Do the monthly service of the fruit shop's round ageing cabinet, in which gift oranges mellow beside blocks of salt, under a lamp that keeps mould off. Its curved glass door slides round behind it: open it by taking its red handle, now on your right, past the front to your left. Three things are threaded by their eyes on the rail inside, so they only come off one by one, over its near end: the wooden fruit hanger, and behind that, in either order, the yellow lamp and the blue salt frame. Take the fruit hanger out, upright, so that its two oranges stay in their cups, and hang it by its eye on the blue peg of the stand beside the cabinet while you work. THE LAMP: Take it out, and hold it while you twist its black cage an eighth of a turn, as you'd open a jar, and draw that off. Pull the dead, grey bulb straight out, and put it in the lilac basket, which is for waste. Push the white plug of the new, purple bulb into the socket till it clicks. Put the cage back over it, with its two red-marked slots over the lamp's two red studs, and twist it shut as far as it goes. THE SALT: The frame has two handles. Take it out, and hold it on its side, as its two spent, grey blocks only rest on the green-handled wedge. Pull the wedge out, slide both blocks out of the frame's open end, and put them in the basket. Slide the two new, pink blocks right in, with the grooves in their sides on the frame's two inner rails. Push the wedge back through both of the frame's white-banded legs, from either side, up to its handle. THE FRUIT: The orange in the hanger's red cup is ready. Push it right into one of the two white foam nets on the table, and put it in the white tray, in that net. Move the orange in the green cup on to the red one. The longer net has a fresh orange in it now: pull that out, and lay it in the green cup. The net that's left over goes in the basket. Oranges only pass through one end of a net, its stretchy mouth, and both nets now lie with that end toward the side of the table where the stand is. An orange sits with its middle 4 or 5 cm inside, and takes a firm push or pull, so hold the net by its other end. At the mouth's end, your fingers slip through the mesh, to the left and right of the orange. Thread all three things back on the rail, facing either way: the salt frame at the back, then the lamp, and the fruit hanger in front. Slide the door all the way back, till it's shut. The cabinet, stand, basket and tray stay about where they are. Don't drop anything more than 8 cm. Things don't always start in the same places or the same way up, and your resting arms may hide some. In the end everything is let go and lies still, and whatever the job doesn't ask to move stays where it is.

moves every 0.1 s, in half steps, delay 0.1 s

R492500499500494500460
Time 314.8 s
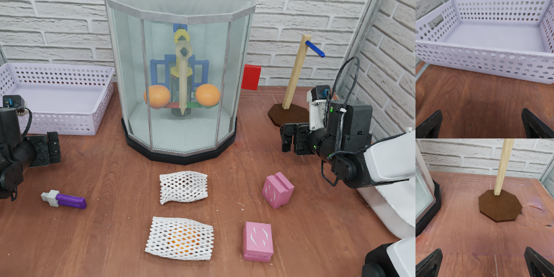C541 R566603386493539592599495510094 L404614373468544584595509531094

R482498500500486502460
R466492503500472502460
R451484508500458504481
R444470515501450506490
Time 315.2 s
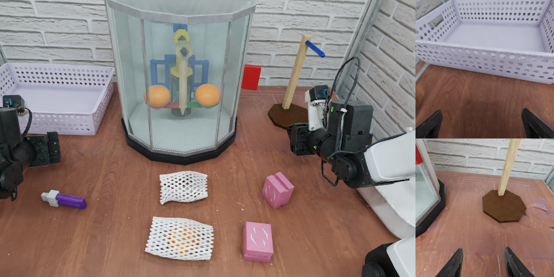C541 R564604386487540591599496516042 L404614373468544584595509531094

R440456523505446508500
R437448527507444509500
R436450523507442509500
R438452523505442508500
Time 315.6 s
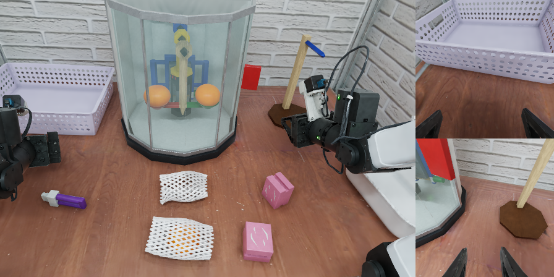C541 R558598390466537586593499537037 L404614373468544584595509531094

R440452521505440508500
R442452519505440510500
R442452517505440510500
R442454515505442510500
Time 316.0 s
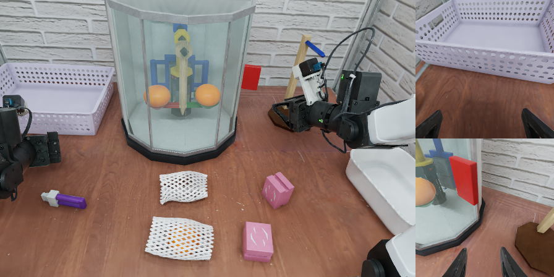C541 R551592395444533576581501559037 L404614373468544584595509531094

R444452515505444508500
R456456518505452508500
R466460519505462506500
R480468518504474504500
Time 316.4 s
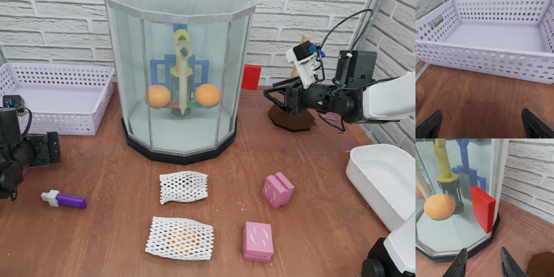C541 R544585400427528562565501576037 L404614373468544584595509531094

R486474519504484502500
R493482511502490502500
R495488506502492502500
R498494502500494502500
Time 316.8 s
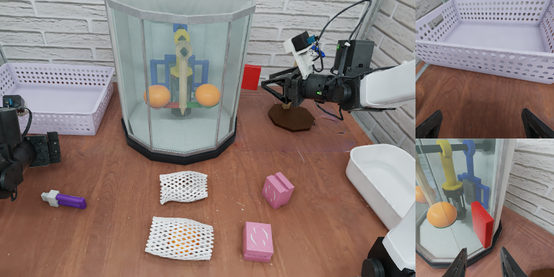C541 R543582403422526558560500580037 L404614373468544584595509531094

R498494502
R498494502
R498494502
R498494502
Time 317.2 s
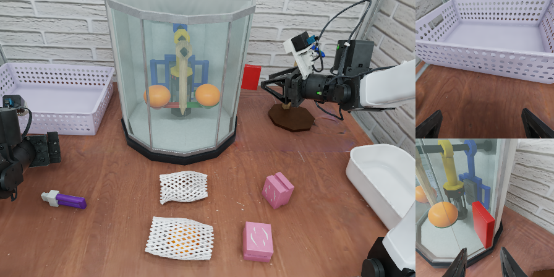C541 R543582403422525557559501581037 L404614373468544584595509531094

R500496502
hold
hold
hold
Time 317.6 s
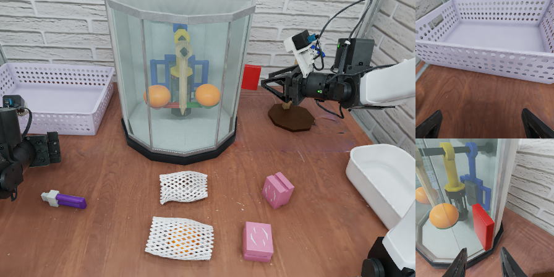C541 R542581403421525556558501582037 L404614373468544584595509531094

hold
hold
R498498504 L500500500500500500460
R495498510 L500500500500500500460
R484500521502502500500 L500500500500500500461
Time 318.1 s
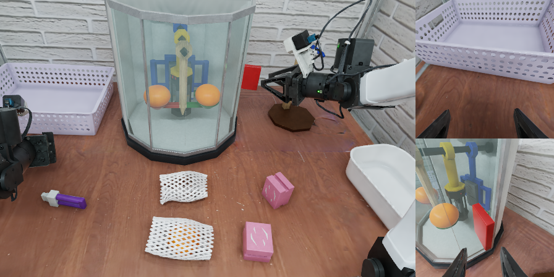C541 R542581403421525556558501582037 L404614373468544584595509531065

R472506528 L500500500500500500481
R461512531 L500500500500500500490
R451512534500500500500
R459504535
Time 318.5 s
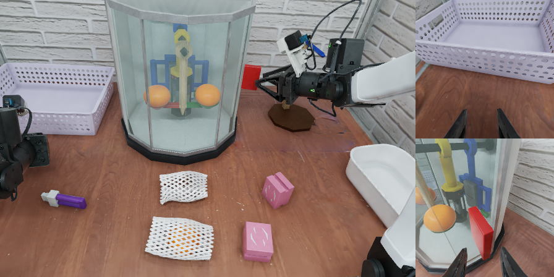C541 R539583407420526554556502583037 L404614373468544584595509531036

R467498535504506500500
R485492515506514501500
R492490497506522501500
R498490476506530503500
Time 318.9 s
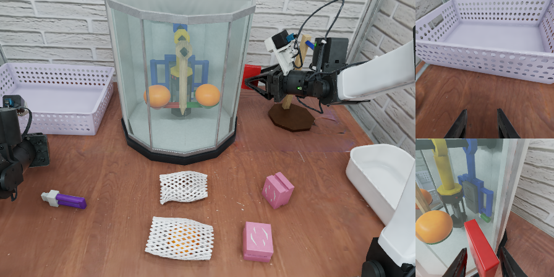C541 R534585410420526554557501582037 L404614373468544584595509531036

R501486460506536503500
R499470446508546503500 L506500499
R494468435508552505500 L510502495498502500500
R484472426505554506500 L531500489498508498500
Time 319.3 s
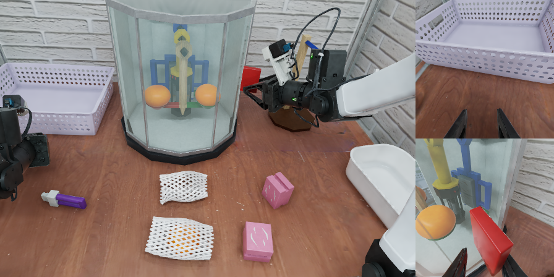C541 R533587403430528566569501572037 L404614373468545584595509531036

R478476426505554506500 L550496482496512496500
R487476447507546507500 L548494484496512496500
R480476450507542507500 L558488483498514496500
R472476449509542509500 L568492476496518496500
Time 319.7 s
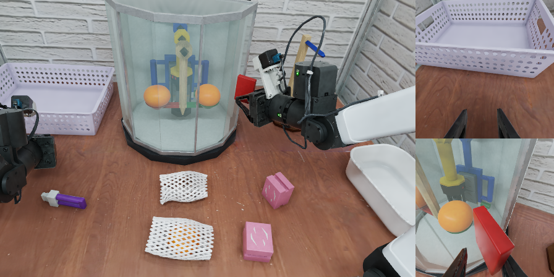C541 R528587391446530579583500556037 L411613371474545586596509525036

R472476449509540509500 L571496472494518495500
R458476446509536509500 L571488474496520496500
R450478448507532509500 L571484474497520494500
R446478447507532511500 L577484471496522496500
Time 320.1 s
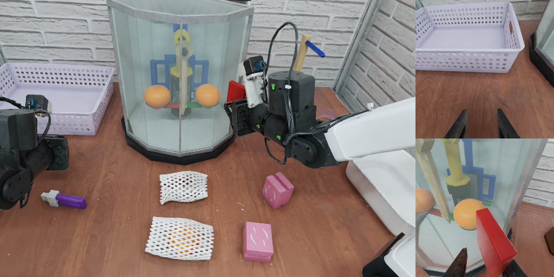C541 R520587383460529587591498542037 L422609369485544588599507514036

R440480455505528508500 L579480471499522494500
R437482466505526508500 L575478472498522496500
R436484472503526506500 L571478472500522496500
R458486480503522506500 L548486478498514496500
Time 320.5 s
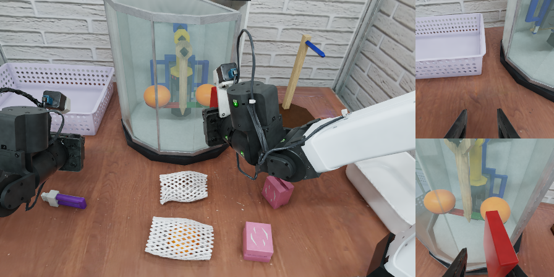C541 R508587375467528590594498535037 L435603366499541591600505499036

R457486484503518506500 L550480482500514496500
R453488486503516506500 L556474485502514496500
R443490485504516504500 L569456486508518495500
R455490486501510506500 L547460494508510497500
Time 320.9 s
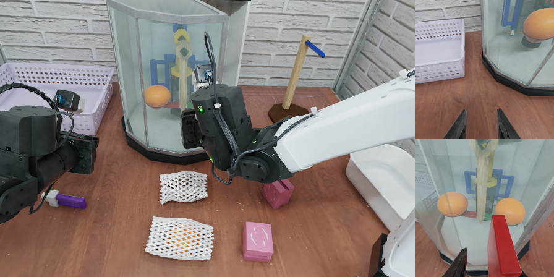C541 R499587373473528592596497528037 L445600362509540591599504488036

R461488483501508506500 L544450500510508495500
R468488481501508506500 L550446500510508495500
R466488481502510504500 L562440499513512493500
R476484456500504504500 L568436500515512491500
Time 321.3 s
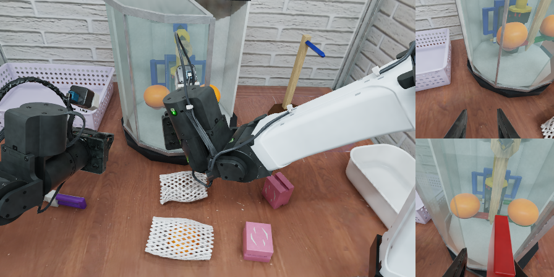C541 R492586371476528593597497526037 L454595361518536592598503480036

R490478431498496504500 L568438502513510493500
R500480436499494506500 L550450502511506493500
R520476435495486506500 L546456506508504495500
R536480435492478501500 L546466504506504495500
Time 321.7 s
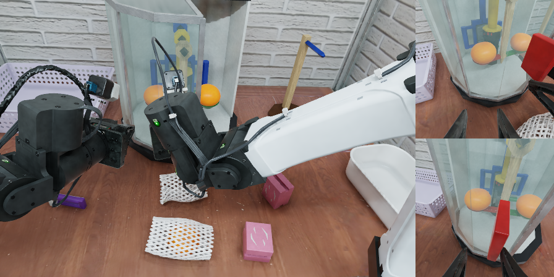C541 R488586363473530592596496529037 L465588360526530592596502472036

R549488442486466497500 L552466504506506495500
R554490453482458494500 L552462504506504495500
R553498472481456492500 L541462508507502493500
R551504486479456490500 L537464509507500493500
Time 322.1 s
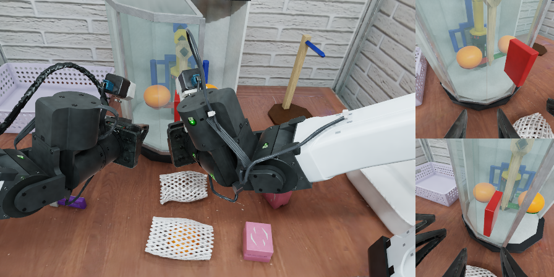C541 R495582356458535584589499545037 L473586359531530590594502467036

R543506488481450488500 L531468509507500493500
R534504483483446490500 L530470507506500495500
R540502475489444493500 L530468507506500495500
R549500472492446495500 L529468509507500493500
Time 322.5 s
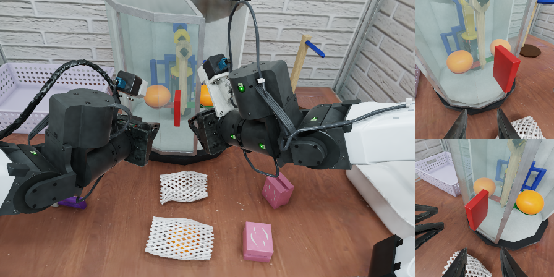C541 R503580358444544571579502561037 L478585359533529590594502465036

R563506467496454498500 L527468508507500493500
R571508468500462498500 L525470508507498493500
R553512466500470498500 L519472508507498493500
R555518469502478498500 L521472508507498493500
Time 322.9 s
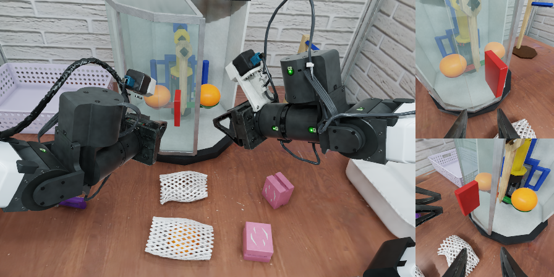C541 R515579358434545560568503573037 L481584360535528589593502463036

R561522469502482500500 L521472508506498495500
R553522472502488500500 L519472508506498495500
R552516476502490500500 L517472508505500494500
R548516476504490500500 L513474507505500494500
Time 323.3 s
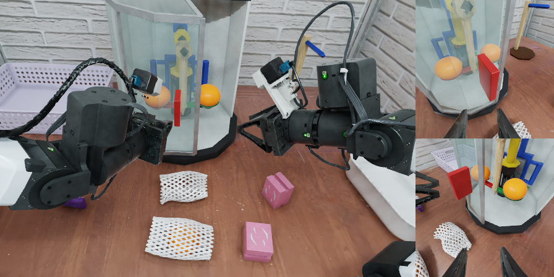C541 R525580356431545557565503576037 L484583360535528589593502463036

R556522477502492500500 L513476507505500494500
R556522477502494500500 L512480505503500494500
R542518478502492500500 L512482505
R536520477502492500500 L510480505505500494500
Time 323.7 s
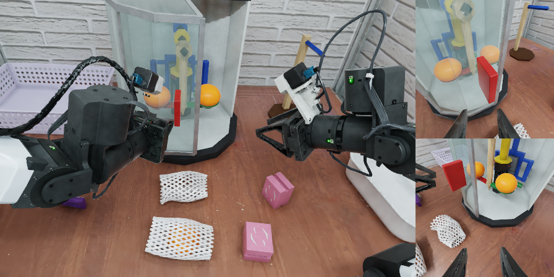C541 R535581355430543558565502576037 L484583360535527589593502463036

R530520479502492500500 L510480505505500494500
R528520478502494500500 L510480503505500494500
R524518480502494500500 L510482503
R522518480500494500500 L506486503
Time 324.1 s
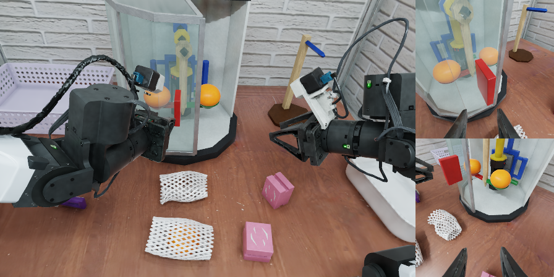C541 R541582354430542558564501577037 L485582360536526590593501462036

R512516481500494500500 L500494504
R510516483500494500500
R510516483500494500500
R513518485
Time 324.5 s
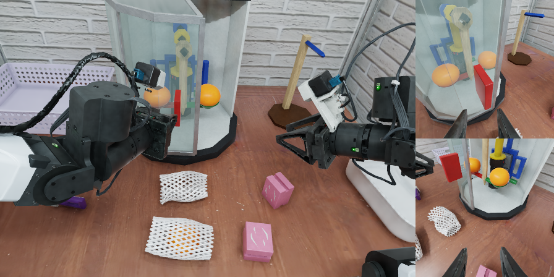C541 R544583353429542557563501577037 L486580361536525590593500462036

R513516489498498500500
R511516491500500500500
R510514495500502500500
R507512493
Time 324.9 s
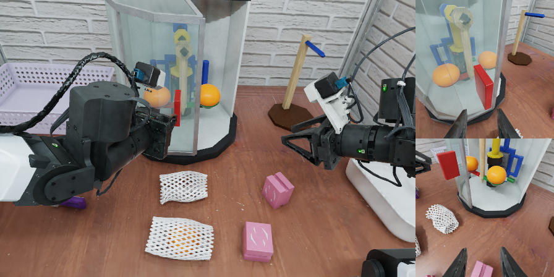C541 R546583354430542558564501577037 L486580361536525590593500462036

R503512492
R501512490
R499512490
R499512490
R499512490
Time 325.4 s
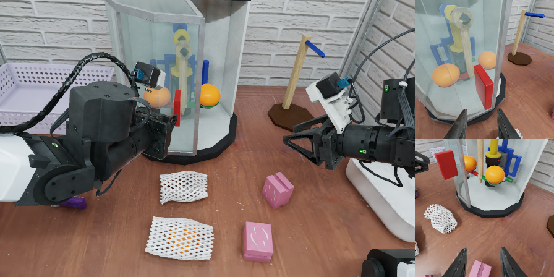C541 R547583354430541559564500576037 L486580361536525590593500462036

R499510494
R498506496
hold
hold
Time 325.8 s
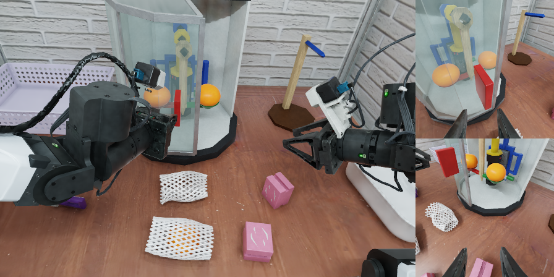C541 R547585353430542558564501576037 L486580361536525590593500462036

hold
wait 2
R499488514504504500508 L504498502
R498476526508506503508 L507494507502500498500
R490458549516508503505 L513494517
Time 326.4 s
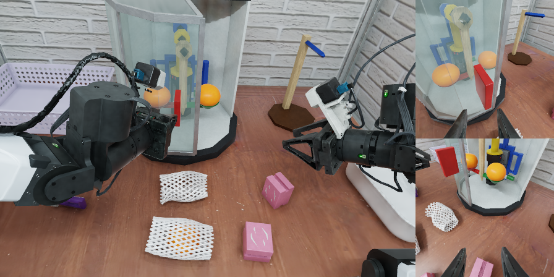C541 R547584353430541558564500577041 L486581361536525590593500462036

R484444569520510506500 L518490530505502494500
R481438577522510506500 L519486532506502495500
R475428584523510508500 L517490534505500494500
R466422587523510508500 L515492533
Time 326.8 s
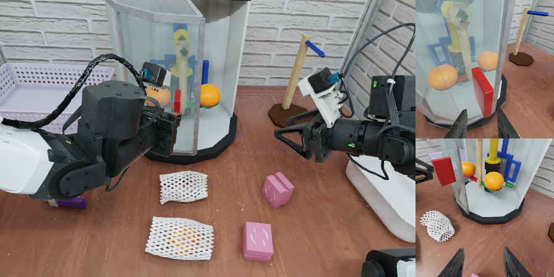C541 R543582359429538559564500577043 L488582364535525590593500463036

R458420589523508510500 L515494537504500496500
R452426588523508512500 L513498531502502498500
R448434586521508512500 L516500523502506500500
R447440580519508514500 L519498518500510500500
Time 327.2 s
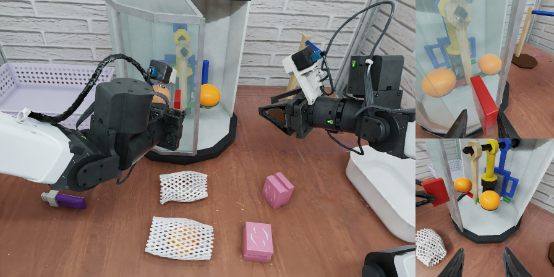C541 R535577370427532560563498578043 L490583369534525591594500465036

R441444577519508514500 L507496511502514500500
R437448575517508514500 L494496501502520500500
R448454562515508513500 L490496497502520500500
R449458558515506513500 L479498488502528502500
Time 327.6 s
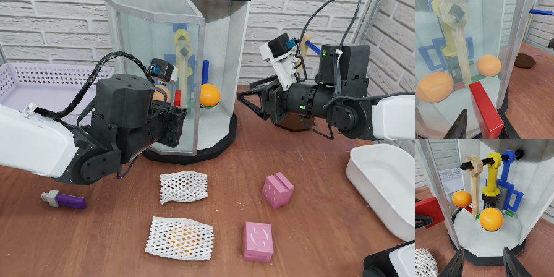C541 R524575379425528560562498579043 L490584372538525589592500460036

R447462556515506513500 L469498481502536502500
R441466553513504513500 L443496487504540502500
R442470549511506513500 L428496494504544502500
R454470542511506513500 L425496504504540502500
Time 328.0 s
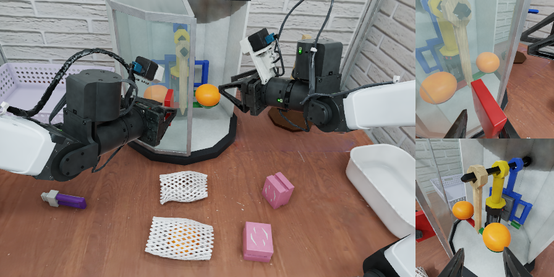C541 R515575384422523558559499580043 L484584371551525582585499447036

R465468539511508511500 L427496514504536502500
R473468534509508511500 L435496514504532502500
R475470532509508509500 L440498523504528502500
R477474528509508509500 L447500532502526502500
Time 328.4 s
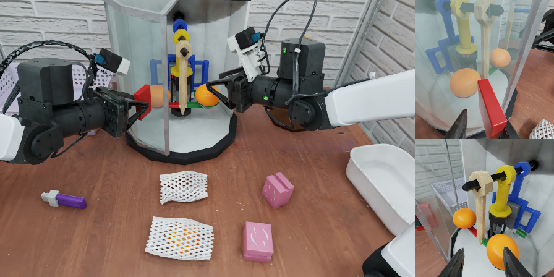C541 R509575386421520557559500581043 L469584376561524575578500437036

R477478528507508509500 L444502539500524502500
R484480527507508507500 L459502531500518502500
R484476527507508507500 L459504537498516502500
R484476527507508509500 L460506543498516502500
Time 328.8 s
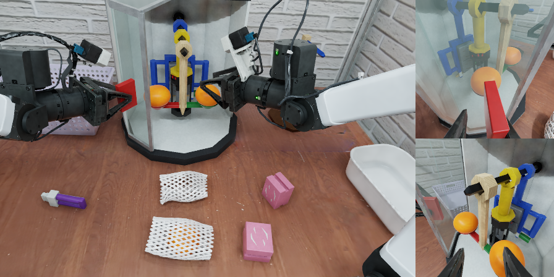C541 R506575387420519557558501581043 L460584383567525570573500431036

R482476527507506509500 L453508554496518502500
R486480525505506506500 L460508541496512502500
R486478523505506506500 L462506545496510502500
R482478523505506506500 L465508551494510501500
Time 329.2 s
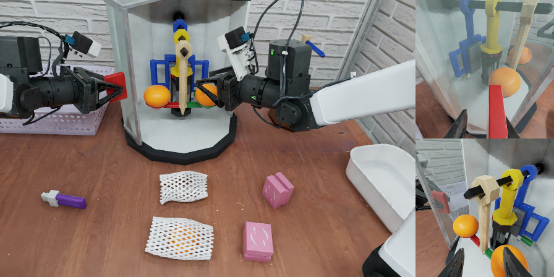C541 R504575388420517557558501581043 L454584392571525566568499427036

R480480522507506507500 L462508563494512501500
R480484522505506506500 L459506575496510502500
R482486523505508506500 L461502579498510502500
R486482523505508506500 L473504558498508502500
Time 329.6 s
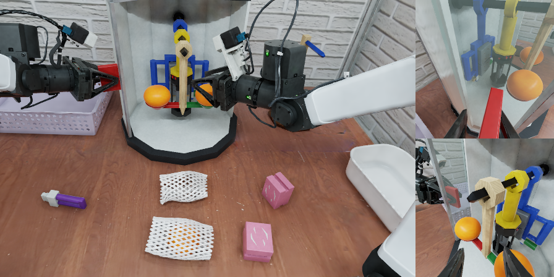C541 R501575389419516556557501582043 L449584403575526561564498423036

R488482523505508506500 L474500540500508502500
R490482521506508505500 L474496526500512500500
R492482521506508505500 L458488494498510500500
R492482519504506504500 L438480469498504502500
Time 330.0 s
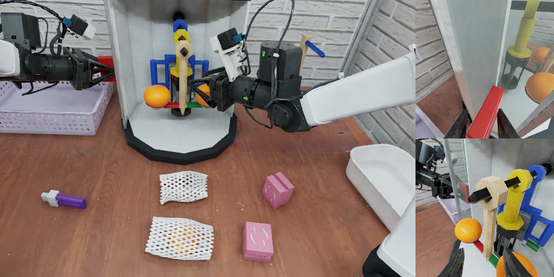C541 R500576389419516556557502582043 L445584411577526559561500421036

R494482520504506504500 L447482461
R496482520504508504500 L465464441496496502500
R496484520504508504500 L487450421494496501500
R496484520504508504500 L500458428494498499500
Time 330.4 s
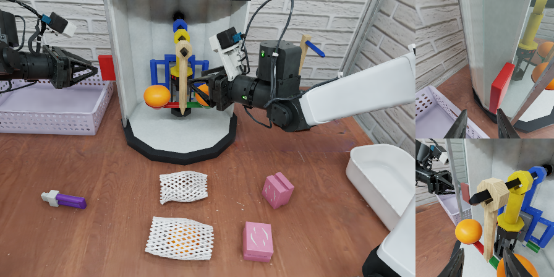C541 R500575389419516556557502582043 L435583408573529562564500423036

R497486516504506504500 L508460426494494501500
R499490510 L515476423490490503500
R499494506 L517488419486490503500
L523482416488490503500
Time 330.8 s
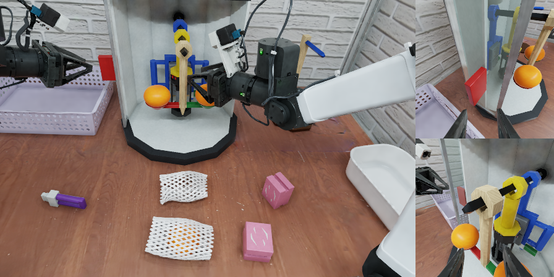C541 R499574391420514559559502580043 L436576398570531564567501426036

L528484412488490501500
L535494403486492501500
L539500401486492501500
L535506403488492501500
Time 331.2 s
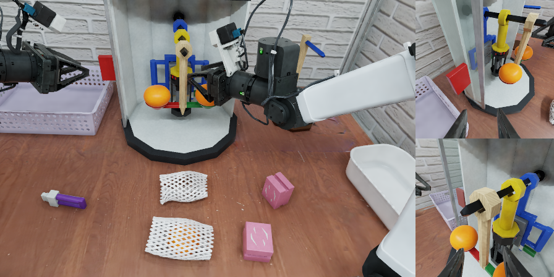C541 R499573392421513559560501580043 L439572385566534567571502430036

L530514408486494501500
L528522410486494501500
L528528408488494501500
L525528424488496499500
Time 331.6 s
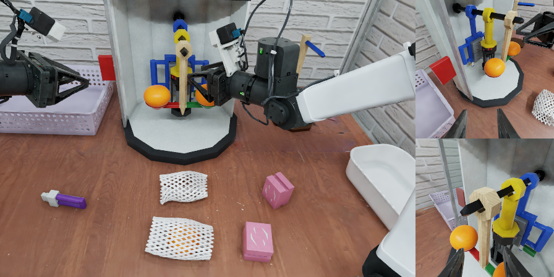C541 R499574392421513559560501580043 L444571372562536569574503432036

L520530429490496499500
L518530435490496499500
L518540431488496499500
L518536435490498499500
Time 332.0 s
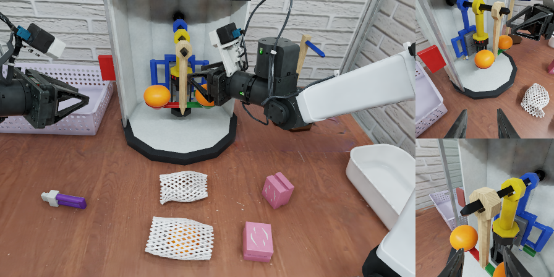C541 R499574392421513559560501580043 L446574361560538571576503435036

L513536445490498499500
L512540449490498499500
L512538455490498499500
L512536457490498499500
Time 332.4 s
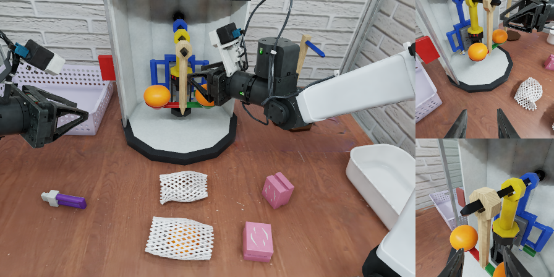C541 R499574392421513559560501580043 L447577354558538572577504436036

L509534463490498499500
L509534467490498499500
L508532473490500499500
L508530475490500499500
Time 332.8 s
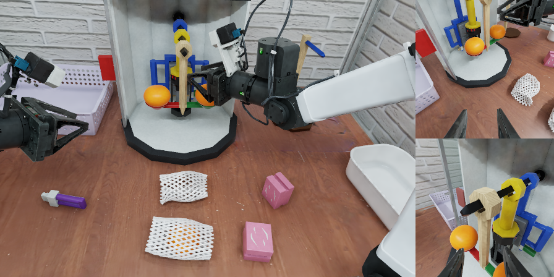C541 R499574392421513559560501580043 L448580350556539573578504437036

L506528474490500497500
L506528474490500497500
L508526475492502497500
L510526477492502497500
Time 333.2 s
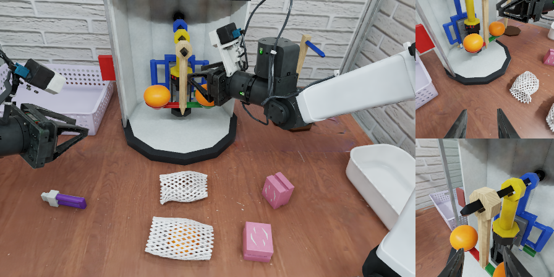C541 R499574392421513559560501580043 L448581348555540573579504438036

L510524479492504497500
L510520483492504497500
L507518485492502497500
L507516485494502497500
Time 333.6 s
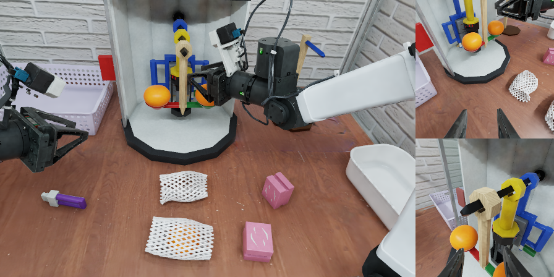C541 R499574392421513559560501580043 L448582347555539573579505438036

L507516487492502497500
L507518487492504497500
L507516489494504497500
L505510490
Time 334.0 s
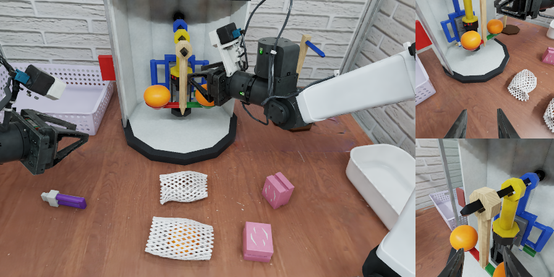C541 R499574392421513559560501580043 L449583346556540573579503438036

L505504494
L504498496
L504496498
L502496500
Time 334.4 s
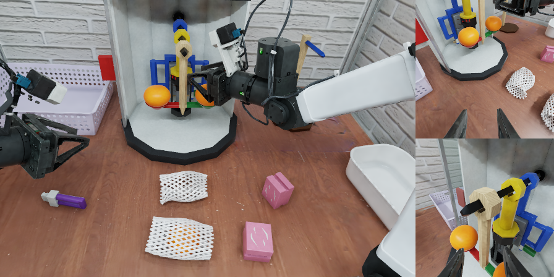C541 R499574392421513559560501580043 L449584345556541572578502438036

hold
hold
hold
hold
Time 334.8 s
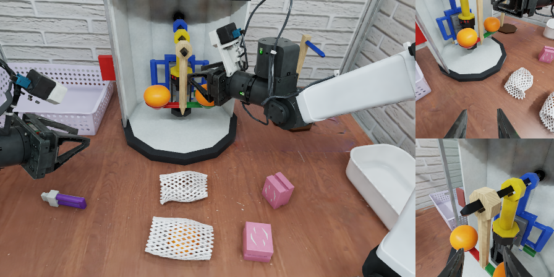C541 R499574392421513559560501580043 L450584345557541571577501437036

R496502502500498498500
R492502503
R485502509500496498500
R483504515500494498500
R480506518
R481506516
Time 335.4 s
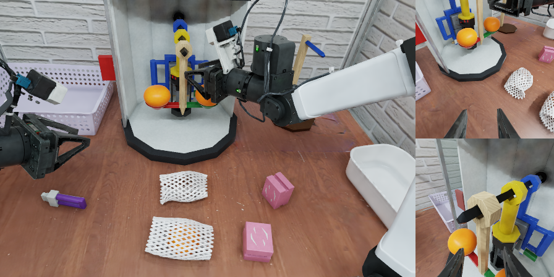C541 R497573394420513559559501580043 L450584345557541571577501437036

R481508514
R479506512
R477506510
R479508508
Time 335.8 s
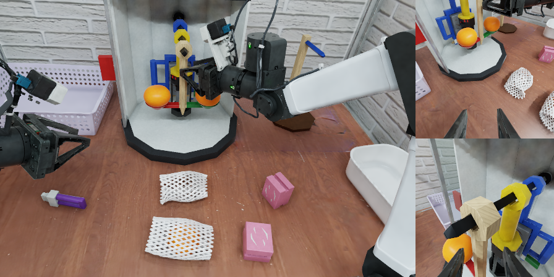C541 R494574397420513558559501581043 L450584345557541571577501437036

R485508507
R489508507
R487506507
R489504507
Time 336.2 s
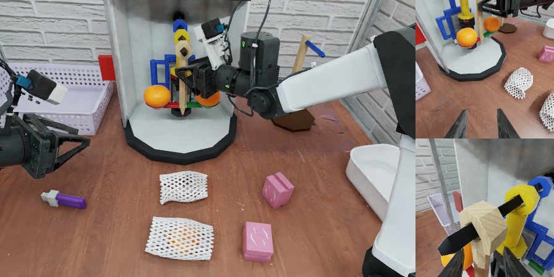C541 R491574399419513557558501582043 L450584345557541571577501437036

R490506505
R492506505
R494508503
R496506502
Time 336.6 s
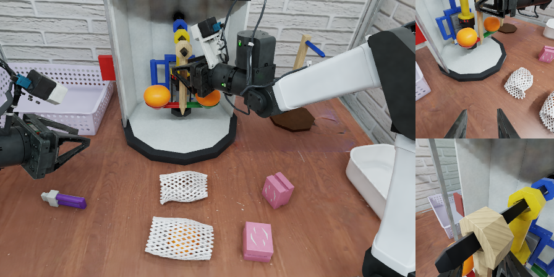C541 R489574399418513557557501582043 L450584345557541571577501437036

R500506502
R500506502
R500506502
R502506502
R502506502
hold
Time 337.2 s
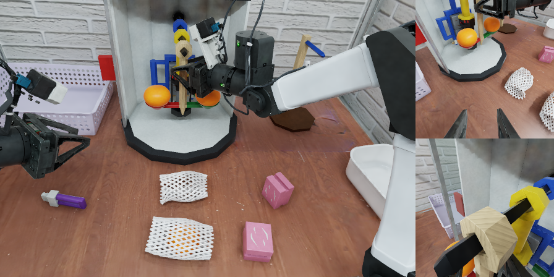C541 R489574399418513556557501582043 L450584345557541571577502437036

hold
hold
hold
hold
R500498500500500502460 L506500501502502502540
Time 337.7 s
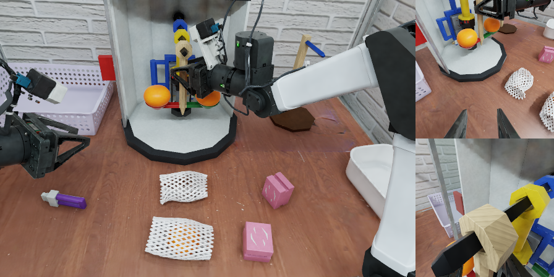C541 R489575399419514556557501582043 L450584345557541571577502437036

R500498500500500502460 L510500503506508503540
R500500500500500502476 L524510506510518505539
R500500500500498502483 L539520509513528507518
R500500500500498502483 L558542507511540507510
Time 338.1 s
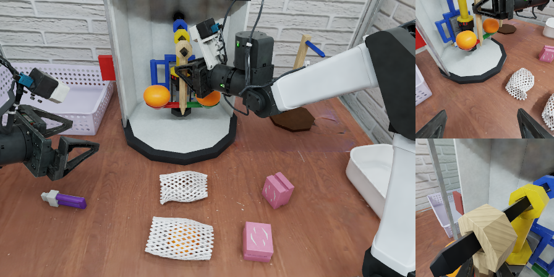C541 R489575399419514557557501582018 L451584346559540570575505434088

R500500500500498502483 L564560502507544507500
L547552496506534505500
R504500500498506500490 L547552492504532504500
R510500501498514498490 L549554488502534504500
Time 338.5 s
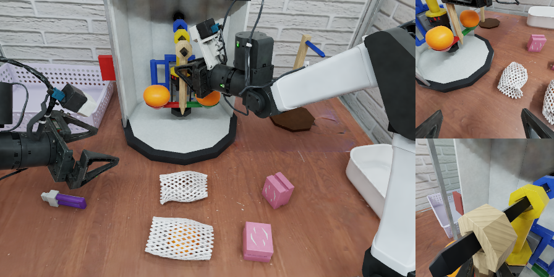C541 R489575400419513557557501582018 L458592349569542559562507422093

R510500503498512498490 L543548488500528502500
R511494485498512498490 L540556483494528501500
R511488465500512500490 L540554483494528501500
R516488435500506500490 L544556482494530501500
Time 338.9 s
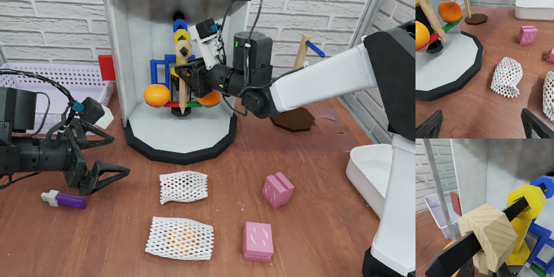C541 R489575400421513560560501580018 L464599349576544548551508414093

R518488413502496500490 L544554484492528501500
R536494413502484498490 L537538487496524500500
R553496420504476498490 L533528491498522500500
R545492444506478499490 L523516492500516498500
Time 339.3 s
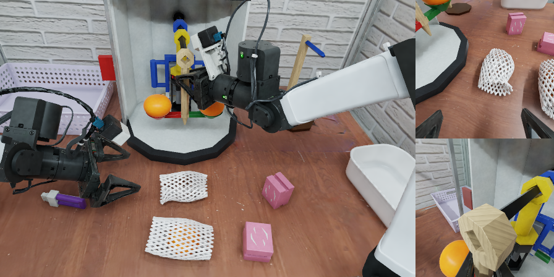C541 R492576388420515558559501581018 L470608348580548536540503408093

R557480463510480501490 L521512490500516498500
R565472469512478503490 L519514488498514498500
R573476470512478501490 L521516488496514498500
R578474475512478501490 L519516486494514499500
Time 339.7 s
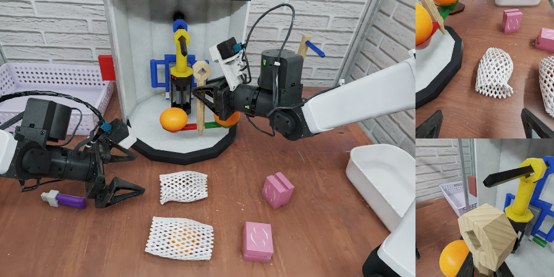C541 R502579385417518552553502585018 L472611348581549532534505406093

R577476473512476501490 L519516486494514499500
R579482471510476501490 L517516485494514497500
R583488471508476499490 L518520481492512497500
R581488473508476499490 L516520479492512499500
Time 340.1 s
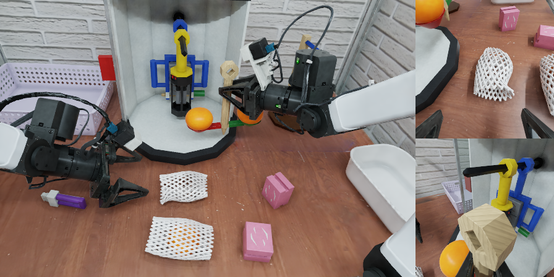C541 R516579386414516548549500587018 L474612349582549529530505405093

R581488473506476501490 L518516481494512497500
R553486468506480501490 L514512483494510497500
R551484472506482501490 L512512483492510497500
R556482477506482501490 L512512483492510497500
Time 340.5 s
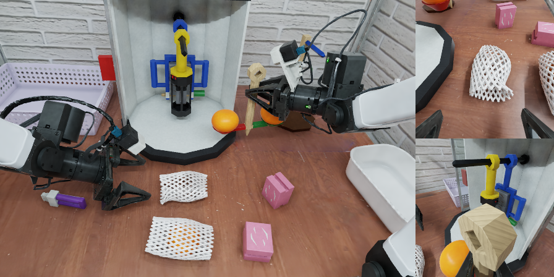C541 R530580387412517545546500589018 L476614349583550526527504404093

R572480484506484503490 L514512483492510497500
R559476489506488503490 L512514479490508499500
R553476495506488503490 L510512477490508499500
R554484499504488502490 L508510479490506497500
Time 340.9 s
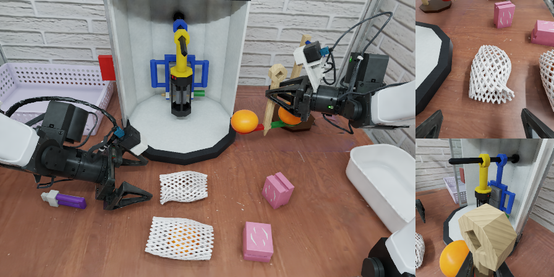C541 R542579388412516544545499589018 L477615349583550524525505403093

R568490506500490502490 L508512481490506497500
R556494503500492502490 L508514479488506499500
R550496502498492502490 L508512479490504497500
R552496504498492504490 L506508480490504497500
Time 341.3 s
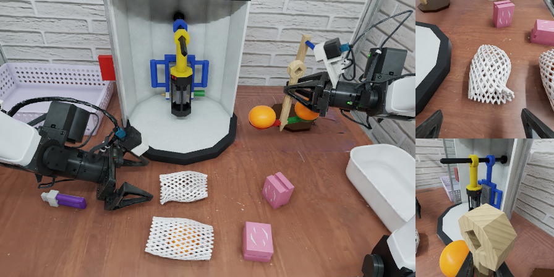C541 R553579392412516545545498589018 L477615349583550523524505403093

R559494513498494504490 L506510480490504497500
R571498520497498506490 L504510478490504499500
R567500520497498506490 L504510478490504497500
R543498508497496506490 L504510480490504499500
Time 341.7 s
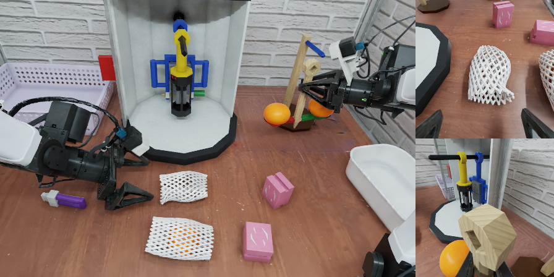C541 R564580398413517547547498588018 L477615349584550523524505403093

R538498507497496506490 L504510482490502499500
R538496507499496508490 L501510484492502499500
R541494514499496508490 L499506490
R543496514499496508490 L499506492
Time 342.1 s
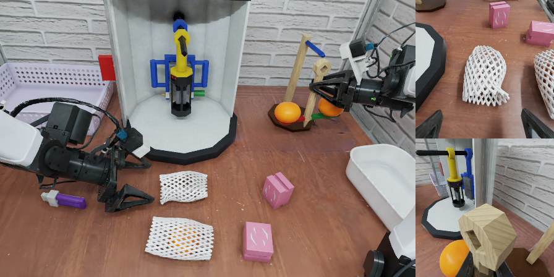C541 R572582403415518549550499587018 L478616347584550520522502403093

R533494511499496508490 L498504496
R523492508499494510490 L498504498
R515490507499494510490
R511486509499496510490
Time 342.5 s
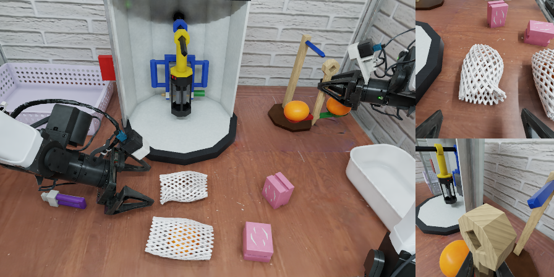C541 R579583408416518551552499586018 L478617346584550519522500402093

R504484500499496510490
R500482502501494508490
R499480506501494508490
R499480510501496508490
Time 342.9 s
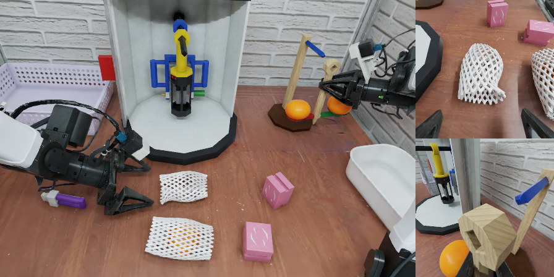C541 R581584410416518551552499585018 L478617346584550519522500402093

R494482505499494508490
R491482507501494508490
R492484505501494508490
R488486501499494508490
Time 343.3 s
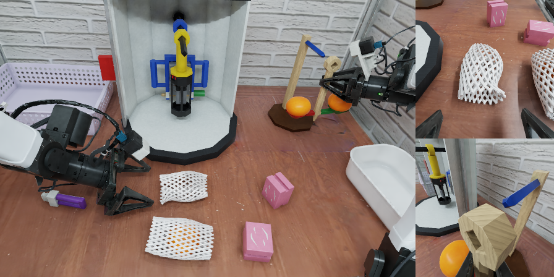C541 R582584413416517552553499585018 L478617346584550519522500402093

R484486501499492506490
R484484497501492506490
R488484495501494506490
R491486491499494506490
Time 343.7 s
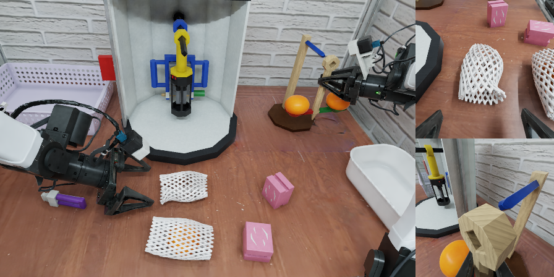C541 R581584415416517552552499585018 L478617346584550519522500402093

R491488489499494506490
R491490489497494506490
R491490489499494506490
R491490491499494506490
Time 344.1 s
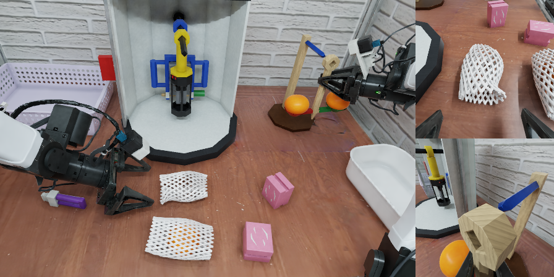C541 R581583414416516551552500585018 L478617346584550519522500402093

R493490493
R494494495
R498496498
hold
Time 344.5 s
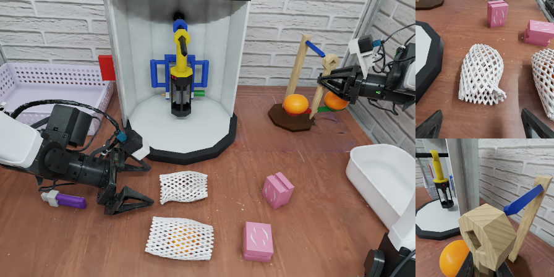C541 R580582414414514549550501587018 L478617346584550519522500402093

hold
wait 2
R503490510502504500490 L505498508502498500500
R504480520504508500490 L509498515504498498500
R498488520504506500490 L519504518
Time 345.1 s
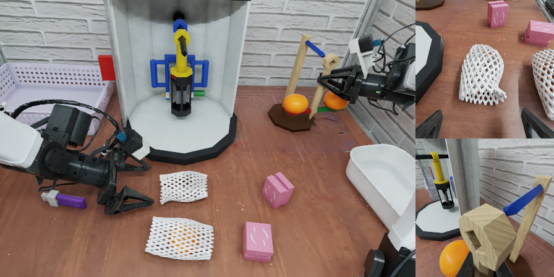C541 R580582414414514549550502586018 L478617347585550520522500403093

R493500513500506500490 L525508516
R493510511 L529510517
R495514514 L527510518506500501500
R501510516500504496490 L524508520506498503500
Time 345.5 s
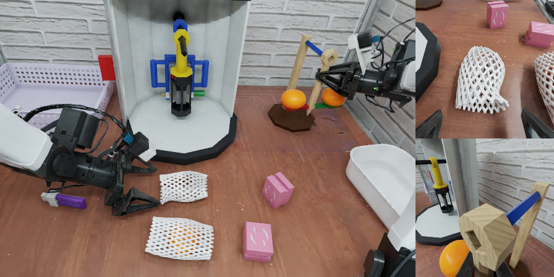C541 R578580415414512549550503586018 L482619347585549518521499402093

R503512516500504496490 L524506522506498503500
R505514516500506496490 L524504522508496503500
R505516514500506496490 L524502524508496501500
R505518514500506496490 L518498526508496501500
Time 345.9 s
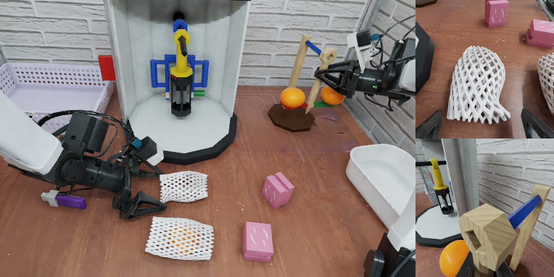C541 R578579416414512549550503587018 L485621347585549517520498402093

R505518512500506496490 L516498523508496501500
R505518512500506496490 L516498523508496501500
R505518510500506496490 L516498521508498503500
R505514508 L515500517506500503500
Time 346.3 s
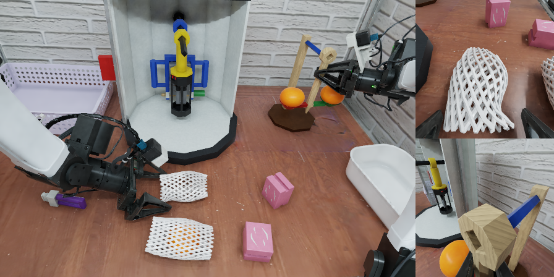C541 R578580417414512550551502586018 L487623347585549517521498402093

R504510504 L515500515
R500508500 L511500515
R500506498 L509498515
R500504498 L505496516
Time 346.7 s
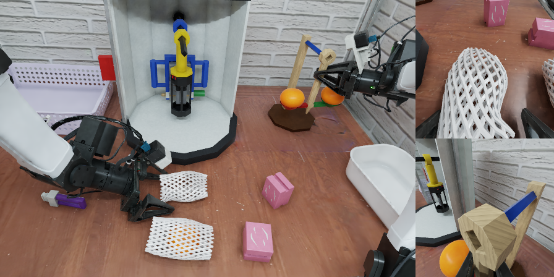C541 R578581418415513552552501585018 L488624347586549516520498402093

L505494516506498503500
L505496514
L505496512
L501498508
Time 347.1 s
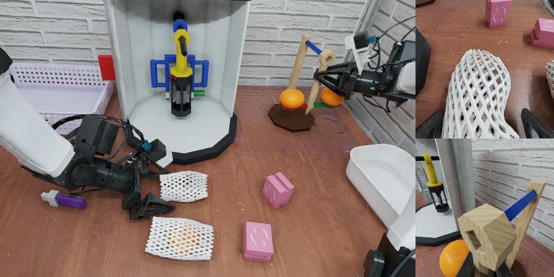C541 R578582418415513552552501585018 L489623348585549517520500402093

L500500504
hold
hold
hold
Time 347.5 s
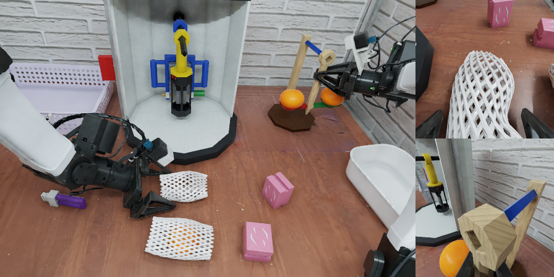C541 R578582418415513552552501585018 L489623349585550518521501402093

hold
R500500500 L500500500498500500460
R500500502 L500500500498500500460
R497500506 L500500498498500500460
R497498512 L500502498498500500460
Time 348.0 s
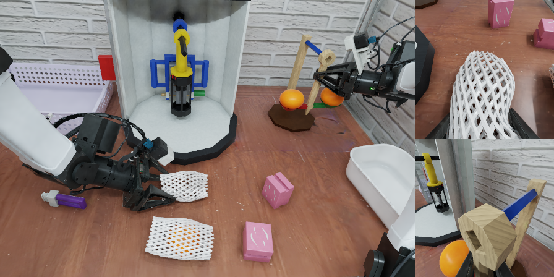C541 R578582418415513552552502585018 L489623350585550519521501402063

R497496514 L500502496498500500460
R494492518 L500502496498500500460
R496488518 L499500494496500502490
R496488518 L497500490492500501490
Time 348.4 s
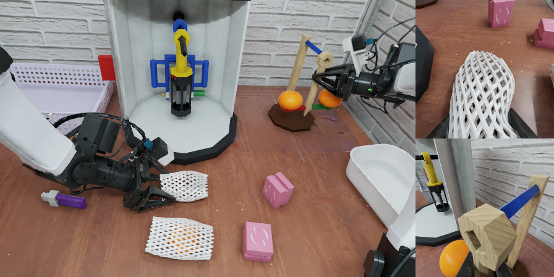C541 R578583419415513551551503586018 L489623350585550518521501402062

R499490516 L494490479488504505490
R499492514 L492482471485506507490
R499492512 L493464463485514507490
R499492512 L495448459490524503490
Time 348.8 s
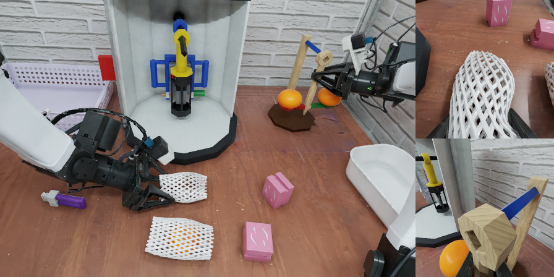C541 R578583419415513551551503586018 L488622348584553515520496402062

R499492512 L499432466496534498490
R499492512 L499430464499540494490
R499494510 L497450464499534494490
R501496506 L494458473499526494490
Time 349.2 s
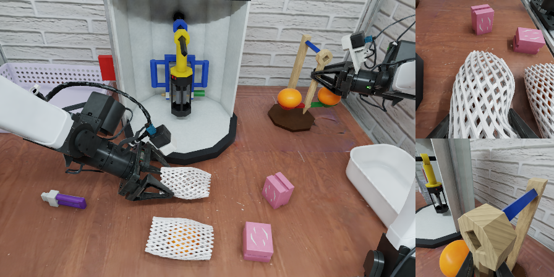C541 R577582420415513551552503586018 L489614346584554503506496400062

R502496502 L495460484499518492490
R502496500 L500456498503514490490
R502496500 L500460502503512490490
R500496500 L500470502503508492490
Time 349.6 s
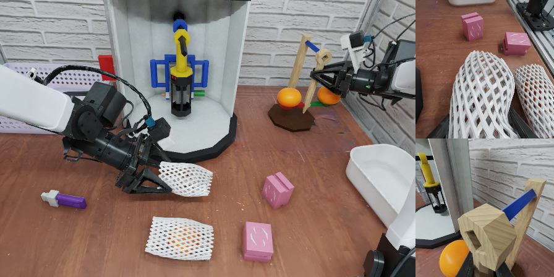C541 R577582421415513551552503585018 L490609345585553496497497400062

L500476504501506492490
L499480506501502494490
L499478510501502492490
L499478512503500492490
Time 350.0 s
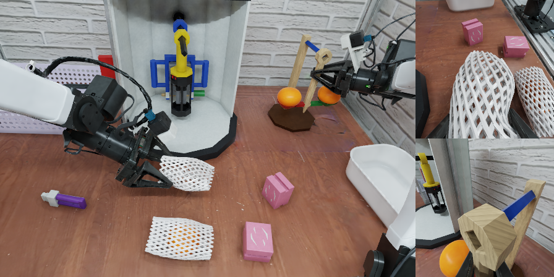C541 R577582421415513552552502585018 L490606347585552496495500400062

L499480510503500492490
L497486506501502494490
L498486504501502494490
L498488502501502494490
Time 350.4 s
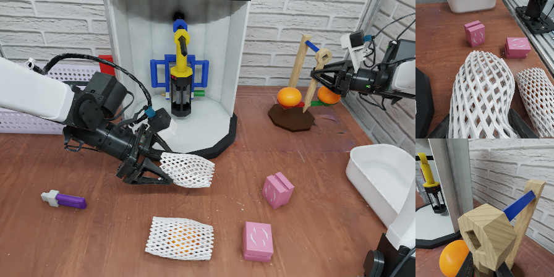C541 R577582421415513552552502585018 L490605348585552496495501400062

L498490500499502494490
L498490498499502494490
L498492498
L500494500
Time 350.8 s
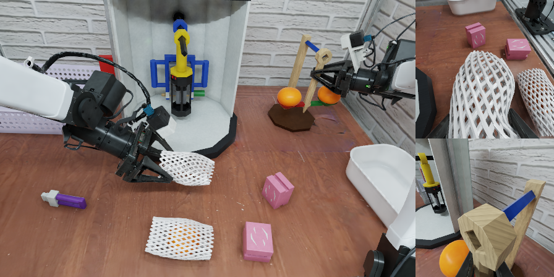C541 R577582421415513552552502585018 L490605348586551496495501400062

L502496500
hold
hold
hold
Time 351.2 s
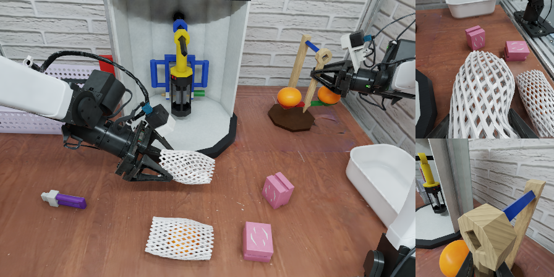C541 R577582421415513552552502585018 L490604348587549496494502400062

hold
R500498504
R499498506
R499498514
R496500522
R494504528
R495506530
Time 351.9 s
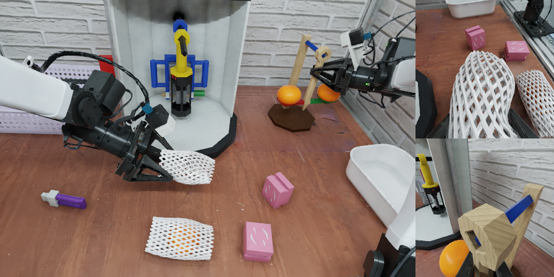C541 R577581423415513551552501586018 L490604348587549496494501400062

R495506530
R496506528
R496506524
R496506524
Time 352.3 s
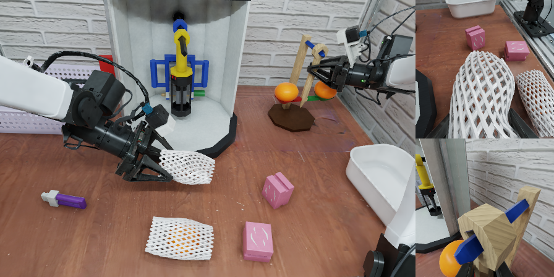C541 R576581426415512551551501586018 L490604348587549496494501400062

R496504524
R498504520
R499508516
R499512514
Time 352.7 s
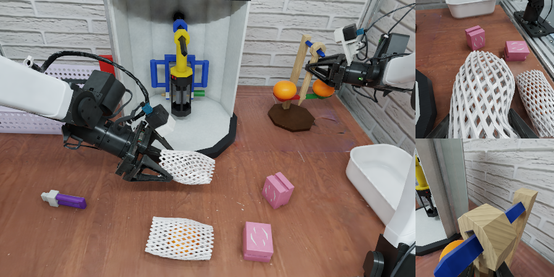C541 R575581429415513551551501586018 L490604348587549496494501400062

R499512512
R499512510
R501510508
R501508508
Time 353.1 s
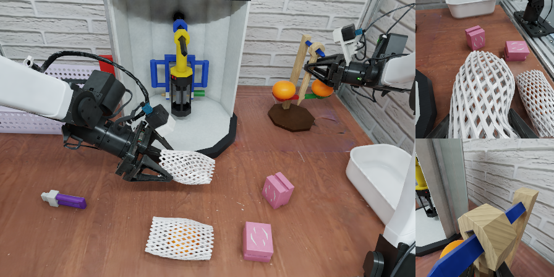C541 R575582429415512551551501586018 L490604348587549496494501400062

R501510508
R501510508
R501508506
R502506504
hold
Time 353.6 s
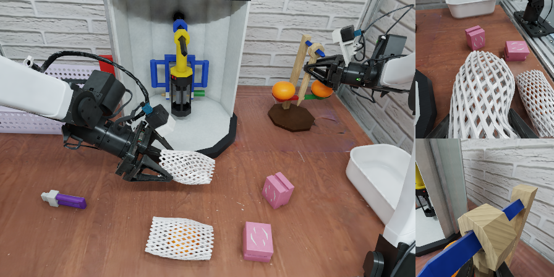C541 R575583430415513551552502586018 L490604348587549496494501400062

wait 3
R500502500500500500532
R502502500500500500532
R500502500500500500526
R500504500
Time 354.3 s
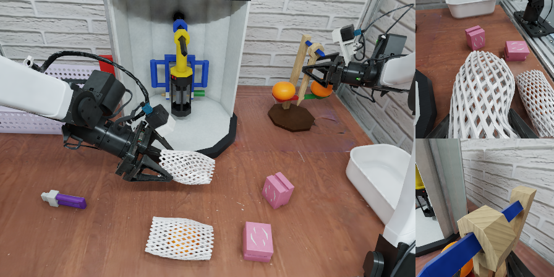C541 R575582430415513551552501585048 L490604348587549496494501400062

R503506494498498500500
R505508488
R518510473494494499500
R530512456492492501500
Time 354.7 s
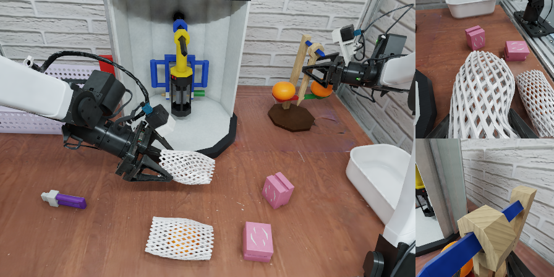C541 R575583430415513551552501586048 L490604348587549496494501400062

R552504458496502496500
R570494462501512492500
R563482471503526484500
R550470474506536480500
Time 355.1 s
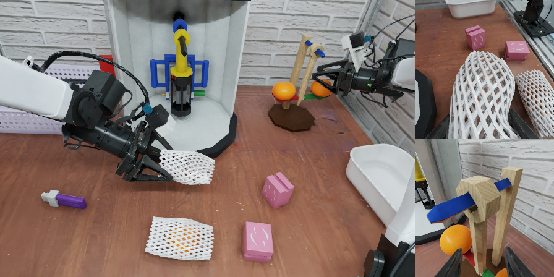C541 R584586427418517554555502583048 L490604348587549496494501400062

R525466472504544478500
R510460475506548480500
R496472476503550484500
R486482477501552488500
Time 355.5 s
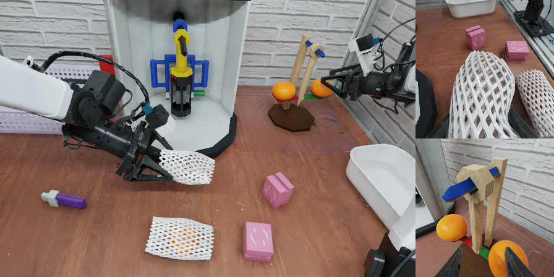C541 R588586422432525569571498571048 L490604348587549496494501400062

R478492478497552492500
R476494478497554494500
R474494480496552496500
R474494478498548498500
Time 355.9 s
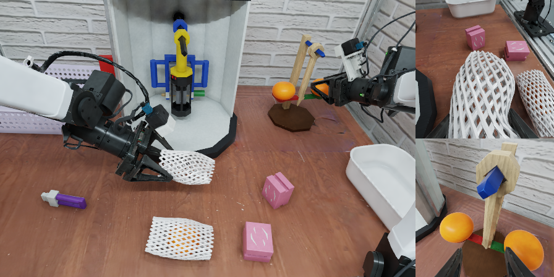C541 R581589417449533580584498554048 L490604348587549496494501400062

R475494482498542498500
R479494482498538500500
R483492486500534500500
R485492485500532500500
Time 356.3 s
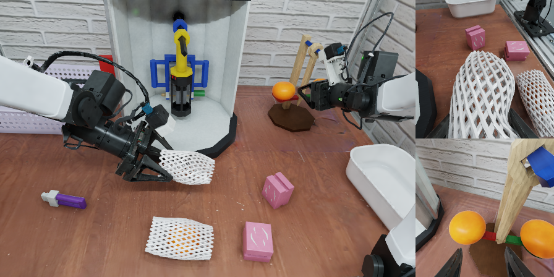C541 R573592414464538585592499539048 L490604348587549496494501400062

R491492487500532500500
R493490487500530500500
R497490490500530500500
R497490490500532500500
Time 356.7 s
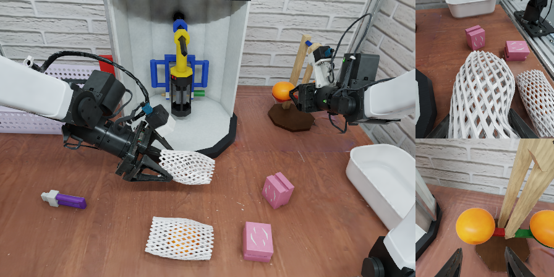C541 R568594413474541587596501529048 L490604348587549496494501400062

R497492490500528502500
R499492488500522502500
R503492488500518500500
R501490488502512500500
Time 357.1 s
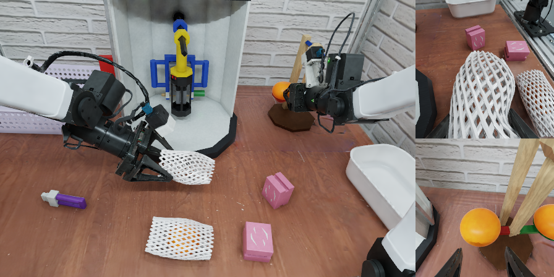C541 R565595413482543589598501519048 L490604348587549496494501400062

R495490488502506500500
R491490487
R495490488
R497490488
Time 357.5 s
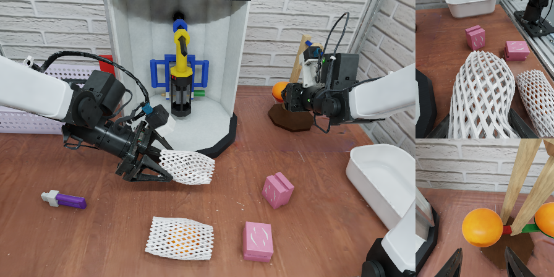C541 R564595413484543589599501517048 L490604348587549496494501400062

R503490488
R505490488
R505490488
R505490488
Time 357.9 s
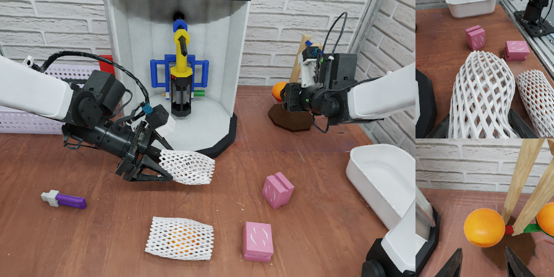C541 R563595413485543589599502516048 L490604348587549496494501400062

R503488490
R503486494
R500490498
hold
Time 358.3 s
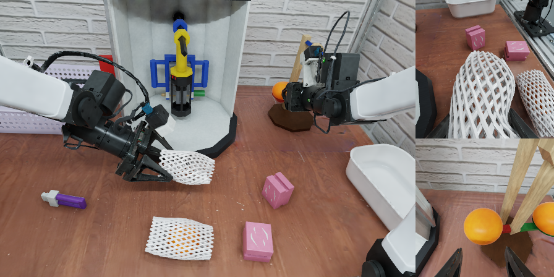C541 R564593412486542590599501515048 L490604348587549496494501400062

R500504498
hold
hold
hold
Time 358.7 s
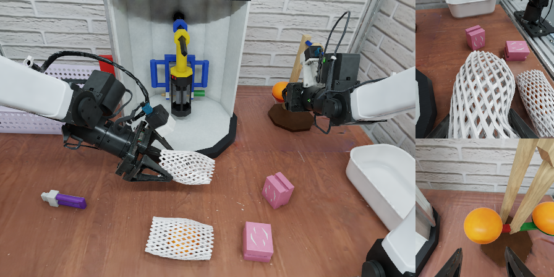C541 R564594412486542590599501515048 L490604348587549496494501400062

hold
R499498506502500500529
R499498510502500500529
R498502520502500500516
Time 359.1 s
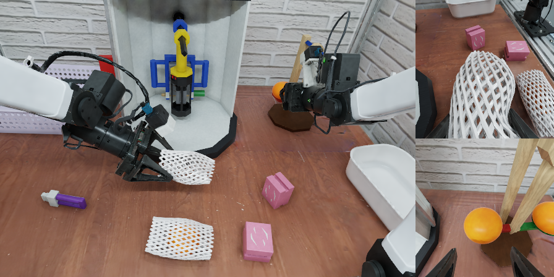C541 R564594412486542590599501515068 L490604348587549496494501400062

R495504530
R494510542
R494512548
R494512548
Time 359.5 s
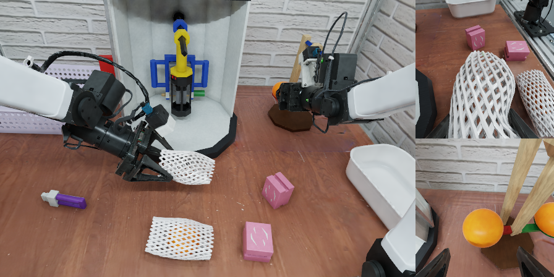C541 R564595414486543589599501515076 L490604348587549496494501400062

R492510543
R492506541
R493504540
R495502536
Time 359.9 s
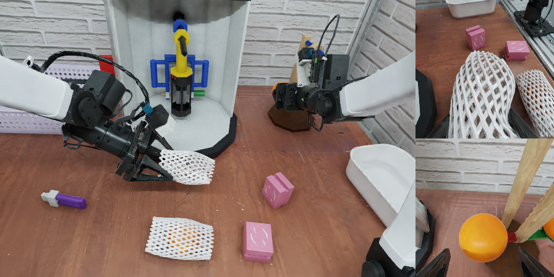C541 R563598418486543589599501515076 L490604348587549496494501400062

R497502534
R495504532
R497506530
R497506530
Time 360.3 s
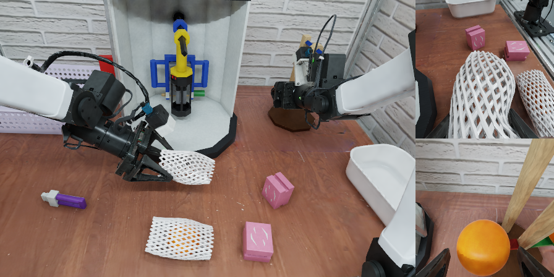C541 R562598421486543589599501515076 L490604348587549496494501400062

R496506528
R496504526
R498502522
R498500518
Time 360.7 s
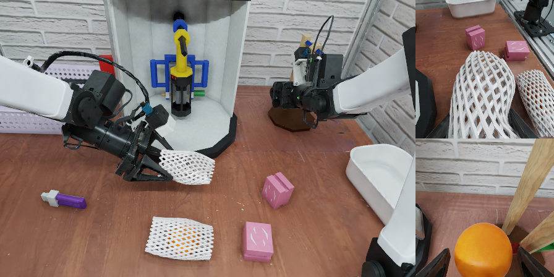C541 R562599423486543589599501515076 L490604348587549496494501400062

R498500518
R498500518
R498500518
R499502514
R499502506
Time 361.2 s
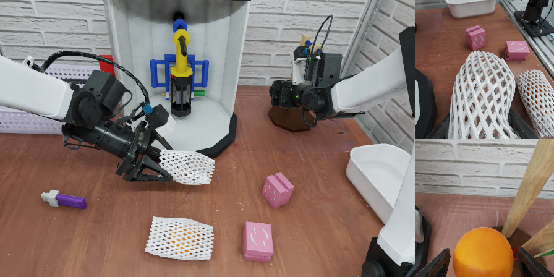C541 R562599424486542590599501515076 L490604348587549496494501400062

hold
hold
hold
hold
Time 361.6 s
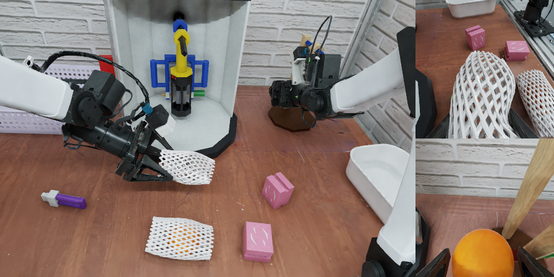C541 R562599425486541590599501515076 L490604348587549496494501400062

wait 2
R500500500498500500460
R500500500498500500460
R500502500498500500460
R500506498498500500460
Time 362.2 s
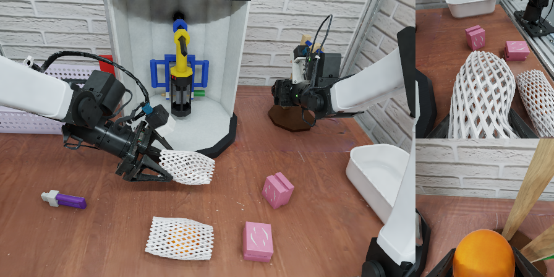C541 R562599425486541590599501515060 L490604348587549496494501400062

R500506498498500500460
R500506498498500500460
R500506498
R500506498
R500506496
R500506496496500500490
R501502494494500499490
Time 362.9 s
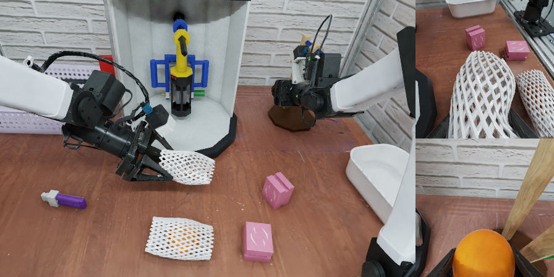C541 R562599425486541590599501515060 L490604348587549496494501400062

R501500492490500497490
R501476486496500500490
R504456476500500500490
R500450448504496500490
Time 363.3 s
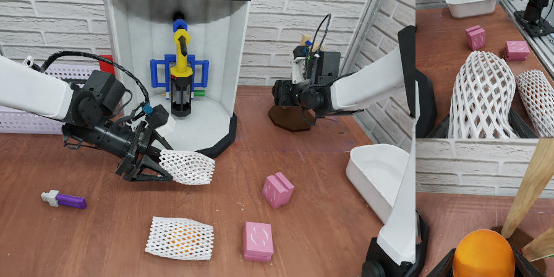C541 R562599425487544589599501515060 L490604348587549496494501400062

R499444424508492501490
R488460407508480501490
R476474408508470501490
R470484427506470501490
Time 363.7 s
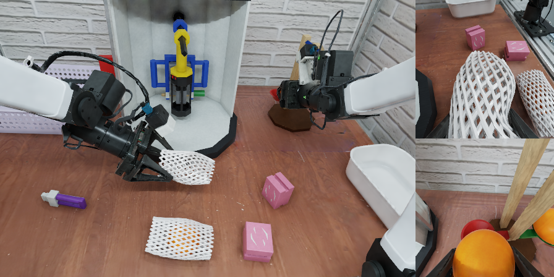C541 R563595414484544589599501517060 L490604348587549496494501400062

R462488428508462499490
R456486426510456499490
R460484432510458499490
R456482430512456501490
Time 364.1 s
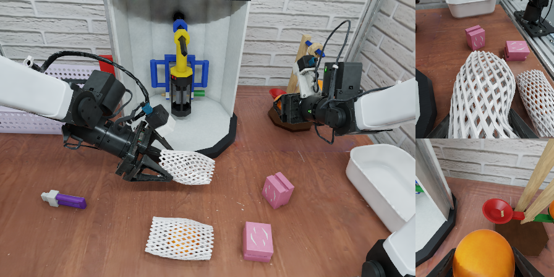C541 R558597402470546584595502532060 L490604348587549496494501400062

R456484426512454501490
R462490430510460501490
R460490426510456501490
R459492422508454501490
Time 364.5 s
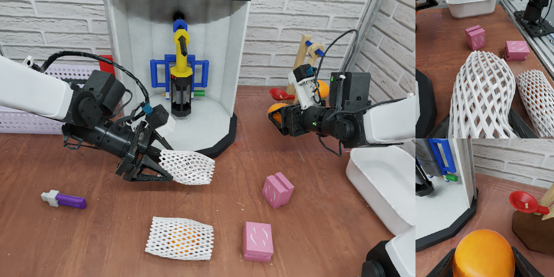C541 R552598393456544578587502549060 L490604348587549496494501400062

R464496429506458501490
R461500420506456501490
R459506414504454500490
R465506421504458500490
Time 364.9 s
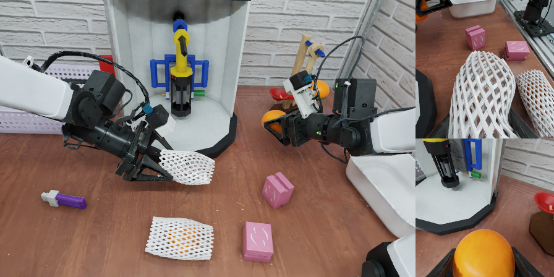C541 R548598383442543569577501564060 L490604348587549496494501400062

R463506417504456500490
R460506410504452502490
R465508419502458502490
R461508412502456502490
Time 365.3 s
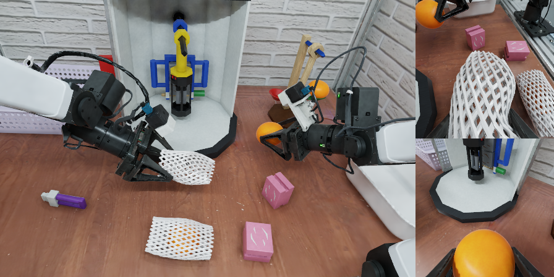C541 R543600374431544558565501576060 L490604348587549496494501400062

R458510408504454502490
R463508418502460502490
R463508417502458504490
R463506417502458504490
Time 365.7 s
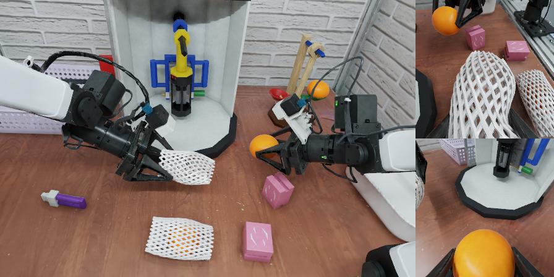C541 R539602364423544546551500586060 L490604348587549496494501400062

R460508410502456504490
R460508410502456504490
R465506419502460504490
R470506427502464504490
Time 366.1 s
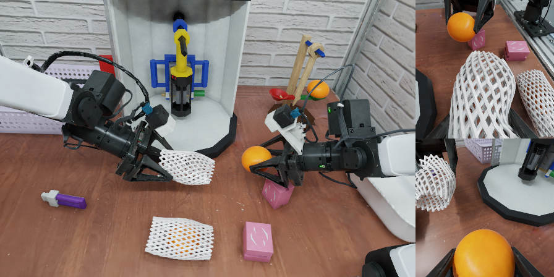C541 R534603355416544532535499594060 L490604348587549496494501400062

R474504433501470506490
R477502440499472506490
R478498450499478506490
R477494460501482506490
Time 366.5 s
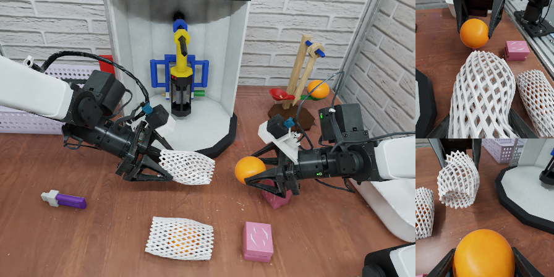C541 R530605349413545522524499597060 L490604348587549496494501400062

R474492472501486506490
R474490480501490508490
R481490486501494506490
R483494490499496506490
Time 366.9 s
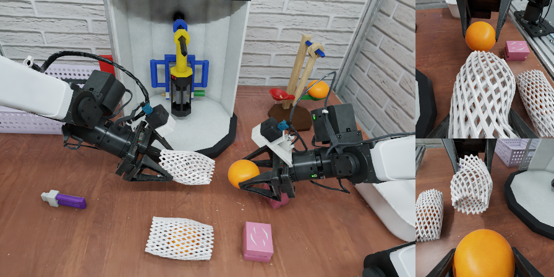C541 R526604346412543517518498598060 L490604348587549496494501400062

R485500491
R485500493
R487502489500496502490
R489504485498496502490
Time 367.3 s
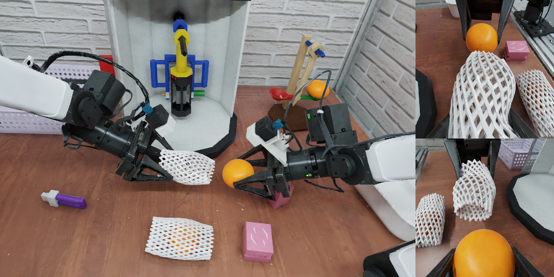C541 R523604346411543516517499599060 L490604348587549496494501400062

R491504485
R495504488
R499502490
R501504490
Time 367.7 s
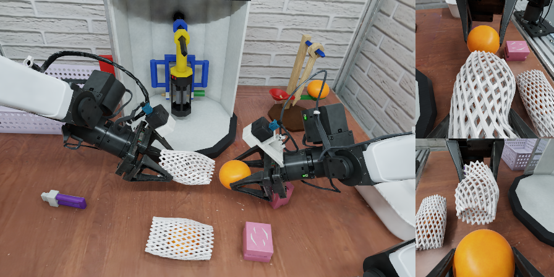C541 R522604345411543515516499599060 L490604348587549496494501400062

R503504490
R503504490
R501502490
R501498492
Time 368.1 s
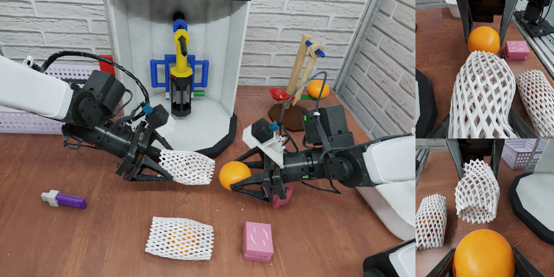C541 R522604344411543515516500599060 L490604348587549496494501400062

R501496494
R498494496
R498492498
R498494498
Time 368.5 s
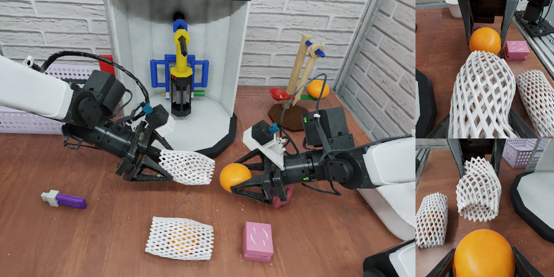C541 R522605344411543515516500599060 L490604348587549496494501400062

R498494498
hold
hold
hold
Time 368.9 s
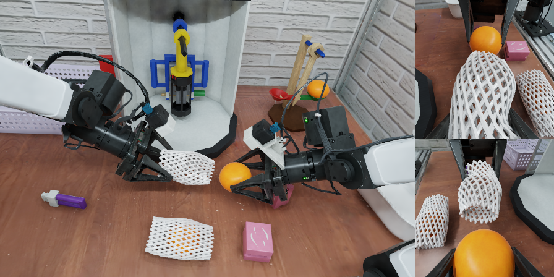C541 R522604344410542514516500599060 L490604348587549496494501400062

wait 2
R500498504
R497498508500504500490
R489492509502510500490
R483488511504514500490
R473488510506512501490
R469490513506512501490
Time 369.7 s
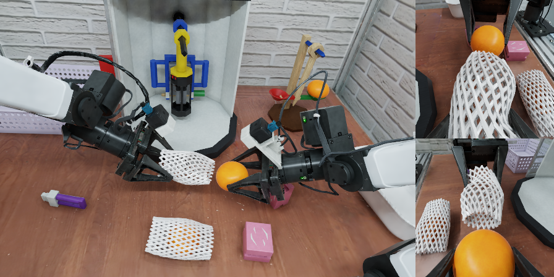C541 R519602343410541515516500599060 L490604348587549496494501400062

R462496519504512500490
R458502522502512498490
R458506526500510496490
R457500528502510498490
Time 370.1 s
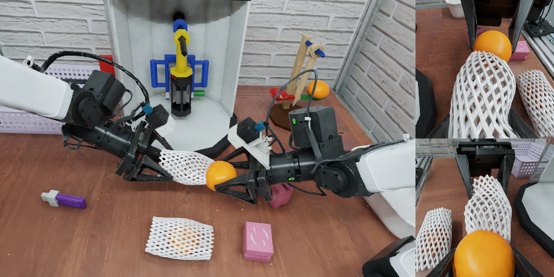C541 R513602342410540515516500599060 L490604348587550496494501400062

R455492530504508498490
R456494524504506498490 L502494502
R460496525502508498490 L502494502
R464496521502506498490 L502494502
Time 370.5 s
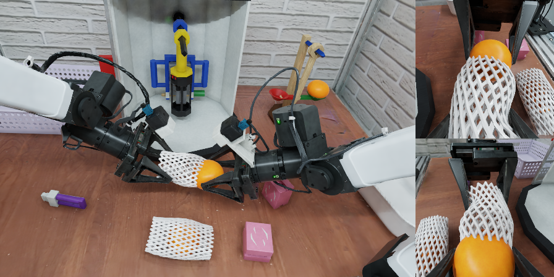C541 R507603343410541515516500599060 L490605348586551495494500400062

R466494521504506500490 L502494502
R466492519 L504492500
R467492513 L506492501
R465490511 L508492497
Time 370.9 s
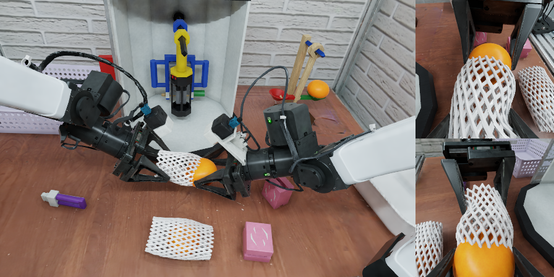C541 R504603345411542517519500598060 L488605349585552497496500400062

R463488509 L510490495501504494490
R461484507506496503490 L513488493501504492490
R462482503506494505490 L515486493501506492490
R460482501506492505490 L517484491501506490490
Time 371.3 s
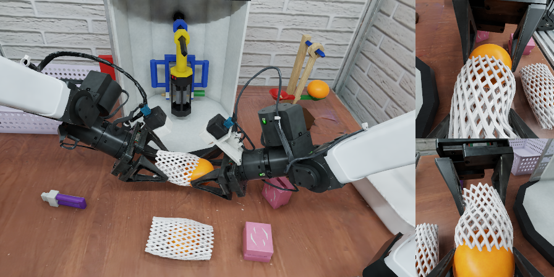C541 R503605346412544519521501598060 L487606350584554499498500400062

R464480499505492506490 L519484490501506490490
R464478497507492507490 L519482490501508490490
R470480495507492507490 L519482490501508490490
R472480498505492506490 L519482492501506490490
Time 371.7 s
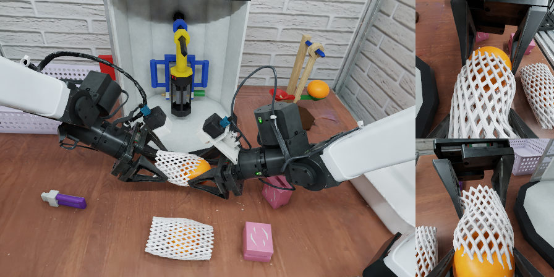C541 R501605346412544519521501598060 L487606349584554498498500400062

R474480498505492506490 L517484491501506490490
R474480498505492506490 L517484493501506490490
R478484498506492505490 L513486493501506492490
R490494499 L504492498
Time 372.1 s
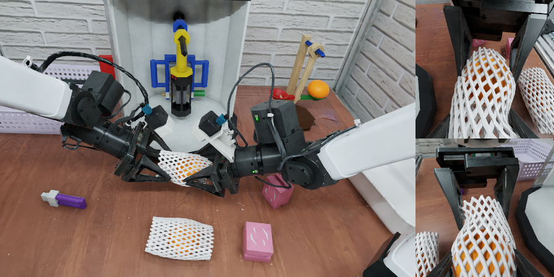C541 R499603346411542517519500598060 L489605348586551496496500400062

hold
hold
hold
hold
L500498500502500498533
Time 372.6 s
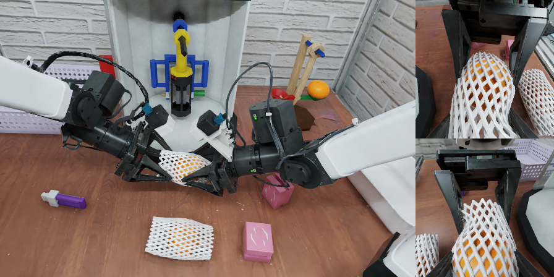C541 R498602346411542517518499598060 L489604348586550496496499400062

L500498500502500498533
L500498500502500500528
R511508509498506498490 L490510505499496508500
R515510513498510496490 L482516500497494512500
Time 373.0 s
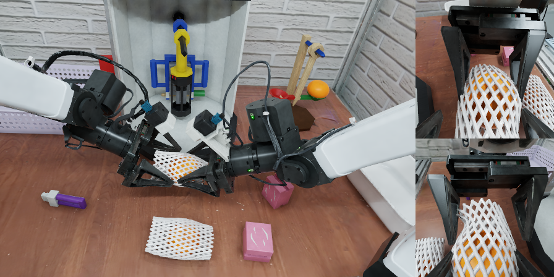C541 R496601344409540513513498599060 L491602348589545494492501400093

R513510511498510496490 L478516496497496512500
R513510509498508496490 L462510481493500513500
R511510509498508496490 L444500471489504513500
R510510505498506496490 L429490486497500510500
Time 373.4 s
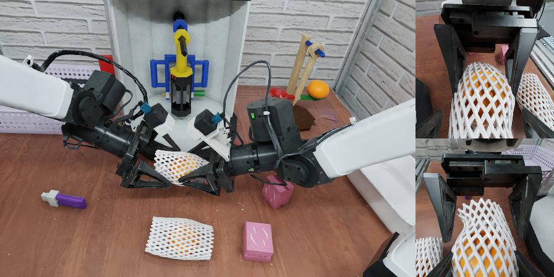C541 R496601345409540514514498599060 L490602346588546492491501400093

R508510501 L426484498503496506500
R508508499 L436496470499492506500
R508506499496504498490 L449506441494490505500
R526508502495510494490 L465514417492490505500
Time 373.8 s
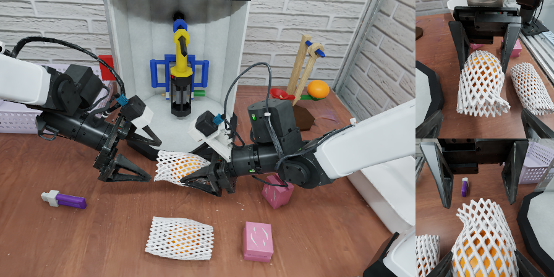C541 R498602346410542516517498599060 L480599346588548496493505400093

R542510504493514489490 L476520410492490505500
R566510506491520487490 L482528428494492505500
R580510505489524485490 L487534445495494506500
R576514501489522485490 L489540461494494505500
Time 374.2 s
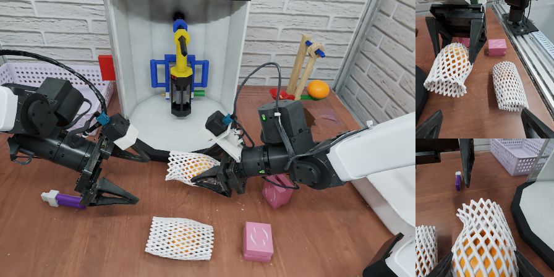C541 R505603347414546522525499597060 L477599334588547499495506400093

R581512497487522483490 L491544467494494505500
R583512495485522483490 L493544469494494505500
R589510494485522483490 L494542471494496505500
R589506492485520485490 L494542473493496507500
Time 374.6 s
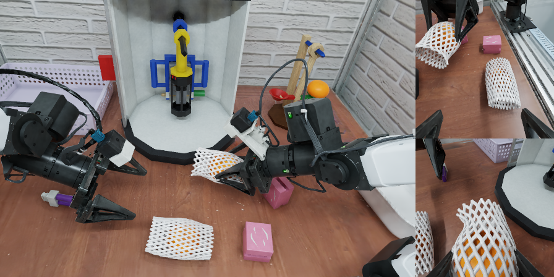C541 R518602348421551533539501592060 L477603329588547500496507400093

R589506490485520485490 L494542477493496507500
R587506487483518485490 L492542477493496507500
R584498485485516487490 L492542479491496507500
R581490487485514487490 L492542481491496507500
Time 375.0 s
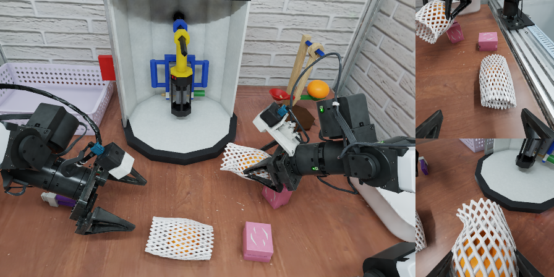C541 R533601350430557542553502585060 L477606326589547499496507400093

R573476488489512491490 L492540481491496507500
R569466490491510493490 L492542481491496507500
R569466488491510493490 L492542481489496507500
R567468488489510493490 L494542481489496507500
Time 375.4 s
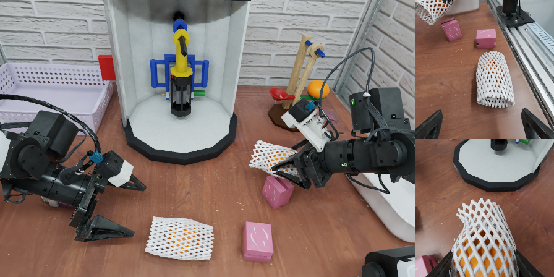C541 R548598351441563550565502576060 L476609325589546500496508400093

R567468488489510493490 L494542481489496507500
R567468488488508495490 L494542481489496507500
R569468488488510495490 L491542483489494509500
R539478487490502497490 L491536485489496509500
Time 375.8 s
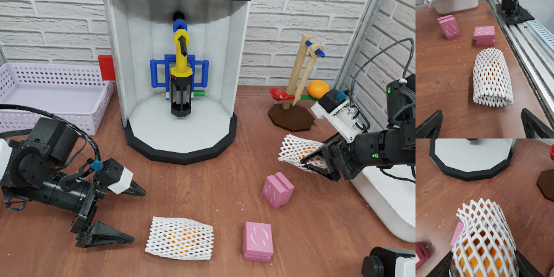C541 R563593352452569555575500566060 L476611324589546500496508400093

R537482487490502497490 L491536483487496509500
R545482488488504497490 L491536483487496509500
R569474494488512495490 L492538479485496509500
R549476496492508497490 L492536481487496509500
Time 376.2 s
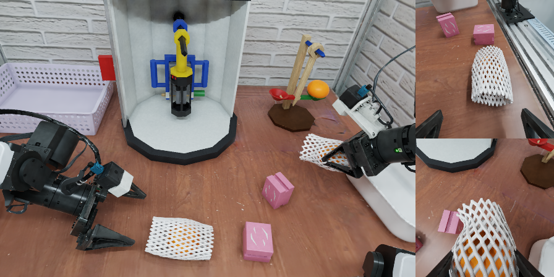C541 R573591351460573555581500558060 L476613323589546500496507400093

R545484494490506497490 L492534481485496509500
R553488491488510495490 L490532481485496509500
R573484496487516491490 L490532479485496509500
R558486497491512493490 L490532479485496509500
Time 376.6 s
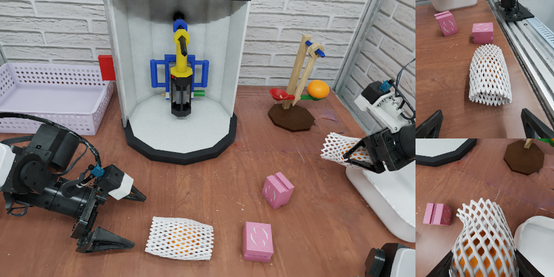C541 R584590351468578554587501550060 L476614323589546500496507400093

R556492497489512493490 L490530481485496509500
R565498496487514493490 L491528483487496509500
R580498499485520491490 L491528483487496509500
R558496499487514493490 L491528483487496509500
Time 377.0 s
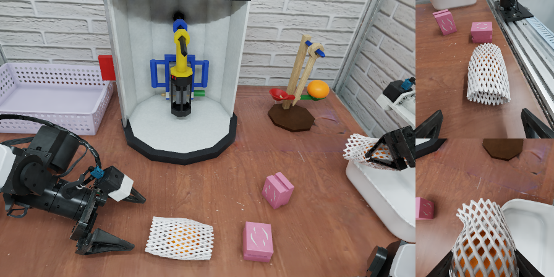C541 R596589351478582553592500539060 L476615322589546499496506400093

R558502499487514493490 L491524487489496509500
R564506500487516493490 L493518493493496507500
R572508500487518493490 L494512497495498506500
R578518505487518493490 L496508498
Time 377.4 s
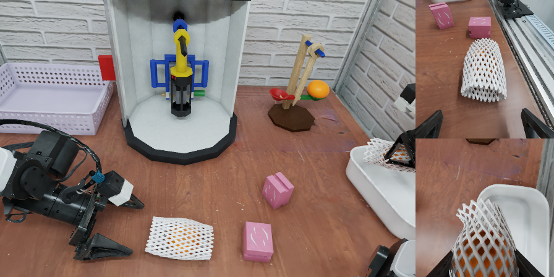C541 R606591351487586548596498529060 L476617320588548498497502400093

R579522513489518493490 L498504498
R559514513493512493490
R549518516496510496490
R543522518498508496490
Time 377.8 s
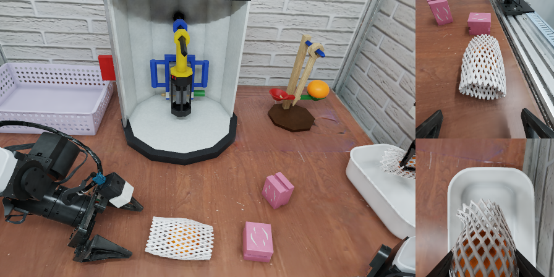C541 R617596351493590543598498520060 L475618320587550498498500400093

R537532517498508498490
R529542515498506500490
R515542509
R506544505498502504490
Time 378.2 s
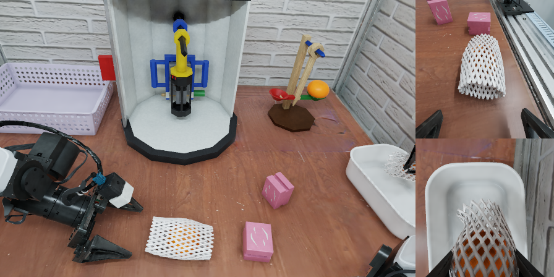C541 R622600353497591542598496517060 L475618320587550498498500400093

R502540504
R500536504
R498534504
R498532504
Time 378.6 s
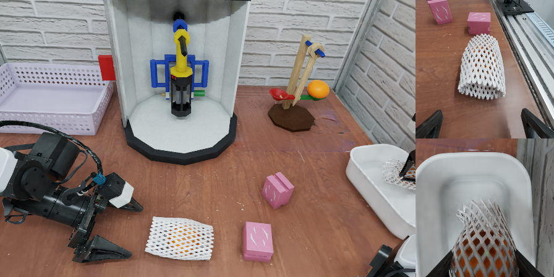C541 R622606353497591541599496516060 L475618320587550498498500400093

R498526504
R496524502
R496522502
R494522501497498506490
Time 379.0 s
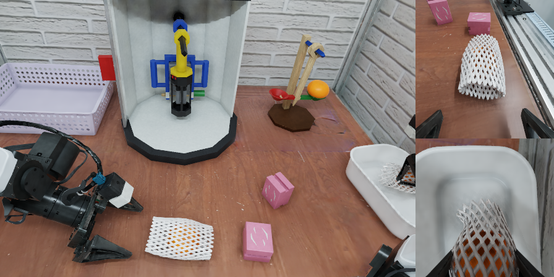C541 R623609353498591542599495516060 L475618320587550498498500400093

R492524497495498508490
R488524495495500510490
R487522493495500510490
R488516495495498508490
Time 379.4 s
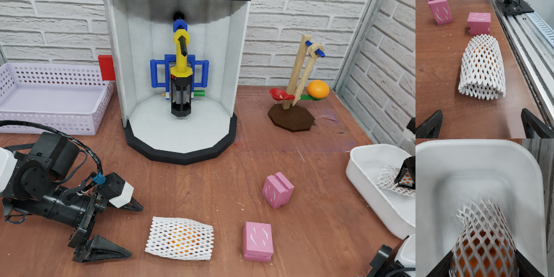C541 R622611353497591541599496516060 L475618320587550498498500400093

R492512497497498506490
R492510499497500506490
R492510499497498506490
R492510499497498506490
R492508499497498506490
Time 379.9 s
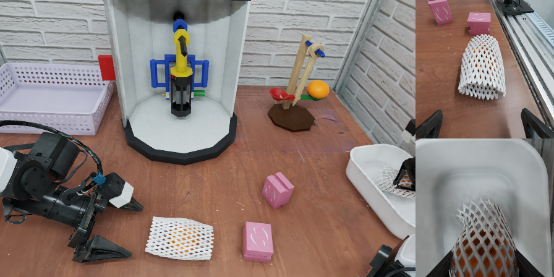C541 R622612352496591540599497516060 L475618320587550498498500400093

R492504499
R494500499
R494500499
R494498499
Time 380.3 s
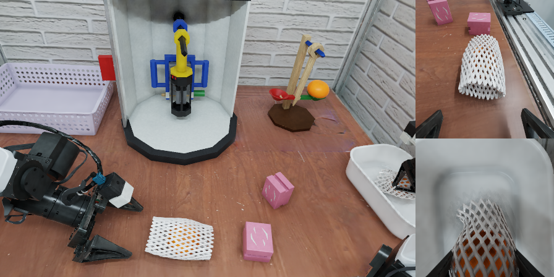C541 R622613352495592539599499516060 L475618320587550498498500400093

R494498499
R496498502
hold
hold
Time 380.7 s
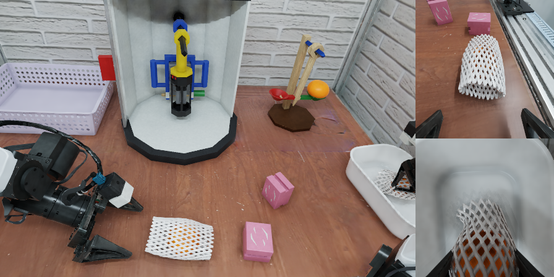C541 R621613352494592539599499516060 L475618320587550498498500400093

hold
hold
R502498502500500500523 L507498513504496500500
R502498502500500500523 L512498523506492499500
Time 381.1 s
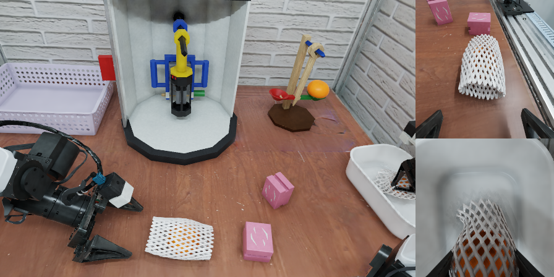C541 R621613352494592539599500516060 L475618320587550498498500400093

R502498502500500500520 L522502520506492499500
R502498500 L527510512504494500500
R496494496498500502500 L528520502
R491490491496500504500 L524524502500494504500
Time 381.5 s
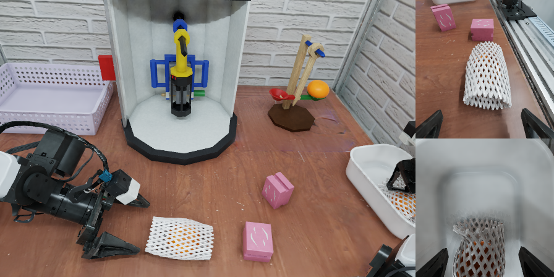C541 R621613352493592539599500516080 L479617321588547499498503400093

R483470483493500507500 L520528504500494504500
R480452474491500509500 L520528504500494504500
R485428489497500506500 L518526506502494504500
R490412503506502503500 L516524505502494504500
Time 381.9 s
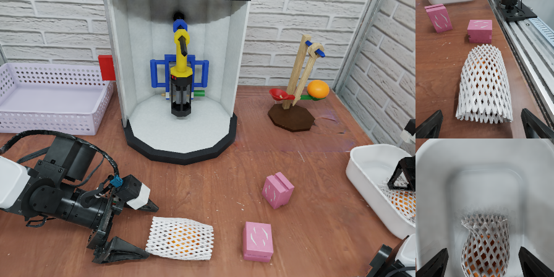C541 R619610350490593536598505517080 L483619320588547498497502400093

R493424507508502501500 L509520509501492506500
R492436527516502501500 L507520507501494506500
R488446545520500502500 L508522505501494506500
R489442563526500500500 L508526501499494506500
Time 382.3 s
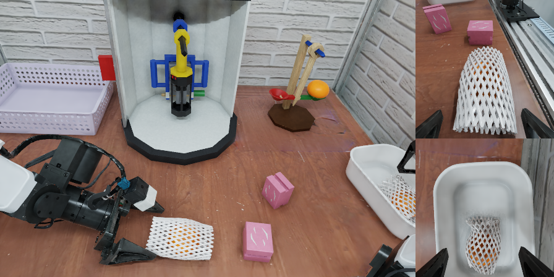C541 R620599353490591541598503517080 L486620321588547499497502400093

R493452554522500498500 L504524500499494506500
R491458561526496498500 L500522500499494506500
R488464573528494500500 L500520500499496506500
R482460589532490501500 L500524496499498506500
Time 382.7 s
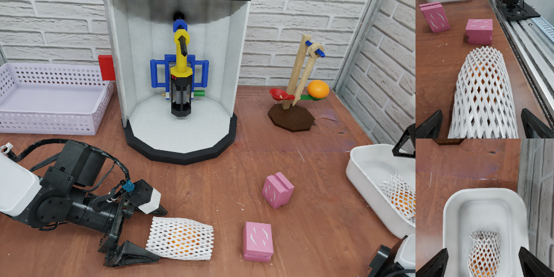C541 R617594361488587549598502520080 L487621320588547498497502400093

R479462601536486503500 L498524496497498508500
R479466603536484503500 L498522496499496508500
R477468598534482505500 L496520498499496506500
R477468600536480505500 L496518498499496506500
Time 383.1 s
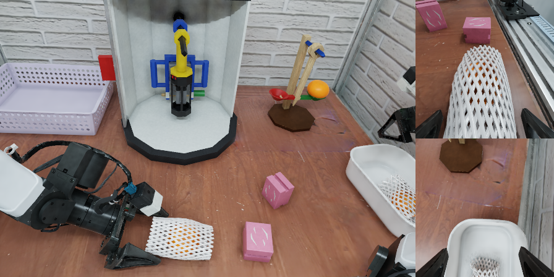C541 R613591374481579558596501529080 L488622319588548497496501400093

R475470602536478507500 L494518499499496506500
R476472594534480507500 L494518499499496506500
R474476596531478509500 L494518499499496506500
R473478598533476509500 L494518499499496506500
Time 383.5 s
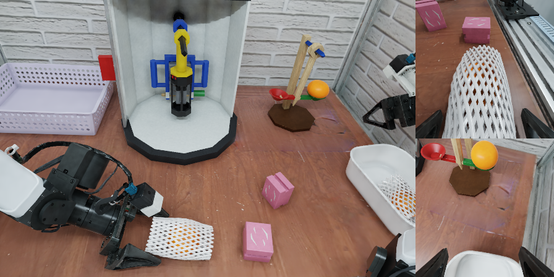C541 R609590387470570565592502540080 L488622319588548497496500400093

R481480581527480508500 L496516500499496506500
R479486577525480508500 L498510500
R479488578525478510500
R479490580525478510500
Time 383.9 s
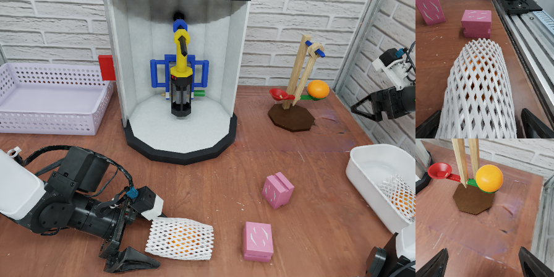C541 R605591398460562567587503550080 L487624319587550498498500400093

R479496577523478510500
R482498565521480508500
R485494559522482506500
R485492553520484506500
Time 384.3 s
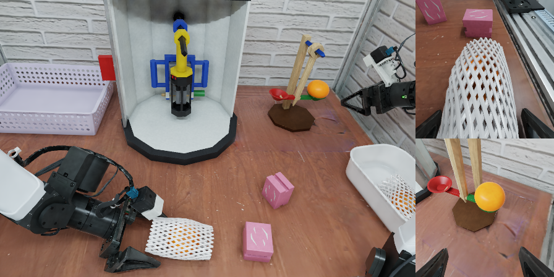C541 R603593409450554567581504558080 L487624319586550499498500400093

R488494547518486506500
R488494543516486503500
R489496539516488503500
R489496535514488503500
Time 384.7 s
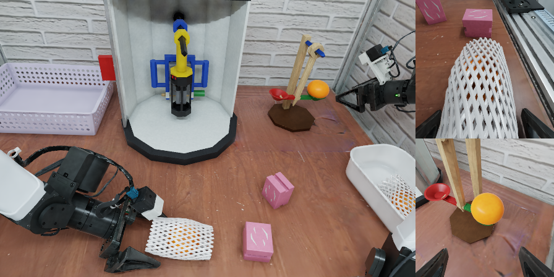C541 R602594415444549567578503563080 L487624319586550499498500400093

R489496531512490503500
R494496526512492503500
R492496523510492503500
R492498523510492503500
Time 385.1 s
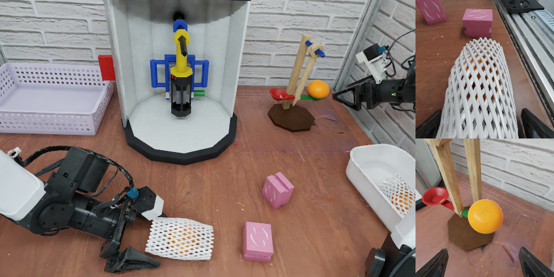C541 R601594419440545566575503566080 L487624319586550499498500400093

R494498524510494501500
R494500522508494501500
R496502520506496501500
R498500518506496501500
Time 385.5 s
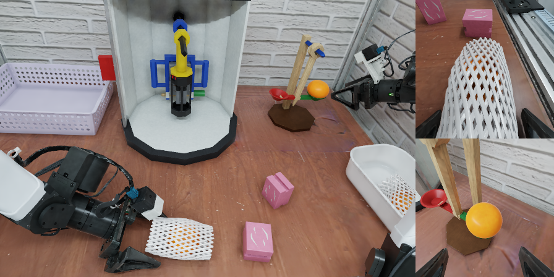C541 R600595421438543565573503568080 L487624319586550499498500400093

R497500512
R495500510
R495498508
R497498508
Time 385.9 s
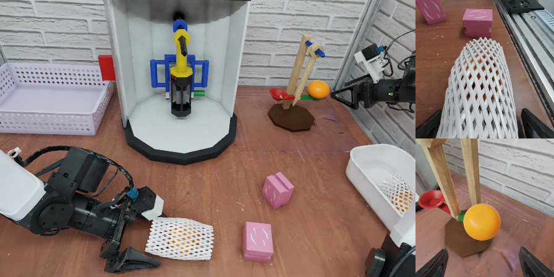C541 R600595422437543565573503568080 L487624319586550499498500400093

R497498508
R497500508
R497500506
hold
hold
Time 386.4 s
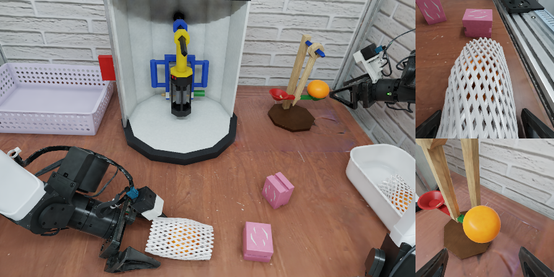C541 R600595423437542565572502569080 L487624319586550499498500400093

hold
hold
hold
R499500506500502498496 L500500500500500500460
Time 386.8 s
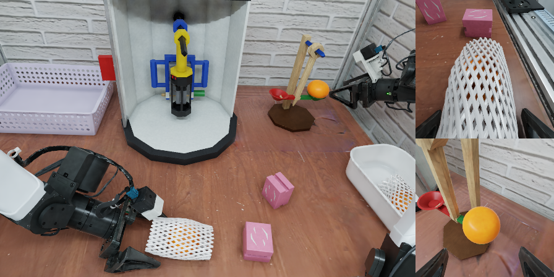C541 R600595423437542565572501569080 L487624319586550499498500400093

R497500514502504498500 L500500500500500500460
R488506521 L500500500500500500460
R482512525 L500500500500500500460
R478520524 L500500500500500500460
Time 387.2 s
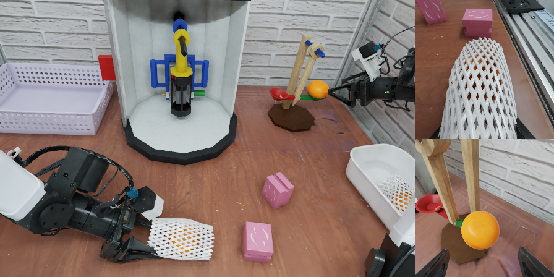C541 R598594425436540566572499570078 L487624319586550499498500400057

R480524522496504500500 L500498500500500500460
R486526521494506499500 L498500498498500500460
R490526519494506497500 L498502496496500502490
R494524522494508497500 L492498481485500507490
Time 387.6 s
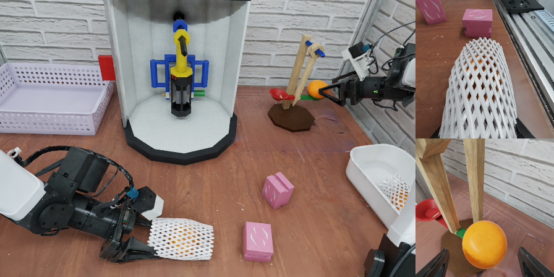C541 R593596428435539565570500571078 L487624319586550499498500400057

R494518524496508496500 L485492467477500512490
R494516524496508496500 L488466481483504509490
R494516522498508496500 L496442502492506503490
R498514518496506496500 L509432539504506498490
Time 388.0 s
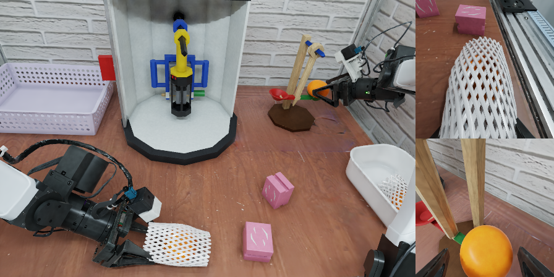C541 R590599430435540564570501571078 L486622316584553494498493400057

R501514512496506498500 L513434557508506495490
R505512508496506498500 L509448559508504495490
R506512505496506498500 L507460563506504497490
R506510505496506498500 L504466567504504496490
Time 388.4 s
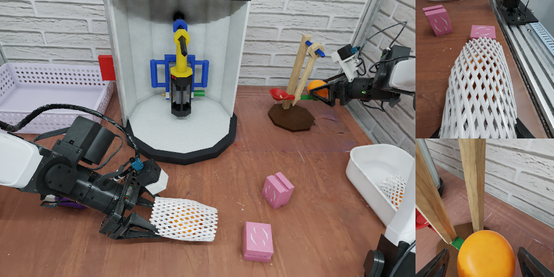C541 R589599432434540564570501571078 L488613324585553494495497400057

R506510505496506496500 L504468569504502496490
R506510505496506496500 L502468566505502494490
R506512505496506496500 L499470554505502494490
R506510505496506498500 L500474548503502494490
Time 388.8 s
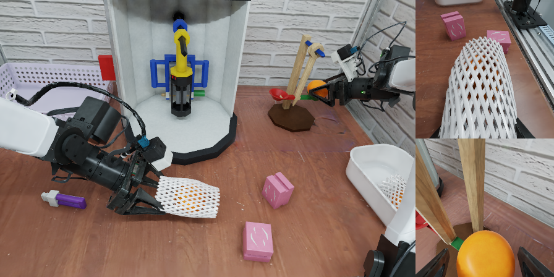C541 R589600432435540564570500571078 L489610334585553495495498400057

R506508503 L498474544503502494490
R504506500 L498476542503502494490
L497476540505500494490
L497478536505500494490
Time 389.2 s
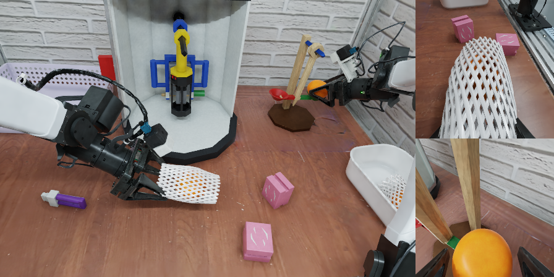C541 R590601432437541565572500569078 L489609340585552495495498400057

L498480526
L498482526
R498502498 L498482526
R498502498 L497480530
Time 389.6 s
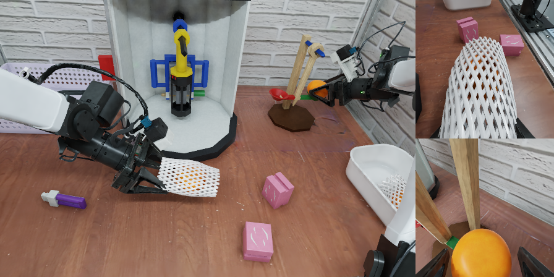C541 R590601433437541566572500569078 L489608343585552495495499400057

R498502498 L497480530505500494490
L497480530505500494490
R498502498 L498482526505500494490
L498484522505500494490
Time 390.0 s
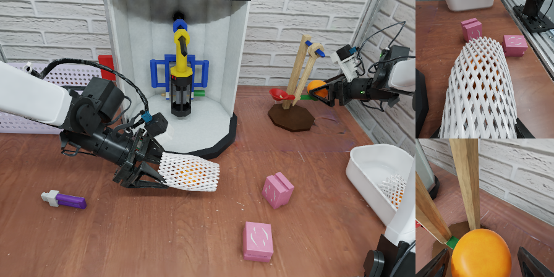C541 R590601432437541566572500569078 L489607346585552495495499400057

L499484516
L497484514
L497484516
L497484516
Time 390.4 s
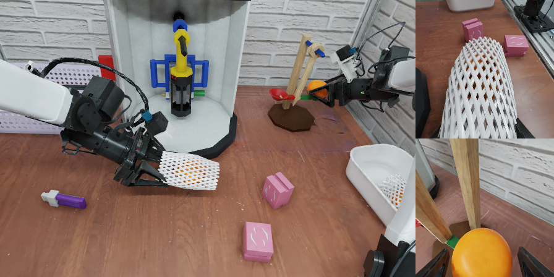C541 R590601432437542566572501569078 L489607347586551495495500400057

L499486512
L501492506
hold
hold
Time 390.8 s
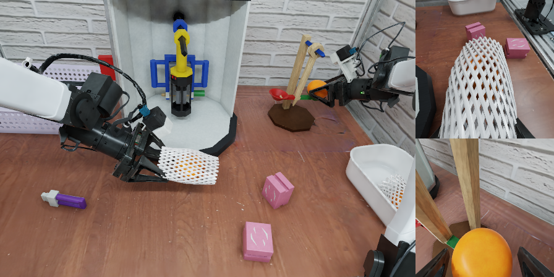C541 R590601432437542566572501569078 L489605348587550496495501400057

hold
hold
hold
R500500498500500500460
R500500498500500500460
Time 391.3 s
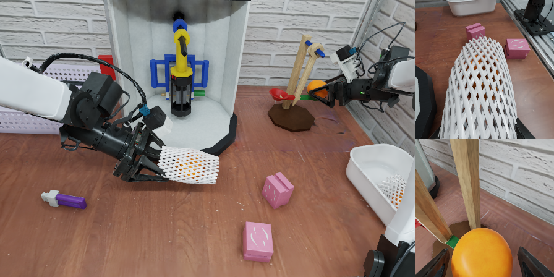C541 R590601432437542565572501569070 L489605348587550496495501400057

R498500500500500500460
R500498500500500500460
R500498500500500500460
R500498500500500500460
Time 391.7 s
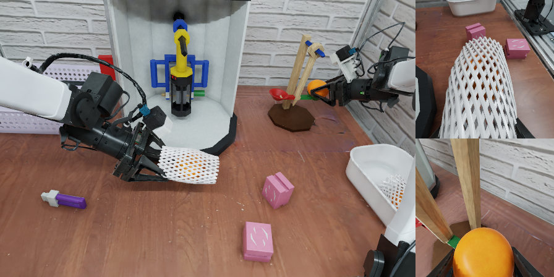C541 R590601432437542565572501569059 L489605348587550496495501400057

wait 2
R500498498
R500500498
R498494496496500502490
R497488494492500501490
R499472484496498502490
R506456478500494500490
R529452464504496496490
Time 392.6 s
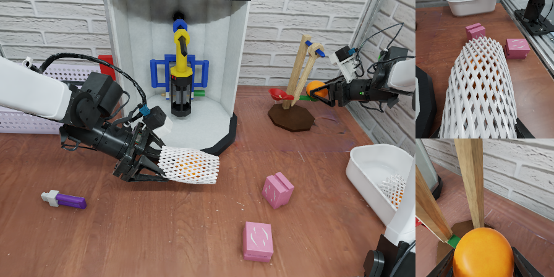C541 R589601431435542563571504570059 L489605348587550496495501400057

R546446452507500493490
R560440451505516488490
R560442451501530486490
R524446456497540484490
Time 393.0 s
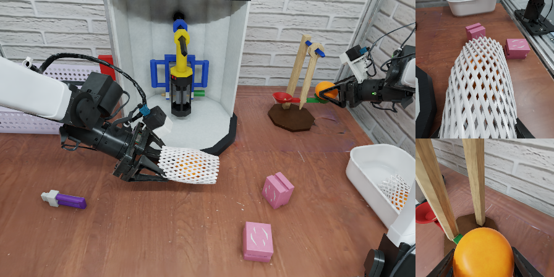C541 R594598425437544564573504568059 L489605348587550496495501400057

R501448466496550482490
R480446474499554484490
R467436487505556484490
R462432499515560489490
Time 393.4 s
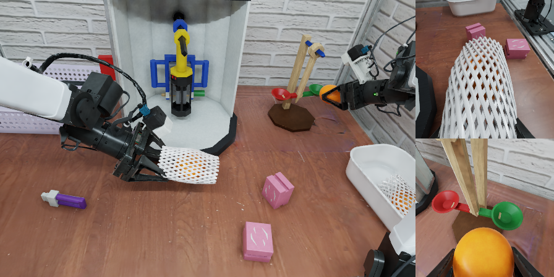C541 R591595415454553571585504552059 L489605348587550496495501400057

R465432505521564492490
R465438509528564498490
R461438515536564505490
R458448518535554509490
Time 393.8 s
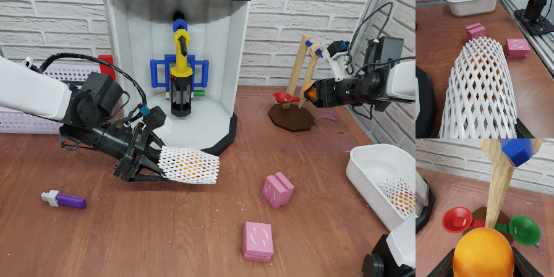C541 R578593412473553580595500532059 L489605348587550496495501400057

R458454522535544511490
R478448524533534509490
R479464530526522506490
R473482536516512503490
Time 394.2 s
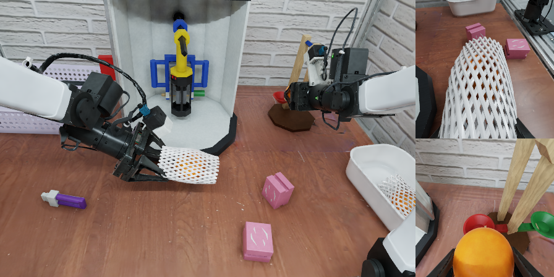C541 R566594412482547587598502519059 L489605348587550496495501400057

R478492548510506501490
R481494557506504499490
R494470564512506499490
R501458562516506499490
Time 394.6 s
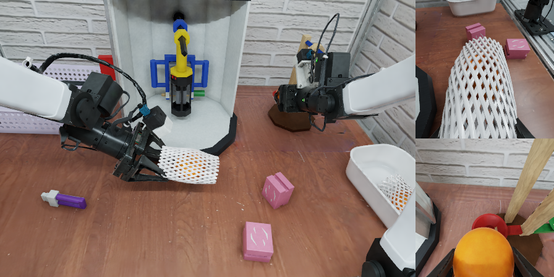C541 R562598416482548586598503519059 L489605348587550496495501400057

R501464554516506499490
R502472548516506499490
R502478542516506499490
R503478536516506499490
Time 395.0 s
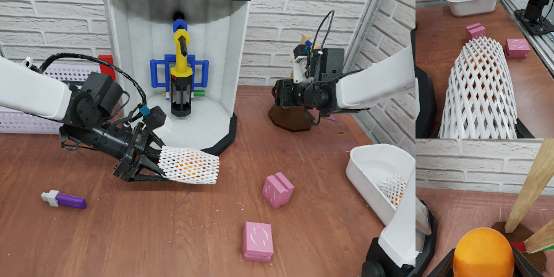C541 R561598422483546587598502518059 L489605348587550496495501400057

R503480530516504499490
R502484524514504499490
R502486520512504499490
R503492516508504499490
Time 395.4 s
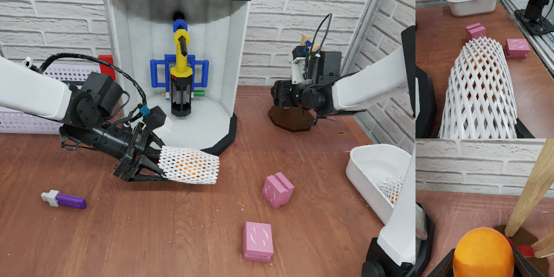C541 R561599424483544588598502518059 L489605348587550496495501400057

R503496512506504499490
R503500510
R503500510
R503498508
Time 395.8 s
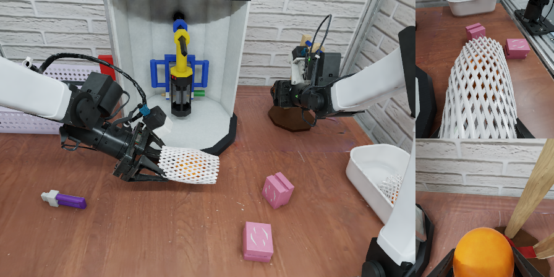C541 R561600424483543589598502518059 L489605348587550496495501400057

R503498508
R503498506
R503498506
R503498506
R503498506
R502498504
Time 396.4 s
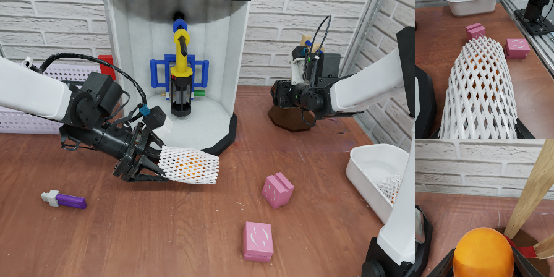C541 R561600425484542589599501517059 L489605348587550496495501400057

R502498504
hold
hold
hold
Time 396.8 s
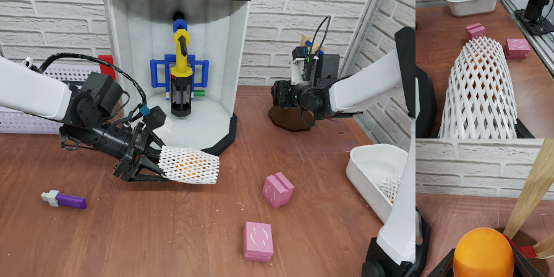C541 R561600425485542590599501516059 L489605348587550496495501400057

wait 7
R502498502
R507498507498498500490
R513498511
R517498514500500500490
R519496512
R517494510504500500490
R511498507502500500490
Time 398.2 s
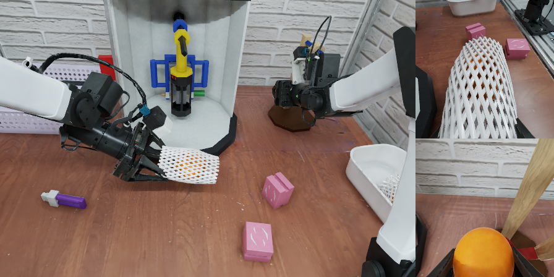C541 R563601427486542590599501515059 L489605348587550496495501400057

R508500505
R506500505
R506500503
R504500502
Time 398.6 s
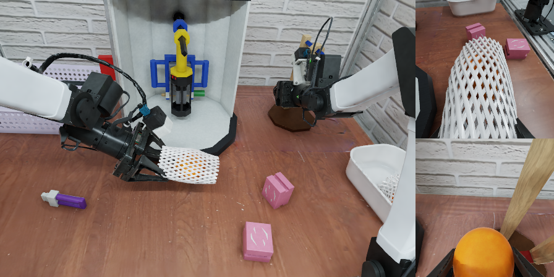C541 R564601427487542590599501514059 L489605348587550496495501400057

hold
hold
hold
hold
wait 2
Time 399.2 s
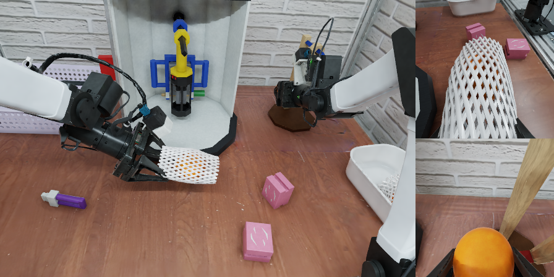C541 R565601428486542590599501514059 L489605348587550496495501400057

hold
hold
R500498500500500500524
R500498500500500500524
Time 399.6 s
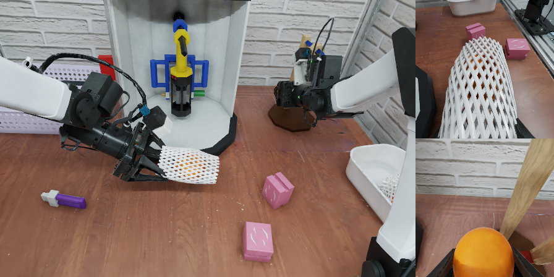C541 R564601428486542590599501515059 L489605348587550496495501400057

R500498500500500500521
hold
hold
hold
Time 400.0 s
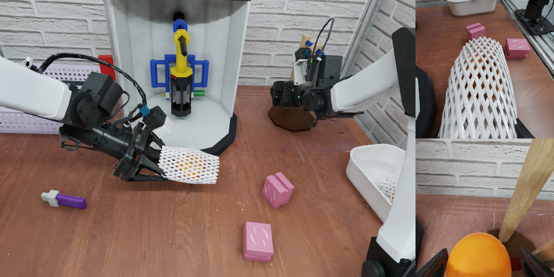C541 R564601428486542590599501515081 L489605348587550496495501400057

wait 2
R503498494
R503496490
R505490468
R509486447498500500500
R503476422500494498500
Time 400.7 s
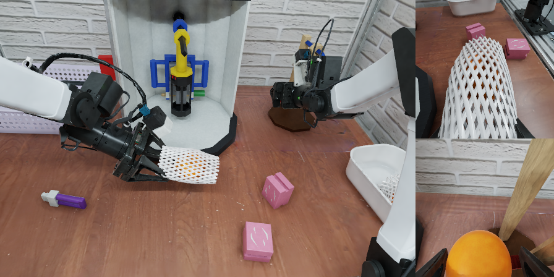C541 R565603426486543589599501515081 L489605348587550496495501400057

R495458413504486498500
R492458433506486501500
R478470432504478500500
R466486427502470500500
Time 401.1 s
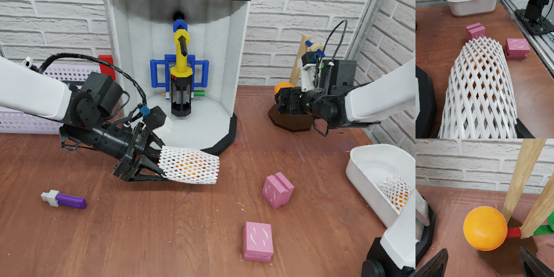C541 R565598415482542589598501520081 L489605348587550496495501400057

R466496429500470500500
R458494428502464500500
R450494427502460500500
R456498434502464500500
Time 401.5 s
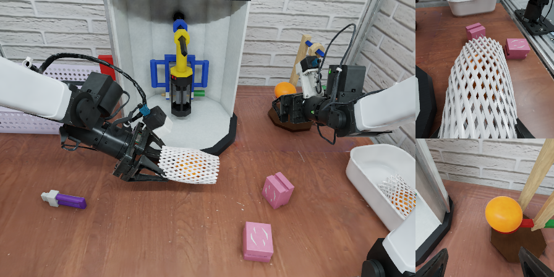C541 R560598405469542585594501534081 L489605348587550496495501400057

R452500430500462500500
R446504423500458500500
R454506430500464500500
R450508425498460500500
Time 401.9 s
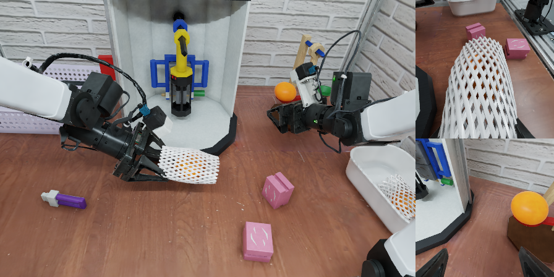C541 R554598396455541579587500549081 L489605348587550496495501400057

R445508419498456500500
R452506428498462500500
R447508421498460500500
R443512415498456500500
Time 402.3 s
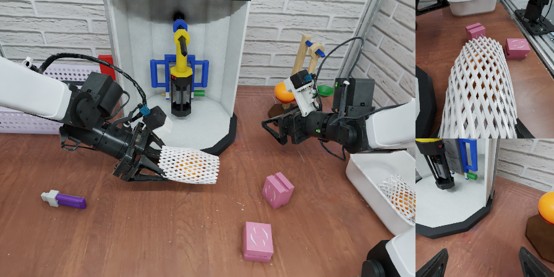C541 R549599388442541570577500563081 L489605348587550496495501400057

R452512424498462500500
R449512419496460500500
R445512413498456500500
R454510424496462500500
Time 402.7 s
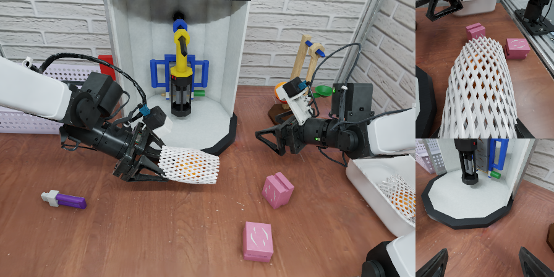C541 R542600380431542560565499576081 L489605348587550496495501400057

R453514418496460502500
R451514413496458502500
R444514407496454502500
R444512405496454500500
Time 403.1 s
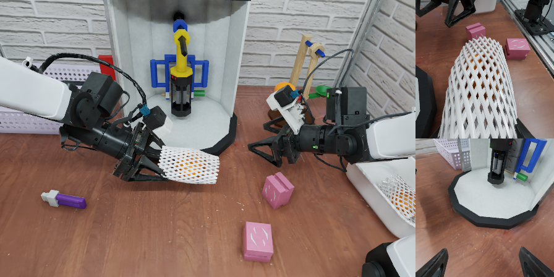C541 R536601371422542546550499586081 L489605348587550496495501400057

R449510413496458500500
R455510418496462502500
R462510426496466502500
R468510433494470501500
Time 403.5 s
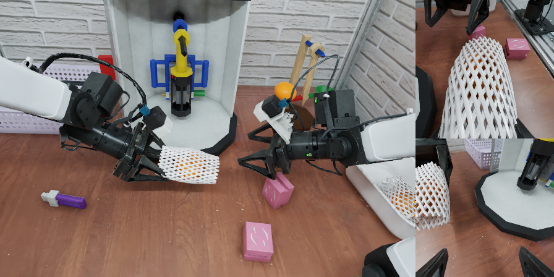C541 R528602361415542531533498594081 L489605348587550496495501400057

R473510439494474501500
R475508444494476501500
R478508448494478501500
R480508450494480501500
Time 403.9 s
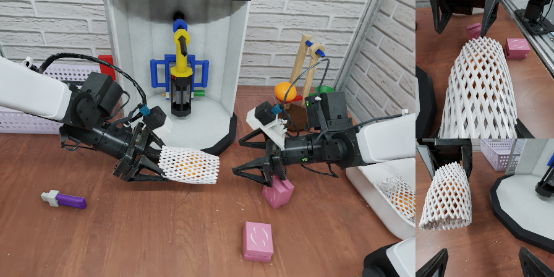C541 R524602356412542521522497598081 L489605348587550496495501400057

R482508452494480499500
R484508454492482499500
R487506461492484499500
R487504465492486501500
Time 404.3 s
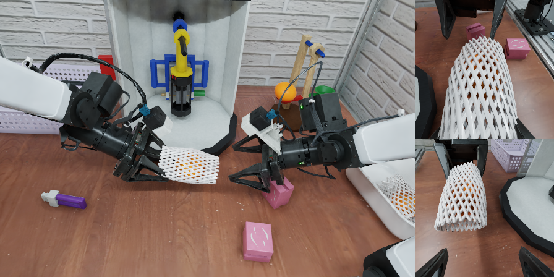C541 R521603352411543515515497599081 L489605348587550496495501400057

R487502467494486501500
R487502469494488501500
R488502471494488501500
R488502473494490501500
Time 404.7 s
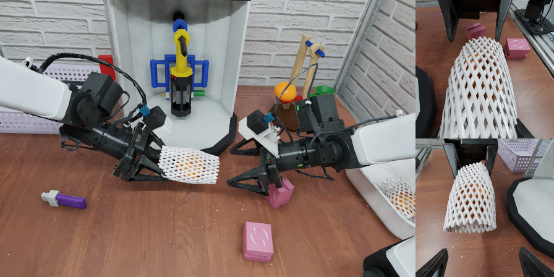C541 R520603350410543511511497599081 L489605348587550496495501400057

R492502477492492501500
R494502479492492501500
R496502482492494501500
R496500482494494501500
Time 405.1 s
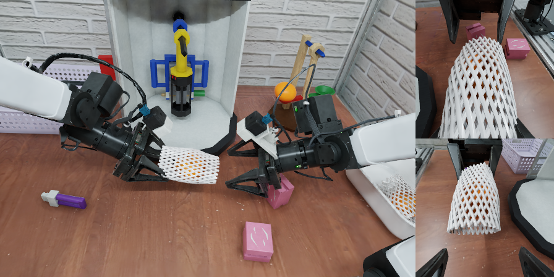C541 R519604349410543510509497600081 L489605348587550496495501400057

R495498484494494501500
R497498486494496501500
R499498490
R499498494
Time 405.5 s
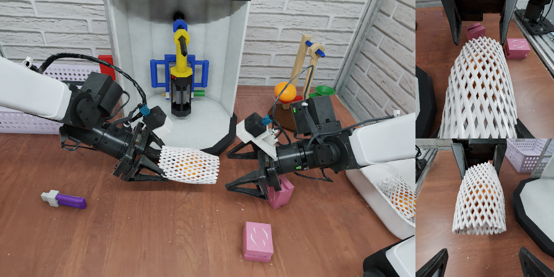C541 R519604347410543507507500600081 L489605348587550496495501400057

R498496496
hold
hold
hold
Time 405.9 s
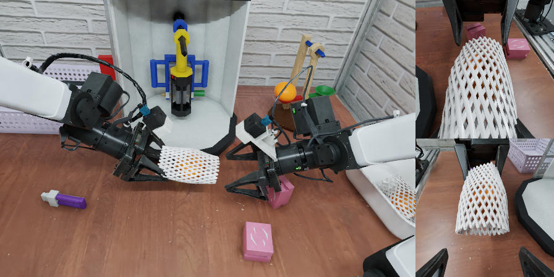C541 R519604346410543506507500600081 L489605348587550496495501400057

hold
hold
hold
hold
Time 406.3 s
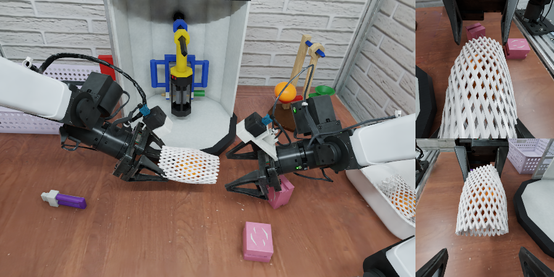C541 R519603346410542506507500600081 L489605348587550496495501400057

R495500508502502500505
R489496513504506500505
R477494516506506501500
R466492519508508501500
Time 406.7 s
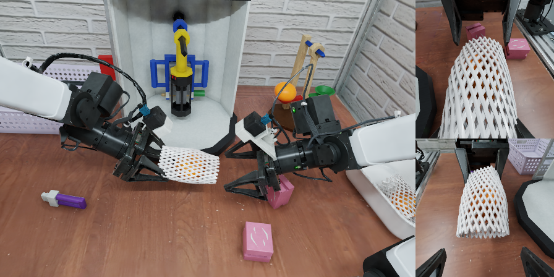C541 R517603346409542506507501600085 L489605348587550496495501400057

R462496519508506501500
R460500519506506499500
R462506521504506498500
R464502523504506498500
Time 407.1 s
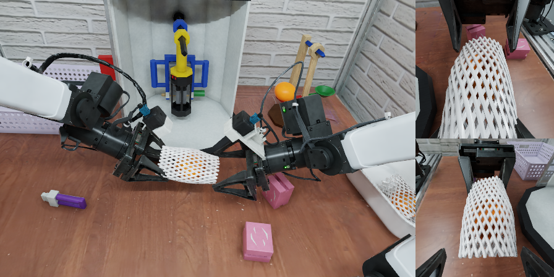C541 R511602345409541505505500600085 L489605348587550496495501400056

R468500525506508499500
R470498525506508499500
R472500524506508499500
R474502524506508499500
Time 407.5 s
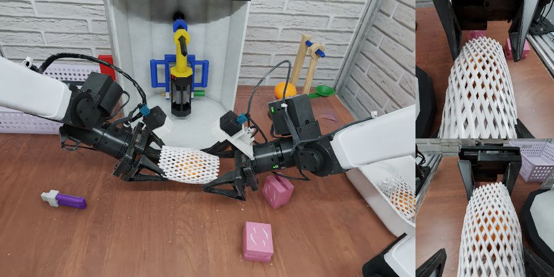C541 R507602345409541504504500600085 L489605348587550496495501400056

R480502524506508499500
R480502524506508499500
R480500524506508499500
R482500523506506499500
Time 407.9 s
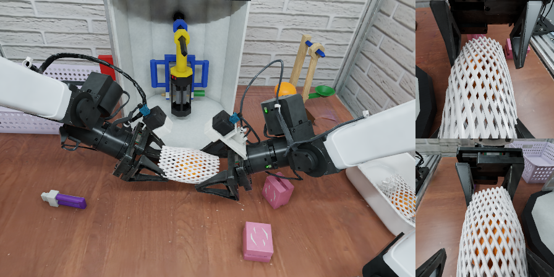C541 R504602345409541504504500600085 L489605348587550496495501400056

R484502521504506498500
R484504519504504498500
R488504517504504498500
R490504519506504499500
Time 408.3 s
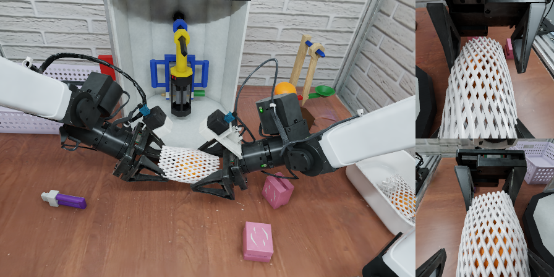C541 R502602345409541503504500600085 L489605348587550496495501400056

R494502520506506499500
R494502520506506499500
R494502520506506499500
R496502520506506499500
R496502518504504500500
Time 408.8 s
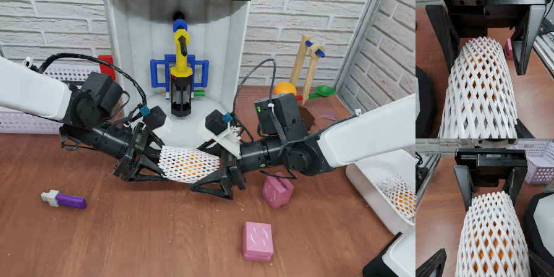C541 R501602345409542504504500600085 L489605348587550496495501400056

R497500512
R499500506
R502498504
hold
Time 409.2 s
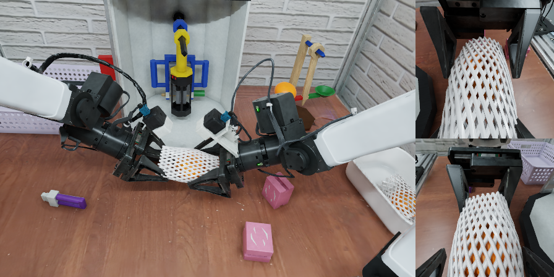C541 R501603347409542506506498600085 L489605348587550496495501400056

hold
hold
R500500498500500500460
R500500498500500500460
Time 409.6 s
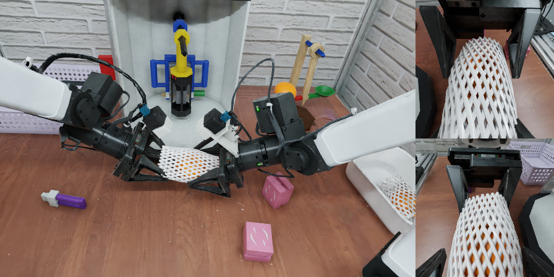C541 R501603347409542506506498600077 L489605348587550496495501400056

R500500498500500500460
R500500500500500500460
R500500500500500500460
R500500498500500500460
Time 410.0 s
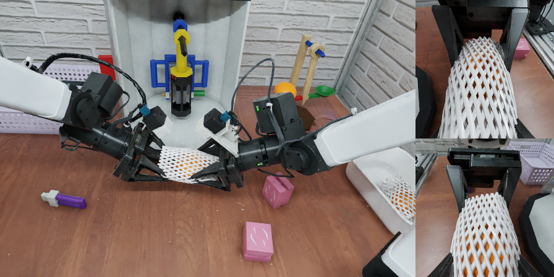C541 R501603347409542506506498600057 L489605348587550496495501400056

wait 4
R504502496
R509502493500498498490
R523506488498494498490
R538508479498492498490
R556508475496490498490
R571512470494490497490
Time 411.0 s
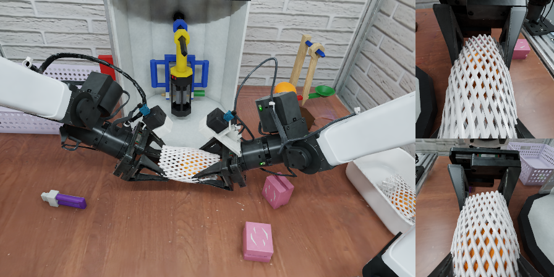C541 R503602347409541506505497600057 L489605349587549496495502400056

R579514467492490497490 L498504500
R580514461494488497490 L498504498
R580512463494490499490 L498502498
R581508467494490501490
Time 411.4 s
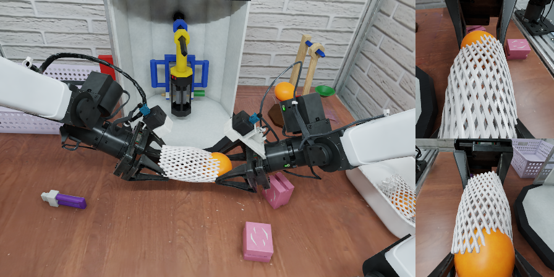C541 R515603347410543507506497600057 L489605349587549496495502400056

R577504489492500501490
R572500506492506503490 L498502498498500502490
R555496513494508503490
R550486526495512506490 L488500501496496502490
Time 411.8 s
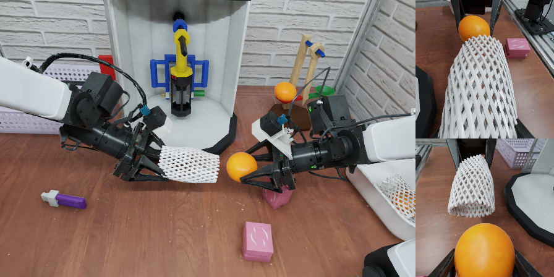C541 R528604350411544513513498599057 L489605348587550496495501400056

R549480536497514506490 L480498504496492504490
R554480547497518508490 L473498506494490505490
R537486531495512508490 L480498502496494504490
R538490529493512507490 L472492504494490503490
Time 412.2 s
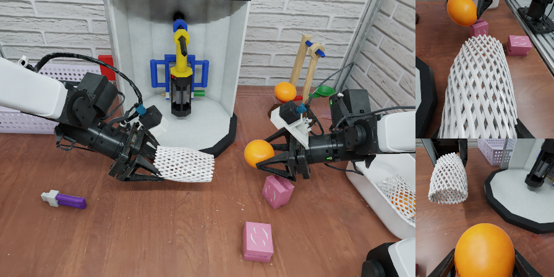C541 R537601358413543525526496597057 L486606349586552498499497400056

R541490534493514507490 L459486511494486505490
R552484549493520507490 L446482515494482505490
R541488538493514507490 L459480512497484506490
R539488537493514507490 L456476516497484506490
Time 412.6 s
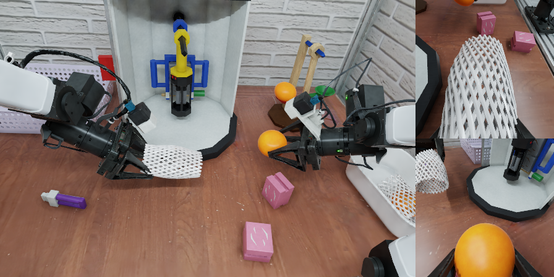C541 R546600366417543535537496593057 L479606351584554502507492401056

R545488542493518507490 L450472520497482506490
R556488553493522507490 L435472529495476506490
R543488542495518508490 L448474522497480506490
R544490546495518506490 L450474522497480506490
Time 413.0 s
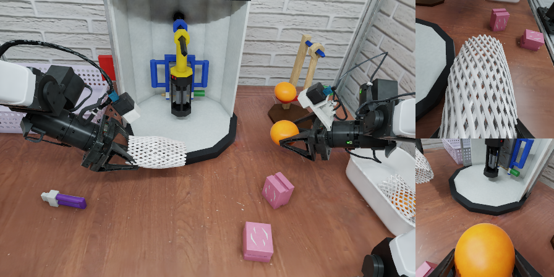C541 R554599374421542544547497588057 L470604355582557510519489402056

R548490548495522506490 L446472523497480508490
R563488562496526504490 L433470532495474508490
R550492548498522504490 L448472526497478506490
R552492551498522502490 L448474522495478506490
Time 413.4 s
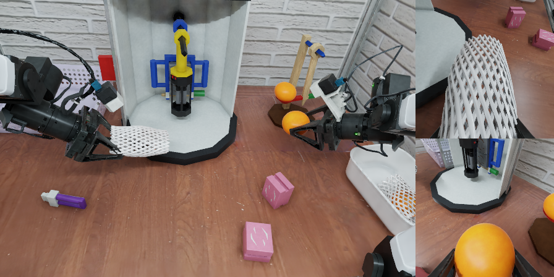C541 R562597382426541553557498582057 L460602359578560518531488406056

R554494551496524504490 L444474521495476506490
R567492564496528504490 L431470532495472508490
R552494549496522502490 L448472526497478506490
R554496549496522502490 L448474526497478508490
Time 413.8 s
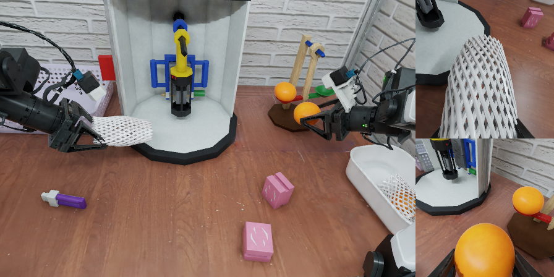C541 R570595390433541561567499574057 L450599364573563527544487411056

R556494551496524502490 L444476525493476507490
R569494562496530504490 L429474532493470507490
R554498547498524502490 L447480528495476506490
R556498549498524502490 L446486525494476505490
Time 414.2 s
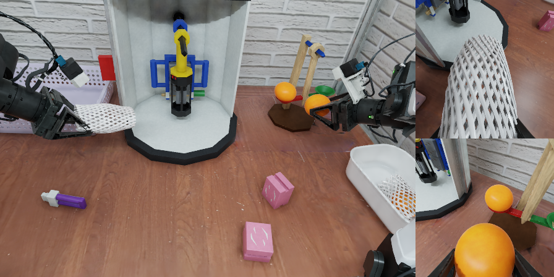C541 R579594398440541569576500565057 L441596368567566535556488418056

R560496553498524502490 L441490529489474507490
R569494562498528502490 L427484536491468507490
R571494562498528502490 L418486541491464507490
R567496560498528502490 L418490537489464507490
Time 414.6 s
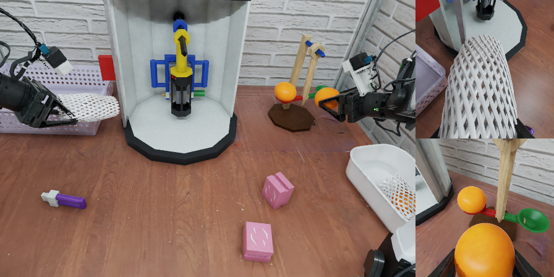C541 R587593406449542575583501556057 L431593373559569542567488427056

R561498556498526502490 L422492537489466507490
R553498555498522502490 L422492539489464509490
R547500554498520502490 L420492539489462509490
R540500550498518502490 L424492538489464507490
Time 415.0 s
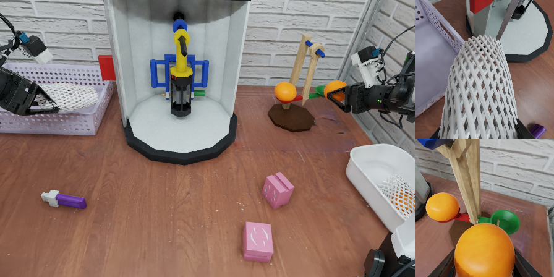C541 R595592414458542581589501546057 L419591378548573549579488440056

R528502549498514502490 L420496541489462509490
R518504548498510500490 L416498541489462509490
R510504545498508500490 L424500538491464509490
R501506540 L420500539491462509490
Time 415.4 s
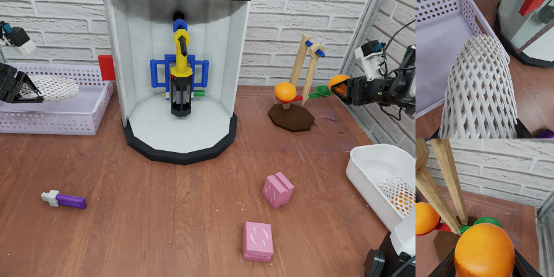C541 R600591421464542583592501539057 L407590384535577553589489456056

R487508539498500502490 L418502541491460509490
R485508535 L424502542491464509490
R485512531 L420506541491462509490
R487514529498500500490 L418510543489458509490
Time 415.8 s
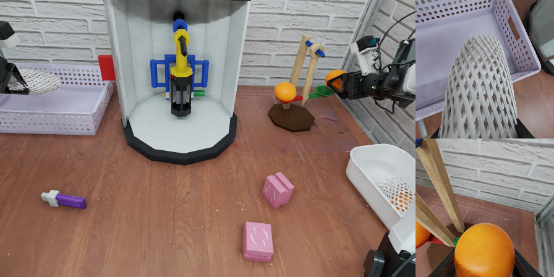C541 R599591427464541584592501539057 L395590390523581554596492473056

R490512525 L426510538491462509490
R490514525500500500490 L424514540491460509490
R492514525502500500490 L422518541491458509490
R494514522 L434514538493466509490
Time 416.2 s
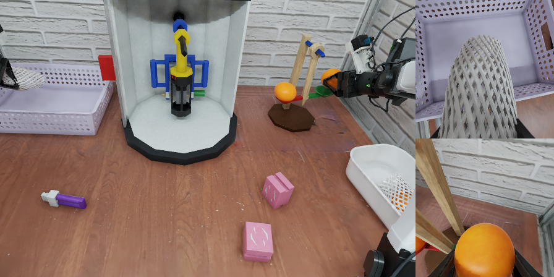C541 R597592430464541584592501539057 L385592396510584553599495490056

R494518520 L434520540493466509490
R494518518504498498490 L434524542493466509490
R495524514 L435526553497468510490
R497530510500498498490 L443532553501474510490
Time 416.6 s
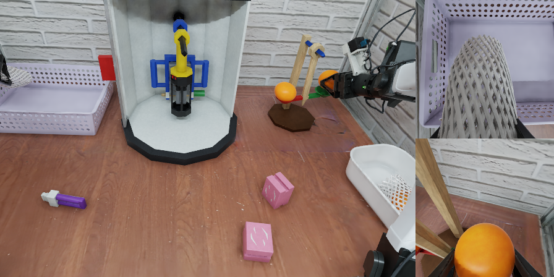C541 R597594432464541584592501539057 L376595403498586551600499506056

R495530506 L458536543501480508490
R494530501496498500490 L468534539505486506490
R494528501 L479530534507492507490
R494526501 L485528531507496507490
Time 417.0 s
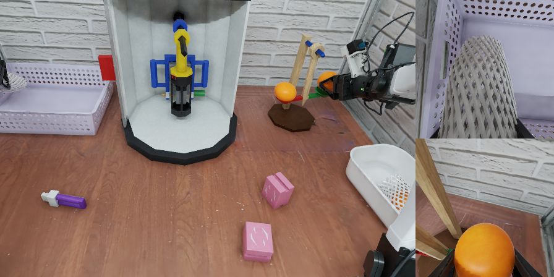C541 R597596432464540584592500539057 L370602408492587549599501514056

R494526501 L490528525507498507490
R494524501 L494538518504498504490
R494522501 L497546514
R494522499 L497542514
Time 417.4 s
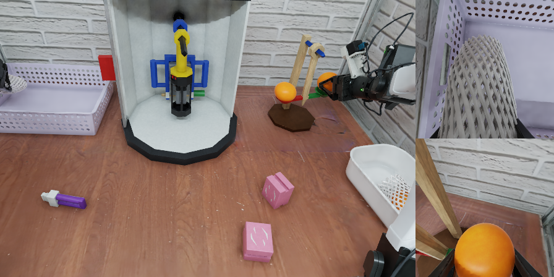C541 R597596433464541584592501539057 L369605409491586550599502515056

R496520500 L495532514
R498512500 L495528514
R500508498 L497528514
R500504498 L497530512
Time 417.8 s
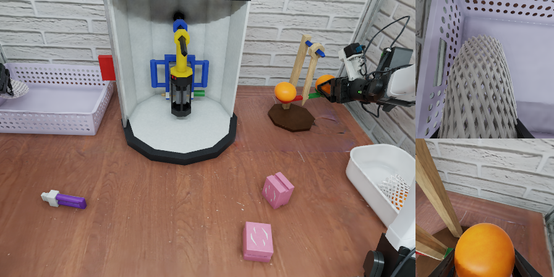C541 R596598433463541583592501540057 L369608409491586550599502515056

L499530508500498502490
L499528506
L501526506500498502490
L499524506
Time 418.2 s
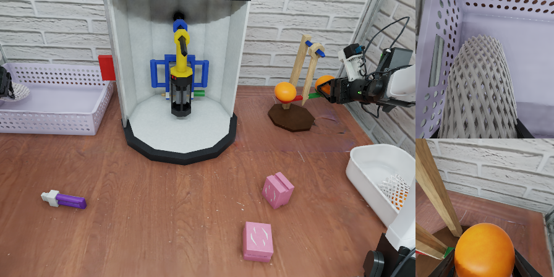C541 R596599433463542583592501540057 L369610409491586550599501515056

L499516510
L497514512
L499514510
L497514510
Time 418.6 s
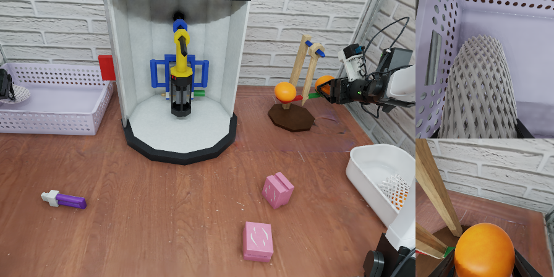C541 R596599433463542583592501540057 L369611409491587549599501516056

L497514508
L497512506
L502506502
hold
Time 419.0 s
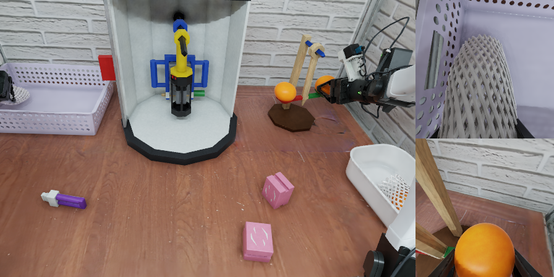C541 R596599433463542583592501540057 L368613409490586549599502517056

L504496500
L504494502
L504494502
L502494502
L502494502
L502494502
L500494502
L500494502
L500494502
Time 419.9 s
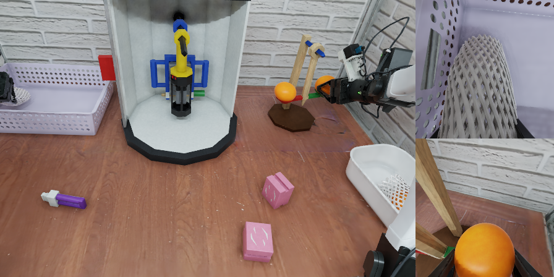C541 R596599433463542583592501540057 L369614409490586549599502517056

L500494500
R500500500500500500518 L500494500500500500525
R500500500500500502518 L500494502500500500525
R500500500500500500516 L500494500500500500522
hold
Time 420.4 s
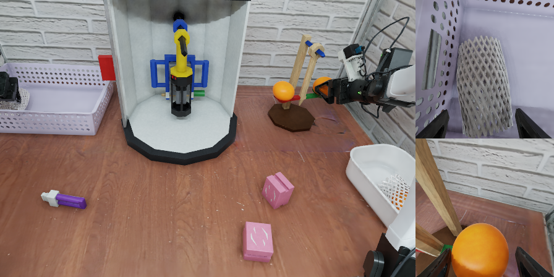C541 R596599433463542583592501540073 L369613409489586549599502517079

R499498494 L505498492496500498500
R499496488500498500500 L507496487494500495500
R507490466500496500500 L510474475491500493500
R514478449502492500500 L515454467487500493500
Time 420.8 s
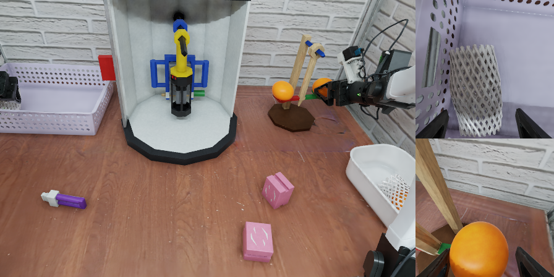C541 R596601431463543582592502540073 L369613408490587548599502517080

R515456437506492501500 L516426475495504494500
R515430437512494501500 L517408485502506496500
R507420444516494501500 L521406490508506499500
R480424454516492503500 L532398497516510499500
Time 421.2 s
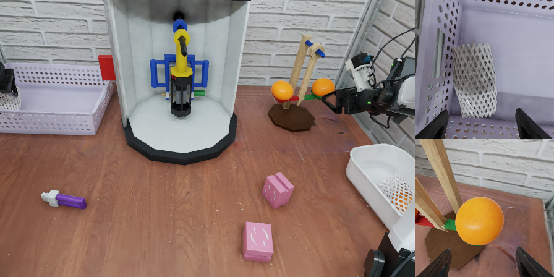C541 R599600422463544582592503540073 L370606407492589545599500516080

R461434463518492504500 L546392504524516500500
R449436467518492506500 L555390511528520500500
R458442478518494506500 L545418508524516500500
R443438483518492506500 L552436497522518498500
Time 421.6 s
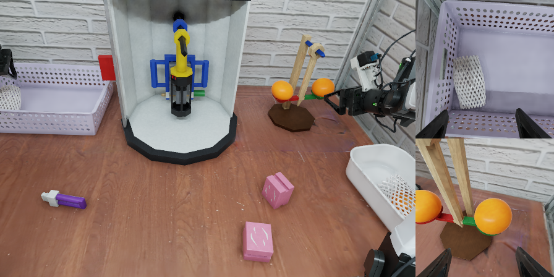C541 R596596416461540583591503541073 L376591408494584553599500511080

R431440484518490506500 L561450485518520496500
R418442479517488508500 L576444478520522496500
R437446487516492505500 L561442489520520498500
R441446487516492505500 L563438487524520500500
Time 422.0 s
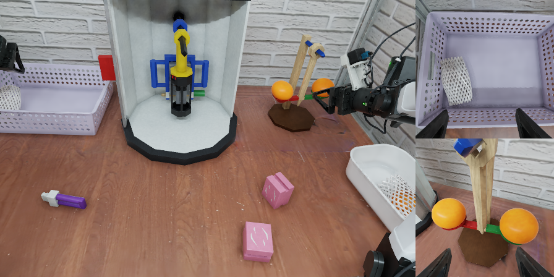C541 R585592413455535582588504546073 L384586404500581558600497504080

R439446485515494507500 L564442481524520498500
R427448480515494507500 L573450468522522498500
R439450485516494505500 L560452479520520498500
R441446489518496506500 L562450477522522498500
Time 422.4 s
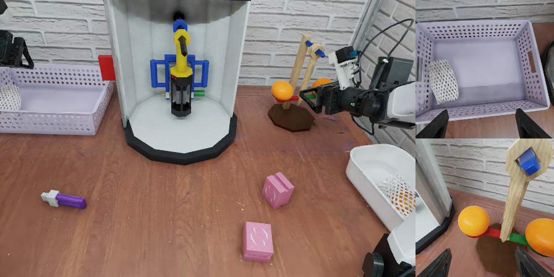C541 R574590410450531581586505551073 L394580400506577563600495496080

R441448489518496506500 L565456469522522498500
R429448486515496507500 L576464456520524498500
R441450489516496505500 L563462467520520498500
R443448491516498505500 L563460469522522498500
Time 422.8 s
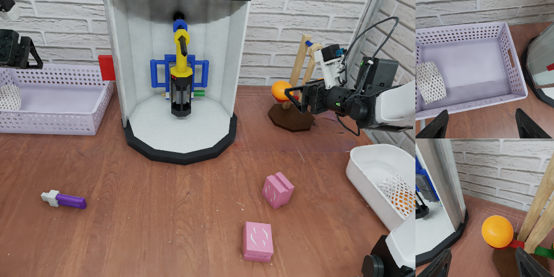C541 R562587407445526579583505556073 L404576394513573567599494487080

R441450491517498508500 L563468463522522498500
R431450490517496508500 L573476450522526496500
R441452491515496507500 L562474461520522498500
R442448493515496507500 L560472461522522498500
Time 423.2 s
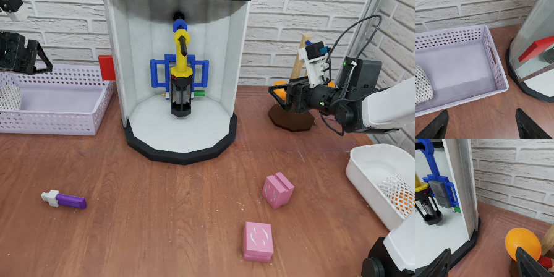C541 R551585405440522577580505560073 L413573387520568570597494478080

R440450495515498507500 L562478457522522498500
R428450494517496510500 L571488444522526496500
R440456495515496507500 L558484457520522496500
R442460499513496507500 L556486457522522496500
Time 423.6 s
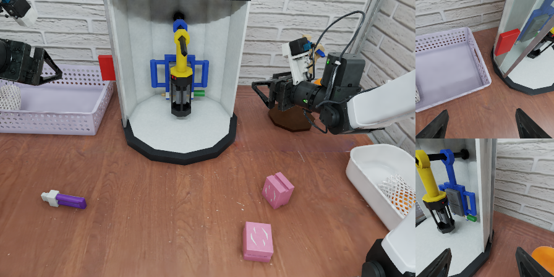C541 R539582404435516575576504565073 L422572379527563573595494469080

R440470503511496507500 L556492453522522498500
R425472506511494509500 L566504437520526496500
R415472509511490509500 L568504434520526496500
R416464515513490509500 L564506435522526496500
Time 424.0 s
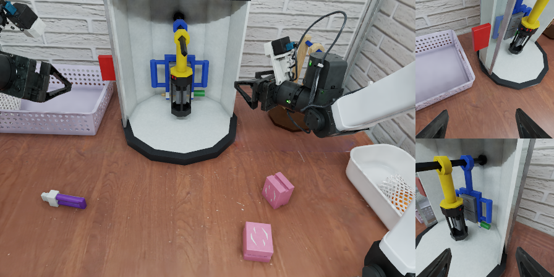C541 R528581402431513571572504570073 L430573370535558574592495461080

R438458517513494509500 L553506448518522498500
R440458519513496509500 L546510452518522498500
R438462519511496509500 L546514452518522498500
R438466521511494509500 L545522450516522497500
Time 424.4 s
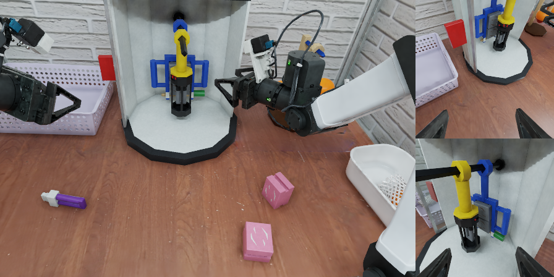C541 R516580403426509566567503574073 L438575361543553574588496452080

R442470519509494509500 L542518451514520497500
R452470520509496507500 L535514461514518497500
R458468520509498507500 L533514467514518497500
R462468521509498507500 L529514470512516497500
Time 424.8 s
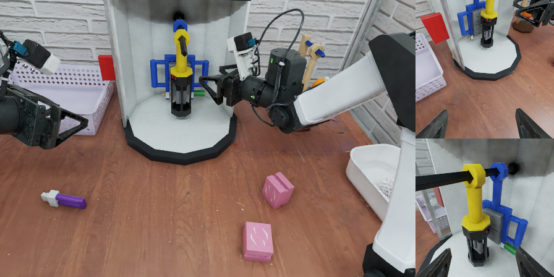C541 R507580404422507563563503578073 L443579353548549572584497446080

R464470519509500507500 L526514472512516497500
R468472519507500507500 L524512474512514497500
R472474518507500507500 L522510478512514497500
R479472514507500507500 L519506484510512499500
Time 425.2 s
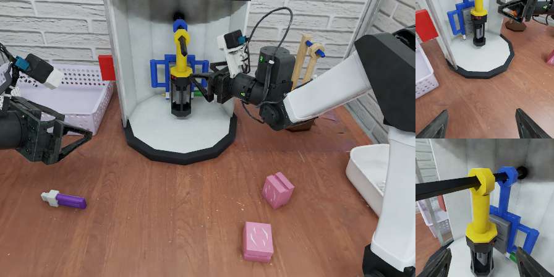C541 R502579406421505561561502579073 L446582349552547571581498442080

R483474515507502507500 L517504487510510499500
R483474515505502506500 L517506487510510499500
R481472514505500506500 L515508485510510499500
R481472514505500506500 L513510485508510499500
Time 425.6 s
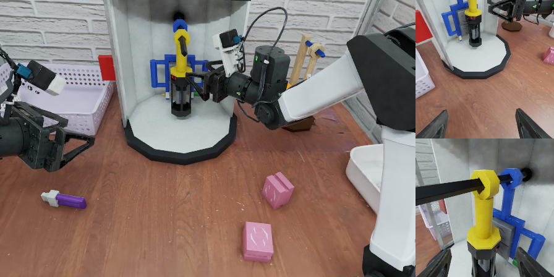C541 R499579407420504560560501580073 L448583347554545571580499440080

R483474515505500506500 L513510485506508499500
R485478511506500505500 L511508489506508499500
R489480509506502505500 L511506493506506499500
R493478507506502505500 L508504495506506499500
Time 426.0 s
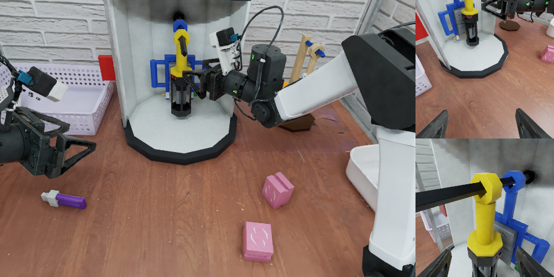C541 R497579408420503560560501580073 L449584346555544571579499439080

R495476508506502505500 L508502497506506499500
R495476510504502504500 L506502497504506498500
R495478510504502504500 L506502497504506498500
R495480508 L504502496504504500500
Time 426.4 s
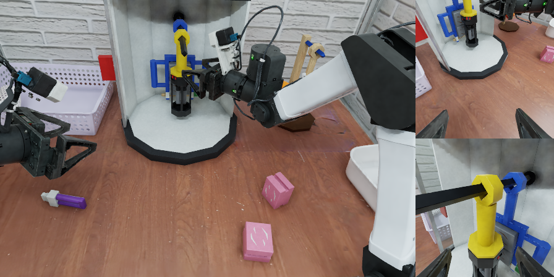C541 R497578408420502560560501580073 L449584345556543571578500438080

R498490504
hold
hold
hold
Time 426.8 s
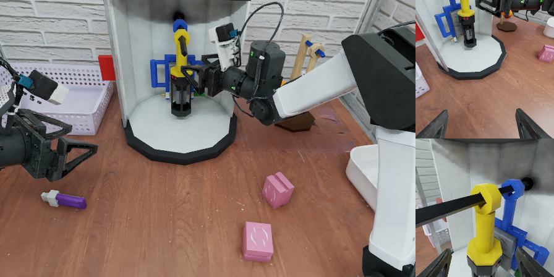C541 R497576409420500560560501580073 L450585345557542570578500437080

hold
hold
R495500506500502500478
R493502511500502500478
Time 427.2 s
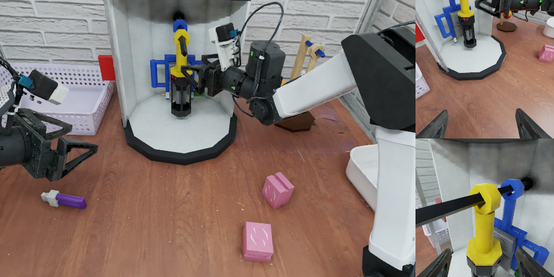C541 R497576409420500560560501580069 L450585345557542570577501437080

R486502517500502500488
R480504520
R478504520
R476506518
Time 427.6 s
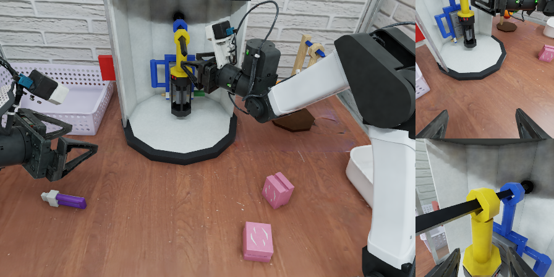C541 R494575412421498561561500579052 L450585345557542570577501437080

R479510516
R481514516494502497500
R487516513494502495500
R489518511494502495500
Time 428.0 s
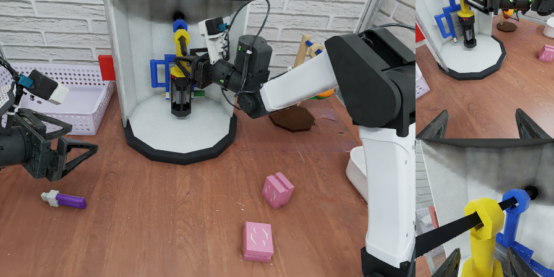C541 R490574414421497561561500579052 L450585345557542570577501437080

R489516511494500495500
R489514511494500497500
R487512509
R487512507496500498500
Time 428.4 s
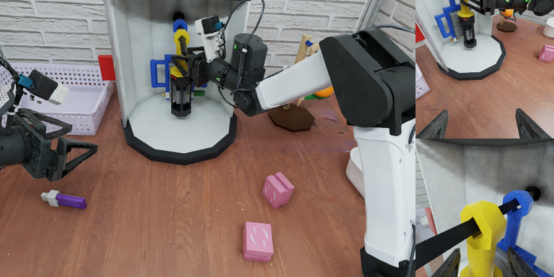C541 R488574416421497561561500579052 L450585345557542570577501437080

R490512503
R496512502
R500514502494500495500
R502512502
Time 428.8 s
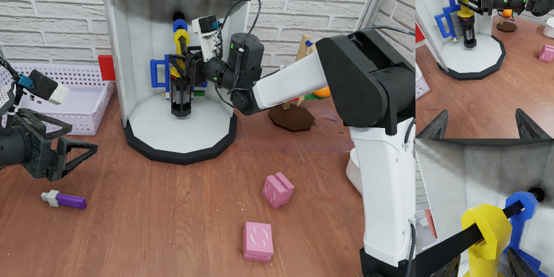C541 R487574417421497561561500579052 L450585345557542570577501437080

R502512502
R502512500
R502510502
R502506500
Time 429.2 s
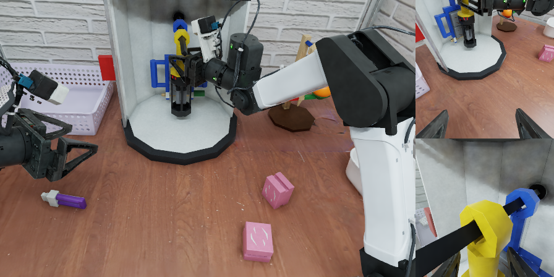C541 R487575417421498561561501579052 L450585345557542570577500437080

hold
hold
hold
hold
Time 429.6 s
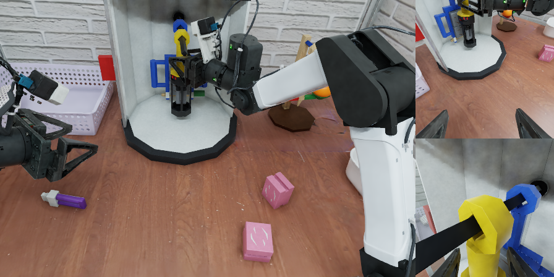C541 R487576417421500561561501579052 L450585345557542570577500437080

hold
R500496500502500500460
R500496500502500500460
R500498500502500500465
R500498500502500500475
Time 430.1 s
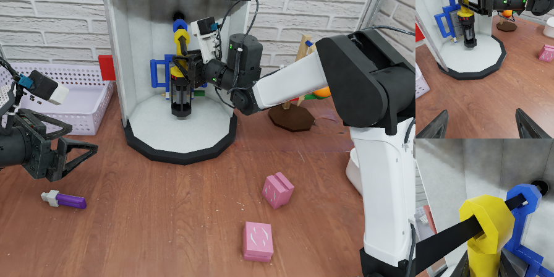C541 R487576417421500561561501579026 L450585345557542570577500437080

R500498500502500500475
R500498500502500500475
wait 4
R500500498
R500500496498500498490
R504490482500502500490
R509480471504502502490
R513480447
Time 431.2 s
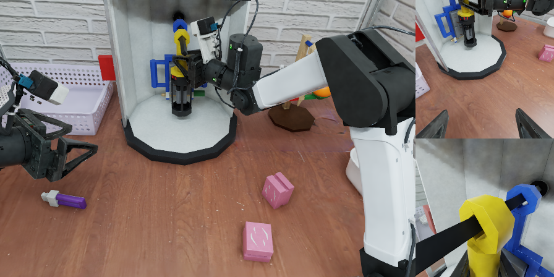C541 R487576416421500561561501579026 L450585345557543570577500437080

R516480429
R517482417500502502490 L501492506502498496500
R517482415 L505482512505494494500
R518484413 L520460524513490489500
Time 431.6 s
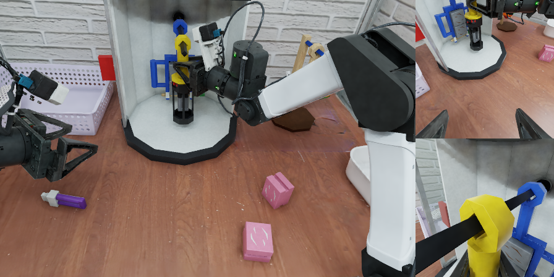C541 R488576406421500561561500579026 L450585345557542570578500437080

R516484413500504502490 L537440535521490484500
R511486415498496500490 L553428535528492480500
R507488418496490498490 L557422535530492477500
R505490422496484498490 L557420533532494477500
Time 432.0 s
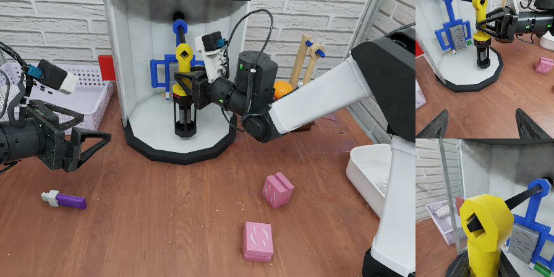C541 R490576394421501562562501579026 L457578348559533573578500437080

R505484420494476497490 L560424529530496477500
R503478416494468497490 L564428526528500478500
R503458416496462500490 L569430520528502478500
R509434414500458504490 L571432516526504478500
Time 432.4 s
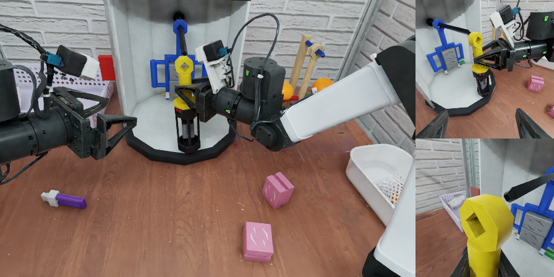C541 R491578384416508554554503584026 L469571350565520574575500434080

R516424413499454506490 L573430516526504478500
R521432423500460504490 L563432515524504480500
R525432424498458504490 L559430515524504482500
R527432422498456504490 L559426515524504482500
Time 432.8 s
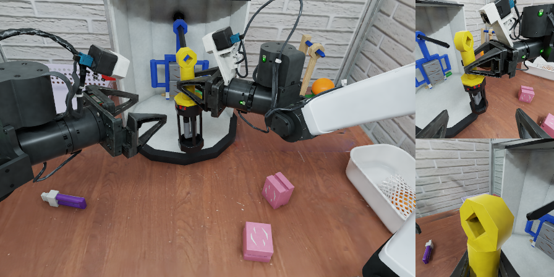C541 R493569374408507538538505592026 L481569350570513570571499429080

R524438430498460504490 L553422513524504482500
R524424430501460506490 L551432514520504482500
R526410430503460506490 L549440516517502483500
R521412440505466506490 L541446516515502485500
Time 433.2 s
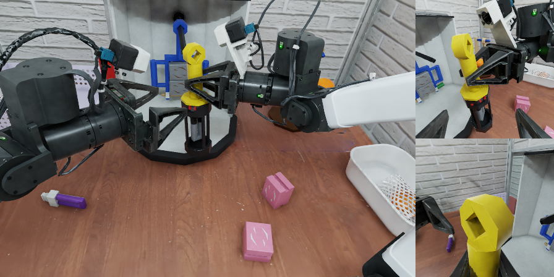C541 R497564367403508522523508597026 L490565352573507568568500426080

R525406448509472509490 L541450518513502487500
R522412454511476509490 L540452520511502489500
R519434466509482507490 L533456517511500489500
R516440473509488507490 L531462517509500491500
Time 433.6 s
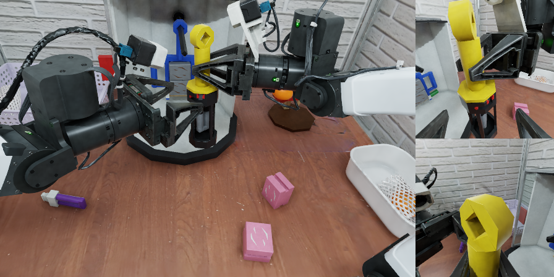C541 R500554362401504511511506599026 L496564354575504566566501425080

R514444479509492507490 L529466519509500491500
R512448483509496507490 L532466523507500493500
R512450483509496507490 L532466525507500493500
R510454483509496507490 L528466523507500493500
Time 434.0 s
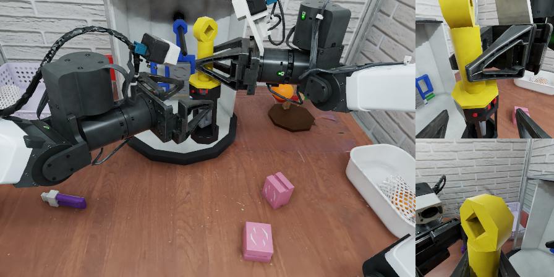C541 R500551361400503509509505599026 L501564356576504565565501424080

R509456485510496505490 L524466520509500491500
R509458485508496505490 L521468516507500493500
R509458485508498505490 L519470514507500493500
R507464485508498505490 L521468514507500493500
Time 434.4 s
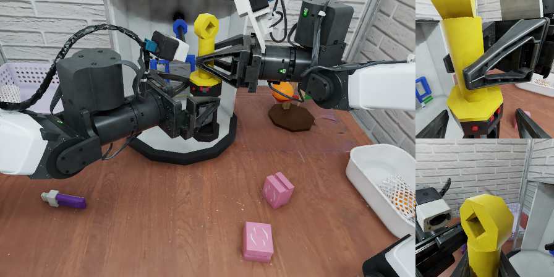C541 R501549361400502509509504600026 L503564358576504565565501424080

R505478488 L519470514507500493500
R500494496 L519474514507500493500
R500506504 L517472514507500493500
R500508504 L515470511507500493500
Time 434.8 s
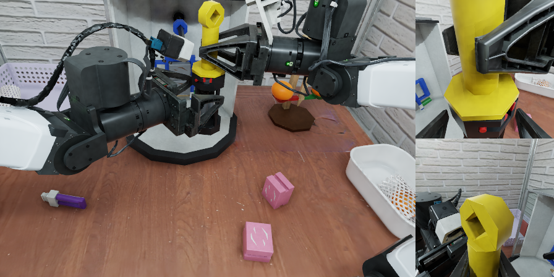C541 R502544359400500507507500600026 L505564360576505565565501424080

R500508504 L513468507507500493500
R498508504 L512470505507500493500
R498508504 L510472505507500493500
R498506504 L510472505507498493500
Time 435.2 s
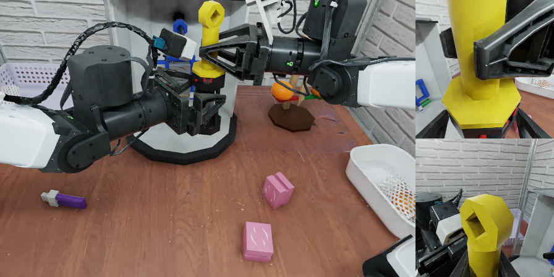C541 R502544359400500507507500600026 L506564360576505565565501424080

R498506504 L510472505507498493500
R498506504 L508476505507500493500
R498506504 L504482504505500494500
R498506504 L500492502
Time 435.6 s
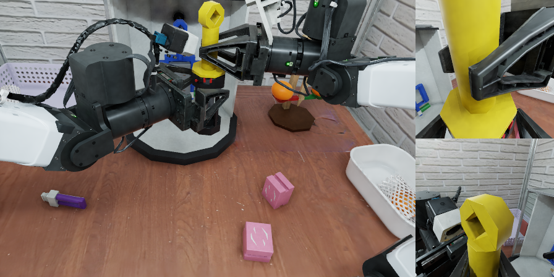C541 R502545359400500507507500600026 L507561361576501565565501424080

R500504502
hold
hold
hold
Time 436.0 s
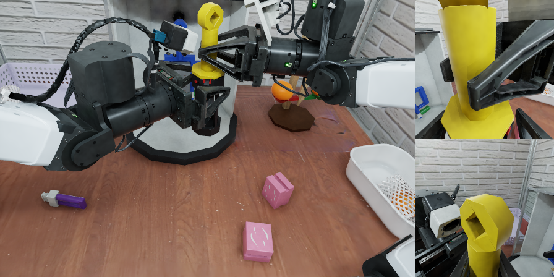C541 R502545359400500507507501600026 L507560361576499565565501424080

hold
L498502500500500502460
L500502500500500502460
L500502500500500502460
L500502498500500502460
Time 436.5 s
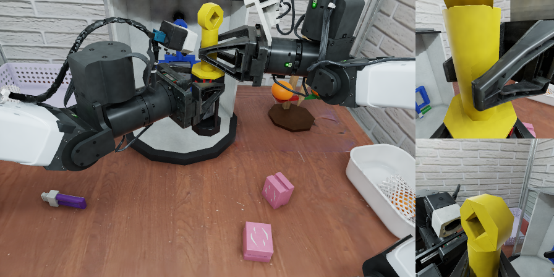C541 R502545359400500507507501600026 L507560361575499566566501425056

L500502500500500502460
L500502500500500502460
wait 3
L500502498
L507502493500510500490
L511500485500518500490
L516500475500532500490
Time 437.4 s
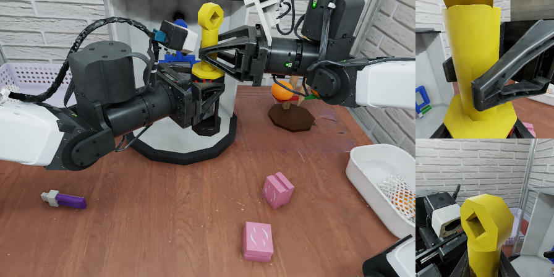C541 R502545359400500507507501600026 L507560361576500566566501424056

L521500466502546500490
L521500462502556500490
L522500458504562500490
L518500457504566500490
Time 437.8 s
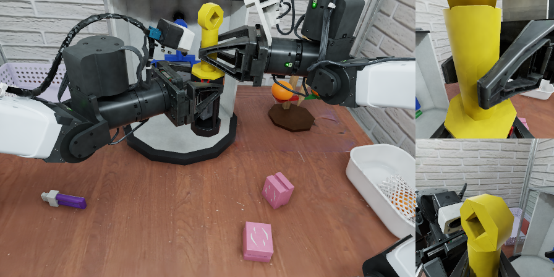C541 R502545359400500507507502600026 L507560361584500555555500416056

L516500457504568500490
L512500457504570500490
L508500457506568501490
L506502458506568501490
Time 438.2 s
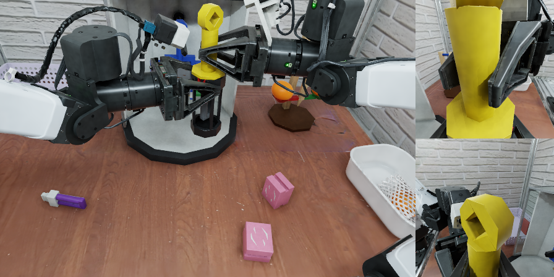C541 R502545359400500507507502600026 L507560360595500532532500405056

L503502460506568501490
L501502464504564500490
L499502468504558500490
L498502478504546498490
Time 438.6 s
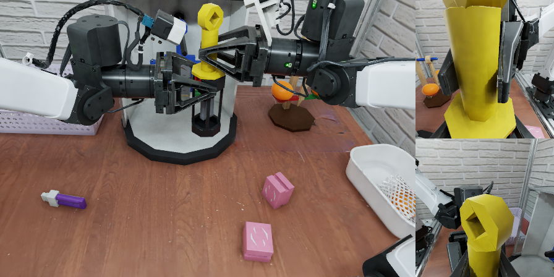C541 R502545359400500507507502600026 L507560360600500508508501400056

L499500488504534498490
L501506494506522499490
L500510498506512499490
L500516496506508499490
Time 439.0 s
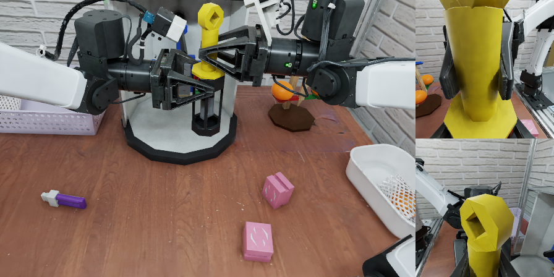C541 R502545359400500508508501600026 L507560360600500494494503400056

L500522496504506498490
L501524494
L501530494
L501534494
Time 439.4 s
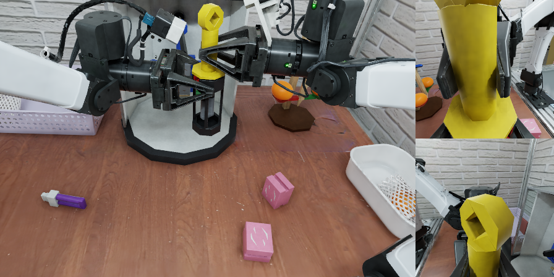C541 R502546359400501508508501600026 L507560360600499493493506400056

L499536494494504501490
L499540494492502503490
L499542494490502505490
L499542494488502505490
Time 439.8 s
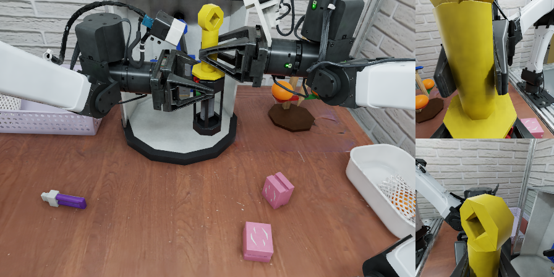C541 R502546359400501508508501600026 L507561360600498493493508401056

L499538494488502505490
L498538496488502505490
L499536494490502503490
L498536496490502503490
L499536494490502503490
L500528496490502503490
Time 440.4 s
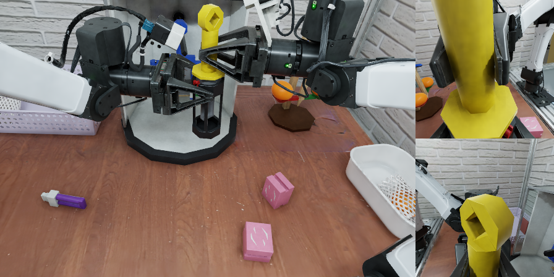C541 R502546359400501507507502600026 L507564360600499493493506400056

L500508496
L500494498
L500492498
L500492500
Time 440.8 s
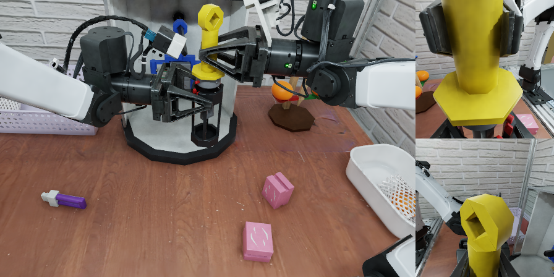C541 R502546359400501507507501600026 L507567359600500492492502400056

L500492500
L500492500
L500492500
L500494500
L500494500
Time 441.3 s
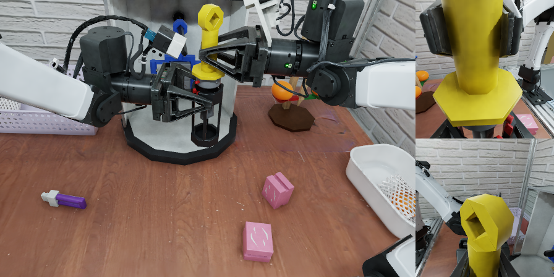C541 R502546359400501507507501600026 L507567359600500492492502400056

L500494500
L500494500
L500494500504500498490
L500492500506500497490
L500502500508500495490
L502516500509500493490
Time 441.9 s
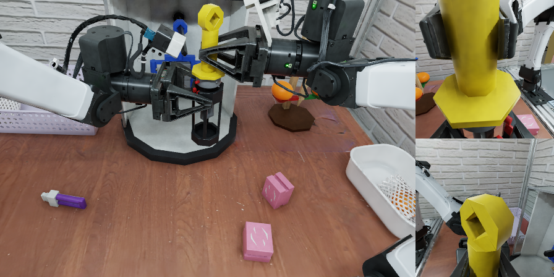C541 R502546359400501507507501600026 L507566359600499492492504400056

L502550500506500495490
L504580500
L504598500
L504596498
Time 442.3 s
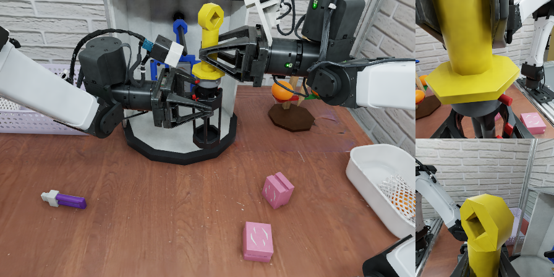C541 R502545359400500507507501600026 L507571360600496492492508401056

L504592500496498502490
L504592502494496503490
L500586502493492507490
L496580502493490509490
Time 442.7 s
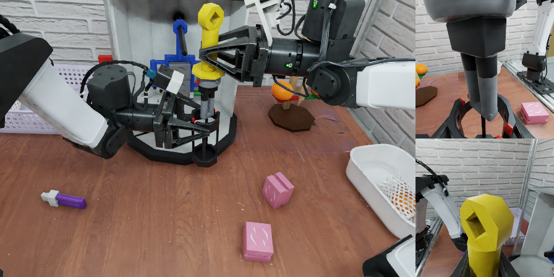C541 R502545359400500507507501600026 L507584360600497492492506400056

L494564499495488508490
L492556501495488508490
L494556501495492506490
L496552504496494504490
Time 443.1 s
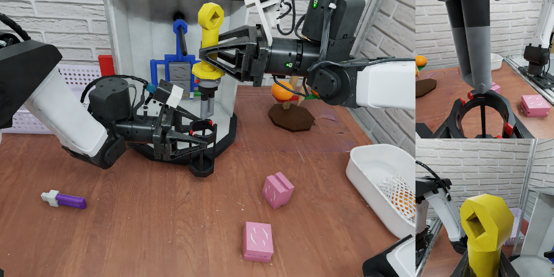C541 R502545359400500507507501600026 L507590359600499495495505400056

L498554504496494504490
L498550502496494504490
L498540502496496504490
L498538502498496502490
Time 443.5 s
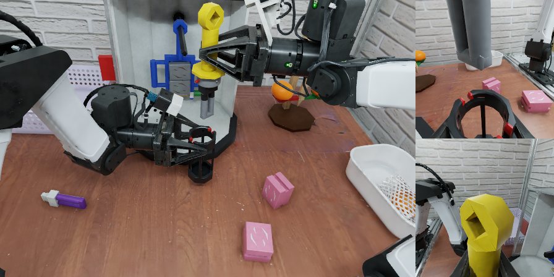C541 R502545359400500507507501600026 L507595359600500495495505400056

L498540502496496502490
L498540502496496504490
L498538500494496503490
L498538500492496503490
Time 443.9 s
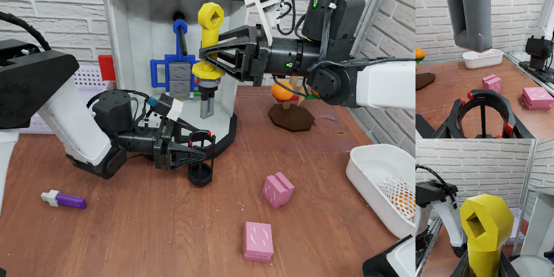C541 R502545359400500507507501600026 L507597359600500495495505400056

L498536500492496503490
L498534500492496503490
L498528500494496503490
L498526500494496503490
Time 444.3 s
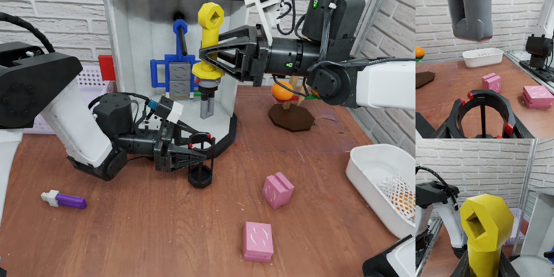C541 R502545359400500507507501600026 L507599359600500495495505400056

L498526500494496503490
L498526500492496503490
L498524500494496503490
L498516502
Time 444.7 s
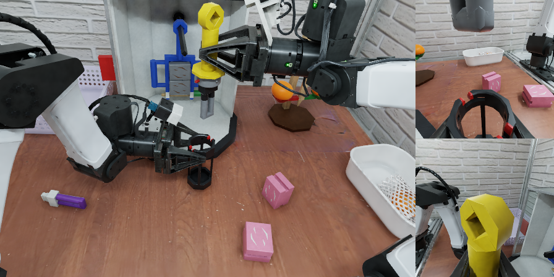C541 R502545359400500507507501600026 L506601359600501496496503400056

L500506502
hold
hold
hold
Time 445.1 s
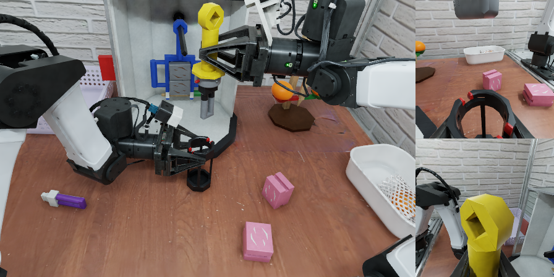C541 R502545359400500507507501600026 L506602359600501497497502400056

hold
L500502500498500500519
L500500500498500500519
L500500498500500500517
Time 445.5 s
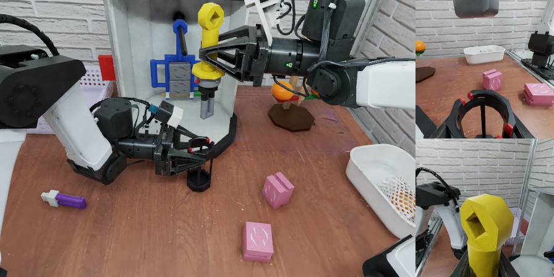C541 R502545359400500507507501600026 L506602359600502498497502400065

hold
L492498495500504500500
L485498493500506500500
L461500487500508500500
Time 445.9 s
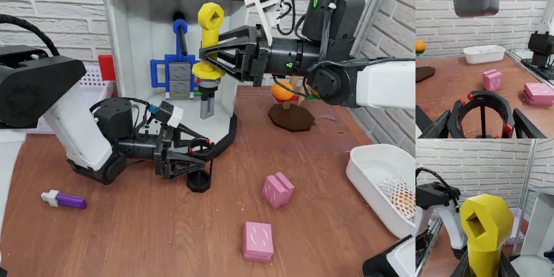C541 R502545359400500507507501600026 L506602359600502497497502400073

L439500485500508502500
L424486501502492502500
L424466518504478502500
L446434517510464501500
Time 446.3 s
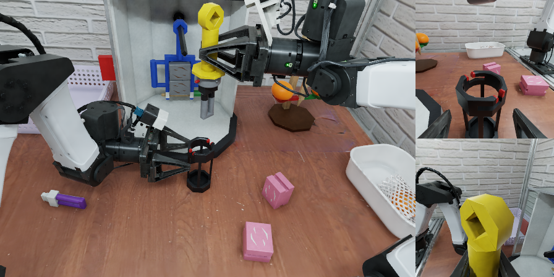C541 R502545359400500507507501600026 L497605359600503501501498400073

L467416515514456501500
L483416509510450499500
L489422509508448499500
L499438508500446498500
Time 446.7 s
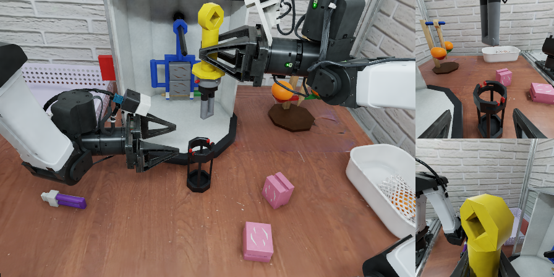C541 R502545359400500507507501600026 L491594360598503521521504402074

L501446506496444496500
L501450506492440495500
L497454508488438495500
L497454508488438495500
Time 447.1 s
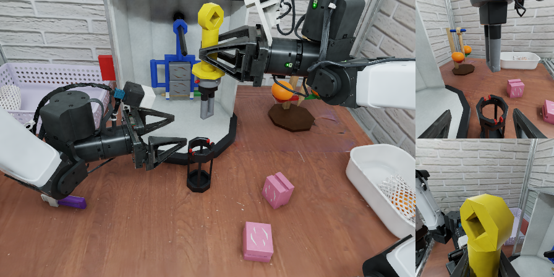C541 R502545359400500507507501600026 L493586358590503544544504410074

L495454508486438495500
L504450502491450493500
L510444499495462492500
L518448506499476490500
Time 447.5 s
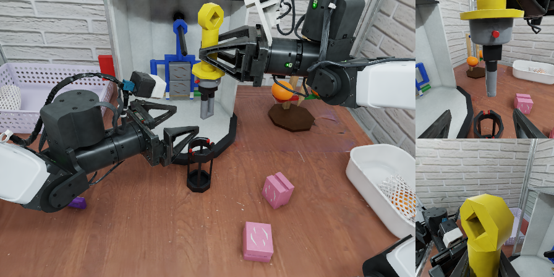C541 R502545359400500507507501600026 L496578355578502563563500422074

L529442511503486488500
L529446519507494489500
L531458519507498493500
L526472520505500494500
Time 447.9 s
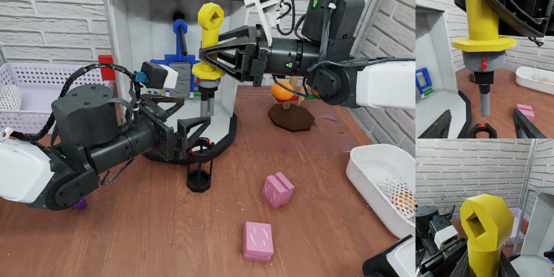C541 R502545359400500507507501600026 L500573356574500567567499426074

L525472518505500494500
L519470514505500494500
L517470512505500492500
L517470510505500494500
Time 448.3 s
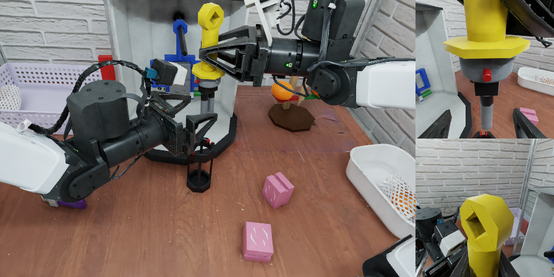C541 R502545359400500507507501600026 L503573359574501568568499426074

L517472510505500494500
L517470508505502492500
L517472508505502494500
L514474505505502494500
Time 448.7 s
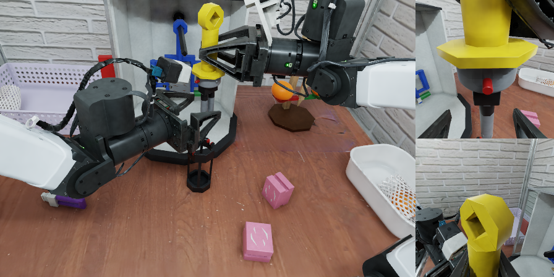C541 R502545359400500507507501600026 L505573361573501568568499427074

L512470503505502492500
L508472501505502492500
L508470499505502492500
L508470499507502493500
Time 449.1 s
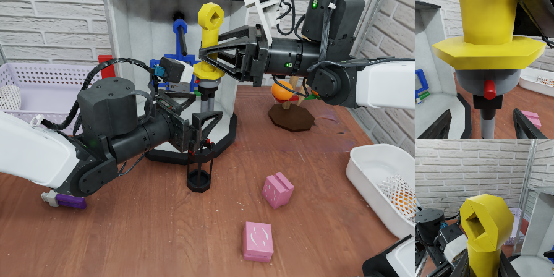C541 R502545359400500507507501600026 L505574361573502568568498427074

L508468499507502493500
L506470499506502495500
L504476498505500494500
L502484498
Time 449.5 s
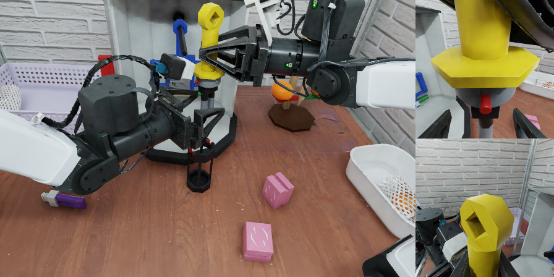C541 R502545359400500507507501600026 L506572362574500567567498426074

L500490498
L498492500
L498494502
L498494502
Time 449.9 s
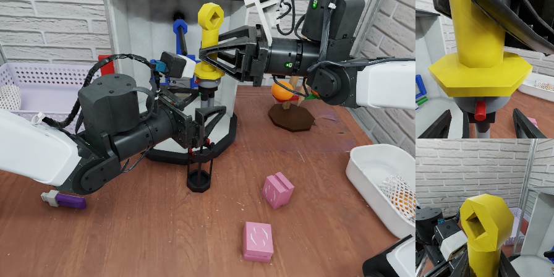C541 R502545359400500507507501600026 L507571361574498567567498426074

L498496500
L498496500
hold
hold
hold
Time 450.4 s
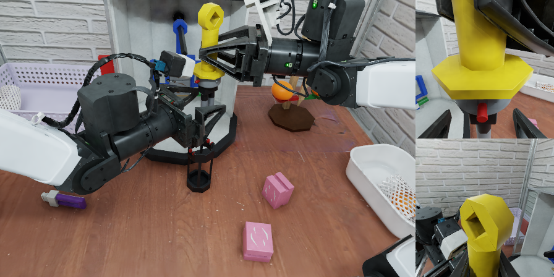C541 R502545359400500507507501600026 L507570361574498568568498426074

hold
hold
hold
L500502500500500502460
L500502500500500500460
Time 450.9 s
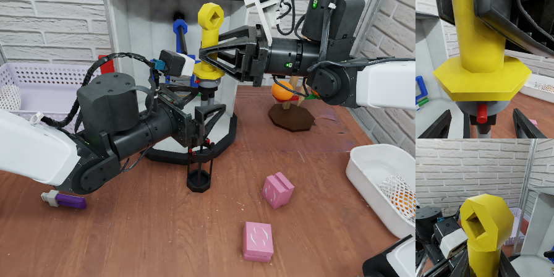C541 R502545359400500507507501600026 L507570361574497568568498426065

L500502500500500500460
L500504500500500502466
L500502500500500502475
L500502500500500502488
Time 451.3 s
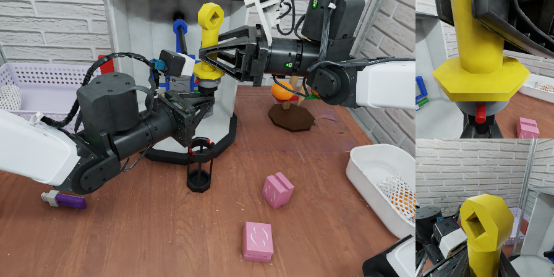C541 R502545359400500507507501600026 L507570361574497567567498426013

L500504500500500500489
L500504502500500500488
L500502500
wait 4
L500502500
hold
L500500500
L498500500502500498490
L498498500504500496490
L500504500509500493490
L502510498511502491490
L496538500502500496490
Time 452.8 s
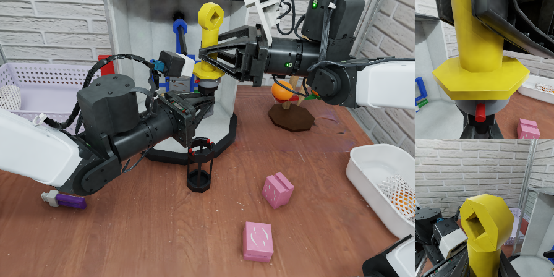C541 R502545359400500507507501600026 L507570361574495567567498426013

L490566499492498501490
L470588501477494510490
R502494500 L453604504467490515490
R504490502 L447600509462486517490
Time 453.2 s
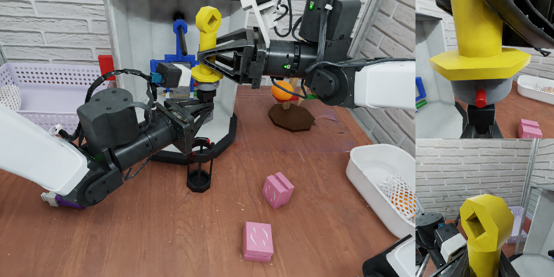C541 R501546359400501506506503600026 L506574361574493567567498426013

R504492502 L429582514460482517490
R502494500 L423554509463482513490
R502494500 L423540505467482509490
R500496498 L419540505463482509490
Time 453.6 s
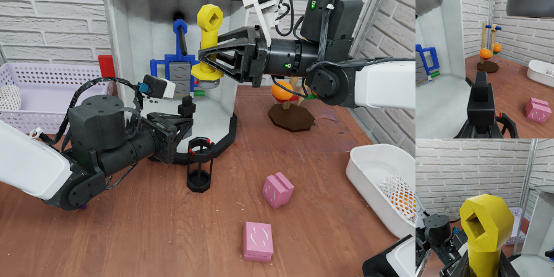C541 R501546359400501507507502600026 L495584363567509574574491434013

L415550503459482511490
R500496498 L420550501459482511490
L418544501457482510490
L420542499455484510490
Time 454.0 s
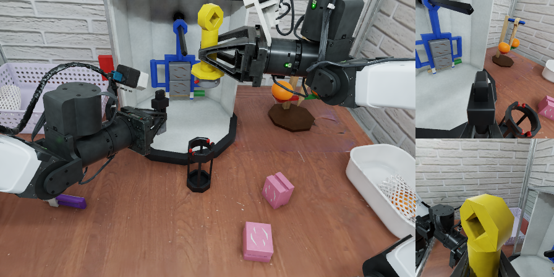C541 R502545359400500507507501600026 L482585366557521580582486445013

L428534502459486507490
L429516508461484505490
L429508512461484505490
L435506510463486505490
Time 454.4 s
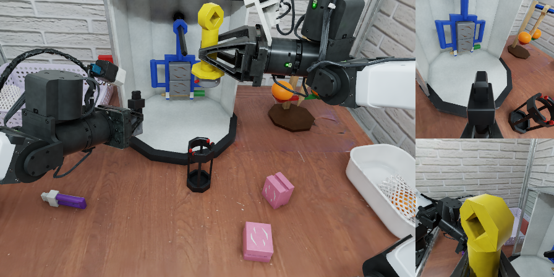C541 R502545359400500507507501600026 L469588369546536581589481458013

L433502512463484505490
L433506512459486505490
L439506511463486505490
L437512515459486507490
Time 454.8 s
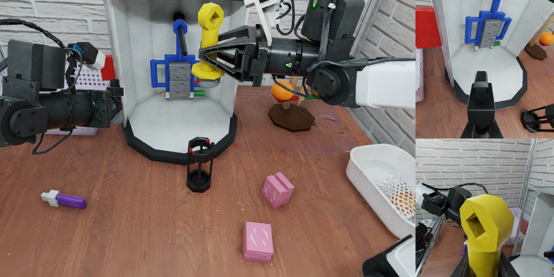C541 R502545359400500507507501600026 L457584374536547581593478471013

L437522515455488508490
L443524513457490506490
L438522517459490509490
L438524517457492510490
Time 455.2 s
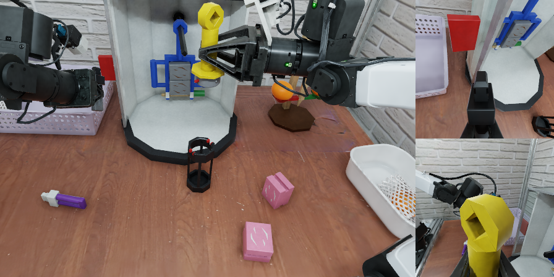C541 R502545359400500507507501600026 L446583380526560576596478484013

L442524515459492509490
L438528517459494511490
L437532515459494512490
L434532520459494514490
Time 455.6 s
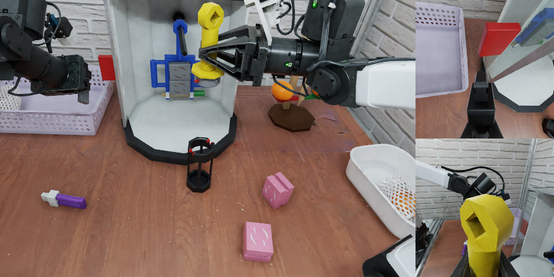C541 R502545359400500507507501600026 L437584387519572567598480493013

L430538520461494515490
L430542520463496515490
L426544520463496515490
L447536505469498511490
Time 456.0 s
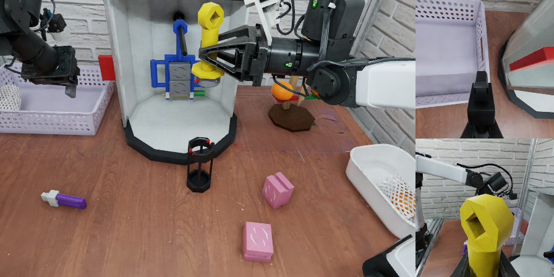C541 R502545359400500507507501600026 L426586395512581557599486499013

L449538504471500512490
L445542505471500512490
L432546520473498514490
L445544507475498510490
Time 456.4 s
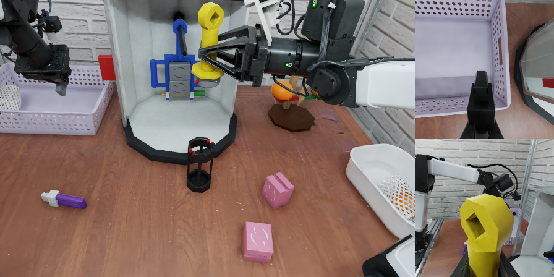C541 R502545359400500507507501600026 L418590401506586550600492502013

L446550501475498510490
L445548505475500510490
L440546517477500510490
L434556518477498510490
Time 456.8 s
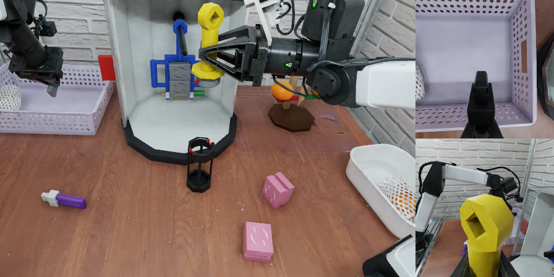C541 R502545359400500507507501600026 L409595407500589545600498503013

L435562514477498510490
L451552504481500506490
L457552504485500507490
L461552505488498505490
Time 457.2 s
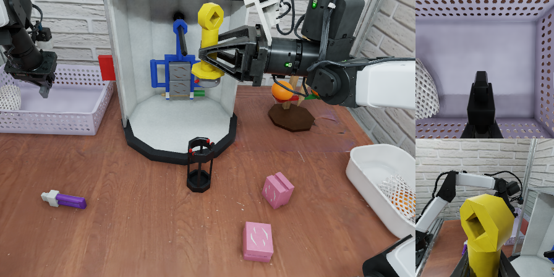C541 R502545359400500507507501600026 L400602413495591541600503505013

L465552511490498503490
L469558509492498503490
L476558500492498501490
L484554497492500501490
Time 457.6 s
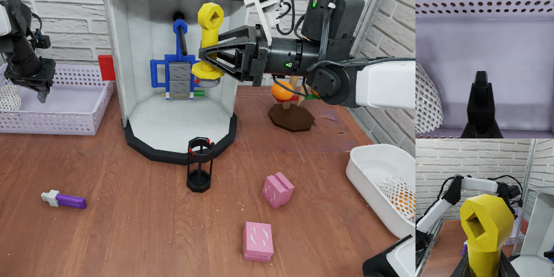C541 R502545359400500507507501600026 L395608416493592540600506506013

L491554491492500499490
L493562485490500499490
L496566482488500497490
L494560481488498497490
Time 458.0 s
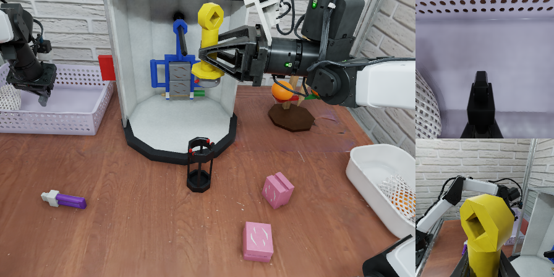C541 R502545359400500507507501600026 L395612417492591540600506505013

L493546485490498497490
L493546483490498497490
L496548482488498497490
L496550480488498497490
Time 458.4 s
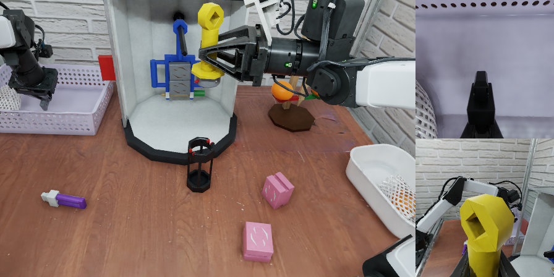C541 R502545359400500507507501600026 L394615418492591541600506506013

L496548476486498497490
L498550472484498497490
L498544474484500497490
L498542474486498497490
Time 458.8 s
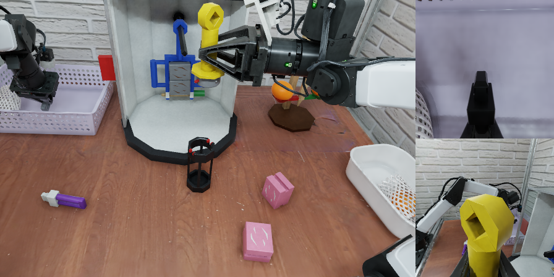C541 R502545359400500507507501600026 L394617417492591540600506506013

L498540476486498497490
L496536476486498497490
L496530478488500497490
L496530478488500497490
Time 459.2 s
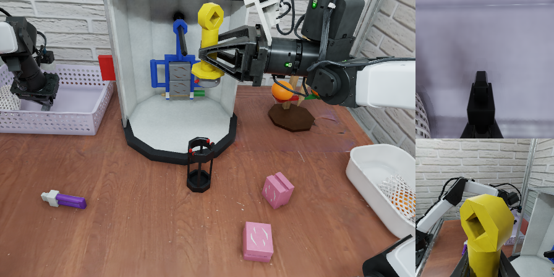C541 R502545359400500507507501600026 L394618417492592539600506505013

L498528480488500497490
L500524482490500497490
L503516486492500497490
L503504492
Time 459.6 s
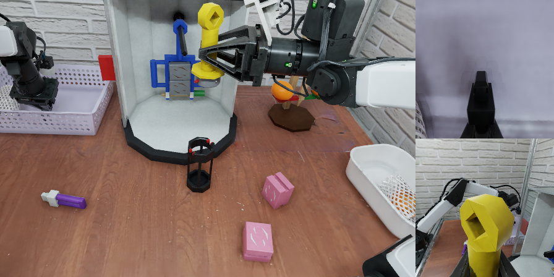C541 R502545359400500507507501600026 L394622415493593535600506506013

L502498496
hold
L500496502
L500496502
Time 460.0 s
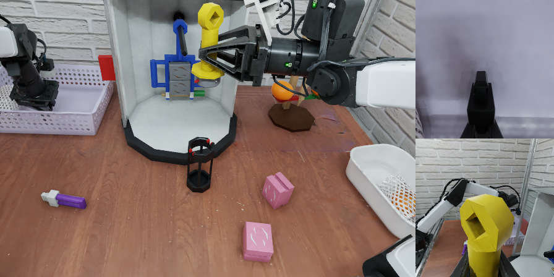C541 R502545359400500507507501600026 L394623414493594534600505506013

hold
L500496502
hold
L500496502
L500496502
hold
L500496502502500500528
L500496502502500500528
L500498502500500500522
hold
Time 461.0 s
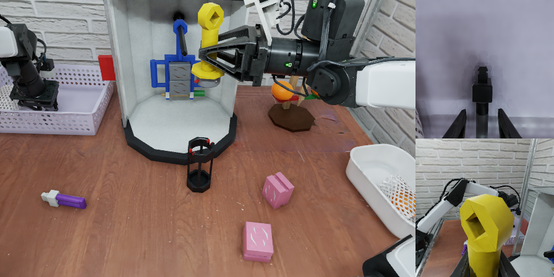C541 R502545359400500507507501600026 L394623414493594534600505506039

L500494496
L503490490496500500500
L506472478490500499500
L509454469486500497500
L509422471492494497500
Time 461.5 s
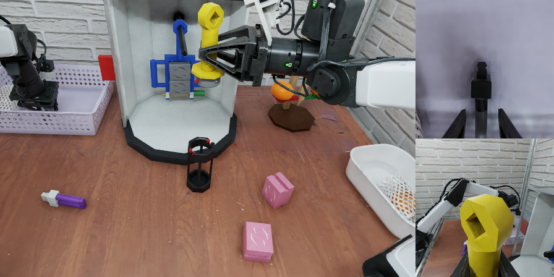C541 R502545359400500507507501600026 L394622412494595531600505506039

L508402475496488498500
L515392471500476496500
L520380474508464497500
L534388457508454495500
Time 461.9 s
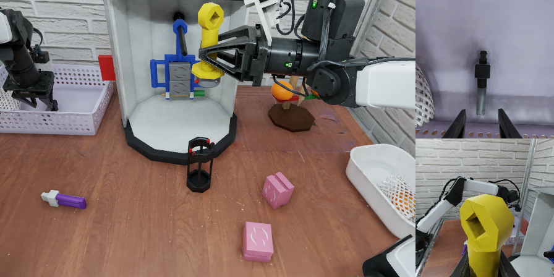C541 R502545359400500507507501600026 L395613409494596528599503511039

L545406446507448493500
L558436429499448488500
L561458423495446488500
L543474442495458490500
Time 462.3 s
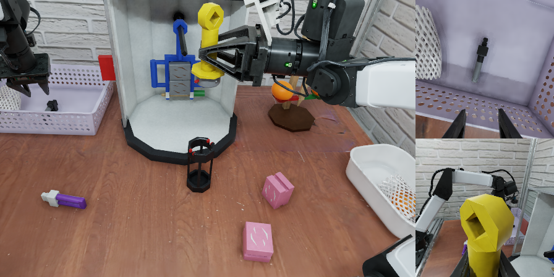C541 R502545359400500507507501600026 L401600401491595528594499533039

L539476439495458492500
L542476435497454492500
L537478441497462494500
L541476439499460494500
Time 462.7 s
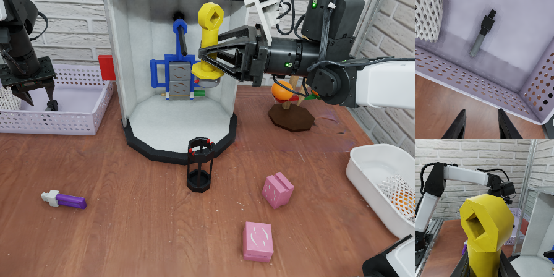C541 R502545359400500507507501600026 L407599392491597522586496552039

L542480435499458492500
L535486443497464494500
L537488441497462494500
L542492437497458492500
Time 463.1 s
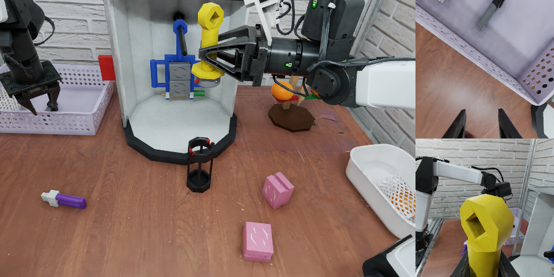C541 R502545359400500507507501600026 L413598383492598519575494566039

L535494443497464494500
L537496439497462494500
L540500435499458494500
L533504441497464494500
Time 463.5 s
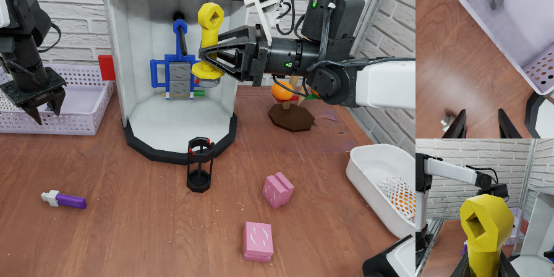C541 R502545359400500507507501600026 L418599375493599515562493578039

L537504441497462494500
L537508441499460494500
L533510445497466494500
L535510443497468494500
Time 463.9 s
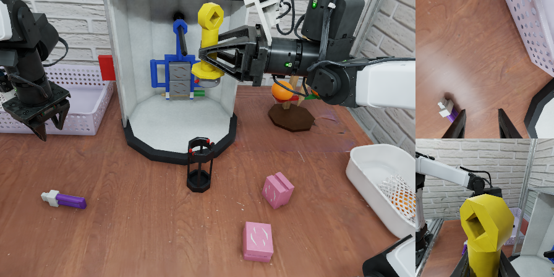C541 R502545359400500507507501600026 L423602365494599510548494588039

L535512445497468492500
L540522435495468492500
L540522437495470492500
L535518447497472494500
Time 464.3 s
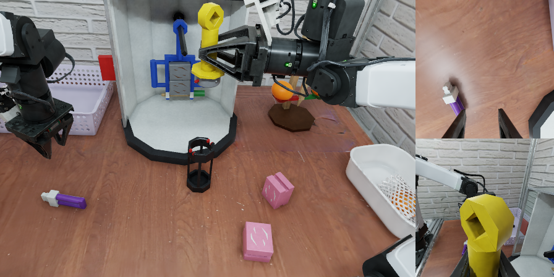C541 R502545359400500507507501600026 L428606356496600506535496594039

L530516454497476494500
L526514460497480494500
L523512462496482496500
L521512466496484496500
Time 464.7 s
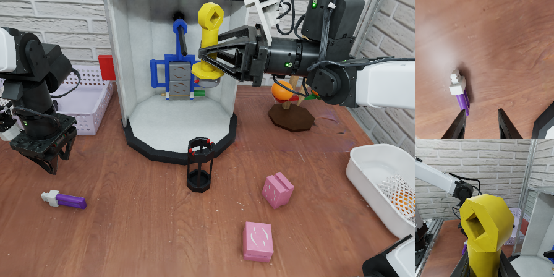C541 R502545359400500507507501600026 L431609350498600504525497597039

L521510468496484496500
L519510469498484496500
L519508469498486496500
L516504475498490498500
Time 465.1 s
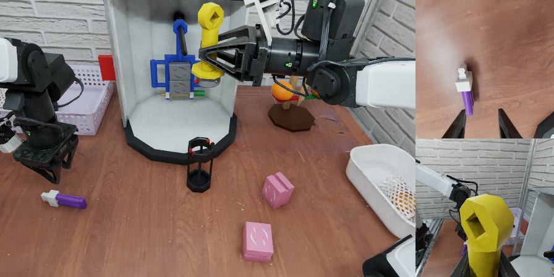C541 R502545359400500507507501600026 L433612346499600502518498598039

L514502477498492498500
L514504477496492498500
L512506475496492498500
L512504475496496498500
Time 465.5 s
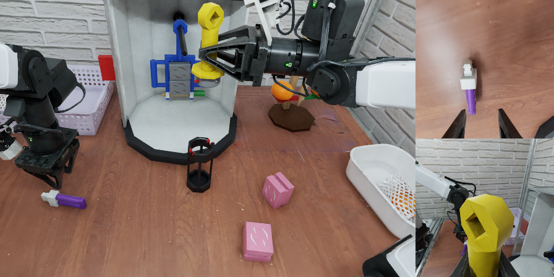C541 R502545359400500507507501600026 L434613344499600502514498599039

L510504475494498499500
L510500479
L508500481
L506500482
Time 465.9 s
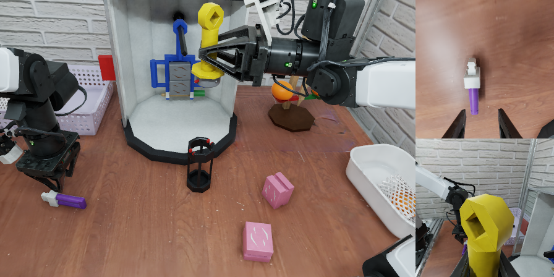C541 R502545359400500507507501600026 L435614343500600502512498599039

L506500482
L506498482
L506498482
L505498484
L503498486
L501500488
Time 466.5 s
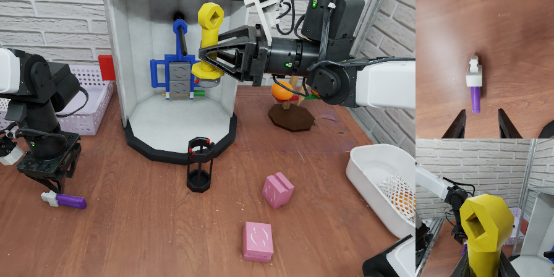C541 R502545359400500507507501600026 L436614342500600501512499599039

L499500492
L500500496
hold
hold
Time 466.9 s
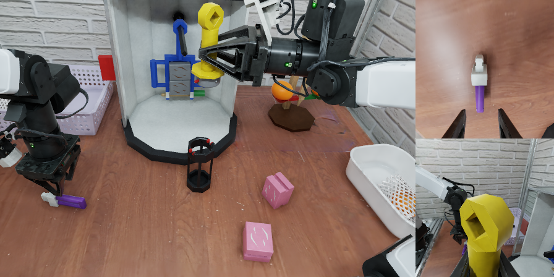C541 R502545359400500507507501600026 L436614340500600499512501599039

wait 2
L501504506504502498500
L501508510506502499500
L501518510508502499500
L501524512508504499500
L501528510508504499500
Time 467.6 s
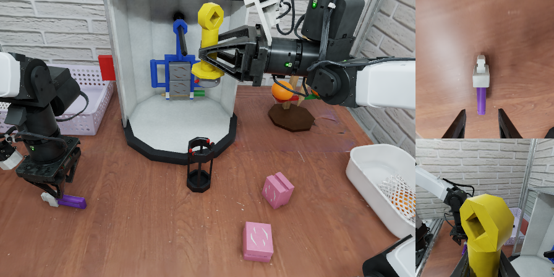C541 R502545359400500507507501600026 L436615340500600499512501599039

L501528512506504499500
L501528514506502499500
L503528514506502499500
L501530514
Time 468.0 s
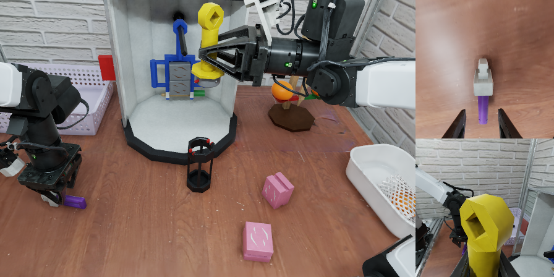C541 R502545359400500507507501600026 L436619339500600501512499599039

L501532512
L501526512
L501524512
L501524510
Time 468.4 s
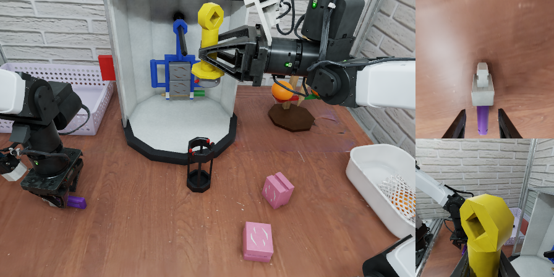C541 R502545359400500507507501600026 L436622339501600501512499599039

L499524508
L500524502498502500500
L500522500496502500500
L500518502
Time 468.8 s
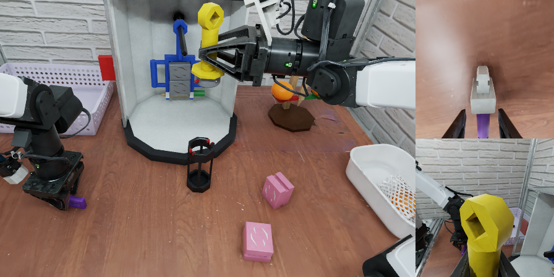C541 R502545359400500507507501600026 L436624339501600501512499599039

L498514502
L498512504
L498510504
L498510504
L497510506
L498510504
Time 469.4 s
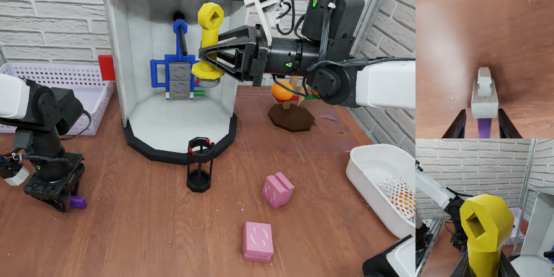C541 R502545359400500507507501600026 L436625339501600500513500599039

L500506504
hold
hold
hold
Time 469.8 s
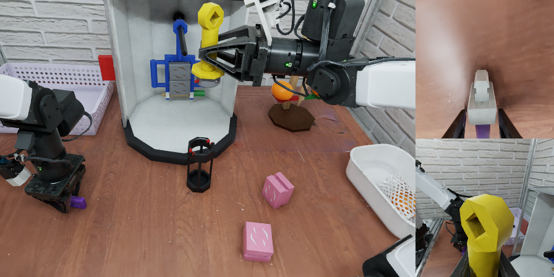C541 R502545359400500507507501600026 L436626339501600500514500599039

hold
hold
L500500500500500500461
L500500500500500500461
L500500500500500500483
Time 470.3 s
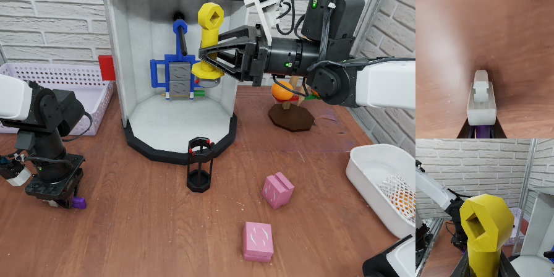C541 R502545359400500507507501600026 L436626339501600500514500599015

L500500500500500500489
L500500500500500500489
L500500500500500502489
L499492490496500502490
L496486482492500501490
L496466480492500503490
L498448482494502503490
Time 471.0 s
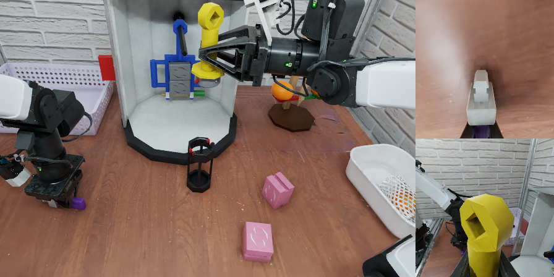C541 R502545359400500507507501600026 L436626338501600498514502599013

L503432512514506505490
L509426539532510507490
L518438542541518512490
L522448542545524514490
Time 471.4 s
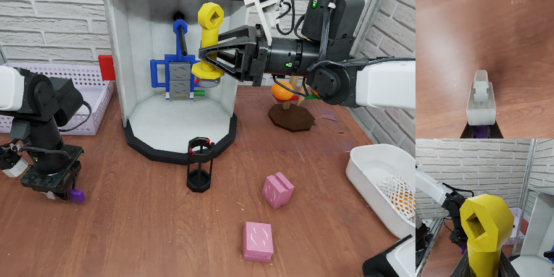C541 R502545359400500507507501600026 L438618340500600504517496598013

L525456538547526516490
L523464532545526516490
L523464530547528518490
L525460532549528518490
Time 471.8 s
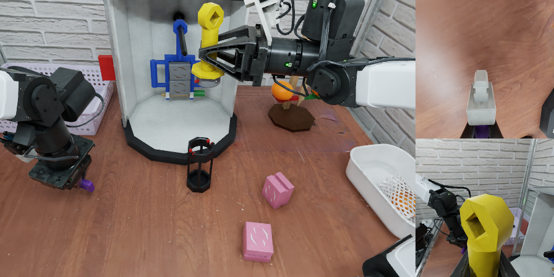C541 R502545359400500507507501600026 L443613343497597524532478592013

L525454534553528519490
L527450536553528519490
L527448536555528517490
L529446537555528517490
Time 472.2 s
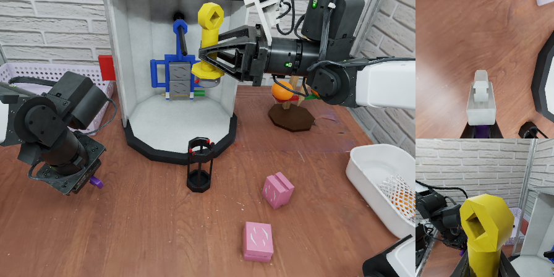C541 R502545359400500507507501600026 L448609344496590542549464580013

L531442535555528517490
L533438537557528517490
L535434537557528515490
L535432535557528515490
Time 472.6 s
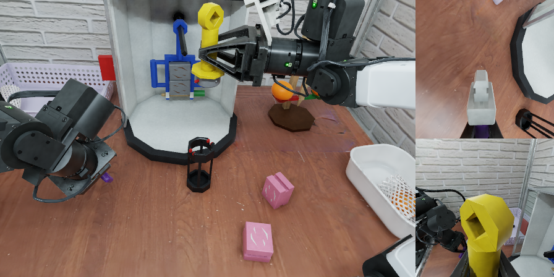C541 R502545359400500507507501600026 L454605346500580560564454561013

L537426533557530515490
L539424532559530513490
L542422530559530513490
L544420530559530511490
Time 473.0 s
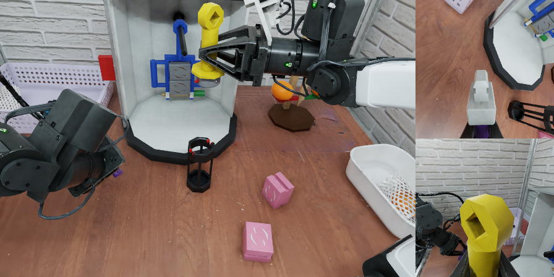C541 R502545359400500507507501600026 L460600347507566575577449538013

L548416528559530511490
L548412526559530509490
L550408524560532507490
L550406522560532505490
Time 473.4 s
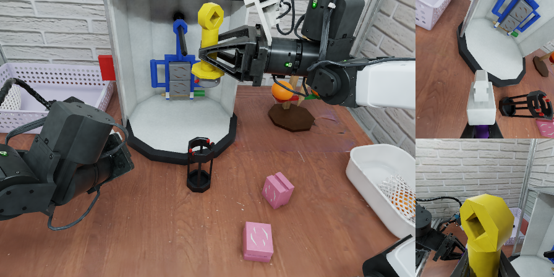C541 R502545359400500507507501600026 L466595349517551584586451512013

L555406519560534505490
L561406513560536505490
L565408512560538505490
L567412510558540505490
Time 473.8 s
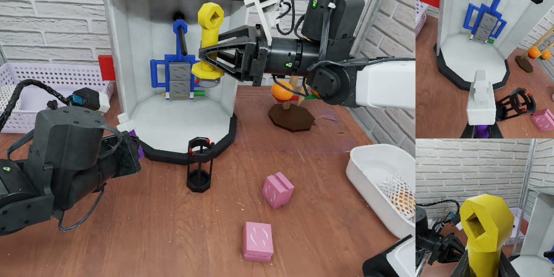C541 R502545359400500507507501600026 L473589351528534590590458488013

L570414508558542503490
L572412506558542503490
L574416506558542503490
L576418507558542501490
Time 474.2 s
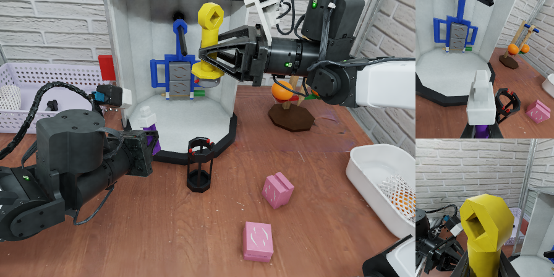C541 R502545359400500507507501600026 L482586352544522587588470464013

L572426508554540501490
L569430512550538500490
L563432515544532498490
L563430519543530494490
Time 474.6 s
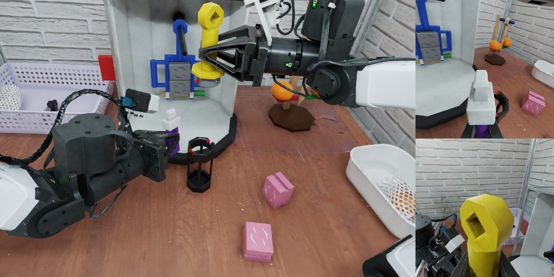C541 R502545359400500507507501600026 L492587354558516580581483444013

L554432521537524491490
L548438520533520491490
L541440518531518491490
L537440517529516488490
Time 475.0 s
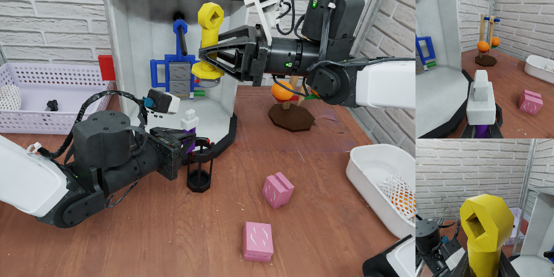C541 R502545359400500507507501600026 L500588357567513573574491434013

L535444515527514490490
L535444513527514490490
L529448515521510492490
L523454516515508493490
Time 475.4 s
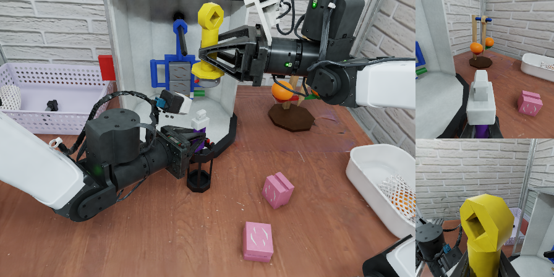C541 R502545359400500507507501600026 L504589358571511569570495429013

L515454513513504491490
L509444511515504489490
L505434510517502487490
L505434510517502487490
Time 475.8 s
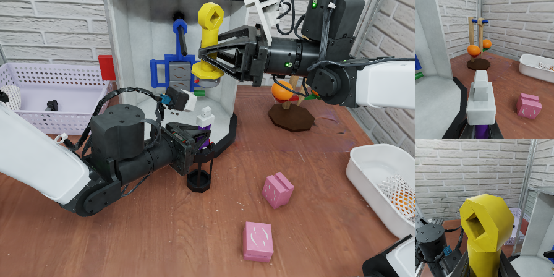C541 R502545359400500507507501600026 L506588359573510568568496427013

L505436508517500487490
L503440506515500487490
L501442506515500487490
L501442506515500487490
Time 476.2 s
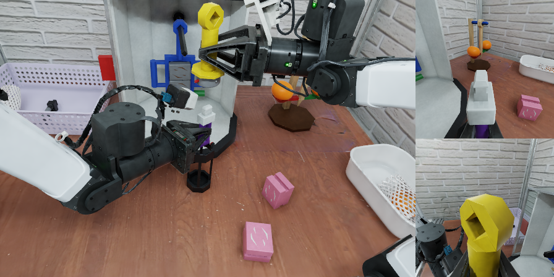C541 R502545359400500507507501600026 L507587360573510568568496427013

L501442506515500487490
L502444504515500487490
L500452504513500489490
L500468502509500493490
L500486500
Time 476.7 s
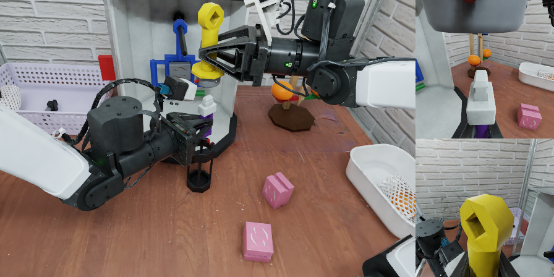C541 R502545359400500507507501600026 L507581361573503568568497427013

hold
hold
L500506498
L500506498
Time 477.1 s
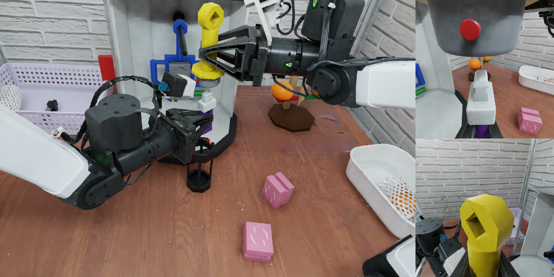C541 R502545359400500507507501600026 L507579361573501568568497427013

L500506498
L500506498
L500506500
L500506500
L500504500
L500504500
L500508498498502502490
L500510498496502504490
L500510498494502505490
L498508498491502507490
L496496500494502505490
L496482502
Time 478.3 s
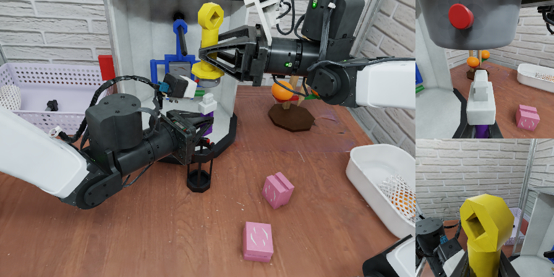C541 R502545359400500507507501600026 L507580360574503567567497426013

L497476506500500500490
L499476506
L499486506
L500494504
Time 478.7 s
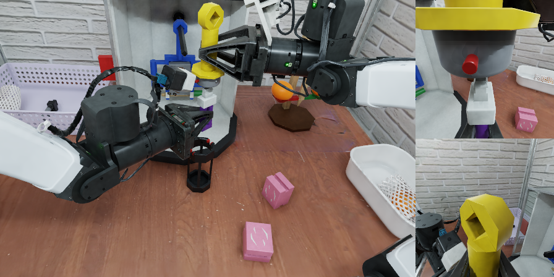C541 R502545359400500507507501600026 L507577360574503567567497426013

L500498504
L500498504
L500496504
L500496504
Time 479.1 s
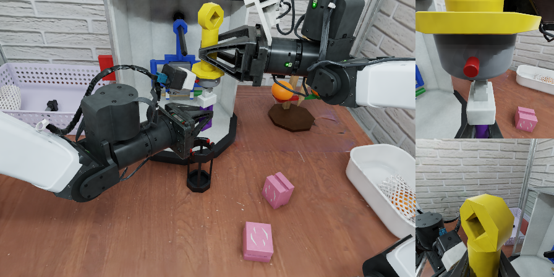C541 R502545359400500507507501600026 L507577360574504567567497426013

L500496504
L500496502
hold
hold
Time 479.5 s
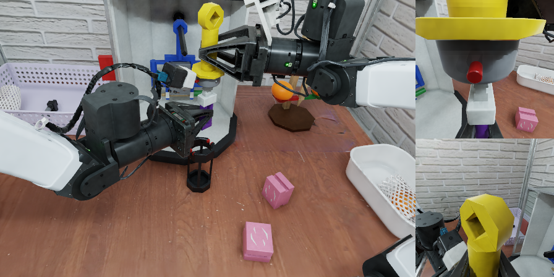C541 R502545359400500507507501600026 L507576360574504567567497426013

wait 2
L500502500
L498498502498500500490
L498494502
L498490502
L500486500
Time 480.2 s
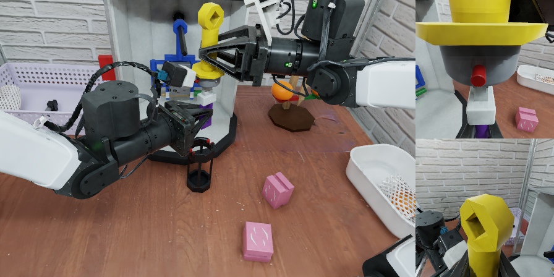C541 R502545359400500507507501600026 L506576361574504567567497426013

L500482500
L500480500500500500490
L500488500
L500496500
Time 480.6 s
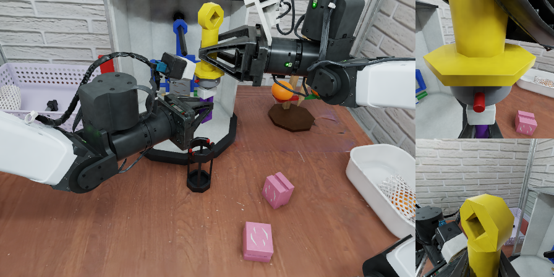C541 R502545359400500507507501600026 L506572361574503567567497426013

hold
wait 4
L500498500
L500496500498502502490
L500486500500502500490
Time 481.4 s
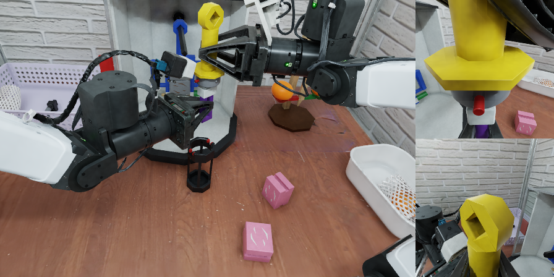C541 R502545359400500507507501600026 L506572361574504567567497426013

L498476500502502498490
L498478500
L500478500504500496490
L500478500506500495490
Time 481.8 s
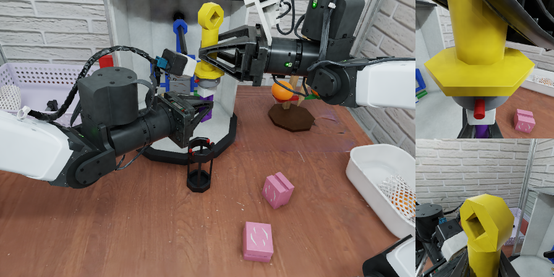C541 R502545359400500507507501600026 L506572360575506566567497425013

L500478500506500495490
L500478500506500495490
L500478500506500495490
L500480500506500495490
L500480500506500495490
L500480500506500495490
L500482500504500496490
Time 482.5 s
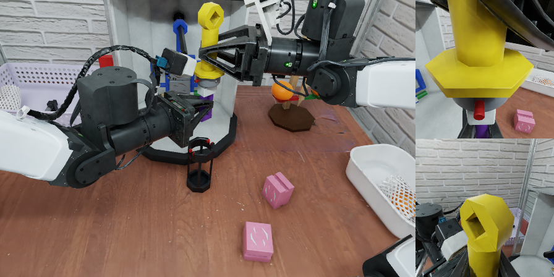C541 R502545359400500507507501600026 L506571360575505566566497425013

L500484500
L500492500
R500504500 L500496500
R500504500 L500496502
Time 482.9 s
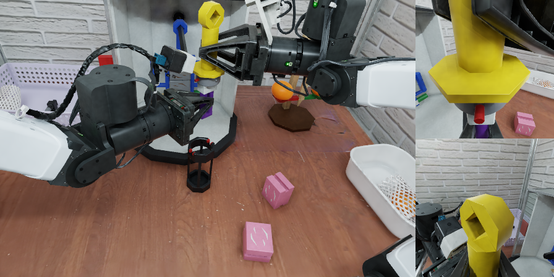C541 R502545359400500507507500600026 L506570360575504566566497425013

R500504502 L500496500
R500504502 L500496500
R500504502 L500496500
R500504500 L500496500
R500504500 L500496500
R500504500 L500496500
R500504500 L500496500
R500504500
R500504500 L500496500502500498524
R500504500 L500496500502500498524
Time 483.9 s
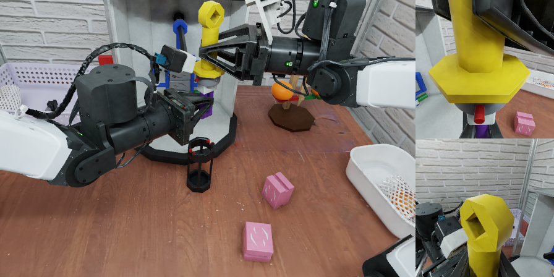C541 R502545359400500507507501600026 L506569360575503566566497425014

R500504500 L500498502502500498519
L500532502494500505500
L496544496489500509500
L493544491489502509500
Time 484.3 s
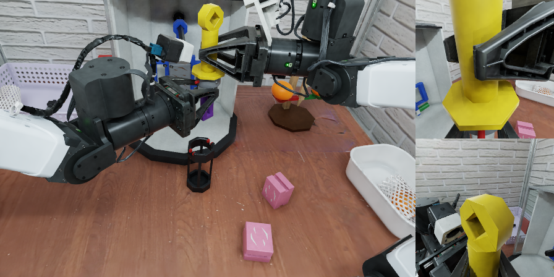C541 R502546359400501507507502600026 L506564361575497566566498425035

L478548478487502509500
L463552465487502511500
L463540443493516507500
L472528431500530504500
L481542440505542506500
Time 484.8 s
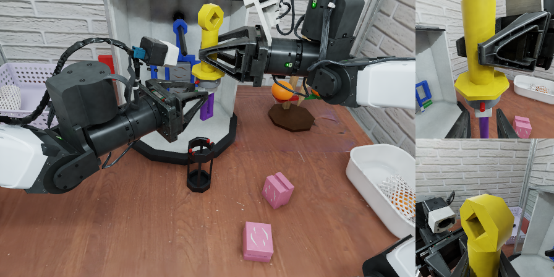C541 R502545359400501507507502600026 L501563355576495565565499424035

L486552451507550507500
L489572467507554511500
L490586471505556512500
L490598475503558514500
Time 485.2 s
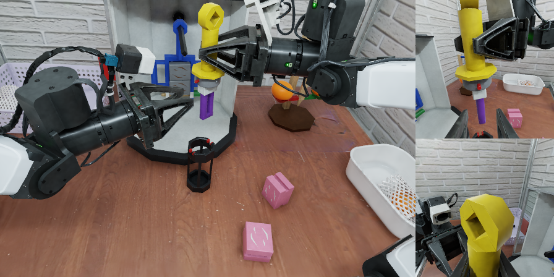C541 R502545359400500507507501600026 L496565352586490550550505414035

L488600473503560514500
L486602481499558512500
L487600491495554512500
L493568489495540508500
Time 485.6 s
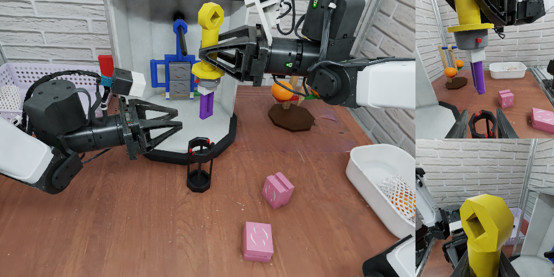C541 R502545359400500507507501600026 L492578354596494529529508405035

L497560492494534505500
L496564496490530505500
L497576510485526507500
L495580512479522506500
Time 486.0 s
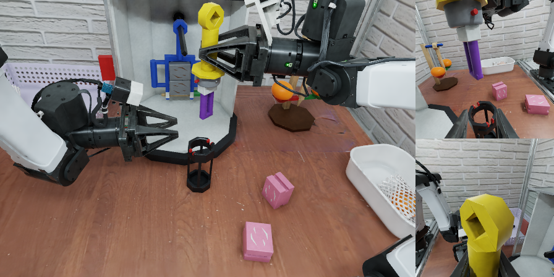C541 R502545359400500507507501600026 L491585356599495514514511402035

L500570504481520506500
L502564500482520504500
L504562498482518504500
L506560497480516504500
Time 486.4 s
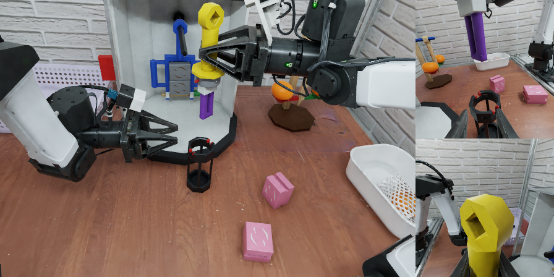C541 R502545359400500507507501600026 L491591359600496505505511401035

L503552494479512506500
L505548494479510506500
L505548494478510504500
L506554497475510506500
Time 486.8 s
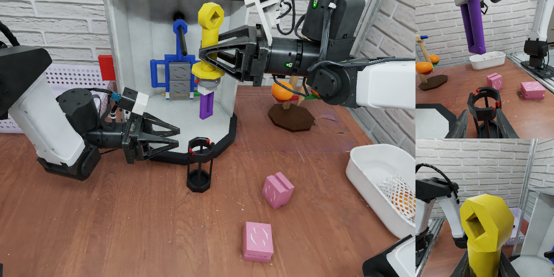C541 R502545359400500507507501600026 L492593360600496499500512401035

L506558497473508506500
L506552497475506506500
L506550497475504506500
L505546494475504506500
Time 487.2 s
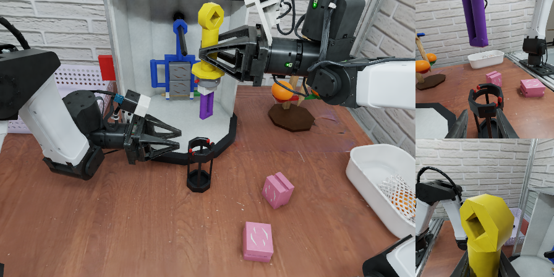C541 R502545359400500507507501600026 L492596361600496497497511401035

L505544492475502506500
L505542492477502506500
L503542492475502506500
L503542492475502506500
L503542492475502506500
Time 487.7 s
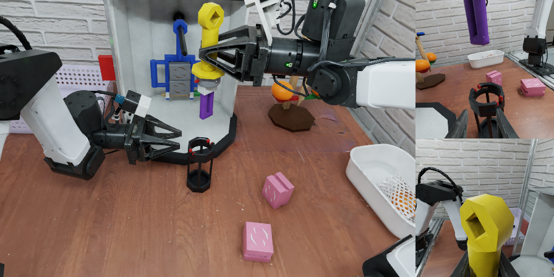C541 R502545359400500507507501600026 L493596361600496497497511401035

L503538492478502504500
L501530492482502504500
L501518492488502503500
L501508494494502501500
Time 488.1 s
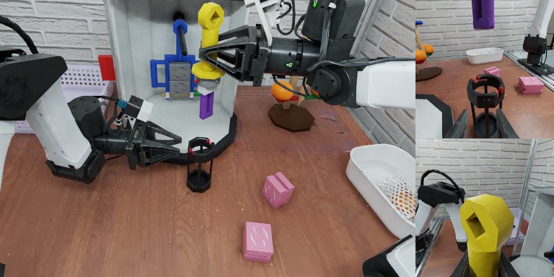C541 R502545359400500507507501600026 L493601361600498497497502400035

L502502496
L502498496
hold
hold
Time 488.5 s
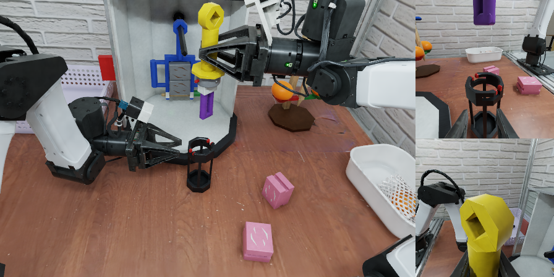C541 R502545359400500507507501600026 L493602360600498497497500400035

hold
hold
hold
L500498500502500500540
L500498500502500500540
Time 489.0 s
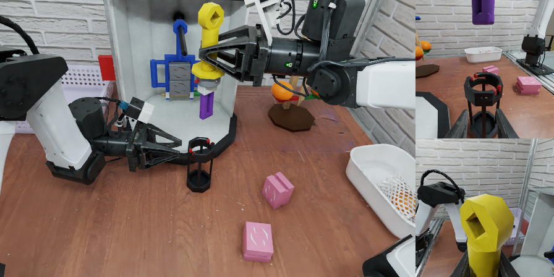C541 R502545359400500507507501600026 L493602360600499496496500400044

L504500502500498500526
L508504503500498500506
L518506504500496502500
L526508504
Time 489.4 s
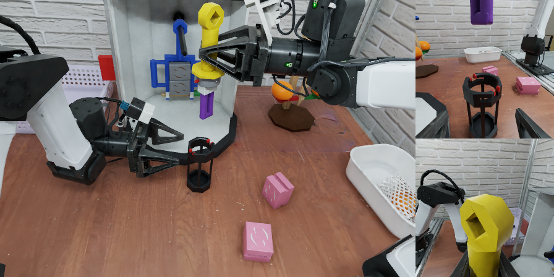C541 R502545359400500507507501600026 L493602360600499495495500400079

L530506507
L531502509
L529500513
L529498515502494500500
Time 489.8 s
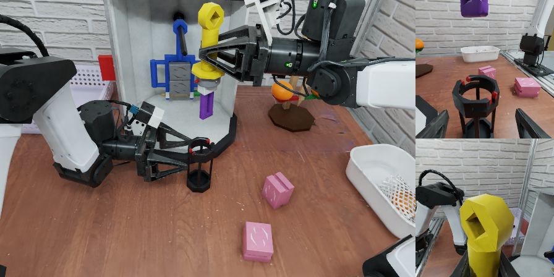C541 R502545359400500507507501600026 L498603358600500494494498400079

L529496517502494500500
L527496518504494500500
L519498518502494500500
L517498517502494500500
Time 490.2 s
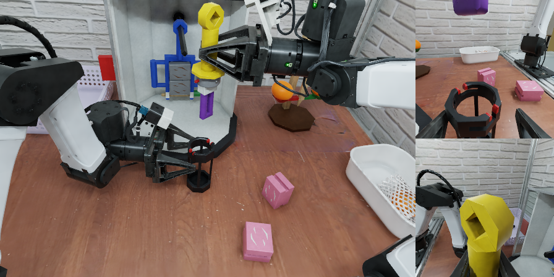C541 R502545359400500507507501600026 L502603357600500493493498400079

L517498517504494498500
L517498517504494498500
L517498514
L515498511504496498500
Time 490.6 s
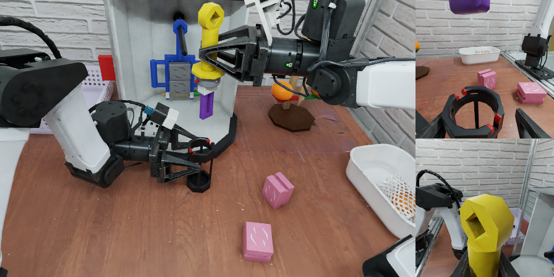C541 R502545359400500507507501600026 L505603357600500494494499400079

L511496513
L507496515
L503498516504496498500
L503498516
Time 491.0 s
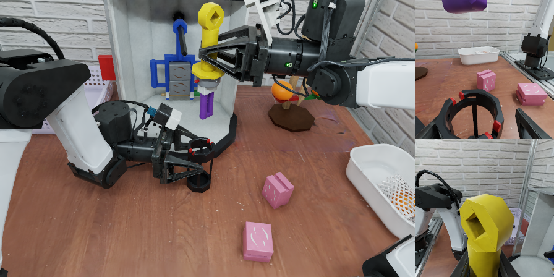C541 R502545359400500507507501600026 L506603357600500493493499400079

L503498516
L501498514
L499498508
L499498506
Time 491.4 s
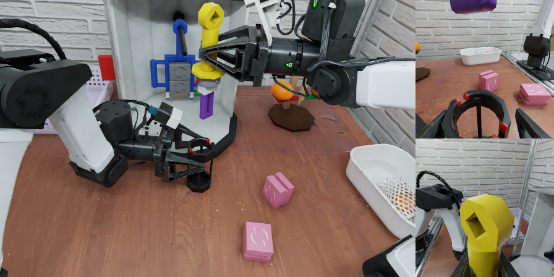C541 R502545359400500507507501600026 L506603358600499494494500400079

hold
hold
hold
hold
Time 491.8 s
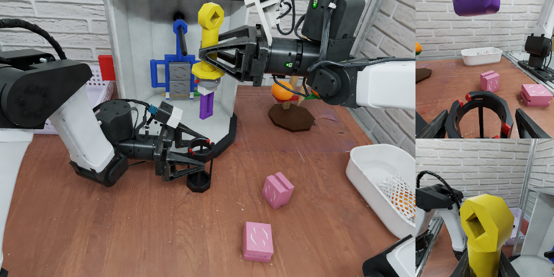C541 R502545359400500507507501600026 L507602359600499495495500400079

hold
L500502498500500500460
L500500500500500500460
L500500500500500500460
L498500500500500500460
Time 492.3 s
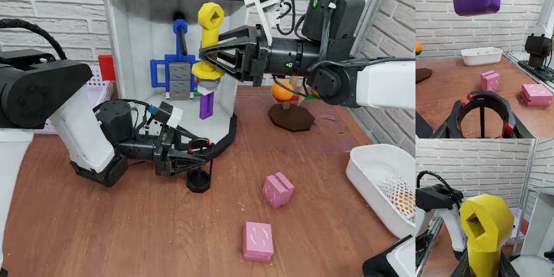C541 R502545359400500507507501600026 L507602359600499495495501400056

L500502498498500502460
L500502498498500502460
L500492498492500503490
L500480500486500503490
L504446500486500503490
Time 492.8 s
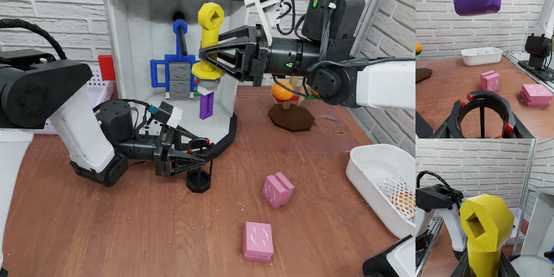C541 R502545359400500507507501600026 L507602359600499495495500400056

L506414501486500499490
L506392501494502497490
L506386501
L504394498
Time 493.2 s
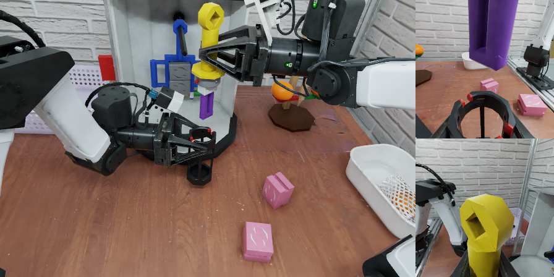C541 R502545359400500507507501600026 L507593359600499495495495400056

L502402496
L501408494500502500490
L501414494504502498490
L499426492506502497490
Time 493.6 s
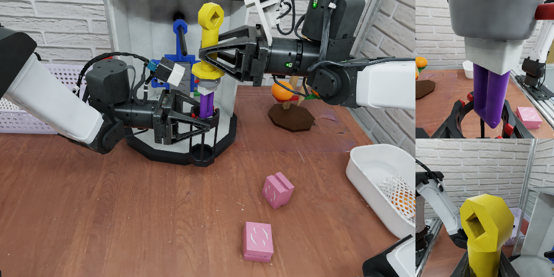C541 R502545359400500507507501600026 L507579360600499495495496400056

L499436492510502495490
L499452492508502497490
L499460492506502497490
L499464492506502497490
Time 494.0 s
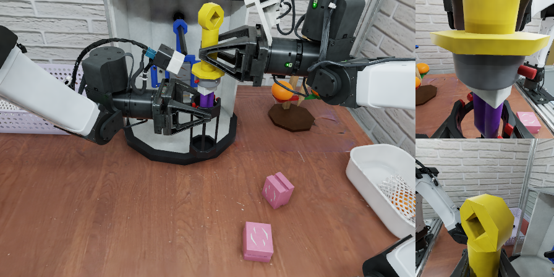C541 R502545359400500507507501600026 L507574360600498495495497400056

L499464492506502497490
L499464492508502497490
L499464492508502497490
L499468494506502497490
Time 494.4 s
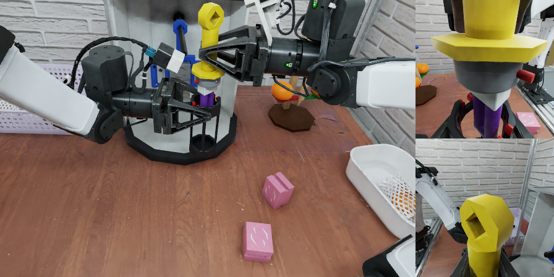C541 R502545359400500507507501600026 L507573360600498495495498400056

L500480496
L500496498
hold
hold
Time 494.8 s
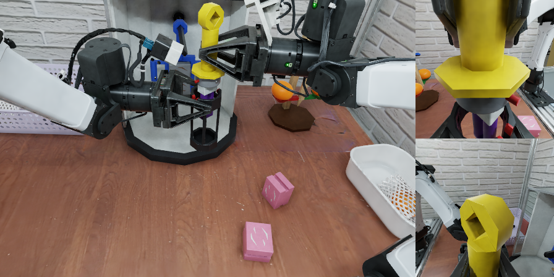C541 R502545359400500507507501600026 L507570360600497495495500400056

L500502498
L502500498
L502496498498500500490
L502492496
L502486496496500502490
L502478496
L502472496
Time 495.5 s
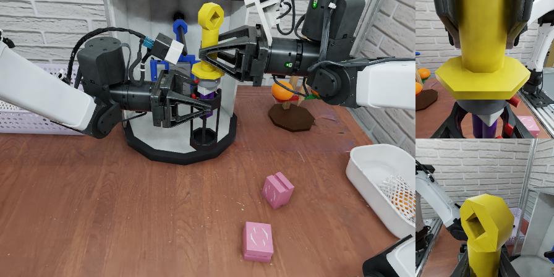C541 R502545359400500507507501600026 L507569359600497495495498400056

L502472496
L502474498
L502476498
L502478498
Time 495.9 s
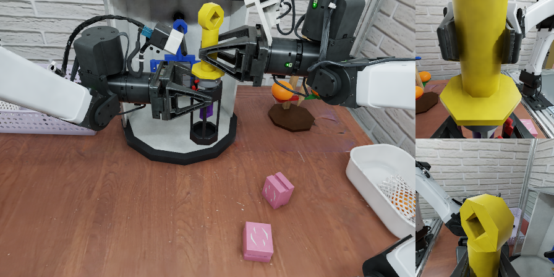C541 R502545359400500507507501600026 L507564359600497495495499400056

L502478498
L500472498502500498490
L500462500506500497490
L500468500506500497490
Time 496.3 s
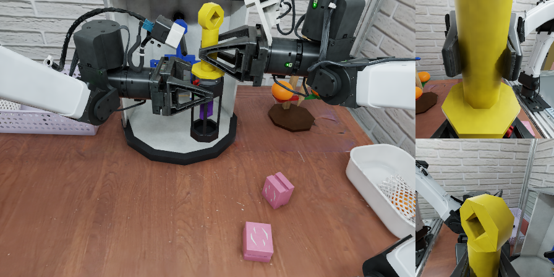C541 R502545359400500507507501600026 L507562359600497495495497400056

L500474500506500499490
L498476500506500499490
L498478498506498499490
L498480500506498497490
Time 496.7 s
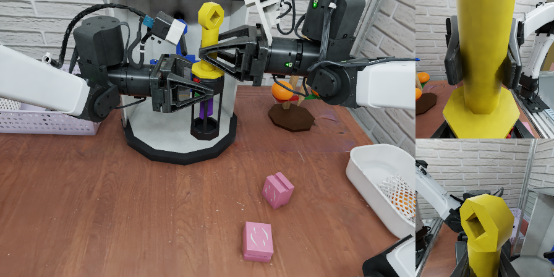C541 R502545359400500507507501600026 L507561359600498494494496400056

L498480500508498497490
L498482500508500497490
L500486500506500497490
L500492500
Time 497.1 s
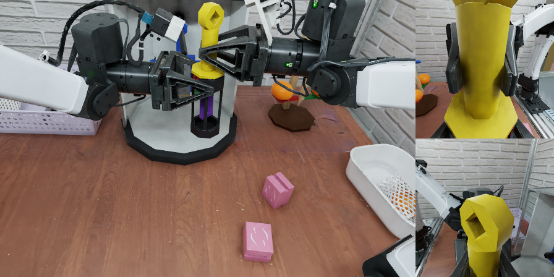C541 R502545359400500507507501600026 L507559359600497494494498400056

hold
hold
L499498506502494500490
L499500512502486500490
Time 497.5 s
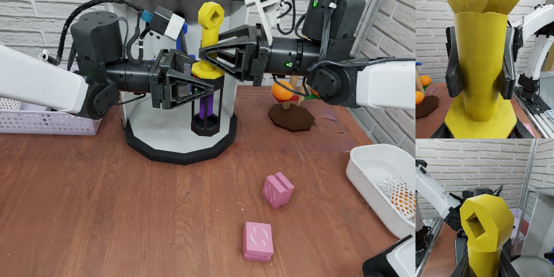C541 R502545359400500507507501600026 L507559359600497494494499400056

L498500520500474500490
L498500528498460500490
L495502530496448500490
L493502534496440500490
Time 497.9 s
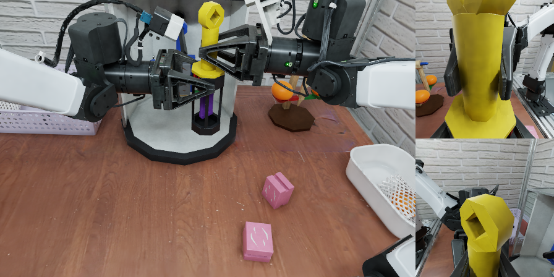C541 R502545359400500508508501600026 L507559360600496502502500400056

L489502535496436500490
L487502535498434500490
L483502535498434500490
L481502536498432500490
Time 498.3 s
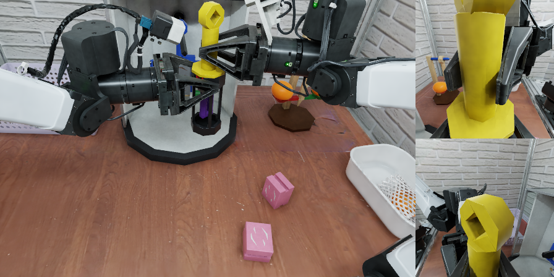C541 R502545359400500508508500600026 L507559360596497526526498404056

L477502534498432500490
L473502534498432500490
L471502532500434500490
L472500528500436498490
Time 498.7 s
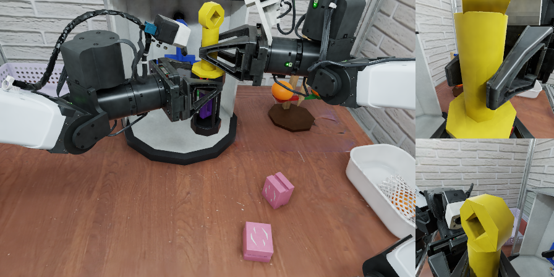C541 R502545359400500508508501600026 L507559361587498550550498413056

L478500520502446498490
L481498514502458498490
L483498513502468500490
L488498505504480500490
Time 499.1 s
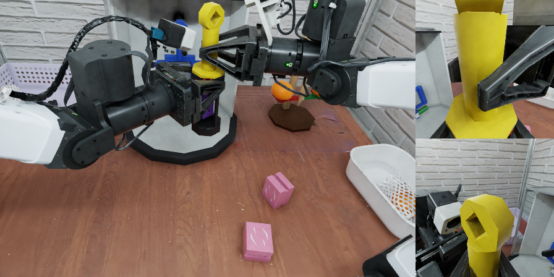C541 R502545359400500508508501600026 L507559361575499566566497425056

L492498503504486500490
L494498501504488498490
R498500504 L496498502504490498490
R497500506 L496498502504490500490
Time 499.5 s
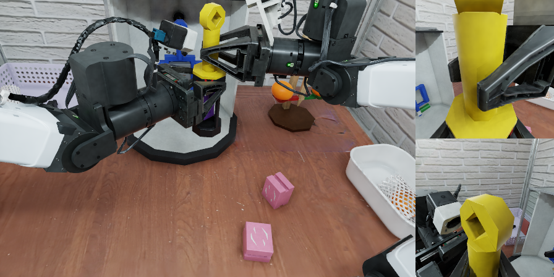C541 R502545359400500506506501600026 L507559361574499568568497426056

R497500506 L496496502504492500490
R497500506 L496496504504492500490
R499500508 L496498504504492500490
R499500506 L496496504504492498490
R499500506 L496498504504492498490
R499500506 L496496504504492498490
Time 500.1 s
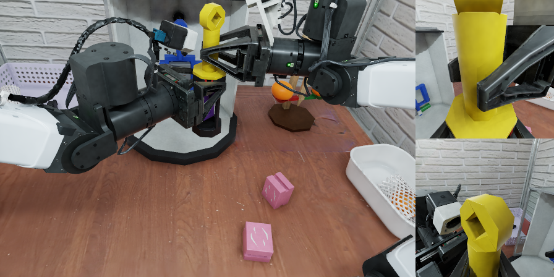C541 R502545358400500506506501600026 L507559361573499568568497427056

R499498506 L496496504504492500490
R499500508 L496496504504494500490
R499500508 L496498504
R499500508 L496498504
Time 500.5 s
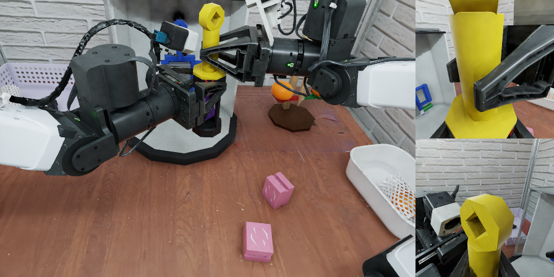C541 R502545358400500505505501600026 L507559361572498570570498428056

R499500508 L496498504
R501500508 L498498504
R501500508 L498498504
R501500508 L498498504500500500519
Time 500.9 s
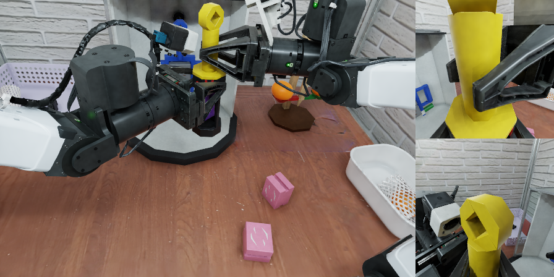C541 R502545358400500506506501600026 L507559361571498570570499429056

R501500506 L498498502500500500519
R501500506 L498498502500500500517
R503492486502490502490 L506518497494506503500
R502486474506484503490 L513528493489510507500
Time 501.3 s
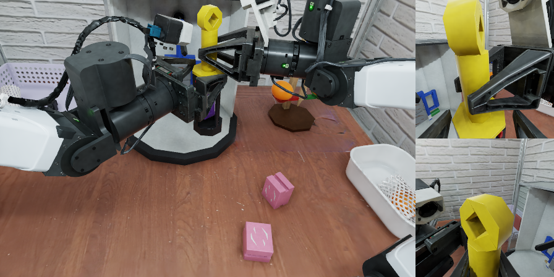C541 R502547363401502514514503599026 L505555362568492573573499432073

R500486472506484503490 L513528493489510507500
R500486472506484503490 L512526495491508507500
R500486474506486503490 L510524495492508505500
R500488478504488502490 L505522492492506505500
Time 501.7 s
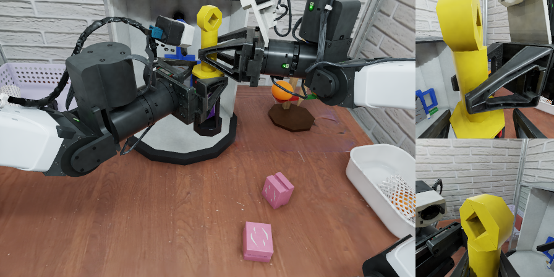C541 R502547362401502512512503599026 L506557361569494572572499431073

R501488484504490502490 L499520492494504503500
R501488488504494502490 L480518476494502503500
R503488494 L463516463496500504500
R502488498 L452516454
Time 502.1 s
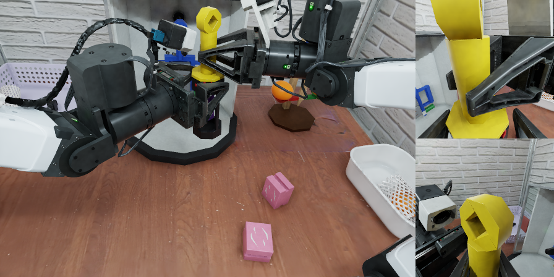C541 R501547359400502507507503600026 L505558359571497570570499429073

R502490500 L452518456
R502492502 L461522468496498502500
R502494504 L468524479496496502500
R509498507502504502490 L469528509496488502500
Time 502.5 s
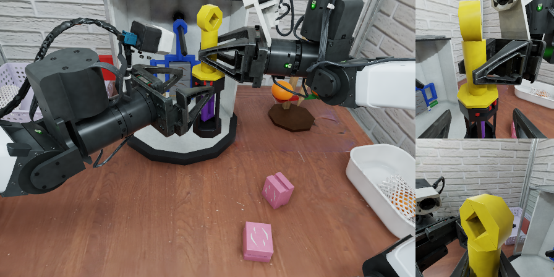C541 R502546359400501507507502600026 L499556352572495570570499428073

R519498512504506502490 L469530535494480501500
R536506519506510505490 L462540563492472503500
R552518525504514502490 L459548579490464503500
R544526520500512502490 L462536571492468501500
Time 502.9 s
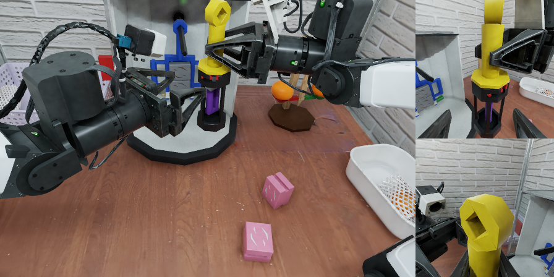C541 R505544361401498511511498599026 L496560356567498574574497433073

R548532522498512500490 L462524571496466500500
R552534525498512502490 L459514577498464498500
R562538529498516502490 L457518585498462498500
R566538532498518502490 L454528588494460499500
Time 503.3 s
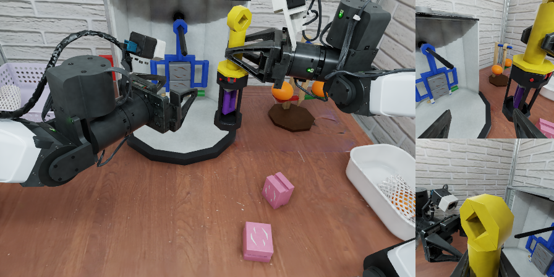C541 R515547366402497519519496598026 L492566366556504583583496444073

R566536532498518502490 L452532586494460501500
R566536532498518502490 L452532586494460501500
R544528520498512500490 L460522563496468500500
R546532522496512500490 L460524563496468500500
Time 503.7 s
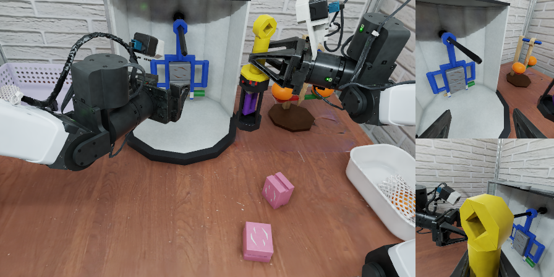C541 R526551372405496531531495595026 L487572379542510590591496459073

R552538529496514502490 L460526567496468502500
R565548536494518501490 L455534578494464503500
R572554544492522501490 L453542578492464503500
R570558546490522501490 L454542572490464503500
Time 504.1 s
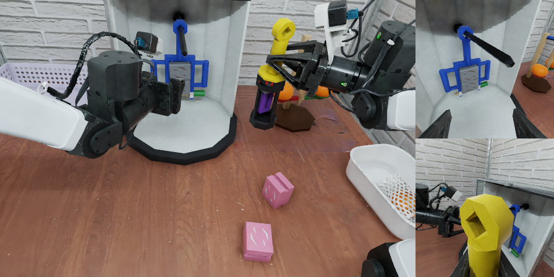C541 R536553376408494538539492592026 L483576389530513595595496471073

R570558546490522503490 L456544570490466505500
R570560544490522503490 L460544563490468505500
R572560544490522503490 L461544559489470507500
R572558544490522503490 L461546553489472507500
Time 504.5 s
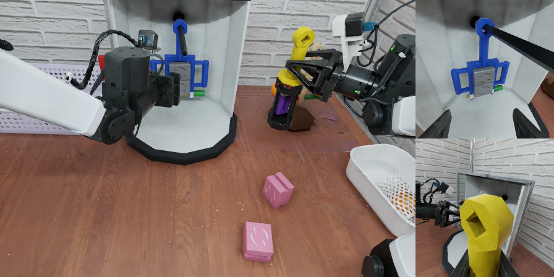C541 R548558383414494550550492586026 L479580399517517597599496483073

R548546530492516503490 L467536537492478505500
R548548530490516505490 L467536533492480505500
R553552535490518505490 L469536531492480505500
R565558542487522507490 L470536540492478503500
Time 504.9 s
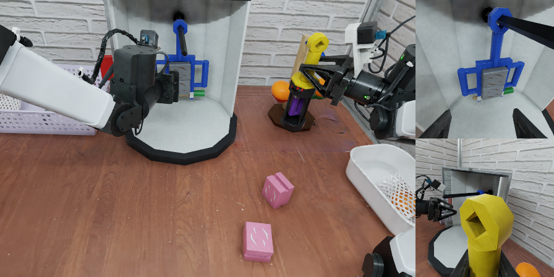C541 R557562388418493558558491581026 L477583405510519598600497491073

R576564547485524507490 L470540540492478505500
R576560547487526507490 L469540537492478505500
R563550542489522507490 L469538529492482505500
R562544544489522507490 L469536529492482505500
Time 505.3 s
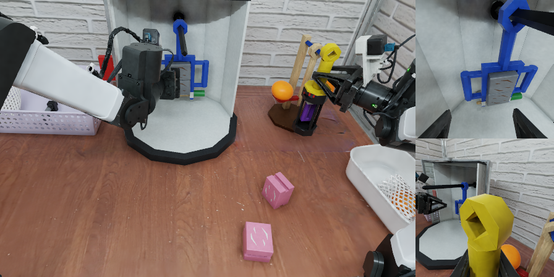C541 R568569393425494566566494575026 L476585411503521598600497497073

R566540546491522507490 L469536529492480505500
R568538546494524505490 L471538532492480505500
R566542544492524505490 L471540530492480505500
R555540537492520505490 L470540527492482505500
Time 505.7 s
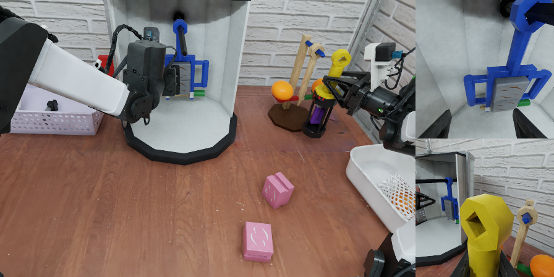C541 R577574398431495573573496568026 L474586416498523597600497503073

R547538534494518505490 L468540525492482505500
R541538532495516506490 L470538523494482505500
R536540527495514506490 L472536522494482505500
R530538523495512506490 L476532518494486505500
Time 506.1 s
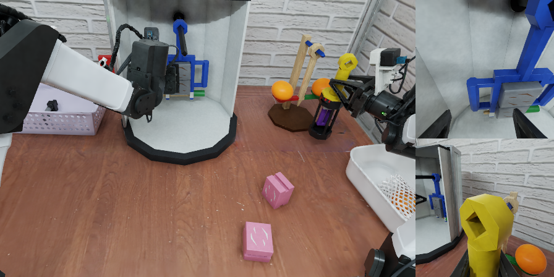C541 R584577401436495577577497564026 L473588420493524597600498507074

R526536520496510504490 L477530516496488504500
R521536518496510504490 L479528510496490504500
R517540515494508503490 L479528508496490504500
R513538513494508505490 L482528504496490504500
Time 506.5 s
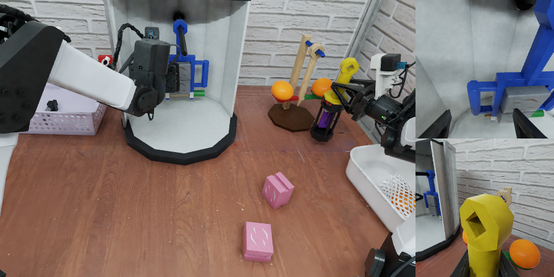C541 R586580403438494578578496562026 L472588422492524597600498509074

R511538511494508505490 L482526504496490504500
R511538511494508505490 L482526504496490504500
R511540509492506505490 L482526504496492504500
R509544509489506507490 L484526503496492504500
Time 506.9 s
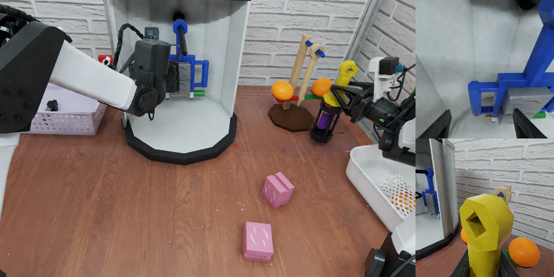C541 R586582403438493578578495562026 L472589422490524596599498511074

R509546509487506507490 L488516501498494504500
R509542509487506507490 L492506499
R507538507487506507490
R507534507489506507490
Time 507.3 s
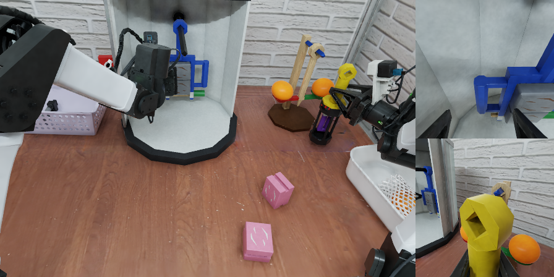C541 R586584404438494578578496562026 L470592422487526596599500514074

R507534507489506507490
R507534507489506507490
R507534507487506507490
R507530507489506507490
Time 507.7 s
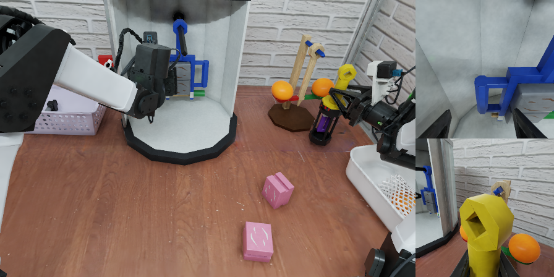C541 R587585404438494579579497561026 L470592422486526596599500514074

R506520503492504505490
R502514500494502503490
R500510498
R498506498
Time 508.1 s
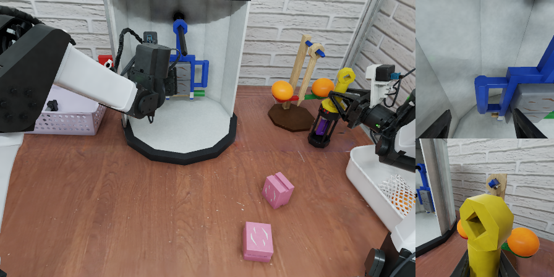C541 R588587405440495580580500560026 L470592422486526596599500514074

R498504498
hold
hold
hold
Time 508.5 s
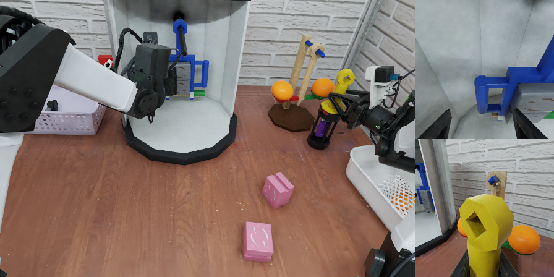C541 R588588404440496580580501560026 L470592422486526596599500514074

hold
hold
R500498500500500500526 L502500498500502500460
R500498500500500500526 L502500498500502500460
R500498500500500500523 L502502504500502500477
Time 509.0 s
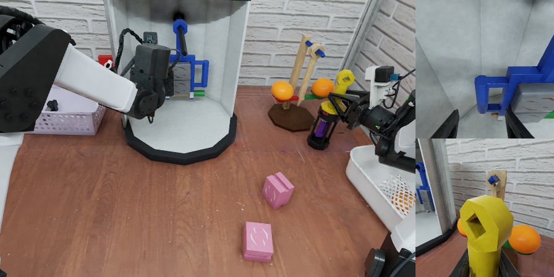C541 R588588404440496580580502560038 L470592422486526596599500514045

L501502512
R501498494502498500500 L498506522
R501498490 L495510532
R506498480502496498500 L499512538
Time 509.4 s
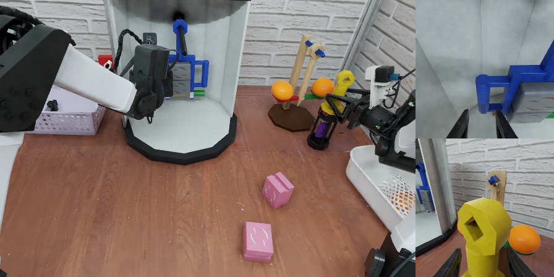C541 R588588404441496580580501560050 L469593423487526596599501514033

R508502473 L501508538500500500500
R513502469 L503504536
R511498467 L503502534
R509494469500494498500 L501508532
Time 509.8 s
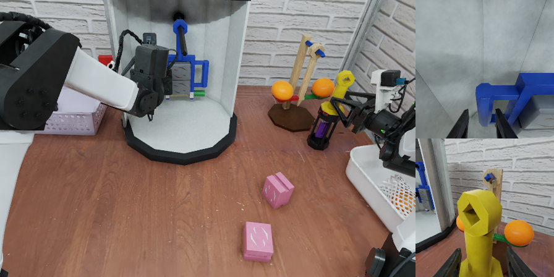C541 R591589402442496581581502558050 L468594428486525596599500514033

R507490468502494498500 L499512532
R507490470502494498500 L500512526
R505494470500494500500 L500510520
R500496476500494500500 L503508514
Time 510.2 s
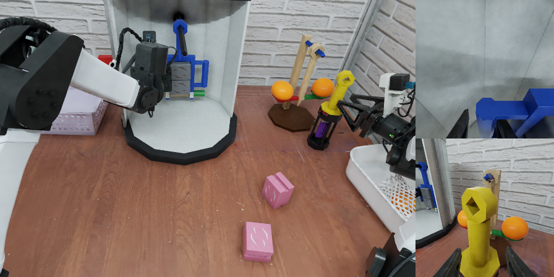C541 R594589398442496581581501558050 L467595432485525596599500515033

R500494478500494500500 L505506512
R500492480502494500500 L505508510
R502492482 L503508508
R502494482 L503508508
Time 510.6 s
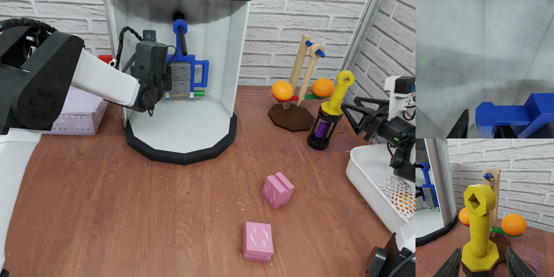C541 R595589396442496581581501558050 L467594433485525596599500515033

R503498484498498500500 L503508508
R501500488 L503508508
R497498490 L503508506
R495498494 L500506502
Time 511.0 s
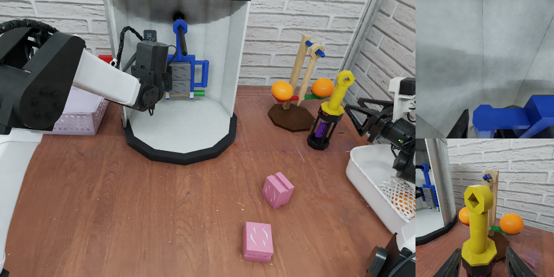C541 R597588394443495582582501558050 L468595434486525596599500515033

R493500493
R495502494
R495502494
R494502495
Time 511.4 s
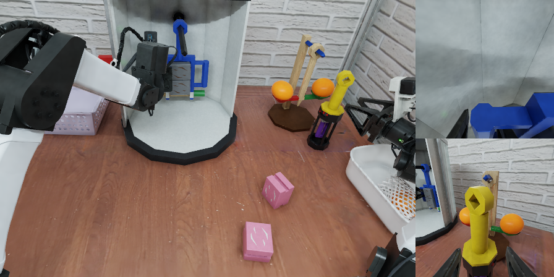C541 R596588394442496582582501558050 L468596434486527595599501514033

R496502498
hold
hold
hold
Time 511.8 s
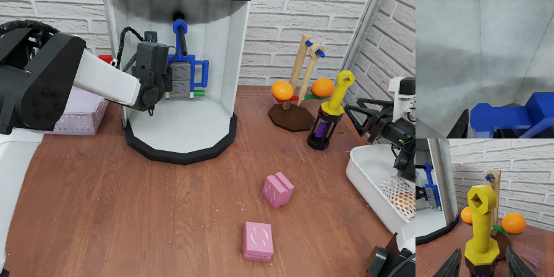C541 R596588394441496581581502559050 L468596434486527595599501514033

hold
hold
R500498500502500500489 L500496500502500498468
R500498500502500500489 L500498500502500498468
R500498500502500500493 L500498500502498500484
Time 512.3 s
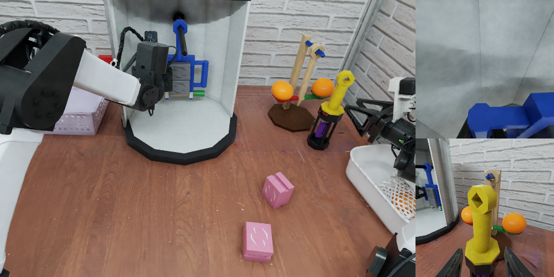C541 R596588394441496581581502559044 L468596434487526596599501513018

L500498500502498500483
L500496500502500500483
L500496502
L501488494504498498490
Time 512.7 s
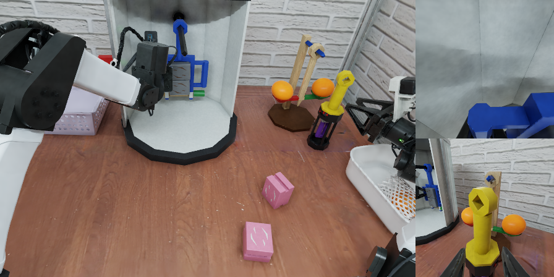C541 R596588393441496581581500559040 L468596434487526596599501513018

R500504500 L499482488506498497490
R500506500 L501480470506498497490
R500506500 L504482452506496497490
R502506500 L504482436504496496490
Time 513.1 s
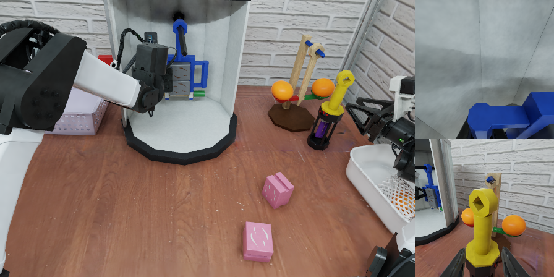C541 R596587393441495581581500559040 L468596433487525596599501513018

R502506500 L500482430502494496490
R500506502 L500484426502494496490
R500506500 L500484426502494496490
R502504500 L501486424502492496490
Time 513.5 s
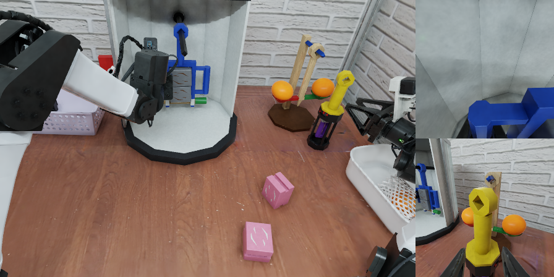C541 R596588393441495581581501559040 L469596423488525596599501513018

R500502500 L499486424500492496490
L499488424500492496490
L499488424500494496490
L499490422500494498490
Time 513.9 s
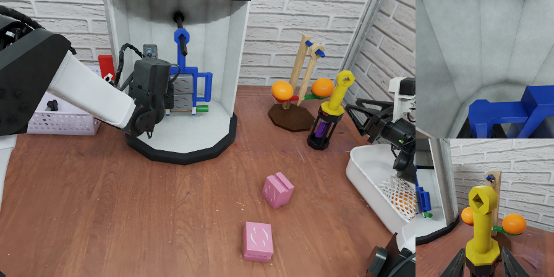C541 R596588393441496581581501559040 L471595413487525596599501513018

L499490422500492498490
L499492422500492498490
L499494422500492496490
R496500496496498502500 L499494420500494496490
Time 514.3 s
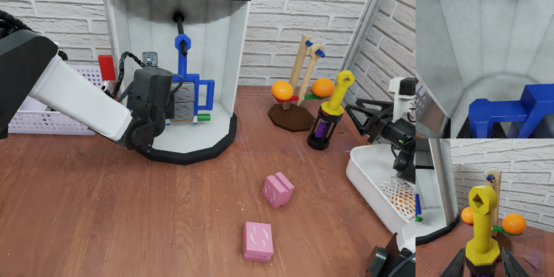C541 R596588393441496581581501559040 L472595403486525596599501514018

R493500491494496503500 L497494419500494498490
R480496478487492509500 L497496419500494498490
R467488465483488515500 L497500419498492498490
R448476449478484518500 L497508421495492494490
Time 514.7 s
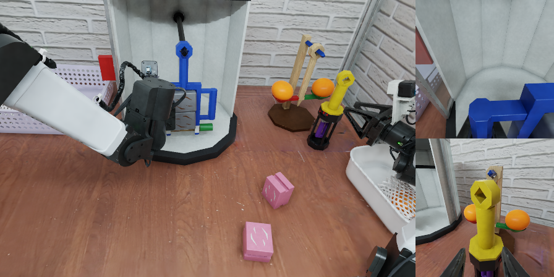C541 R594590392440497580580507560040 L474595392486525596599501514018

R437466442478482520500 L497516421491492489490
R442470453480484518500 L494518435489492489490
R436476456478484520500 L495524437485492483490
R430480456476486522500 L495526439482490476490
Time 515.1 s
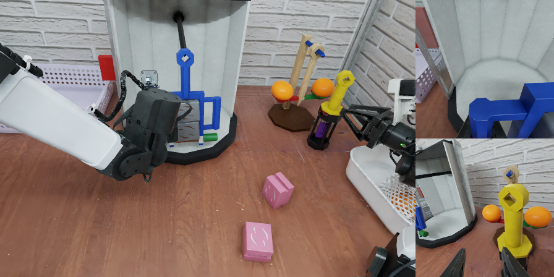C541 R587586384436499576575519563040 L476597383487529595599498514018

R428480454476486520500 L497516444484490473490
R425474457478488518500 L512484453493488459490
R425474461480488518500 L524470456496490451490
R425482465478490518500 L529456464503488444490
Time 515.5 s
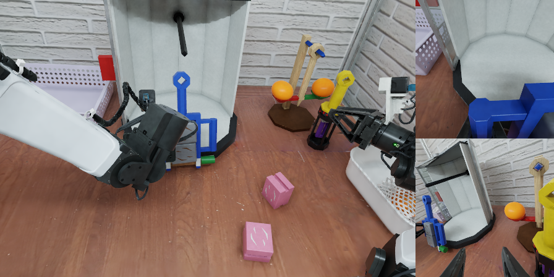C541 R575582376429500571567531567040 L475607374485544588599499517018

R427484468478492518500 L535444471505488438490
R426482470481492516500 L540440475506488436490
R436484474483494515500 L540438481505488438490
R434484474485494513500 L546436482504488434490
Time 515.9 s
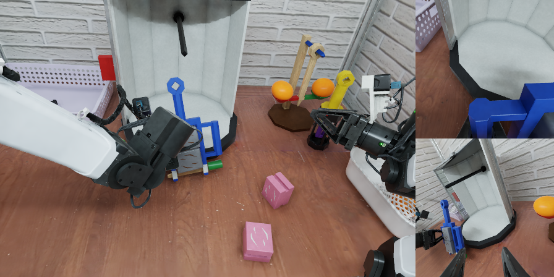C541 R562580370423500564558542570040 L477609367489553584597486521018

R434484474485494513500 L552432482504486430490
R450486480489496511500 L549430490507488438490
R453486482491496509500 L553428491506488434490
R453488482491496509500 L555430489502488430490
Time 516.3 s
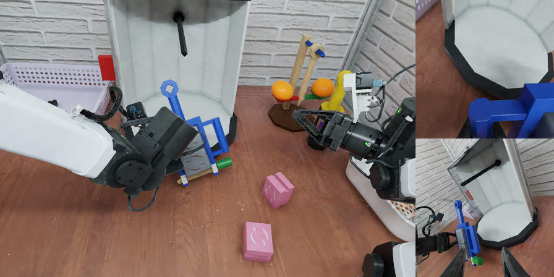C541 R551578365419500558551549571040 L481610363496560580592471527018

R446486479491492509500 L560430485500488426490
R448482477493492509500 L563428485499488422490
R459484484493496509500 L565426488497488421490
R465486485493496507500 L563428489497488421490
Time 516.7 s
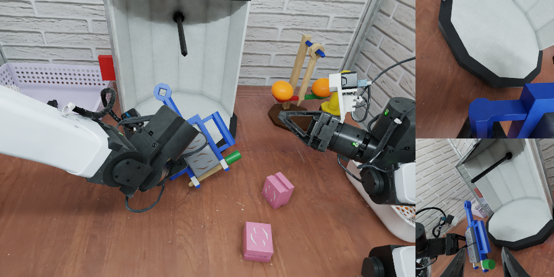C541 R542577361415499553544554572040 L485610358506566575582454534018

R469486487495498508500 L561428491497488423490
R471486487495498506500 L561428493496490425490
R475486490497498506500 L559430493496490425490
R477486490497498506500 L557432493496490427490
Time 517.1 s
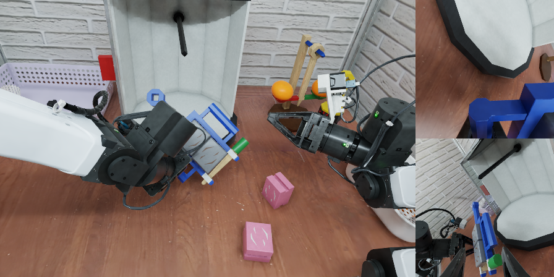C541 R536576358413498549539559571040 L491610355519570569567439543018

R486488495 L546432500501492440490
R486486495 L546432504503492440490
R486486495502502504500 L546428506505494440490
R487486493 L543426510507494442490
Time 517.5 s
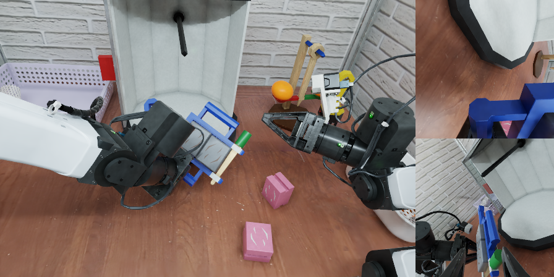C541 R534576357412498547536561570040 L495610352529572563554433551018

R489486493502500502500 L537426513507492446490
R491484493504498502500 L533426517508492449490
R493484493 L525430518512492457490
R492486495 L519434518515494465490
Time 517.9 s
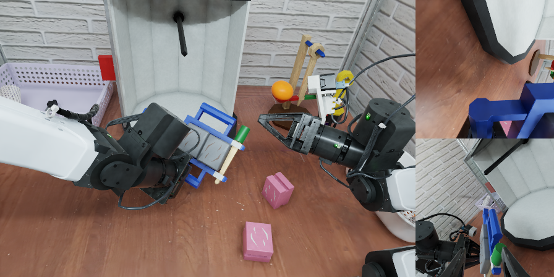C541 R532576356411498546535562570040 L496611350536572559543431557018

R494486495 L520430520517496469490
R496486498 L522426522519496471490
R498486500506502501500 L524422524521496472490
R498486500506502501500 L524422524521496472490
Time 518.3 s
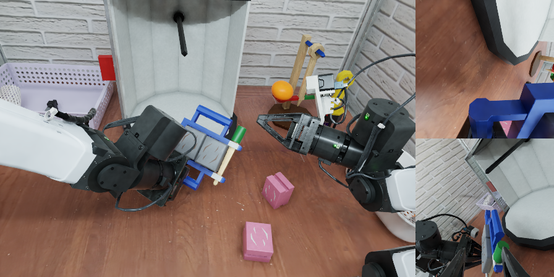C541 R531576355411498545534563570040 L496613350537572558541431560018

R498486500506502501500 L524422524523498472490
R500486500 L524422524523498472490
R500490500 L522428522520498476490
R500494502 L518444520516498481490
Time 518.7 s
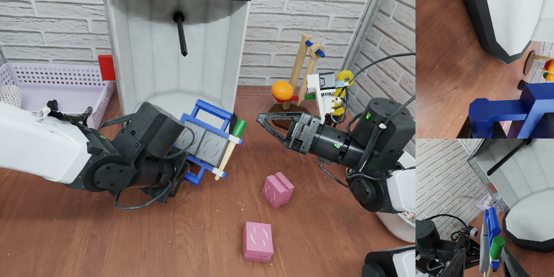C541 R531575355411497546534562571040 L497608351540568561537427557018

L513468513511498489490
L509486509506500495490
L505492506
L504496504
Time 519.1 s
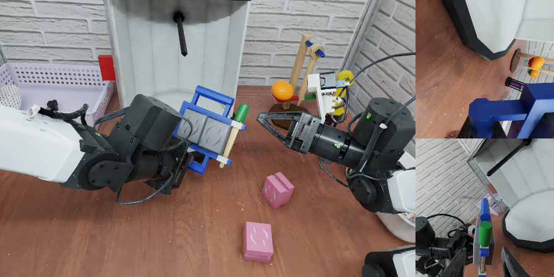C541 R531575355411497546535562571040 L499603352544562565531422554018

R500496500
R500496500
R500496500
R500494500
R500496500
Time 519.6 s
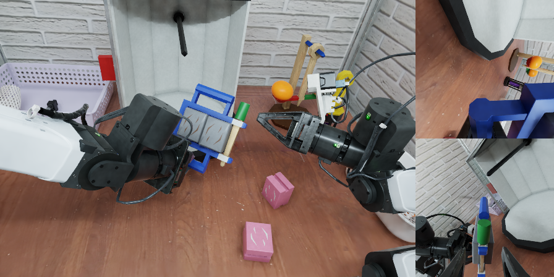C541 R531575355411497546535561571040 L499603353545561565531421553018

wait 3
R499498508500504502500
R499494516497510506500
R490494519495512506500
R482496521495510506500
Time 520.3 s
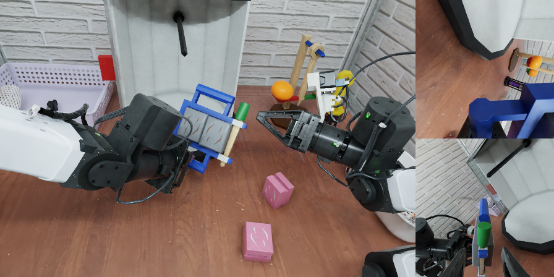C541 R531574356412496547535562570040 L499603353545561565531421553018

R480496520495508506500
R480500520498506504500
R480498520498504504500
R482494519
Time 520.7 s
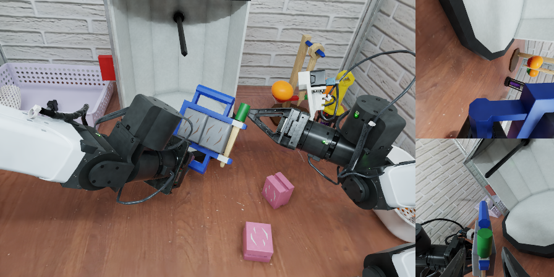C541 R527575358413497549536563568040 L499603353545562565532421553018

R487492515
R489494513
R489496511
R489498511
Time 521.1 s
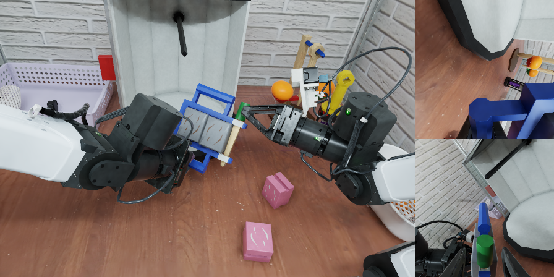C541 R524574359413497549536564568040 L499603353545561565531421553018

R489498509500502502500
R487498509500500502500
R491498507
R495500506
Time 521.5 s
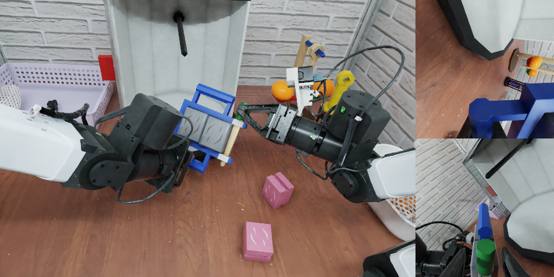C541 R522574360413497549536564568040 L499603353545561565531421553018

R500498504
R500498504
R500498504
R500498504
hold
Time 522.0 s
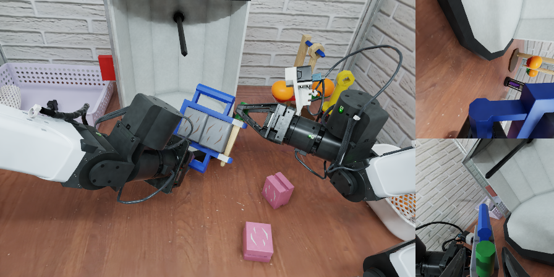C541 R522574360413497549536564568040 L499603353545561565531421553018

hold
hold
hold
hold
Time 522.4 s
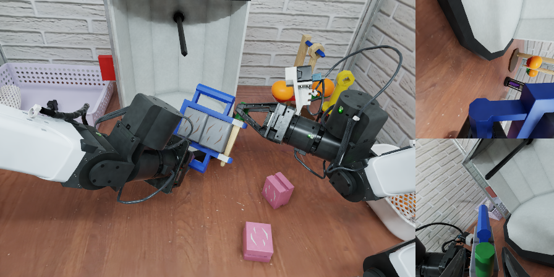C541 R522574361413496549536564568040 L499603353545561565531421553018

hold
hold
R500502500500500500460
R500502500500500500460
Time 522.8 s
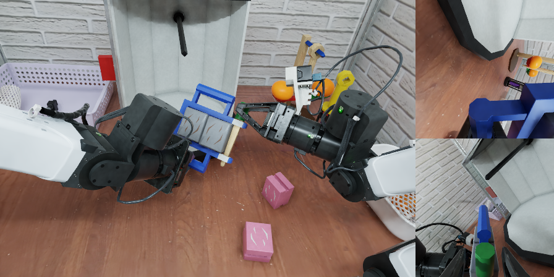C541 R522574361413496549535564568030 L499603353545561565531421553018

R500500500500500500482
R500500500500500500482
R500500500500500500482
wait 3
R500500498
R500502498498498500490
R500504500496496498490
R502500502494496497490
R505494506492494497490
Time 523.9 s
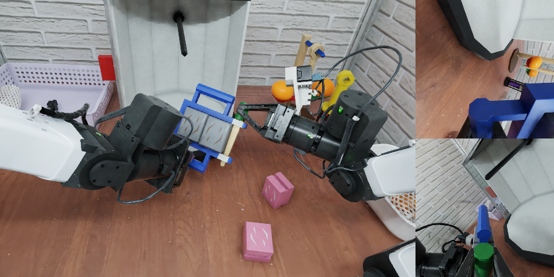C541 R522574361413496549535564568018 L499603353544561565531421553018

R509484513492494497490
R515474517494494497490
R518468520 L496508496
R524464524 L495514494497502506490
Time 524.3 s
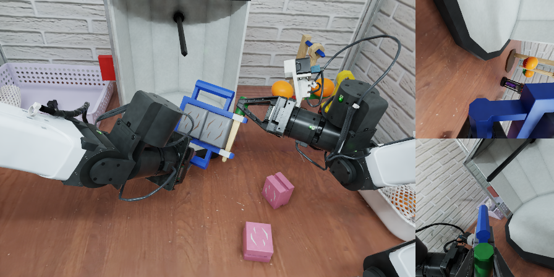C541 R522571362411498545533564569019 L500601354545559566528420553018

R529462531492502501490 L491520489497504510490
R533456537492506503490 L489526487495504510490
R536448543494510503490 L485530487495504512490
R540440550495514506490 L483534483493504513490
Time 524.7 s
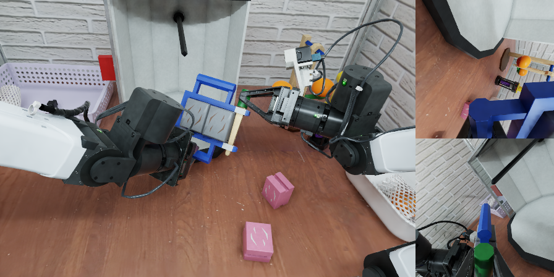C541 R522568363408500539531563571019 L501598355548556568524417551018

R544436552497518508490 L482540480490504517490
R546434554501520508490 L478548478488504519490
R544438552503522508490 L474554476486504521490
R522456528504510504490 L485530485489500509490
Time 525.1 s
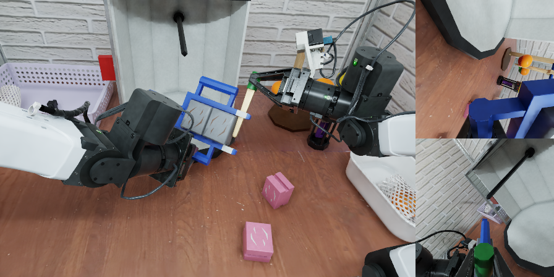C541 R528561371411499546534564569019 L500601354546559567530419551019

R505478506
R500484500 L505488506501496492490
R500488496 L507484509503496490490
R501494494 L511476513505496488490
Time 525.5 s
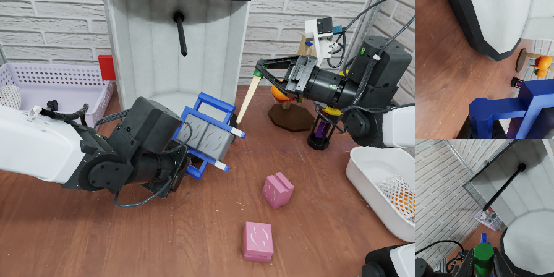C541 R529558374413497549536563568019 L497606351543565563536424554018

R500496496 L513476513505496488490
R501496494 L513476513505496488490
R499496494 L511478511507498491490
R500496496 L509480511507498493490
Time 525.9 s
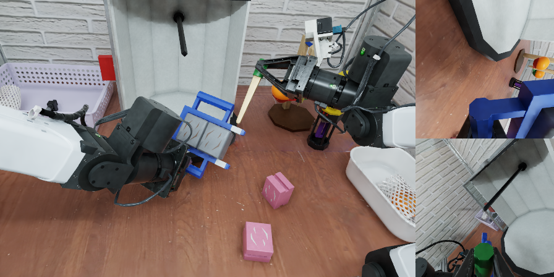C541 R529558373413497548536564568019 L498605352543564563533423555018

R500496498 L507484509504500496490
R500496498 L503490506
L504490504
L504492504
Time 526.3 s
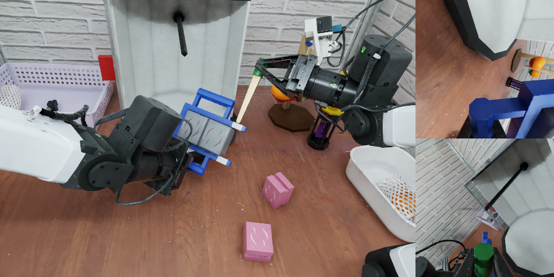C541 R529557373412497548535564569019 L498604352544563564532422554018

L504492504
L504492504
L502494502
R500506500 L502496502
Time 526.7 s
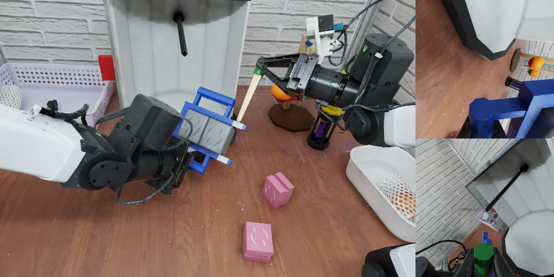C541 R529556373412496548535563569019 L499603353544562564532422554018

R498506500
R498506500
R498506500
R500506500
R502508500494498499490
R500512500492496499490
R503510508486494499490
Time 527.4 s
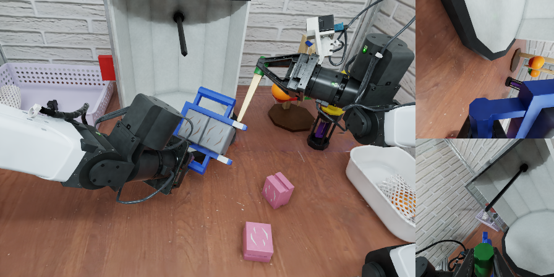C541 R530556373412497548535564569019 L499603353544563564532422554018

R507510515480492496490
R512500525482492496490
R517494532486496499490 L498504500
R516494529492498499490 L494510495
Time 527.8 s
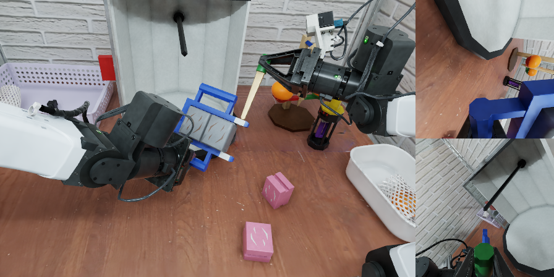C541 R531556376411501546534568565019 L500601353545561565531421552018

R512492525 L493514493496498502490
R511516511493500489490 L479520486488498499490
R512538501489498483490 L466524479480498494490
R519558490484498473490 L438528471472496494490
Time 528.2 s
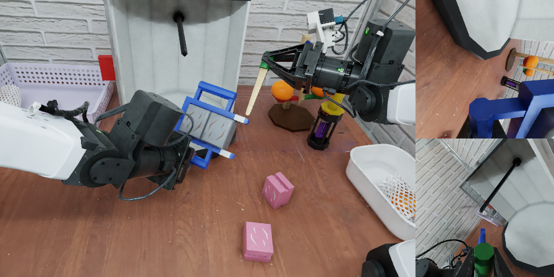C541 R533557378411505545535571561019 L499601354546560566528420553018

R524568480483496468490 L417532459464496493490
R522558478487496469490 L424532453464500497490
R525548472491494469490 L422528451464502497490
R526544472493494467490 L422526447462504499490
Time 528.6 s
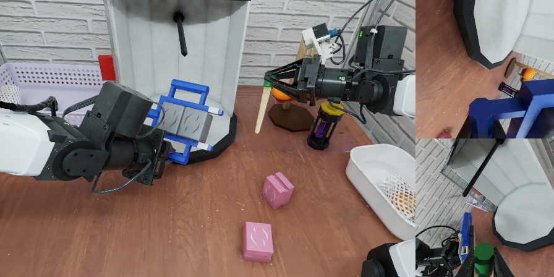C541 R536566376412522542544573553019 L488600354545563563519424562018

R530540473493496467490 L418526445460504499490
R532540477493498465490 L418516449462502499490
R536542481493498463490 L422512451462504499490
R537542485493498461490 L428504456464506499490
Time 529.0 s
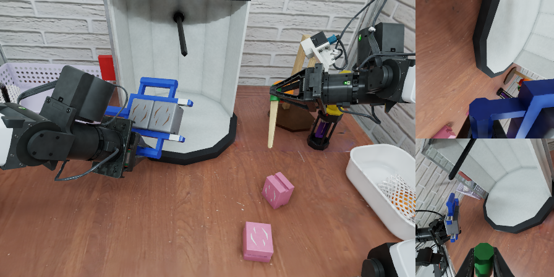C541 R540572373415537538552569550019 L474599353543569559512431572018

R539546489491500461490 L433488464468506497490
R537554491489500463490 L438474473472508496490
R539560491487500463490 L440468475474508496490
R531546495490500471490 L465482469478512496490
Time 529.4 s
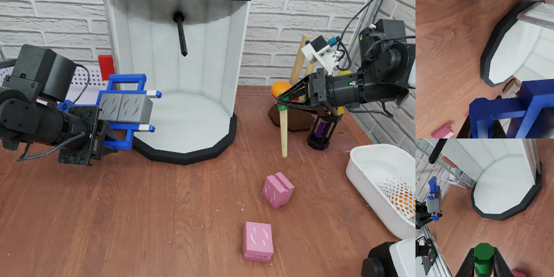C541 R544576371422551536563561548019 L459595354539574555505439579018

R530542497490500471490 L467490469476512496490
R532540499491500469490 L464496473472510496490
R536544499491500467490 L449488482470506495490
R532538499492500473490 L461492483474504496490
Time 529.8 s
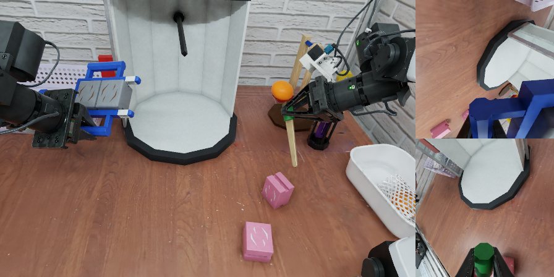C541 R548581370430563533570555545019 L449590357536577552502443582018

R532540497490500473490 L465494483474506496490
R532540497490500471490 L467498483470506495490
R536544499489500469490 L457496490468502495490
R530538499490500473490 L465498487474502494490
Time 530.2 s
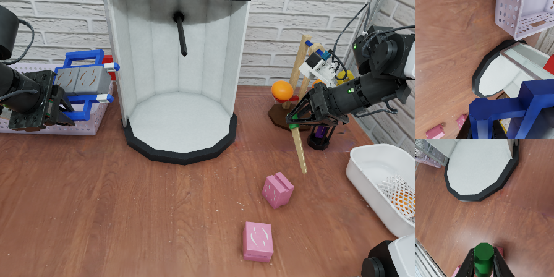C541 R552586369438572530577549542019 L438585361530581550499448585018

R530540497488500473490 L467502487474502496490
R530540497488500471490 L465506491470502495490
R535544495487498469490 L454506502468498497490
R528538496490498473490 L464508495472498496490
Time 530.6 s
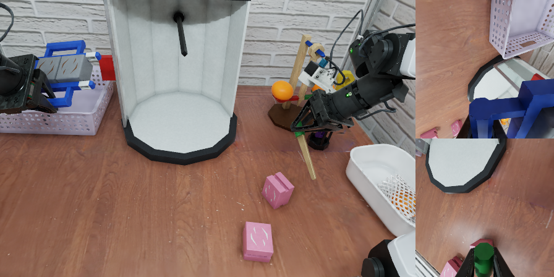C541 R556591369447581526582541539019 L428582367526584547495452588018

R529540494488498473490 L466514493472498498490
R529540492488498471490 L466518495470498497490
R533546491487498467490 L455520508470494499490
R527538492488498473490 L468522499472496498490
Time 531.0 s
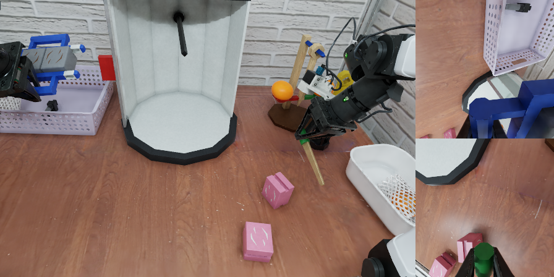C541 R560596368457587522587534536018 L418581373519588544491457590018

R529538492488498473490 L470528497472496500490
R531542491486498471490 L472530502470496499490
R533548489485498467490 L463534515470494501490
R527538490486496473490 L474534502474496498490
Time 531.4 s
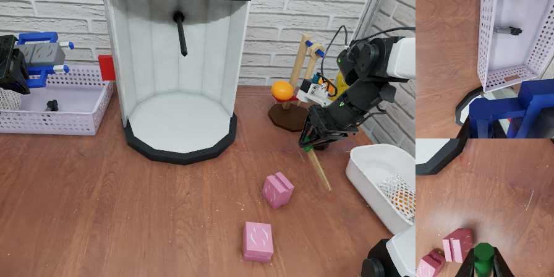C541 R563601367467593518590525535019 L409582381512591541487461591018

R527538490486498473490 L476542498472494498490
R529540488486498473490 L478546500470492497490
R531546487485498469490 L470548520470490501490
R525538488486498475490 L482546504474492498490
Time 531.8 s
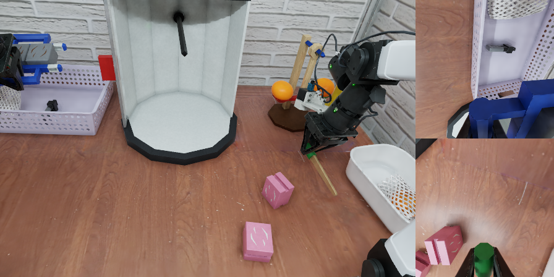C541 R566605367478597513592517534019 L401585389505593537485464592018

R525538486484498477490 L484554499470492497490
R525540484484500477490 L484558499470492499490
R526544482484500475490 L479560514472490502490
R522544482484498477490 L476572518471490506490
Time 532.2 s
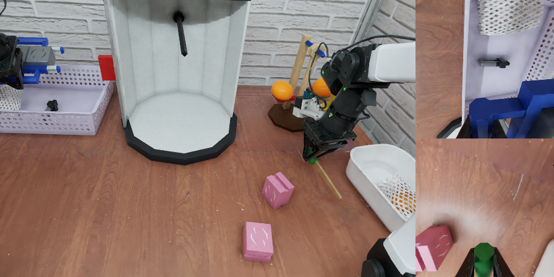C541 R568609366487599509593510534019 L395591397499594533482467593018

R522544482484498477490 L481578512471490508490
R520542482484500481490 L488568505471492508490
R518544481486500481490 L488564503475492516490
R515546483487500483490 L491560507478494524490
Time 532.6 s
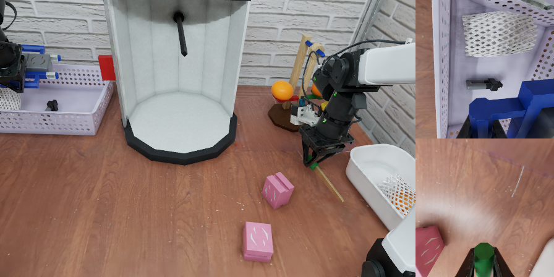C541 R570613365494600504594505535019 L387600406489595529478469593018

R513548485489498485490 L505558492475496528490
R513550485489498487490 L515554483473498530490
R511548487491500491490 L519546469471498530490
R509546487493500491490 L516544459469496529490
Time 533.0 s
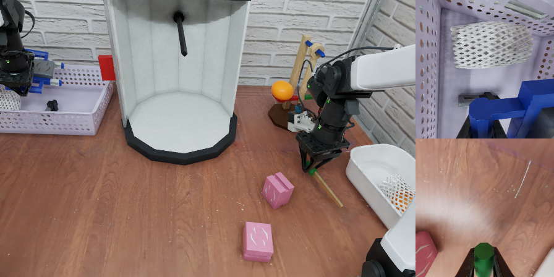C541 R570618365497600501594502535019 L386605410474593526481469593018

R509542485493500493490 L510544451465494531490
R510540483493498493490 L506536448465494533490
R510536481491498493490 L504528448465494533490
R510532479489498493490 L504526448465496533490
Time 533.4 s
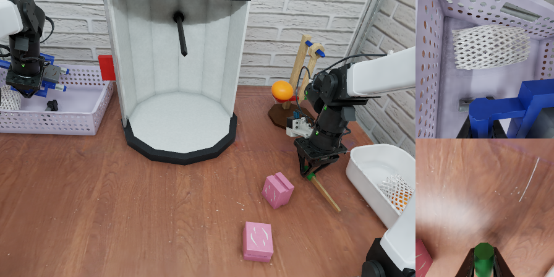C541 R570622365497600501594502535019 L388606410461589522485470594018

R510526479491498493490 L499520448465496533490
R510524479491498493490 L492514449465496535490
R510522479491498493490 L480508450465496537490
R510520481491498493490 L472502451466498539490
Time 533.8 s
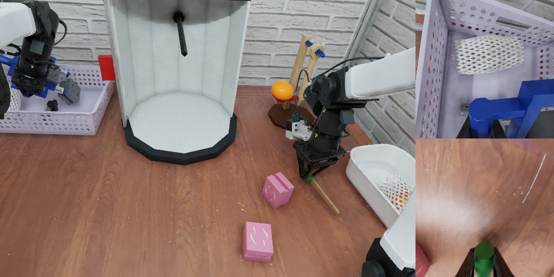C541 R570623365497600500594502535018 L388605410447583518488472595018

R510518481491498493490 L460500448465498539490
R510518479491498493490 L453502444463498539490
R508516481491498493490 L454506434457498534490
R505510486494498495490 L456510428453498530490
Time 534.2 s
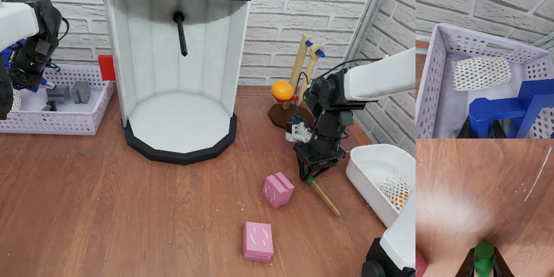C541 R571625363499600498594502535018 L382600411433573517491469595018

R503504492 L465506419450500520490
R503500494 L469500415449500512490
R500500498 L481502418453500506490
L488494425458498502490
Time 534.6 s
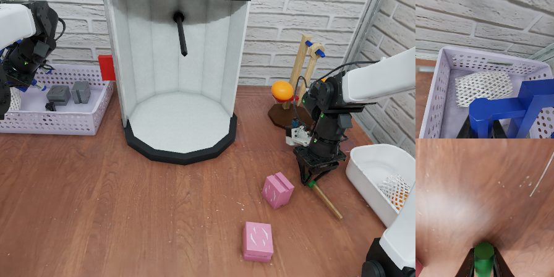C541 R571626362500600497594501535018 L377598408427567513493474596018

L494486435464498503490
L497482440468500501490
L495492439468500501490
L497506438464498501490
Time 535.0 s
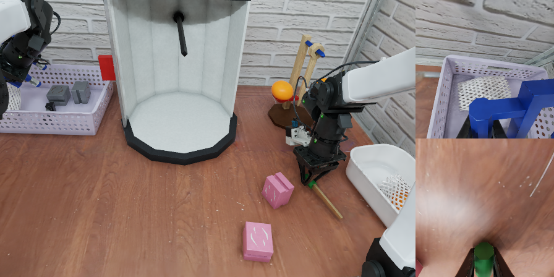C541 R571626362501600497594501535018 L375594408426567513493474596018

L497500442468498501490
L497496446470498501490
L497500448472498502490
L497504448470498501490
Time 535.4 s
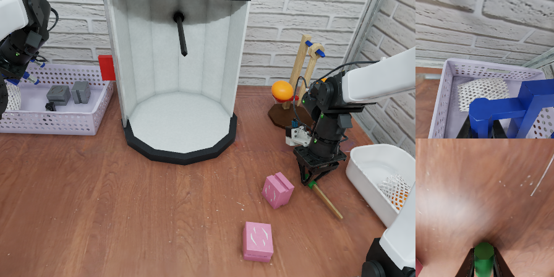C541 R571626362501600496593501535018 L375592408426566513493474596018

L497510446468498501490
L499510446468498501490
L501518444466498501490
L501522442466498501490
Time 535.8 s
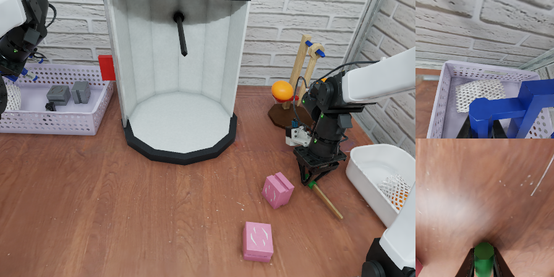C541 R571626362501600496593501535018 L374590408426566514493472596018

L501522446468498499490
L502520452470500499490
L503514460476500498490
L503512468480500498490
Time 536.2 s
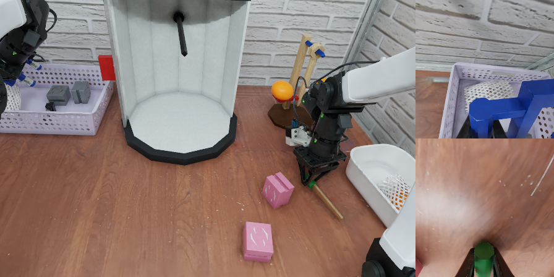C541 R571626362501600496593501535018 L374591404425566508493479598018

L504506476486500497490
L503502484492500497490
L503500492
hold
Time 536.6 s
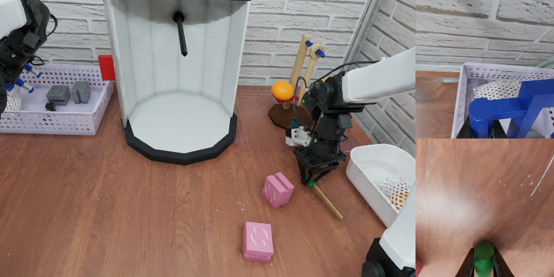C541 R571626362501600496593501535018 L374593401426567504493486599018

hold
L500496502
L500496504
L500496504
L500496504
L502496504
L502496504
L502496504
R500498500500502500540 L507498507505502494490
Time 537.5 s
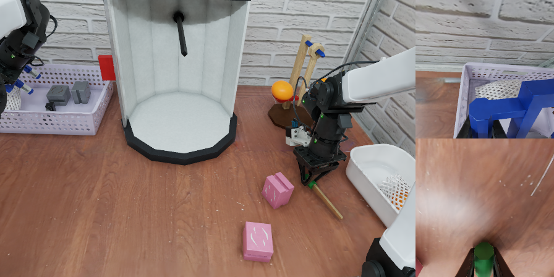C541 R571626362501600496593501535018 L374593401426567503492487599018

R500498500500502500540 L513502511509504489490
R500500500500502500540 L531502511514510477490
R500500500500500500519 L545502510519514466490
R501490490496500500513 L558500501522518458490
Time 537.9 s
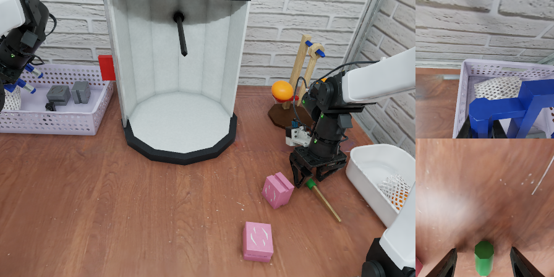C541 R571626362501600496593501535064 L376593401429571506493485599018

R504480480490500499505 L566498498524520452490
R505454470486508495500 L569500492524520452490
R505430464483516492500 L571500492524522452490
R505438470487514493500 L554506503517518463490
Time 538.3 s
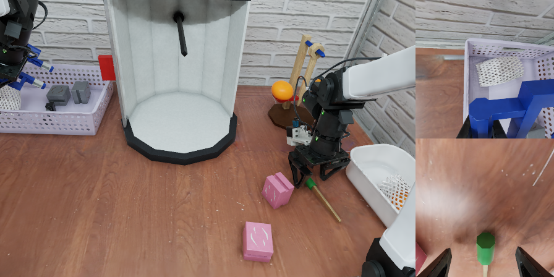C541 R572623360501600491594502534073 L384590396446582518497477597018

R492428473491526489500 L552508504517518465490
R482424476493536485500 L554510505517518465490
R482432480497534486500 L548516498515516469490
R468436479501536488500 L552504497517518469490
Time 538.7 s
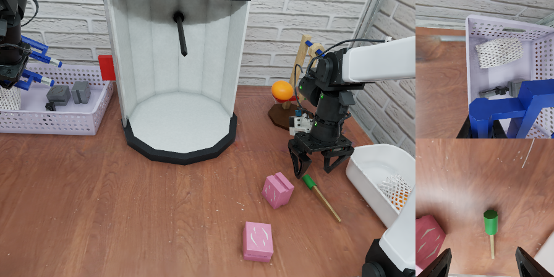C541 R569613359504599487597499525073 L391589393460588526499471596018

R456446470503540488500 L554498501521518468490
R454454472503536490500 L552500502519518469490
R444462469506534495500 L554498501521520468490
R443470465508534497500 L558500501521520468490
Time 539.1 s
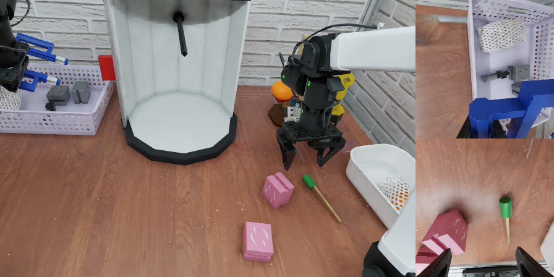C541 R560606356508599487599494512073 L397588390472590534500465594018

R443476465510532499500 L558502499521520468490
R438486456510528501500 L562496499523522466490
R438496448508526503500 L566494500525524466490
R444504447506524503500 L562494499525524468490
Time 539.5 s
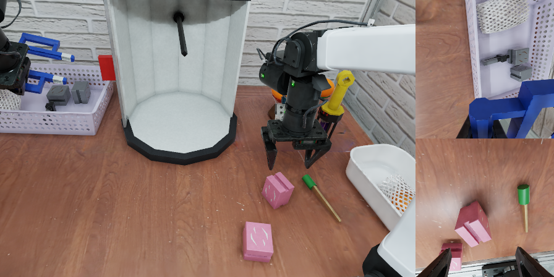C541 R550603351508599491600492501073 L403587385486590541500458591018

R447510443506520505500 L571492496527528464490
R447514441507518507500 L577490493530530460490
R462510455507514507500 L566492498525526468490
R466510457507514509500 L573486494527528466490
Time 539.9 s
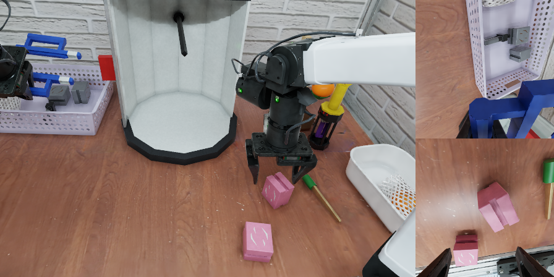C541 R541605341508599492600491497073 L411586380502587549501451587018

R468512457509514509500 L579484493531532463490
R472516449507512509500 L590486480534536459490
R474514450507508509500 L597480474536540457490
R480512458507510509500 L601474475540542457490
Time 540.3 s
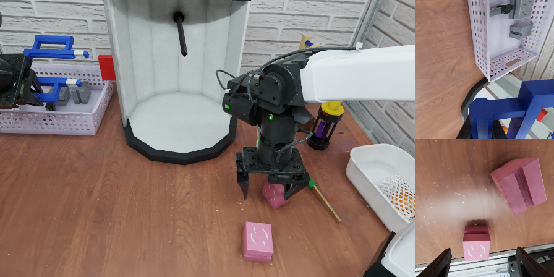C541 R536607333506600494600493495073 L420586374519580556501442582018

R485512465507510509500 L603472475540544457490
R487512467505508508500 L603472473540544457490
R491512469505508508500 L603470473540546457490
R492510471505508508500 L605468469540548457490
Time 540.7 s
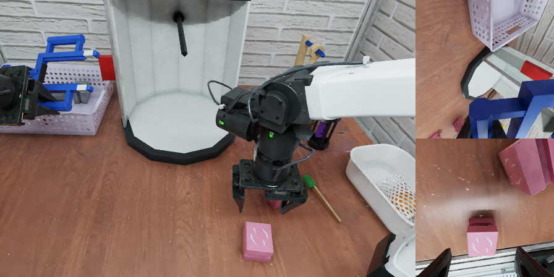C541 R533608327504600497600496494073 L431584366540568562501432573018

R494510473505508508500 L609466467540548459490
R496508476505506508500 L611464465540550459490
R498508478505506508500 L614462462540552459490
R500506482503504506500 L612460459539554461490
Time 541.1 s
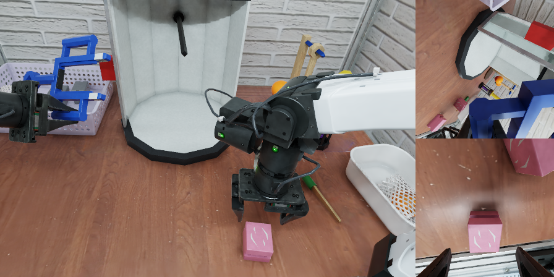C541 R533609322502600499600498492073 L443583359558552562501423563018

R501506486 L610458457539556461490
R501506492 L610456455537558463490
R503506494502502504500 L608456453537558465490
R502504496 L603460451533558467490
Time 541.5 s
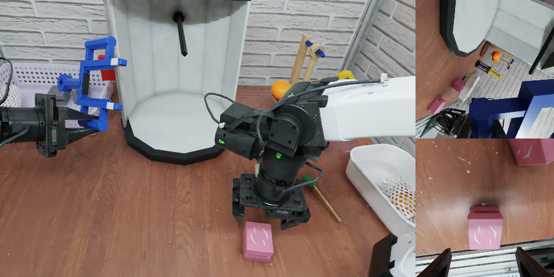C541 R533610320501600499600499492073 L457582353576535555500415553018

R502504496 L599464448531558471490
R502504496 L589468451526556472490
R502504496 L582478453520554476490
L572488456514550479490
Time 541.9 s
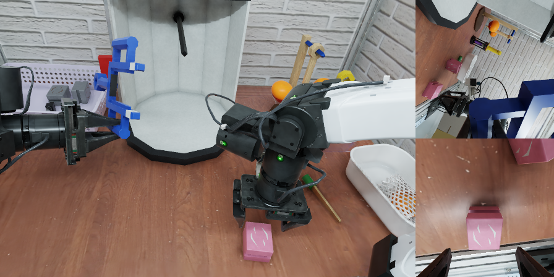C541 R533610320501600500600499492073 L470579348589520540500411545018

L564490457512548481490
L556492461512544483490
L549494462509540485490
L543494462509538487490
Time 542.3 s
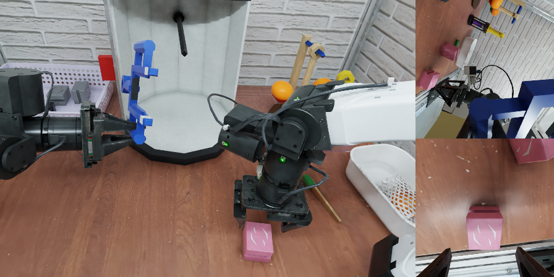C541 R533610320499600500600501491073 L479579345596513526500410544018

L541494461507538489490
L539496463507536489490
L535494467507536489490
L528492472509530489490
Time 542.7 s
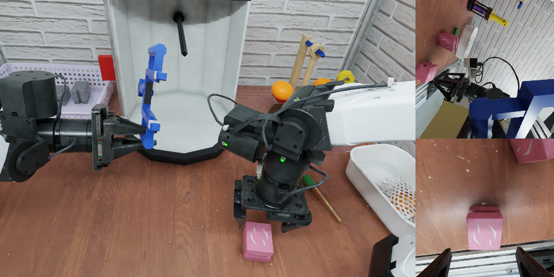C541 R533610320499600500600501491073 L484579343598510517501410545018

L524490474509528491490
L526488474509530491490
L524490474509528493490
L524496478507526493490
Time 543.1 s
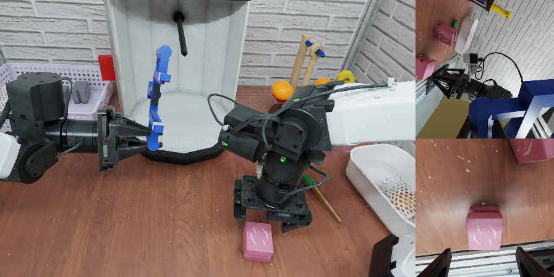C541 R533610320499600500600501491073 L486579342599507511502411545018

L522500480506524495490
L518500481506522495490
L514496481506520497490
L512494481508518495490
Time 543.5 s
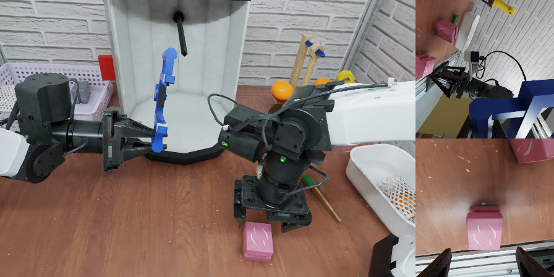C541 R533610320499600500600501491073 L488580342599507508502411546018

L512494481508518497490
L510496479508518497490
L510498479508518497490
L508498481508516497490
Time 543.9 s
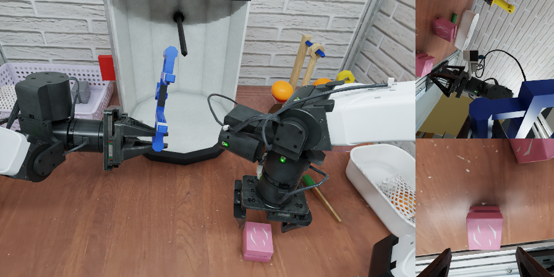C541 R533610320499600500600501491073 L488579341600506506503411546018

L505500486506512497490
L503496492506508499490
L500496496
hold
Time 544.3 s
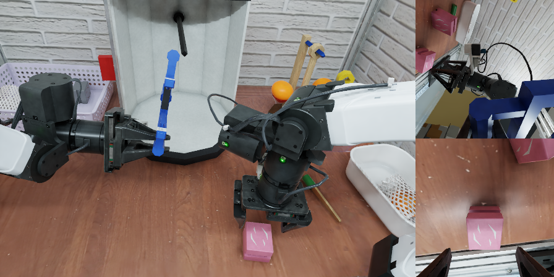C541 R533610320499600500600501491073 L489579340600505500504410543018

hold
hold
hold
hold
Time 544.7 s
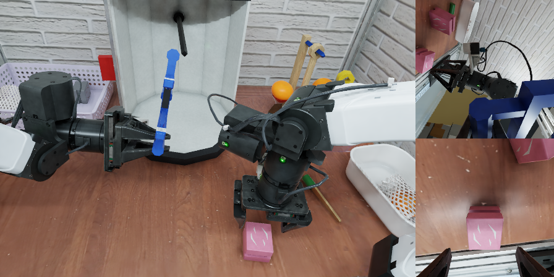C541 R533610320499600500600501491073 L489579339600504499504409541018

hold
hold
hold
hold
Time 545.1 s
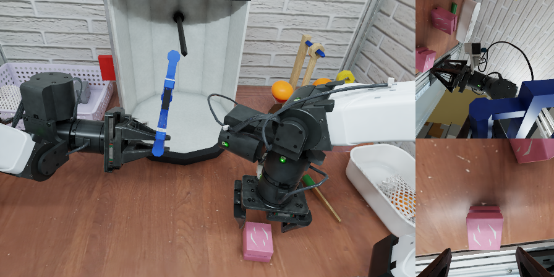C541 R533610320499600500600501491073 L489579339600505499505410543018

hold
hold
hold
hold
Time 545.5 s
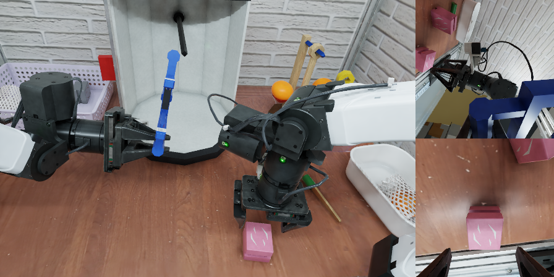C541 R533610320499600500600501491073 L489579339600505499505410543018

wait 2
R496504504
R491508507502500502500
R492518505
R492528505504500504500
R492532505
R489532507
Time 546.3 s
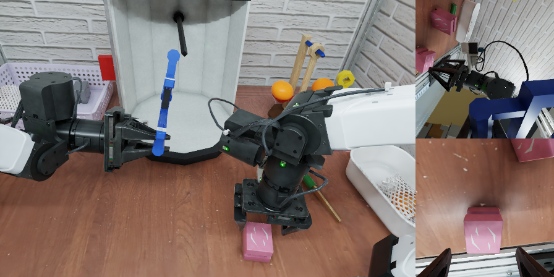C541 R534613319499600500600501491073 L489579339600505499505410543018

R485528509
R485530509
R487530509
R487530509502500500500
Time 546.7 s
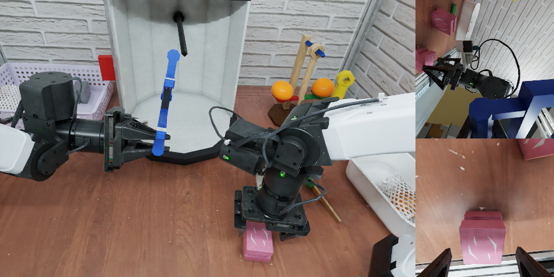C541 R534617319498600501600502492073 L489579339600505499505410543018

R487522509
R489520509
R493522507
R495520508
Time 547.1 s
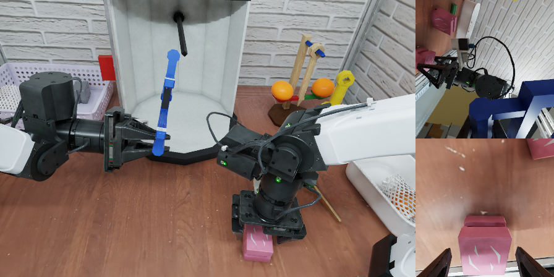C541 R533619319498600501600502492073 L489579339600505499505410543018

R498520504500502498500
R500518504
R500514504
R498512504
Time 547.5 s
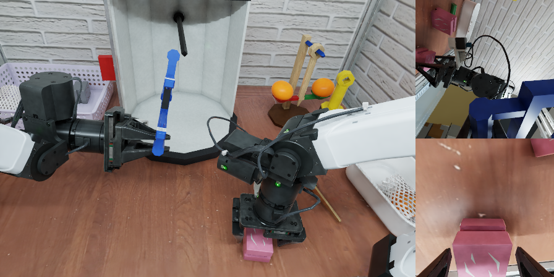C541 R534621319499600500600501492073 L489579339600505499505410543018

R495508508
R493506507
R495506506
R495506506
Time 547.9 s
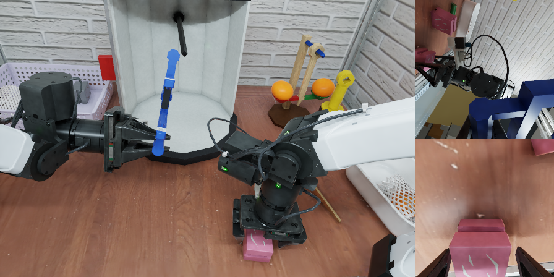C541 R534622319499600500600501492073 L489579339600505499505410543018

R495506506
R497504506
R498502504
hold
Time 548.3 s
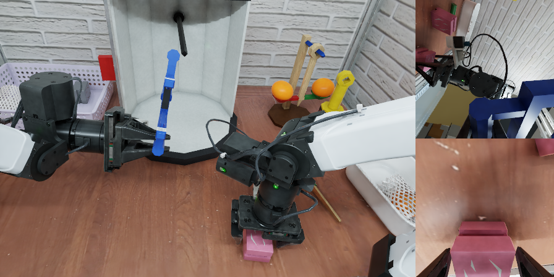C541 R533623319499600500600501492073 L489579339600505499505410543018

hold
hold
hold
R502500502500500498460
R502500502500500498460
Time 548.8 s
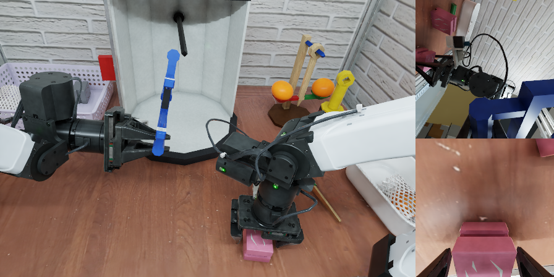C541 R533623319499600500600501491065 L489579339600505499505410543018

R502498502500500498460
R500498502500500498460
R502498500500500498460
R502500500500500498460
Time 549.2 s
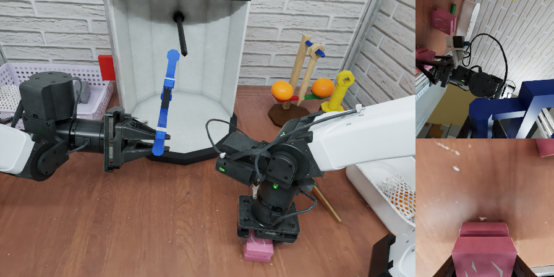C541 R533623319499600500600501491050 L489579339600505499505410542018

R510492495497500494490
R521482490495500490490
R523462488495498490490
R519442488497498494490
R488426499505494510490
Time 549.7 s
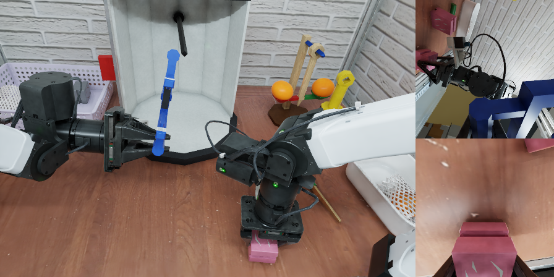C541 R535621318504600498600496491050 L489579339600505499505410542018

R465418509514488527490
R455424508521482538490
R454434502524476542490
R454440496524474542490
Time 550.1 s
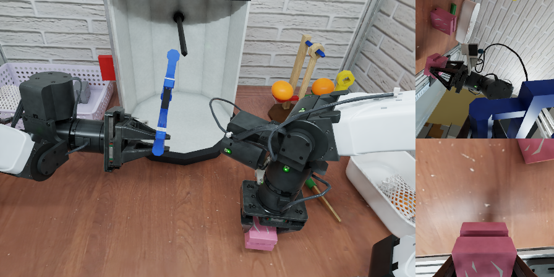C541 R532611319493600504600507496050 L489579339600505499505410542018

R454444494526474544490
R458448494526474544490
R458448494528472547490
R454442496528472549490
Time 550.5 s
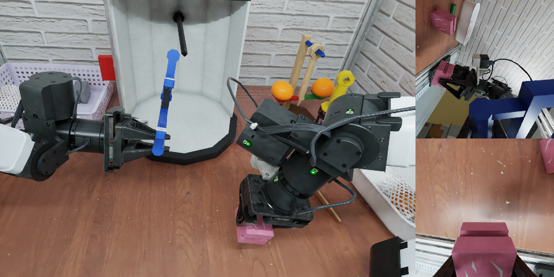C541 R528603317474595514596525509050 L489579339600505499505410542018

R450436496530472551490
R446432493530472551490
R446428493532470553490
R444424493531470555490
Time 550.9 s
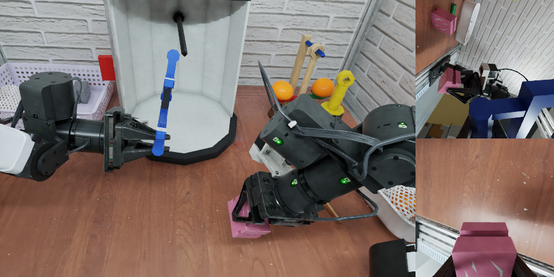C541 R524597316454586521588541524050 L489579339600505499505410543018

R444418493531470557490
R443412489533470557490
R441406485533468559490
R441402483533466561490
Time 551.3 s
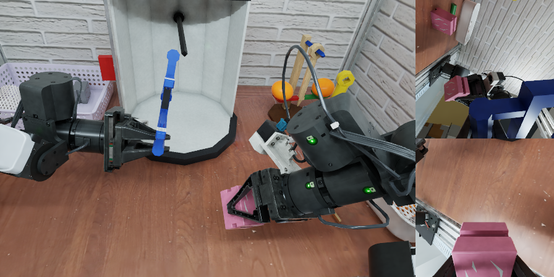C541 R520590315436572526575553540050 L489579339600505499505410543018

R443396485533468563490
R443390483535466563490
R443384481535466565490
R443376481537466565490
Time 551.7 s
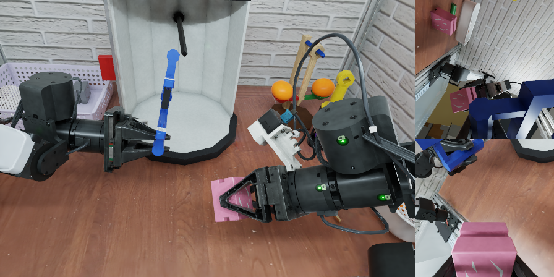C541 R515582313420555525558560555050 L489579339600505499505410543018

R446370479538466568490
R450366480538468568490
R454360478540468570490
R458354478542468572490
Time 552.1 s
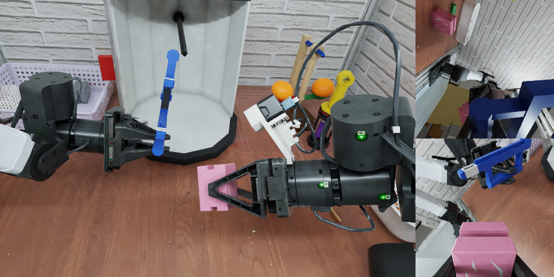C541 R509573312408534520538563568050 L489579339600505499505410543018

R458352476544468572490
R460354476544468570490
R462352473546468570490
R464356475544470568490
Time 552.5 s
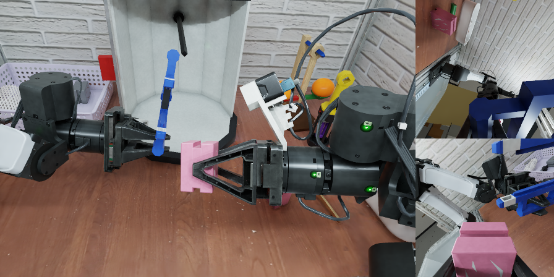C541 R502562311401512512517559579050 L489579339600505499505410543018

R468362475544472566490
R474382478537476555490
R479396482532478547490
R491406489527482540490
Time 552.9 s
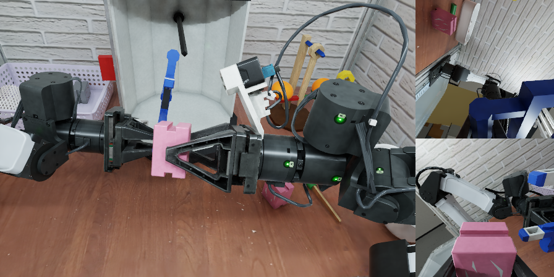C541 R493557311400498503501553585050 L489579339600505499505410543018

R496412496523484536490
R503414494521488534490
R507420493519490532490
R511424493520490530490
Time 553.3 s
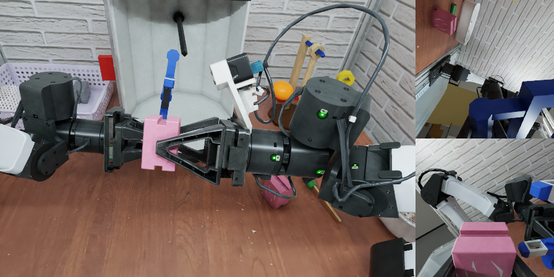C541 R491556314400494500497551586050 L489579339600505499505410543018

R510430497518492528490
R510432495516492525490
R509436493516494523490
R509438493514494521490
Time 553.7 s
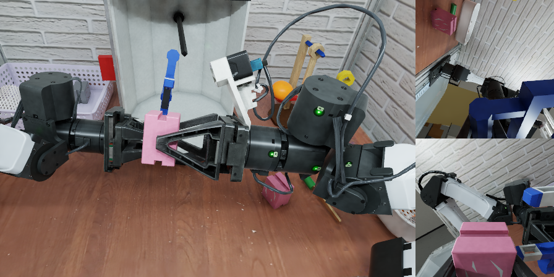C541 R490556316400493500496550587050 L489579339600505499505410543018

R508440497514496521490
R508440495514496521490
R509438491514494523490
R509434489514494523490
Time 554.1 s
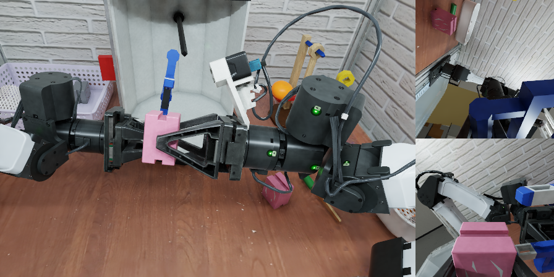C541 R490557317400494501497550587050 L489579339600505499505410543018

R509434489516494523490
R509434487514494523490
R509434487514494523490
R509438489514494521490
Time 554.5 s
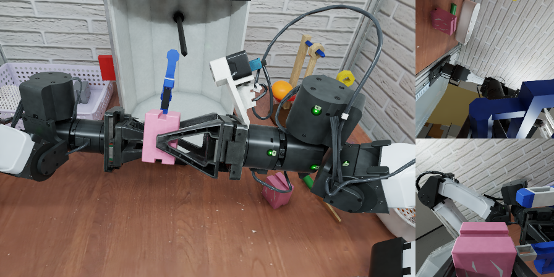C541 R490556317400492500496549587050 L489579339600505499505410543018

R509446491512496519490
R509462493509498513490
R506478495505498508490
R504492496
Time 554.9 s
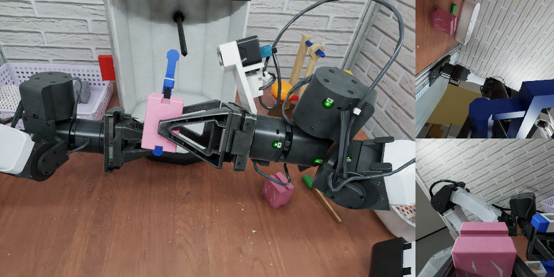C541 R491549316401484497491544589050 L489579339600505499505410543018

R500500500
R498506502
R498508504
R498506504
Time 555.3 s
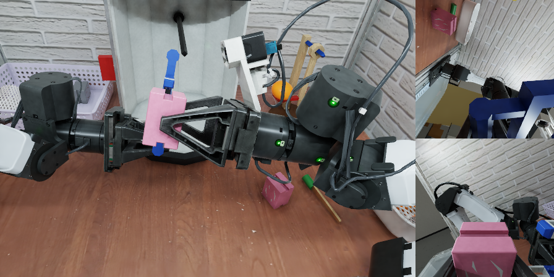C541 R491548315402482496489543590050 L489579339600505499505410543018

R498508502
R498506502
R498506502
R498506502
R498506500
R498506500
R498506500
R500504500500498500490
R500502504
R499502506502498502490
R499504510
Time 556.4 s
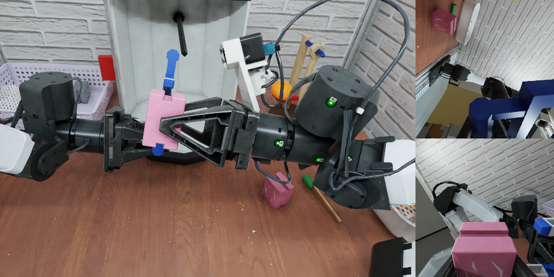C541 R491549316401484497490544589050 L489579339600505499505410543018

R499502510
R499498508502500504490
R501498506
R502500504500500502490
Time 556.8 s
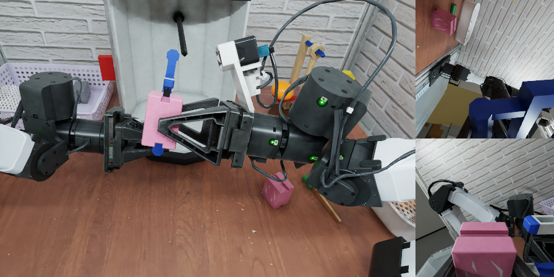C541 R490551318401484497490544589050 L489579339600505499505410543018

R502498504
hold
R502496500
R502496500
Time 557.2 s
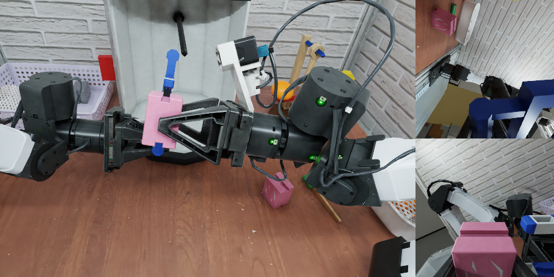C541 R490551318401485497491544589050 L489579339600505499505410543018

R502496500
hold
hold
hold
hold
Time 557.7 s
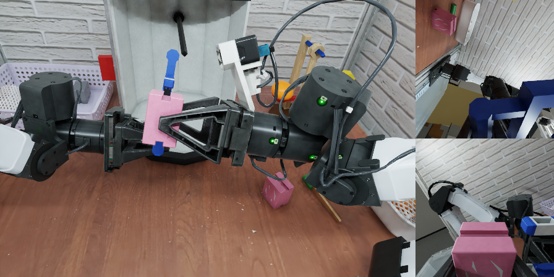C541 R491550318401484497490544589050 L489579339600505499505410543018

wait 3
R500504500
R500502500502500500490
R502500502502498502490
R501502508
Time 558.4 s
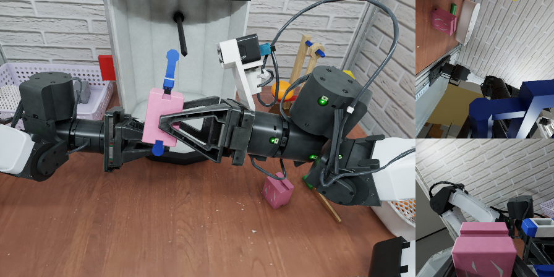C541 R491550318402483497490543589050 L489579339600505499505410543018

R501504512
R499506512
R499506512
R499502506
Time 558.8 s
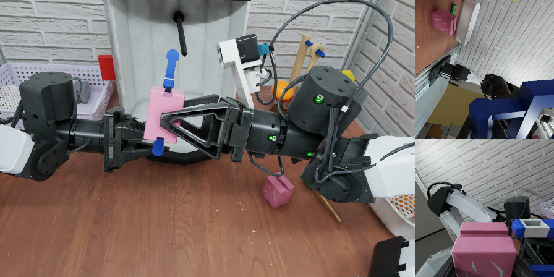C541 R491551321402483497489543590050 L489579339600505499505410543018

R499502506
R499502506
R499506512500500500490
R499508512498502498490
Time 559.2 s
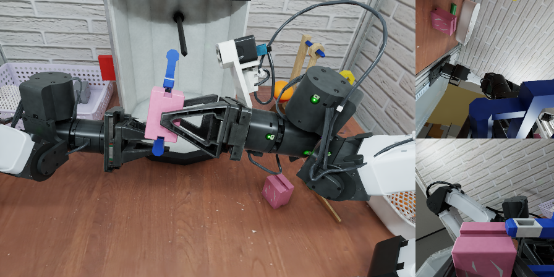C541 R490552322402483496489543590050 L489579339600505499505410543018

R499506508
R498502502
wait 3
R498500500500498500490
R500498500
R500500504504498502490
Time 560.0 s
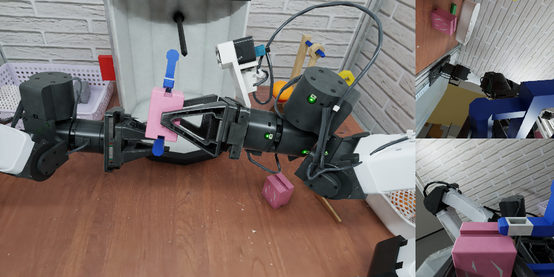C541 R490553324402483497490543590050 L489579339600505499505410543018

R499500510
R498502518
R498502522504500502490
R496502524506498503490
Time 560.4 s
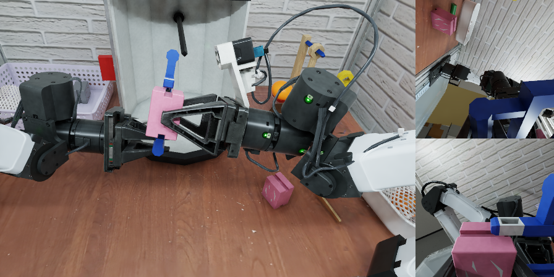C541 R490554326402483497490543590050 L489579339600505499505410543018

R496500524506498503490
R496500526506496503490
R498500528506496503490
R497506534
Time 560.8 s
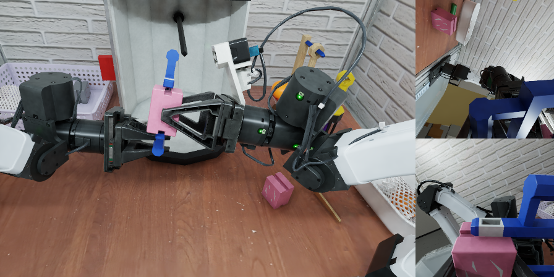C541 R490556330402483496489541590050 L489579339600505499505410543018

R497508536502498502490
R497508534
R497508532
R497508530502500502490
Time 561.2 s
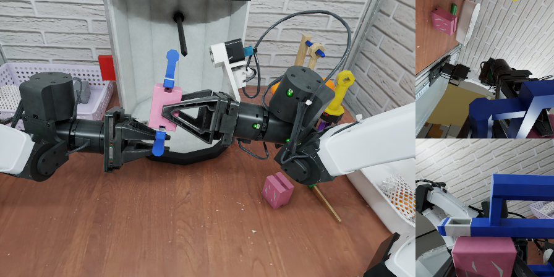C541 R489559337402483496489541590050 L489579339600505500505410543018

R498506528
R498506526
R498506524
R498502518
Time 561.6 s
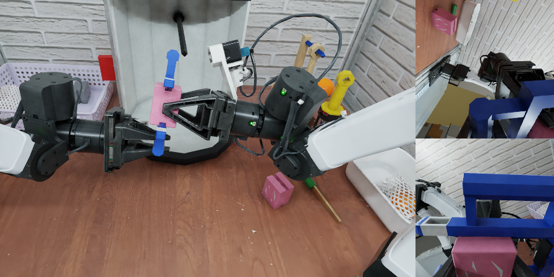C541 R488561341402483496489541590050 L489579339600505500505410543018

R499502516
R499502516500500500490
R498504518
R498504518498502498490
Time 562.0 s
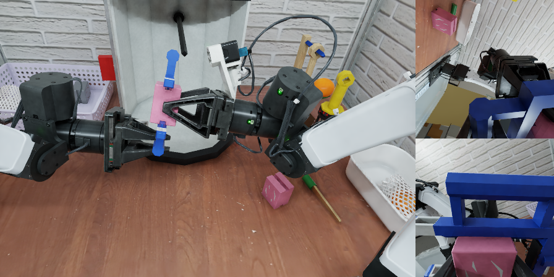C541 R488562343402483496489541590050 L489579339600505500505410543018

R498506518
R499504516
R499504512
R499502508
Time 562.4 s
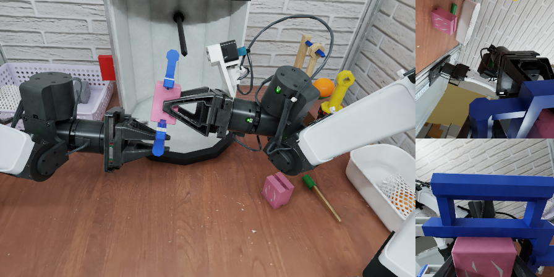C541 R488563345402483496489541590050 L489579339600505499505410543018

R499500506
R499500506
R499500506
R499500506
R500500504
hold
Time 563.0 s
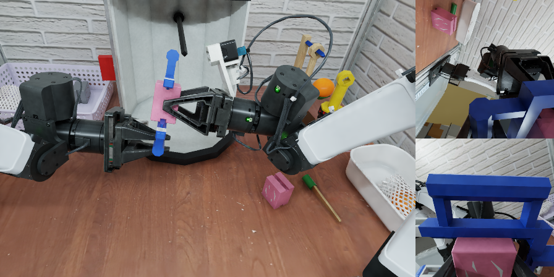C541 R488563345402483496489541590050 L489579339600505499505410543018

hold
hold
R500500502498502500514
R500500502498502500512
R500500502498502500510
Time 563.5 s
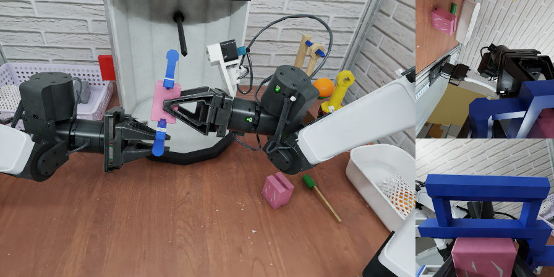C541 R488562346402483496489541590055 L489579339600505499505410543018

hold
R508504495500498500500
R517502491500496500500
R539504487502494500500
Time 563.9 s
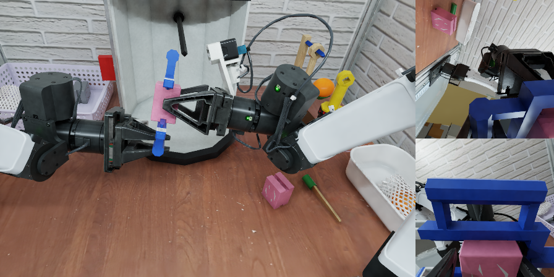C541 R488562346402483497490541590061 L489579339600505499505410543018

R556510479502490500500
R565530490499502494500
R562542501495512488500
R542538500495512488500
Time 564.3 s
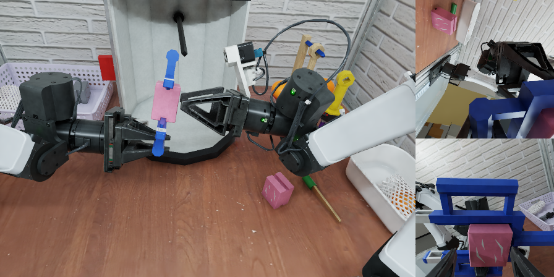C541 R496564348401483500493542590061 L489579339600505499505410543018

R536546505492518481500 L502502502
R533562509488528475500 L502504504500498500490
R541570514487536469500 L501514508500492504490
R543574518487540467500 L503526512499486508490
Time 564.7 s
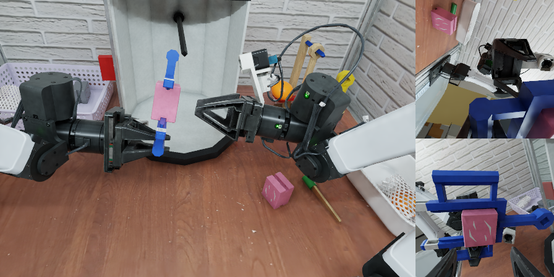C541 R502568349401490511505544589061 L489579339600505499505410543018

R544578520487540463500 L506544523501476516490
R548586520484540458500 L508560529504468522490
R555590519484540454500 L512570529506462527490
R559590515484540452500 L512574527508458529490
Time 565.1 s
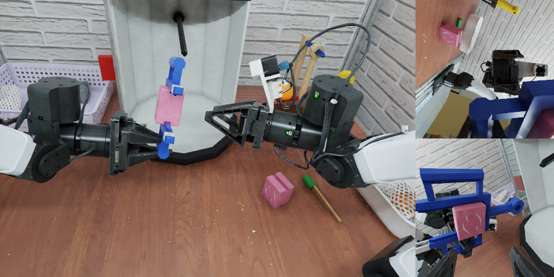C541 R508572352405503530528545585061 L490584342599511509507410542018

R563594511482538450500 L512572521506460529490
R568598506482536448500 L512564519508462527490
R572598502483534446500 L511556517508468523490
R575592496483532446500 L509550515506472521490
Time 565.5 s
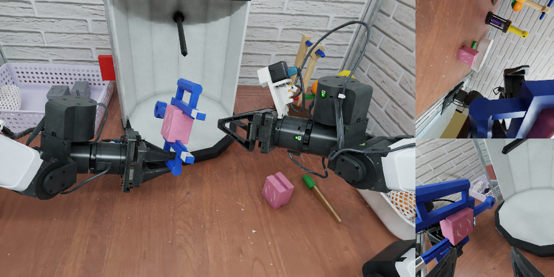C541 R517579355415522547552540575061 L494596343594525524513411543018

R579588489483530446500 L507544513507476517490
R582582485483528446500 L507542513505478514490
R582576479484524448500 L505540510505480512490
R582572475484522448500 L505534512507482511490
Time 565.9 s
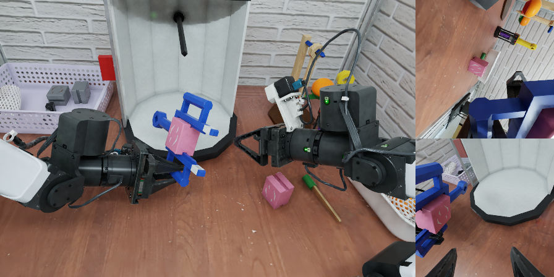C541 R527589354431543558571530563061 L495603343588534532517412545018

R577566471484516452500 L505526514507482509490
R573560468484514456500 L507522515507482509490
R565554467485510463500 L507520513507484507490
R557548467489508467500 L505520510507486507490
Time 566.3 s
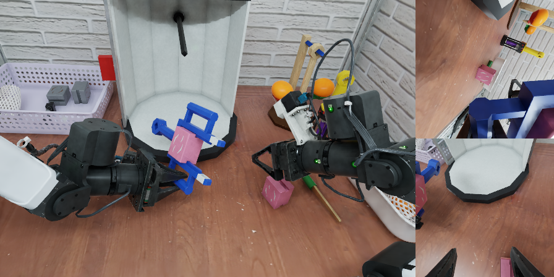C541 R538596351447559561582518554061 L497608343584540537521413545018

R547542470490504473500 L503516506506490505490
R541540469490504475500 L504512502504492502490
R537542471488502477500 L504504502504496498490
R535544471488502479500 L504502502
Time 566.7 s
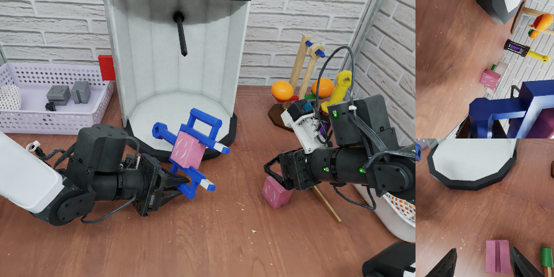C541 R544599349457566561586510550061 L498611343581543540523414546018

R531544471488500481500
R528542472489500483500 L502498502
R522538474491498487500 L502498502
R520538474489498487500
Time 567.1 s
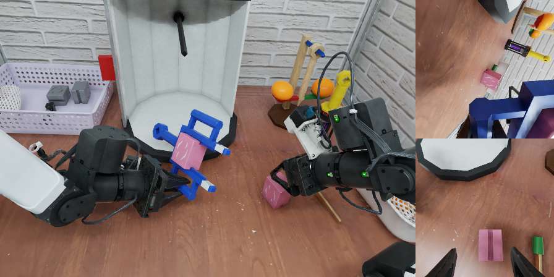C541 R548602347463570561588505548061 L498612343581543540523414546018

R520538476489498487500 L502498502
R518536477489498489500 L502494504
R520536476491498489500 L502494504
R520538476491498489500
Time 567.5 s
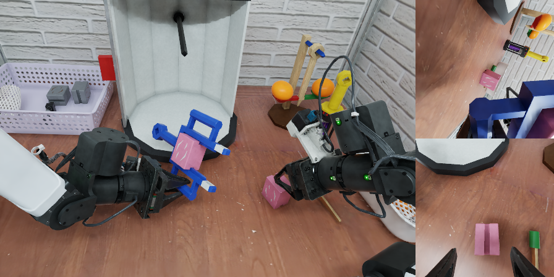C541 R550603345465572560588503547061 L498611343581541541521413545018

R516536475491498489500
R514534479491498491500
R510530481493498493500
R508528481493496493500
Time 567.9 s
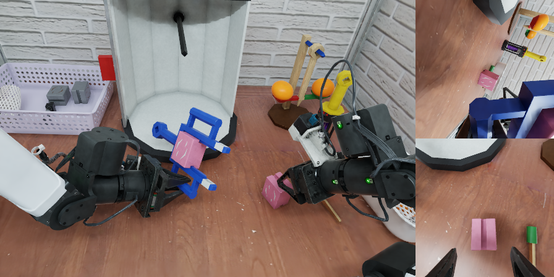C541 R551604344467573560589502546061 L498611344581540542521413544018

R508526483492496495500
R506526482492496495500
R505524484492496495500
R503522484494496495500
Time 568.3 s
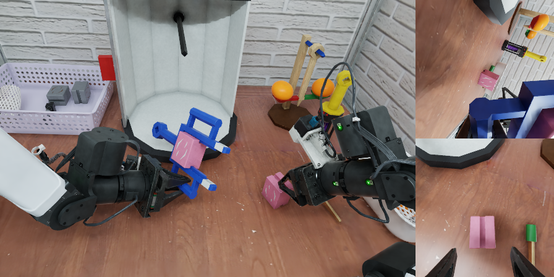C541 R552605344468574559589501546061 L498611344581541542521413544018

R501512490
R499506494
hold
hold
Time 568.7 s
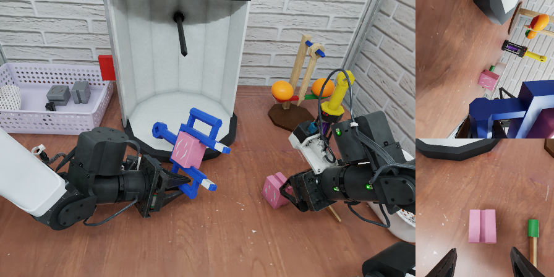C541 R553607342469576557588500547061 L498611344581541542521413544018

hold
R493498509504500502500
R488496519508502505500
R486504527508502505500
R483510529508502505500
R485516531506502505500
R483514531506502505500
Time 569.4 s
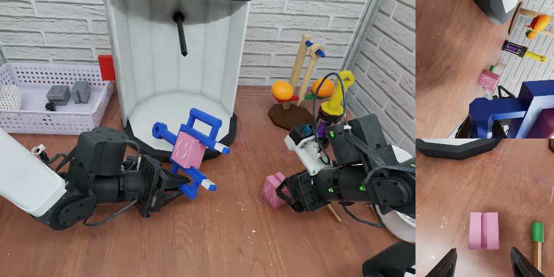C541 R552610344468576557588500548061 L498611344581541542521413544018

R483508533508502505500
R483506533510502505500
R486500527509502507500
R488500525508502505500
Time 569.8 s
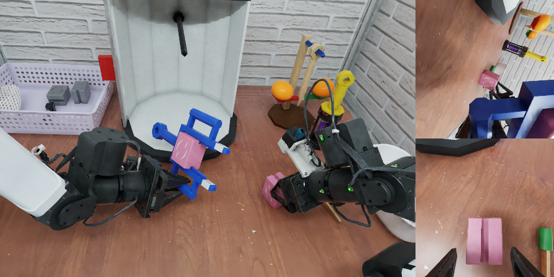C541 R550614346469576556588500548061 L498611344581541542521413545018

R490500523508502505500
R490502521506502505500
R495504516504502502500
R497504510502504502500
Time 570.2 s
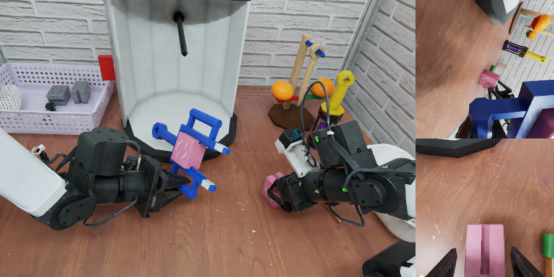C541 R549616348468576557588500548061 L498611344581541542521413545018

R499508506498504500500
R499506506
R499504508
R497498508
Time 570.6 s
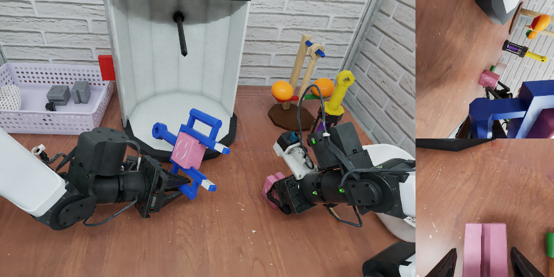C541 R549618347469578555588500548061 L498611344581541542521413545018

R497494510
R497494510
R499494510
R499496508
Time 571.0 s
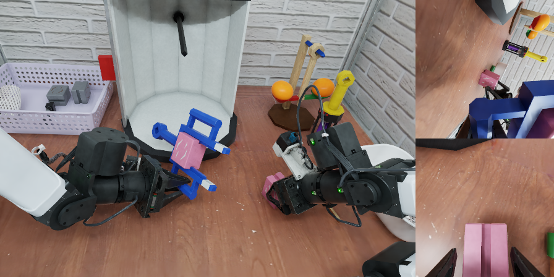C541 R549618348469578555588501548061 L498611343581541542521413545018

R499496506
hold
hold
hold
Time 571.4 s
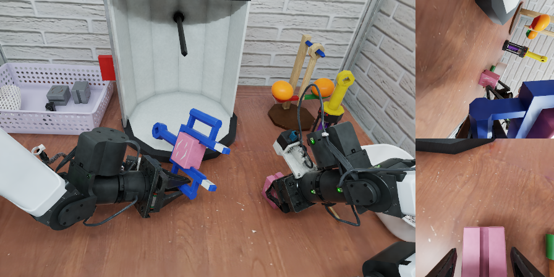C541 R549618348470577556588501547061 L498611343581541542521413545018

hold
R500500500500498500460
R500500500500498500460
R500500500500498500460
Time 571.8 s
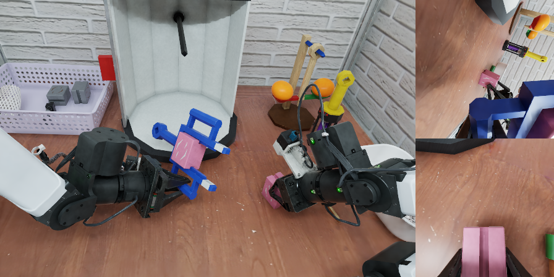C541 R549618349470577556588501547042 L498611343581541542521413545018

R498498500500498500461
R498500498500498500461
R500502496498498500461
R507500487492498495490
R512500477487500493490
R513482465481500492490
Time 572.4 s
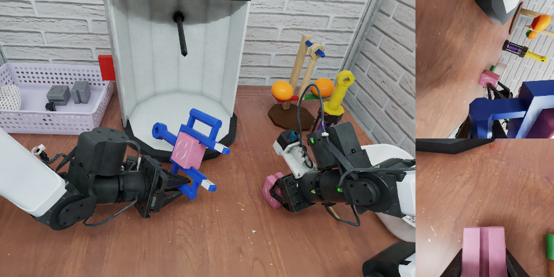C541 R549618348470577556588501547040 L498611343581541542521413545018

R512462455474502494490
R493436445469504507490
R471416439466506519490
R448414425459504529490
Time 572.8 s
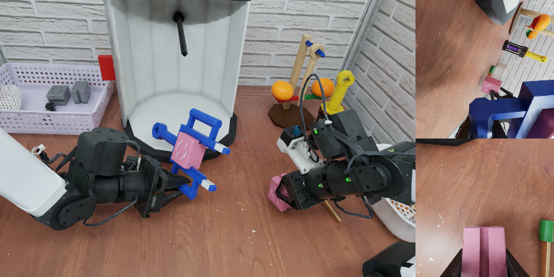C541 R550612344471583548589504546040 L498611343581541542521413545018

R437420412453502532490
R434424404449500534490
R434420404449500534490
R433418412453498534490
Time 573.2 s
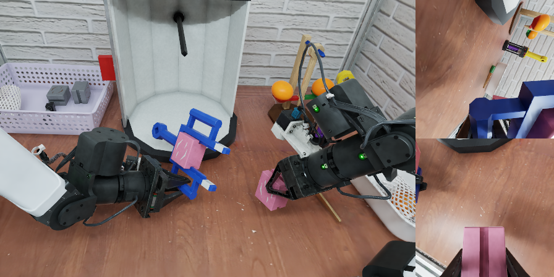C541 R540598333458584533586525545040 L498611343581541542521413545018

R431418420457498532490
R439430437468496527490
R448438451476494522490
R460454476486494517490
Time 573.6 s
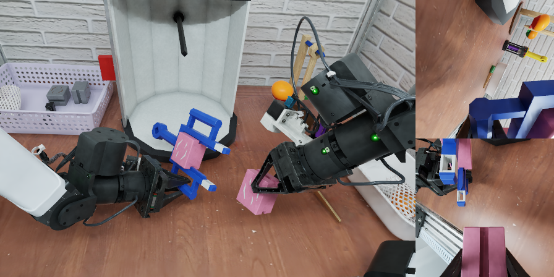C541 R529587323445582518579544543040 L498611343581541542521413545018

R469466491493496513490
R474472500497496512490
R476472502499496512490
R475472506501496512490
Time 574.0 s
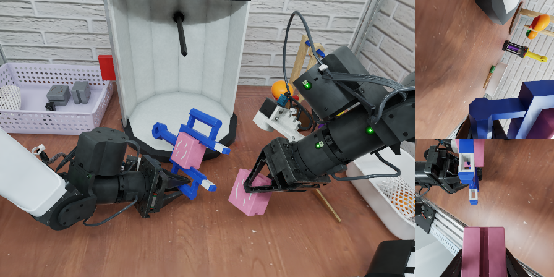C541 R526585322443581513578548541040 L498611343581541542521413545018

R475474510503496510490
R477476512503498510490
R479478512503498508490
R481478512501498508490
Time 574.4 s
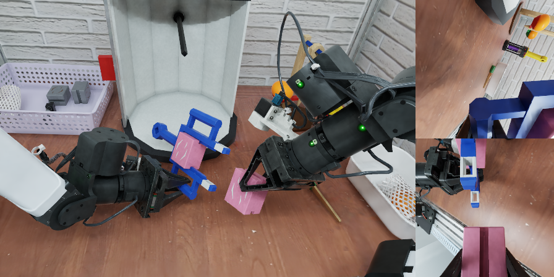C541 R525586323444582512578548541040 L498611343581541542521413545018

R483476509501498508490
R483474507503498510490
R486472505505498510490
R488472505505498510490
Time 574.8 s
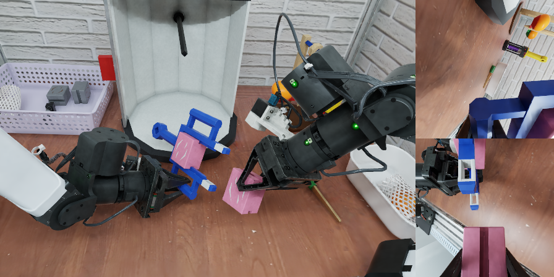C541 R524587323444582511578548540040 L498611343581541542521413545018

R488472503503498510490
R488474503503498510490
R490476503503498508490
R494484501503498506490
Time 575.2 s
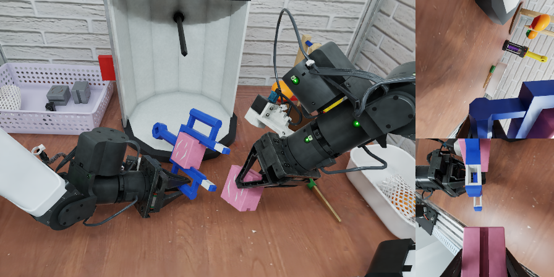C541 R523585324442581512577549541040 L498611343581541542521413545018

R496490500
R500496500
hold
hold
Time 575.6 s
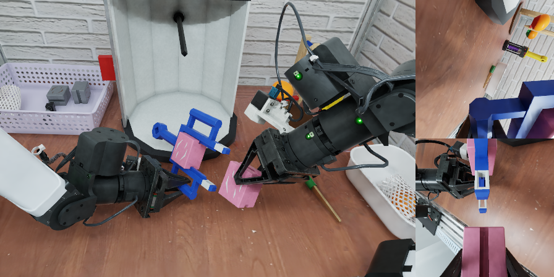C541 R522583324441579512576550542040 L498611343581541542521413545018

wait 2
R498500502
R496498502
R491500507
R489500509502500502490
R487506511500500500490
R487512511
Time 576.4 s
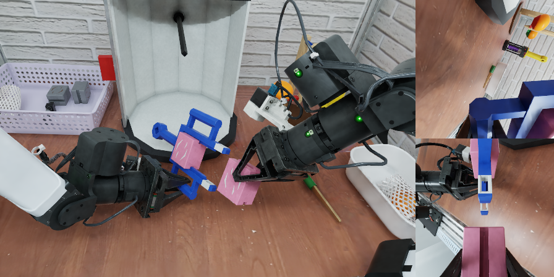C541 R521582325440579513575551543040 L498611343581541542521413545018

R491514509
R494510505
R498508502
R498508502
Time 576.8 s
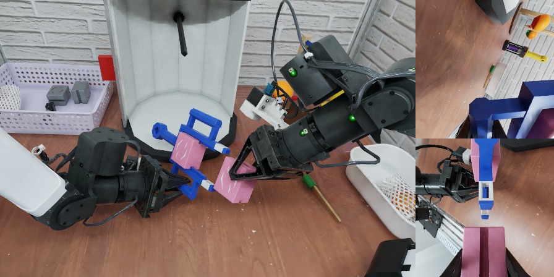C541 R520583326439578513575551543040 L498611343581541542521413545018

R500508500
R500510500
R500508500
R500508500
R500506500
R500504500
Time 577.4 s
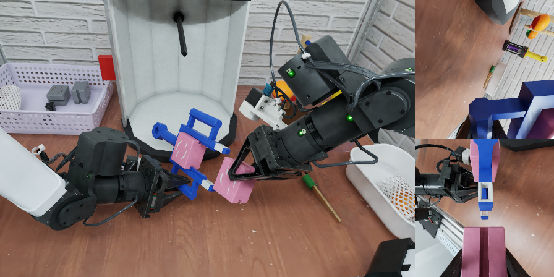C541 R520584326440579513575550543040 L498611343581541542521413545018

hold
hold
R502504498
hold
R502504498
R502504498
R502504498
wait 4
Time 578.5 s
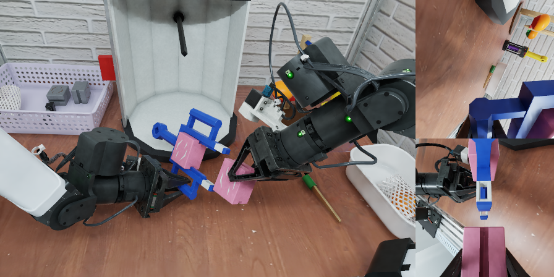C541 R520584326440579512575550542040 L498611343581541542521413545018

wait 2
R498498502
R495498506
R491498509
R487500513
R485500517
R484498519
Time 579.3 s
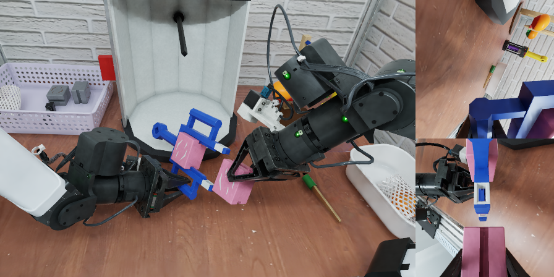C541 R520585327441580512576550542040 L498611343581541542521413545018

R486492517
R485490515
R483488515
R483490517
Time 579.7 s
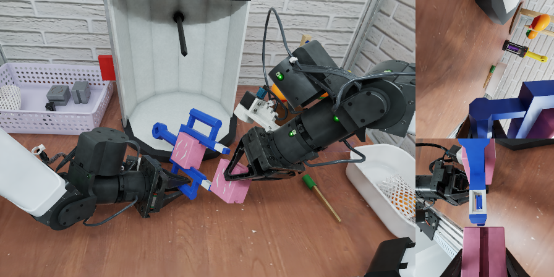C541 R519587328441580512576550542040 L498611343581541542521413545018

R484490519
R484486519
R486484519
R486482517506502503490
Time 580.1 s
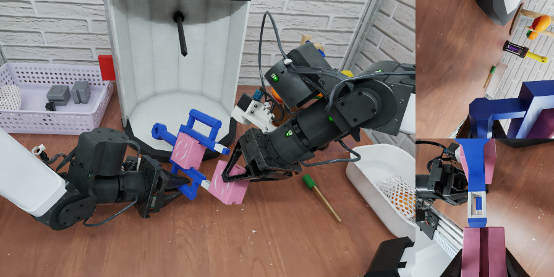C541 R518588328442581510576550541040 L498612344581542542521413545018

R486480517506502505490
R486480517506502505490
R488480517506502505490
R488482517508502505490 L502496498
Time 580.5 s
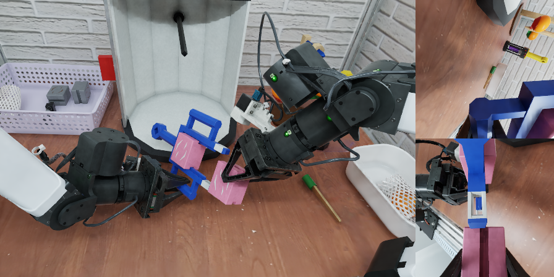C541 R518588329442581509576550541040 L498612344581542542521413545018

R489482515508502505490 L502496498
R489484515508502505490 L502496498
R491486513508502505490 L502496496
R493490511506502505490 L502496496
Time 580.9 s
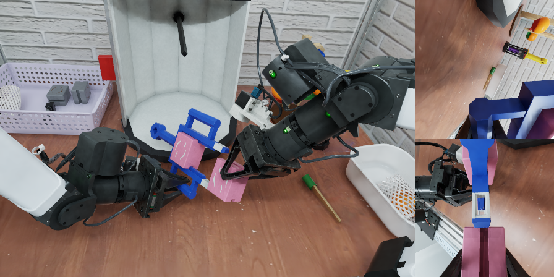C541 R517587329442581509576550541040 L498612344580542543521413545018

R493492509506500505490 L503498494
R493492509506500505490 L503496494
R493492509506500505490 L502498496
R493492507504500504490 L502498496
R493492507504500504490 L503498494
R495494506 L505498494
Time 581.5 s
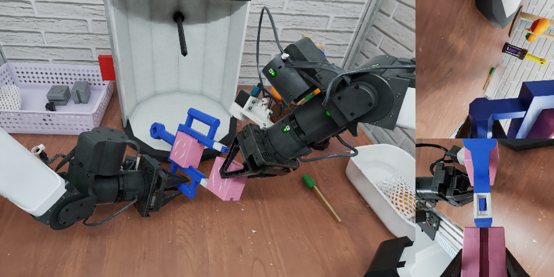C541 R517587329441580510576550541040 L497612344580541543521413545018

R495494506 L505498494
R495494506 L505498494
R495494506 L505498494
R495494506 L505498494
R495494506 L505498494
R495494506 L503498494
R495494506 L503498494
R495494506 L503498494
R495494506 L503498494
R498496502 L503498494
R502496500502500500490 L503498494
R507496493 L503498494
R513494487 L503498494
R518494481 L503500494
R522496476 L503504494
R527502470 L501510494
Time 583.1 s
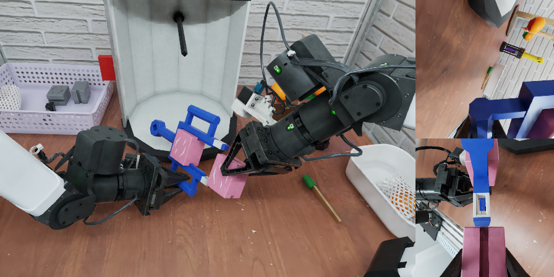C541 R517584330439578512574552543040 L498610344581539543519412543018

R531516463491502489490 L494516499495498506490
R535522463489502487490 L492522499493496507490
R537526461489502487490 L488528499491494509490
R539524461489502487490 L488528501491494509490
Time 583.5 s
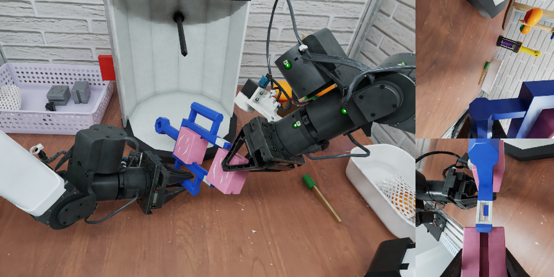C541 R517581329437576514573553544040 L500608343584536541518411541018

R537526463489502487490 L486528503491492509490
R537524465489502487490 L484528505491492509490
R537526465489502487490 L484528505491492509490
R535526467489502487490 L486526505493492509490
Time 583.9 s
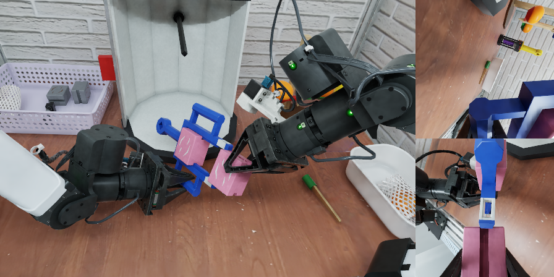C541 R518580327436575514572553545040 L500608343584537540520411542018

R533528469489502487490 L488518505495494506490
R535544463482500480490 L499488516504494496490
R540558457476500476490 L506466525511492489490
R542562453474498474490 L508460527513494487490
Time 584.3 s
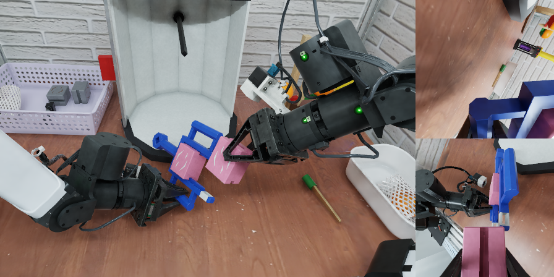C541 R517576330432570521570554548040 L497616340580548537527417549018

R542562453474500474490 L508460525513494487490
R542560455474500474490 L510462521511496487490
R540554459476500476490 L509468517509496489490
R535540465480498478490 L507476513507498493490
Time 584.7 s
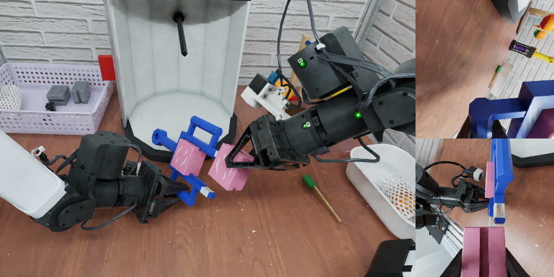C541 R518579328434573518572553545040 L498614342580545540524415547018

R528530472485498483490 L505484508505500494490
R522522478489498487490 L504490504
R515516483491498491490 L502494504
R511510489495498494490 L502498502
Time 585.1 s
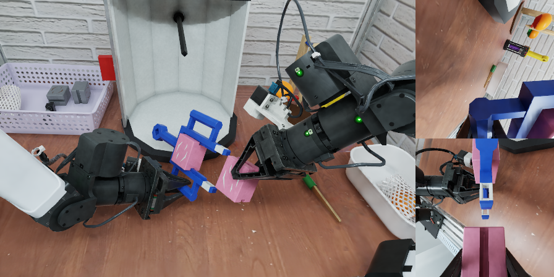C541 R521582325439578514575551542040 L498611343581541541521413545018

R507506493
R502502496
L498504498
L498504496
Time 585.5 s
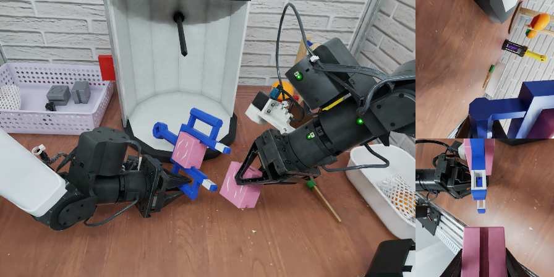C541 R523584324441580512576550541040 L499611343581541542521413544018

L500504496
L500504496
L500504496
L500504496
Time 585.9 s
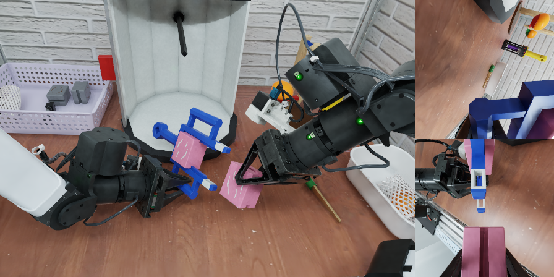C541 R523584324441580512576550542040 L498611343582540541521413544018

L498504498
L498504498
L498504498
R496498502 L498504498
R496498504 L498504498
R491496507 L498504498
R487496511502502502490 L498504498
R483496513
R481496514500500502490
R485494513
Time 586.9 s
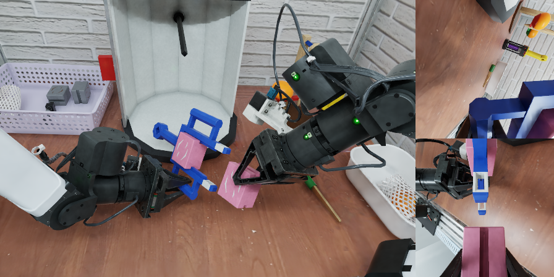C541 R522584324441580512576550542040 L498611343582541541521413545018

R489492511
R491486509
R491484509
R491484509
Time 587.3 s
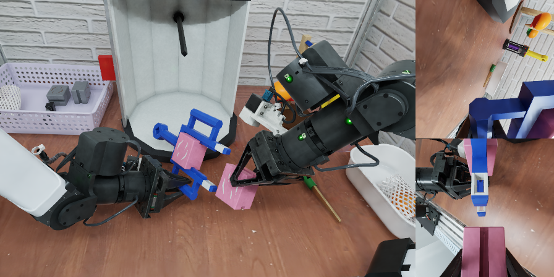C541 R521585324442581510576550542040 L498611343582541541521413545018

R491484509
R493486507
R495492506
hold
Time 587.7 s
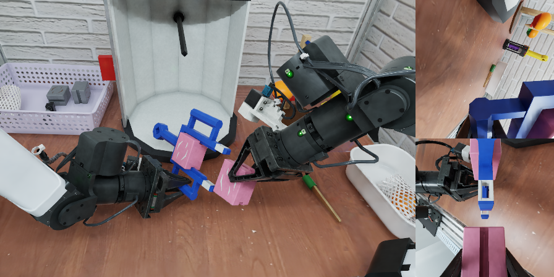C541 R520583325440579511575550543040 L498611343582541541521413545018

hold
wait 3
R502502504
R501506508
R501506506
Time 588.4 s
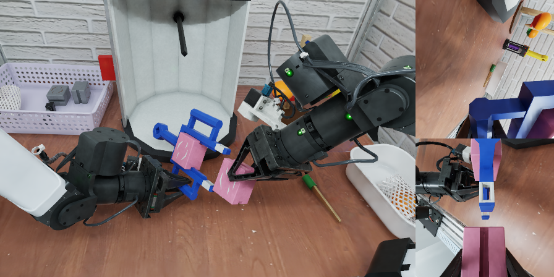C541 R520583326440579511575551542040 L498611343582541541521413545018

R500506504
R500504500
R502504498
R502504498
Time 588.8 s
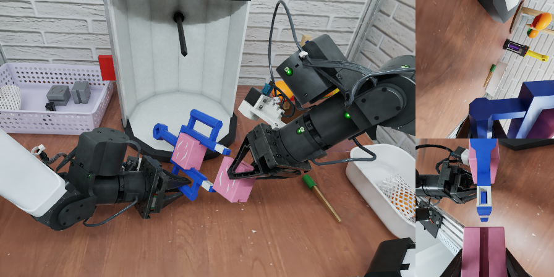C541 R520584326440579512575551542040 L498611343582541541521413545018

R502504498
R502504498
R502504498
R502504498
R502504498
R502504498
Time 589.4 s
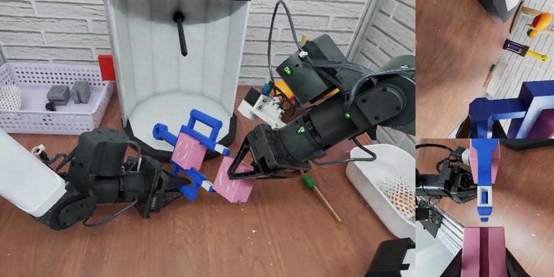C541 R520584326440579512575551542040 L498611343582541541521413545018

R502504498
R502504498
R502504498
R502504498
R498504502502500500490
R495502506
R491502511
R489502515
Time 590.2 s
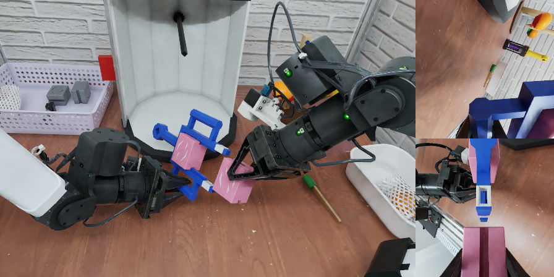C541 R520584327440579512575551543040 L498611343582541541521413545018

R491504513
R489502515
R487500515
R489500513
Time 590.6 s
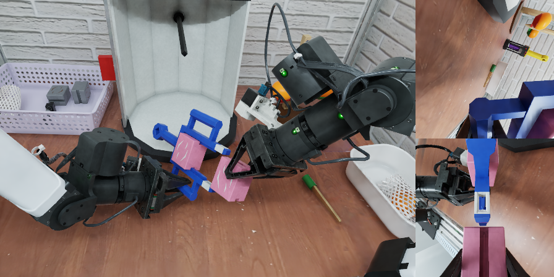C541 R519585328440579512575550542040 L498611343582541541521413545018

R487500513
R487498515500500500490
R489498513
R491496511
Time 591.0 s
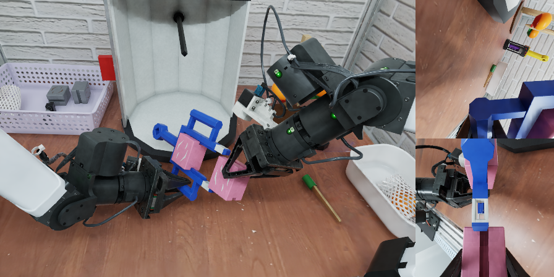C541 R518586329441580511576550542040 L498612343581542541522413545018

R493490507 L504494502
R493488507 L504492502
R493488507 L504492502
R493488507 L504492502
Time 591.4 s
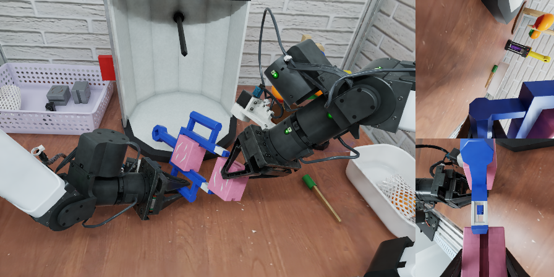C541 R518587330441580511576550542040 L498612343581542541522414546018

R495490506 L504492502
R498494502 L504494502
L502496502
hold
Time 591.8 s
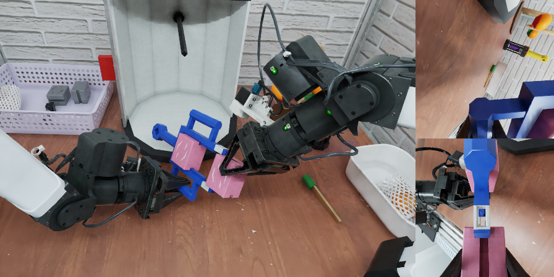C541 R517586330441580511575550542040 L498611343581541541521413545018

hold
R498498502
R498498504502500502490
R491500509
R487500515504500502490
R482504521
R480506522
R480508524
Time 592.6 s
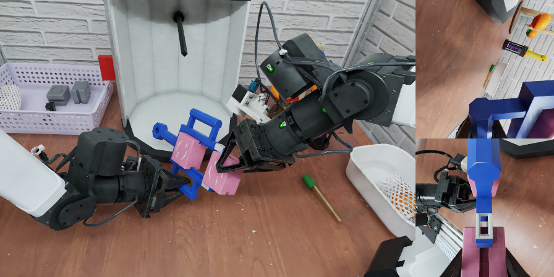C541 R515586332440579512575550543040 L498611343581541541521413545018

R480508526
R480508526
R480510524
R480508524
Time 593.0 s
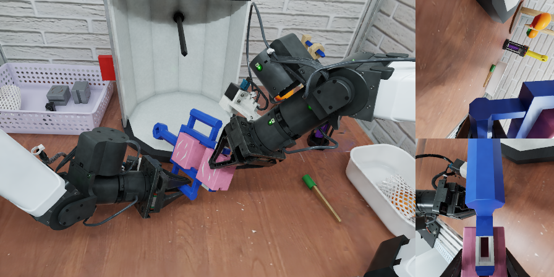C541 R512587335441580512575550543040 L498611343581541541521413545018

R480506524
R482504525
R482504521
R486504517
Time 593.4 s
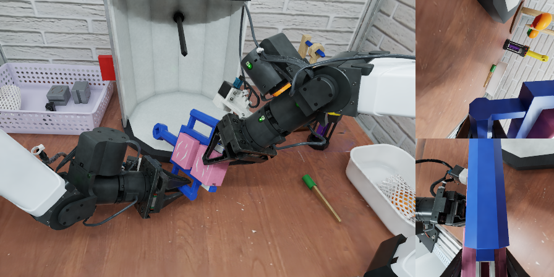C541 R509588339441579513576550543040 L498611343581541541522413545018

R487506515
R487506515
R489504511
R491504509
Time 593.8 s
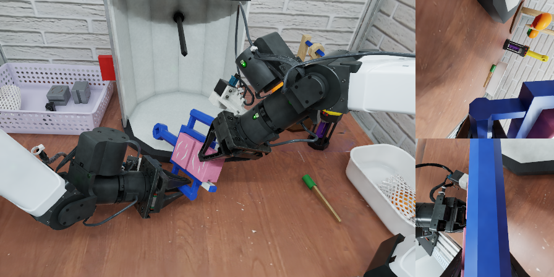C541 R508589341440579513576550543040 L498611343581541541522413545018

R493506507498498500490
R495504506
R496504502
R500504500
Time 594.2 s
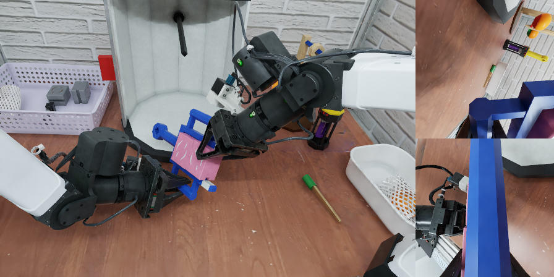C541 R507589342441579513575549543040 L498611343581541541521413545018

R500504500
R500504500
R500504498
R500504498
hold
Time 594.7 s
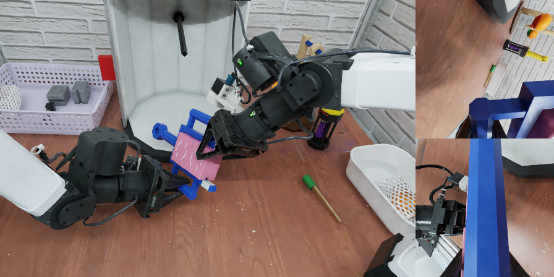C541 R507589342440579512575550543040 L498611343581541541521413545018

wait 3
R500502500500500500514
R500502500500500500510
R500502498498500500509
R504506496
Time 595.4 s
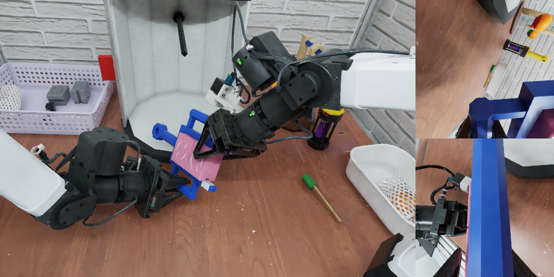C541 R506589343440579512575550544050 L498611343581542541522413545018

R515504489495500494500
R526502482493498491500
R545486472489494489500
R559472463489492487500
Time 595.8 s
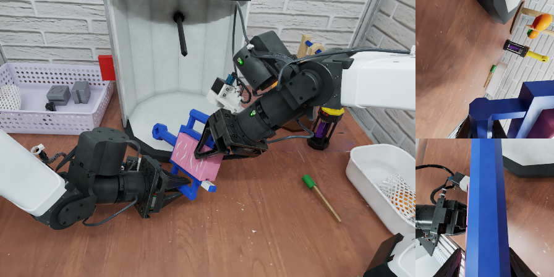C541 R507589342440579511575550543050 L498611343581542541522413545018

R575456468491490487500
R585450471493486487500
R574464474493486487500
R577486487493488485500 L502500500
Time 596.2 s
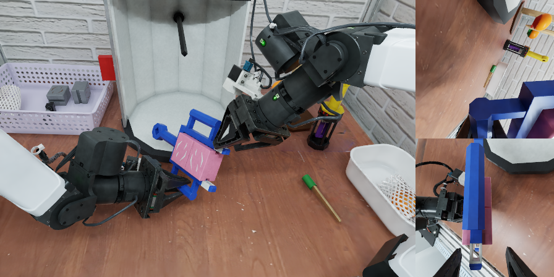C541 R516581343442581510575549544050 L498611343581542541522413545018

R581498497494490481500 L500500498
R584500509496494482500 L500502498500498500490
R581510517496496480500 L500504496494498501490
R577528517496496476500 L501508494488498501490
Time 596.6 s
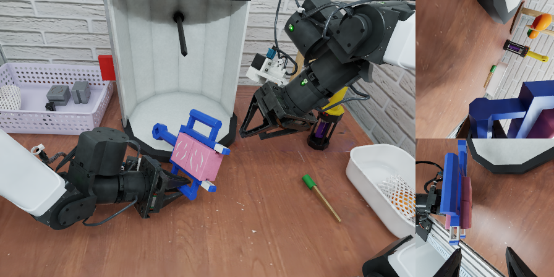C541 R528578347447584511578544545050 L498611343581542541522413545018

R580540521494498473500 L501512490482500500490
R559534509496498478500 L501510490484500501490
R559540509496500476500 L505506488478500500490
R561550509498502474500 L509500487472502498490
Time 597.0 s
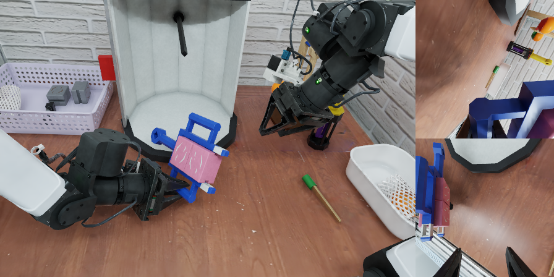C541 R538581353453588512582537544050 L497613342580545539522416550018

R569564512495504469500 L511496485468502495490
R575582511493506467500 L515490485466502493490
R574592504489504467500 L517488485466502493490
R564584500491502469500 L515488487470502493490
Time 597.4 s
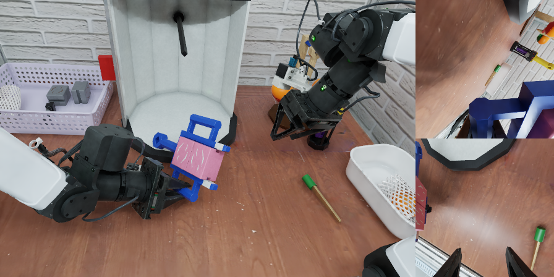C541 R546588357463592514586528542050 L499613341581547534520422559018

R562582497489502469500 L517482493476504494490
R563582495489502469500 L516480495481504492490
R565582494487504469500 L514480499487504493490
R563578489485504469500 L512480501492504495490
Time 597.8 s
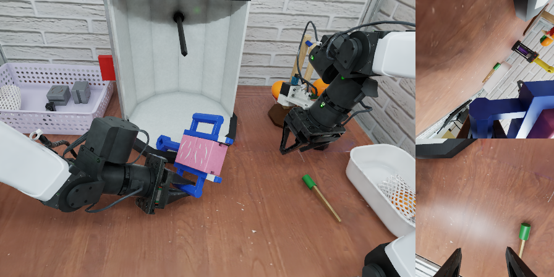C541 R554599359474596512590519539050 L501611342582548530518427566018

R557566489486502473500 L510486499494504497490
R553558489486500475500 L508488497494502497490
R549550486486500477500 L506490497496502498490
R547546486486500477500 L504492496
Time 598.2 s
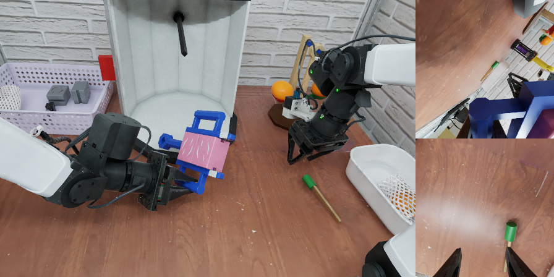C541 R561607361484598509592512537050 L502609342583548529518428567018

R544540482486500479500 L504492496
R542538480486502481500 L504492496
R532530477485500483500 L504490498
R530528477485500485500 L504492498
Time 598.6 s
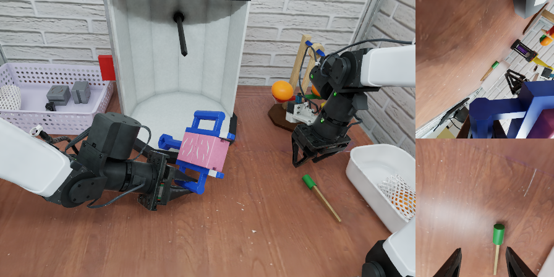C541 R565610363490599508593506537050 L502609342583548529518428568018

R528526476485500485500 L502494500
R528524476487500487500 L500500498
R528522478487502487500 L500502498
R528520480487502487500
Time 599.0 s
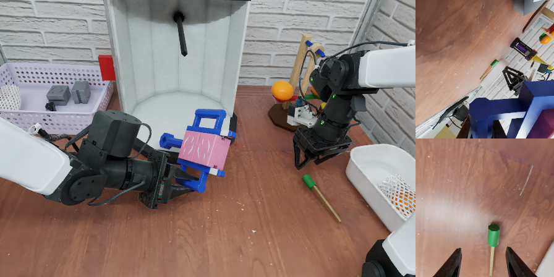C541 R567612364493600507593504536050 L502608342584547528517429568018

R526520478487502487500
R522518480487500489500
R520514482487502491500
R516512481489502491500
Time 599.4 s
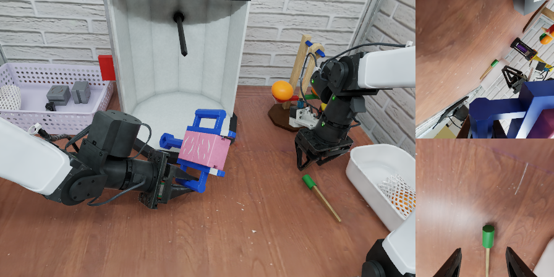C541 R569614364495600506593503536050 L502608342584547528517429568018

R514508481489500491500
R512506481491500491500
R512506481491500493500
R512506479491500493500
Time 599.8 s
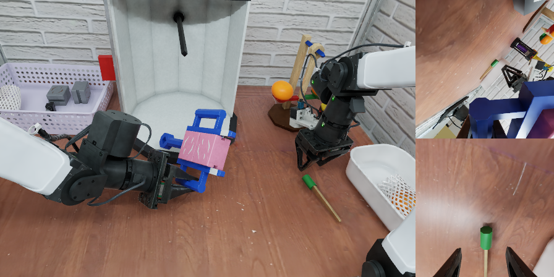C541 R570614364496600505594502535050 L502608342584547528517429568018

R510506479491500493500
R508504481490500495500
R505504484492500497500
R501504490
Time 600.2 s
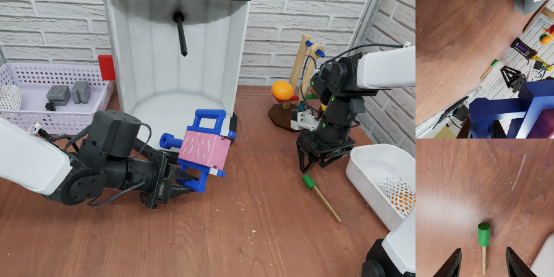C541 R571615363498600503594501535050 L502608342584547528517429568018

R500502496
hold
hold
hold
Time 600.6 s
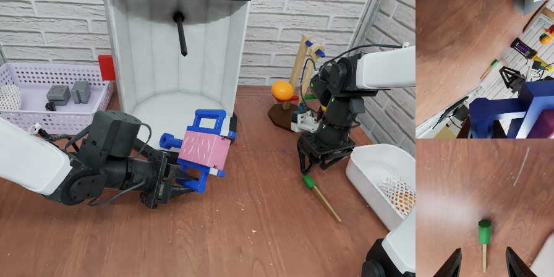C541 R571615362499600501594501535050 L502608342584547528517429568018

R499504506504500500490
R501510512506500499490
R501520510504500498494
R503530508
R502536502
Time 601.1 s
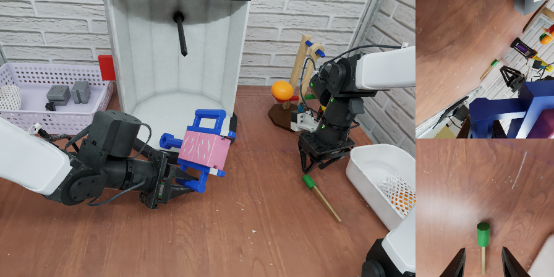C541 R571616363499600502594500535040 L502608342584547528517429568018

R502536502
R502534504
R501532506
R502524504
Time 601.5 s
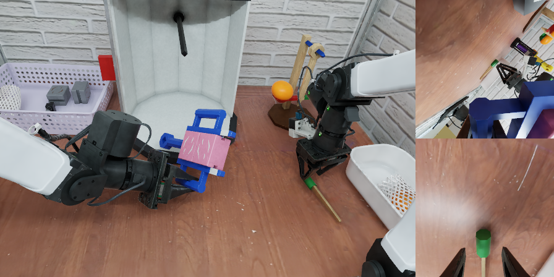C541 R571621362500600501594500535040 L502608342584547528517429568018

R502522504
R502520504
R502522502
R502522496500500498500
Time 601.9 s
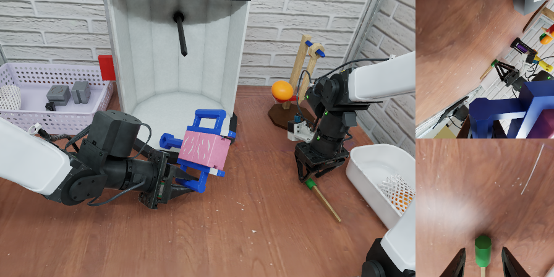C541 R571623363499600502594500535040 L502608342584547528517429568018

R503522492498500498500
R503518492
R501514494
R500510496
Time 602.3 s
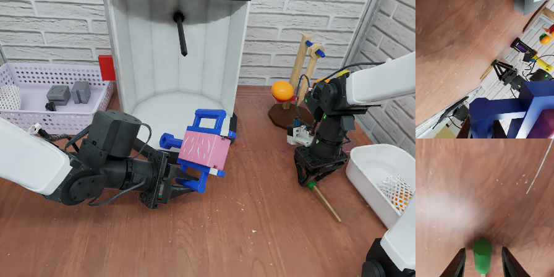C541 R572625362500600500594500535040 L502608342584547528517429568018

R500508498
R500508498
R500506498
R500506498
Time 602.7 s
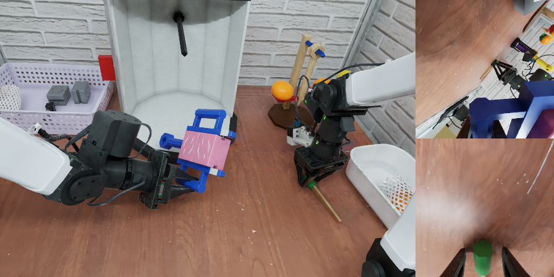C541 R572626362500600501594499535040 L502608342584547528517429568018

hold
hold
hold
hold
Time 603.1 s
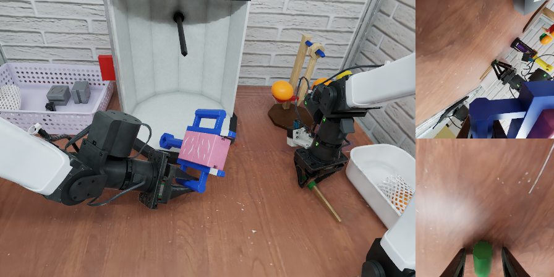C541 R572626362500600501594499535040 L502608342584547528517429568018

hold
hold
R500500498498500500460
R500500498498500500460
R500500498498500500482
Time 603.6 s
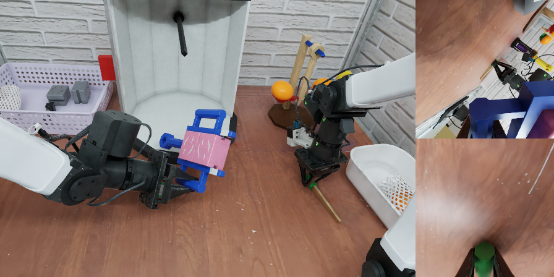C541 R572626362500600501594499535019 L502608342584547528517429568018

R498500498500500500482
R500500498500500500482
R500500498
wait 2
R500500496
R501488484492500499490
R504478472488500499490
R494454475490502503490
R483430488495506510490
R461400515512510521490
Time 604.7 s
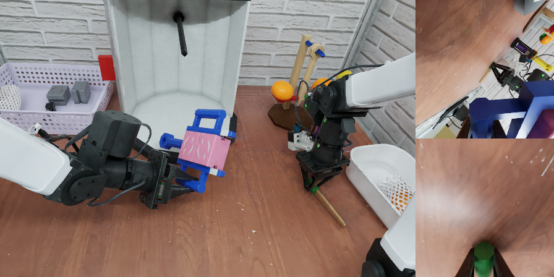C541 R572625358501600494594501535019 L502608342584547528517429568018

R443382531523514530490
R427376534529516539490
R417378535530516543490
R413380535530518547490
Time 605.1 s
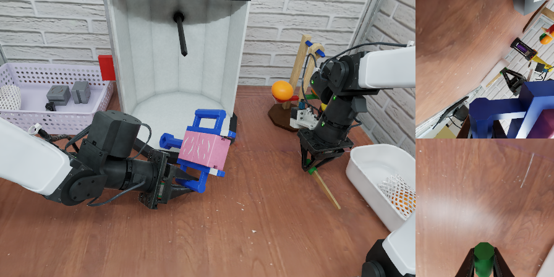C541 R566611362491599505595507530019 L502608342584547528517429568018

R411376534532518549490
R408370538534518549490
R408364542538518549490
R408360544540518552490
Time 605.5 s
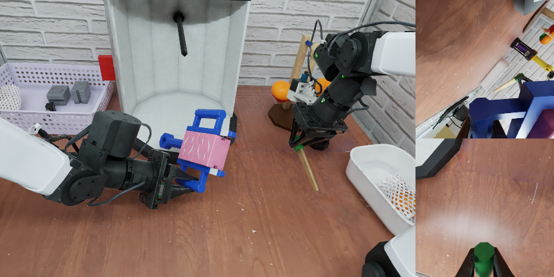C541 R555597366474595519595521524019 L502608342584547528517429568018

R408356548542518552490
R409348550544518552490
R432378542535512541490
R434372542536512543490
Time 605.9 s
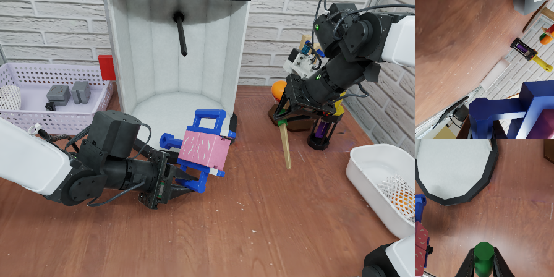C541 R544583370460585535592535520019 L502608342584547528517429568018

R432366542540514544490
R420346543546514548490
R435360537543510540490
R443360535543510538490
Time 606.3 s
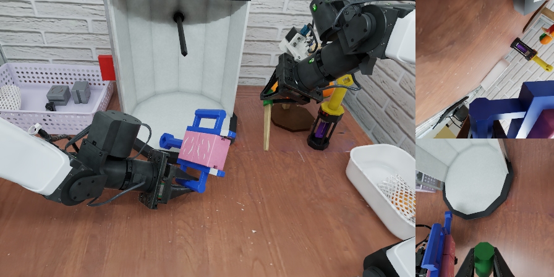C541 R535573374451574546587546519019 L502608342584547528517429568018

R447368532541510538490
R448380522537506531490
R453388514538504529490
R469408507532502523490
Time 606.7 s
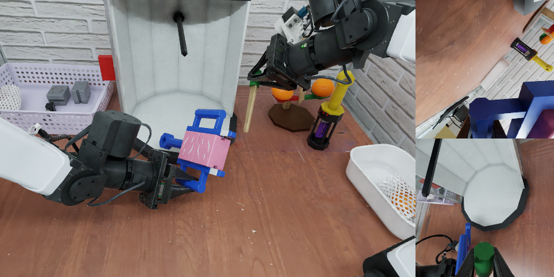C541 R527565375445564553582553521019 L502608342584547528517429568018

R480422504529502519490
R486440501523502514490
R488454499519500512490
R488460497517498510490
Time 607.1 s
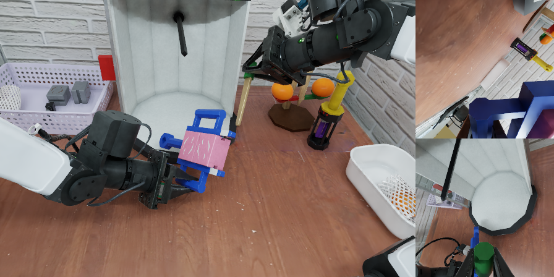C541 R525561375443559556580555523019 L502608342584547528517429568018

R490458495517498510490
R490456495517498510490
R492450497517498512490
R492450503519500512490
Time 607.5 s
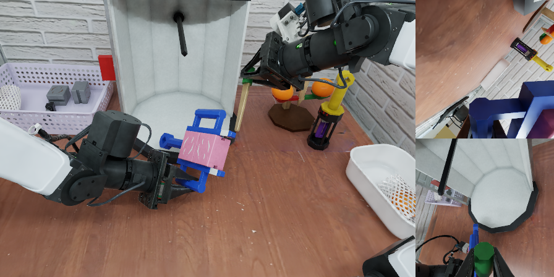C541 R524563373443560555580555523019 L502608342584547528517429568018

R494450505517500512490
R494450505517500512490
R494448505519500512490
R494448505519500512490
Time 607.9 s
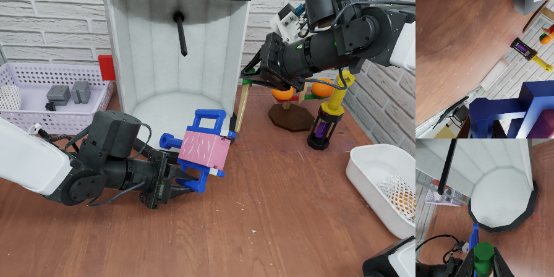C541 R524563373442560555580555523019 L502608342584547528517429568018

R494452505517500510490
R494466505511500507490
R494482505506500505490
R496492504
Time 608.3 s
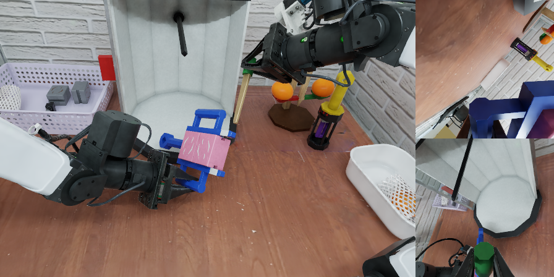C541 R523557373440554559578557527018 L502608342584547528517429568018

R498494504
hold
hold
hold
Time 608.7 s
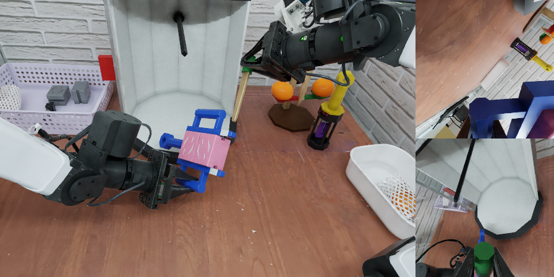C541 R523557373440553560577557527018 L502608342584547528517429568018

R498500498
R494502495
R493506491
R491508489
R497508492
R501510494
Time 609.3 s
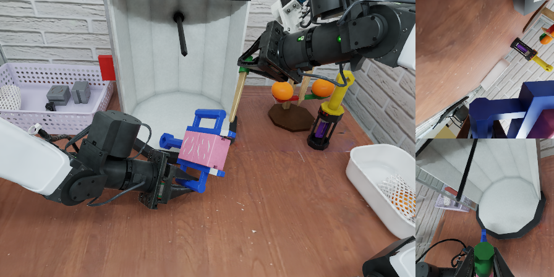C541 R521556373439553559577557528018 L502608342584547528517429568018

R504510496
R504510496
R505512494
R505512494
R505510494
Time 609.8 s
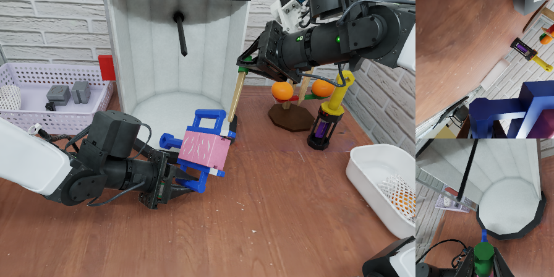C541 R521557372439552560577557528018 L502608342584547528517429568018

R502506496
hold
hold
hold
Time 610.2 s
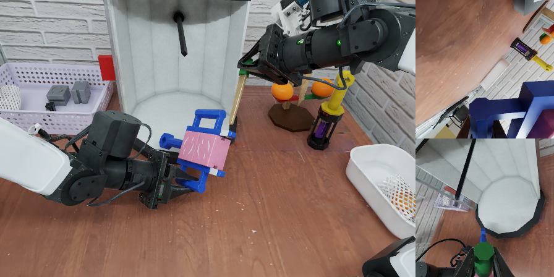C541 R522558372440553560577557527018 L502608342584547528517429568018

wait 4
R498502498
R498504496502502500490
R497508492
R497510490
R497508492
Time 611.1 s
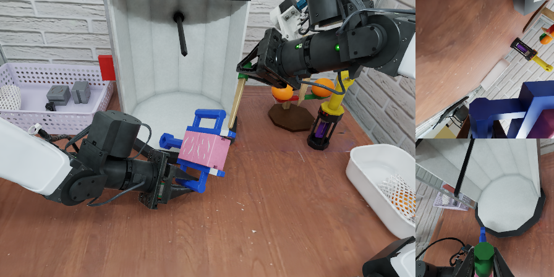C541 R521559370440553560578557528018 L502608342584547528517429568018

R499508494
R499508494
R499508494500500500490
R497506494
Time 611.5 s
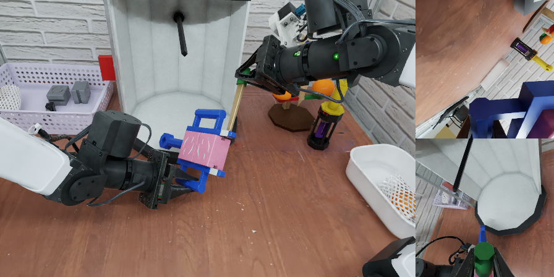C541 R521561369440553560578557527018 L502608342584547528517429568018

R498502498
hold
hold
hold
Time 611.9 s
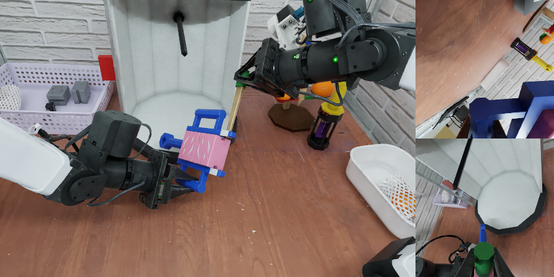C541 R520562368440553560578557528019 L502608342584547528518429568018

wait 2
R498502498502500502490
R495506494504502504490
R493512485
R492514481
R493514483502500502490
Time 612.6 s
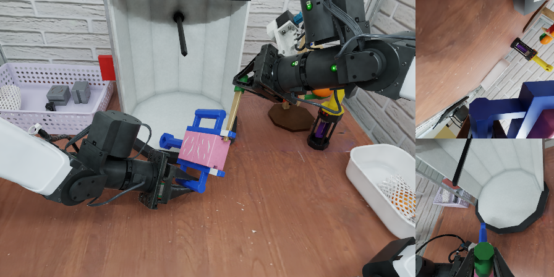C541 R520564366439552560577557528019 L502608342584547528518429568018

R493514485
R493514485
R493514485502500502490
R493514485
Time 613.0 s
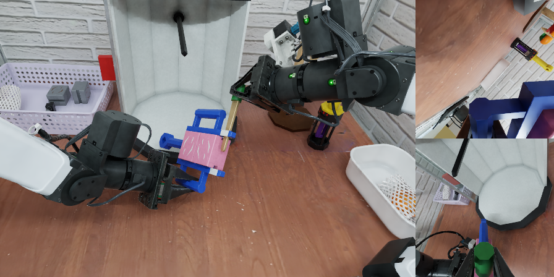C541 R519567363439552560577558529019 L502608342584547528518429568018

R495512488
R495506494
R496506496502500502490
R496506496
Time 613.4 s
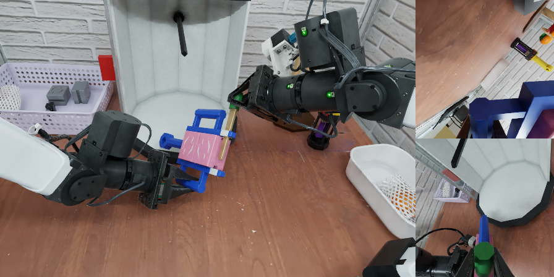C541 R518569360438551560576558529019 L502608342584547528518429568018

R497506494
R497508492500498500490
R497508492
R499506494
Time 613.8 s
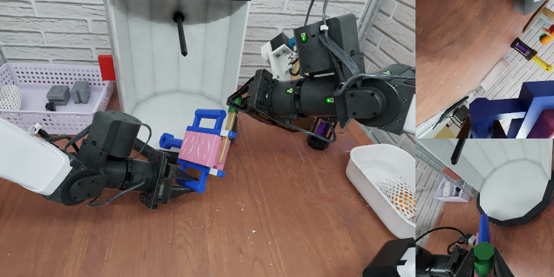C541 R517570359438551560576558530019 L502608342584547528518429568018

R498504496
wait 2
R498502498
R498504498498498500490
R498506496
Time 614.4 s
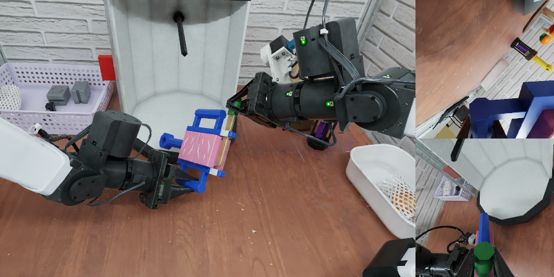C541 R517571358437551559576558530019 L502608342584547528518428568018

R499506494
R497510492
R495510490
R495512488
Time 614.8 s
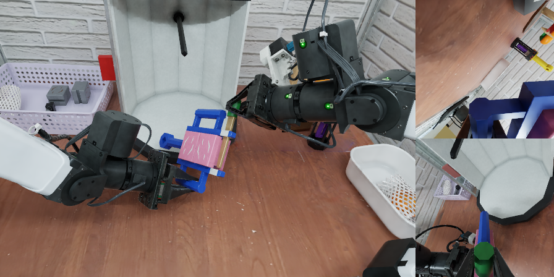C541 R517572357437551559575558530019 L502608342584547528518428568018

R497510490
R497510490
R497512490
R495512490
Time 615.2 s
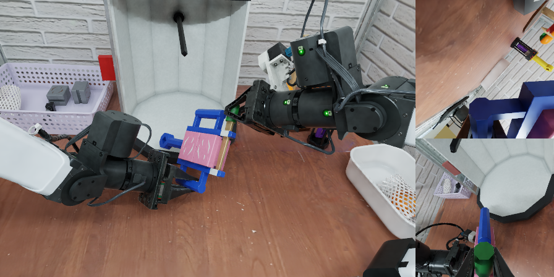C541 R516573355437551559575558531019 L502608342584547528518428568018

R497508494
R498506496
R498504498
R498504498
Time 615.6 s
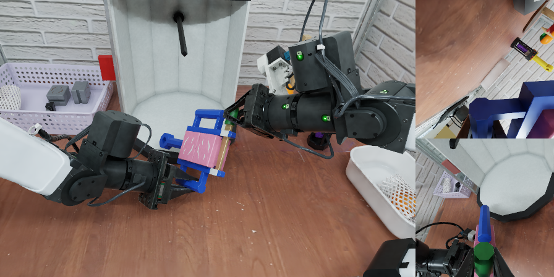C541 R516574355437551559576558530019 L502608342584547528518428568018

R498504498
R498504498
R498504498
R498504498
R498504498
R498504498
R500504498
R500504498
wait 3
R498506496
R497508492
R495512488
R497510490
R501504494
R501500494
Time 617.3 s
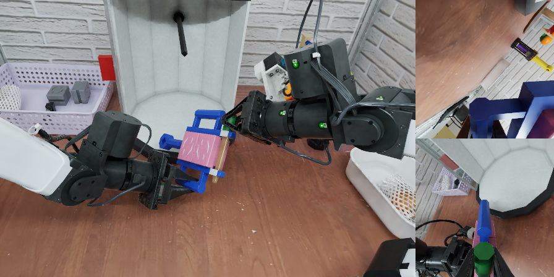C541 R515576353437552558576558530019 L502608342584547528518429568018

R499504492500498500490
R499504492
R499504492
R499502492
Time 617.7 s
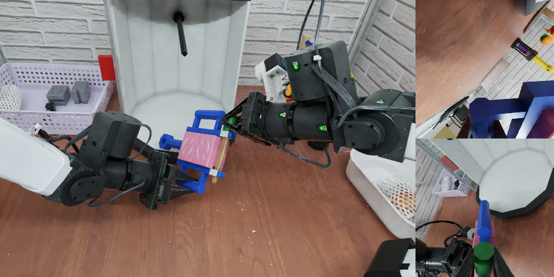C541 R515576353438551559576558530019 L502609341584547528518429568018

R499502492
R499502494
R499502494
R499504494
R499502494
R498504496
R498504496
R498504496
R498504496
R498504496
R498504498
R498504498
R498502498
R498502498 L500498504
hold
R498502498498498500526
R500502498498498500526
R500502498498498500522
R507496513504508498500 L502496498
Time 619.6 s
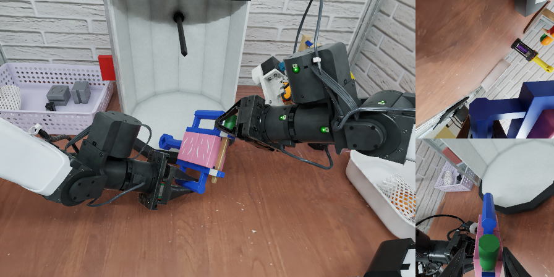C541 R514577350435553554574559532042 L502609342583548528518429568018

R515496515506510499500 L504496498
R519498512504510496500 L504496498
R535500493499510492500 L502496498
R550500476495508486500 L502496500
R548468476504506500500 L502496498
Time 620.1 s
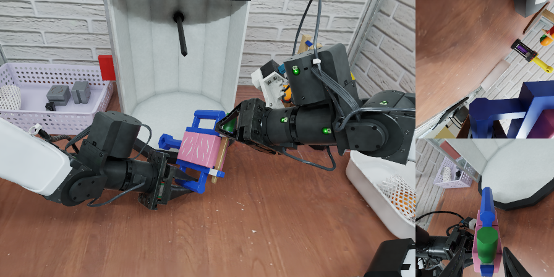C541 R515578348435555552575559531042 L502609342583548528517429568018

R539440485515502517500 L502496498
R543448510521502530500 L502498498
R554474531523504534500
R563504542523506530500 L498502502504502504490
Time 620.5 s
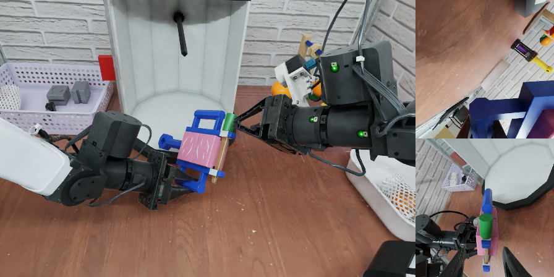C541 R523573345432547556570564532042 L502609342583548528517429568018

R559506541526504526500 L494506503507500509490
R545494534528500521500 L492510505509500513490
R547484532533500515500 L485514507512498519490
R555480533537500511500 L479516512516494523490
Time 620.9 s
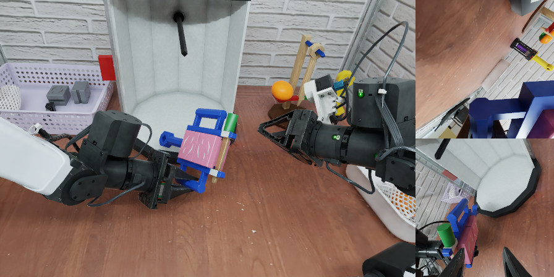C541 R535580351432538563566570529042 L502609342583548529519427565018

R565484536540502507500 L475516512520494526490
R567480536542502500500 L475510512522494526490
R565468534547500494500 L477502514526494526490
R567466536549502490500 L479498514526494526490
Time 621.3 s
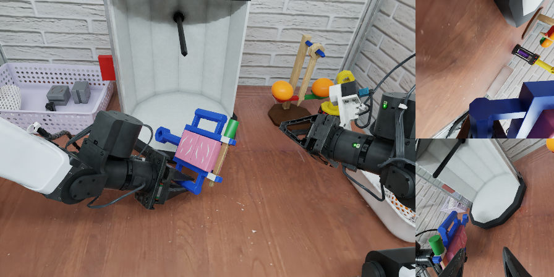C541 R547581357435528571565568533042 L500611344577553535526424559018

R571468538549502486500 L479496514526492528490
R571470540550502482500 L477496516526492528490
R569466540548502478500 L477494516526492526490
R567464542550500474500 L474492520528490528490
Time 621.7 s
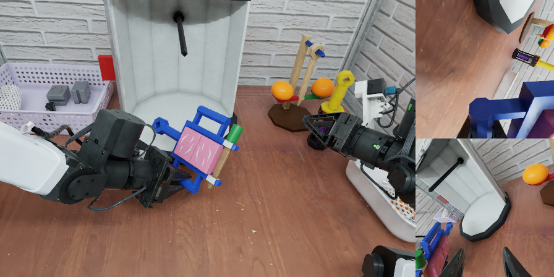C541 R560581363440519578570560540042 L498610346571556542534420549018

R568464544553500470500 L474492520529488531490
R559464539549500472500 L476492518526490526490
R558464543549498468500 L474488522530488529490
R562460548551498466500 L470484525531486531490
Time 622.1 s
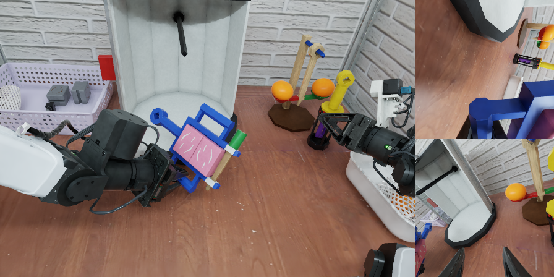C541 R570583370443513581575549545042 L496610348564558550543419539018

R551458543545498470500 L472484522528488526490
R552466547543498470500 L472480526530486529490
R550472548541496469500 L470478527535484531490
R557484557537498471500 L467474529539482535490
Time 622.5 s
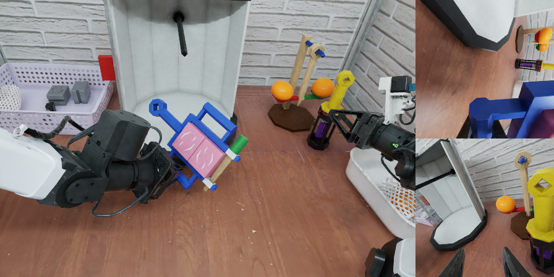C541 R578583376442508581578535552042 L494609350556558559552420529018

R555492557532498475500 L465468531543482538490
R546488550530496475500 L465462537545480536490
R540488546530496477500 L465458539547478536490
R535490539526498480500 L464452541547476534490
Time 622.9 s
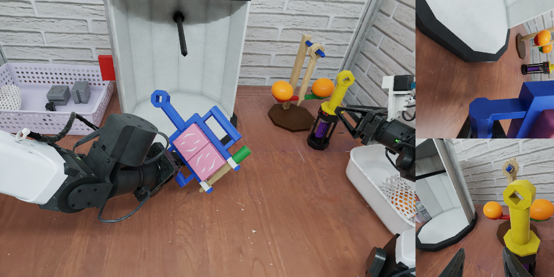C541 R585585384441505580579523557042 L491608353545556570566427516018

R533494535524498482500 L466450541549476534490
R529494531519500484500 L464452541547474534490
R529492531519500484500 L464454541547474534490
R528492528519500486500 L465456539545472536490
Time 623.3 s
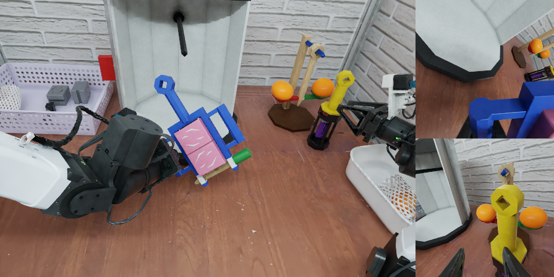C541 R588587389438503579578515561042 L489603357533546582578438503018

R528496528517500485500 L463454539543472536490
R528498528515502487500 L463452537543472536490
R526498526515502487500 L463448539543472534490
R524498522513502491500 L465448539543472534490
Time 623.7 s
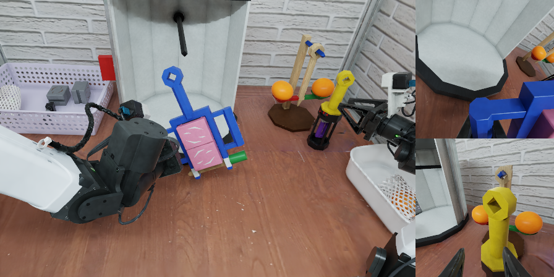C541 R590587392437501577577508563042 L487599361522535591589455496018

R522500520509504493500 L465446537543472534490
R521498516506504495500 L463448537541472534490
R519494514506506495500 L461450537537472533490
R519496512504506496500 L459458537533474533490
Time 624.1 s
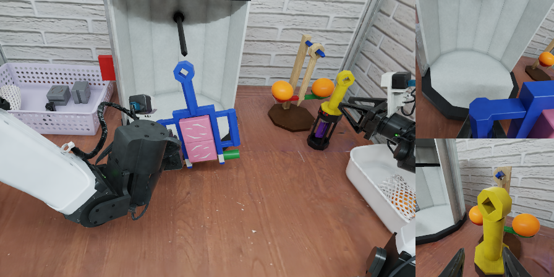C541 R591588394436501577577505564042 L485595366511521597597476494018

R517500510504506498500 L459468537527474530490
R517500510504506498500 L455482536520476526490
R517500510504506498500 L457492534512478519490
R515496509502506498500 L461498529507482513490
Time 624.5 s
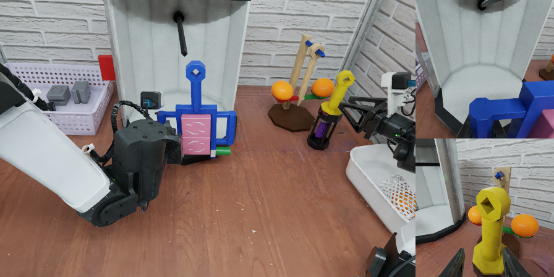C541 R592588395436500577577504564042 L482593372504511599600496496018

R511494507 L466500527506484505490
R508496505 L472502528502486498490
R504500502 L476502526502488496490
L480502520501490492490
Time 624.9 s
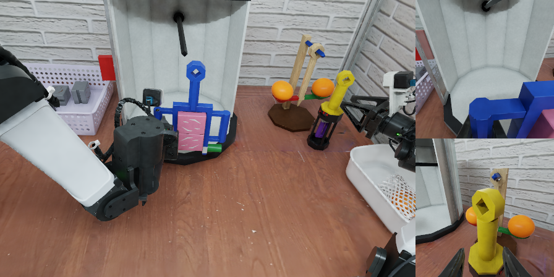C541 R593587395437500577577502563042 L479594376500509600600503500018

L482502519501492492490
L483504517501492492490
L482504519501492492490
L481502516501490490490
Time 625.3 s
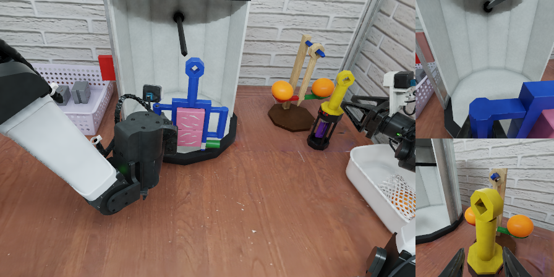C541 R593588395437500578578503563042 L479593379499509600600504501018

L479500516501490490490
L481500512501490490490
L481502508501490490490
L484506503499490490490
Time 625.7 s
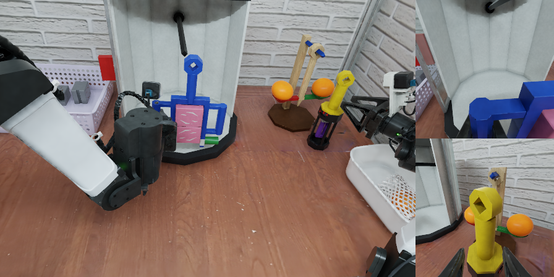C541 R593588395437500578578503562043 L478593381498508600600503502018

L484506501499492492490
L484504501499492492490
L484506501499492492490
L486504501499492492490
L488506501499494492490
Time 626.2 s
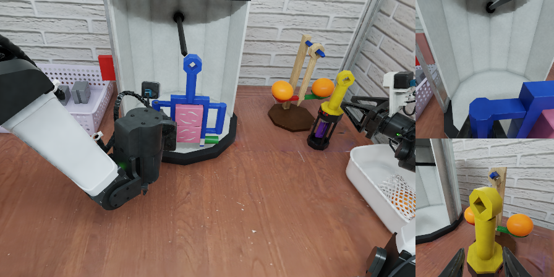C541 R593588395437500578578503562043 L478593381498508600600502502018

L490504501500494496490
L492504499
L494504499
L498502500
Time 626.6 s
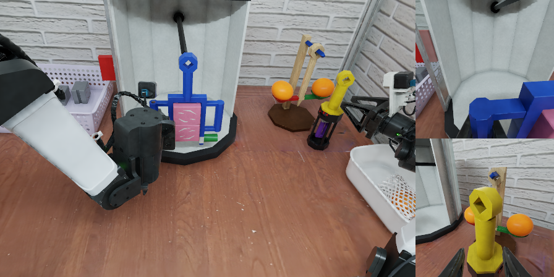C541 R593588395437500578578503562043 L477593381496508600600499504018

hold
hold
hold
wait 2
R499496506502502498509 L498500502500498500490
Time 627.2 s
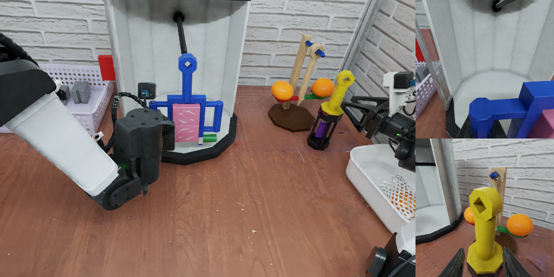C541 R593588395437500578578503562043 L476594381495509599600500505018

R501496512504506498509 L494502503
R496498520504506498505 L495506512
R492502523502506498500 L496508518
R486504525 L500504526
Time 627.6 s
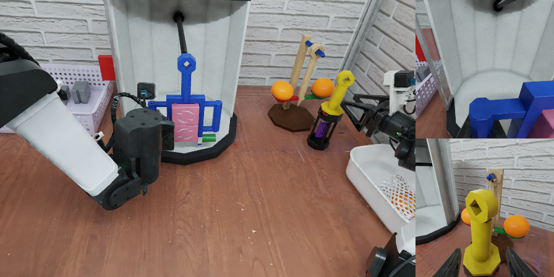C541 R594587397439500579579501561051 L476595382494509599600500506018

R484510525 L501498530
R484514525 L503490530
R486518523 L504492526
R490522519496502504500 L506496519
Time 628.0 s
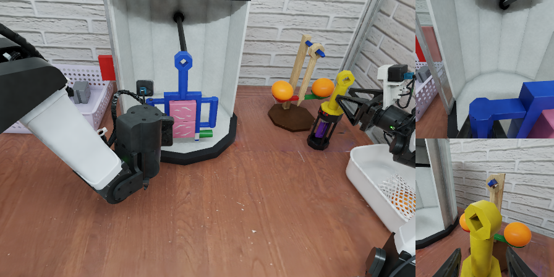C541 R591585400439499580580499561051 L474595386491508599600499509018

R490524517494502503500 L509500513
R490524517494500503500 L509500511
R491518515 L509498509498504502490
R489520515496498504500 L507500509
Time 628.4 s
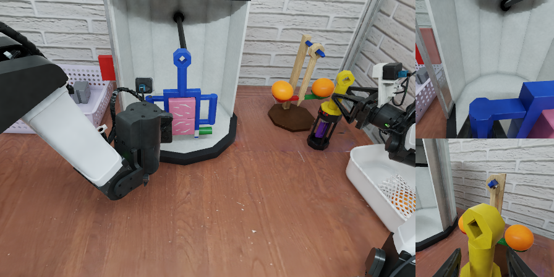C541 R590585402440499580580498560051 L473594387491508599600499509018

R489524511494498503500 L507500509
R489524509494498503500 L507504507
R493520507494500503500 L507504507
R497520506494500503500 L508506505496504504490
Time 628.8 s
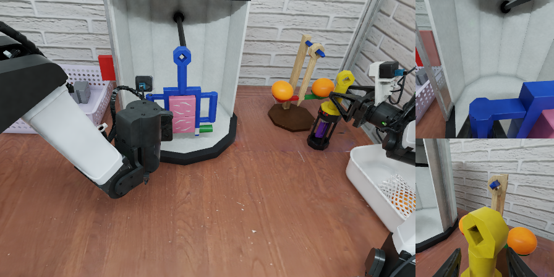C541 R589585403439499579579498561051 L474594388491507599600498509018

R497522506494500503500 L506506505496504504490
R498522504494500503500 L506506503
R498522504494500503500 L504504502
R498520504494500503500
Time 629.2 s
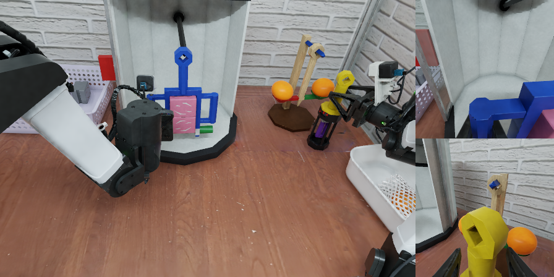C541 R589586404439499579579499561051 L474594388492509599600499508018

R498512502
R498506502
hold
L498496500
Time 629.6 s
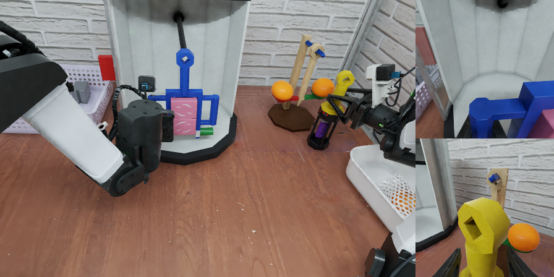C541 R588588404439500579579501561051 L474595389493510599600500507018

L500496500
L500496500
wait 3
R500500500500500500460
R500500500500500500460 L502498500
R500498500500500500466 L501498506
R500498500500500500475 L501498510
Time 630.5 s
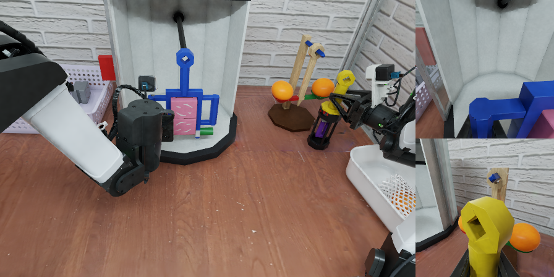C541 R588588404439500579579501561026 L474595389493509599600500507018

R500500498500500500475 L499498512
R500502498500500500475 L497504514
R502498500494500503490 L497508510
R502496500490500505490 L497510508
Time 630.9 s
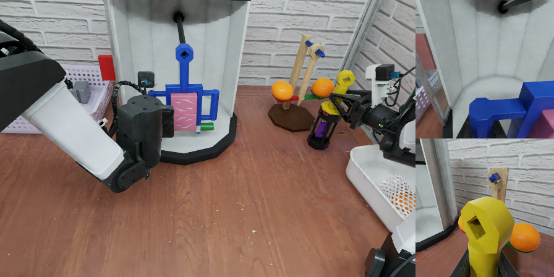C541 R588588404439500579579501561026 L474593390493508599600499508018

R497472494490500505490 L495512508
R487450485490500505490 L495510506
R469434469496498504490 L495510506
R454420456504496498490 L495510506
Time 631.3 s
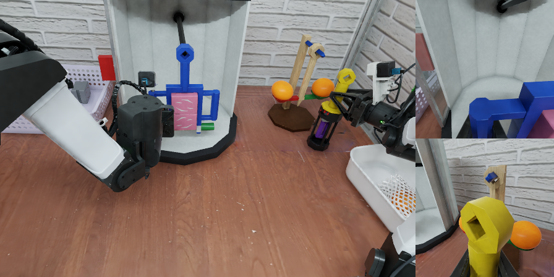C541 R588586404439503579579508561026 L475593391493508599600499507018

R448424449510494497490 L495510506
R441438443508494497490 L496510504
R437452438504494498490 L498506500
R433460434502494500490 L500504498
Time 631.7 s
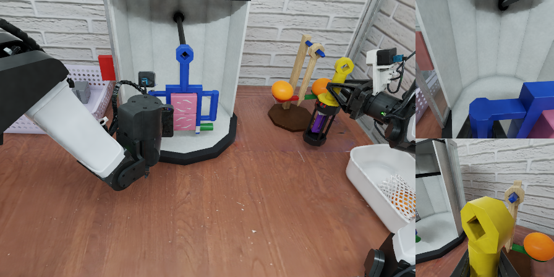C541 R580578397437503577577508563026 L474594392493509599600500507018

R433456434502492498490
R435454436504494498490
R439456441504494498490
R437458438506494497490
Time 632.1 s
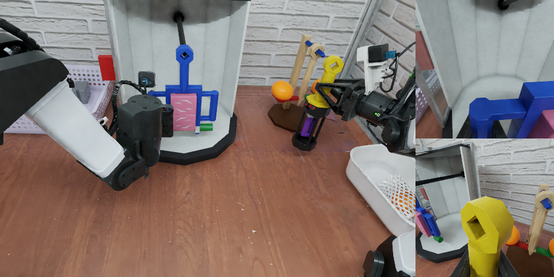C541 R568573388433504574574509566026 L474594392493509599600500507018

R439460439506494497490
R452464448506496499490
R454464450508496497490
R454464452508496497490
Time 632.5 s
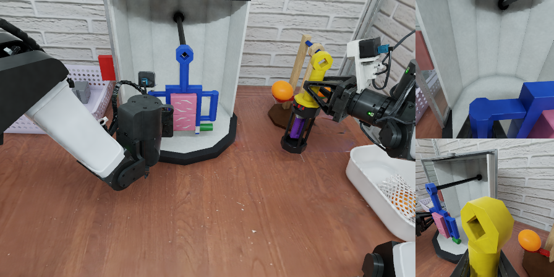C541 R558568379430505571571508570026 L474594392493509599600500507018

R452464450510496499490
R456460450512496499490
R465464459512498499490
R471468465510498499490
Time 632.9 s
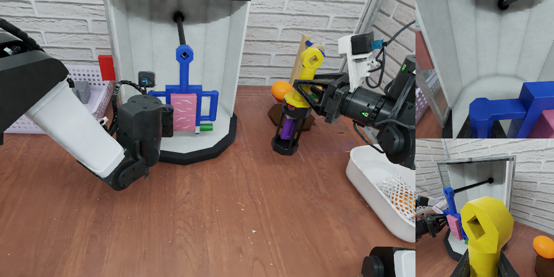C541 R550564372427504568568507573026 L474594392493509599600500507018

R477472470510498499490
R479472470510498499490
R480470472512500499490
R482468472512500499490
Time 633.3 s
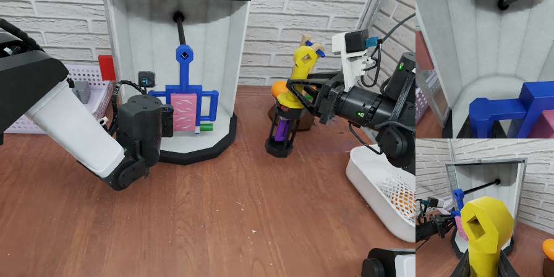C541 R545562368425505566566507574026 L474594392493509599600500507018

R490472481514500499490
R493472483514500501490
R493472485514500501490
R490470481514500501490
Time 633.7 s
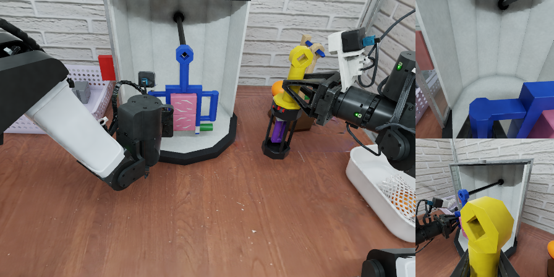C541 R543561366425505566566507575026 L474594392493509599600500507018

R490466479516498501490
R492464479516498501490
R492464481518496502490
R495466486516498501490
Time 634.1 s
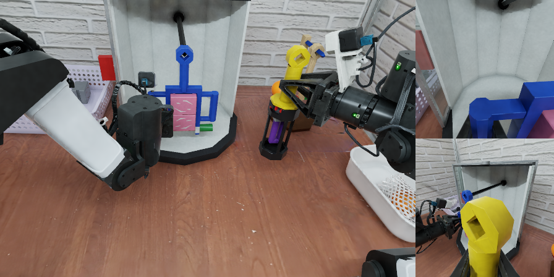C541 R541560365424505565565506576026 L474594391493509599600500507018

R497466488516498501490
R501466488516500501490
R501464488518500502490
R501464488518498502490
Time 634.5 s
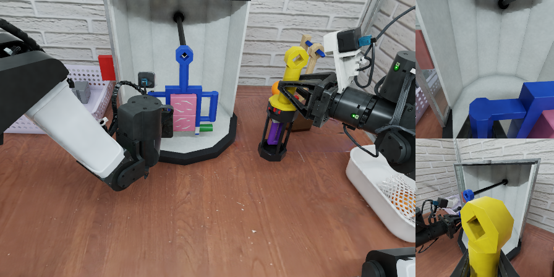C541 R540561364424505565565507576026 L474594391493509599600500507018

R499464490518498502490
R499468492516498501490
R501474494514500501490
R498482496510500501490
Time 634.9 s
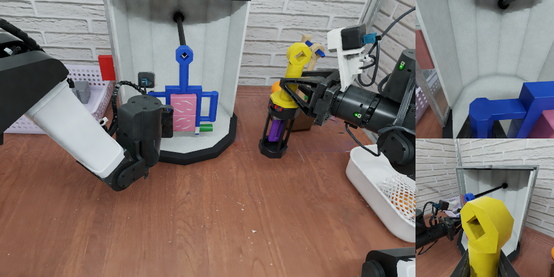C541 R541558363424502565565504576026 L474594391493509599600500507018

R500488498506500501490
hold
hold
hold
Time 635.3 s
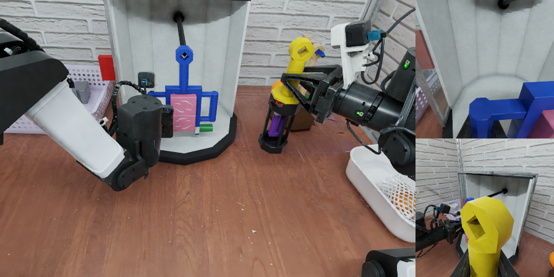C541 R540556363424499565565501576026 L474594391493509599600500507018

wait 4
L502500502
L503500506
L502502518500502502490
L503504532498504502490
L502500548
L497496562
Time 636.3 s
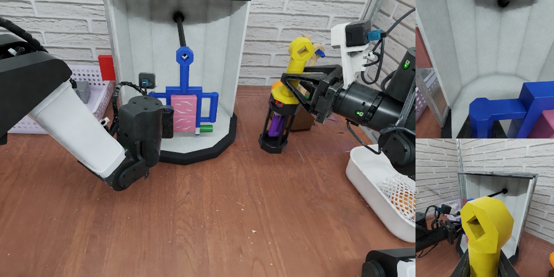C541 R540556363424499565565501576026 L474595393493510599600500507018

L496496568
L496498568
L496498568
L496498568
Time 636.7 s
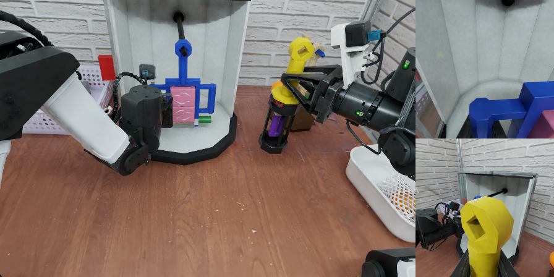C541 R540556363424500565565502576026 L473595402493509599600499507018

L494498568
L494498568
L494496568498500504490
L494496568
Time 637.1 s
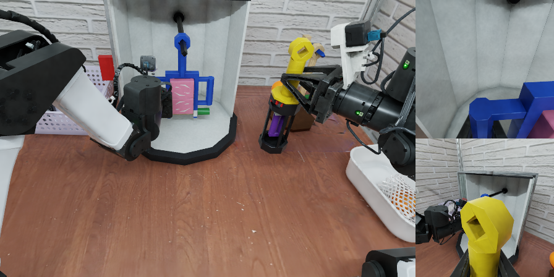C541 R540556363424500565565502576026 L472595412493510599600499507018

L492496564
L491494561
L491494555500500502490
L494492552
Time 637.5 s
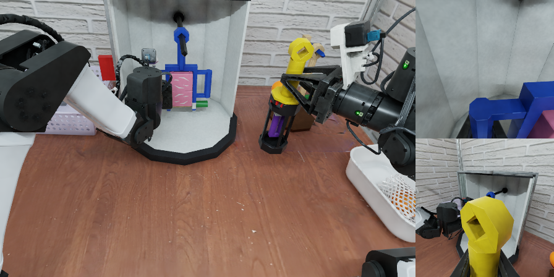C541 R540556363424500565565502576026 L470595421492510599600499508018

L494492544
L492492541
L493490540
L493490538
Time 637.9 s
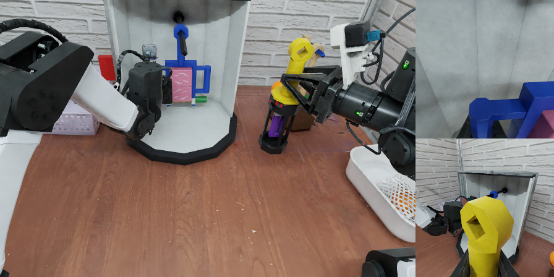C541 R540556363424500565565502576026 L470596426492510599600499508018

L495492530
L496490528502500502490
L494488528
L494486528504500500490
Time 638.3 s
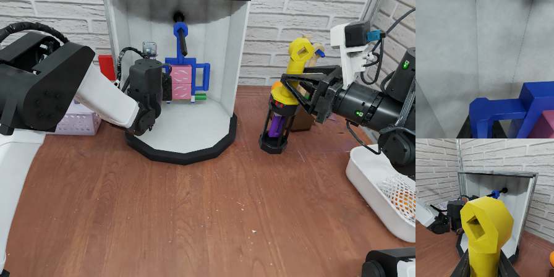C541 R540556363424500565565502576026 L469596429492510599600499509018

L494490524
L494492522
L494492520
L494490518
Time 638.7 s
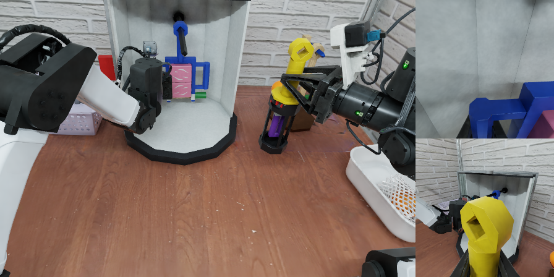C541 R540556363424500565565502576026 L469596431492509599600498508018

L493492515
L493490513
L493490513
L493492513
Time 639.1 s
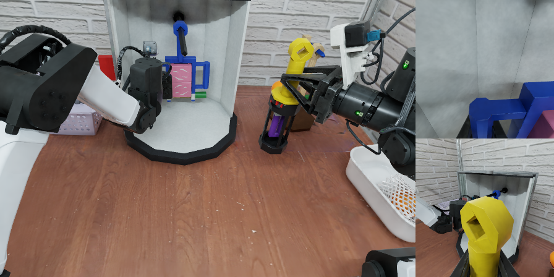C541 R540556363424500565565502576026 L469596432492509599600498508018

L495492512
L497492506
L500494502
L502494500
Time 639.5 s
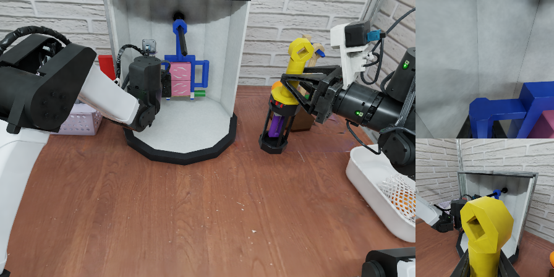C541 R540556363424500565565502576026 L469595433492509599600499508018

L502494500
L502496500
L500494500
L500494500
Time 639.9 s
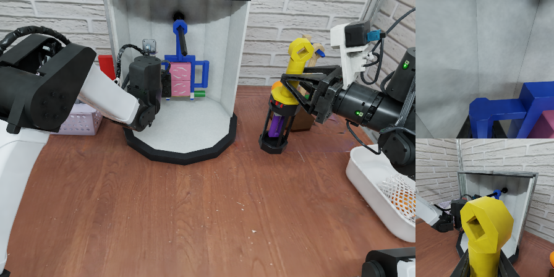C541 R540556363424500565565502576026 L469595433492509599600499508018

L500494500
L500494500
L500494500
L500494500
R497496508504504500490 L500494500502500500516
R497490516508510501490 L500496500502500500516
R477488528514514505490 L500496500502500500514
R461482539519518508490 L498520496492500505500
R441490537519514508490 L501524488492500505500
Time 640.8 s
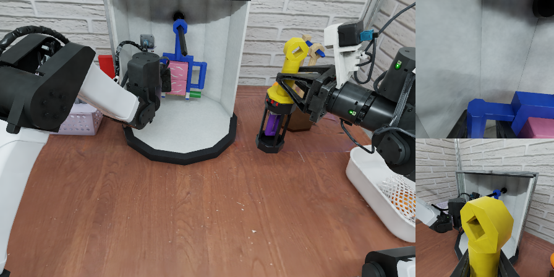C541 R537557365425499566566501575026 L468591434491504600600496509033

R437498535515510507490 L504522482492500505500
R439500531513508509490 L502518478494500505500
R439502527511506507490 L503516462494500505500
R438502523509504507490 L504514448492500505500
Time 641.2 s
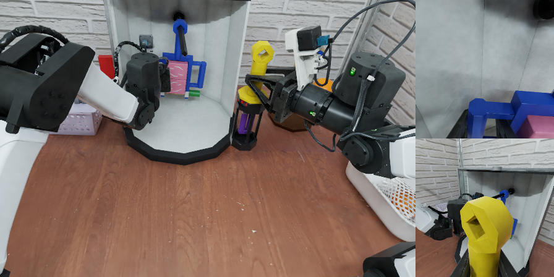C541 R524562369424499565565501576026 L468591433491503600599495509033

R438500521509502507490 L507514438492500505500
R440498519509502507490 L520522425485508507500
R444502519507502507490 L529532414477518510500
R450500516507502507490 L531542414473522512500
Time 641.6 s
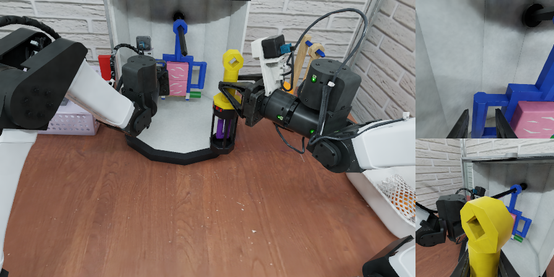C541 R513567372422501563563501577026 L468588425493502600600495507033

R457496514507502507490 L532548410467528515500
R461496515507502507490 L532560406460532517500
R465494513507502507490 L530570408456532518500
R469494511508500505490 L528568404456534520500
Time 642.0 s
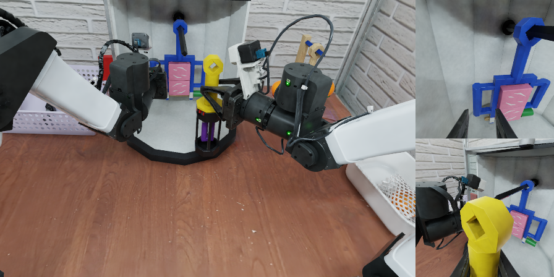C541 R504571374422502562562501578026 L471583413504506600600496497033

R471496510506500505490 L527572400454536520500
R473494508506500505490 L523580398454536522500
R473494508506502505490 L519578393454538522500
R475496506506502505490 L515582391452538524500
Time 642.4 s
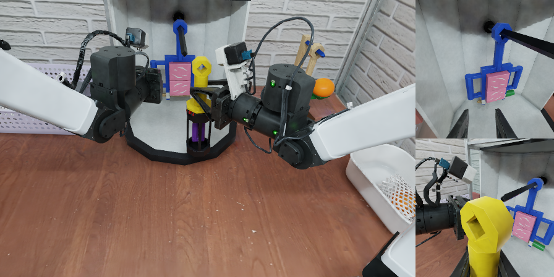C541 R499573375421502561561501579026 L473578401518513598598497483033

R477496506506502505490 L514586389452538524500
R481494508506500505490 L506586388454540524500
R483494509506500505490 L500590386454540524500
R483492509506500505490 L496592383452542524500
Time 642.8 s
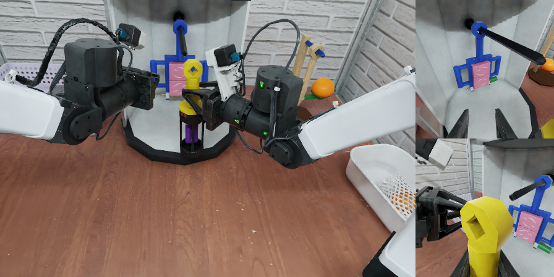C541 R495575376420503560561502580026 L475575387533521592594498466033

R483492507506500505490 L484588384456540524500
R483494509506500505490 L478588384458538522500
R487492509506500505490 L477592390458536522500
R489494513506500505490 L473590393462534521500
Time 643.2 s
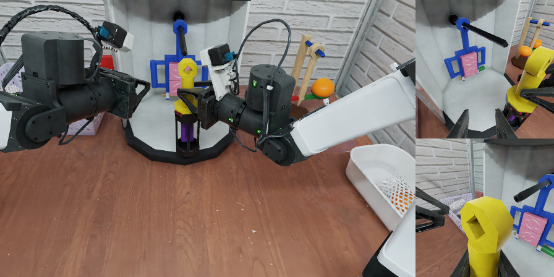C541 R493576378420503560560502580026 L471572373547526584588499452033

R491492515506500505490 L465588397464532519500
R493490511506500505490 L473592413466526517500
R497490514506500505490 L475592422467524515500
R499488516506500505490 L472596425469522515500
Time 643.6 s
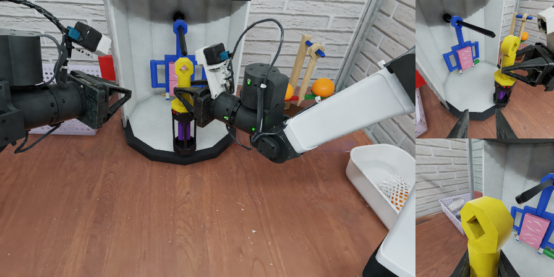C541 R491576380420503560560502580026 L465570363554529579582502443033

R498490518506500505490 L464598429469518513500
R502490518506502505490 L466592431471516512500
R503492510 L475592436471516512500
R501492506 L479594440469514509500
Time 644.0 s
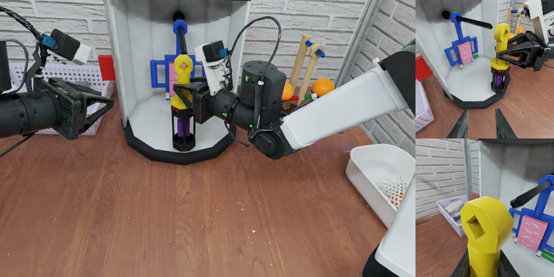C541 R491576383421503561561501579026 L458571356556530577580505440033

R502490502504500504490 L485594444469514509500
R502490502504500504490 L486592449469512507500
R502490502 L488592451469512505500
R502490502 L490590453467512505500
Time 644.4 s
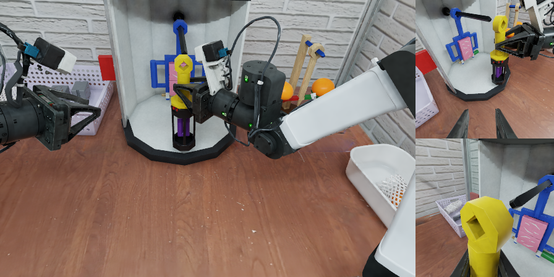C541 R491576383421503561561501579026 L454573352556531577579507439033

R502492502 L498586458468512503500
R502494502 L501582460470512501500
L501580460470510501500
L499580462470508501500
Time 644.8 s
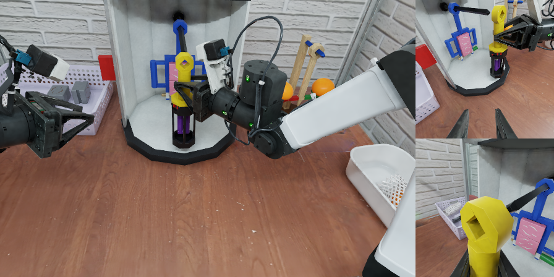C541 R491575383421500561561501579026 L452575349557533575578508438033

L497578468470506501500
L494576471472502500500
L496574474472502500500
L500574474470504497500
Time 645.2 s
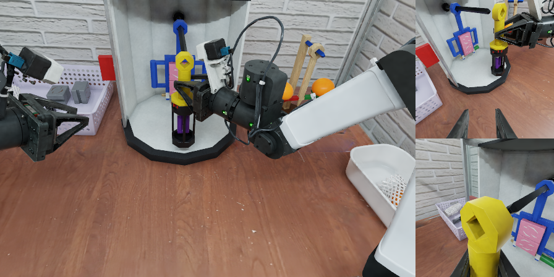C541 R491574383421500561561501579026 L450575348556533576578510438033

L504572476470506497500
L506572476470506497500
L508572475470506497500
L508572477470506497500
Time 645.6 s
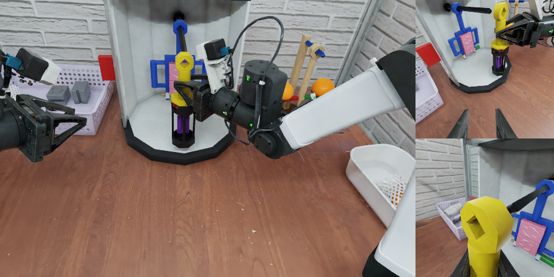C541 R491575383421500561561501579026 L449575348556533576578510438033

L506564478472504498500
L506546482478502498500
L503526486488502499500
L503512490494500499500
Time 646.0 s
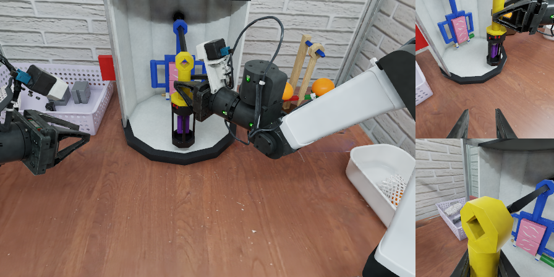C541 R491575383421500561561501579026 L450583346557540571577502436033

L502504496
hold
hold
L498496502
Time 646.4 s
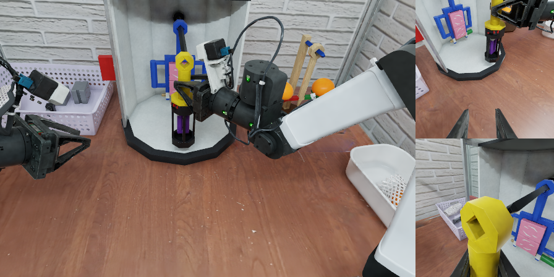C541 R491575383421500561561501579026 L450584345558542570577501436033

L498496502
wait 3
R500502500
R502502504
R501500510
R503500514
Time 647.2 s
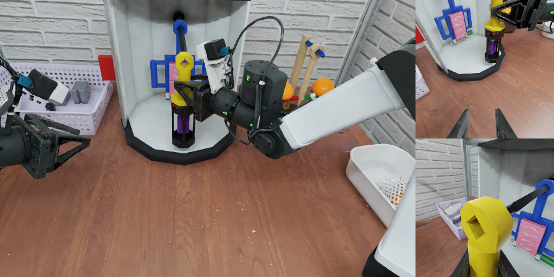C541 R491575383421500561561501579026 L450584345558541570577501436033

R501496514
R499494514
R495494516
R495496512
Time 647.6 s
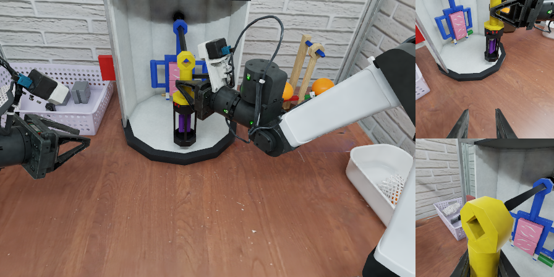C541 R492575385421500561561501579026 L450584345557542571577501436033

R497496512
R499496510
R497494508
R497496506
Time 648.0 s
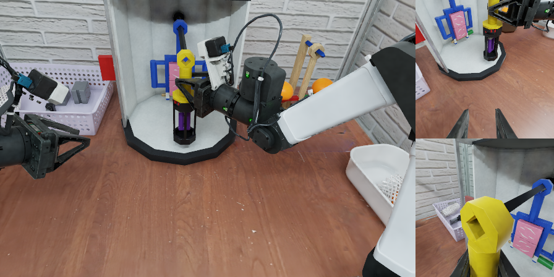C541 R491575387421500561561501579026 L450584345557542571577501437033

R498498504
hold
R498498504
R498496502
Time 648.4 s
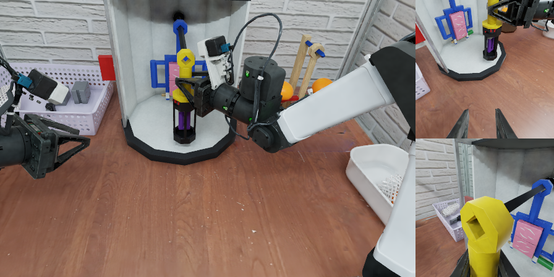C541 R491575387421500561561501579026 L450584345557542571577501437033

R498496502
hold
hold
hold
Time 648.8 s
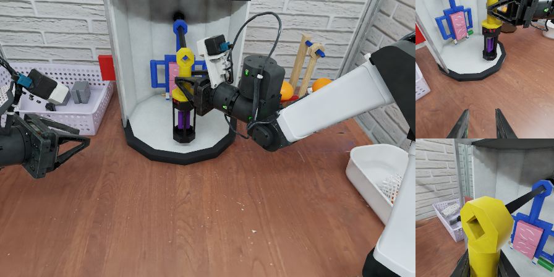C541 R491574388421500561561501579026 L450584345557541571577501437033

hold
R500500500
R500500502
R499500506
R499500512
R499500514
R499500514
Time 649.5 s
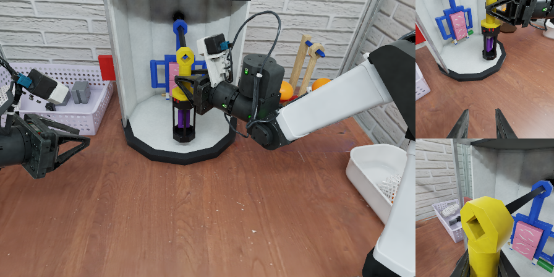C541 R491574389421500561561501579026 L450584345557541571577501437033

R499500512
R499502510
R499504506
R500504502
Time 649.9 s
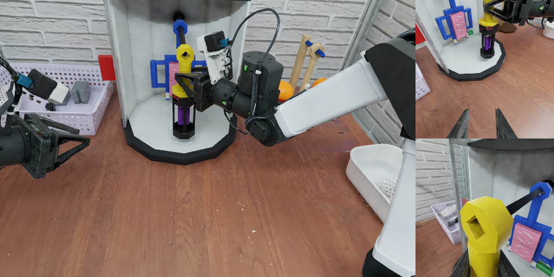C541 R491574391421500561561501579026 L450584345557541571577501437033

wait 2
R500502504
R497504506
R494506518498498500490
R494506528
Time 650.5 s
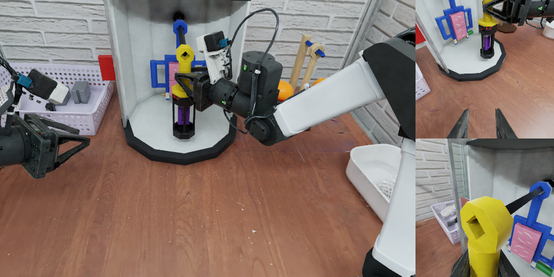C541 R491574392421500561561501579026 L450584345557541571577501437033

R492506543496496498490
R492506551
R491504553
R490506551
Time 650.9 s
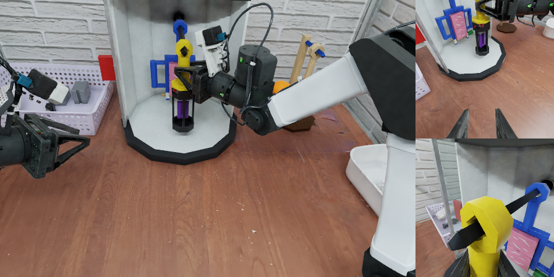C541 R490574399420500560560502580026 L450584345557541571577501437033

R492506543498498500490
R493504540
R493504534
R493502532
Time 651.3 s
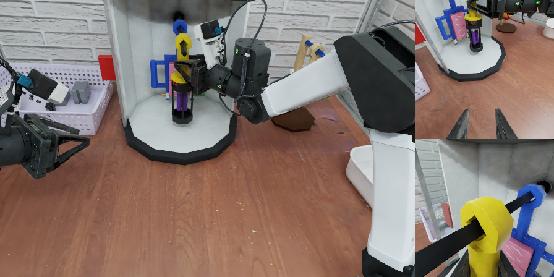C541 R489574408420500560560502580026 L450584345557541571577501437033

R494502528
R496504526
R496506524
R496506522
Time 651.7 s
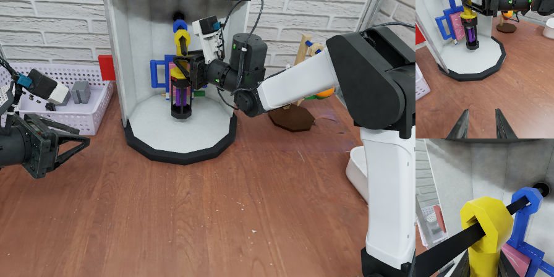C541 R488574413420500560560502580026 L450584345557541571577501437033

R497506516
R497502514500500500490
R497500512
R497500512
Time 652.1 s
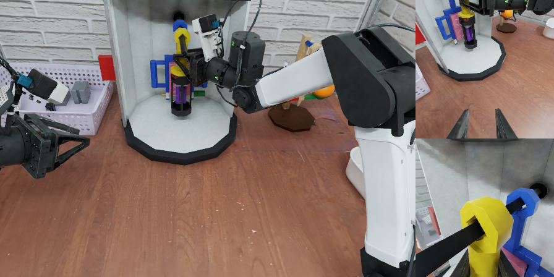C541 R487574415420500560560502580026 L450584345557541571577501437033

R499504510
R499508510500502500490
R499508506
R500506504
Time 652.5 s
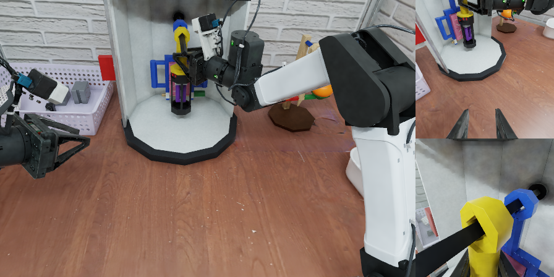C541 R487575417420500560560502580026 L450584345557541571577501437033

hold
hold
hold
R500498502502500500521
R500498502502500500521
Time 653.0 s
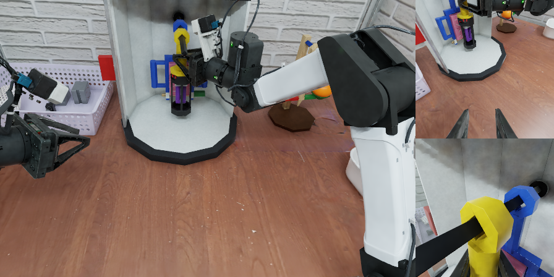C541 R487575417420501560560502580026 L450584345557541571577501437033

R500498502502500500518
R500512500
R505522494494500495500
R509520489496498496500
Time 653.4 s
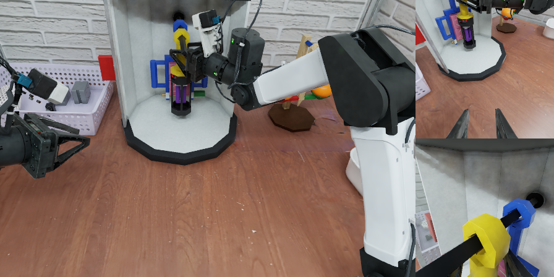C541 R487572418420496560560500580045 L450584345557541571577501437033

R526518472496496496500
R544516456498494496500
R559516439495490492500
R564496431495486492500
R563490427495482490500
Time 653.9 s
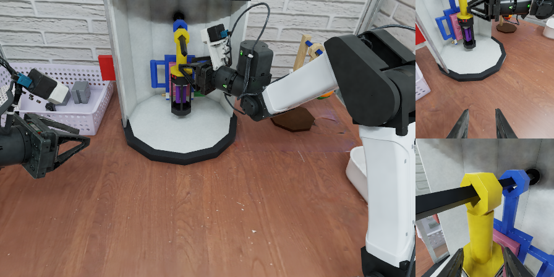C541 R494579413420503560560503580045 L450584345557541571577501437033

R566492429495482488500
R570508432491482483500
R574518434487480483500
R549518448489484485500
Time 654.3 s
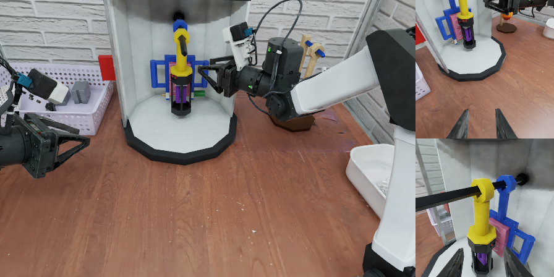C541 R506576406417506556556501583045 L450584345557541571577501437033

R549520446489484487500
R553524442489484489500
R570528436487482489500
R556518451491486491500
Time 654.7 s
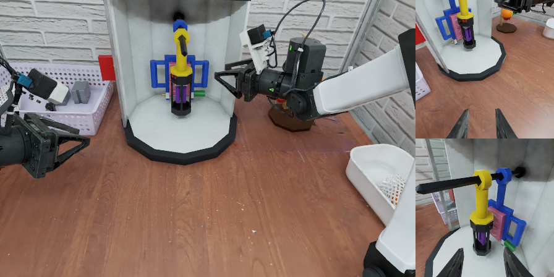C541 R516577401415511552552501585045 L450584345557541571577501437033

R556516451493486491500
R557522447491484491500
R569528440489482491500
R556522451491486493500
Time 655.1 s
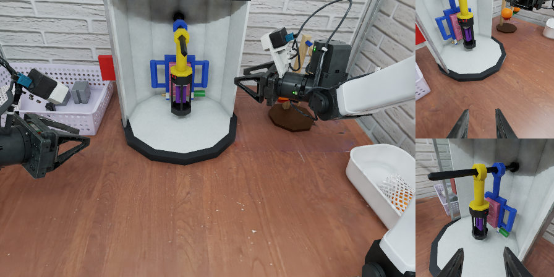C541 R527577398414514550550500587045 L450584345557541571577501437033

R554524451490486495500
R556528451490484497500
R567530450488484497500
R554524456490488497500
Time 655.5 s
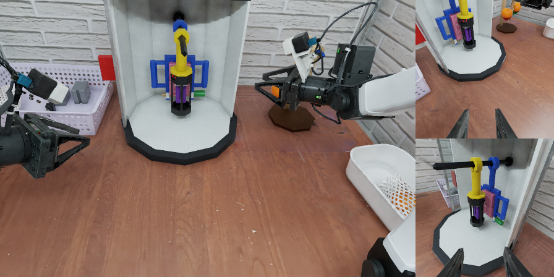C541 R539578395414517548549499587045 L450584345557541571577501437033

R550520460490486499500
R553518466492486501500
R567516474492488503500
R554512481494490503500
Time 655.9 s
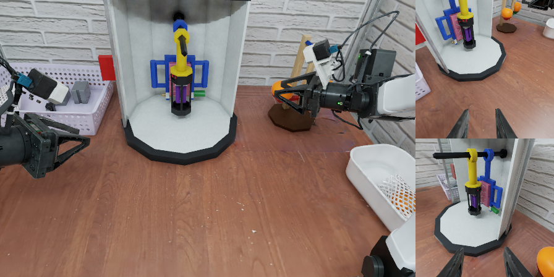C541 R551581394414519547548500588045 L450584345557541571577501437033

R547516490492490505500
R546520498490492505500
R559516509489494507500
R546514502489496507500
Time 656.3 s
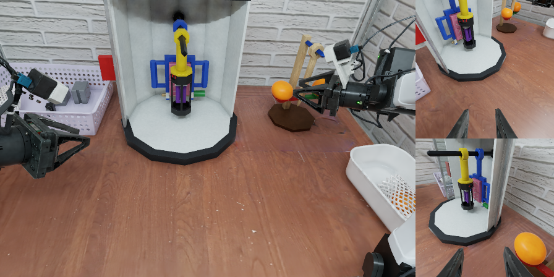C541 R562581397415519549549498587045 L450584345557541571577501437033

R540512507489494509500
R535510515489494509500
R538506525491496511500
R543506532491498511500
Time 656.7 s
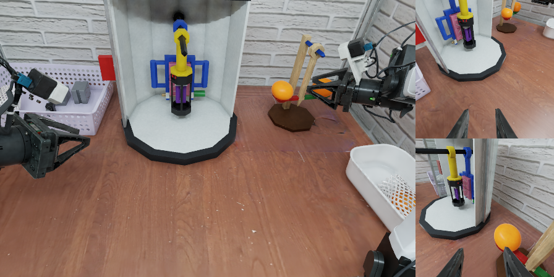C541 R572581403416519551551497586045 L450584345557541571577501437033

R541504534491498511500
R533500537491496511500
R525500532491496511500
R516504523491494513500
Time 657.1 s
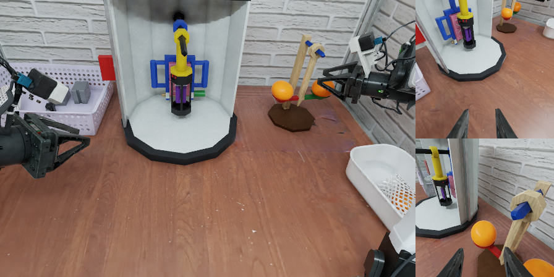C541 R580580412417518553553496584045 L450584345557541571577501437033

R510506519491494513500
R507506515489494513500
R507504515489494513500
R505502512489494513500
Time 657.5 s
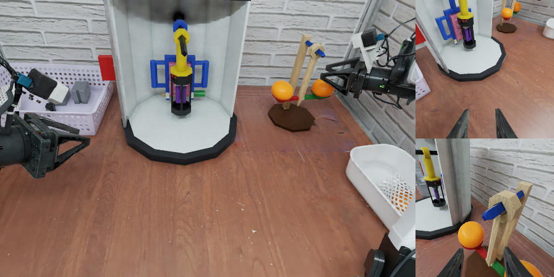C541 R584580418417516554554494584045 L450584345557541571577501437033

R503504508489494513500
R500510500487494513500
R498510498487494513500
R498510500487494513500
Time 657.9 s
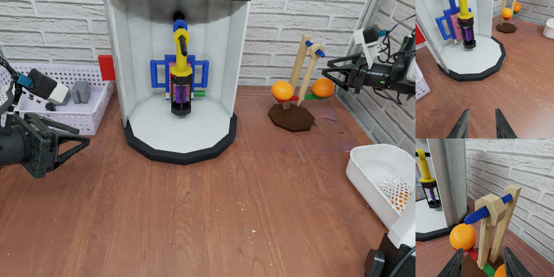C541 R586579422417515554554494584045 L450584345557541571577501437033

R498508500487496511500
R498510500489496511500
R498510500489494509500
R496510498491494509500
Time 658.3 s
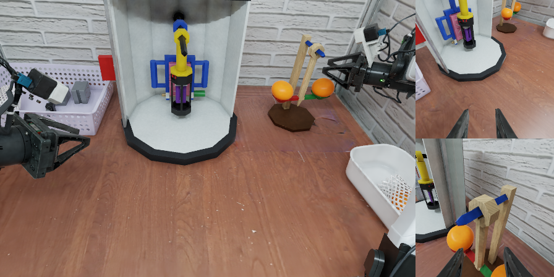C541 R586579424417514554554495584045 L450584345557541571577501437033

R495512494489494509500
R493514485489494509500
R491514485489494509500
R493514485489494509500
R493514485489494509500
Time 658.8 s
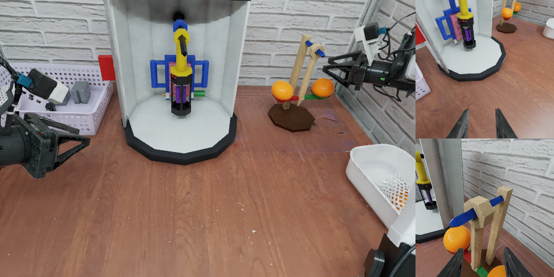C541 R587578425417514554554495584045 L450584345557541571577501437033

R493514487489496509500
R495512492491496507500
R497510494494498503500
R498510496
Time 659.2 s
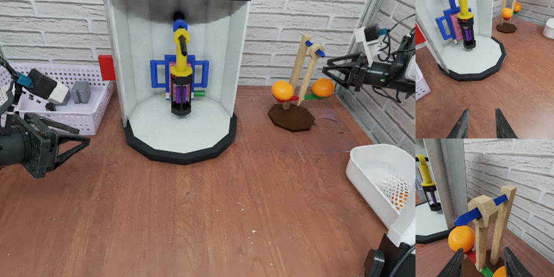C541 R586579424415513552552499585045 L450584345557541571577501437033

R500506498
hold
hold
hold
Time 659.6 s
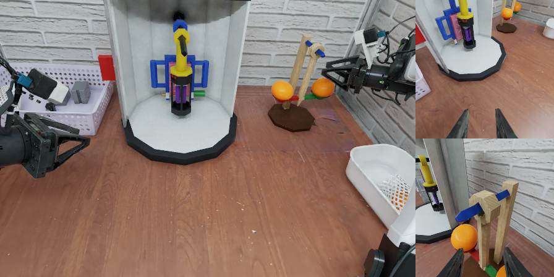C541 R586580423415513551552502586045 L450584345557541571577501437033

hold
R499494510504504498500
R496492518506506499500
R486496521504506498500
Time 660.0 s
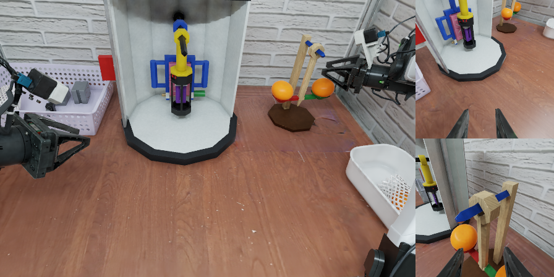C541 R586580423415513551552501585045 L450584345557541571577501437033

R478500522502506498500
R472502522500506498500
R466506521
R468504523
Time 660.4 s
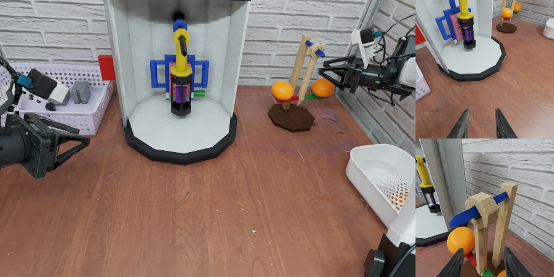C541 R584581425415512552553501585045 L450584345557541571577501437033

R474502524500506498500
R482502521500506498500
R486506519500506498500
R484510519498506498500
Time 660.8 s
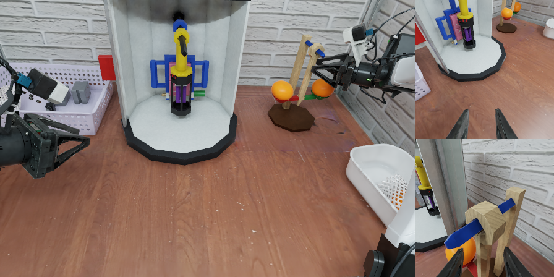C541 R580580427415512552552501585045 L450584345557541571577501437033

R485512517498506498500
R481514514
R481512512498502498500
R487512513
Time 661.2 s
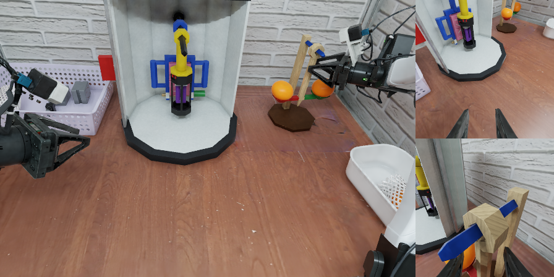C541 R578581428415512552552501585045 L450584345557541571577501437033

R491510511
R493504511
R495498510
R495498510
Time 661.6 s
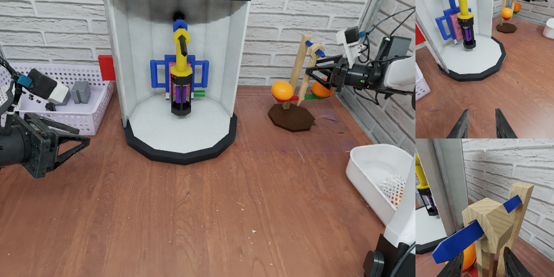C541 R577583428415512551552502586045 L450584345557541571577501437033

R495498510
R495498510
R497496508
R499496506
R502494504
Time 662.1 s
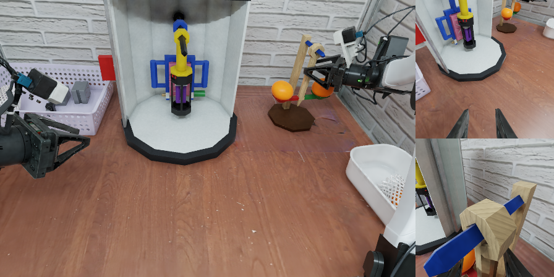C541 R576583429416513552553502585045 L450584345557541571577501437033

R502494502
R502494502
R502496500
hold
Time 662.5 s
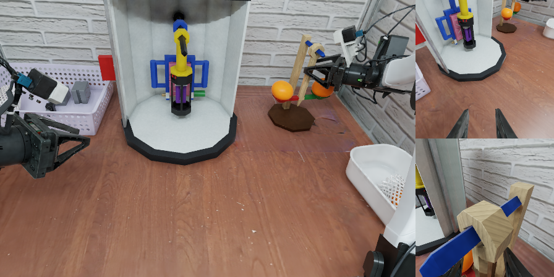C541 R576583429416513553553502585045 L450584345557541571577501437033

hold
hold
hold
R500500498500500500460
R500500498500500500460
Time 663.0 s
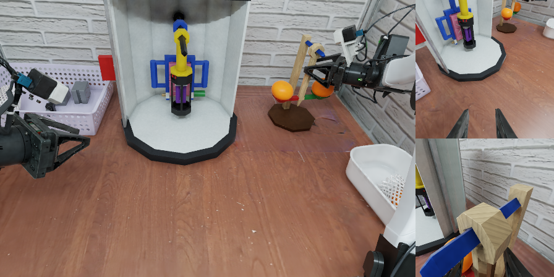C541 R576582430416513553553501585035 L450584345557541571577501437033

R500500498500500500474
R500500500500500500483
R500500500500500500483
R500500500500500500483
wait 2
R500502500
hold
R497506488496496500490
R496510478492492499490
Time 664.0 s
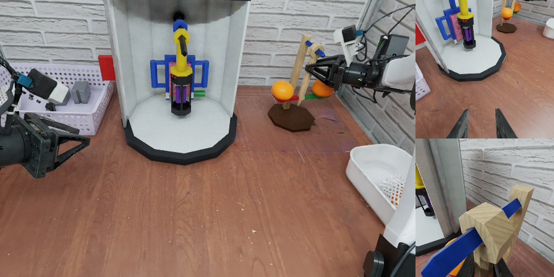C541 R576582429416513552553501585018 L450584345557541571577501437033

R501502462496490498490
R506492448502490498490
R510490429502494500490
R514488413502498502490
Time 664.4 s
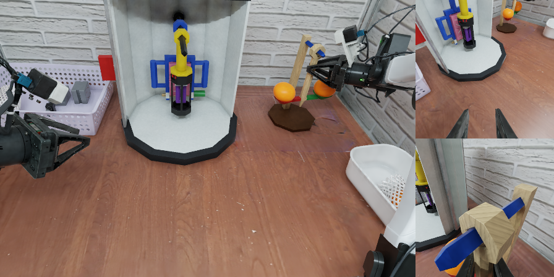C541 R577582427415515551552499586018 L450584345557541571577501437033

R491474419504506502490
R465462435506512503490
R436460448508512503490
R419452463510510501490
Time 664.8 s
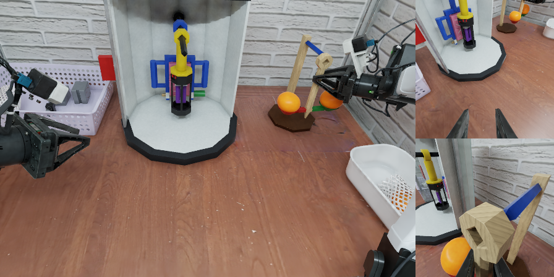C541 R576583415418515555556502583018 L450584345557541571577501437033

R416448469512510501490
R445450481512510499490
R450458480510512499490
R446464477510512499490
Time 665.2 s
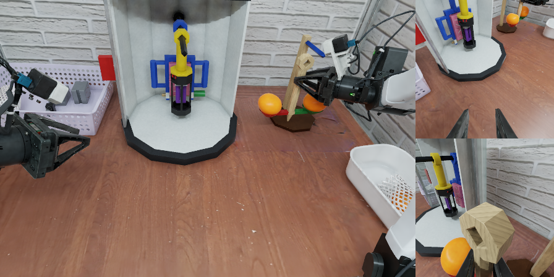C541 R563581409418515556557503582018 L450584345557541571577501437033

R431470466508512501490
R442466475508508501490
R444462477510510501490
R446462477510512501490
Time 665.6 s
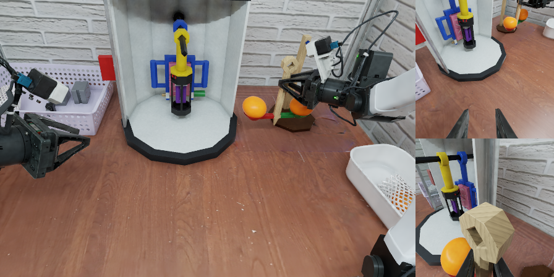C541 R552582405420516557559505581018 L450584345557541571577501437033

R434468468508514501490
R446466473510510501490
R448462475512510501490
R446464477512512501490
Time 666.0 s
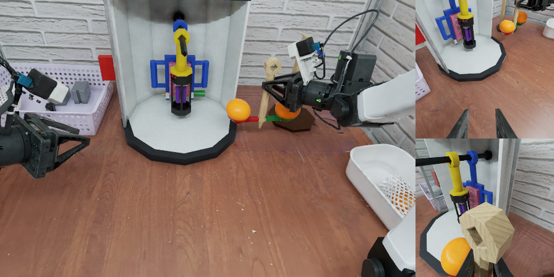C541 R541581400421517559560505580018 L450584345557541571577501437033

R436466470510514501490
R446464475510510501490
R450460476512512501490
R452462478512512503490
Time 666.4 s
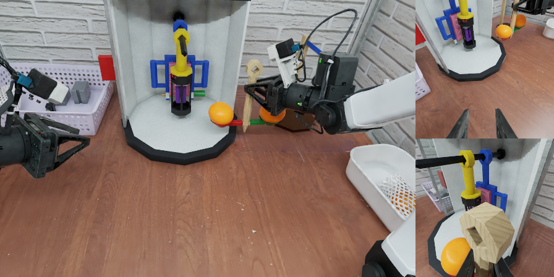C541 R530581395422518560561505579018 L450584345557541571577501437033

R440464471510512503490
R452464474512508503490
R454460476512508505490
R452460474512508505490
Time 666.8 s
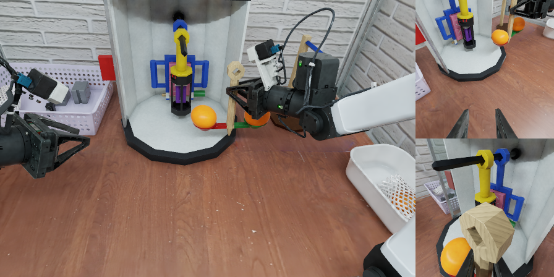C541 R519581390422519560562505578018 L450584345557541571577501437033

R448460471512508505490
R437456462514504505490
R441454465513504507490
R446454471513506507490
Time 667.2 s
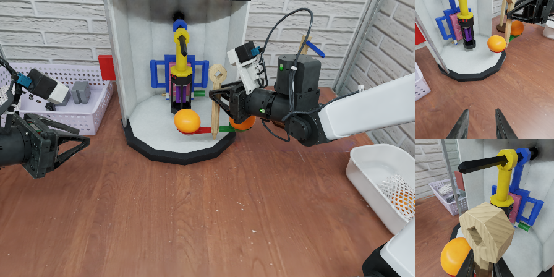C541 R508581384422520559561504579018 L450584345557541571577501437033

R450452474513506509490
R457450482513506509490
R463448489513506509490
R466448497513506511490
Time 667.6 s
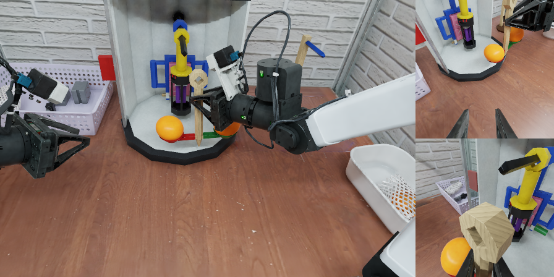C541 R499581378421521558560503580018 L450584345557541571577501437033

R468448501513504511490
R477454506511504509490
R481458512509502509490
R481458516509500509490
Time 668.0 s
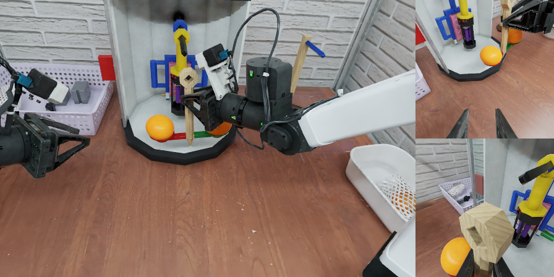C541 R494579377421520558560502580018 L450584345557541571577501437033

R483462515509500509490
R489466515509500509490
R492466517509500507490
R492462521509502509490
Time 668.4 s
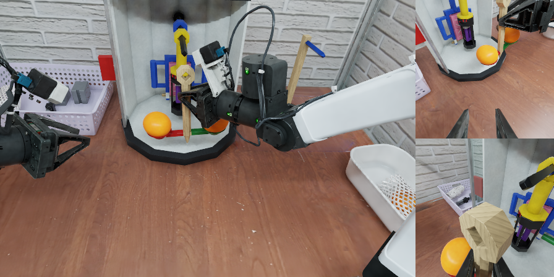C541 R493579379421519558560502580018 L450584345557541571577501437033

R494458524509502509490
R496460524509502509490
R498464520509502509490
R499466514509502507490
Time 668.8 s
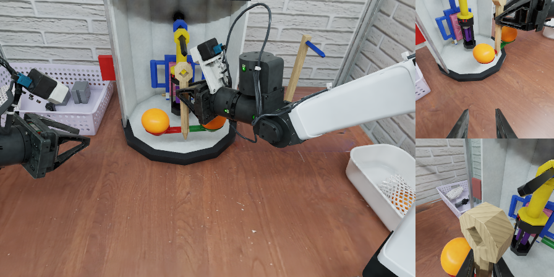C541 R492579381421519559560502580018 L450584345557541571577501437033

R499466508509500507490
R499464508509500509490
R499464508509500509490
R499464508509500509490
R497464506509500507490
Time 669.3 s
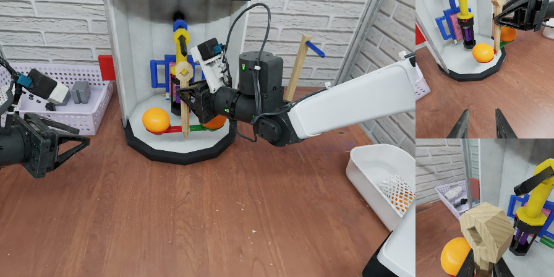C541 R492579382422518559561502580018 L450584345557541571577501437033

R498470504507500507490
R498480500506500505490
R500488498
R500494498
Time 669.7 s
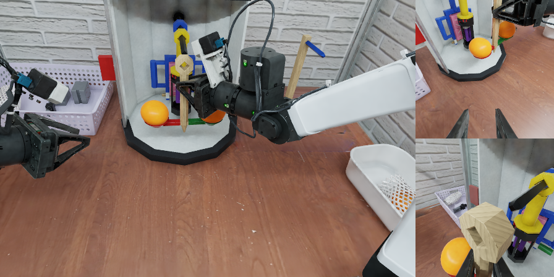C541 R492575383421514560561501579018 L450584345557541571577501437033

R500496498
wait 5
R502494500500502502490
R504490504502502504490
R503490510
R503492512
R502494518
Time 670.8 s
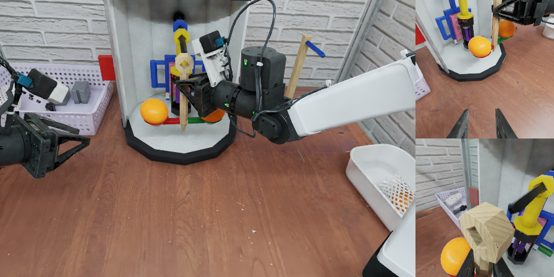C541 R492574383421513560561501579018 L450584345557541571577501437033

R500496522
R498500520
R496508518
R496520518
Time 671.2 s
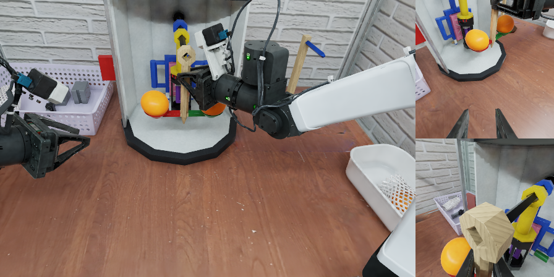C541 R492571385421510561561501579018 L450584345557541571577501437033

R497524516496502496490
R499522514496502496490
R499520510
R499520510
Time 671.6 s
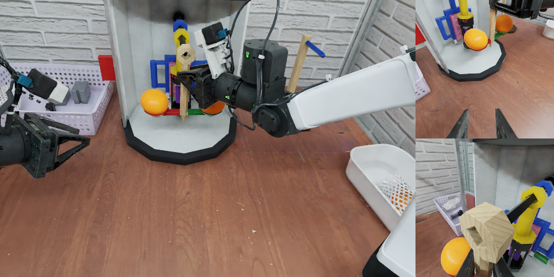C541 R492571386421510561561501579018 L450584345557541571577501437033

R499522510
R499522510
R499520508
R501516506
R502508504
R502504502
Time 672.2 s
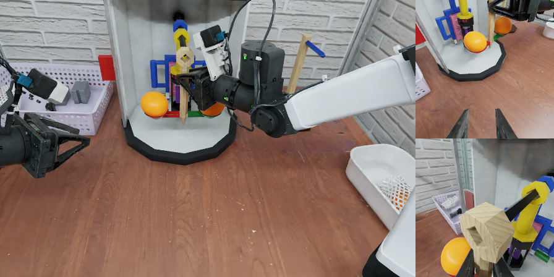C541 R491573387422512561561501579018 L450584345557541571577501437033

hold
R500504500
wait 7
R498500500
R497500506
R497502510
R499500514
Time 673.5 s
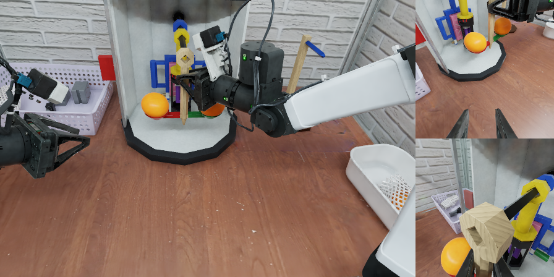C541 R491574387422512561562501579018 L450584345557541571577501437033

R501500516
R503498516
R501498512
R499500506
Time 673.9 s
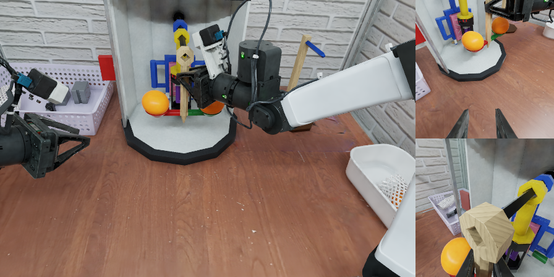C541 R491574390423512562563501578018 L450584345557541571577501437033

hold
hold
hold
hold
R498500502
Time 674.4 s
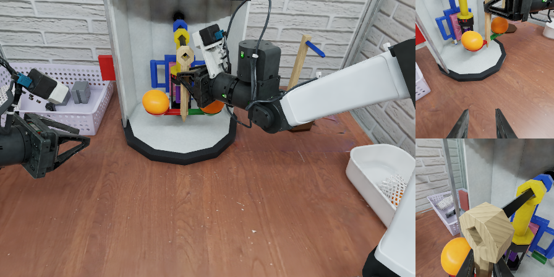C541 R491574391422512562563501578018 L450584345557541571577501437033

R498500504498496500490
R497502512
R496502518
R496502524
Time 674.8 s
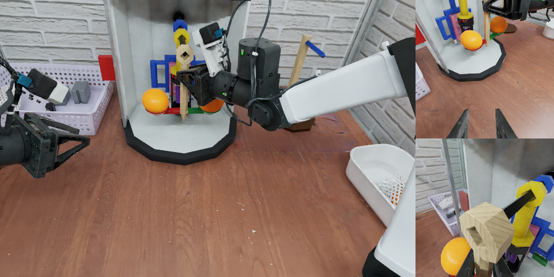C541 R491574392422512561562501579018 L450584345557541571577501437033

R496504524
R496502524
R496502522
R497502516
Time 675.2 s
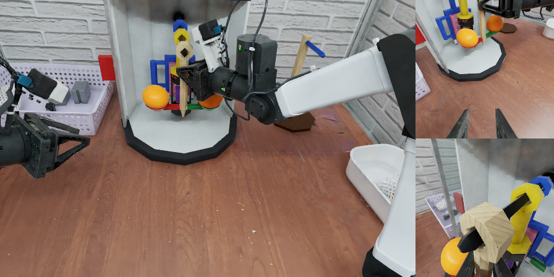C541 R490574397422512561562502579018 L450584345557541571577501437033

R497502512
R497500512
R497500512502498500490
R499502512
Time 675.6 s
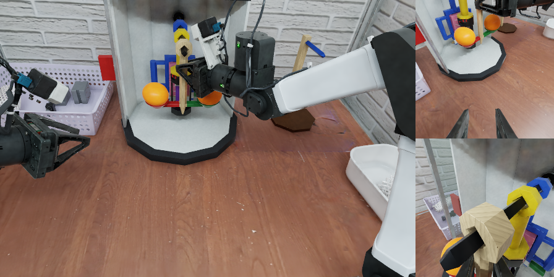C541 R490573399421512561561502579018 L450584345557541571577501437033

R499510512500500500490
R499506508
R500500504
hold
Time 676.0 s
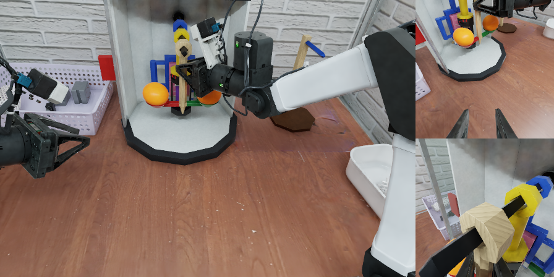C541 R490575401421513560561502579018 L450584345557541571577501437033

hold
R502500502500500500527 L499496506502504502500
R502500500500500500527 L497492512504506504500
R500500500500500500523 L491478535505512508500
R500504500 L485462557509514511500
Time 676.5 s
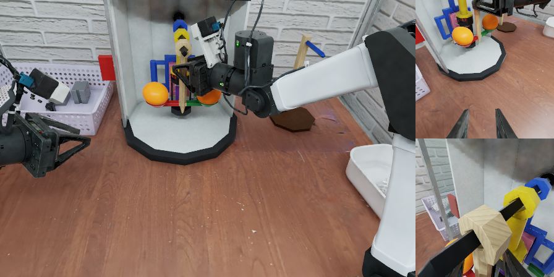C541 R490574401421512561561501579043 L450584346558542570577502436033

R500504496 L480454573511516507500
R503504494 L481458575512518503500
R505502490 L481460575512518501500
R505502490 L492462549512516499500
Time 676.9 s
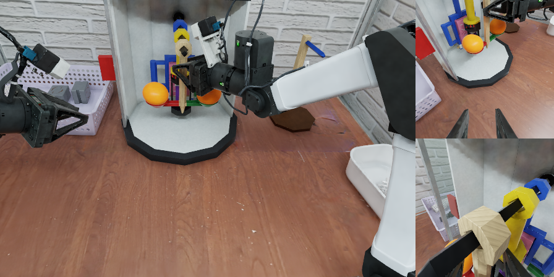C541 R490574401421512561561501579043 L446580358560544567573504432033

R518502479500498500500 L491466553512516497500
R529502470 L491472559511518493500
R540500459498496498500 L485476579509518491500
R554496451497496494500 L483484579509518491500
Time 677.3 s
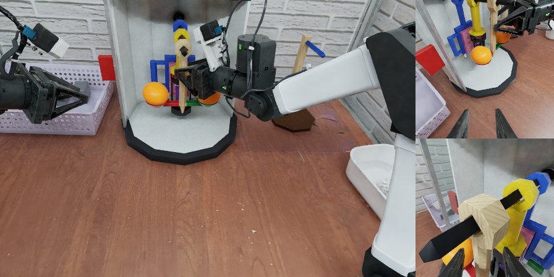C541 R492576400421514560561502579043 L443576369565541564569505428033

R565496443495494490500 L486488573509518491500
R569512440489494483500 L488490565509516491500
R575524440486496481500 L489496557507514491500
R577532440484496479500 L492500551507514491500
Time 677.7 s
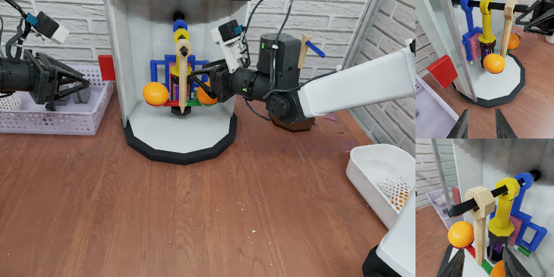C541 R502573394421516560560500580043 L441576381570537561564504423033

R582534439482496476500 L490502547505512490500
R556530451483496483500 L493500532505510492500
R553532446483496485500 L494502526505508492500
R557540439481496484500 L494502526505508492500
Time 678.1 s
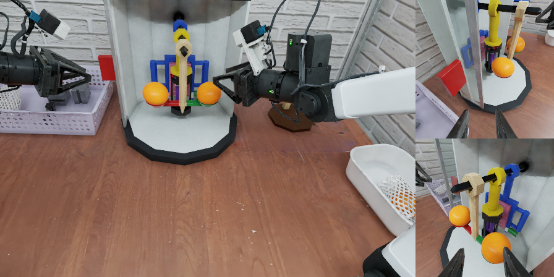C541 R514573388423523560561498579043 L439577389574534558561502421033

R572544428479496482500 L493504534505508492500
R555530443485498487500 L492504527503506494500
R550528438487496489500 L494506524503506494500
R552538432485496489500 L494504524503508494500
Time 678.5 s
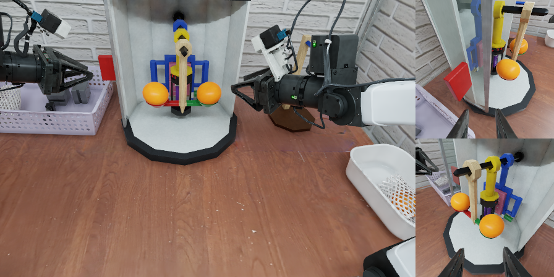C541 R523573382425529560562497579043 L439578393576532557560502420033

R558544429481498488500 L492506525503508494500
R563538423483500490500 L492510527501508492500
R557538419485498491500 L492514525499508492500
R551548418483498492500 L494512526501508492500
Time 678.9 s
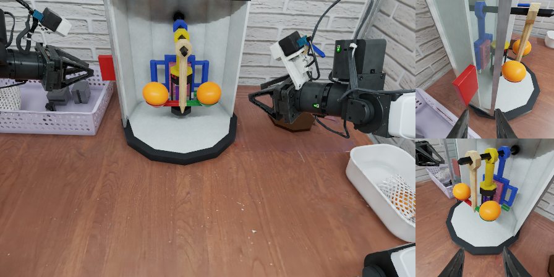C541 R533574374427533560563497578043 L438578398577530556558502418033

R545550422483498492500 L494512526501508492500
R534550431482498494500 L494512522501508492500
R528550436482496494500 L494512524501508492500
R521548442482496494500 L492512519501506494500
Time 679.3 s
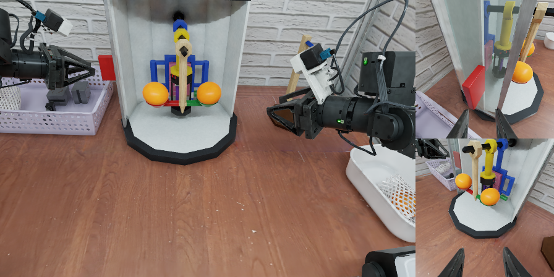C541 R541576366429535561564496576043 L437580402580528554556501417033

R519548445484496497500 L493510515501504494500
R515548447484496497500 L495508508
R512546451484496499500 L495506506
R505540460486496499500 L496506504
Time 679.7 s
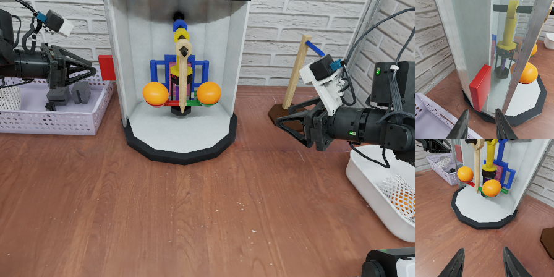C541 R544578361430537561565496576043 L437581404580527553555501416033

R505538464486496499500 L496506502
R505538464486496499500 L496506502
R505538466486498499500 L496506502
R505538464486498499500 L496506502
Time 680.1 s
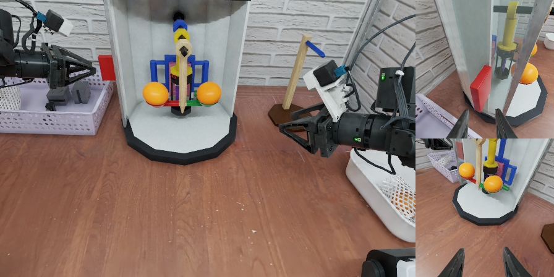C541 R546579358430538561565497576043 L437581405581527553554501416033

R503538464486498499500 L498504500
R503538466486498501500
R503534470488498501500
R504532474488498501500
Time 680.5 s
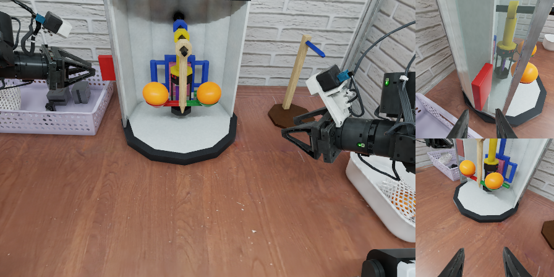C541 R547580356431539561565497576043 L436582405581526552554500416033

R502530476490498501500
R500530478490498501500
R498530478488496501500
R498528480488496501500
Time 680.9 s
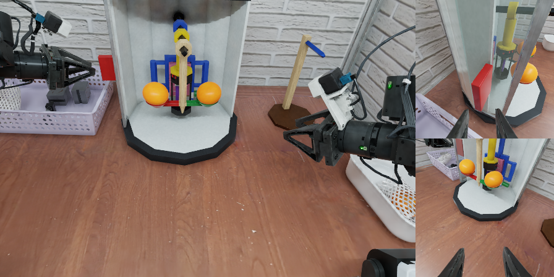C541 R547581355431539561566497575043 L436581405581526552554500416033

R498526482488496501500
R496524482490498501500
R497522484490498499500
R497518488492498499500
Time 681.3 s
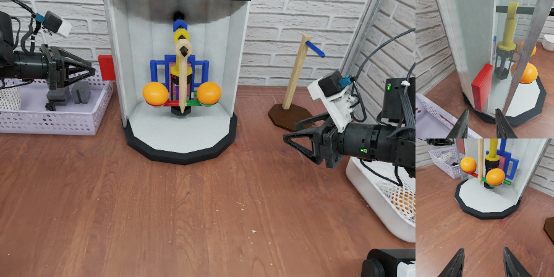C541 R547583354431540560565499576043 L436581405581526552554500416033

R499508494
hold
hold
hold
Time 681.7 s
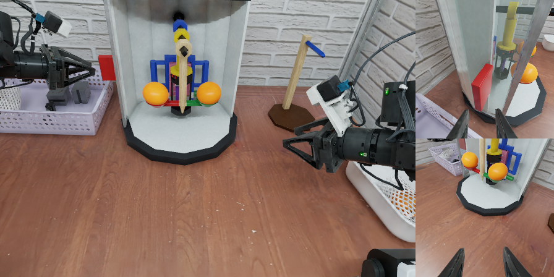C541 R547584353431542559565501576043 L436581405581526552554500416033

hold
R500500500502500500492 L501500506
R500498500502500500492 L503496514502496502500
R500498502502500500495 L516498525504494502500
R500496502 L529502537504490502500
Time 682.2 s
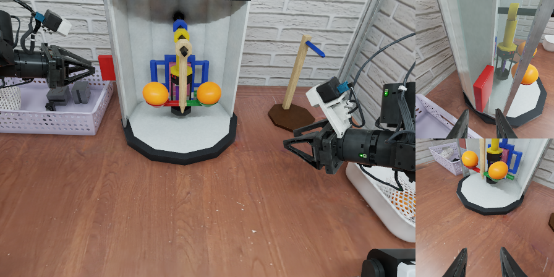C541 R547585353431542558565501576036 L436581405581525553554500416033

R500496502 L541510538502492502500
R500496502 L555520533
R500496502 L548522524
R500496502 L536520521502494502500
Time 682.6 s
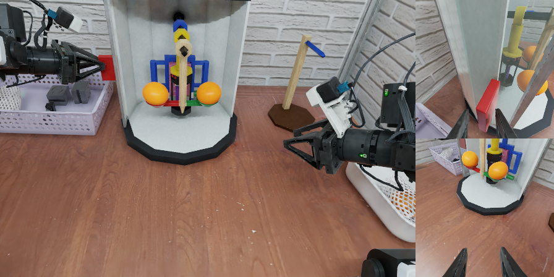C541 R547585353431542558565501576036 L442580410580524554556501417033

L518512502504486502500
L507508485506478503500
L507500462504468500500
L510466453512460501500
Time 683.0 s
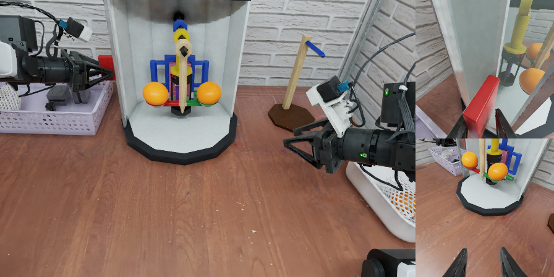C541 R547584353431542559565501576036 L444586409577526558560498420033

L521452440514456501500
L530456430512452499500
L526458450514464499500
L532462453512464499500
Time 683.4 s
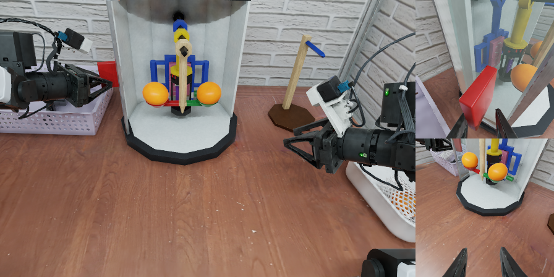C541 R547584353431542559565501576036 L446587398563528573576498435033

L536470451510460499500
L533482449508462499500
L541484443506460499500
L547486446506456499500
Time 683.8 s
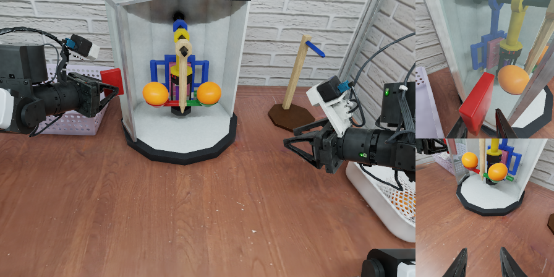C541 R547584353431542559565501576036 L452585389549528582586499449033

L538488453506460499500
L550486454506462499500
L556486457508462497500
L548484458508462497500
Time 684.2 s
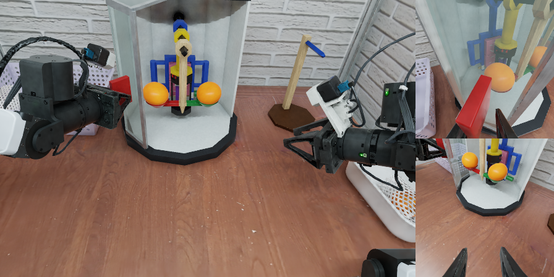C541 R547584353431542559565501576036 L460586382533529590594500465033

L556484461508464497500
L557484467508466497500
L559484469508464497500
L536484483508470497500
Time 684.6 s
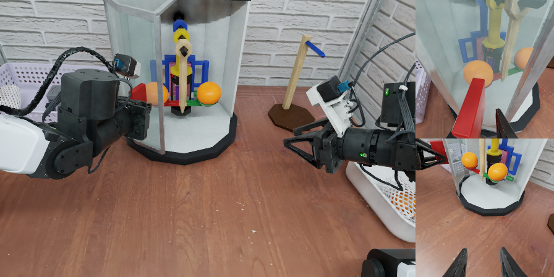C541 R547584353431542559565501576036 L473586375522528593597501477033

R501498506500504500500 L539486491506474497500
R501496510500508502500 L547488494504476498500
R503494514502510502500 L565490494504478498500
R505494514502512500500 L561490489504486498500
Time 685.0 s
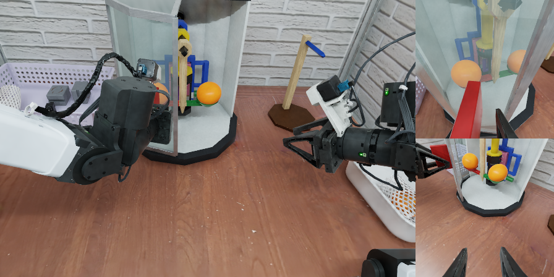C541 R547584353430541559565501576036 L481586374512528595599502487033

R502490526504522502500 L563490491502488498500
R497486536506530505500 L565492496502486500500
R499486538505532506500 L558494499502486500500
R486478545509540509500 L563490489502490498500
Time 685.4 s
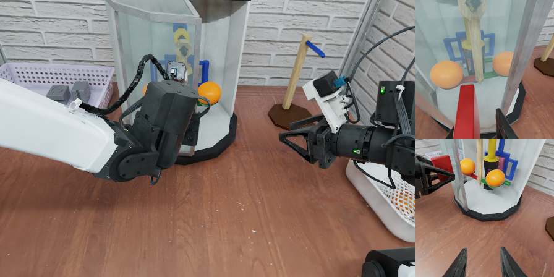C541 R545582355432538563568500573036 L493586374507528596600503492033

R472470550515544513500 L562486481502494496500
R448474540515538513500 L542482457502498498500
R447478538513536515500 L524478436502502498500
R467484535509534513500 L508478436
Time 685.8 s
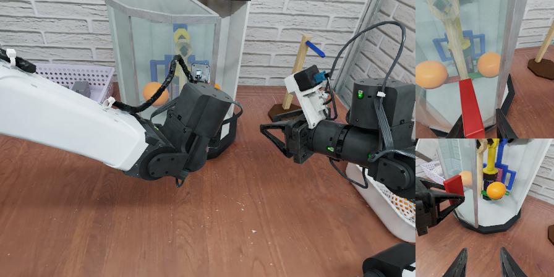C541 R534579357436532569573499568036 L502586371506529596600503493033

R467488531507530511500 L498470432502514498500
R460490527507524509500 L490468429502524498500
R454490520505520508500 L484478432500536504500
R452488518505516508500 L485488442497546508500
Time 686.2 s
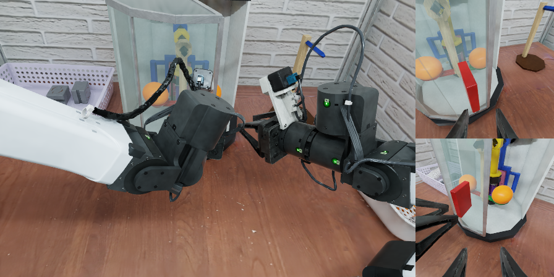C541 R524582358439532572576500565036 L503583362516529594599501483034

R466476521507518509500 L485496461495550510500
R470464525511520511500 L484502473493552511500
R474460526511520511500 L477500482491550511500
R476464526509518511500 L478500480489552513500
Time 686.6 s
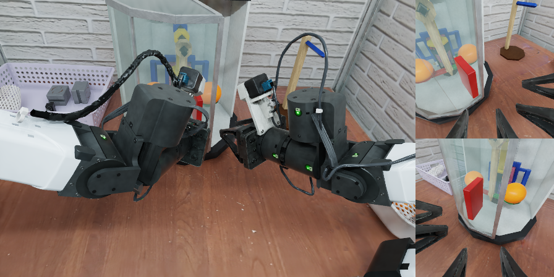C541 R517584357440533573577500563036 L500581357536533587592502461034

R480466526509518511500 L466502473487556511500
R480466526509518511500 L453508466487558513500
R480468522509518511500 L437514460489546509500
R482468521507516511500 L432516456491536507500
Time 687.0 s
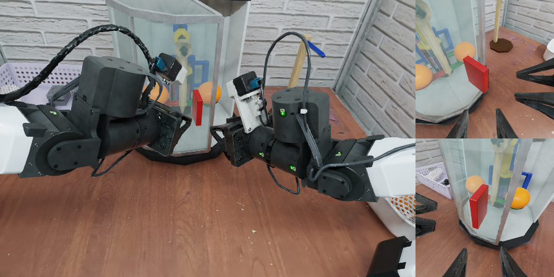C541 R512584358442531575579500561036 L492579357552539576582501443034

R486470521507516511500 L436518456494528505500
R488470521507516509500 L431518460495520506500
R486472521507516509500 L427518462498516504500
R488474519507514509500 L439520465500512504500
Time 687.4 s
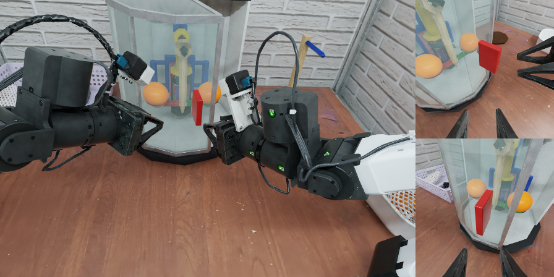C541 R509583359444530577581500559036 L479580354558542569577499436034

R486474519507514509500 L443520465502510502500
R484476519505514508500 L443520465502510502500
R483476517505512506500 L438520469502508502500
R485478515505510506500 L444516469502506502500
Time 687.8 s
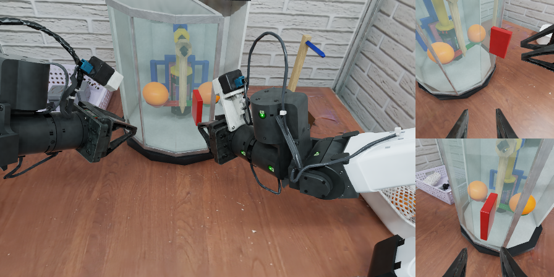C541 R506583360445529578582500558036 L468581351559543569576499435034

R491480513503510506500 L459516468502508502500
R495480514503510506500 L464520471502508504500
R499480514503510506500 L470520473502508504500
R501482512503510506500 L474520476502506504500
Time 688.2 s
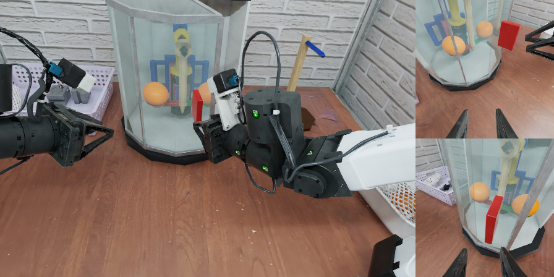C541 R504583360445528578582500558036 L459581349558542569577499436034

R501482512503508506500 L478518476502506502500
R501482512503508506500 L480518476502506502500
R499484512504508504500 L488516481502506502500
R499488508504506504500 L491516483502508502500
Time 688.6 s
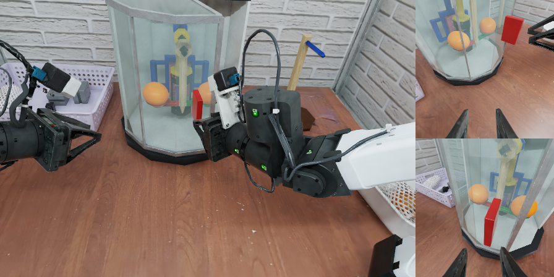C541 R504582361446527580583501556036 L454583347558542569577499436034

R500494504 L491514483502506502500
L489514485
L489514487502502502500
R502504498 L489512491502500502500
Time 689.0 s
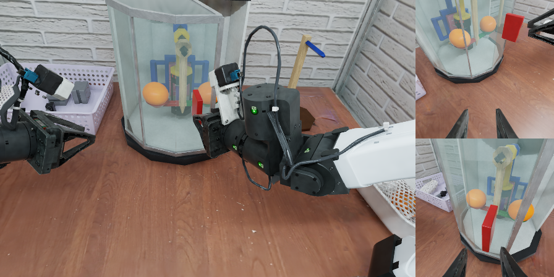C541 R504580362447525581584501554036 L452583346559542569576499435034

R500504498 L486512495502498502500
R500504498 L490510495
R500504498 L497510494
R500504498 L501510492
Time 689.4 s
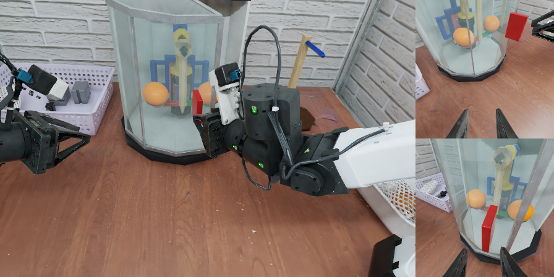C541 R504580362447525581584501554036 L450583346558542570577499437034

R500504498 L503508492
R500504498 L501510492
R500504498 L501510492
R500504498 L501508494
R500504498 L500504498
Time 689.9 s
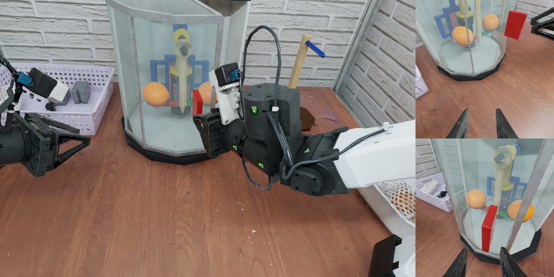C541 R504580362447525581584501554036 L450584345558542570577499436034

R500504498
R502504498
R502504498
R500504500
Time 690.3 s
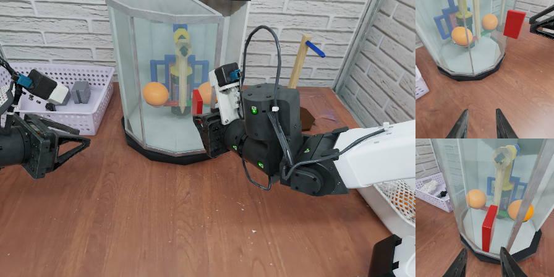C541 R504580362447525581584501554036 L450584345558542570577500436034

R500504500
R500504498
R496502502500496500500
R490498505500494502500
R480496518502492502500
R471496532504490504500
R472498550504494502500
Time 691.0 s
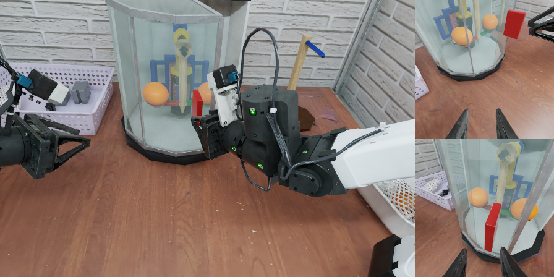C541 R503582362446526580583501556036 L450584345558542570577501436034

R471490560506496505500
R474482550506494505500
R477482538506490505500
R492480519506482505500
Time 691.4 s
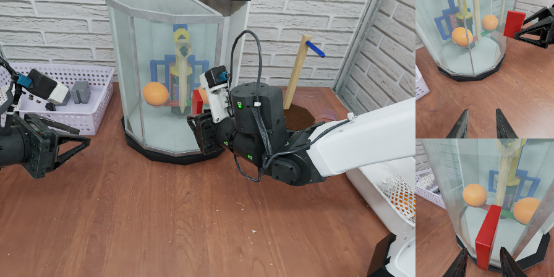C541 R501586369445528579582501557036 L450584345558541570577501436034

R507478511506476505500
R525478508506466505500
R538480505506458505500
R553478513508456505500
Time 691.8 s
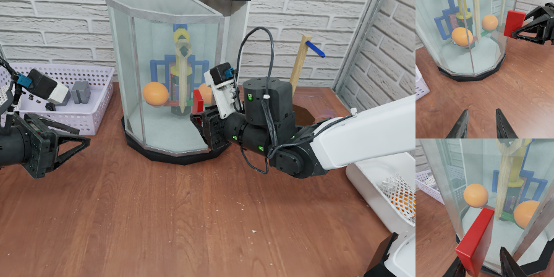C541 R503587372437529572575502566036 L450584345558541570577501436034

R564478524508458503500
R550478520510464503500
R548478530508472503500
R545480538508476503500
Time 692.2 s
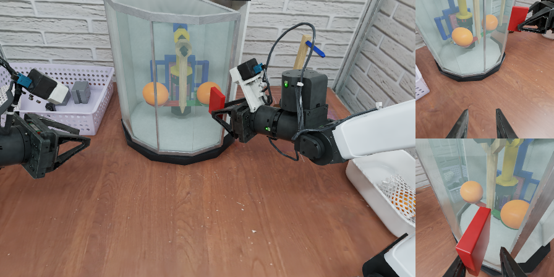C541 R514586376426527561564503577036 L450584345558541570577501436034

R548482552506476501500
R536484545506482501500
R537486557504488500500
R537488563502488498500
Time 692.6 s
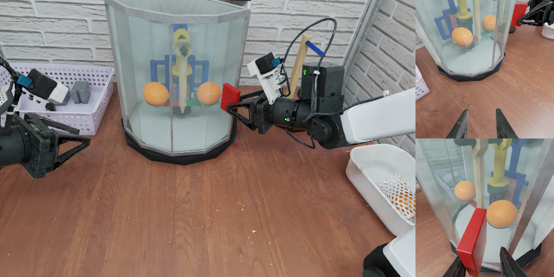C541 R522586383420526554556504583036 L450584345558541570577501436034

R542492576500488498500
R538492568502492498500
R538494572
R534494573500494498500
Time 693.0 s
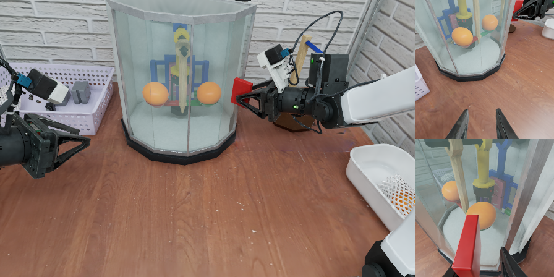C541 R528586393417526550553504585036 L450584345558541570577501436034

R529494579500492498500
R531492587
R530492593502498498500
R525488582504498498500
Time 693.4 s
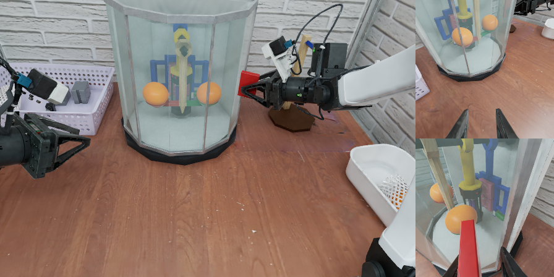C541 R531586404415526546548505587036 L450584345558541570577501436034

R520486570506498499500
R527484536
R535482511
R544478504506504499500
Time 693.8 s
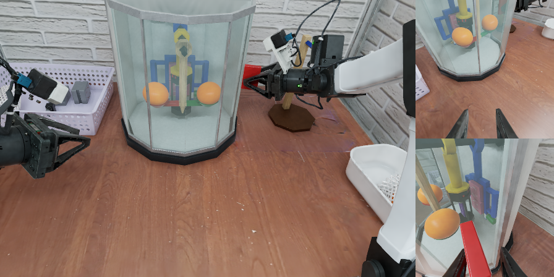C541 R533586411414526543546505589036 L450584345558541570577501436034

R552476500506506499500
R552474497506508499500
R551472492506508497500
R547470492504506496500
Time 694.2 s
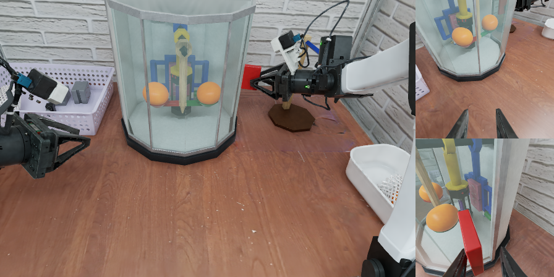C541 R538585411414525544546504589036 L450584345558541570577501436034

R539472491504504496500
R531478491
R527478490
R521480488
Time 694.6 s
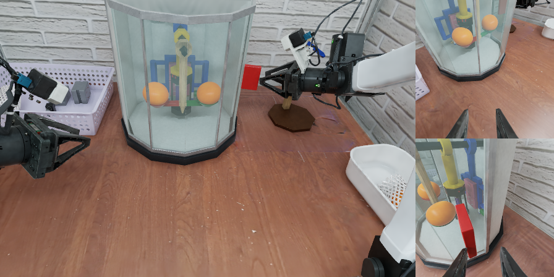C541 R543583411415526547549502587036 L450584345558541570577501436034

R517482483
R517480485500500502500
R517480485
R513480487
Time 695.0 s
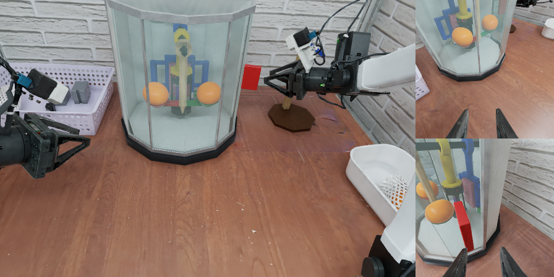C541 R546582410416526548550501587036 L450584345558541570577501436034

R509482487
R505484486
R503484486
R503484488
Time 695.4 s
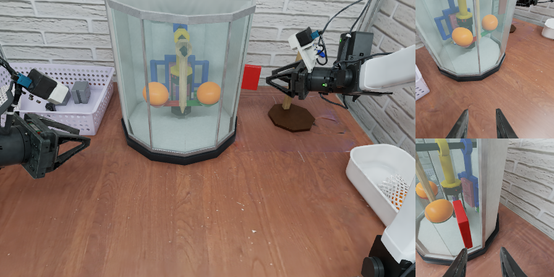C541 R547582410417526548551501586036 L450584345558541570577501436034

R503484488
R503484490
R501490492
R500496496
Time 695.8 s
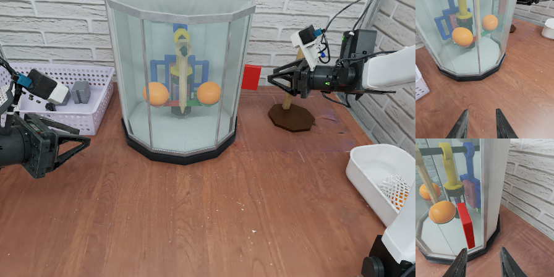C541 R547580409416525548550502587036 L450584345558541570577501436034

hold
hold
hold
hold
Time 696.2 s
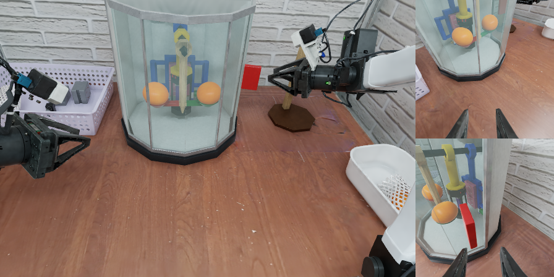C541 R547580408415525547549502587036 L450584345558541570577501436034

hold
hold
hold
hold
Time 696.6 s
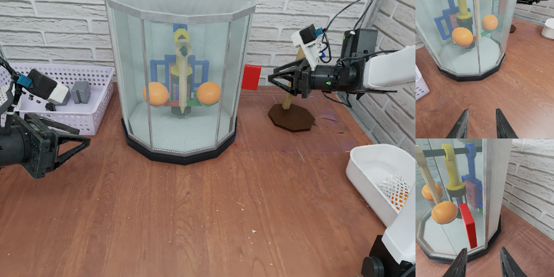C541 R547580408415525547549502587036 L450584345558541570577501436034

hold
hold
hold
hold
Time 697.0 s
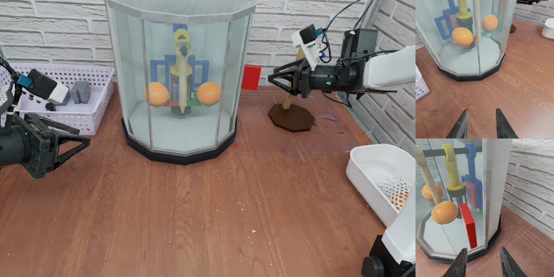C541 R547580408415525547549502587036 L450584345558541570577501436034

hold
hold
hold
hold
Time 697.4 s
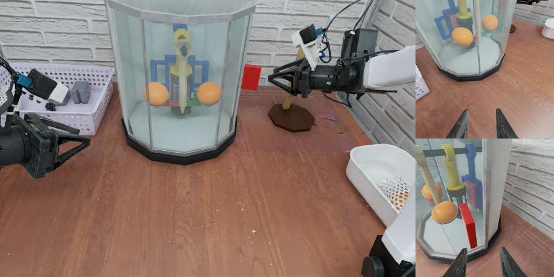C541 R547580408415525547549502587036 L450584345558541570577501436034

done
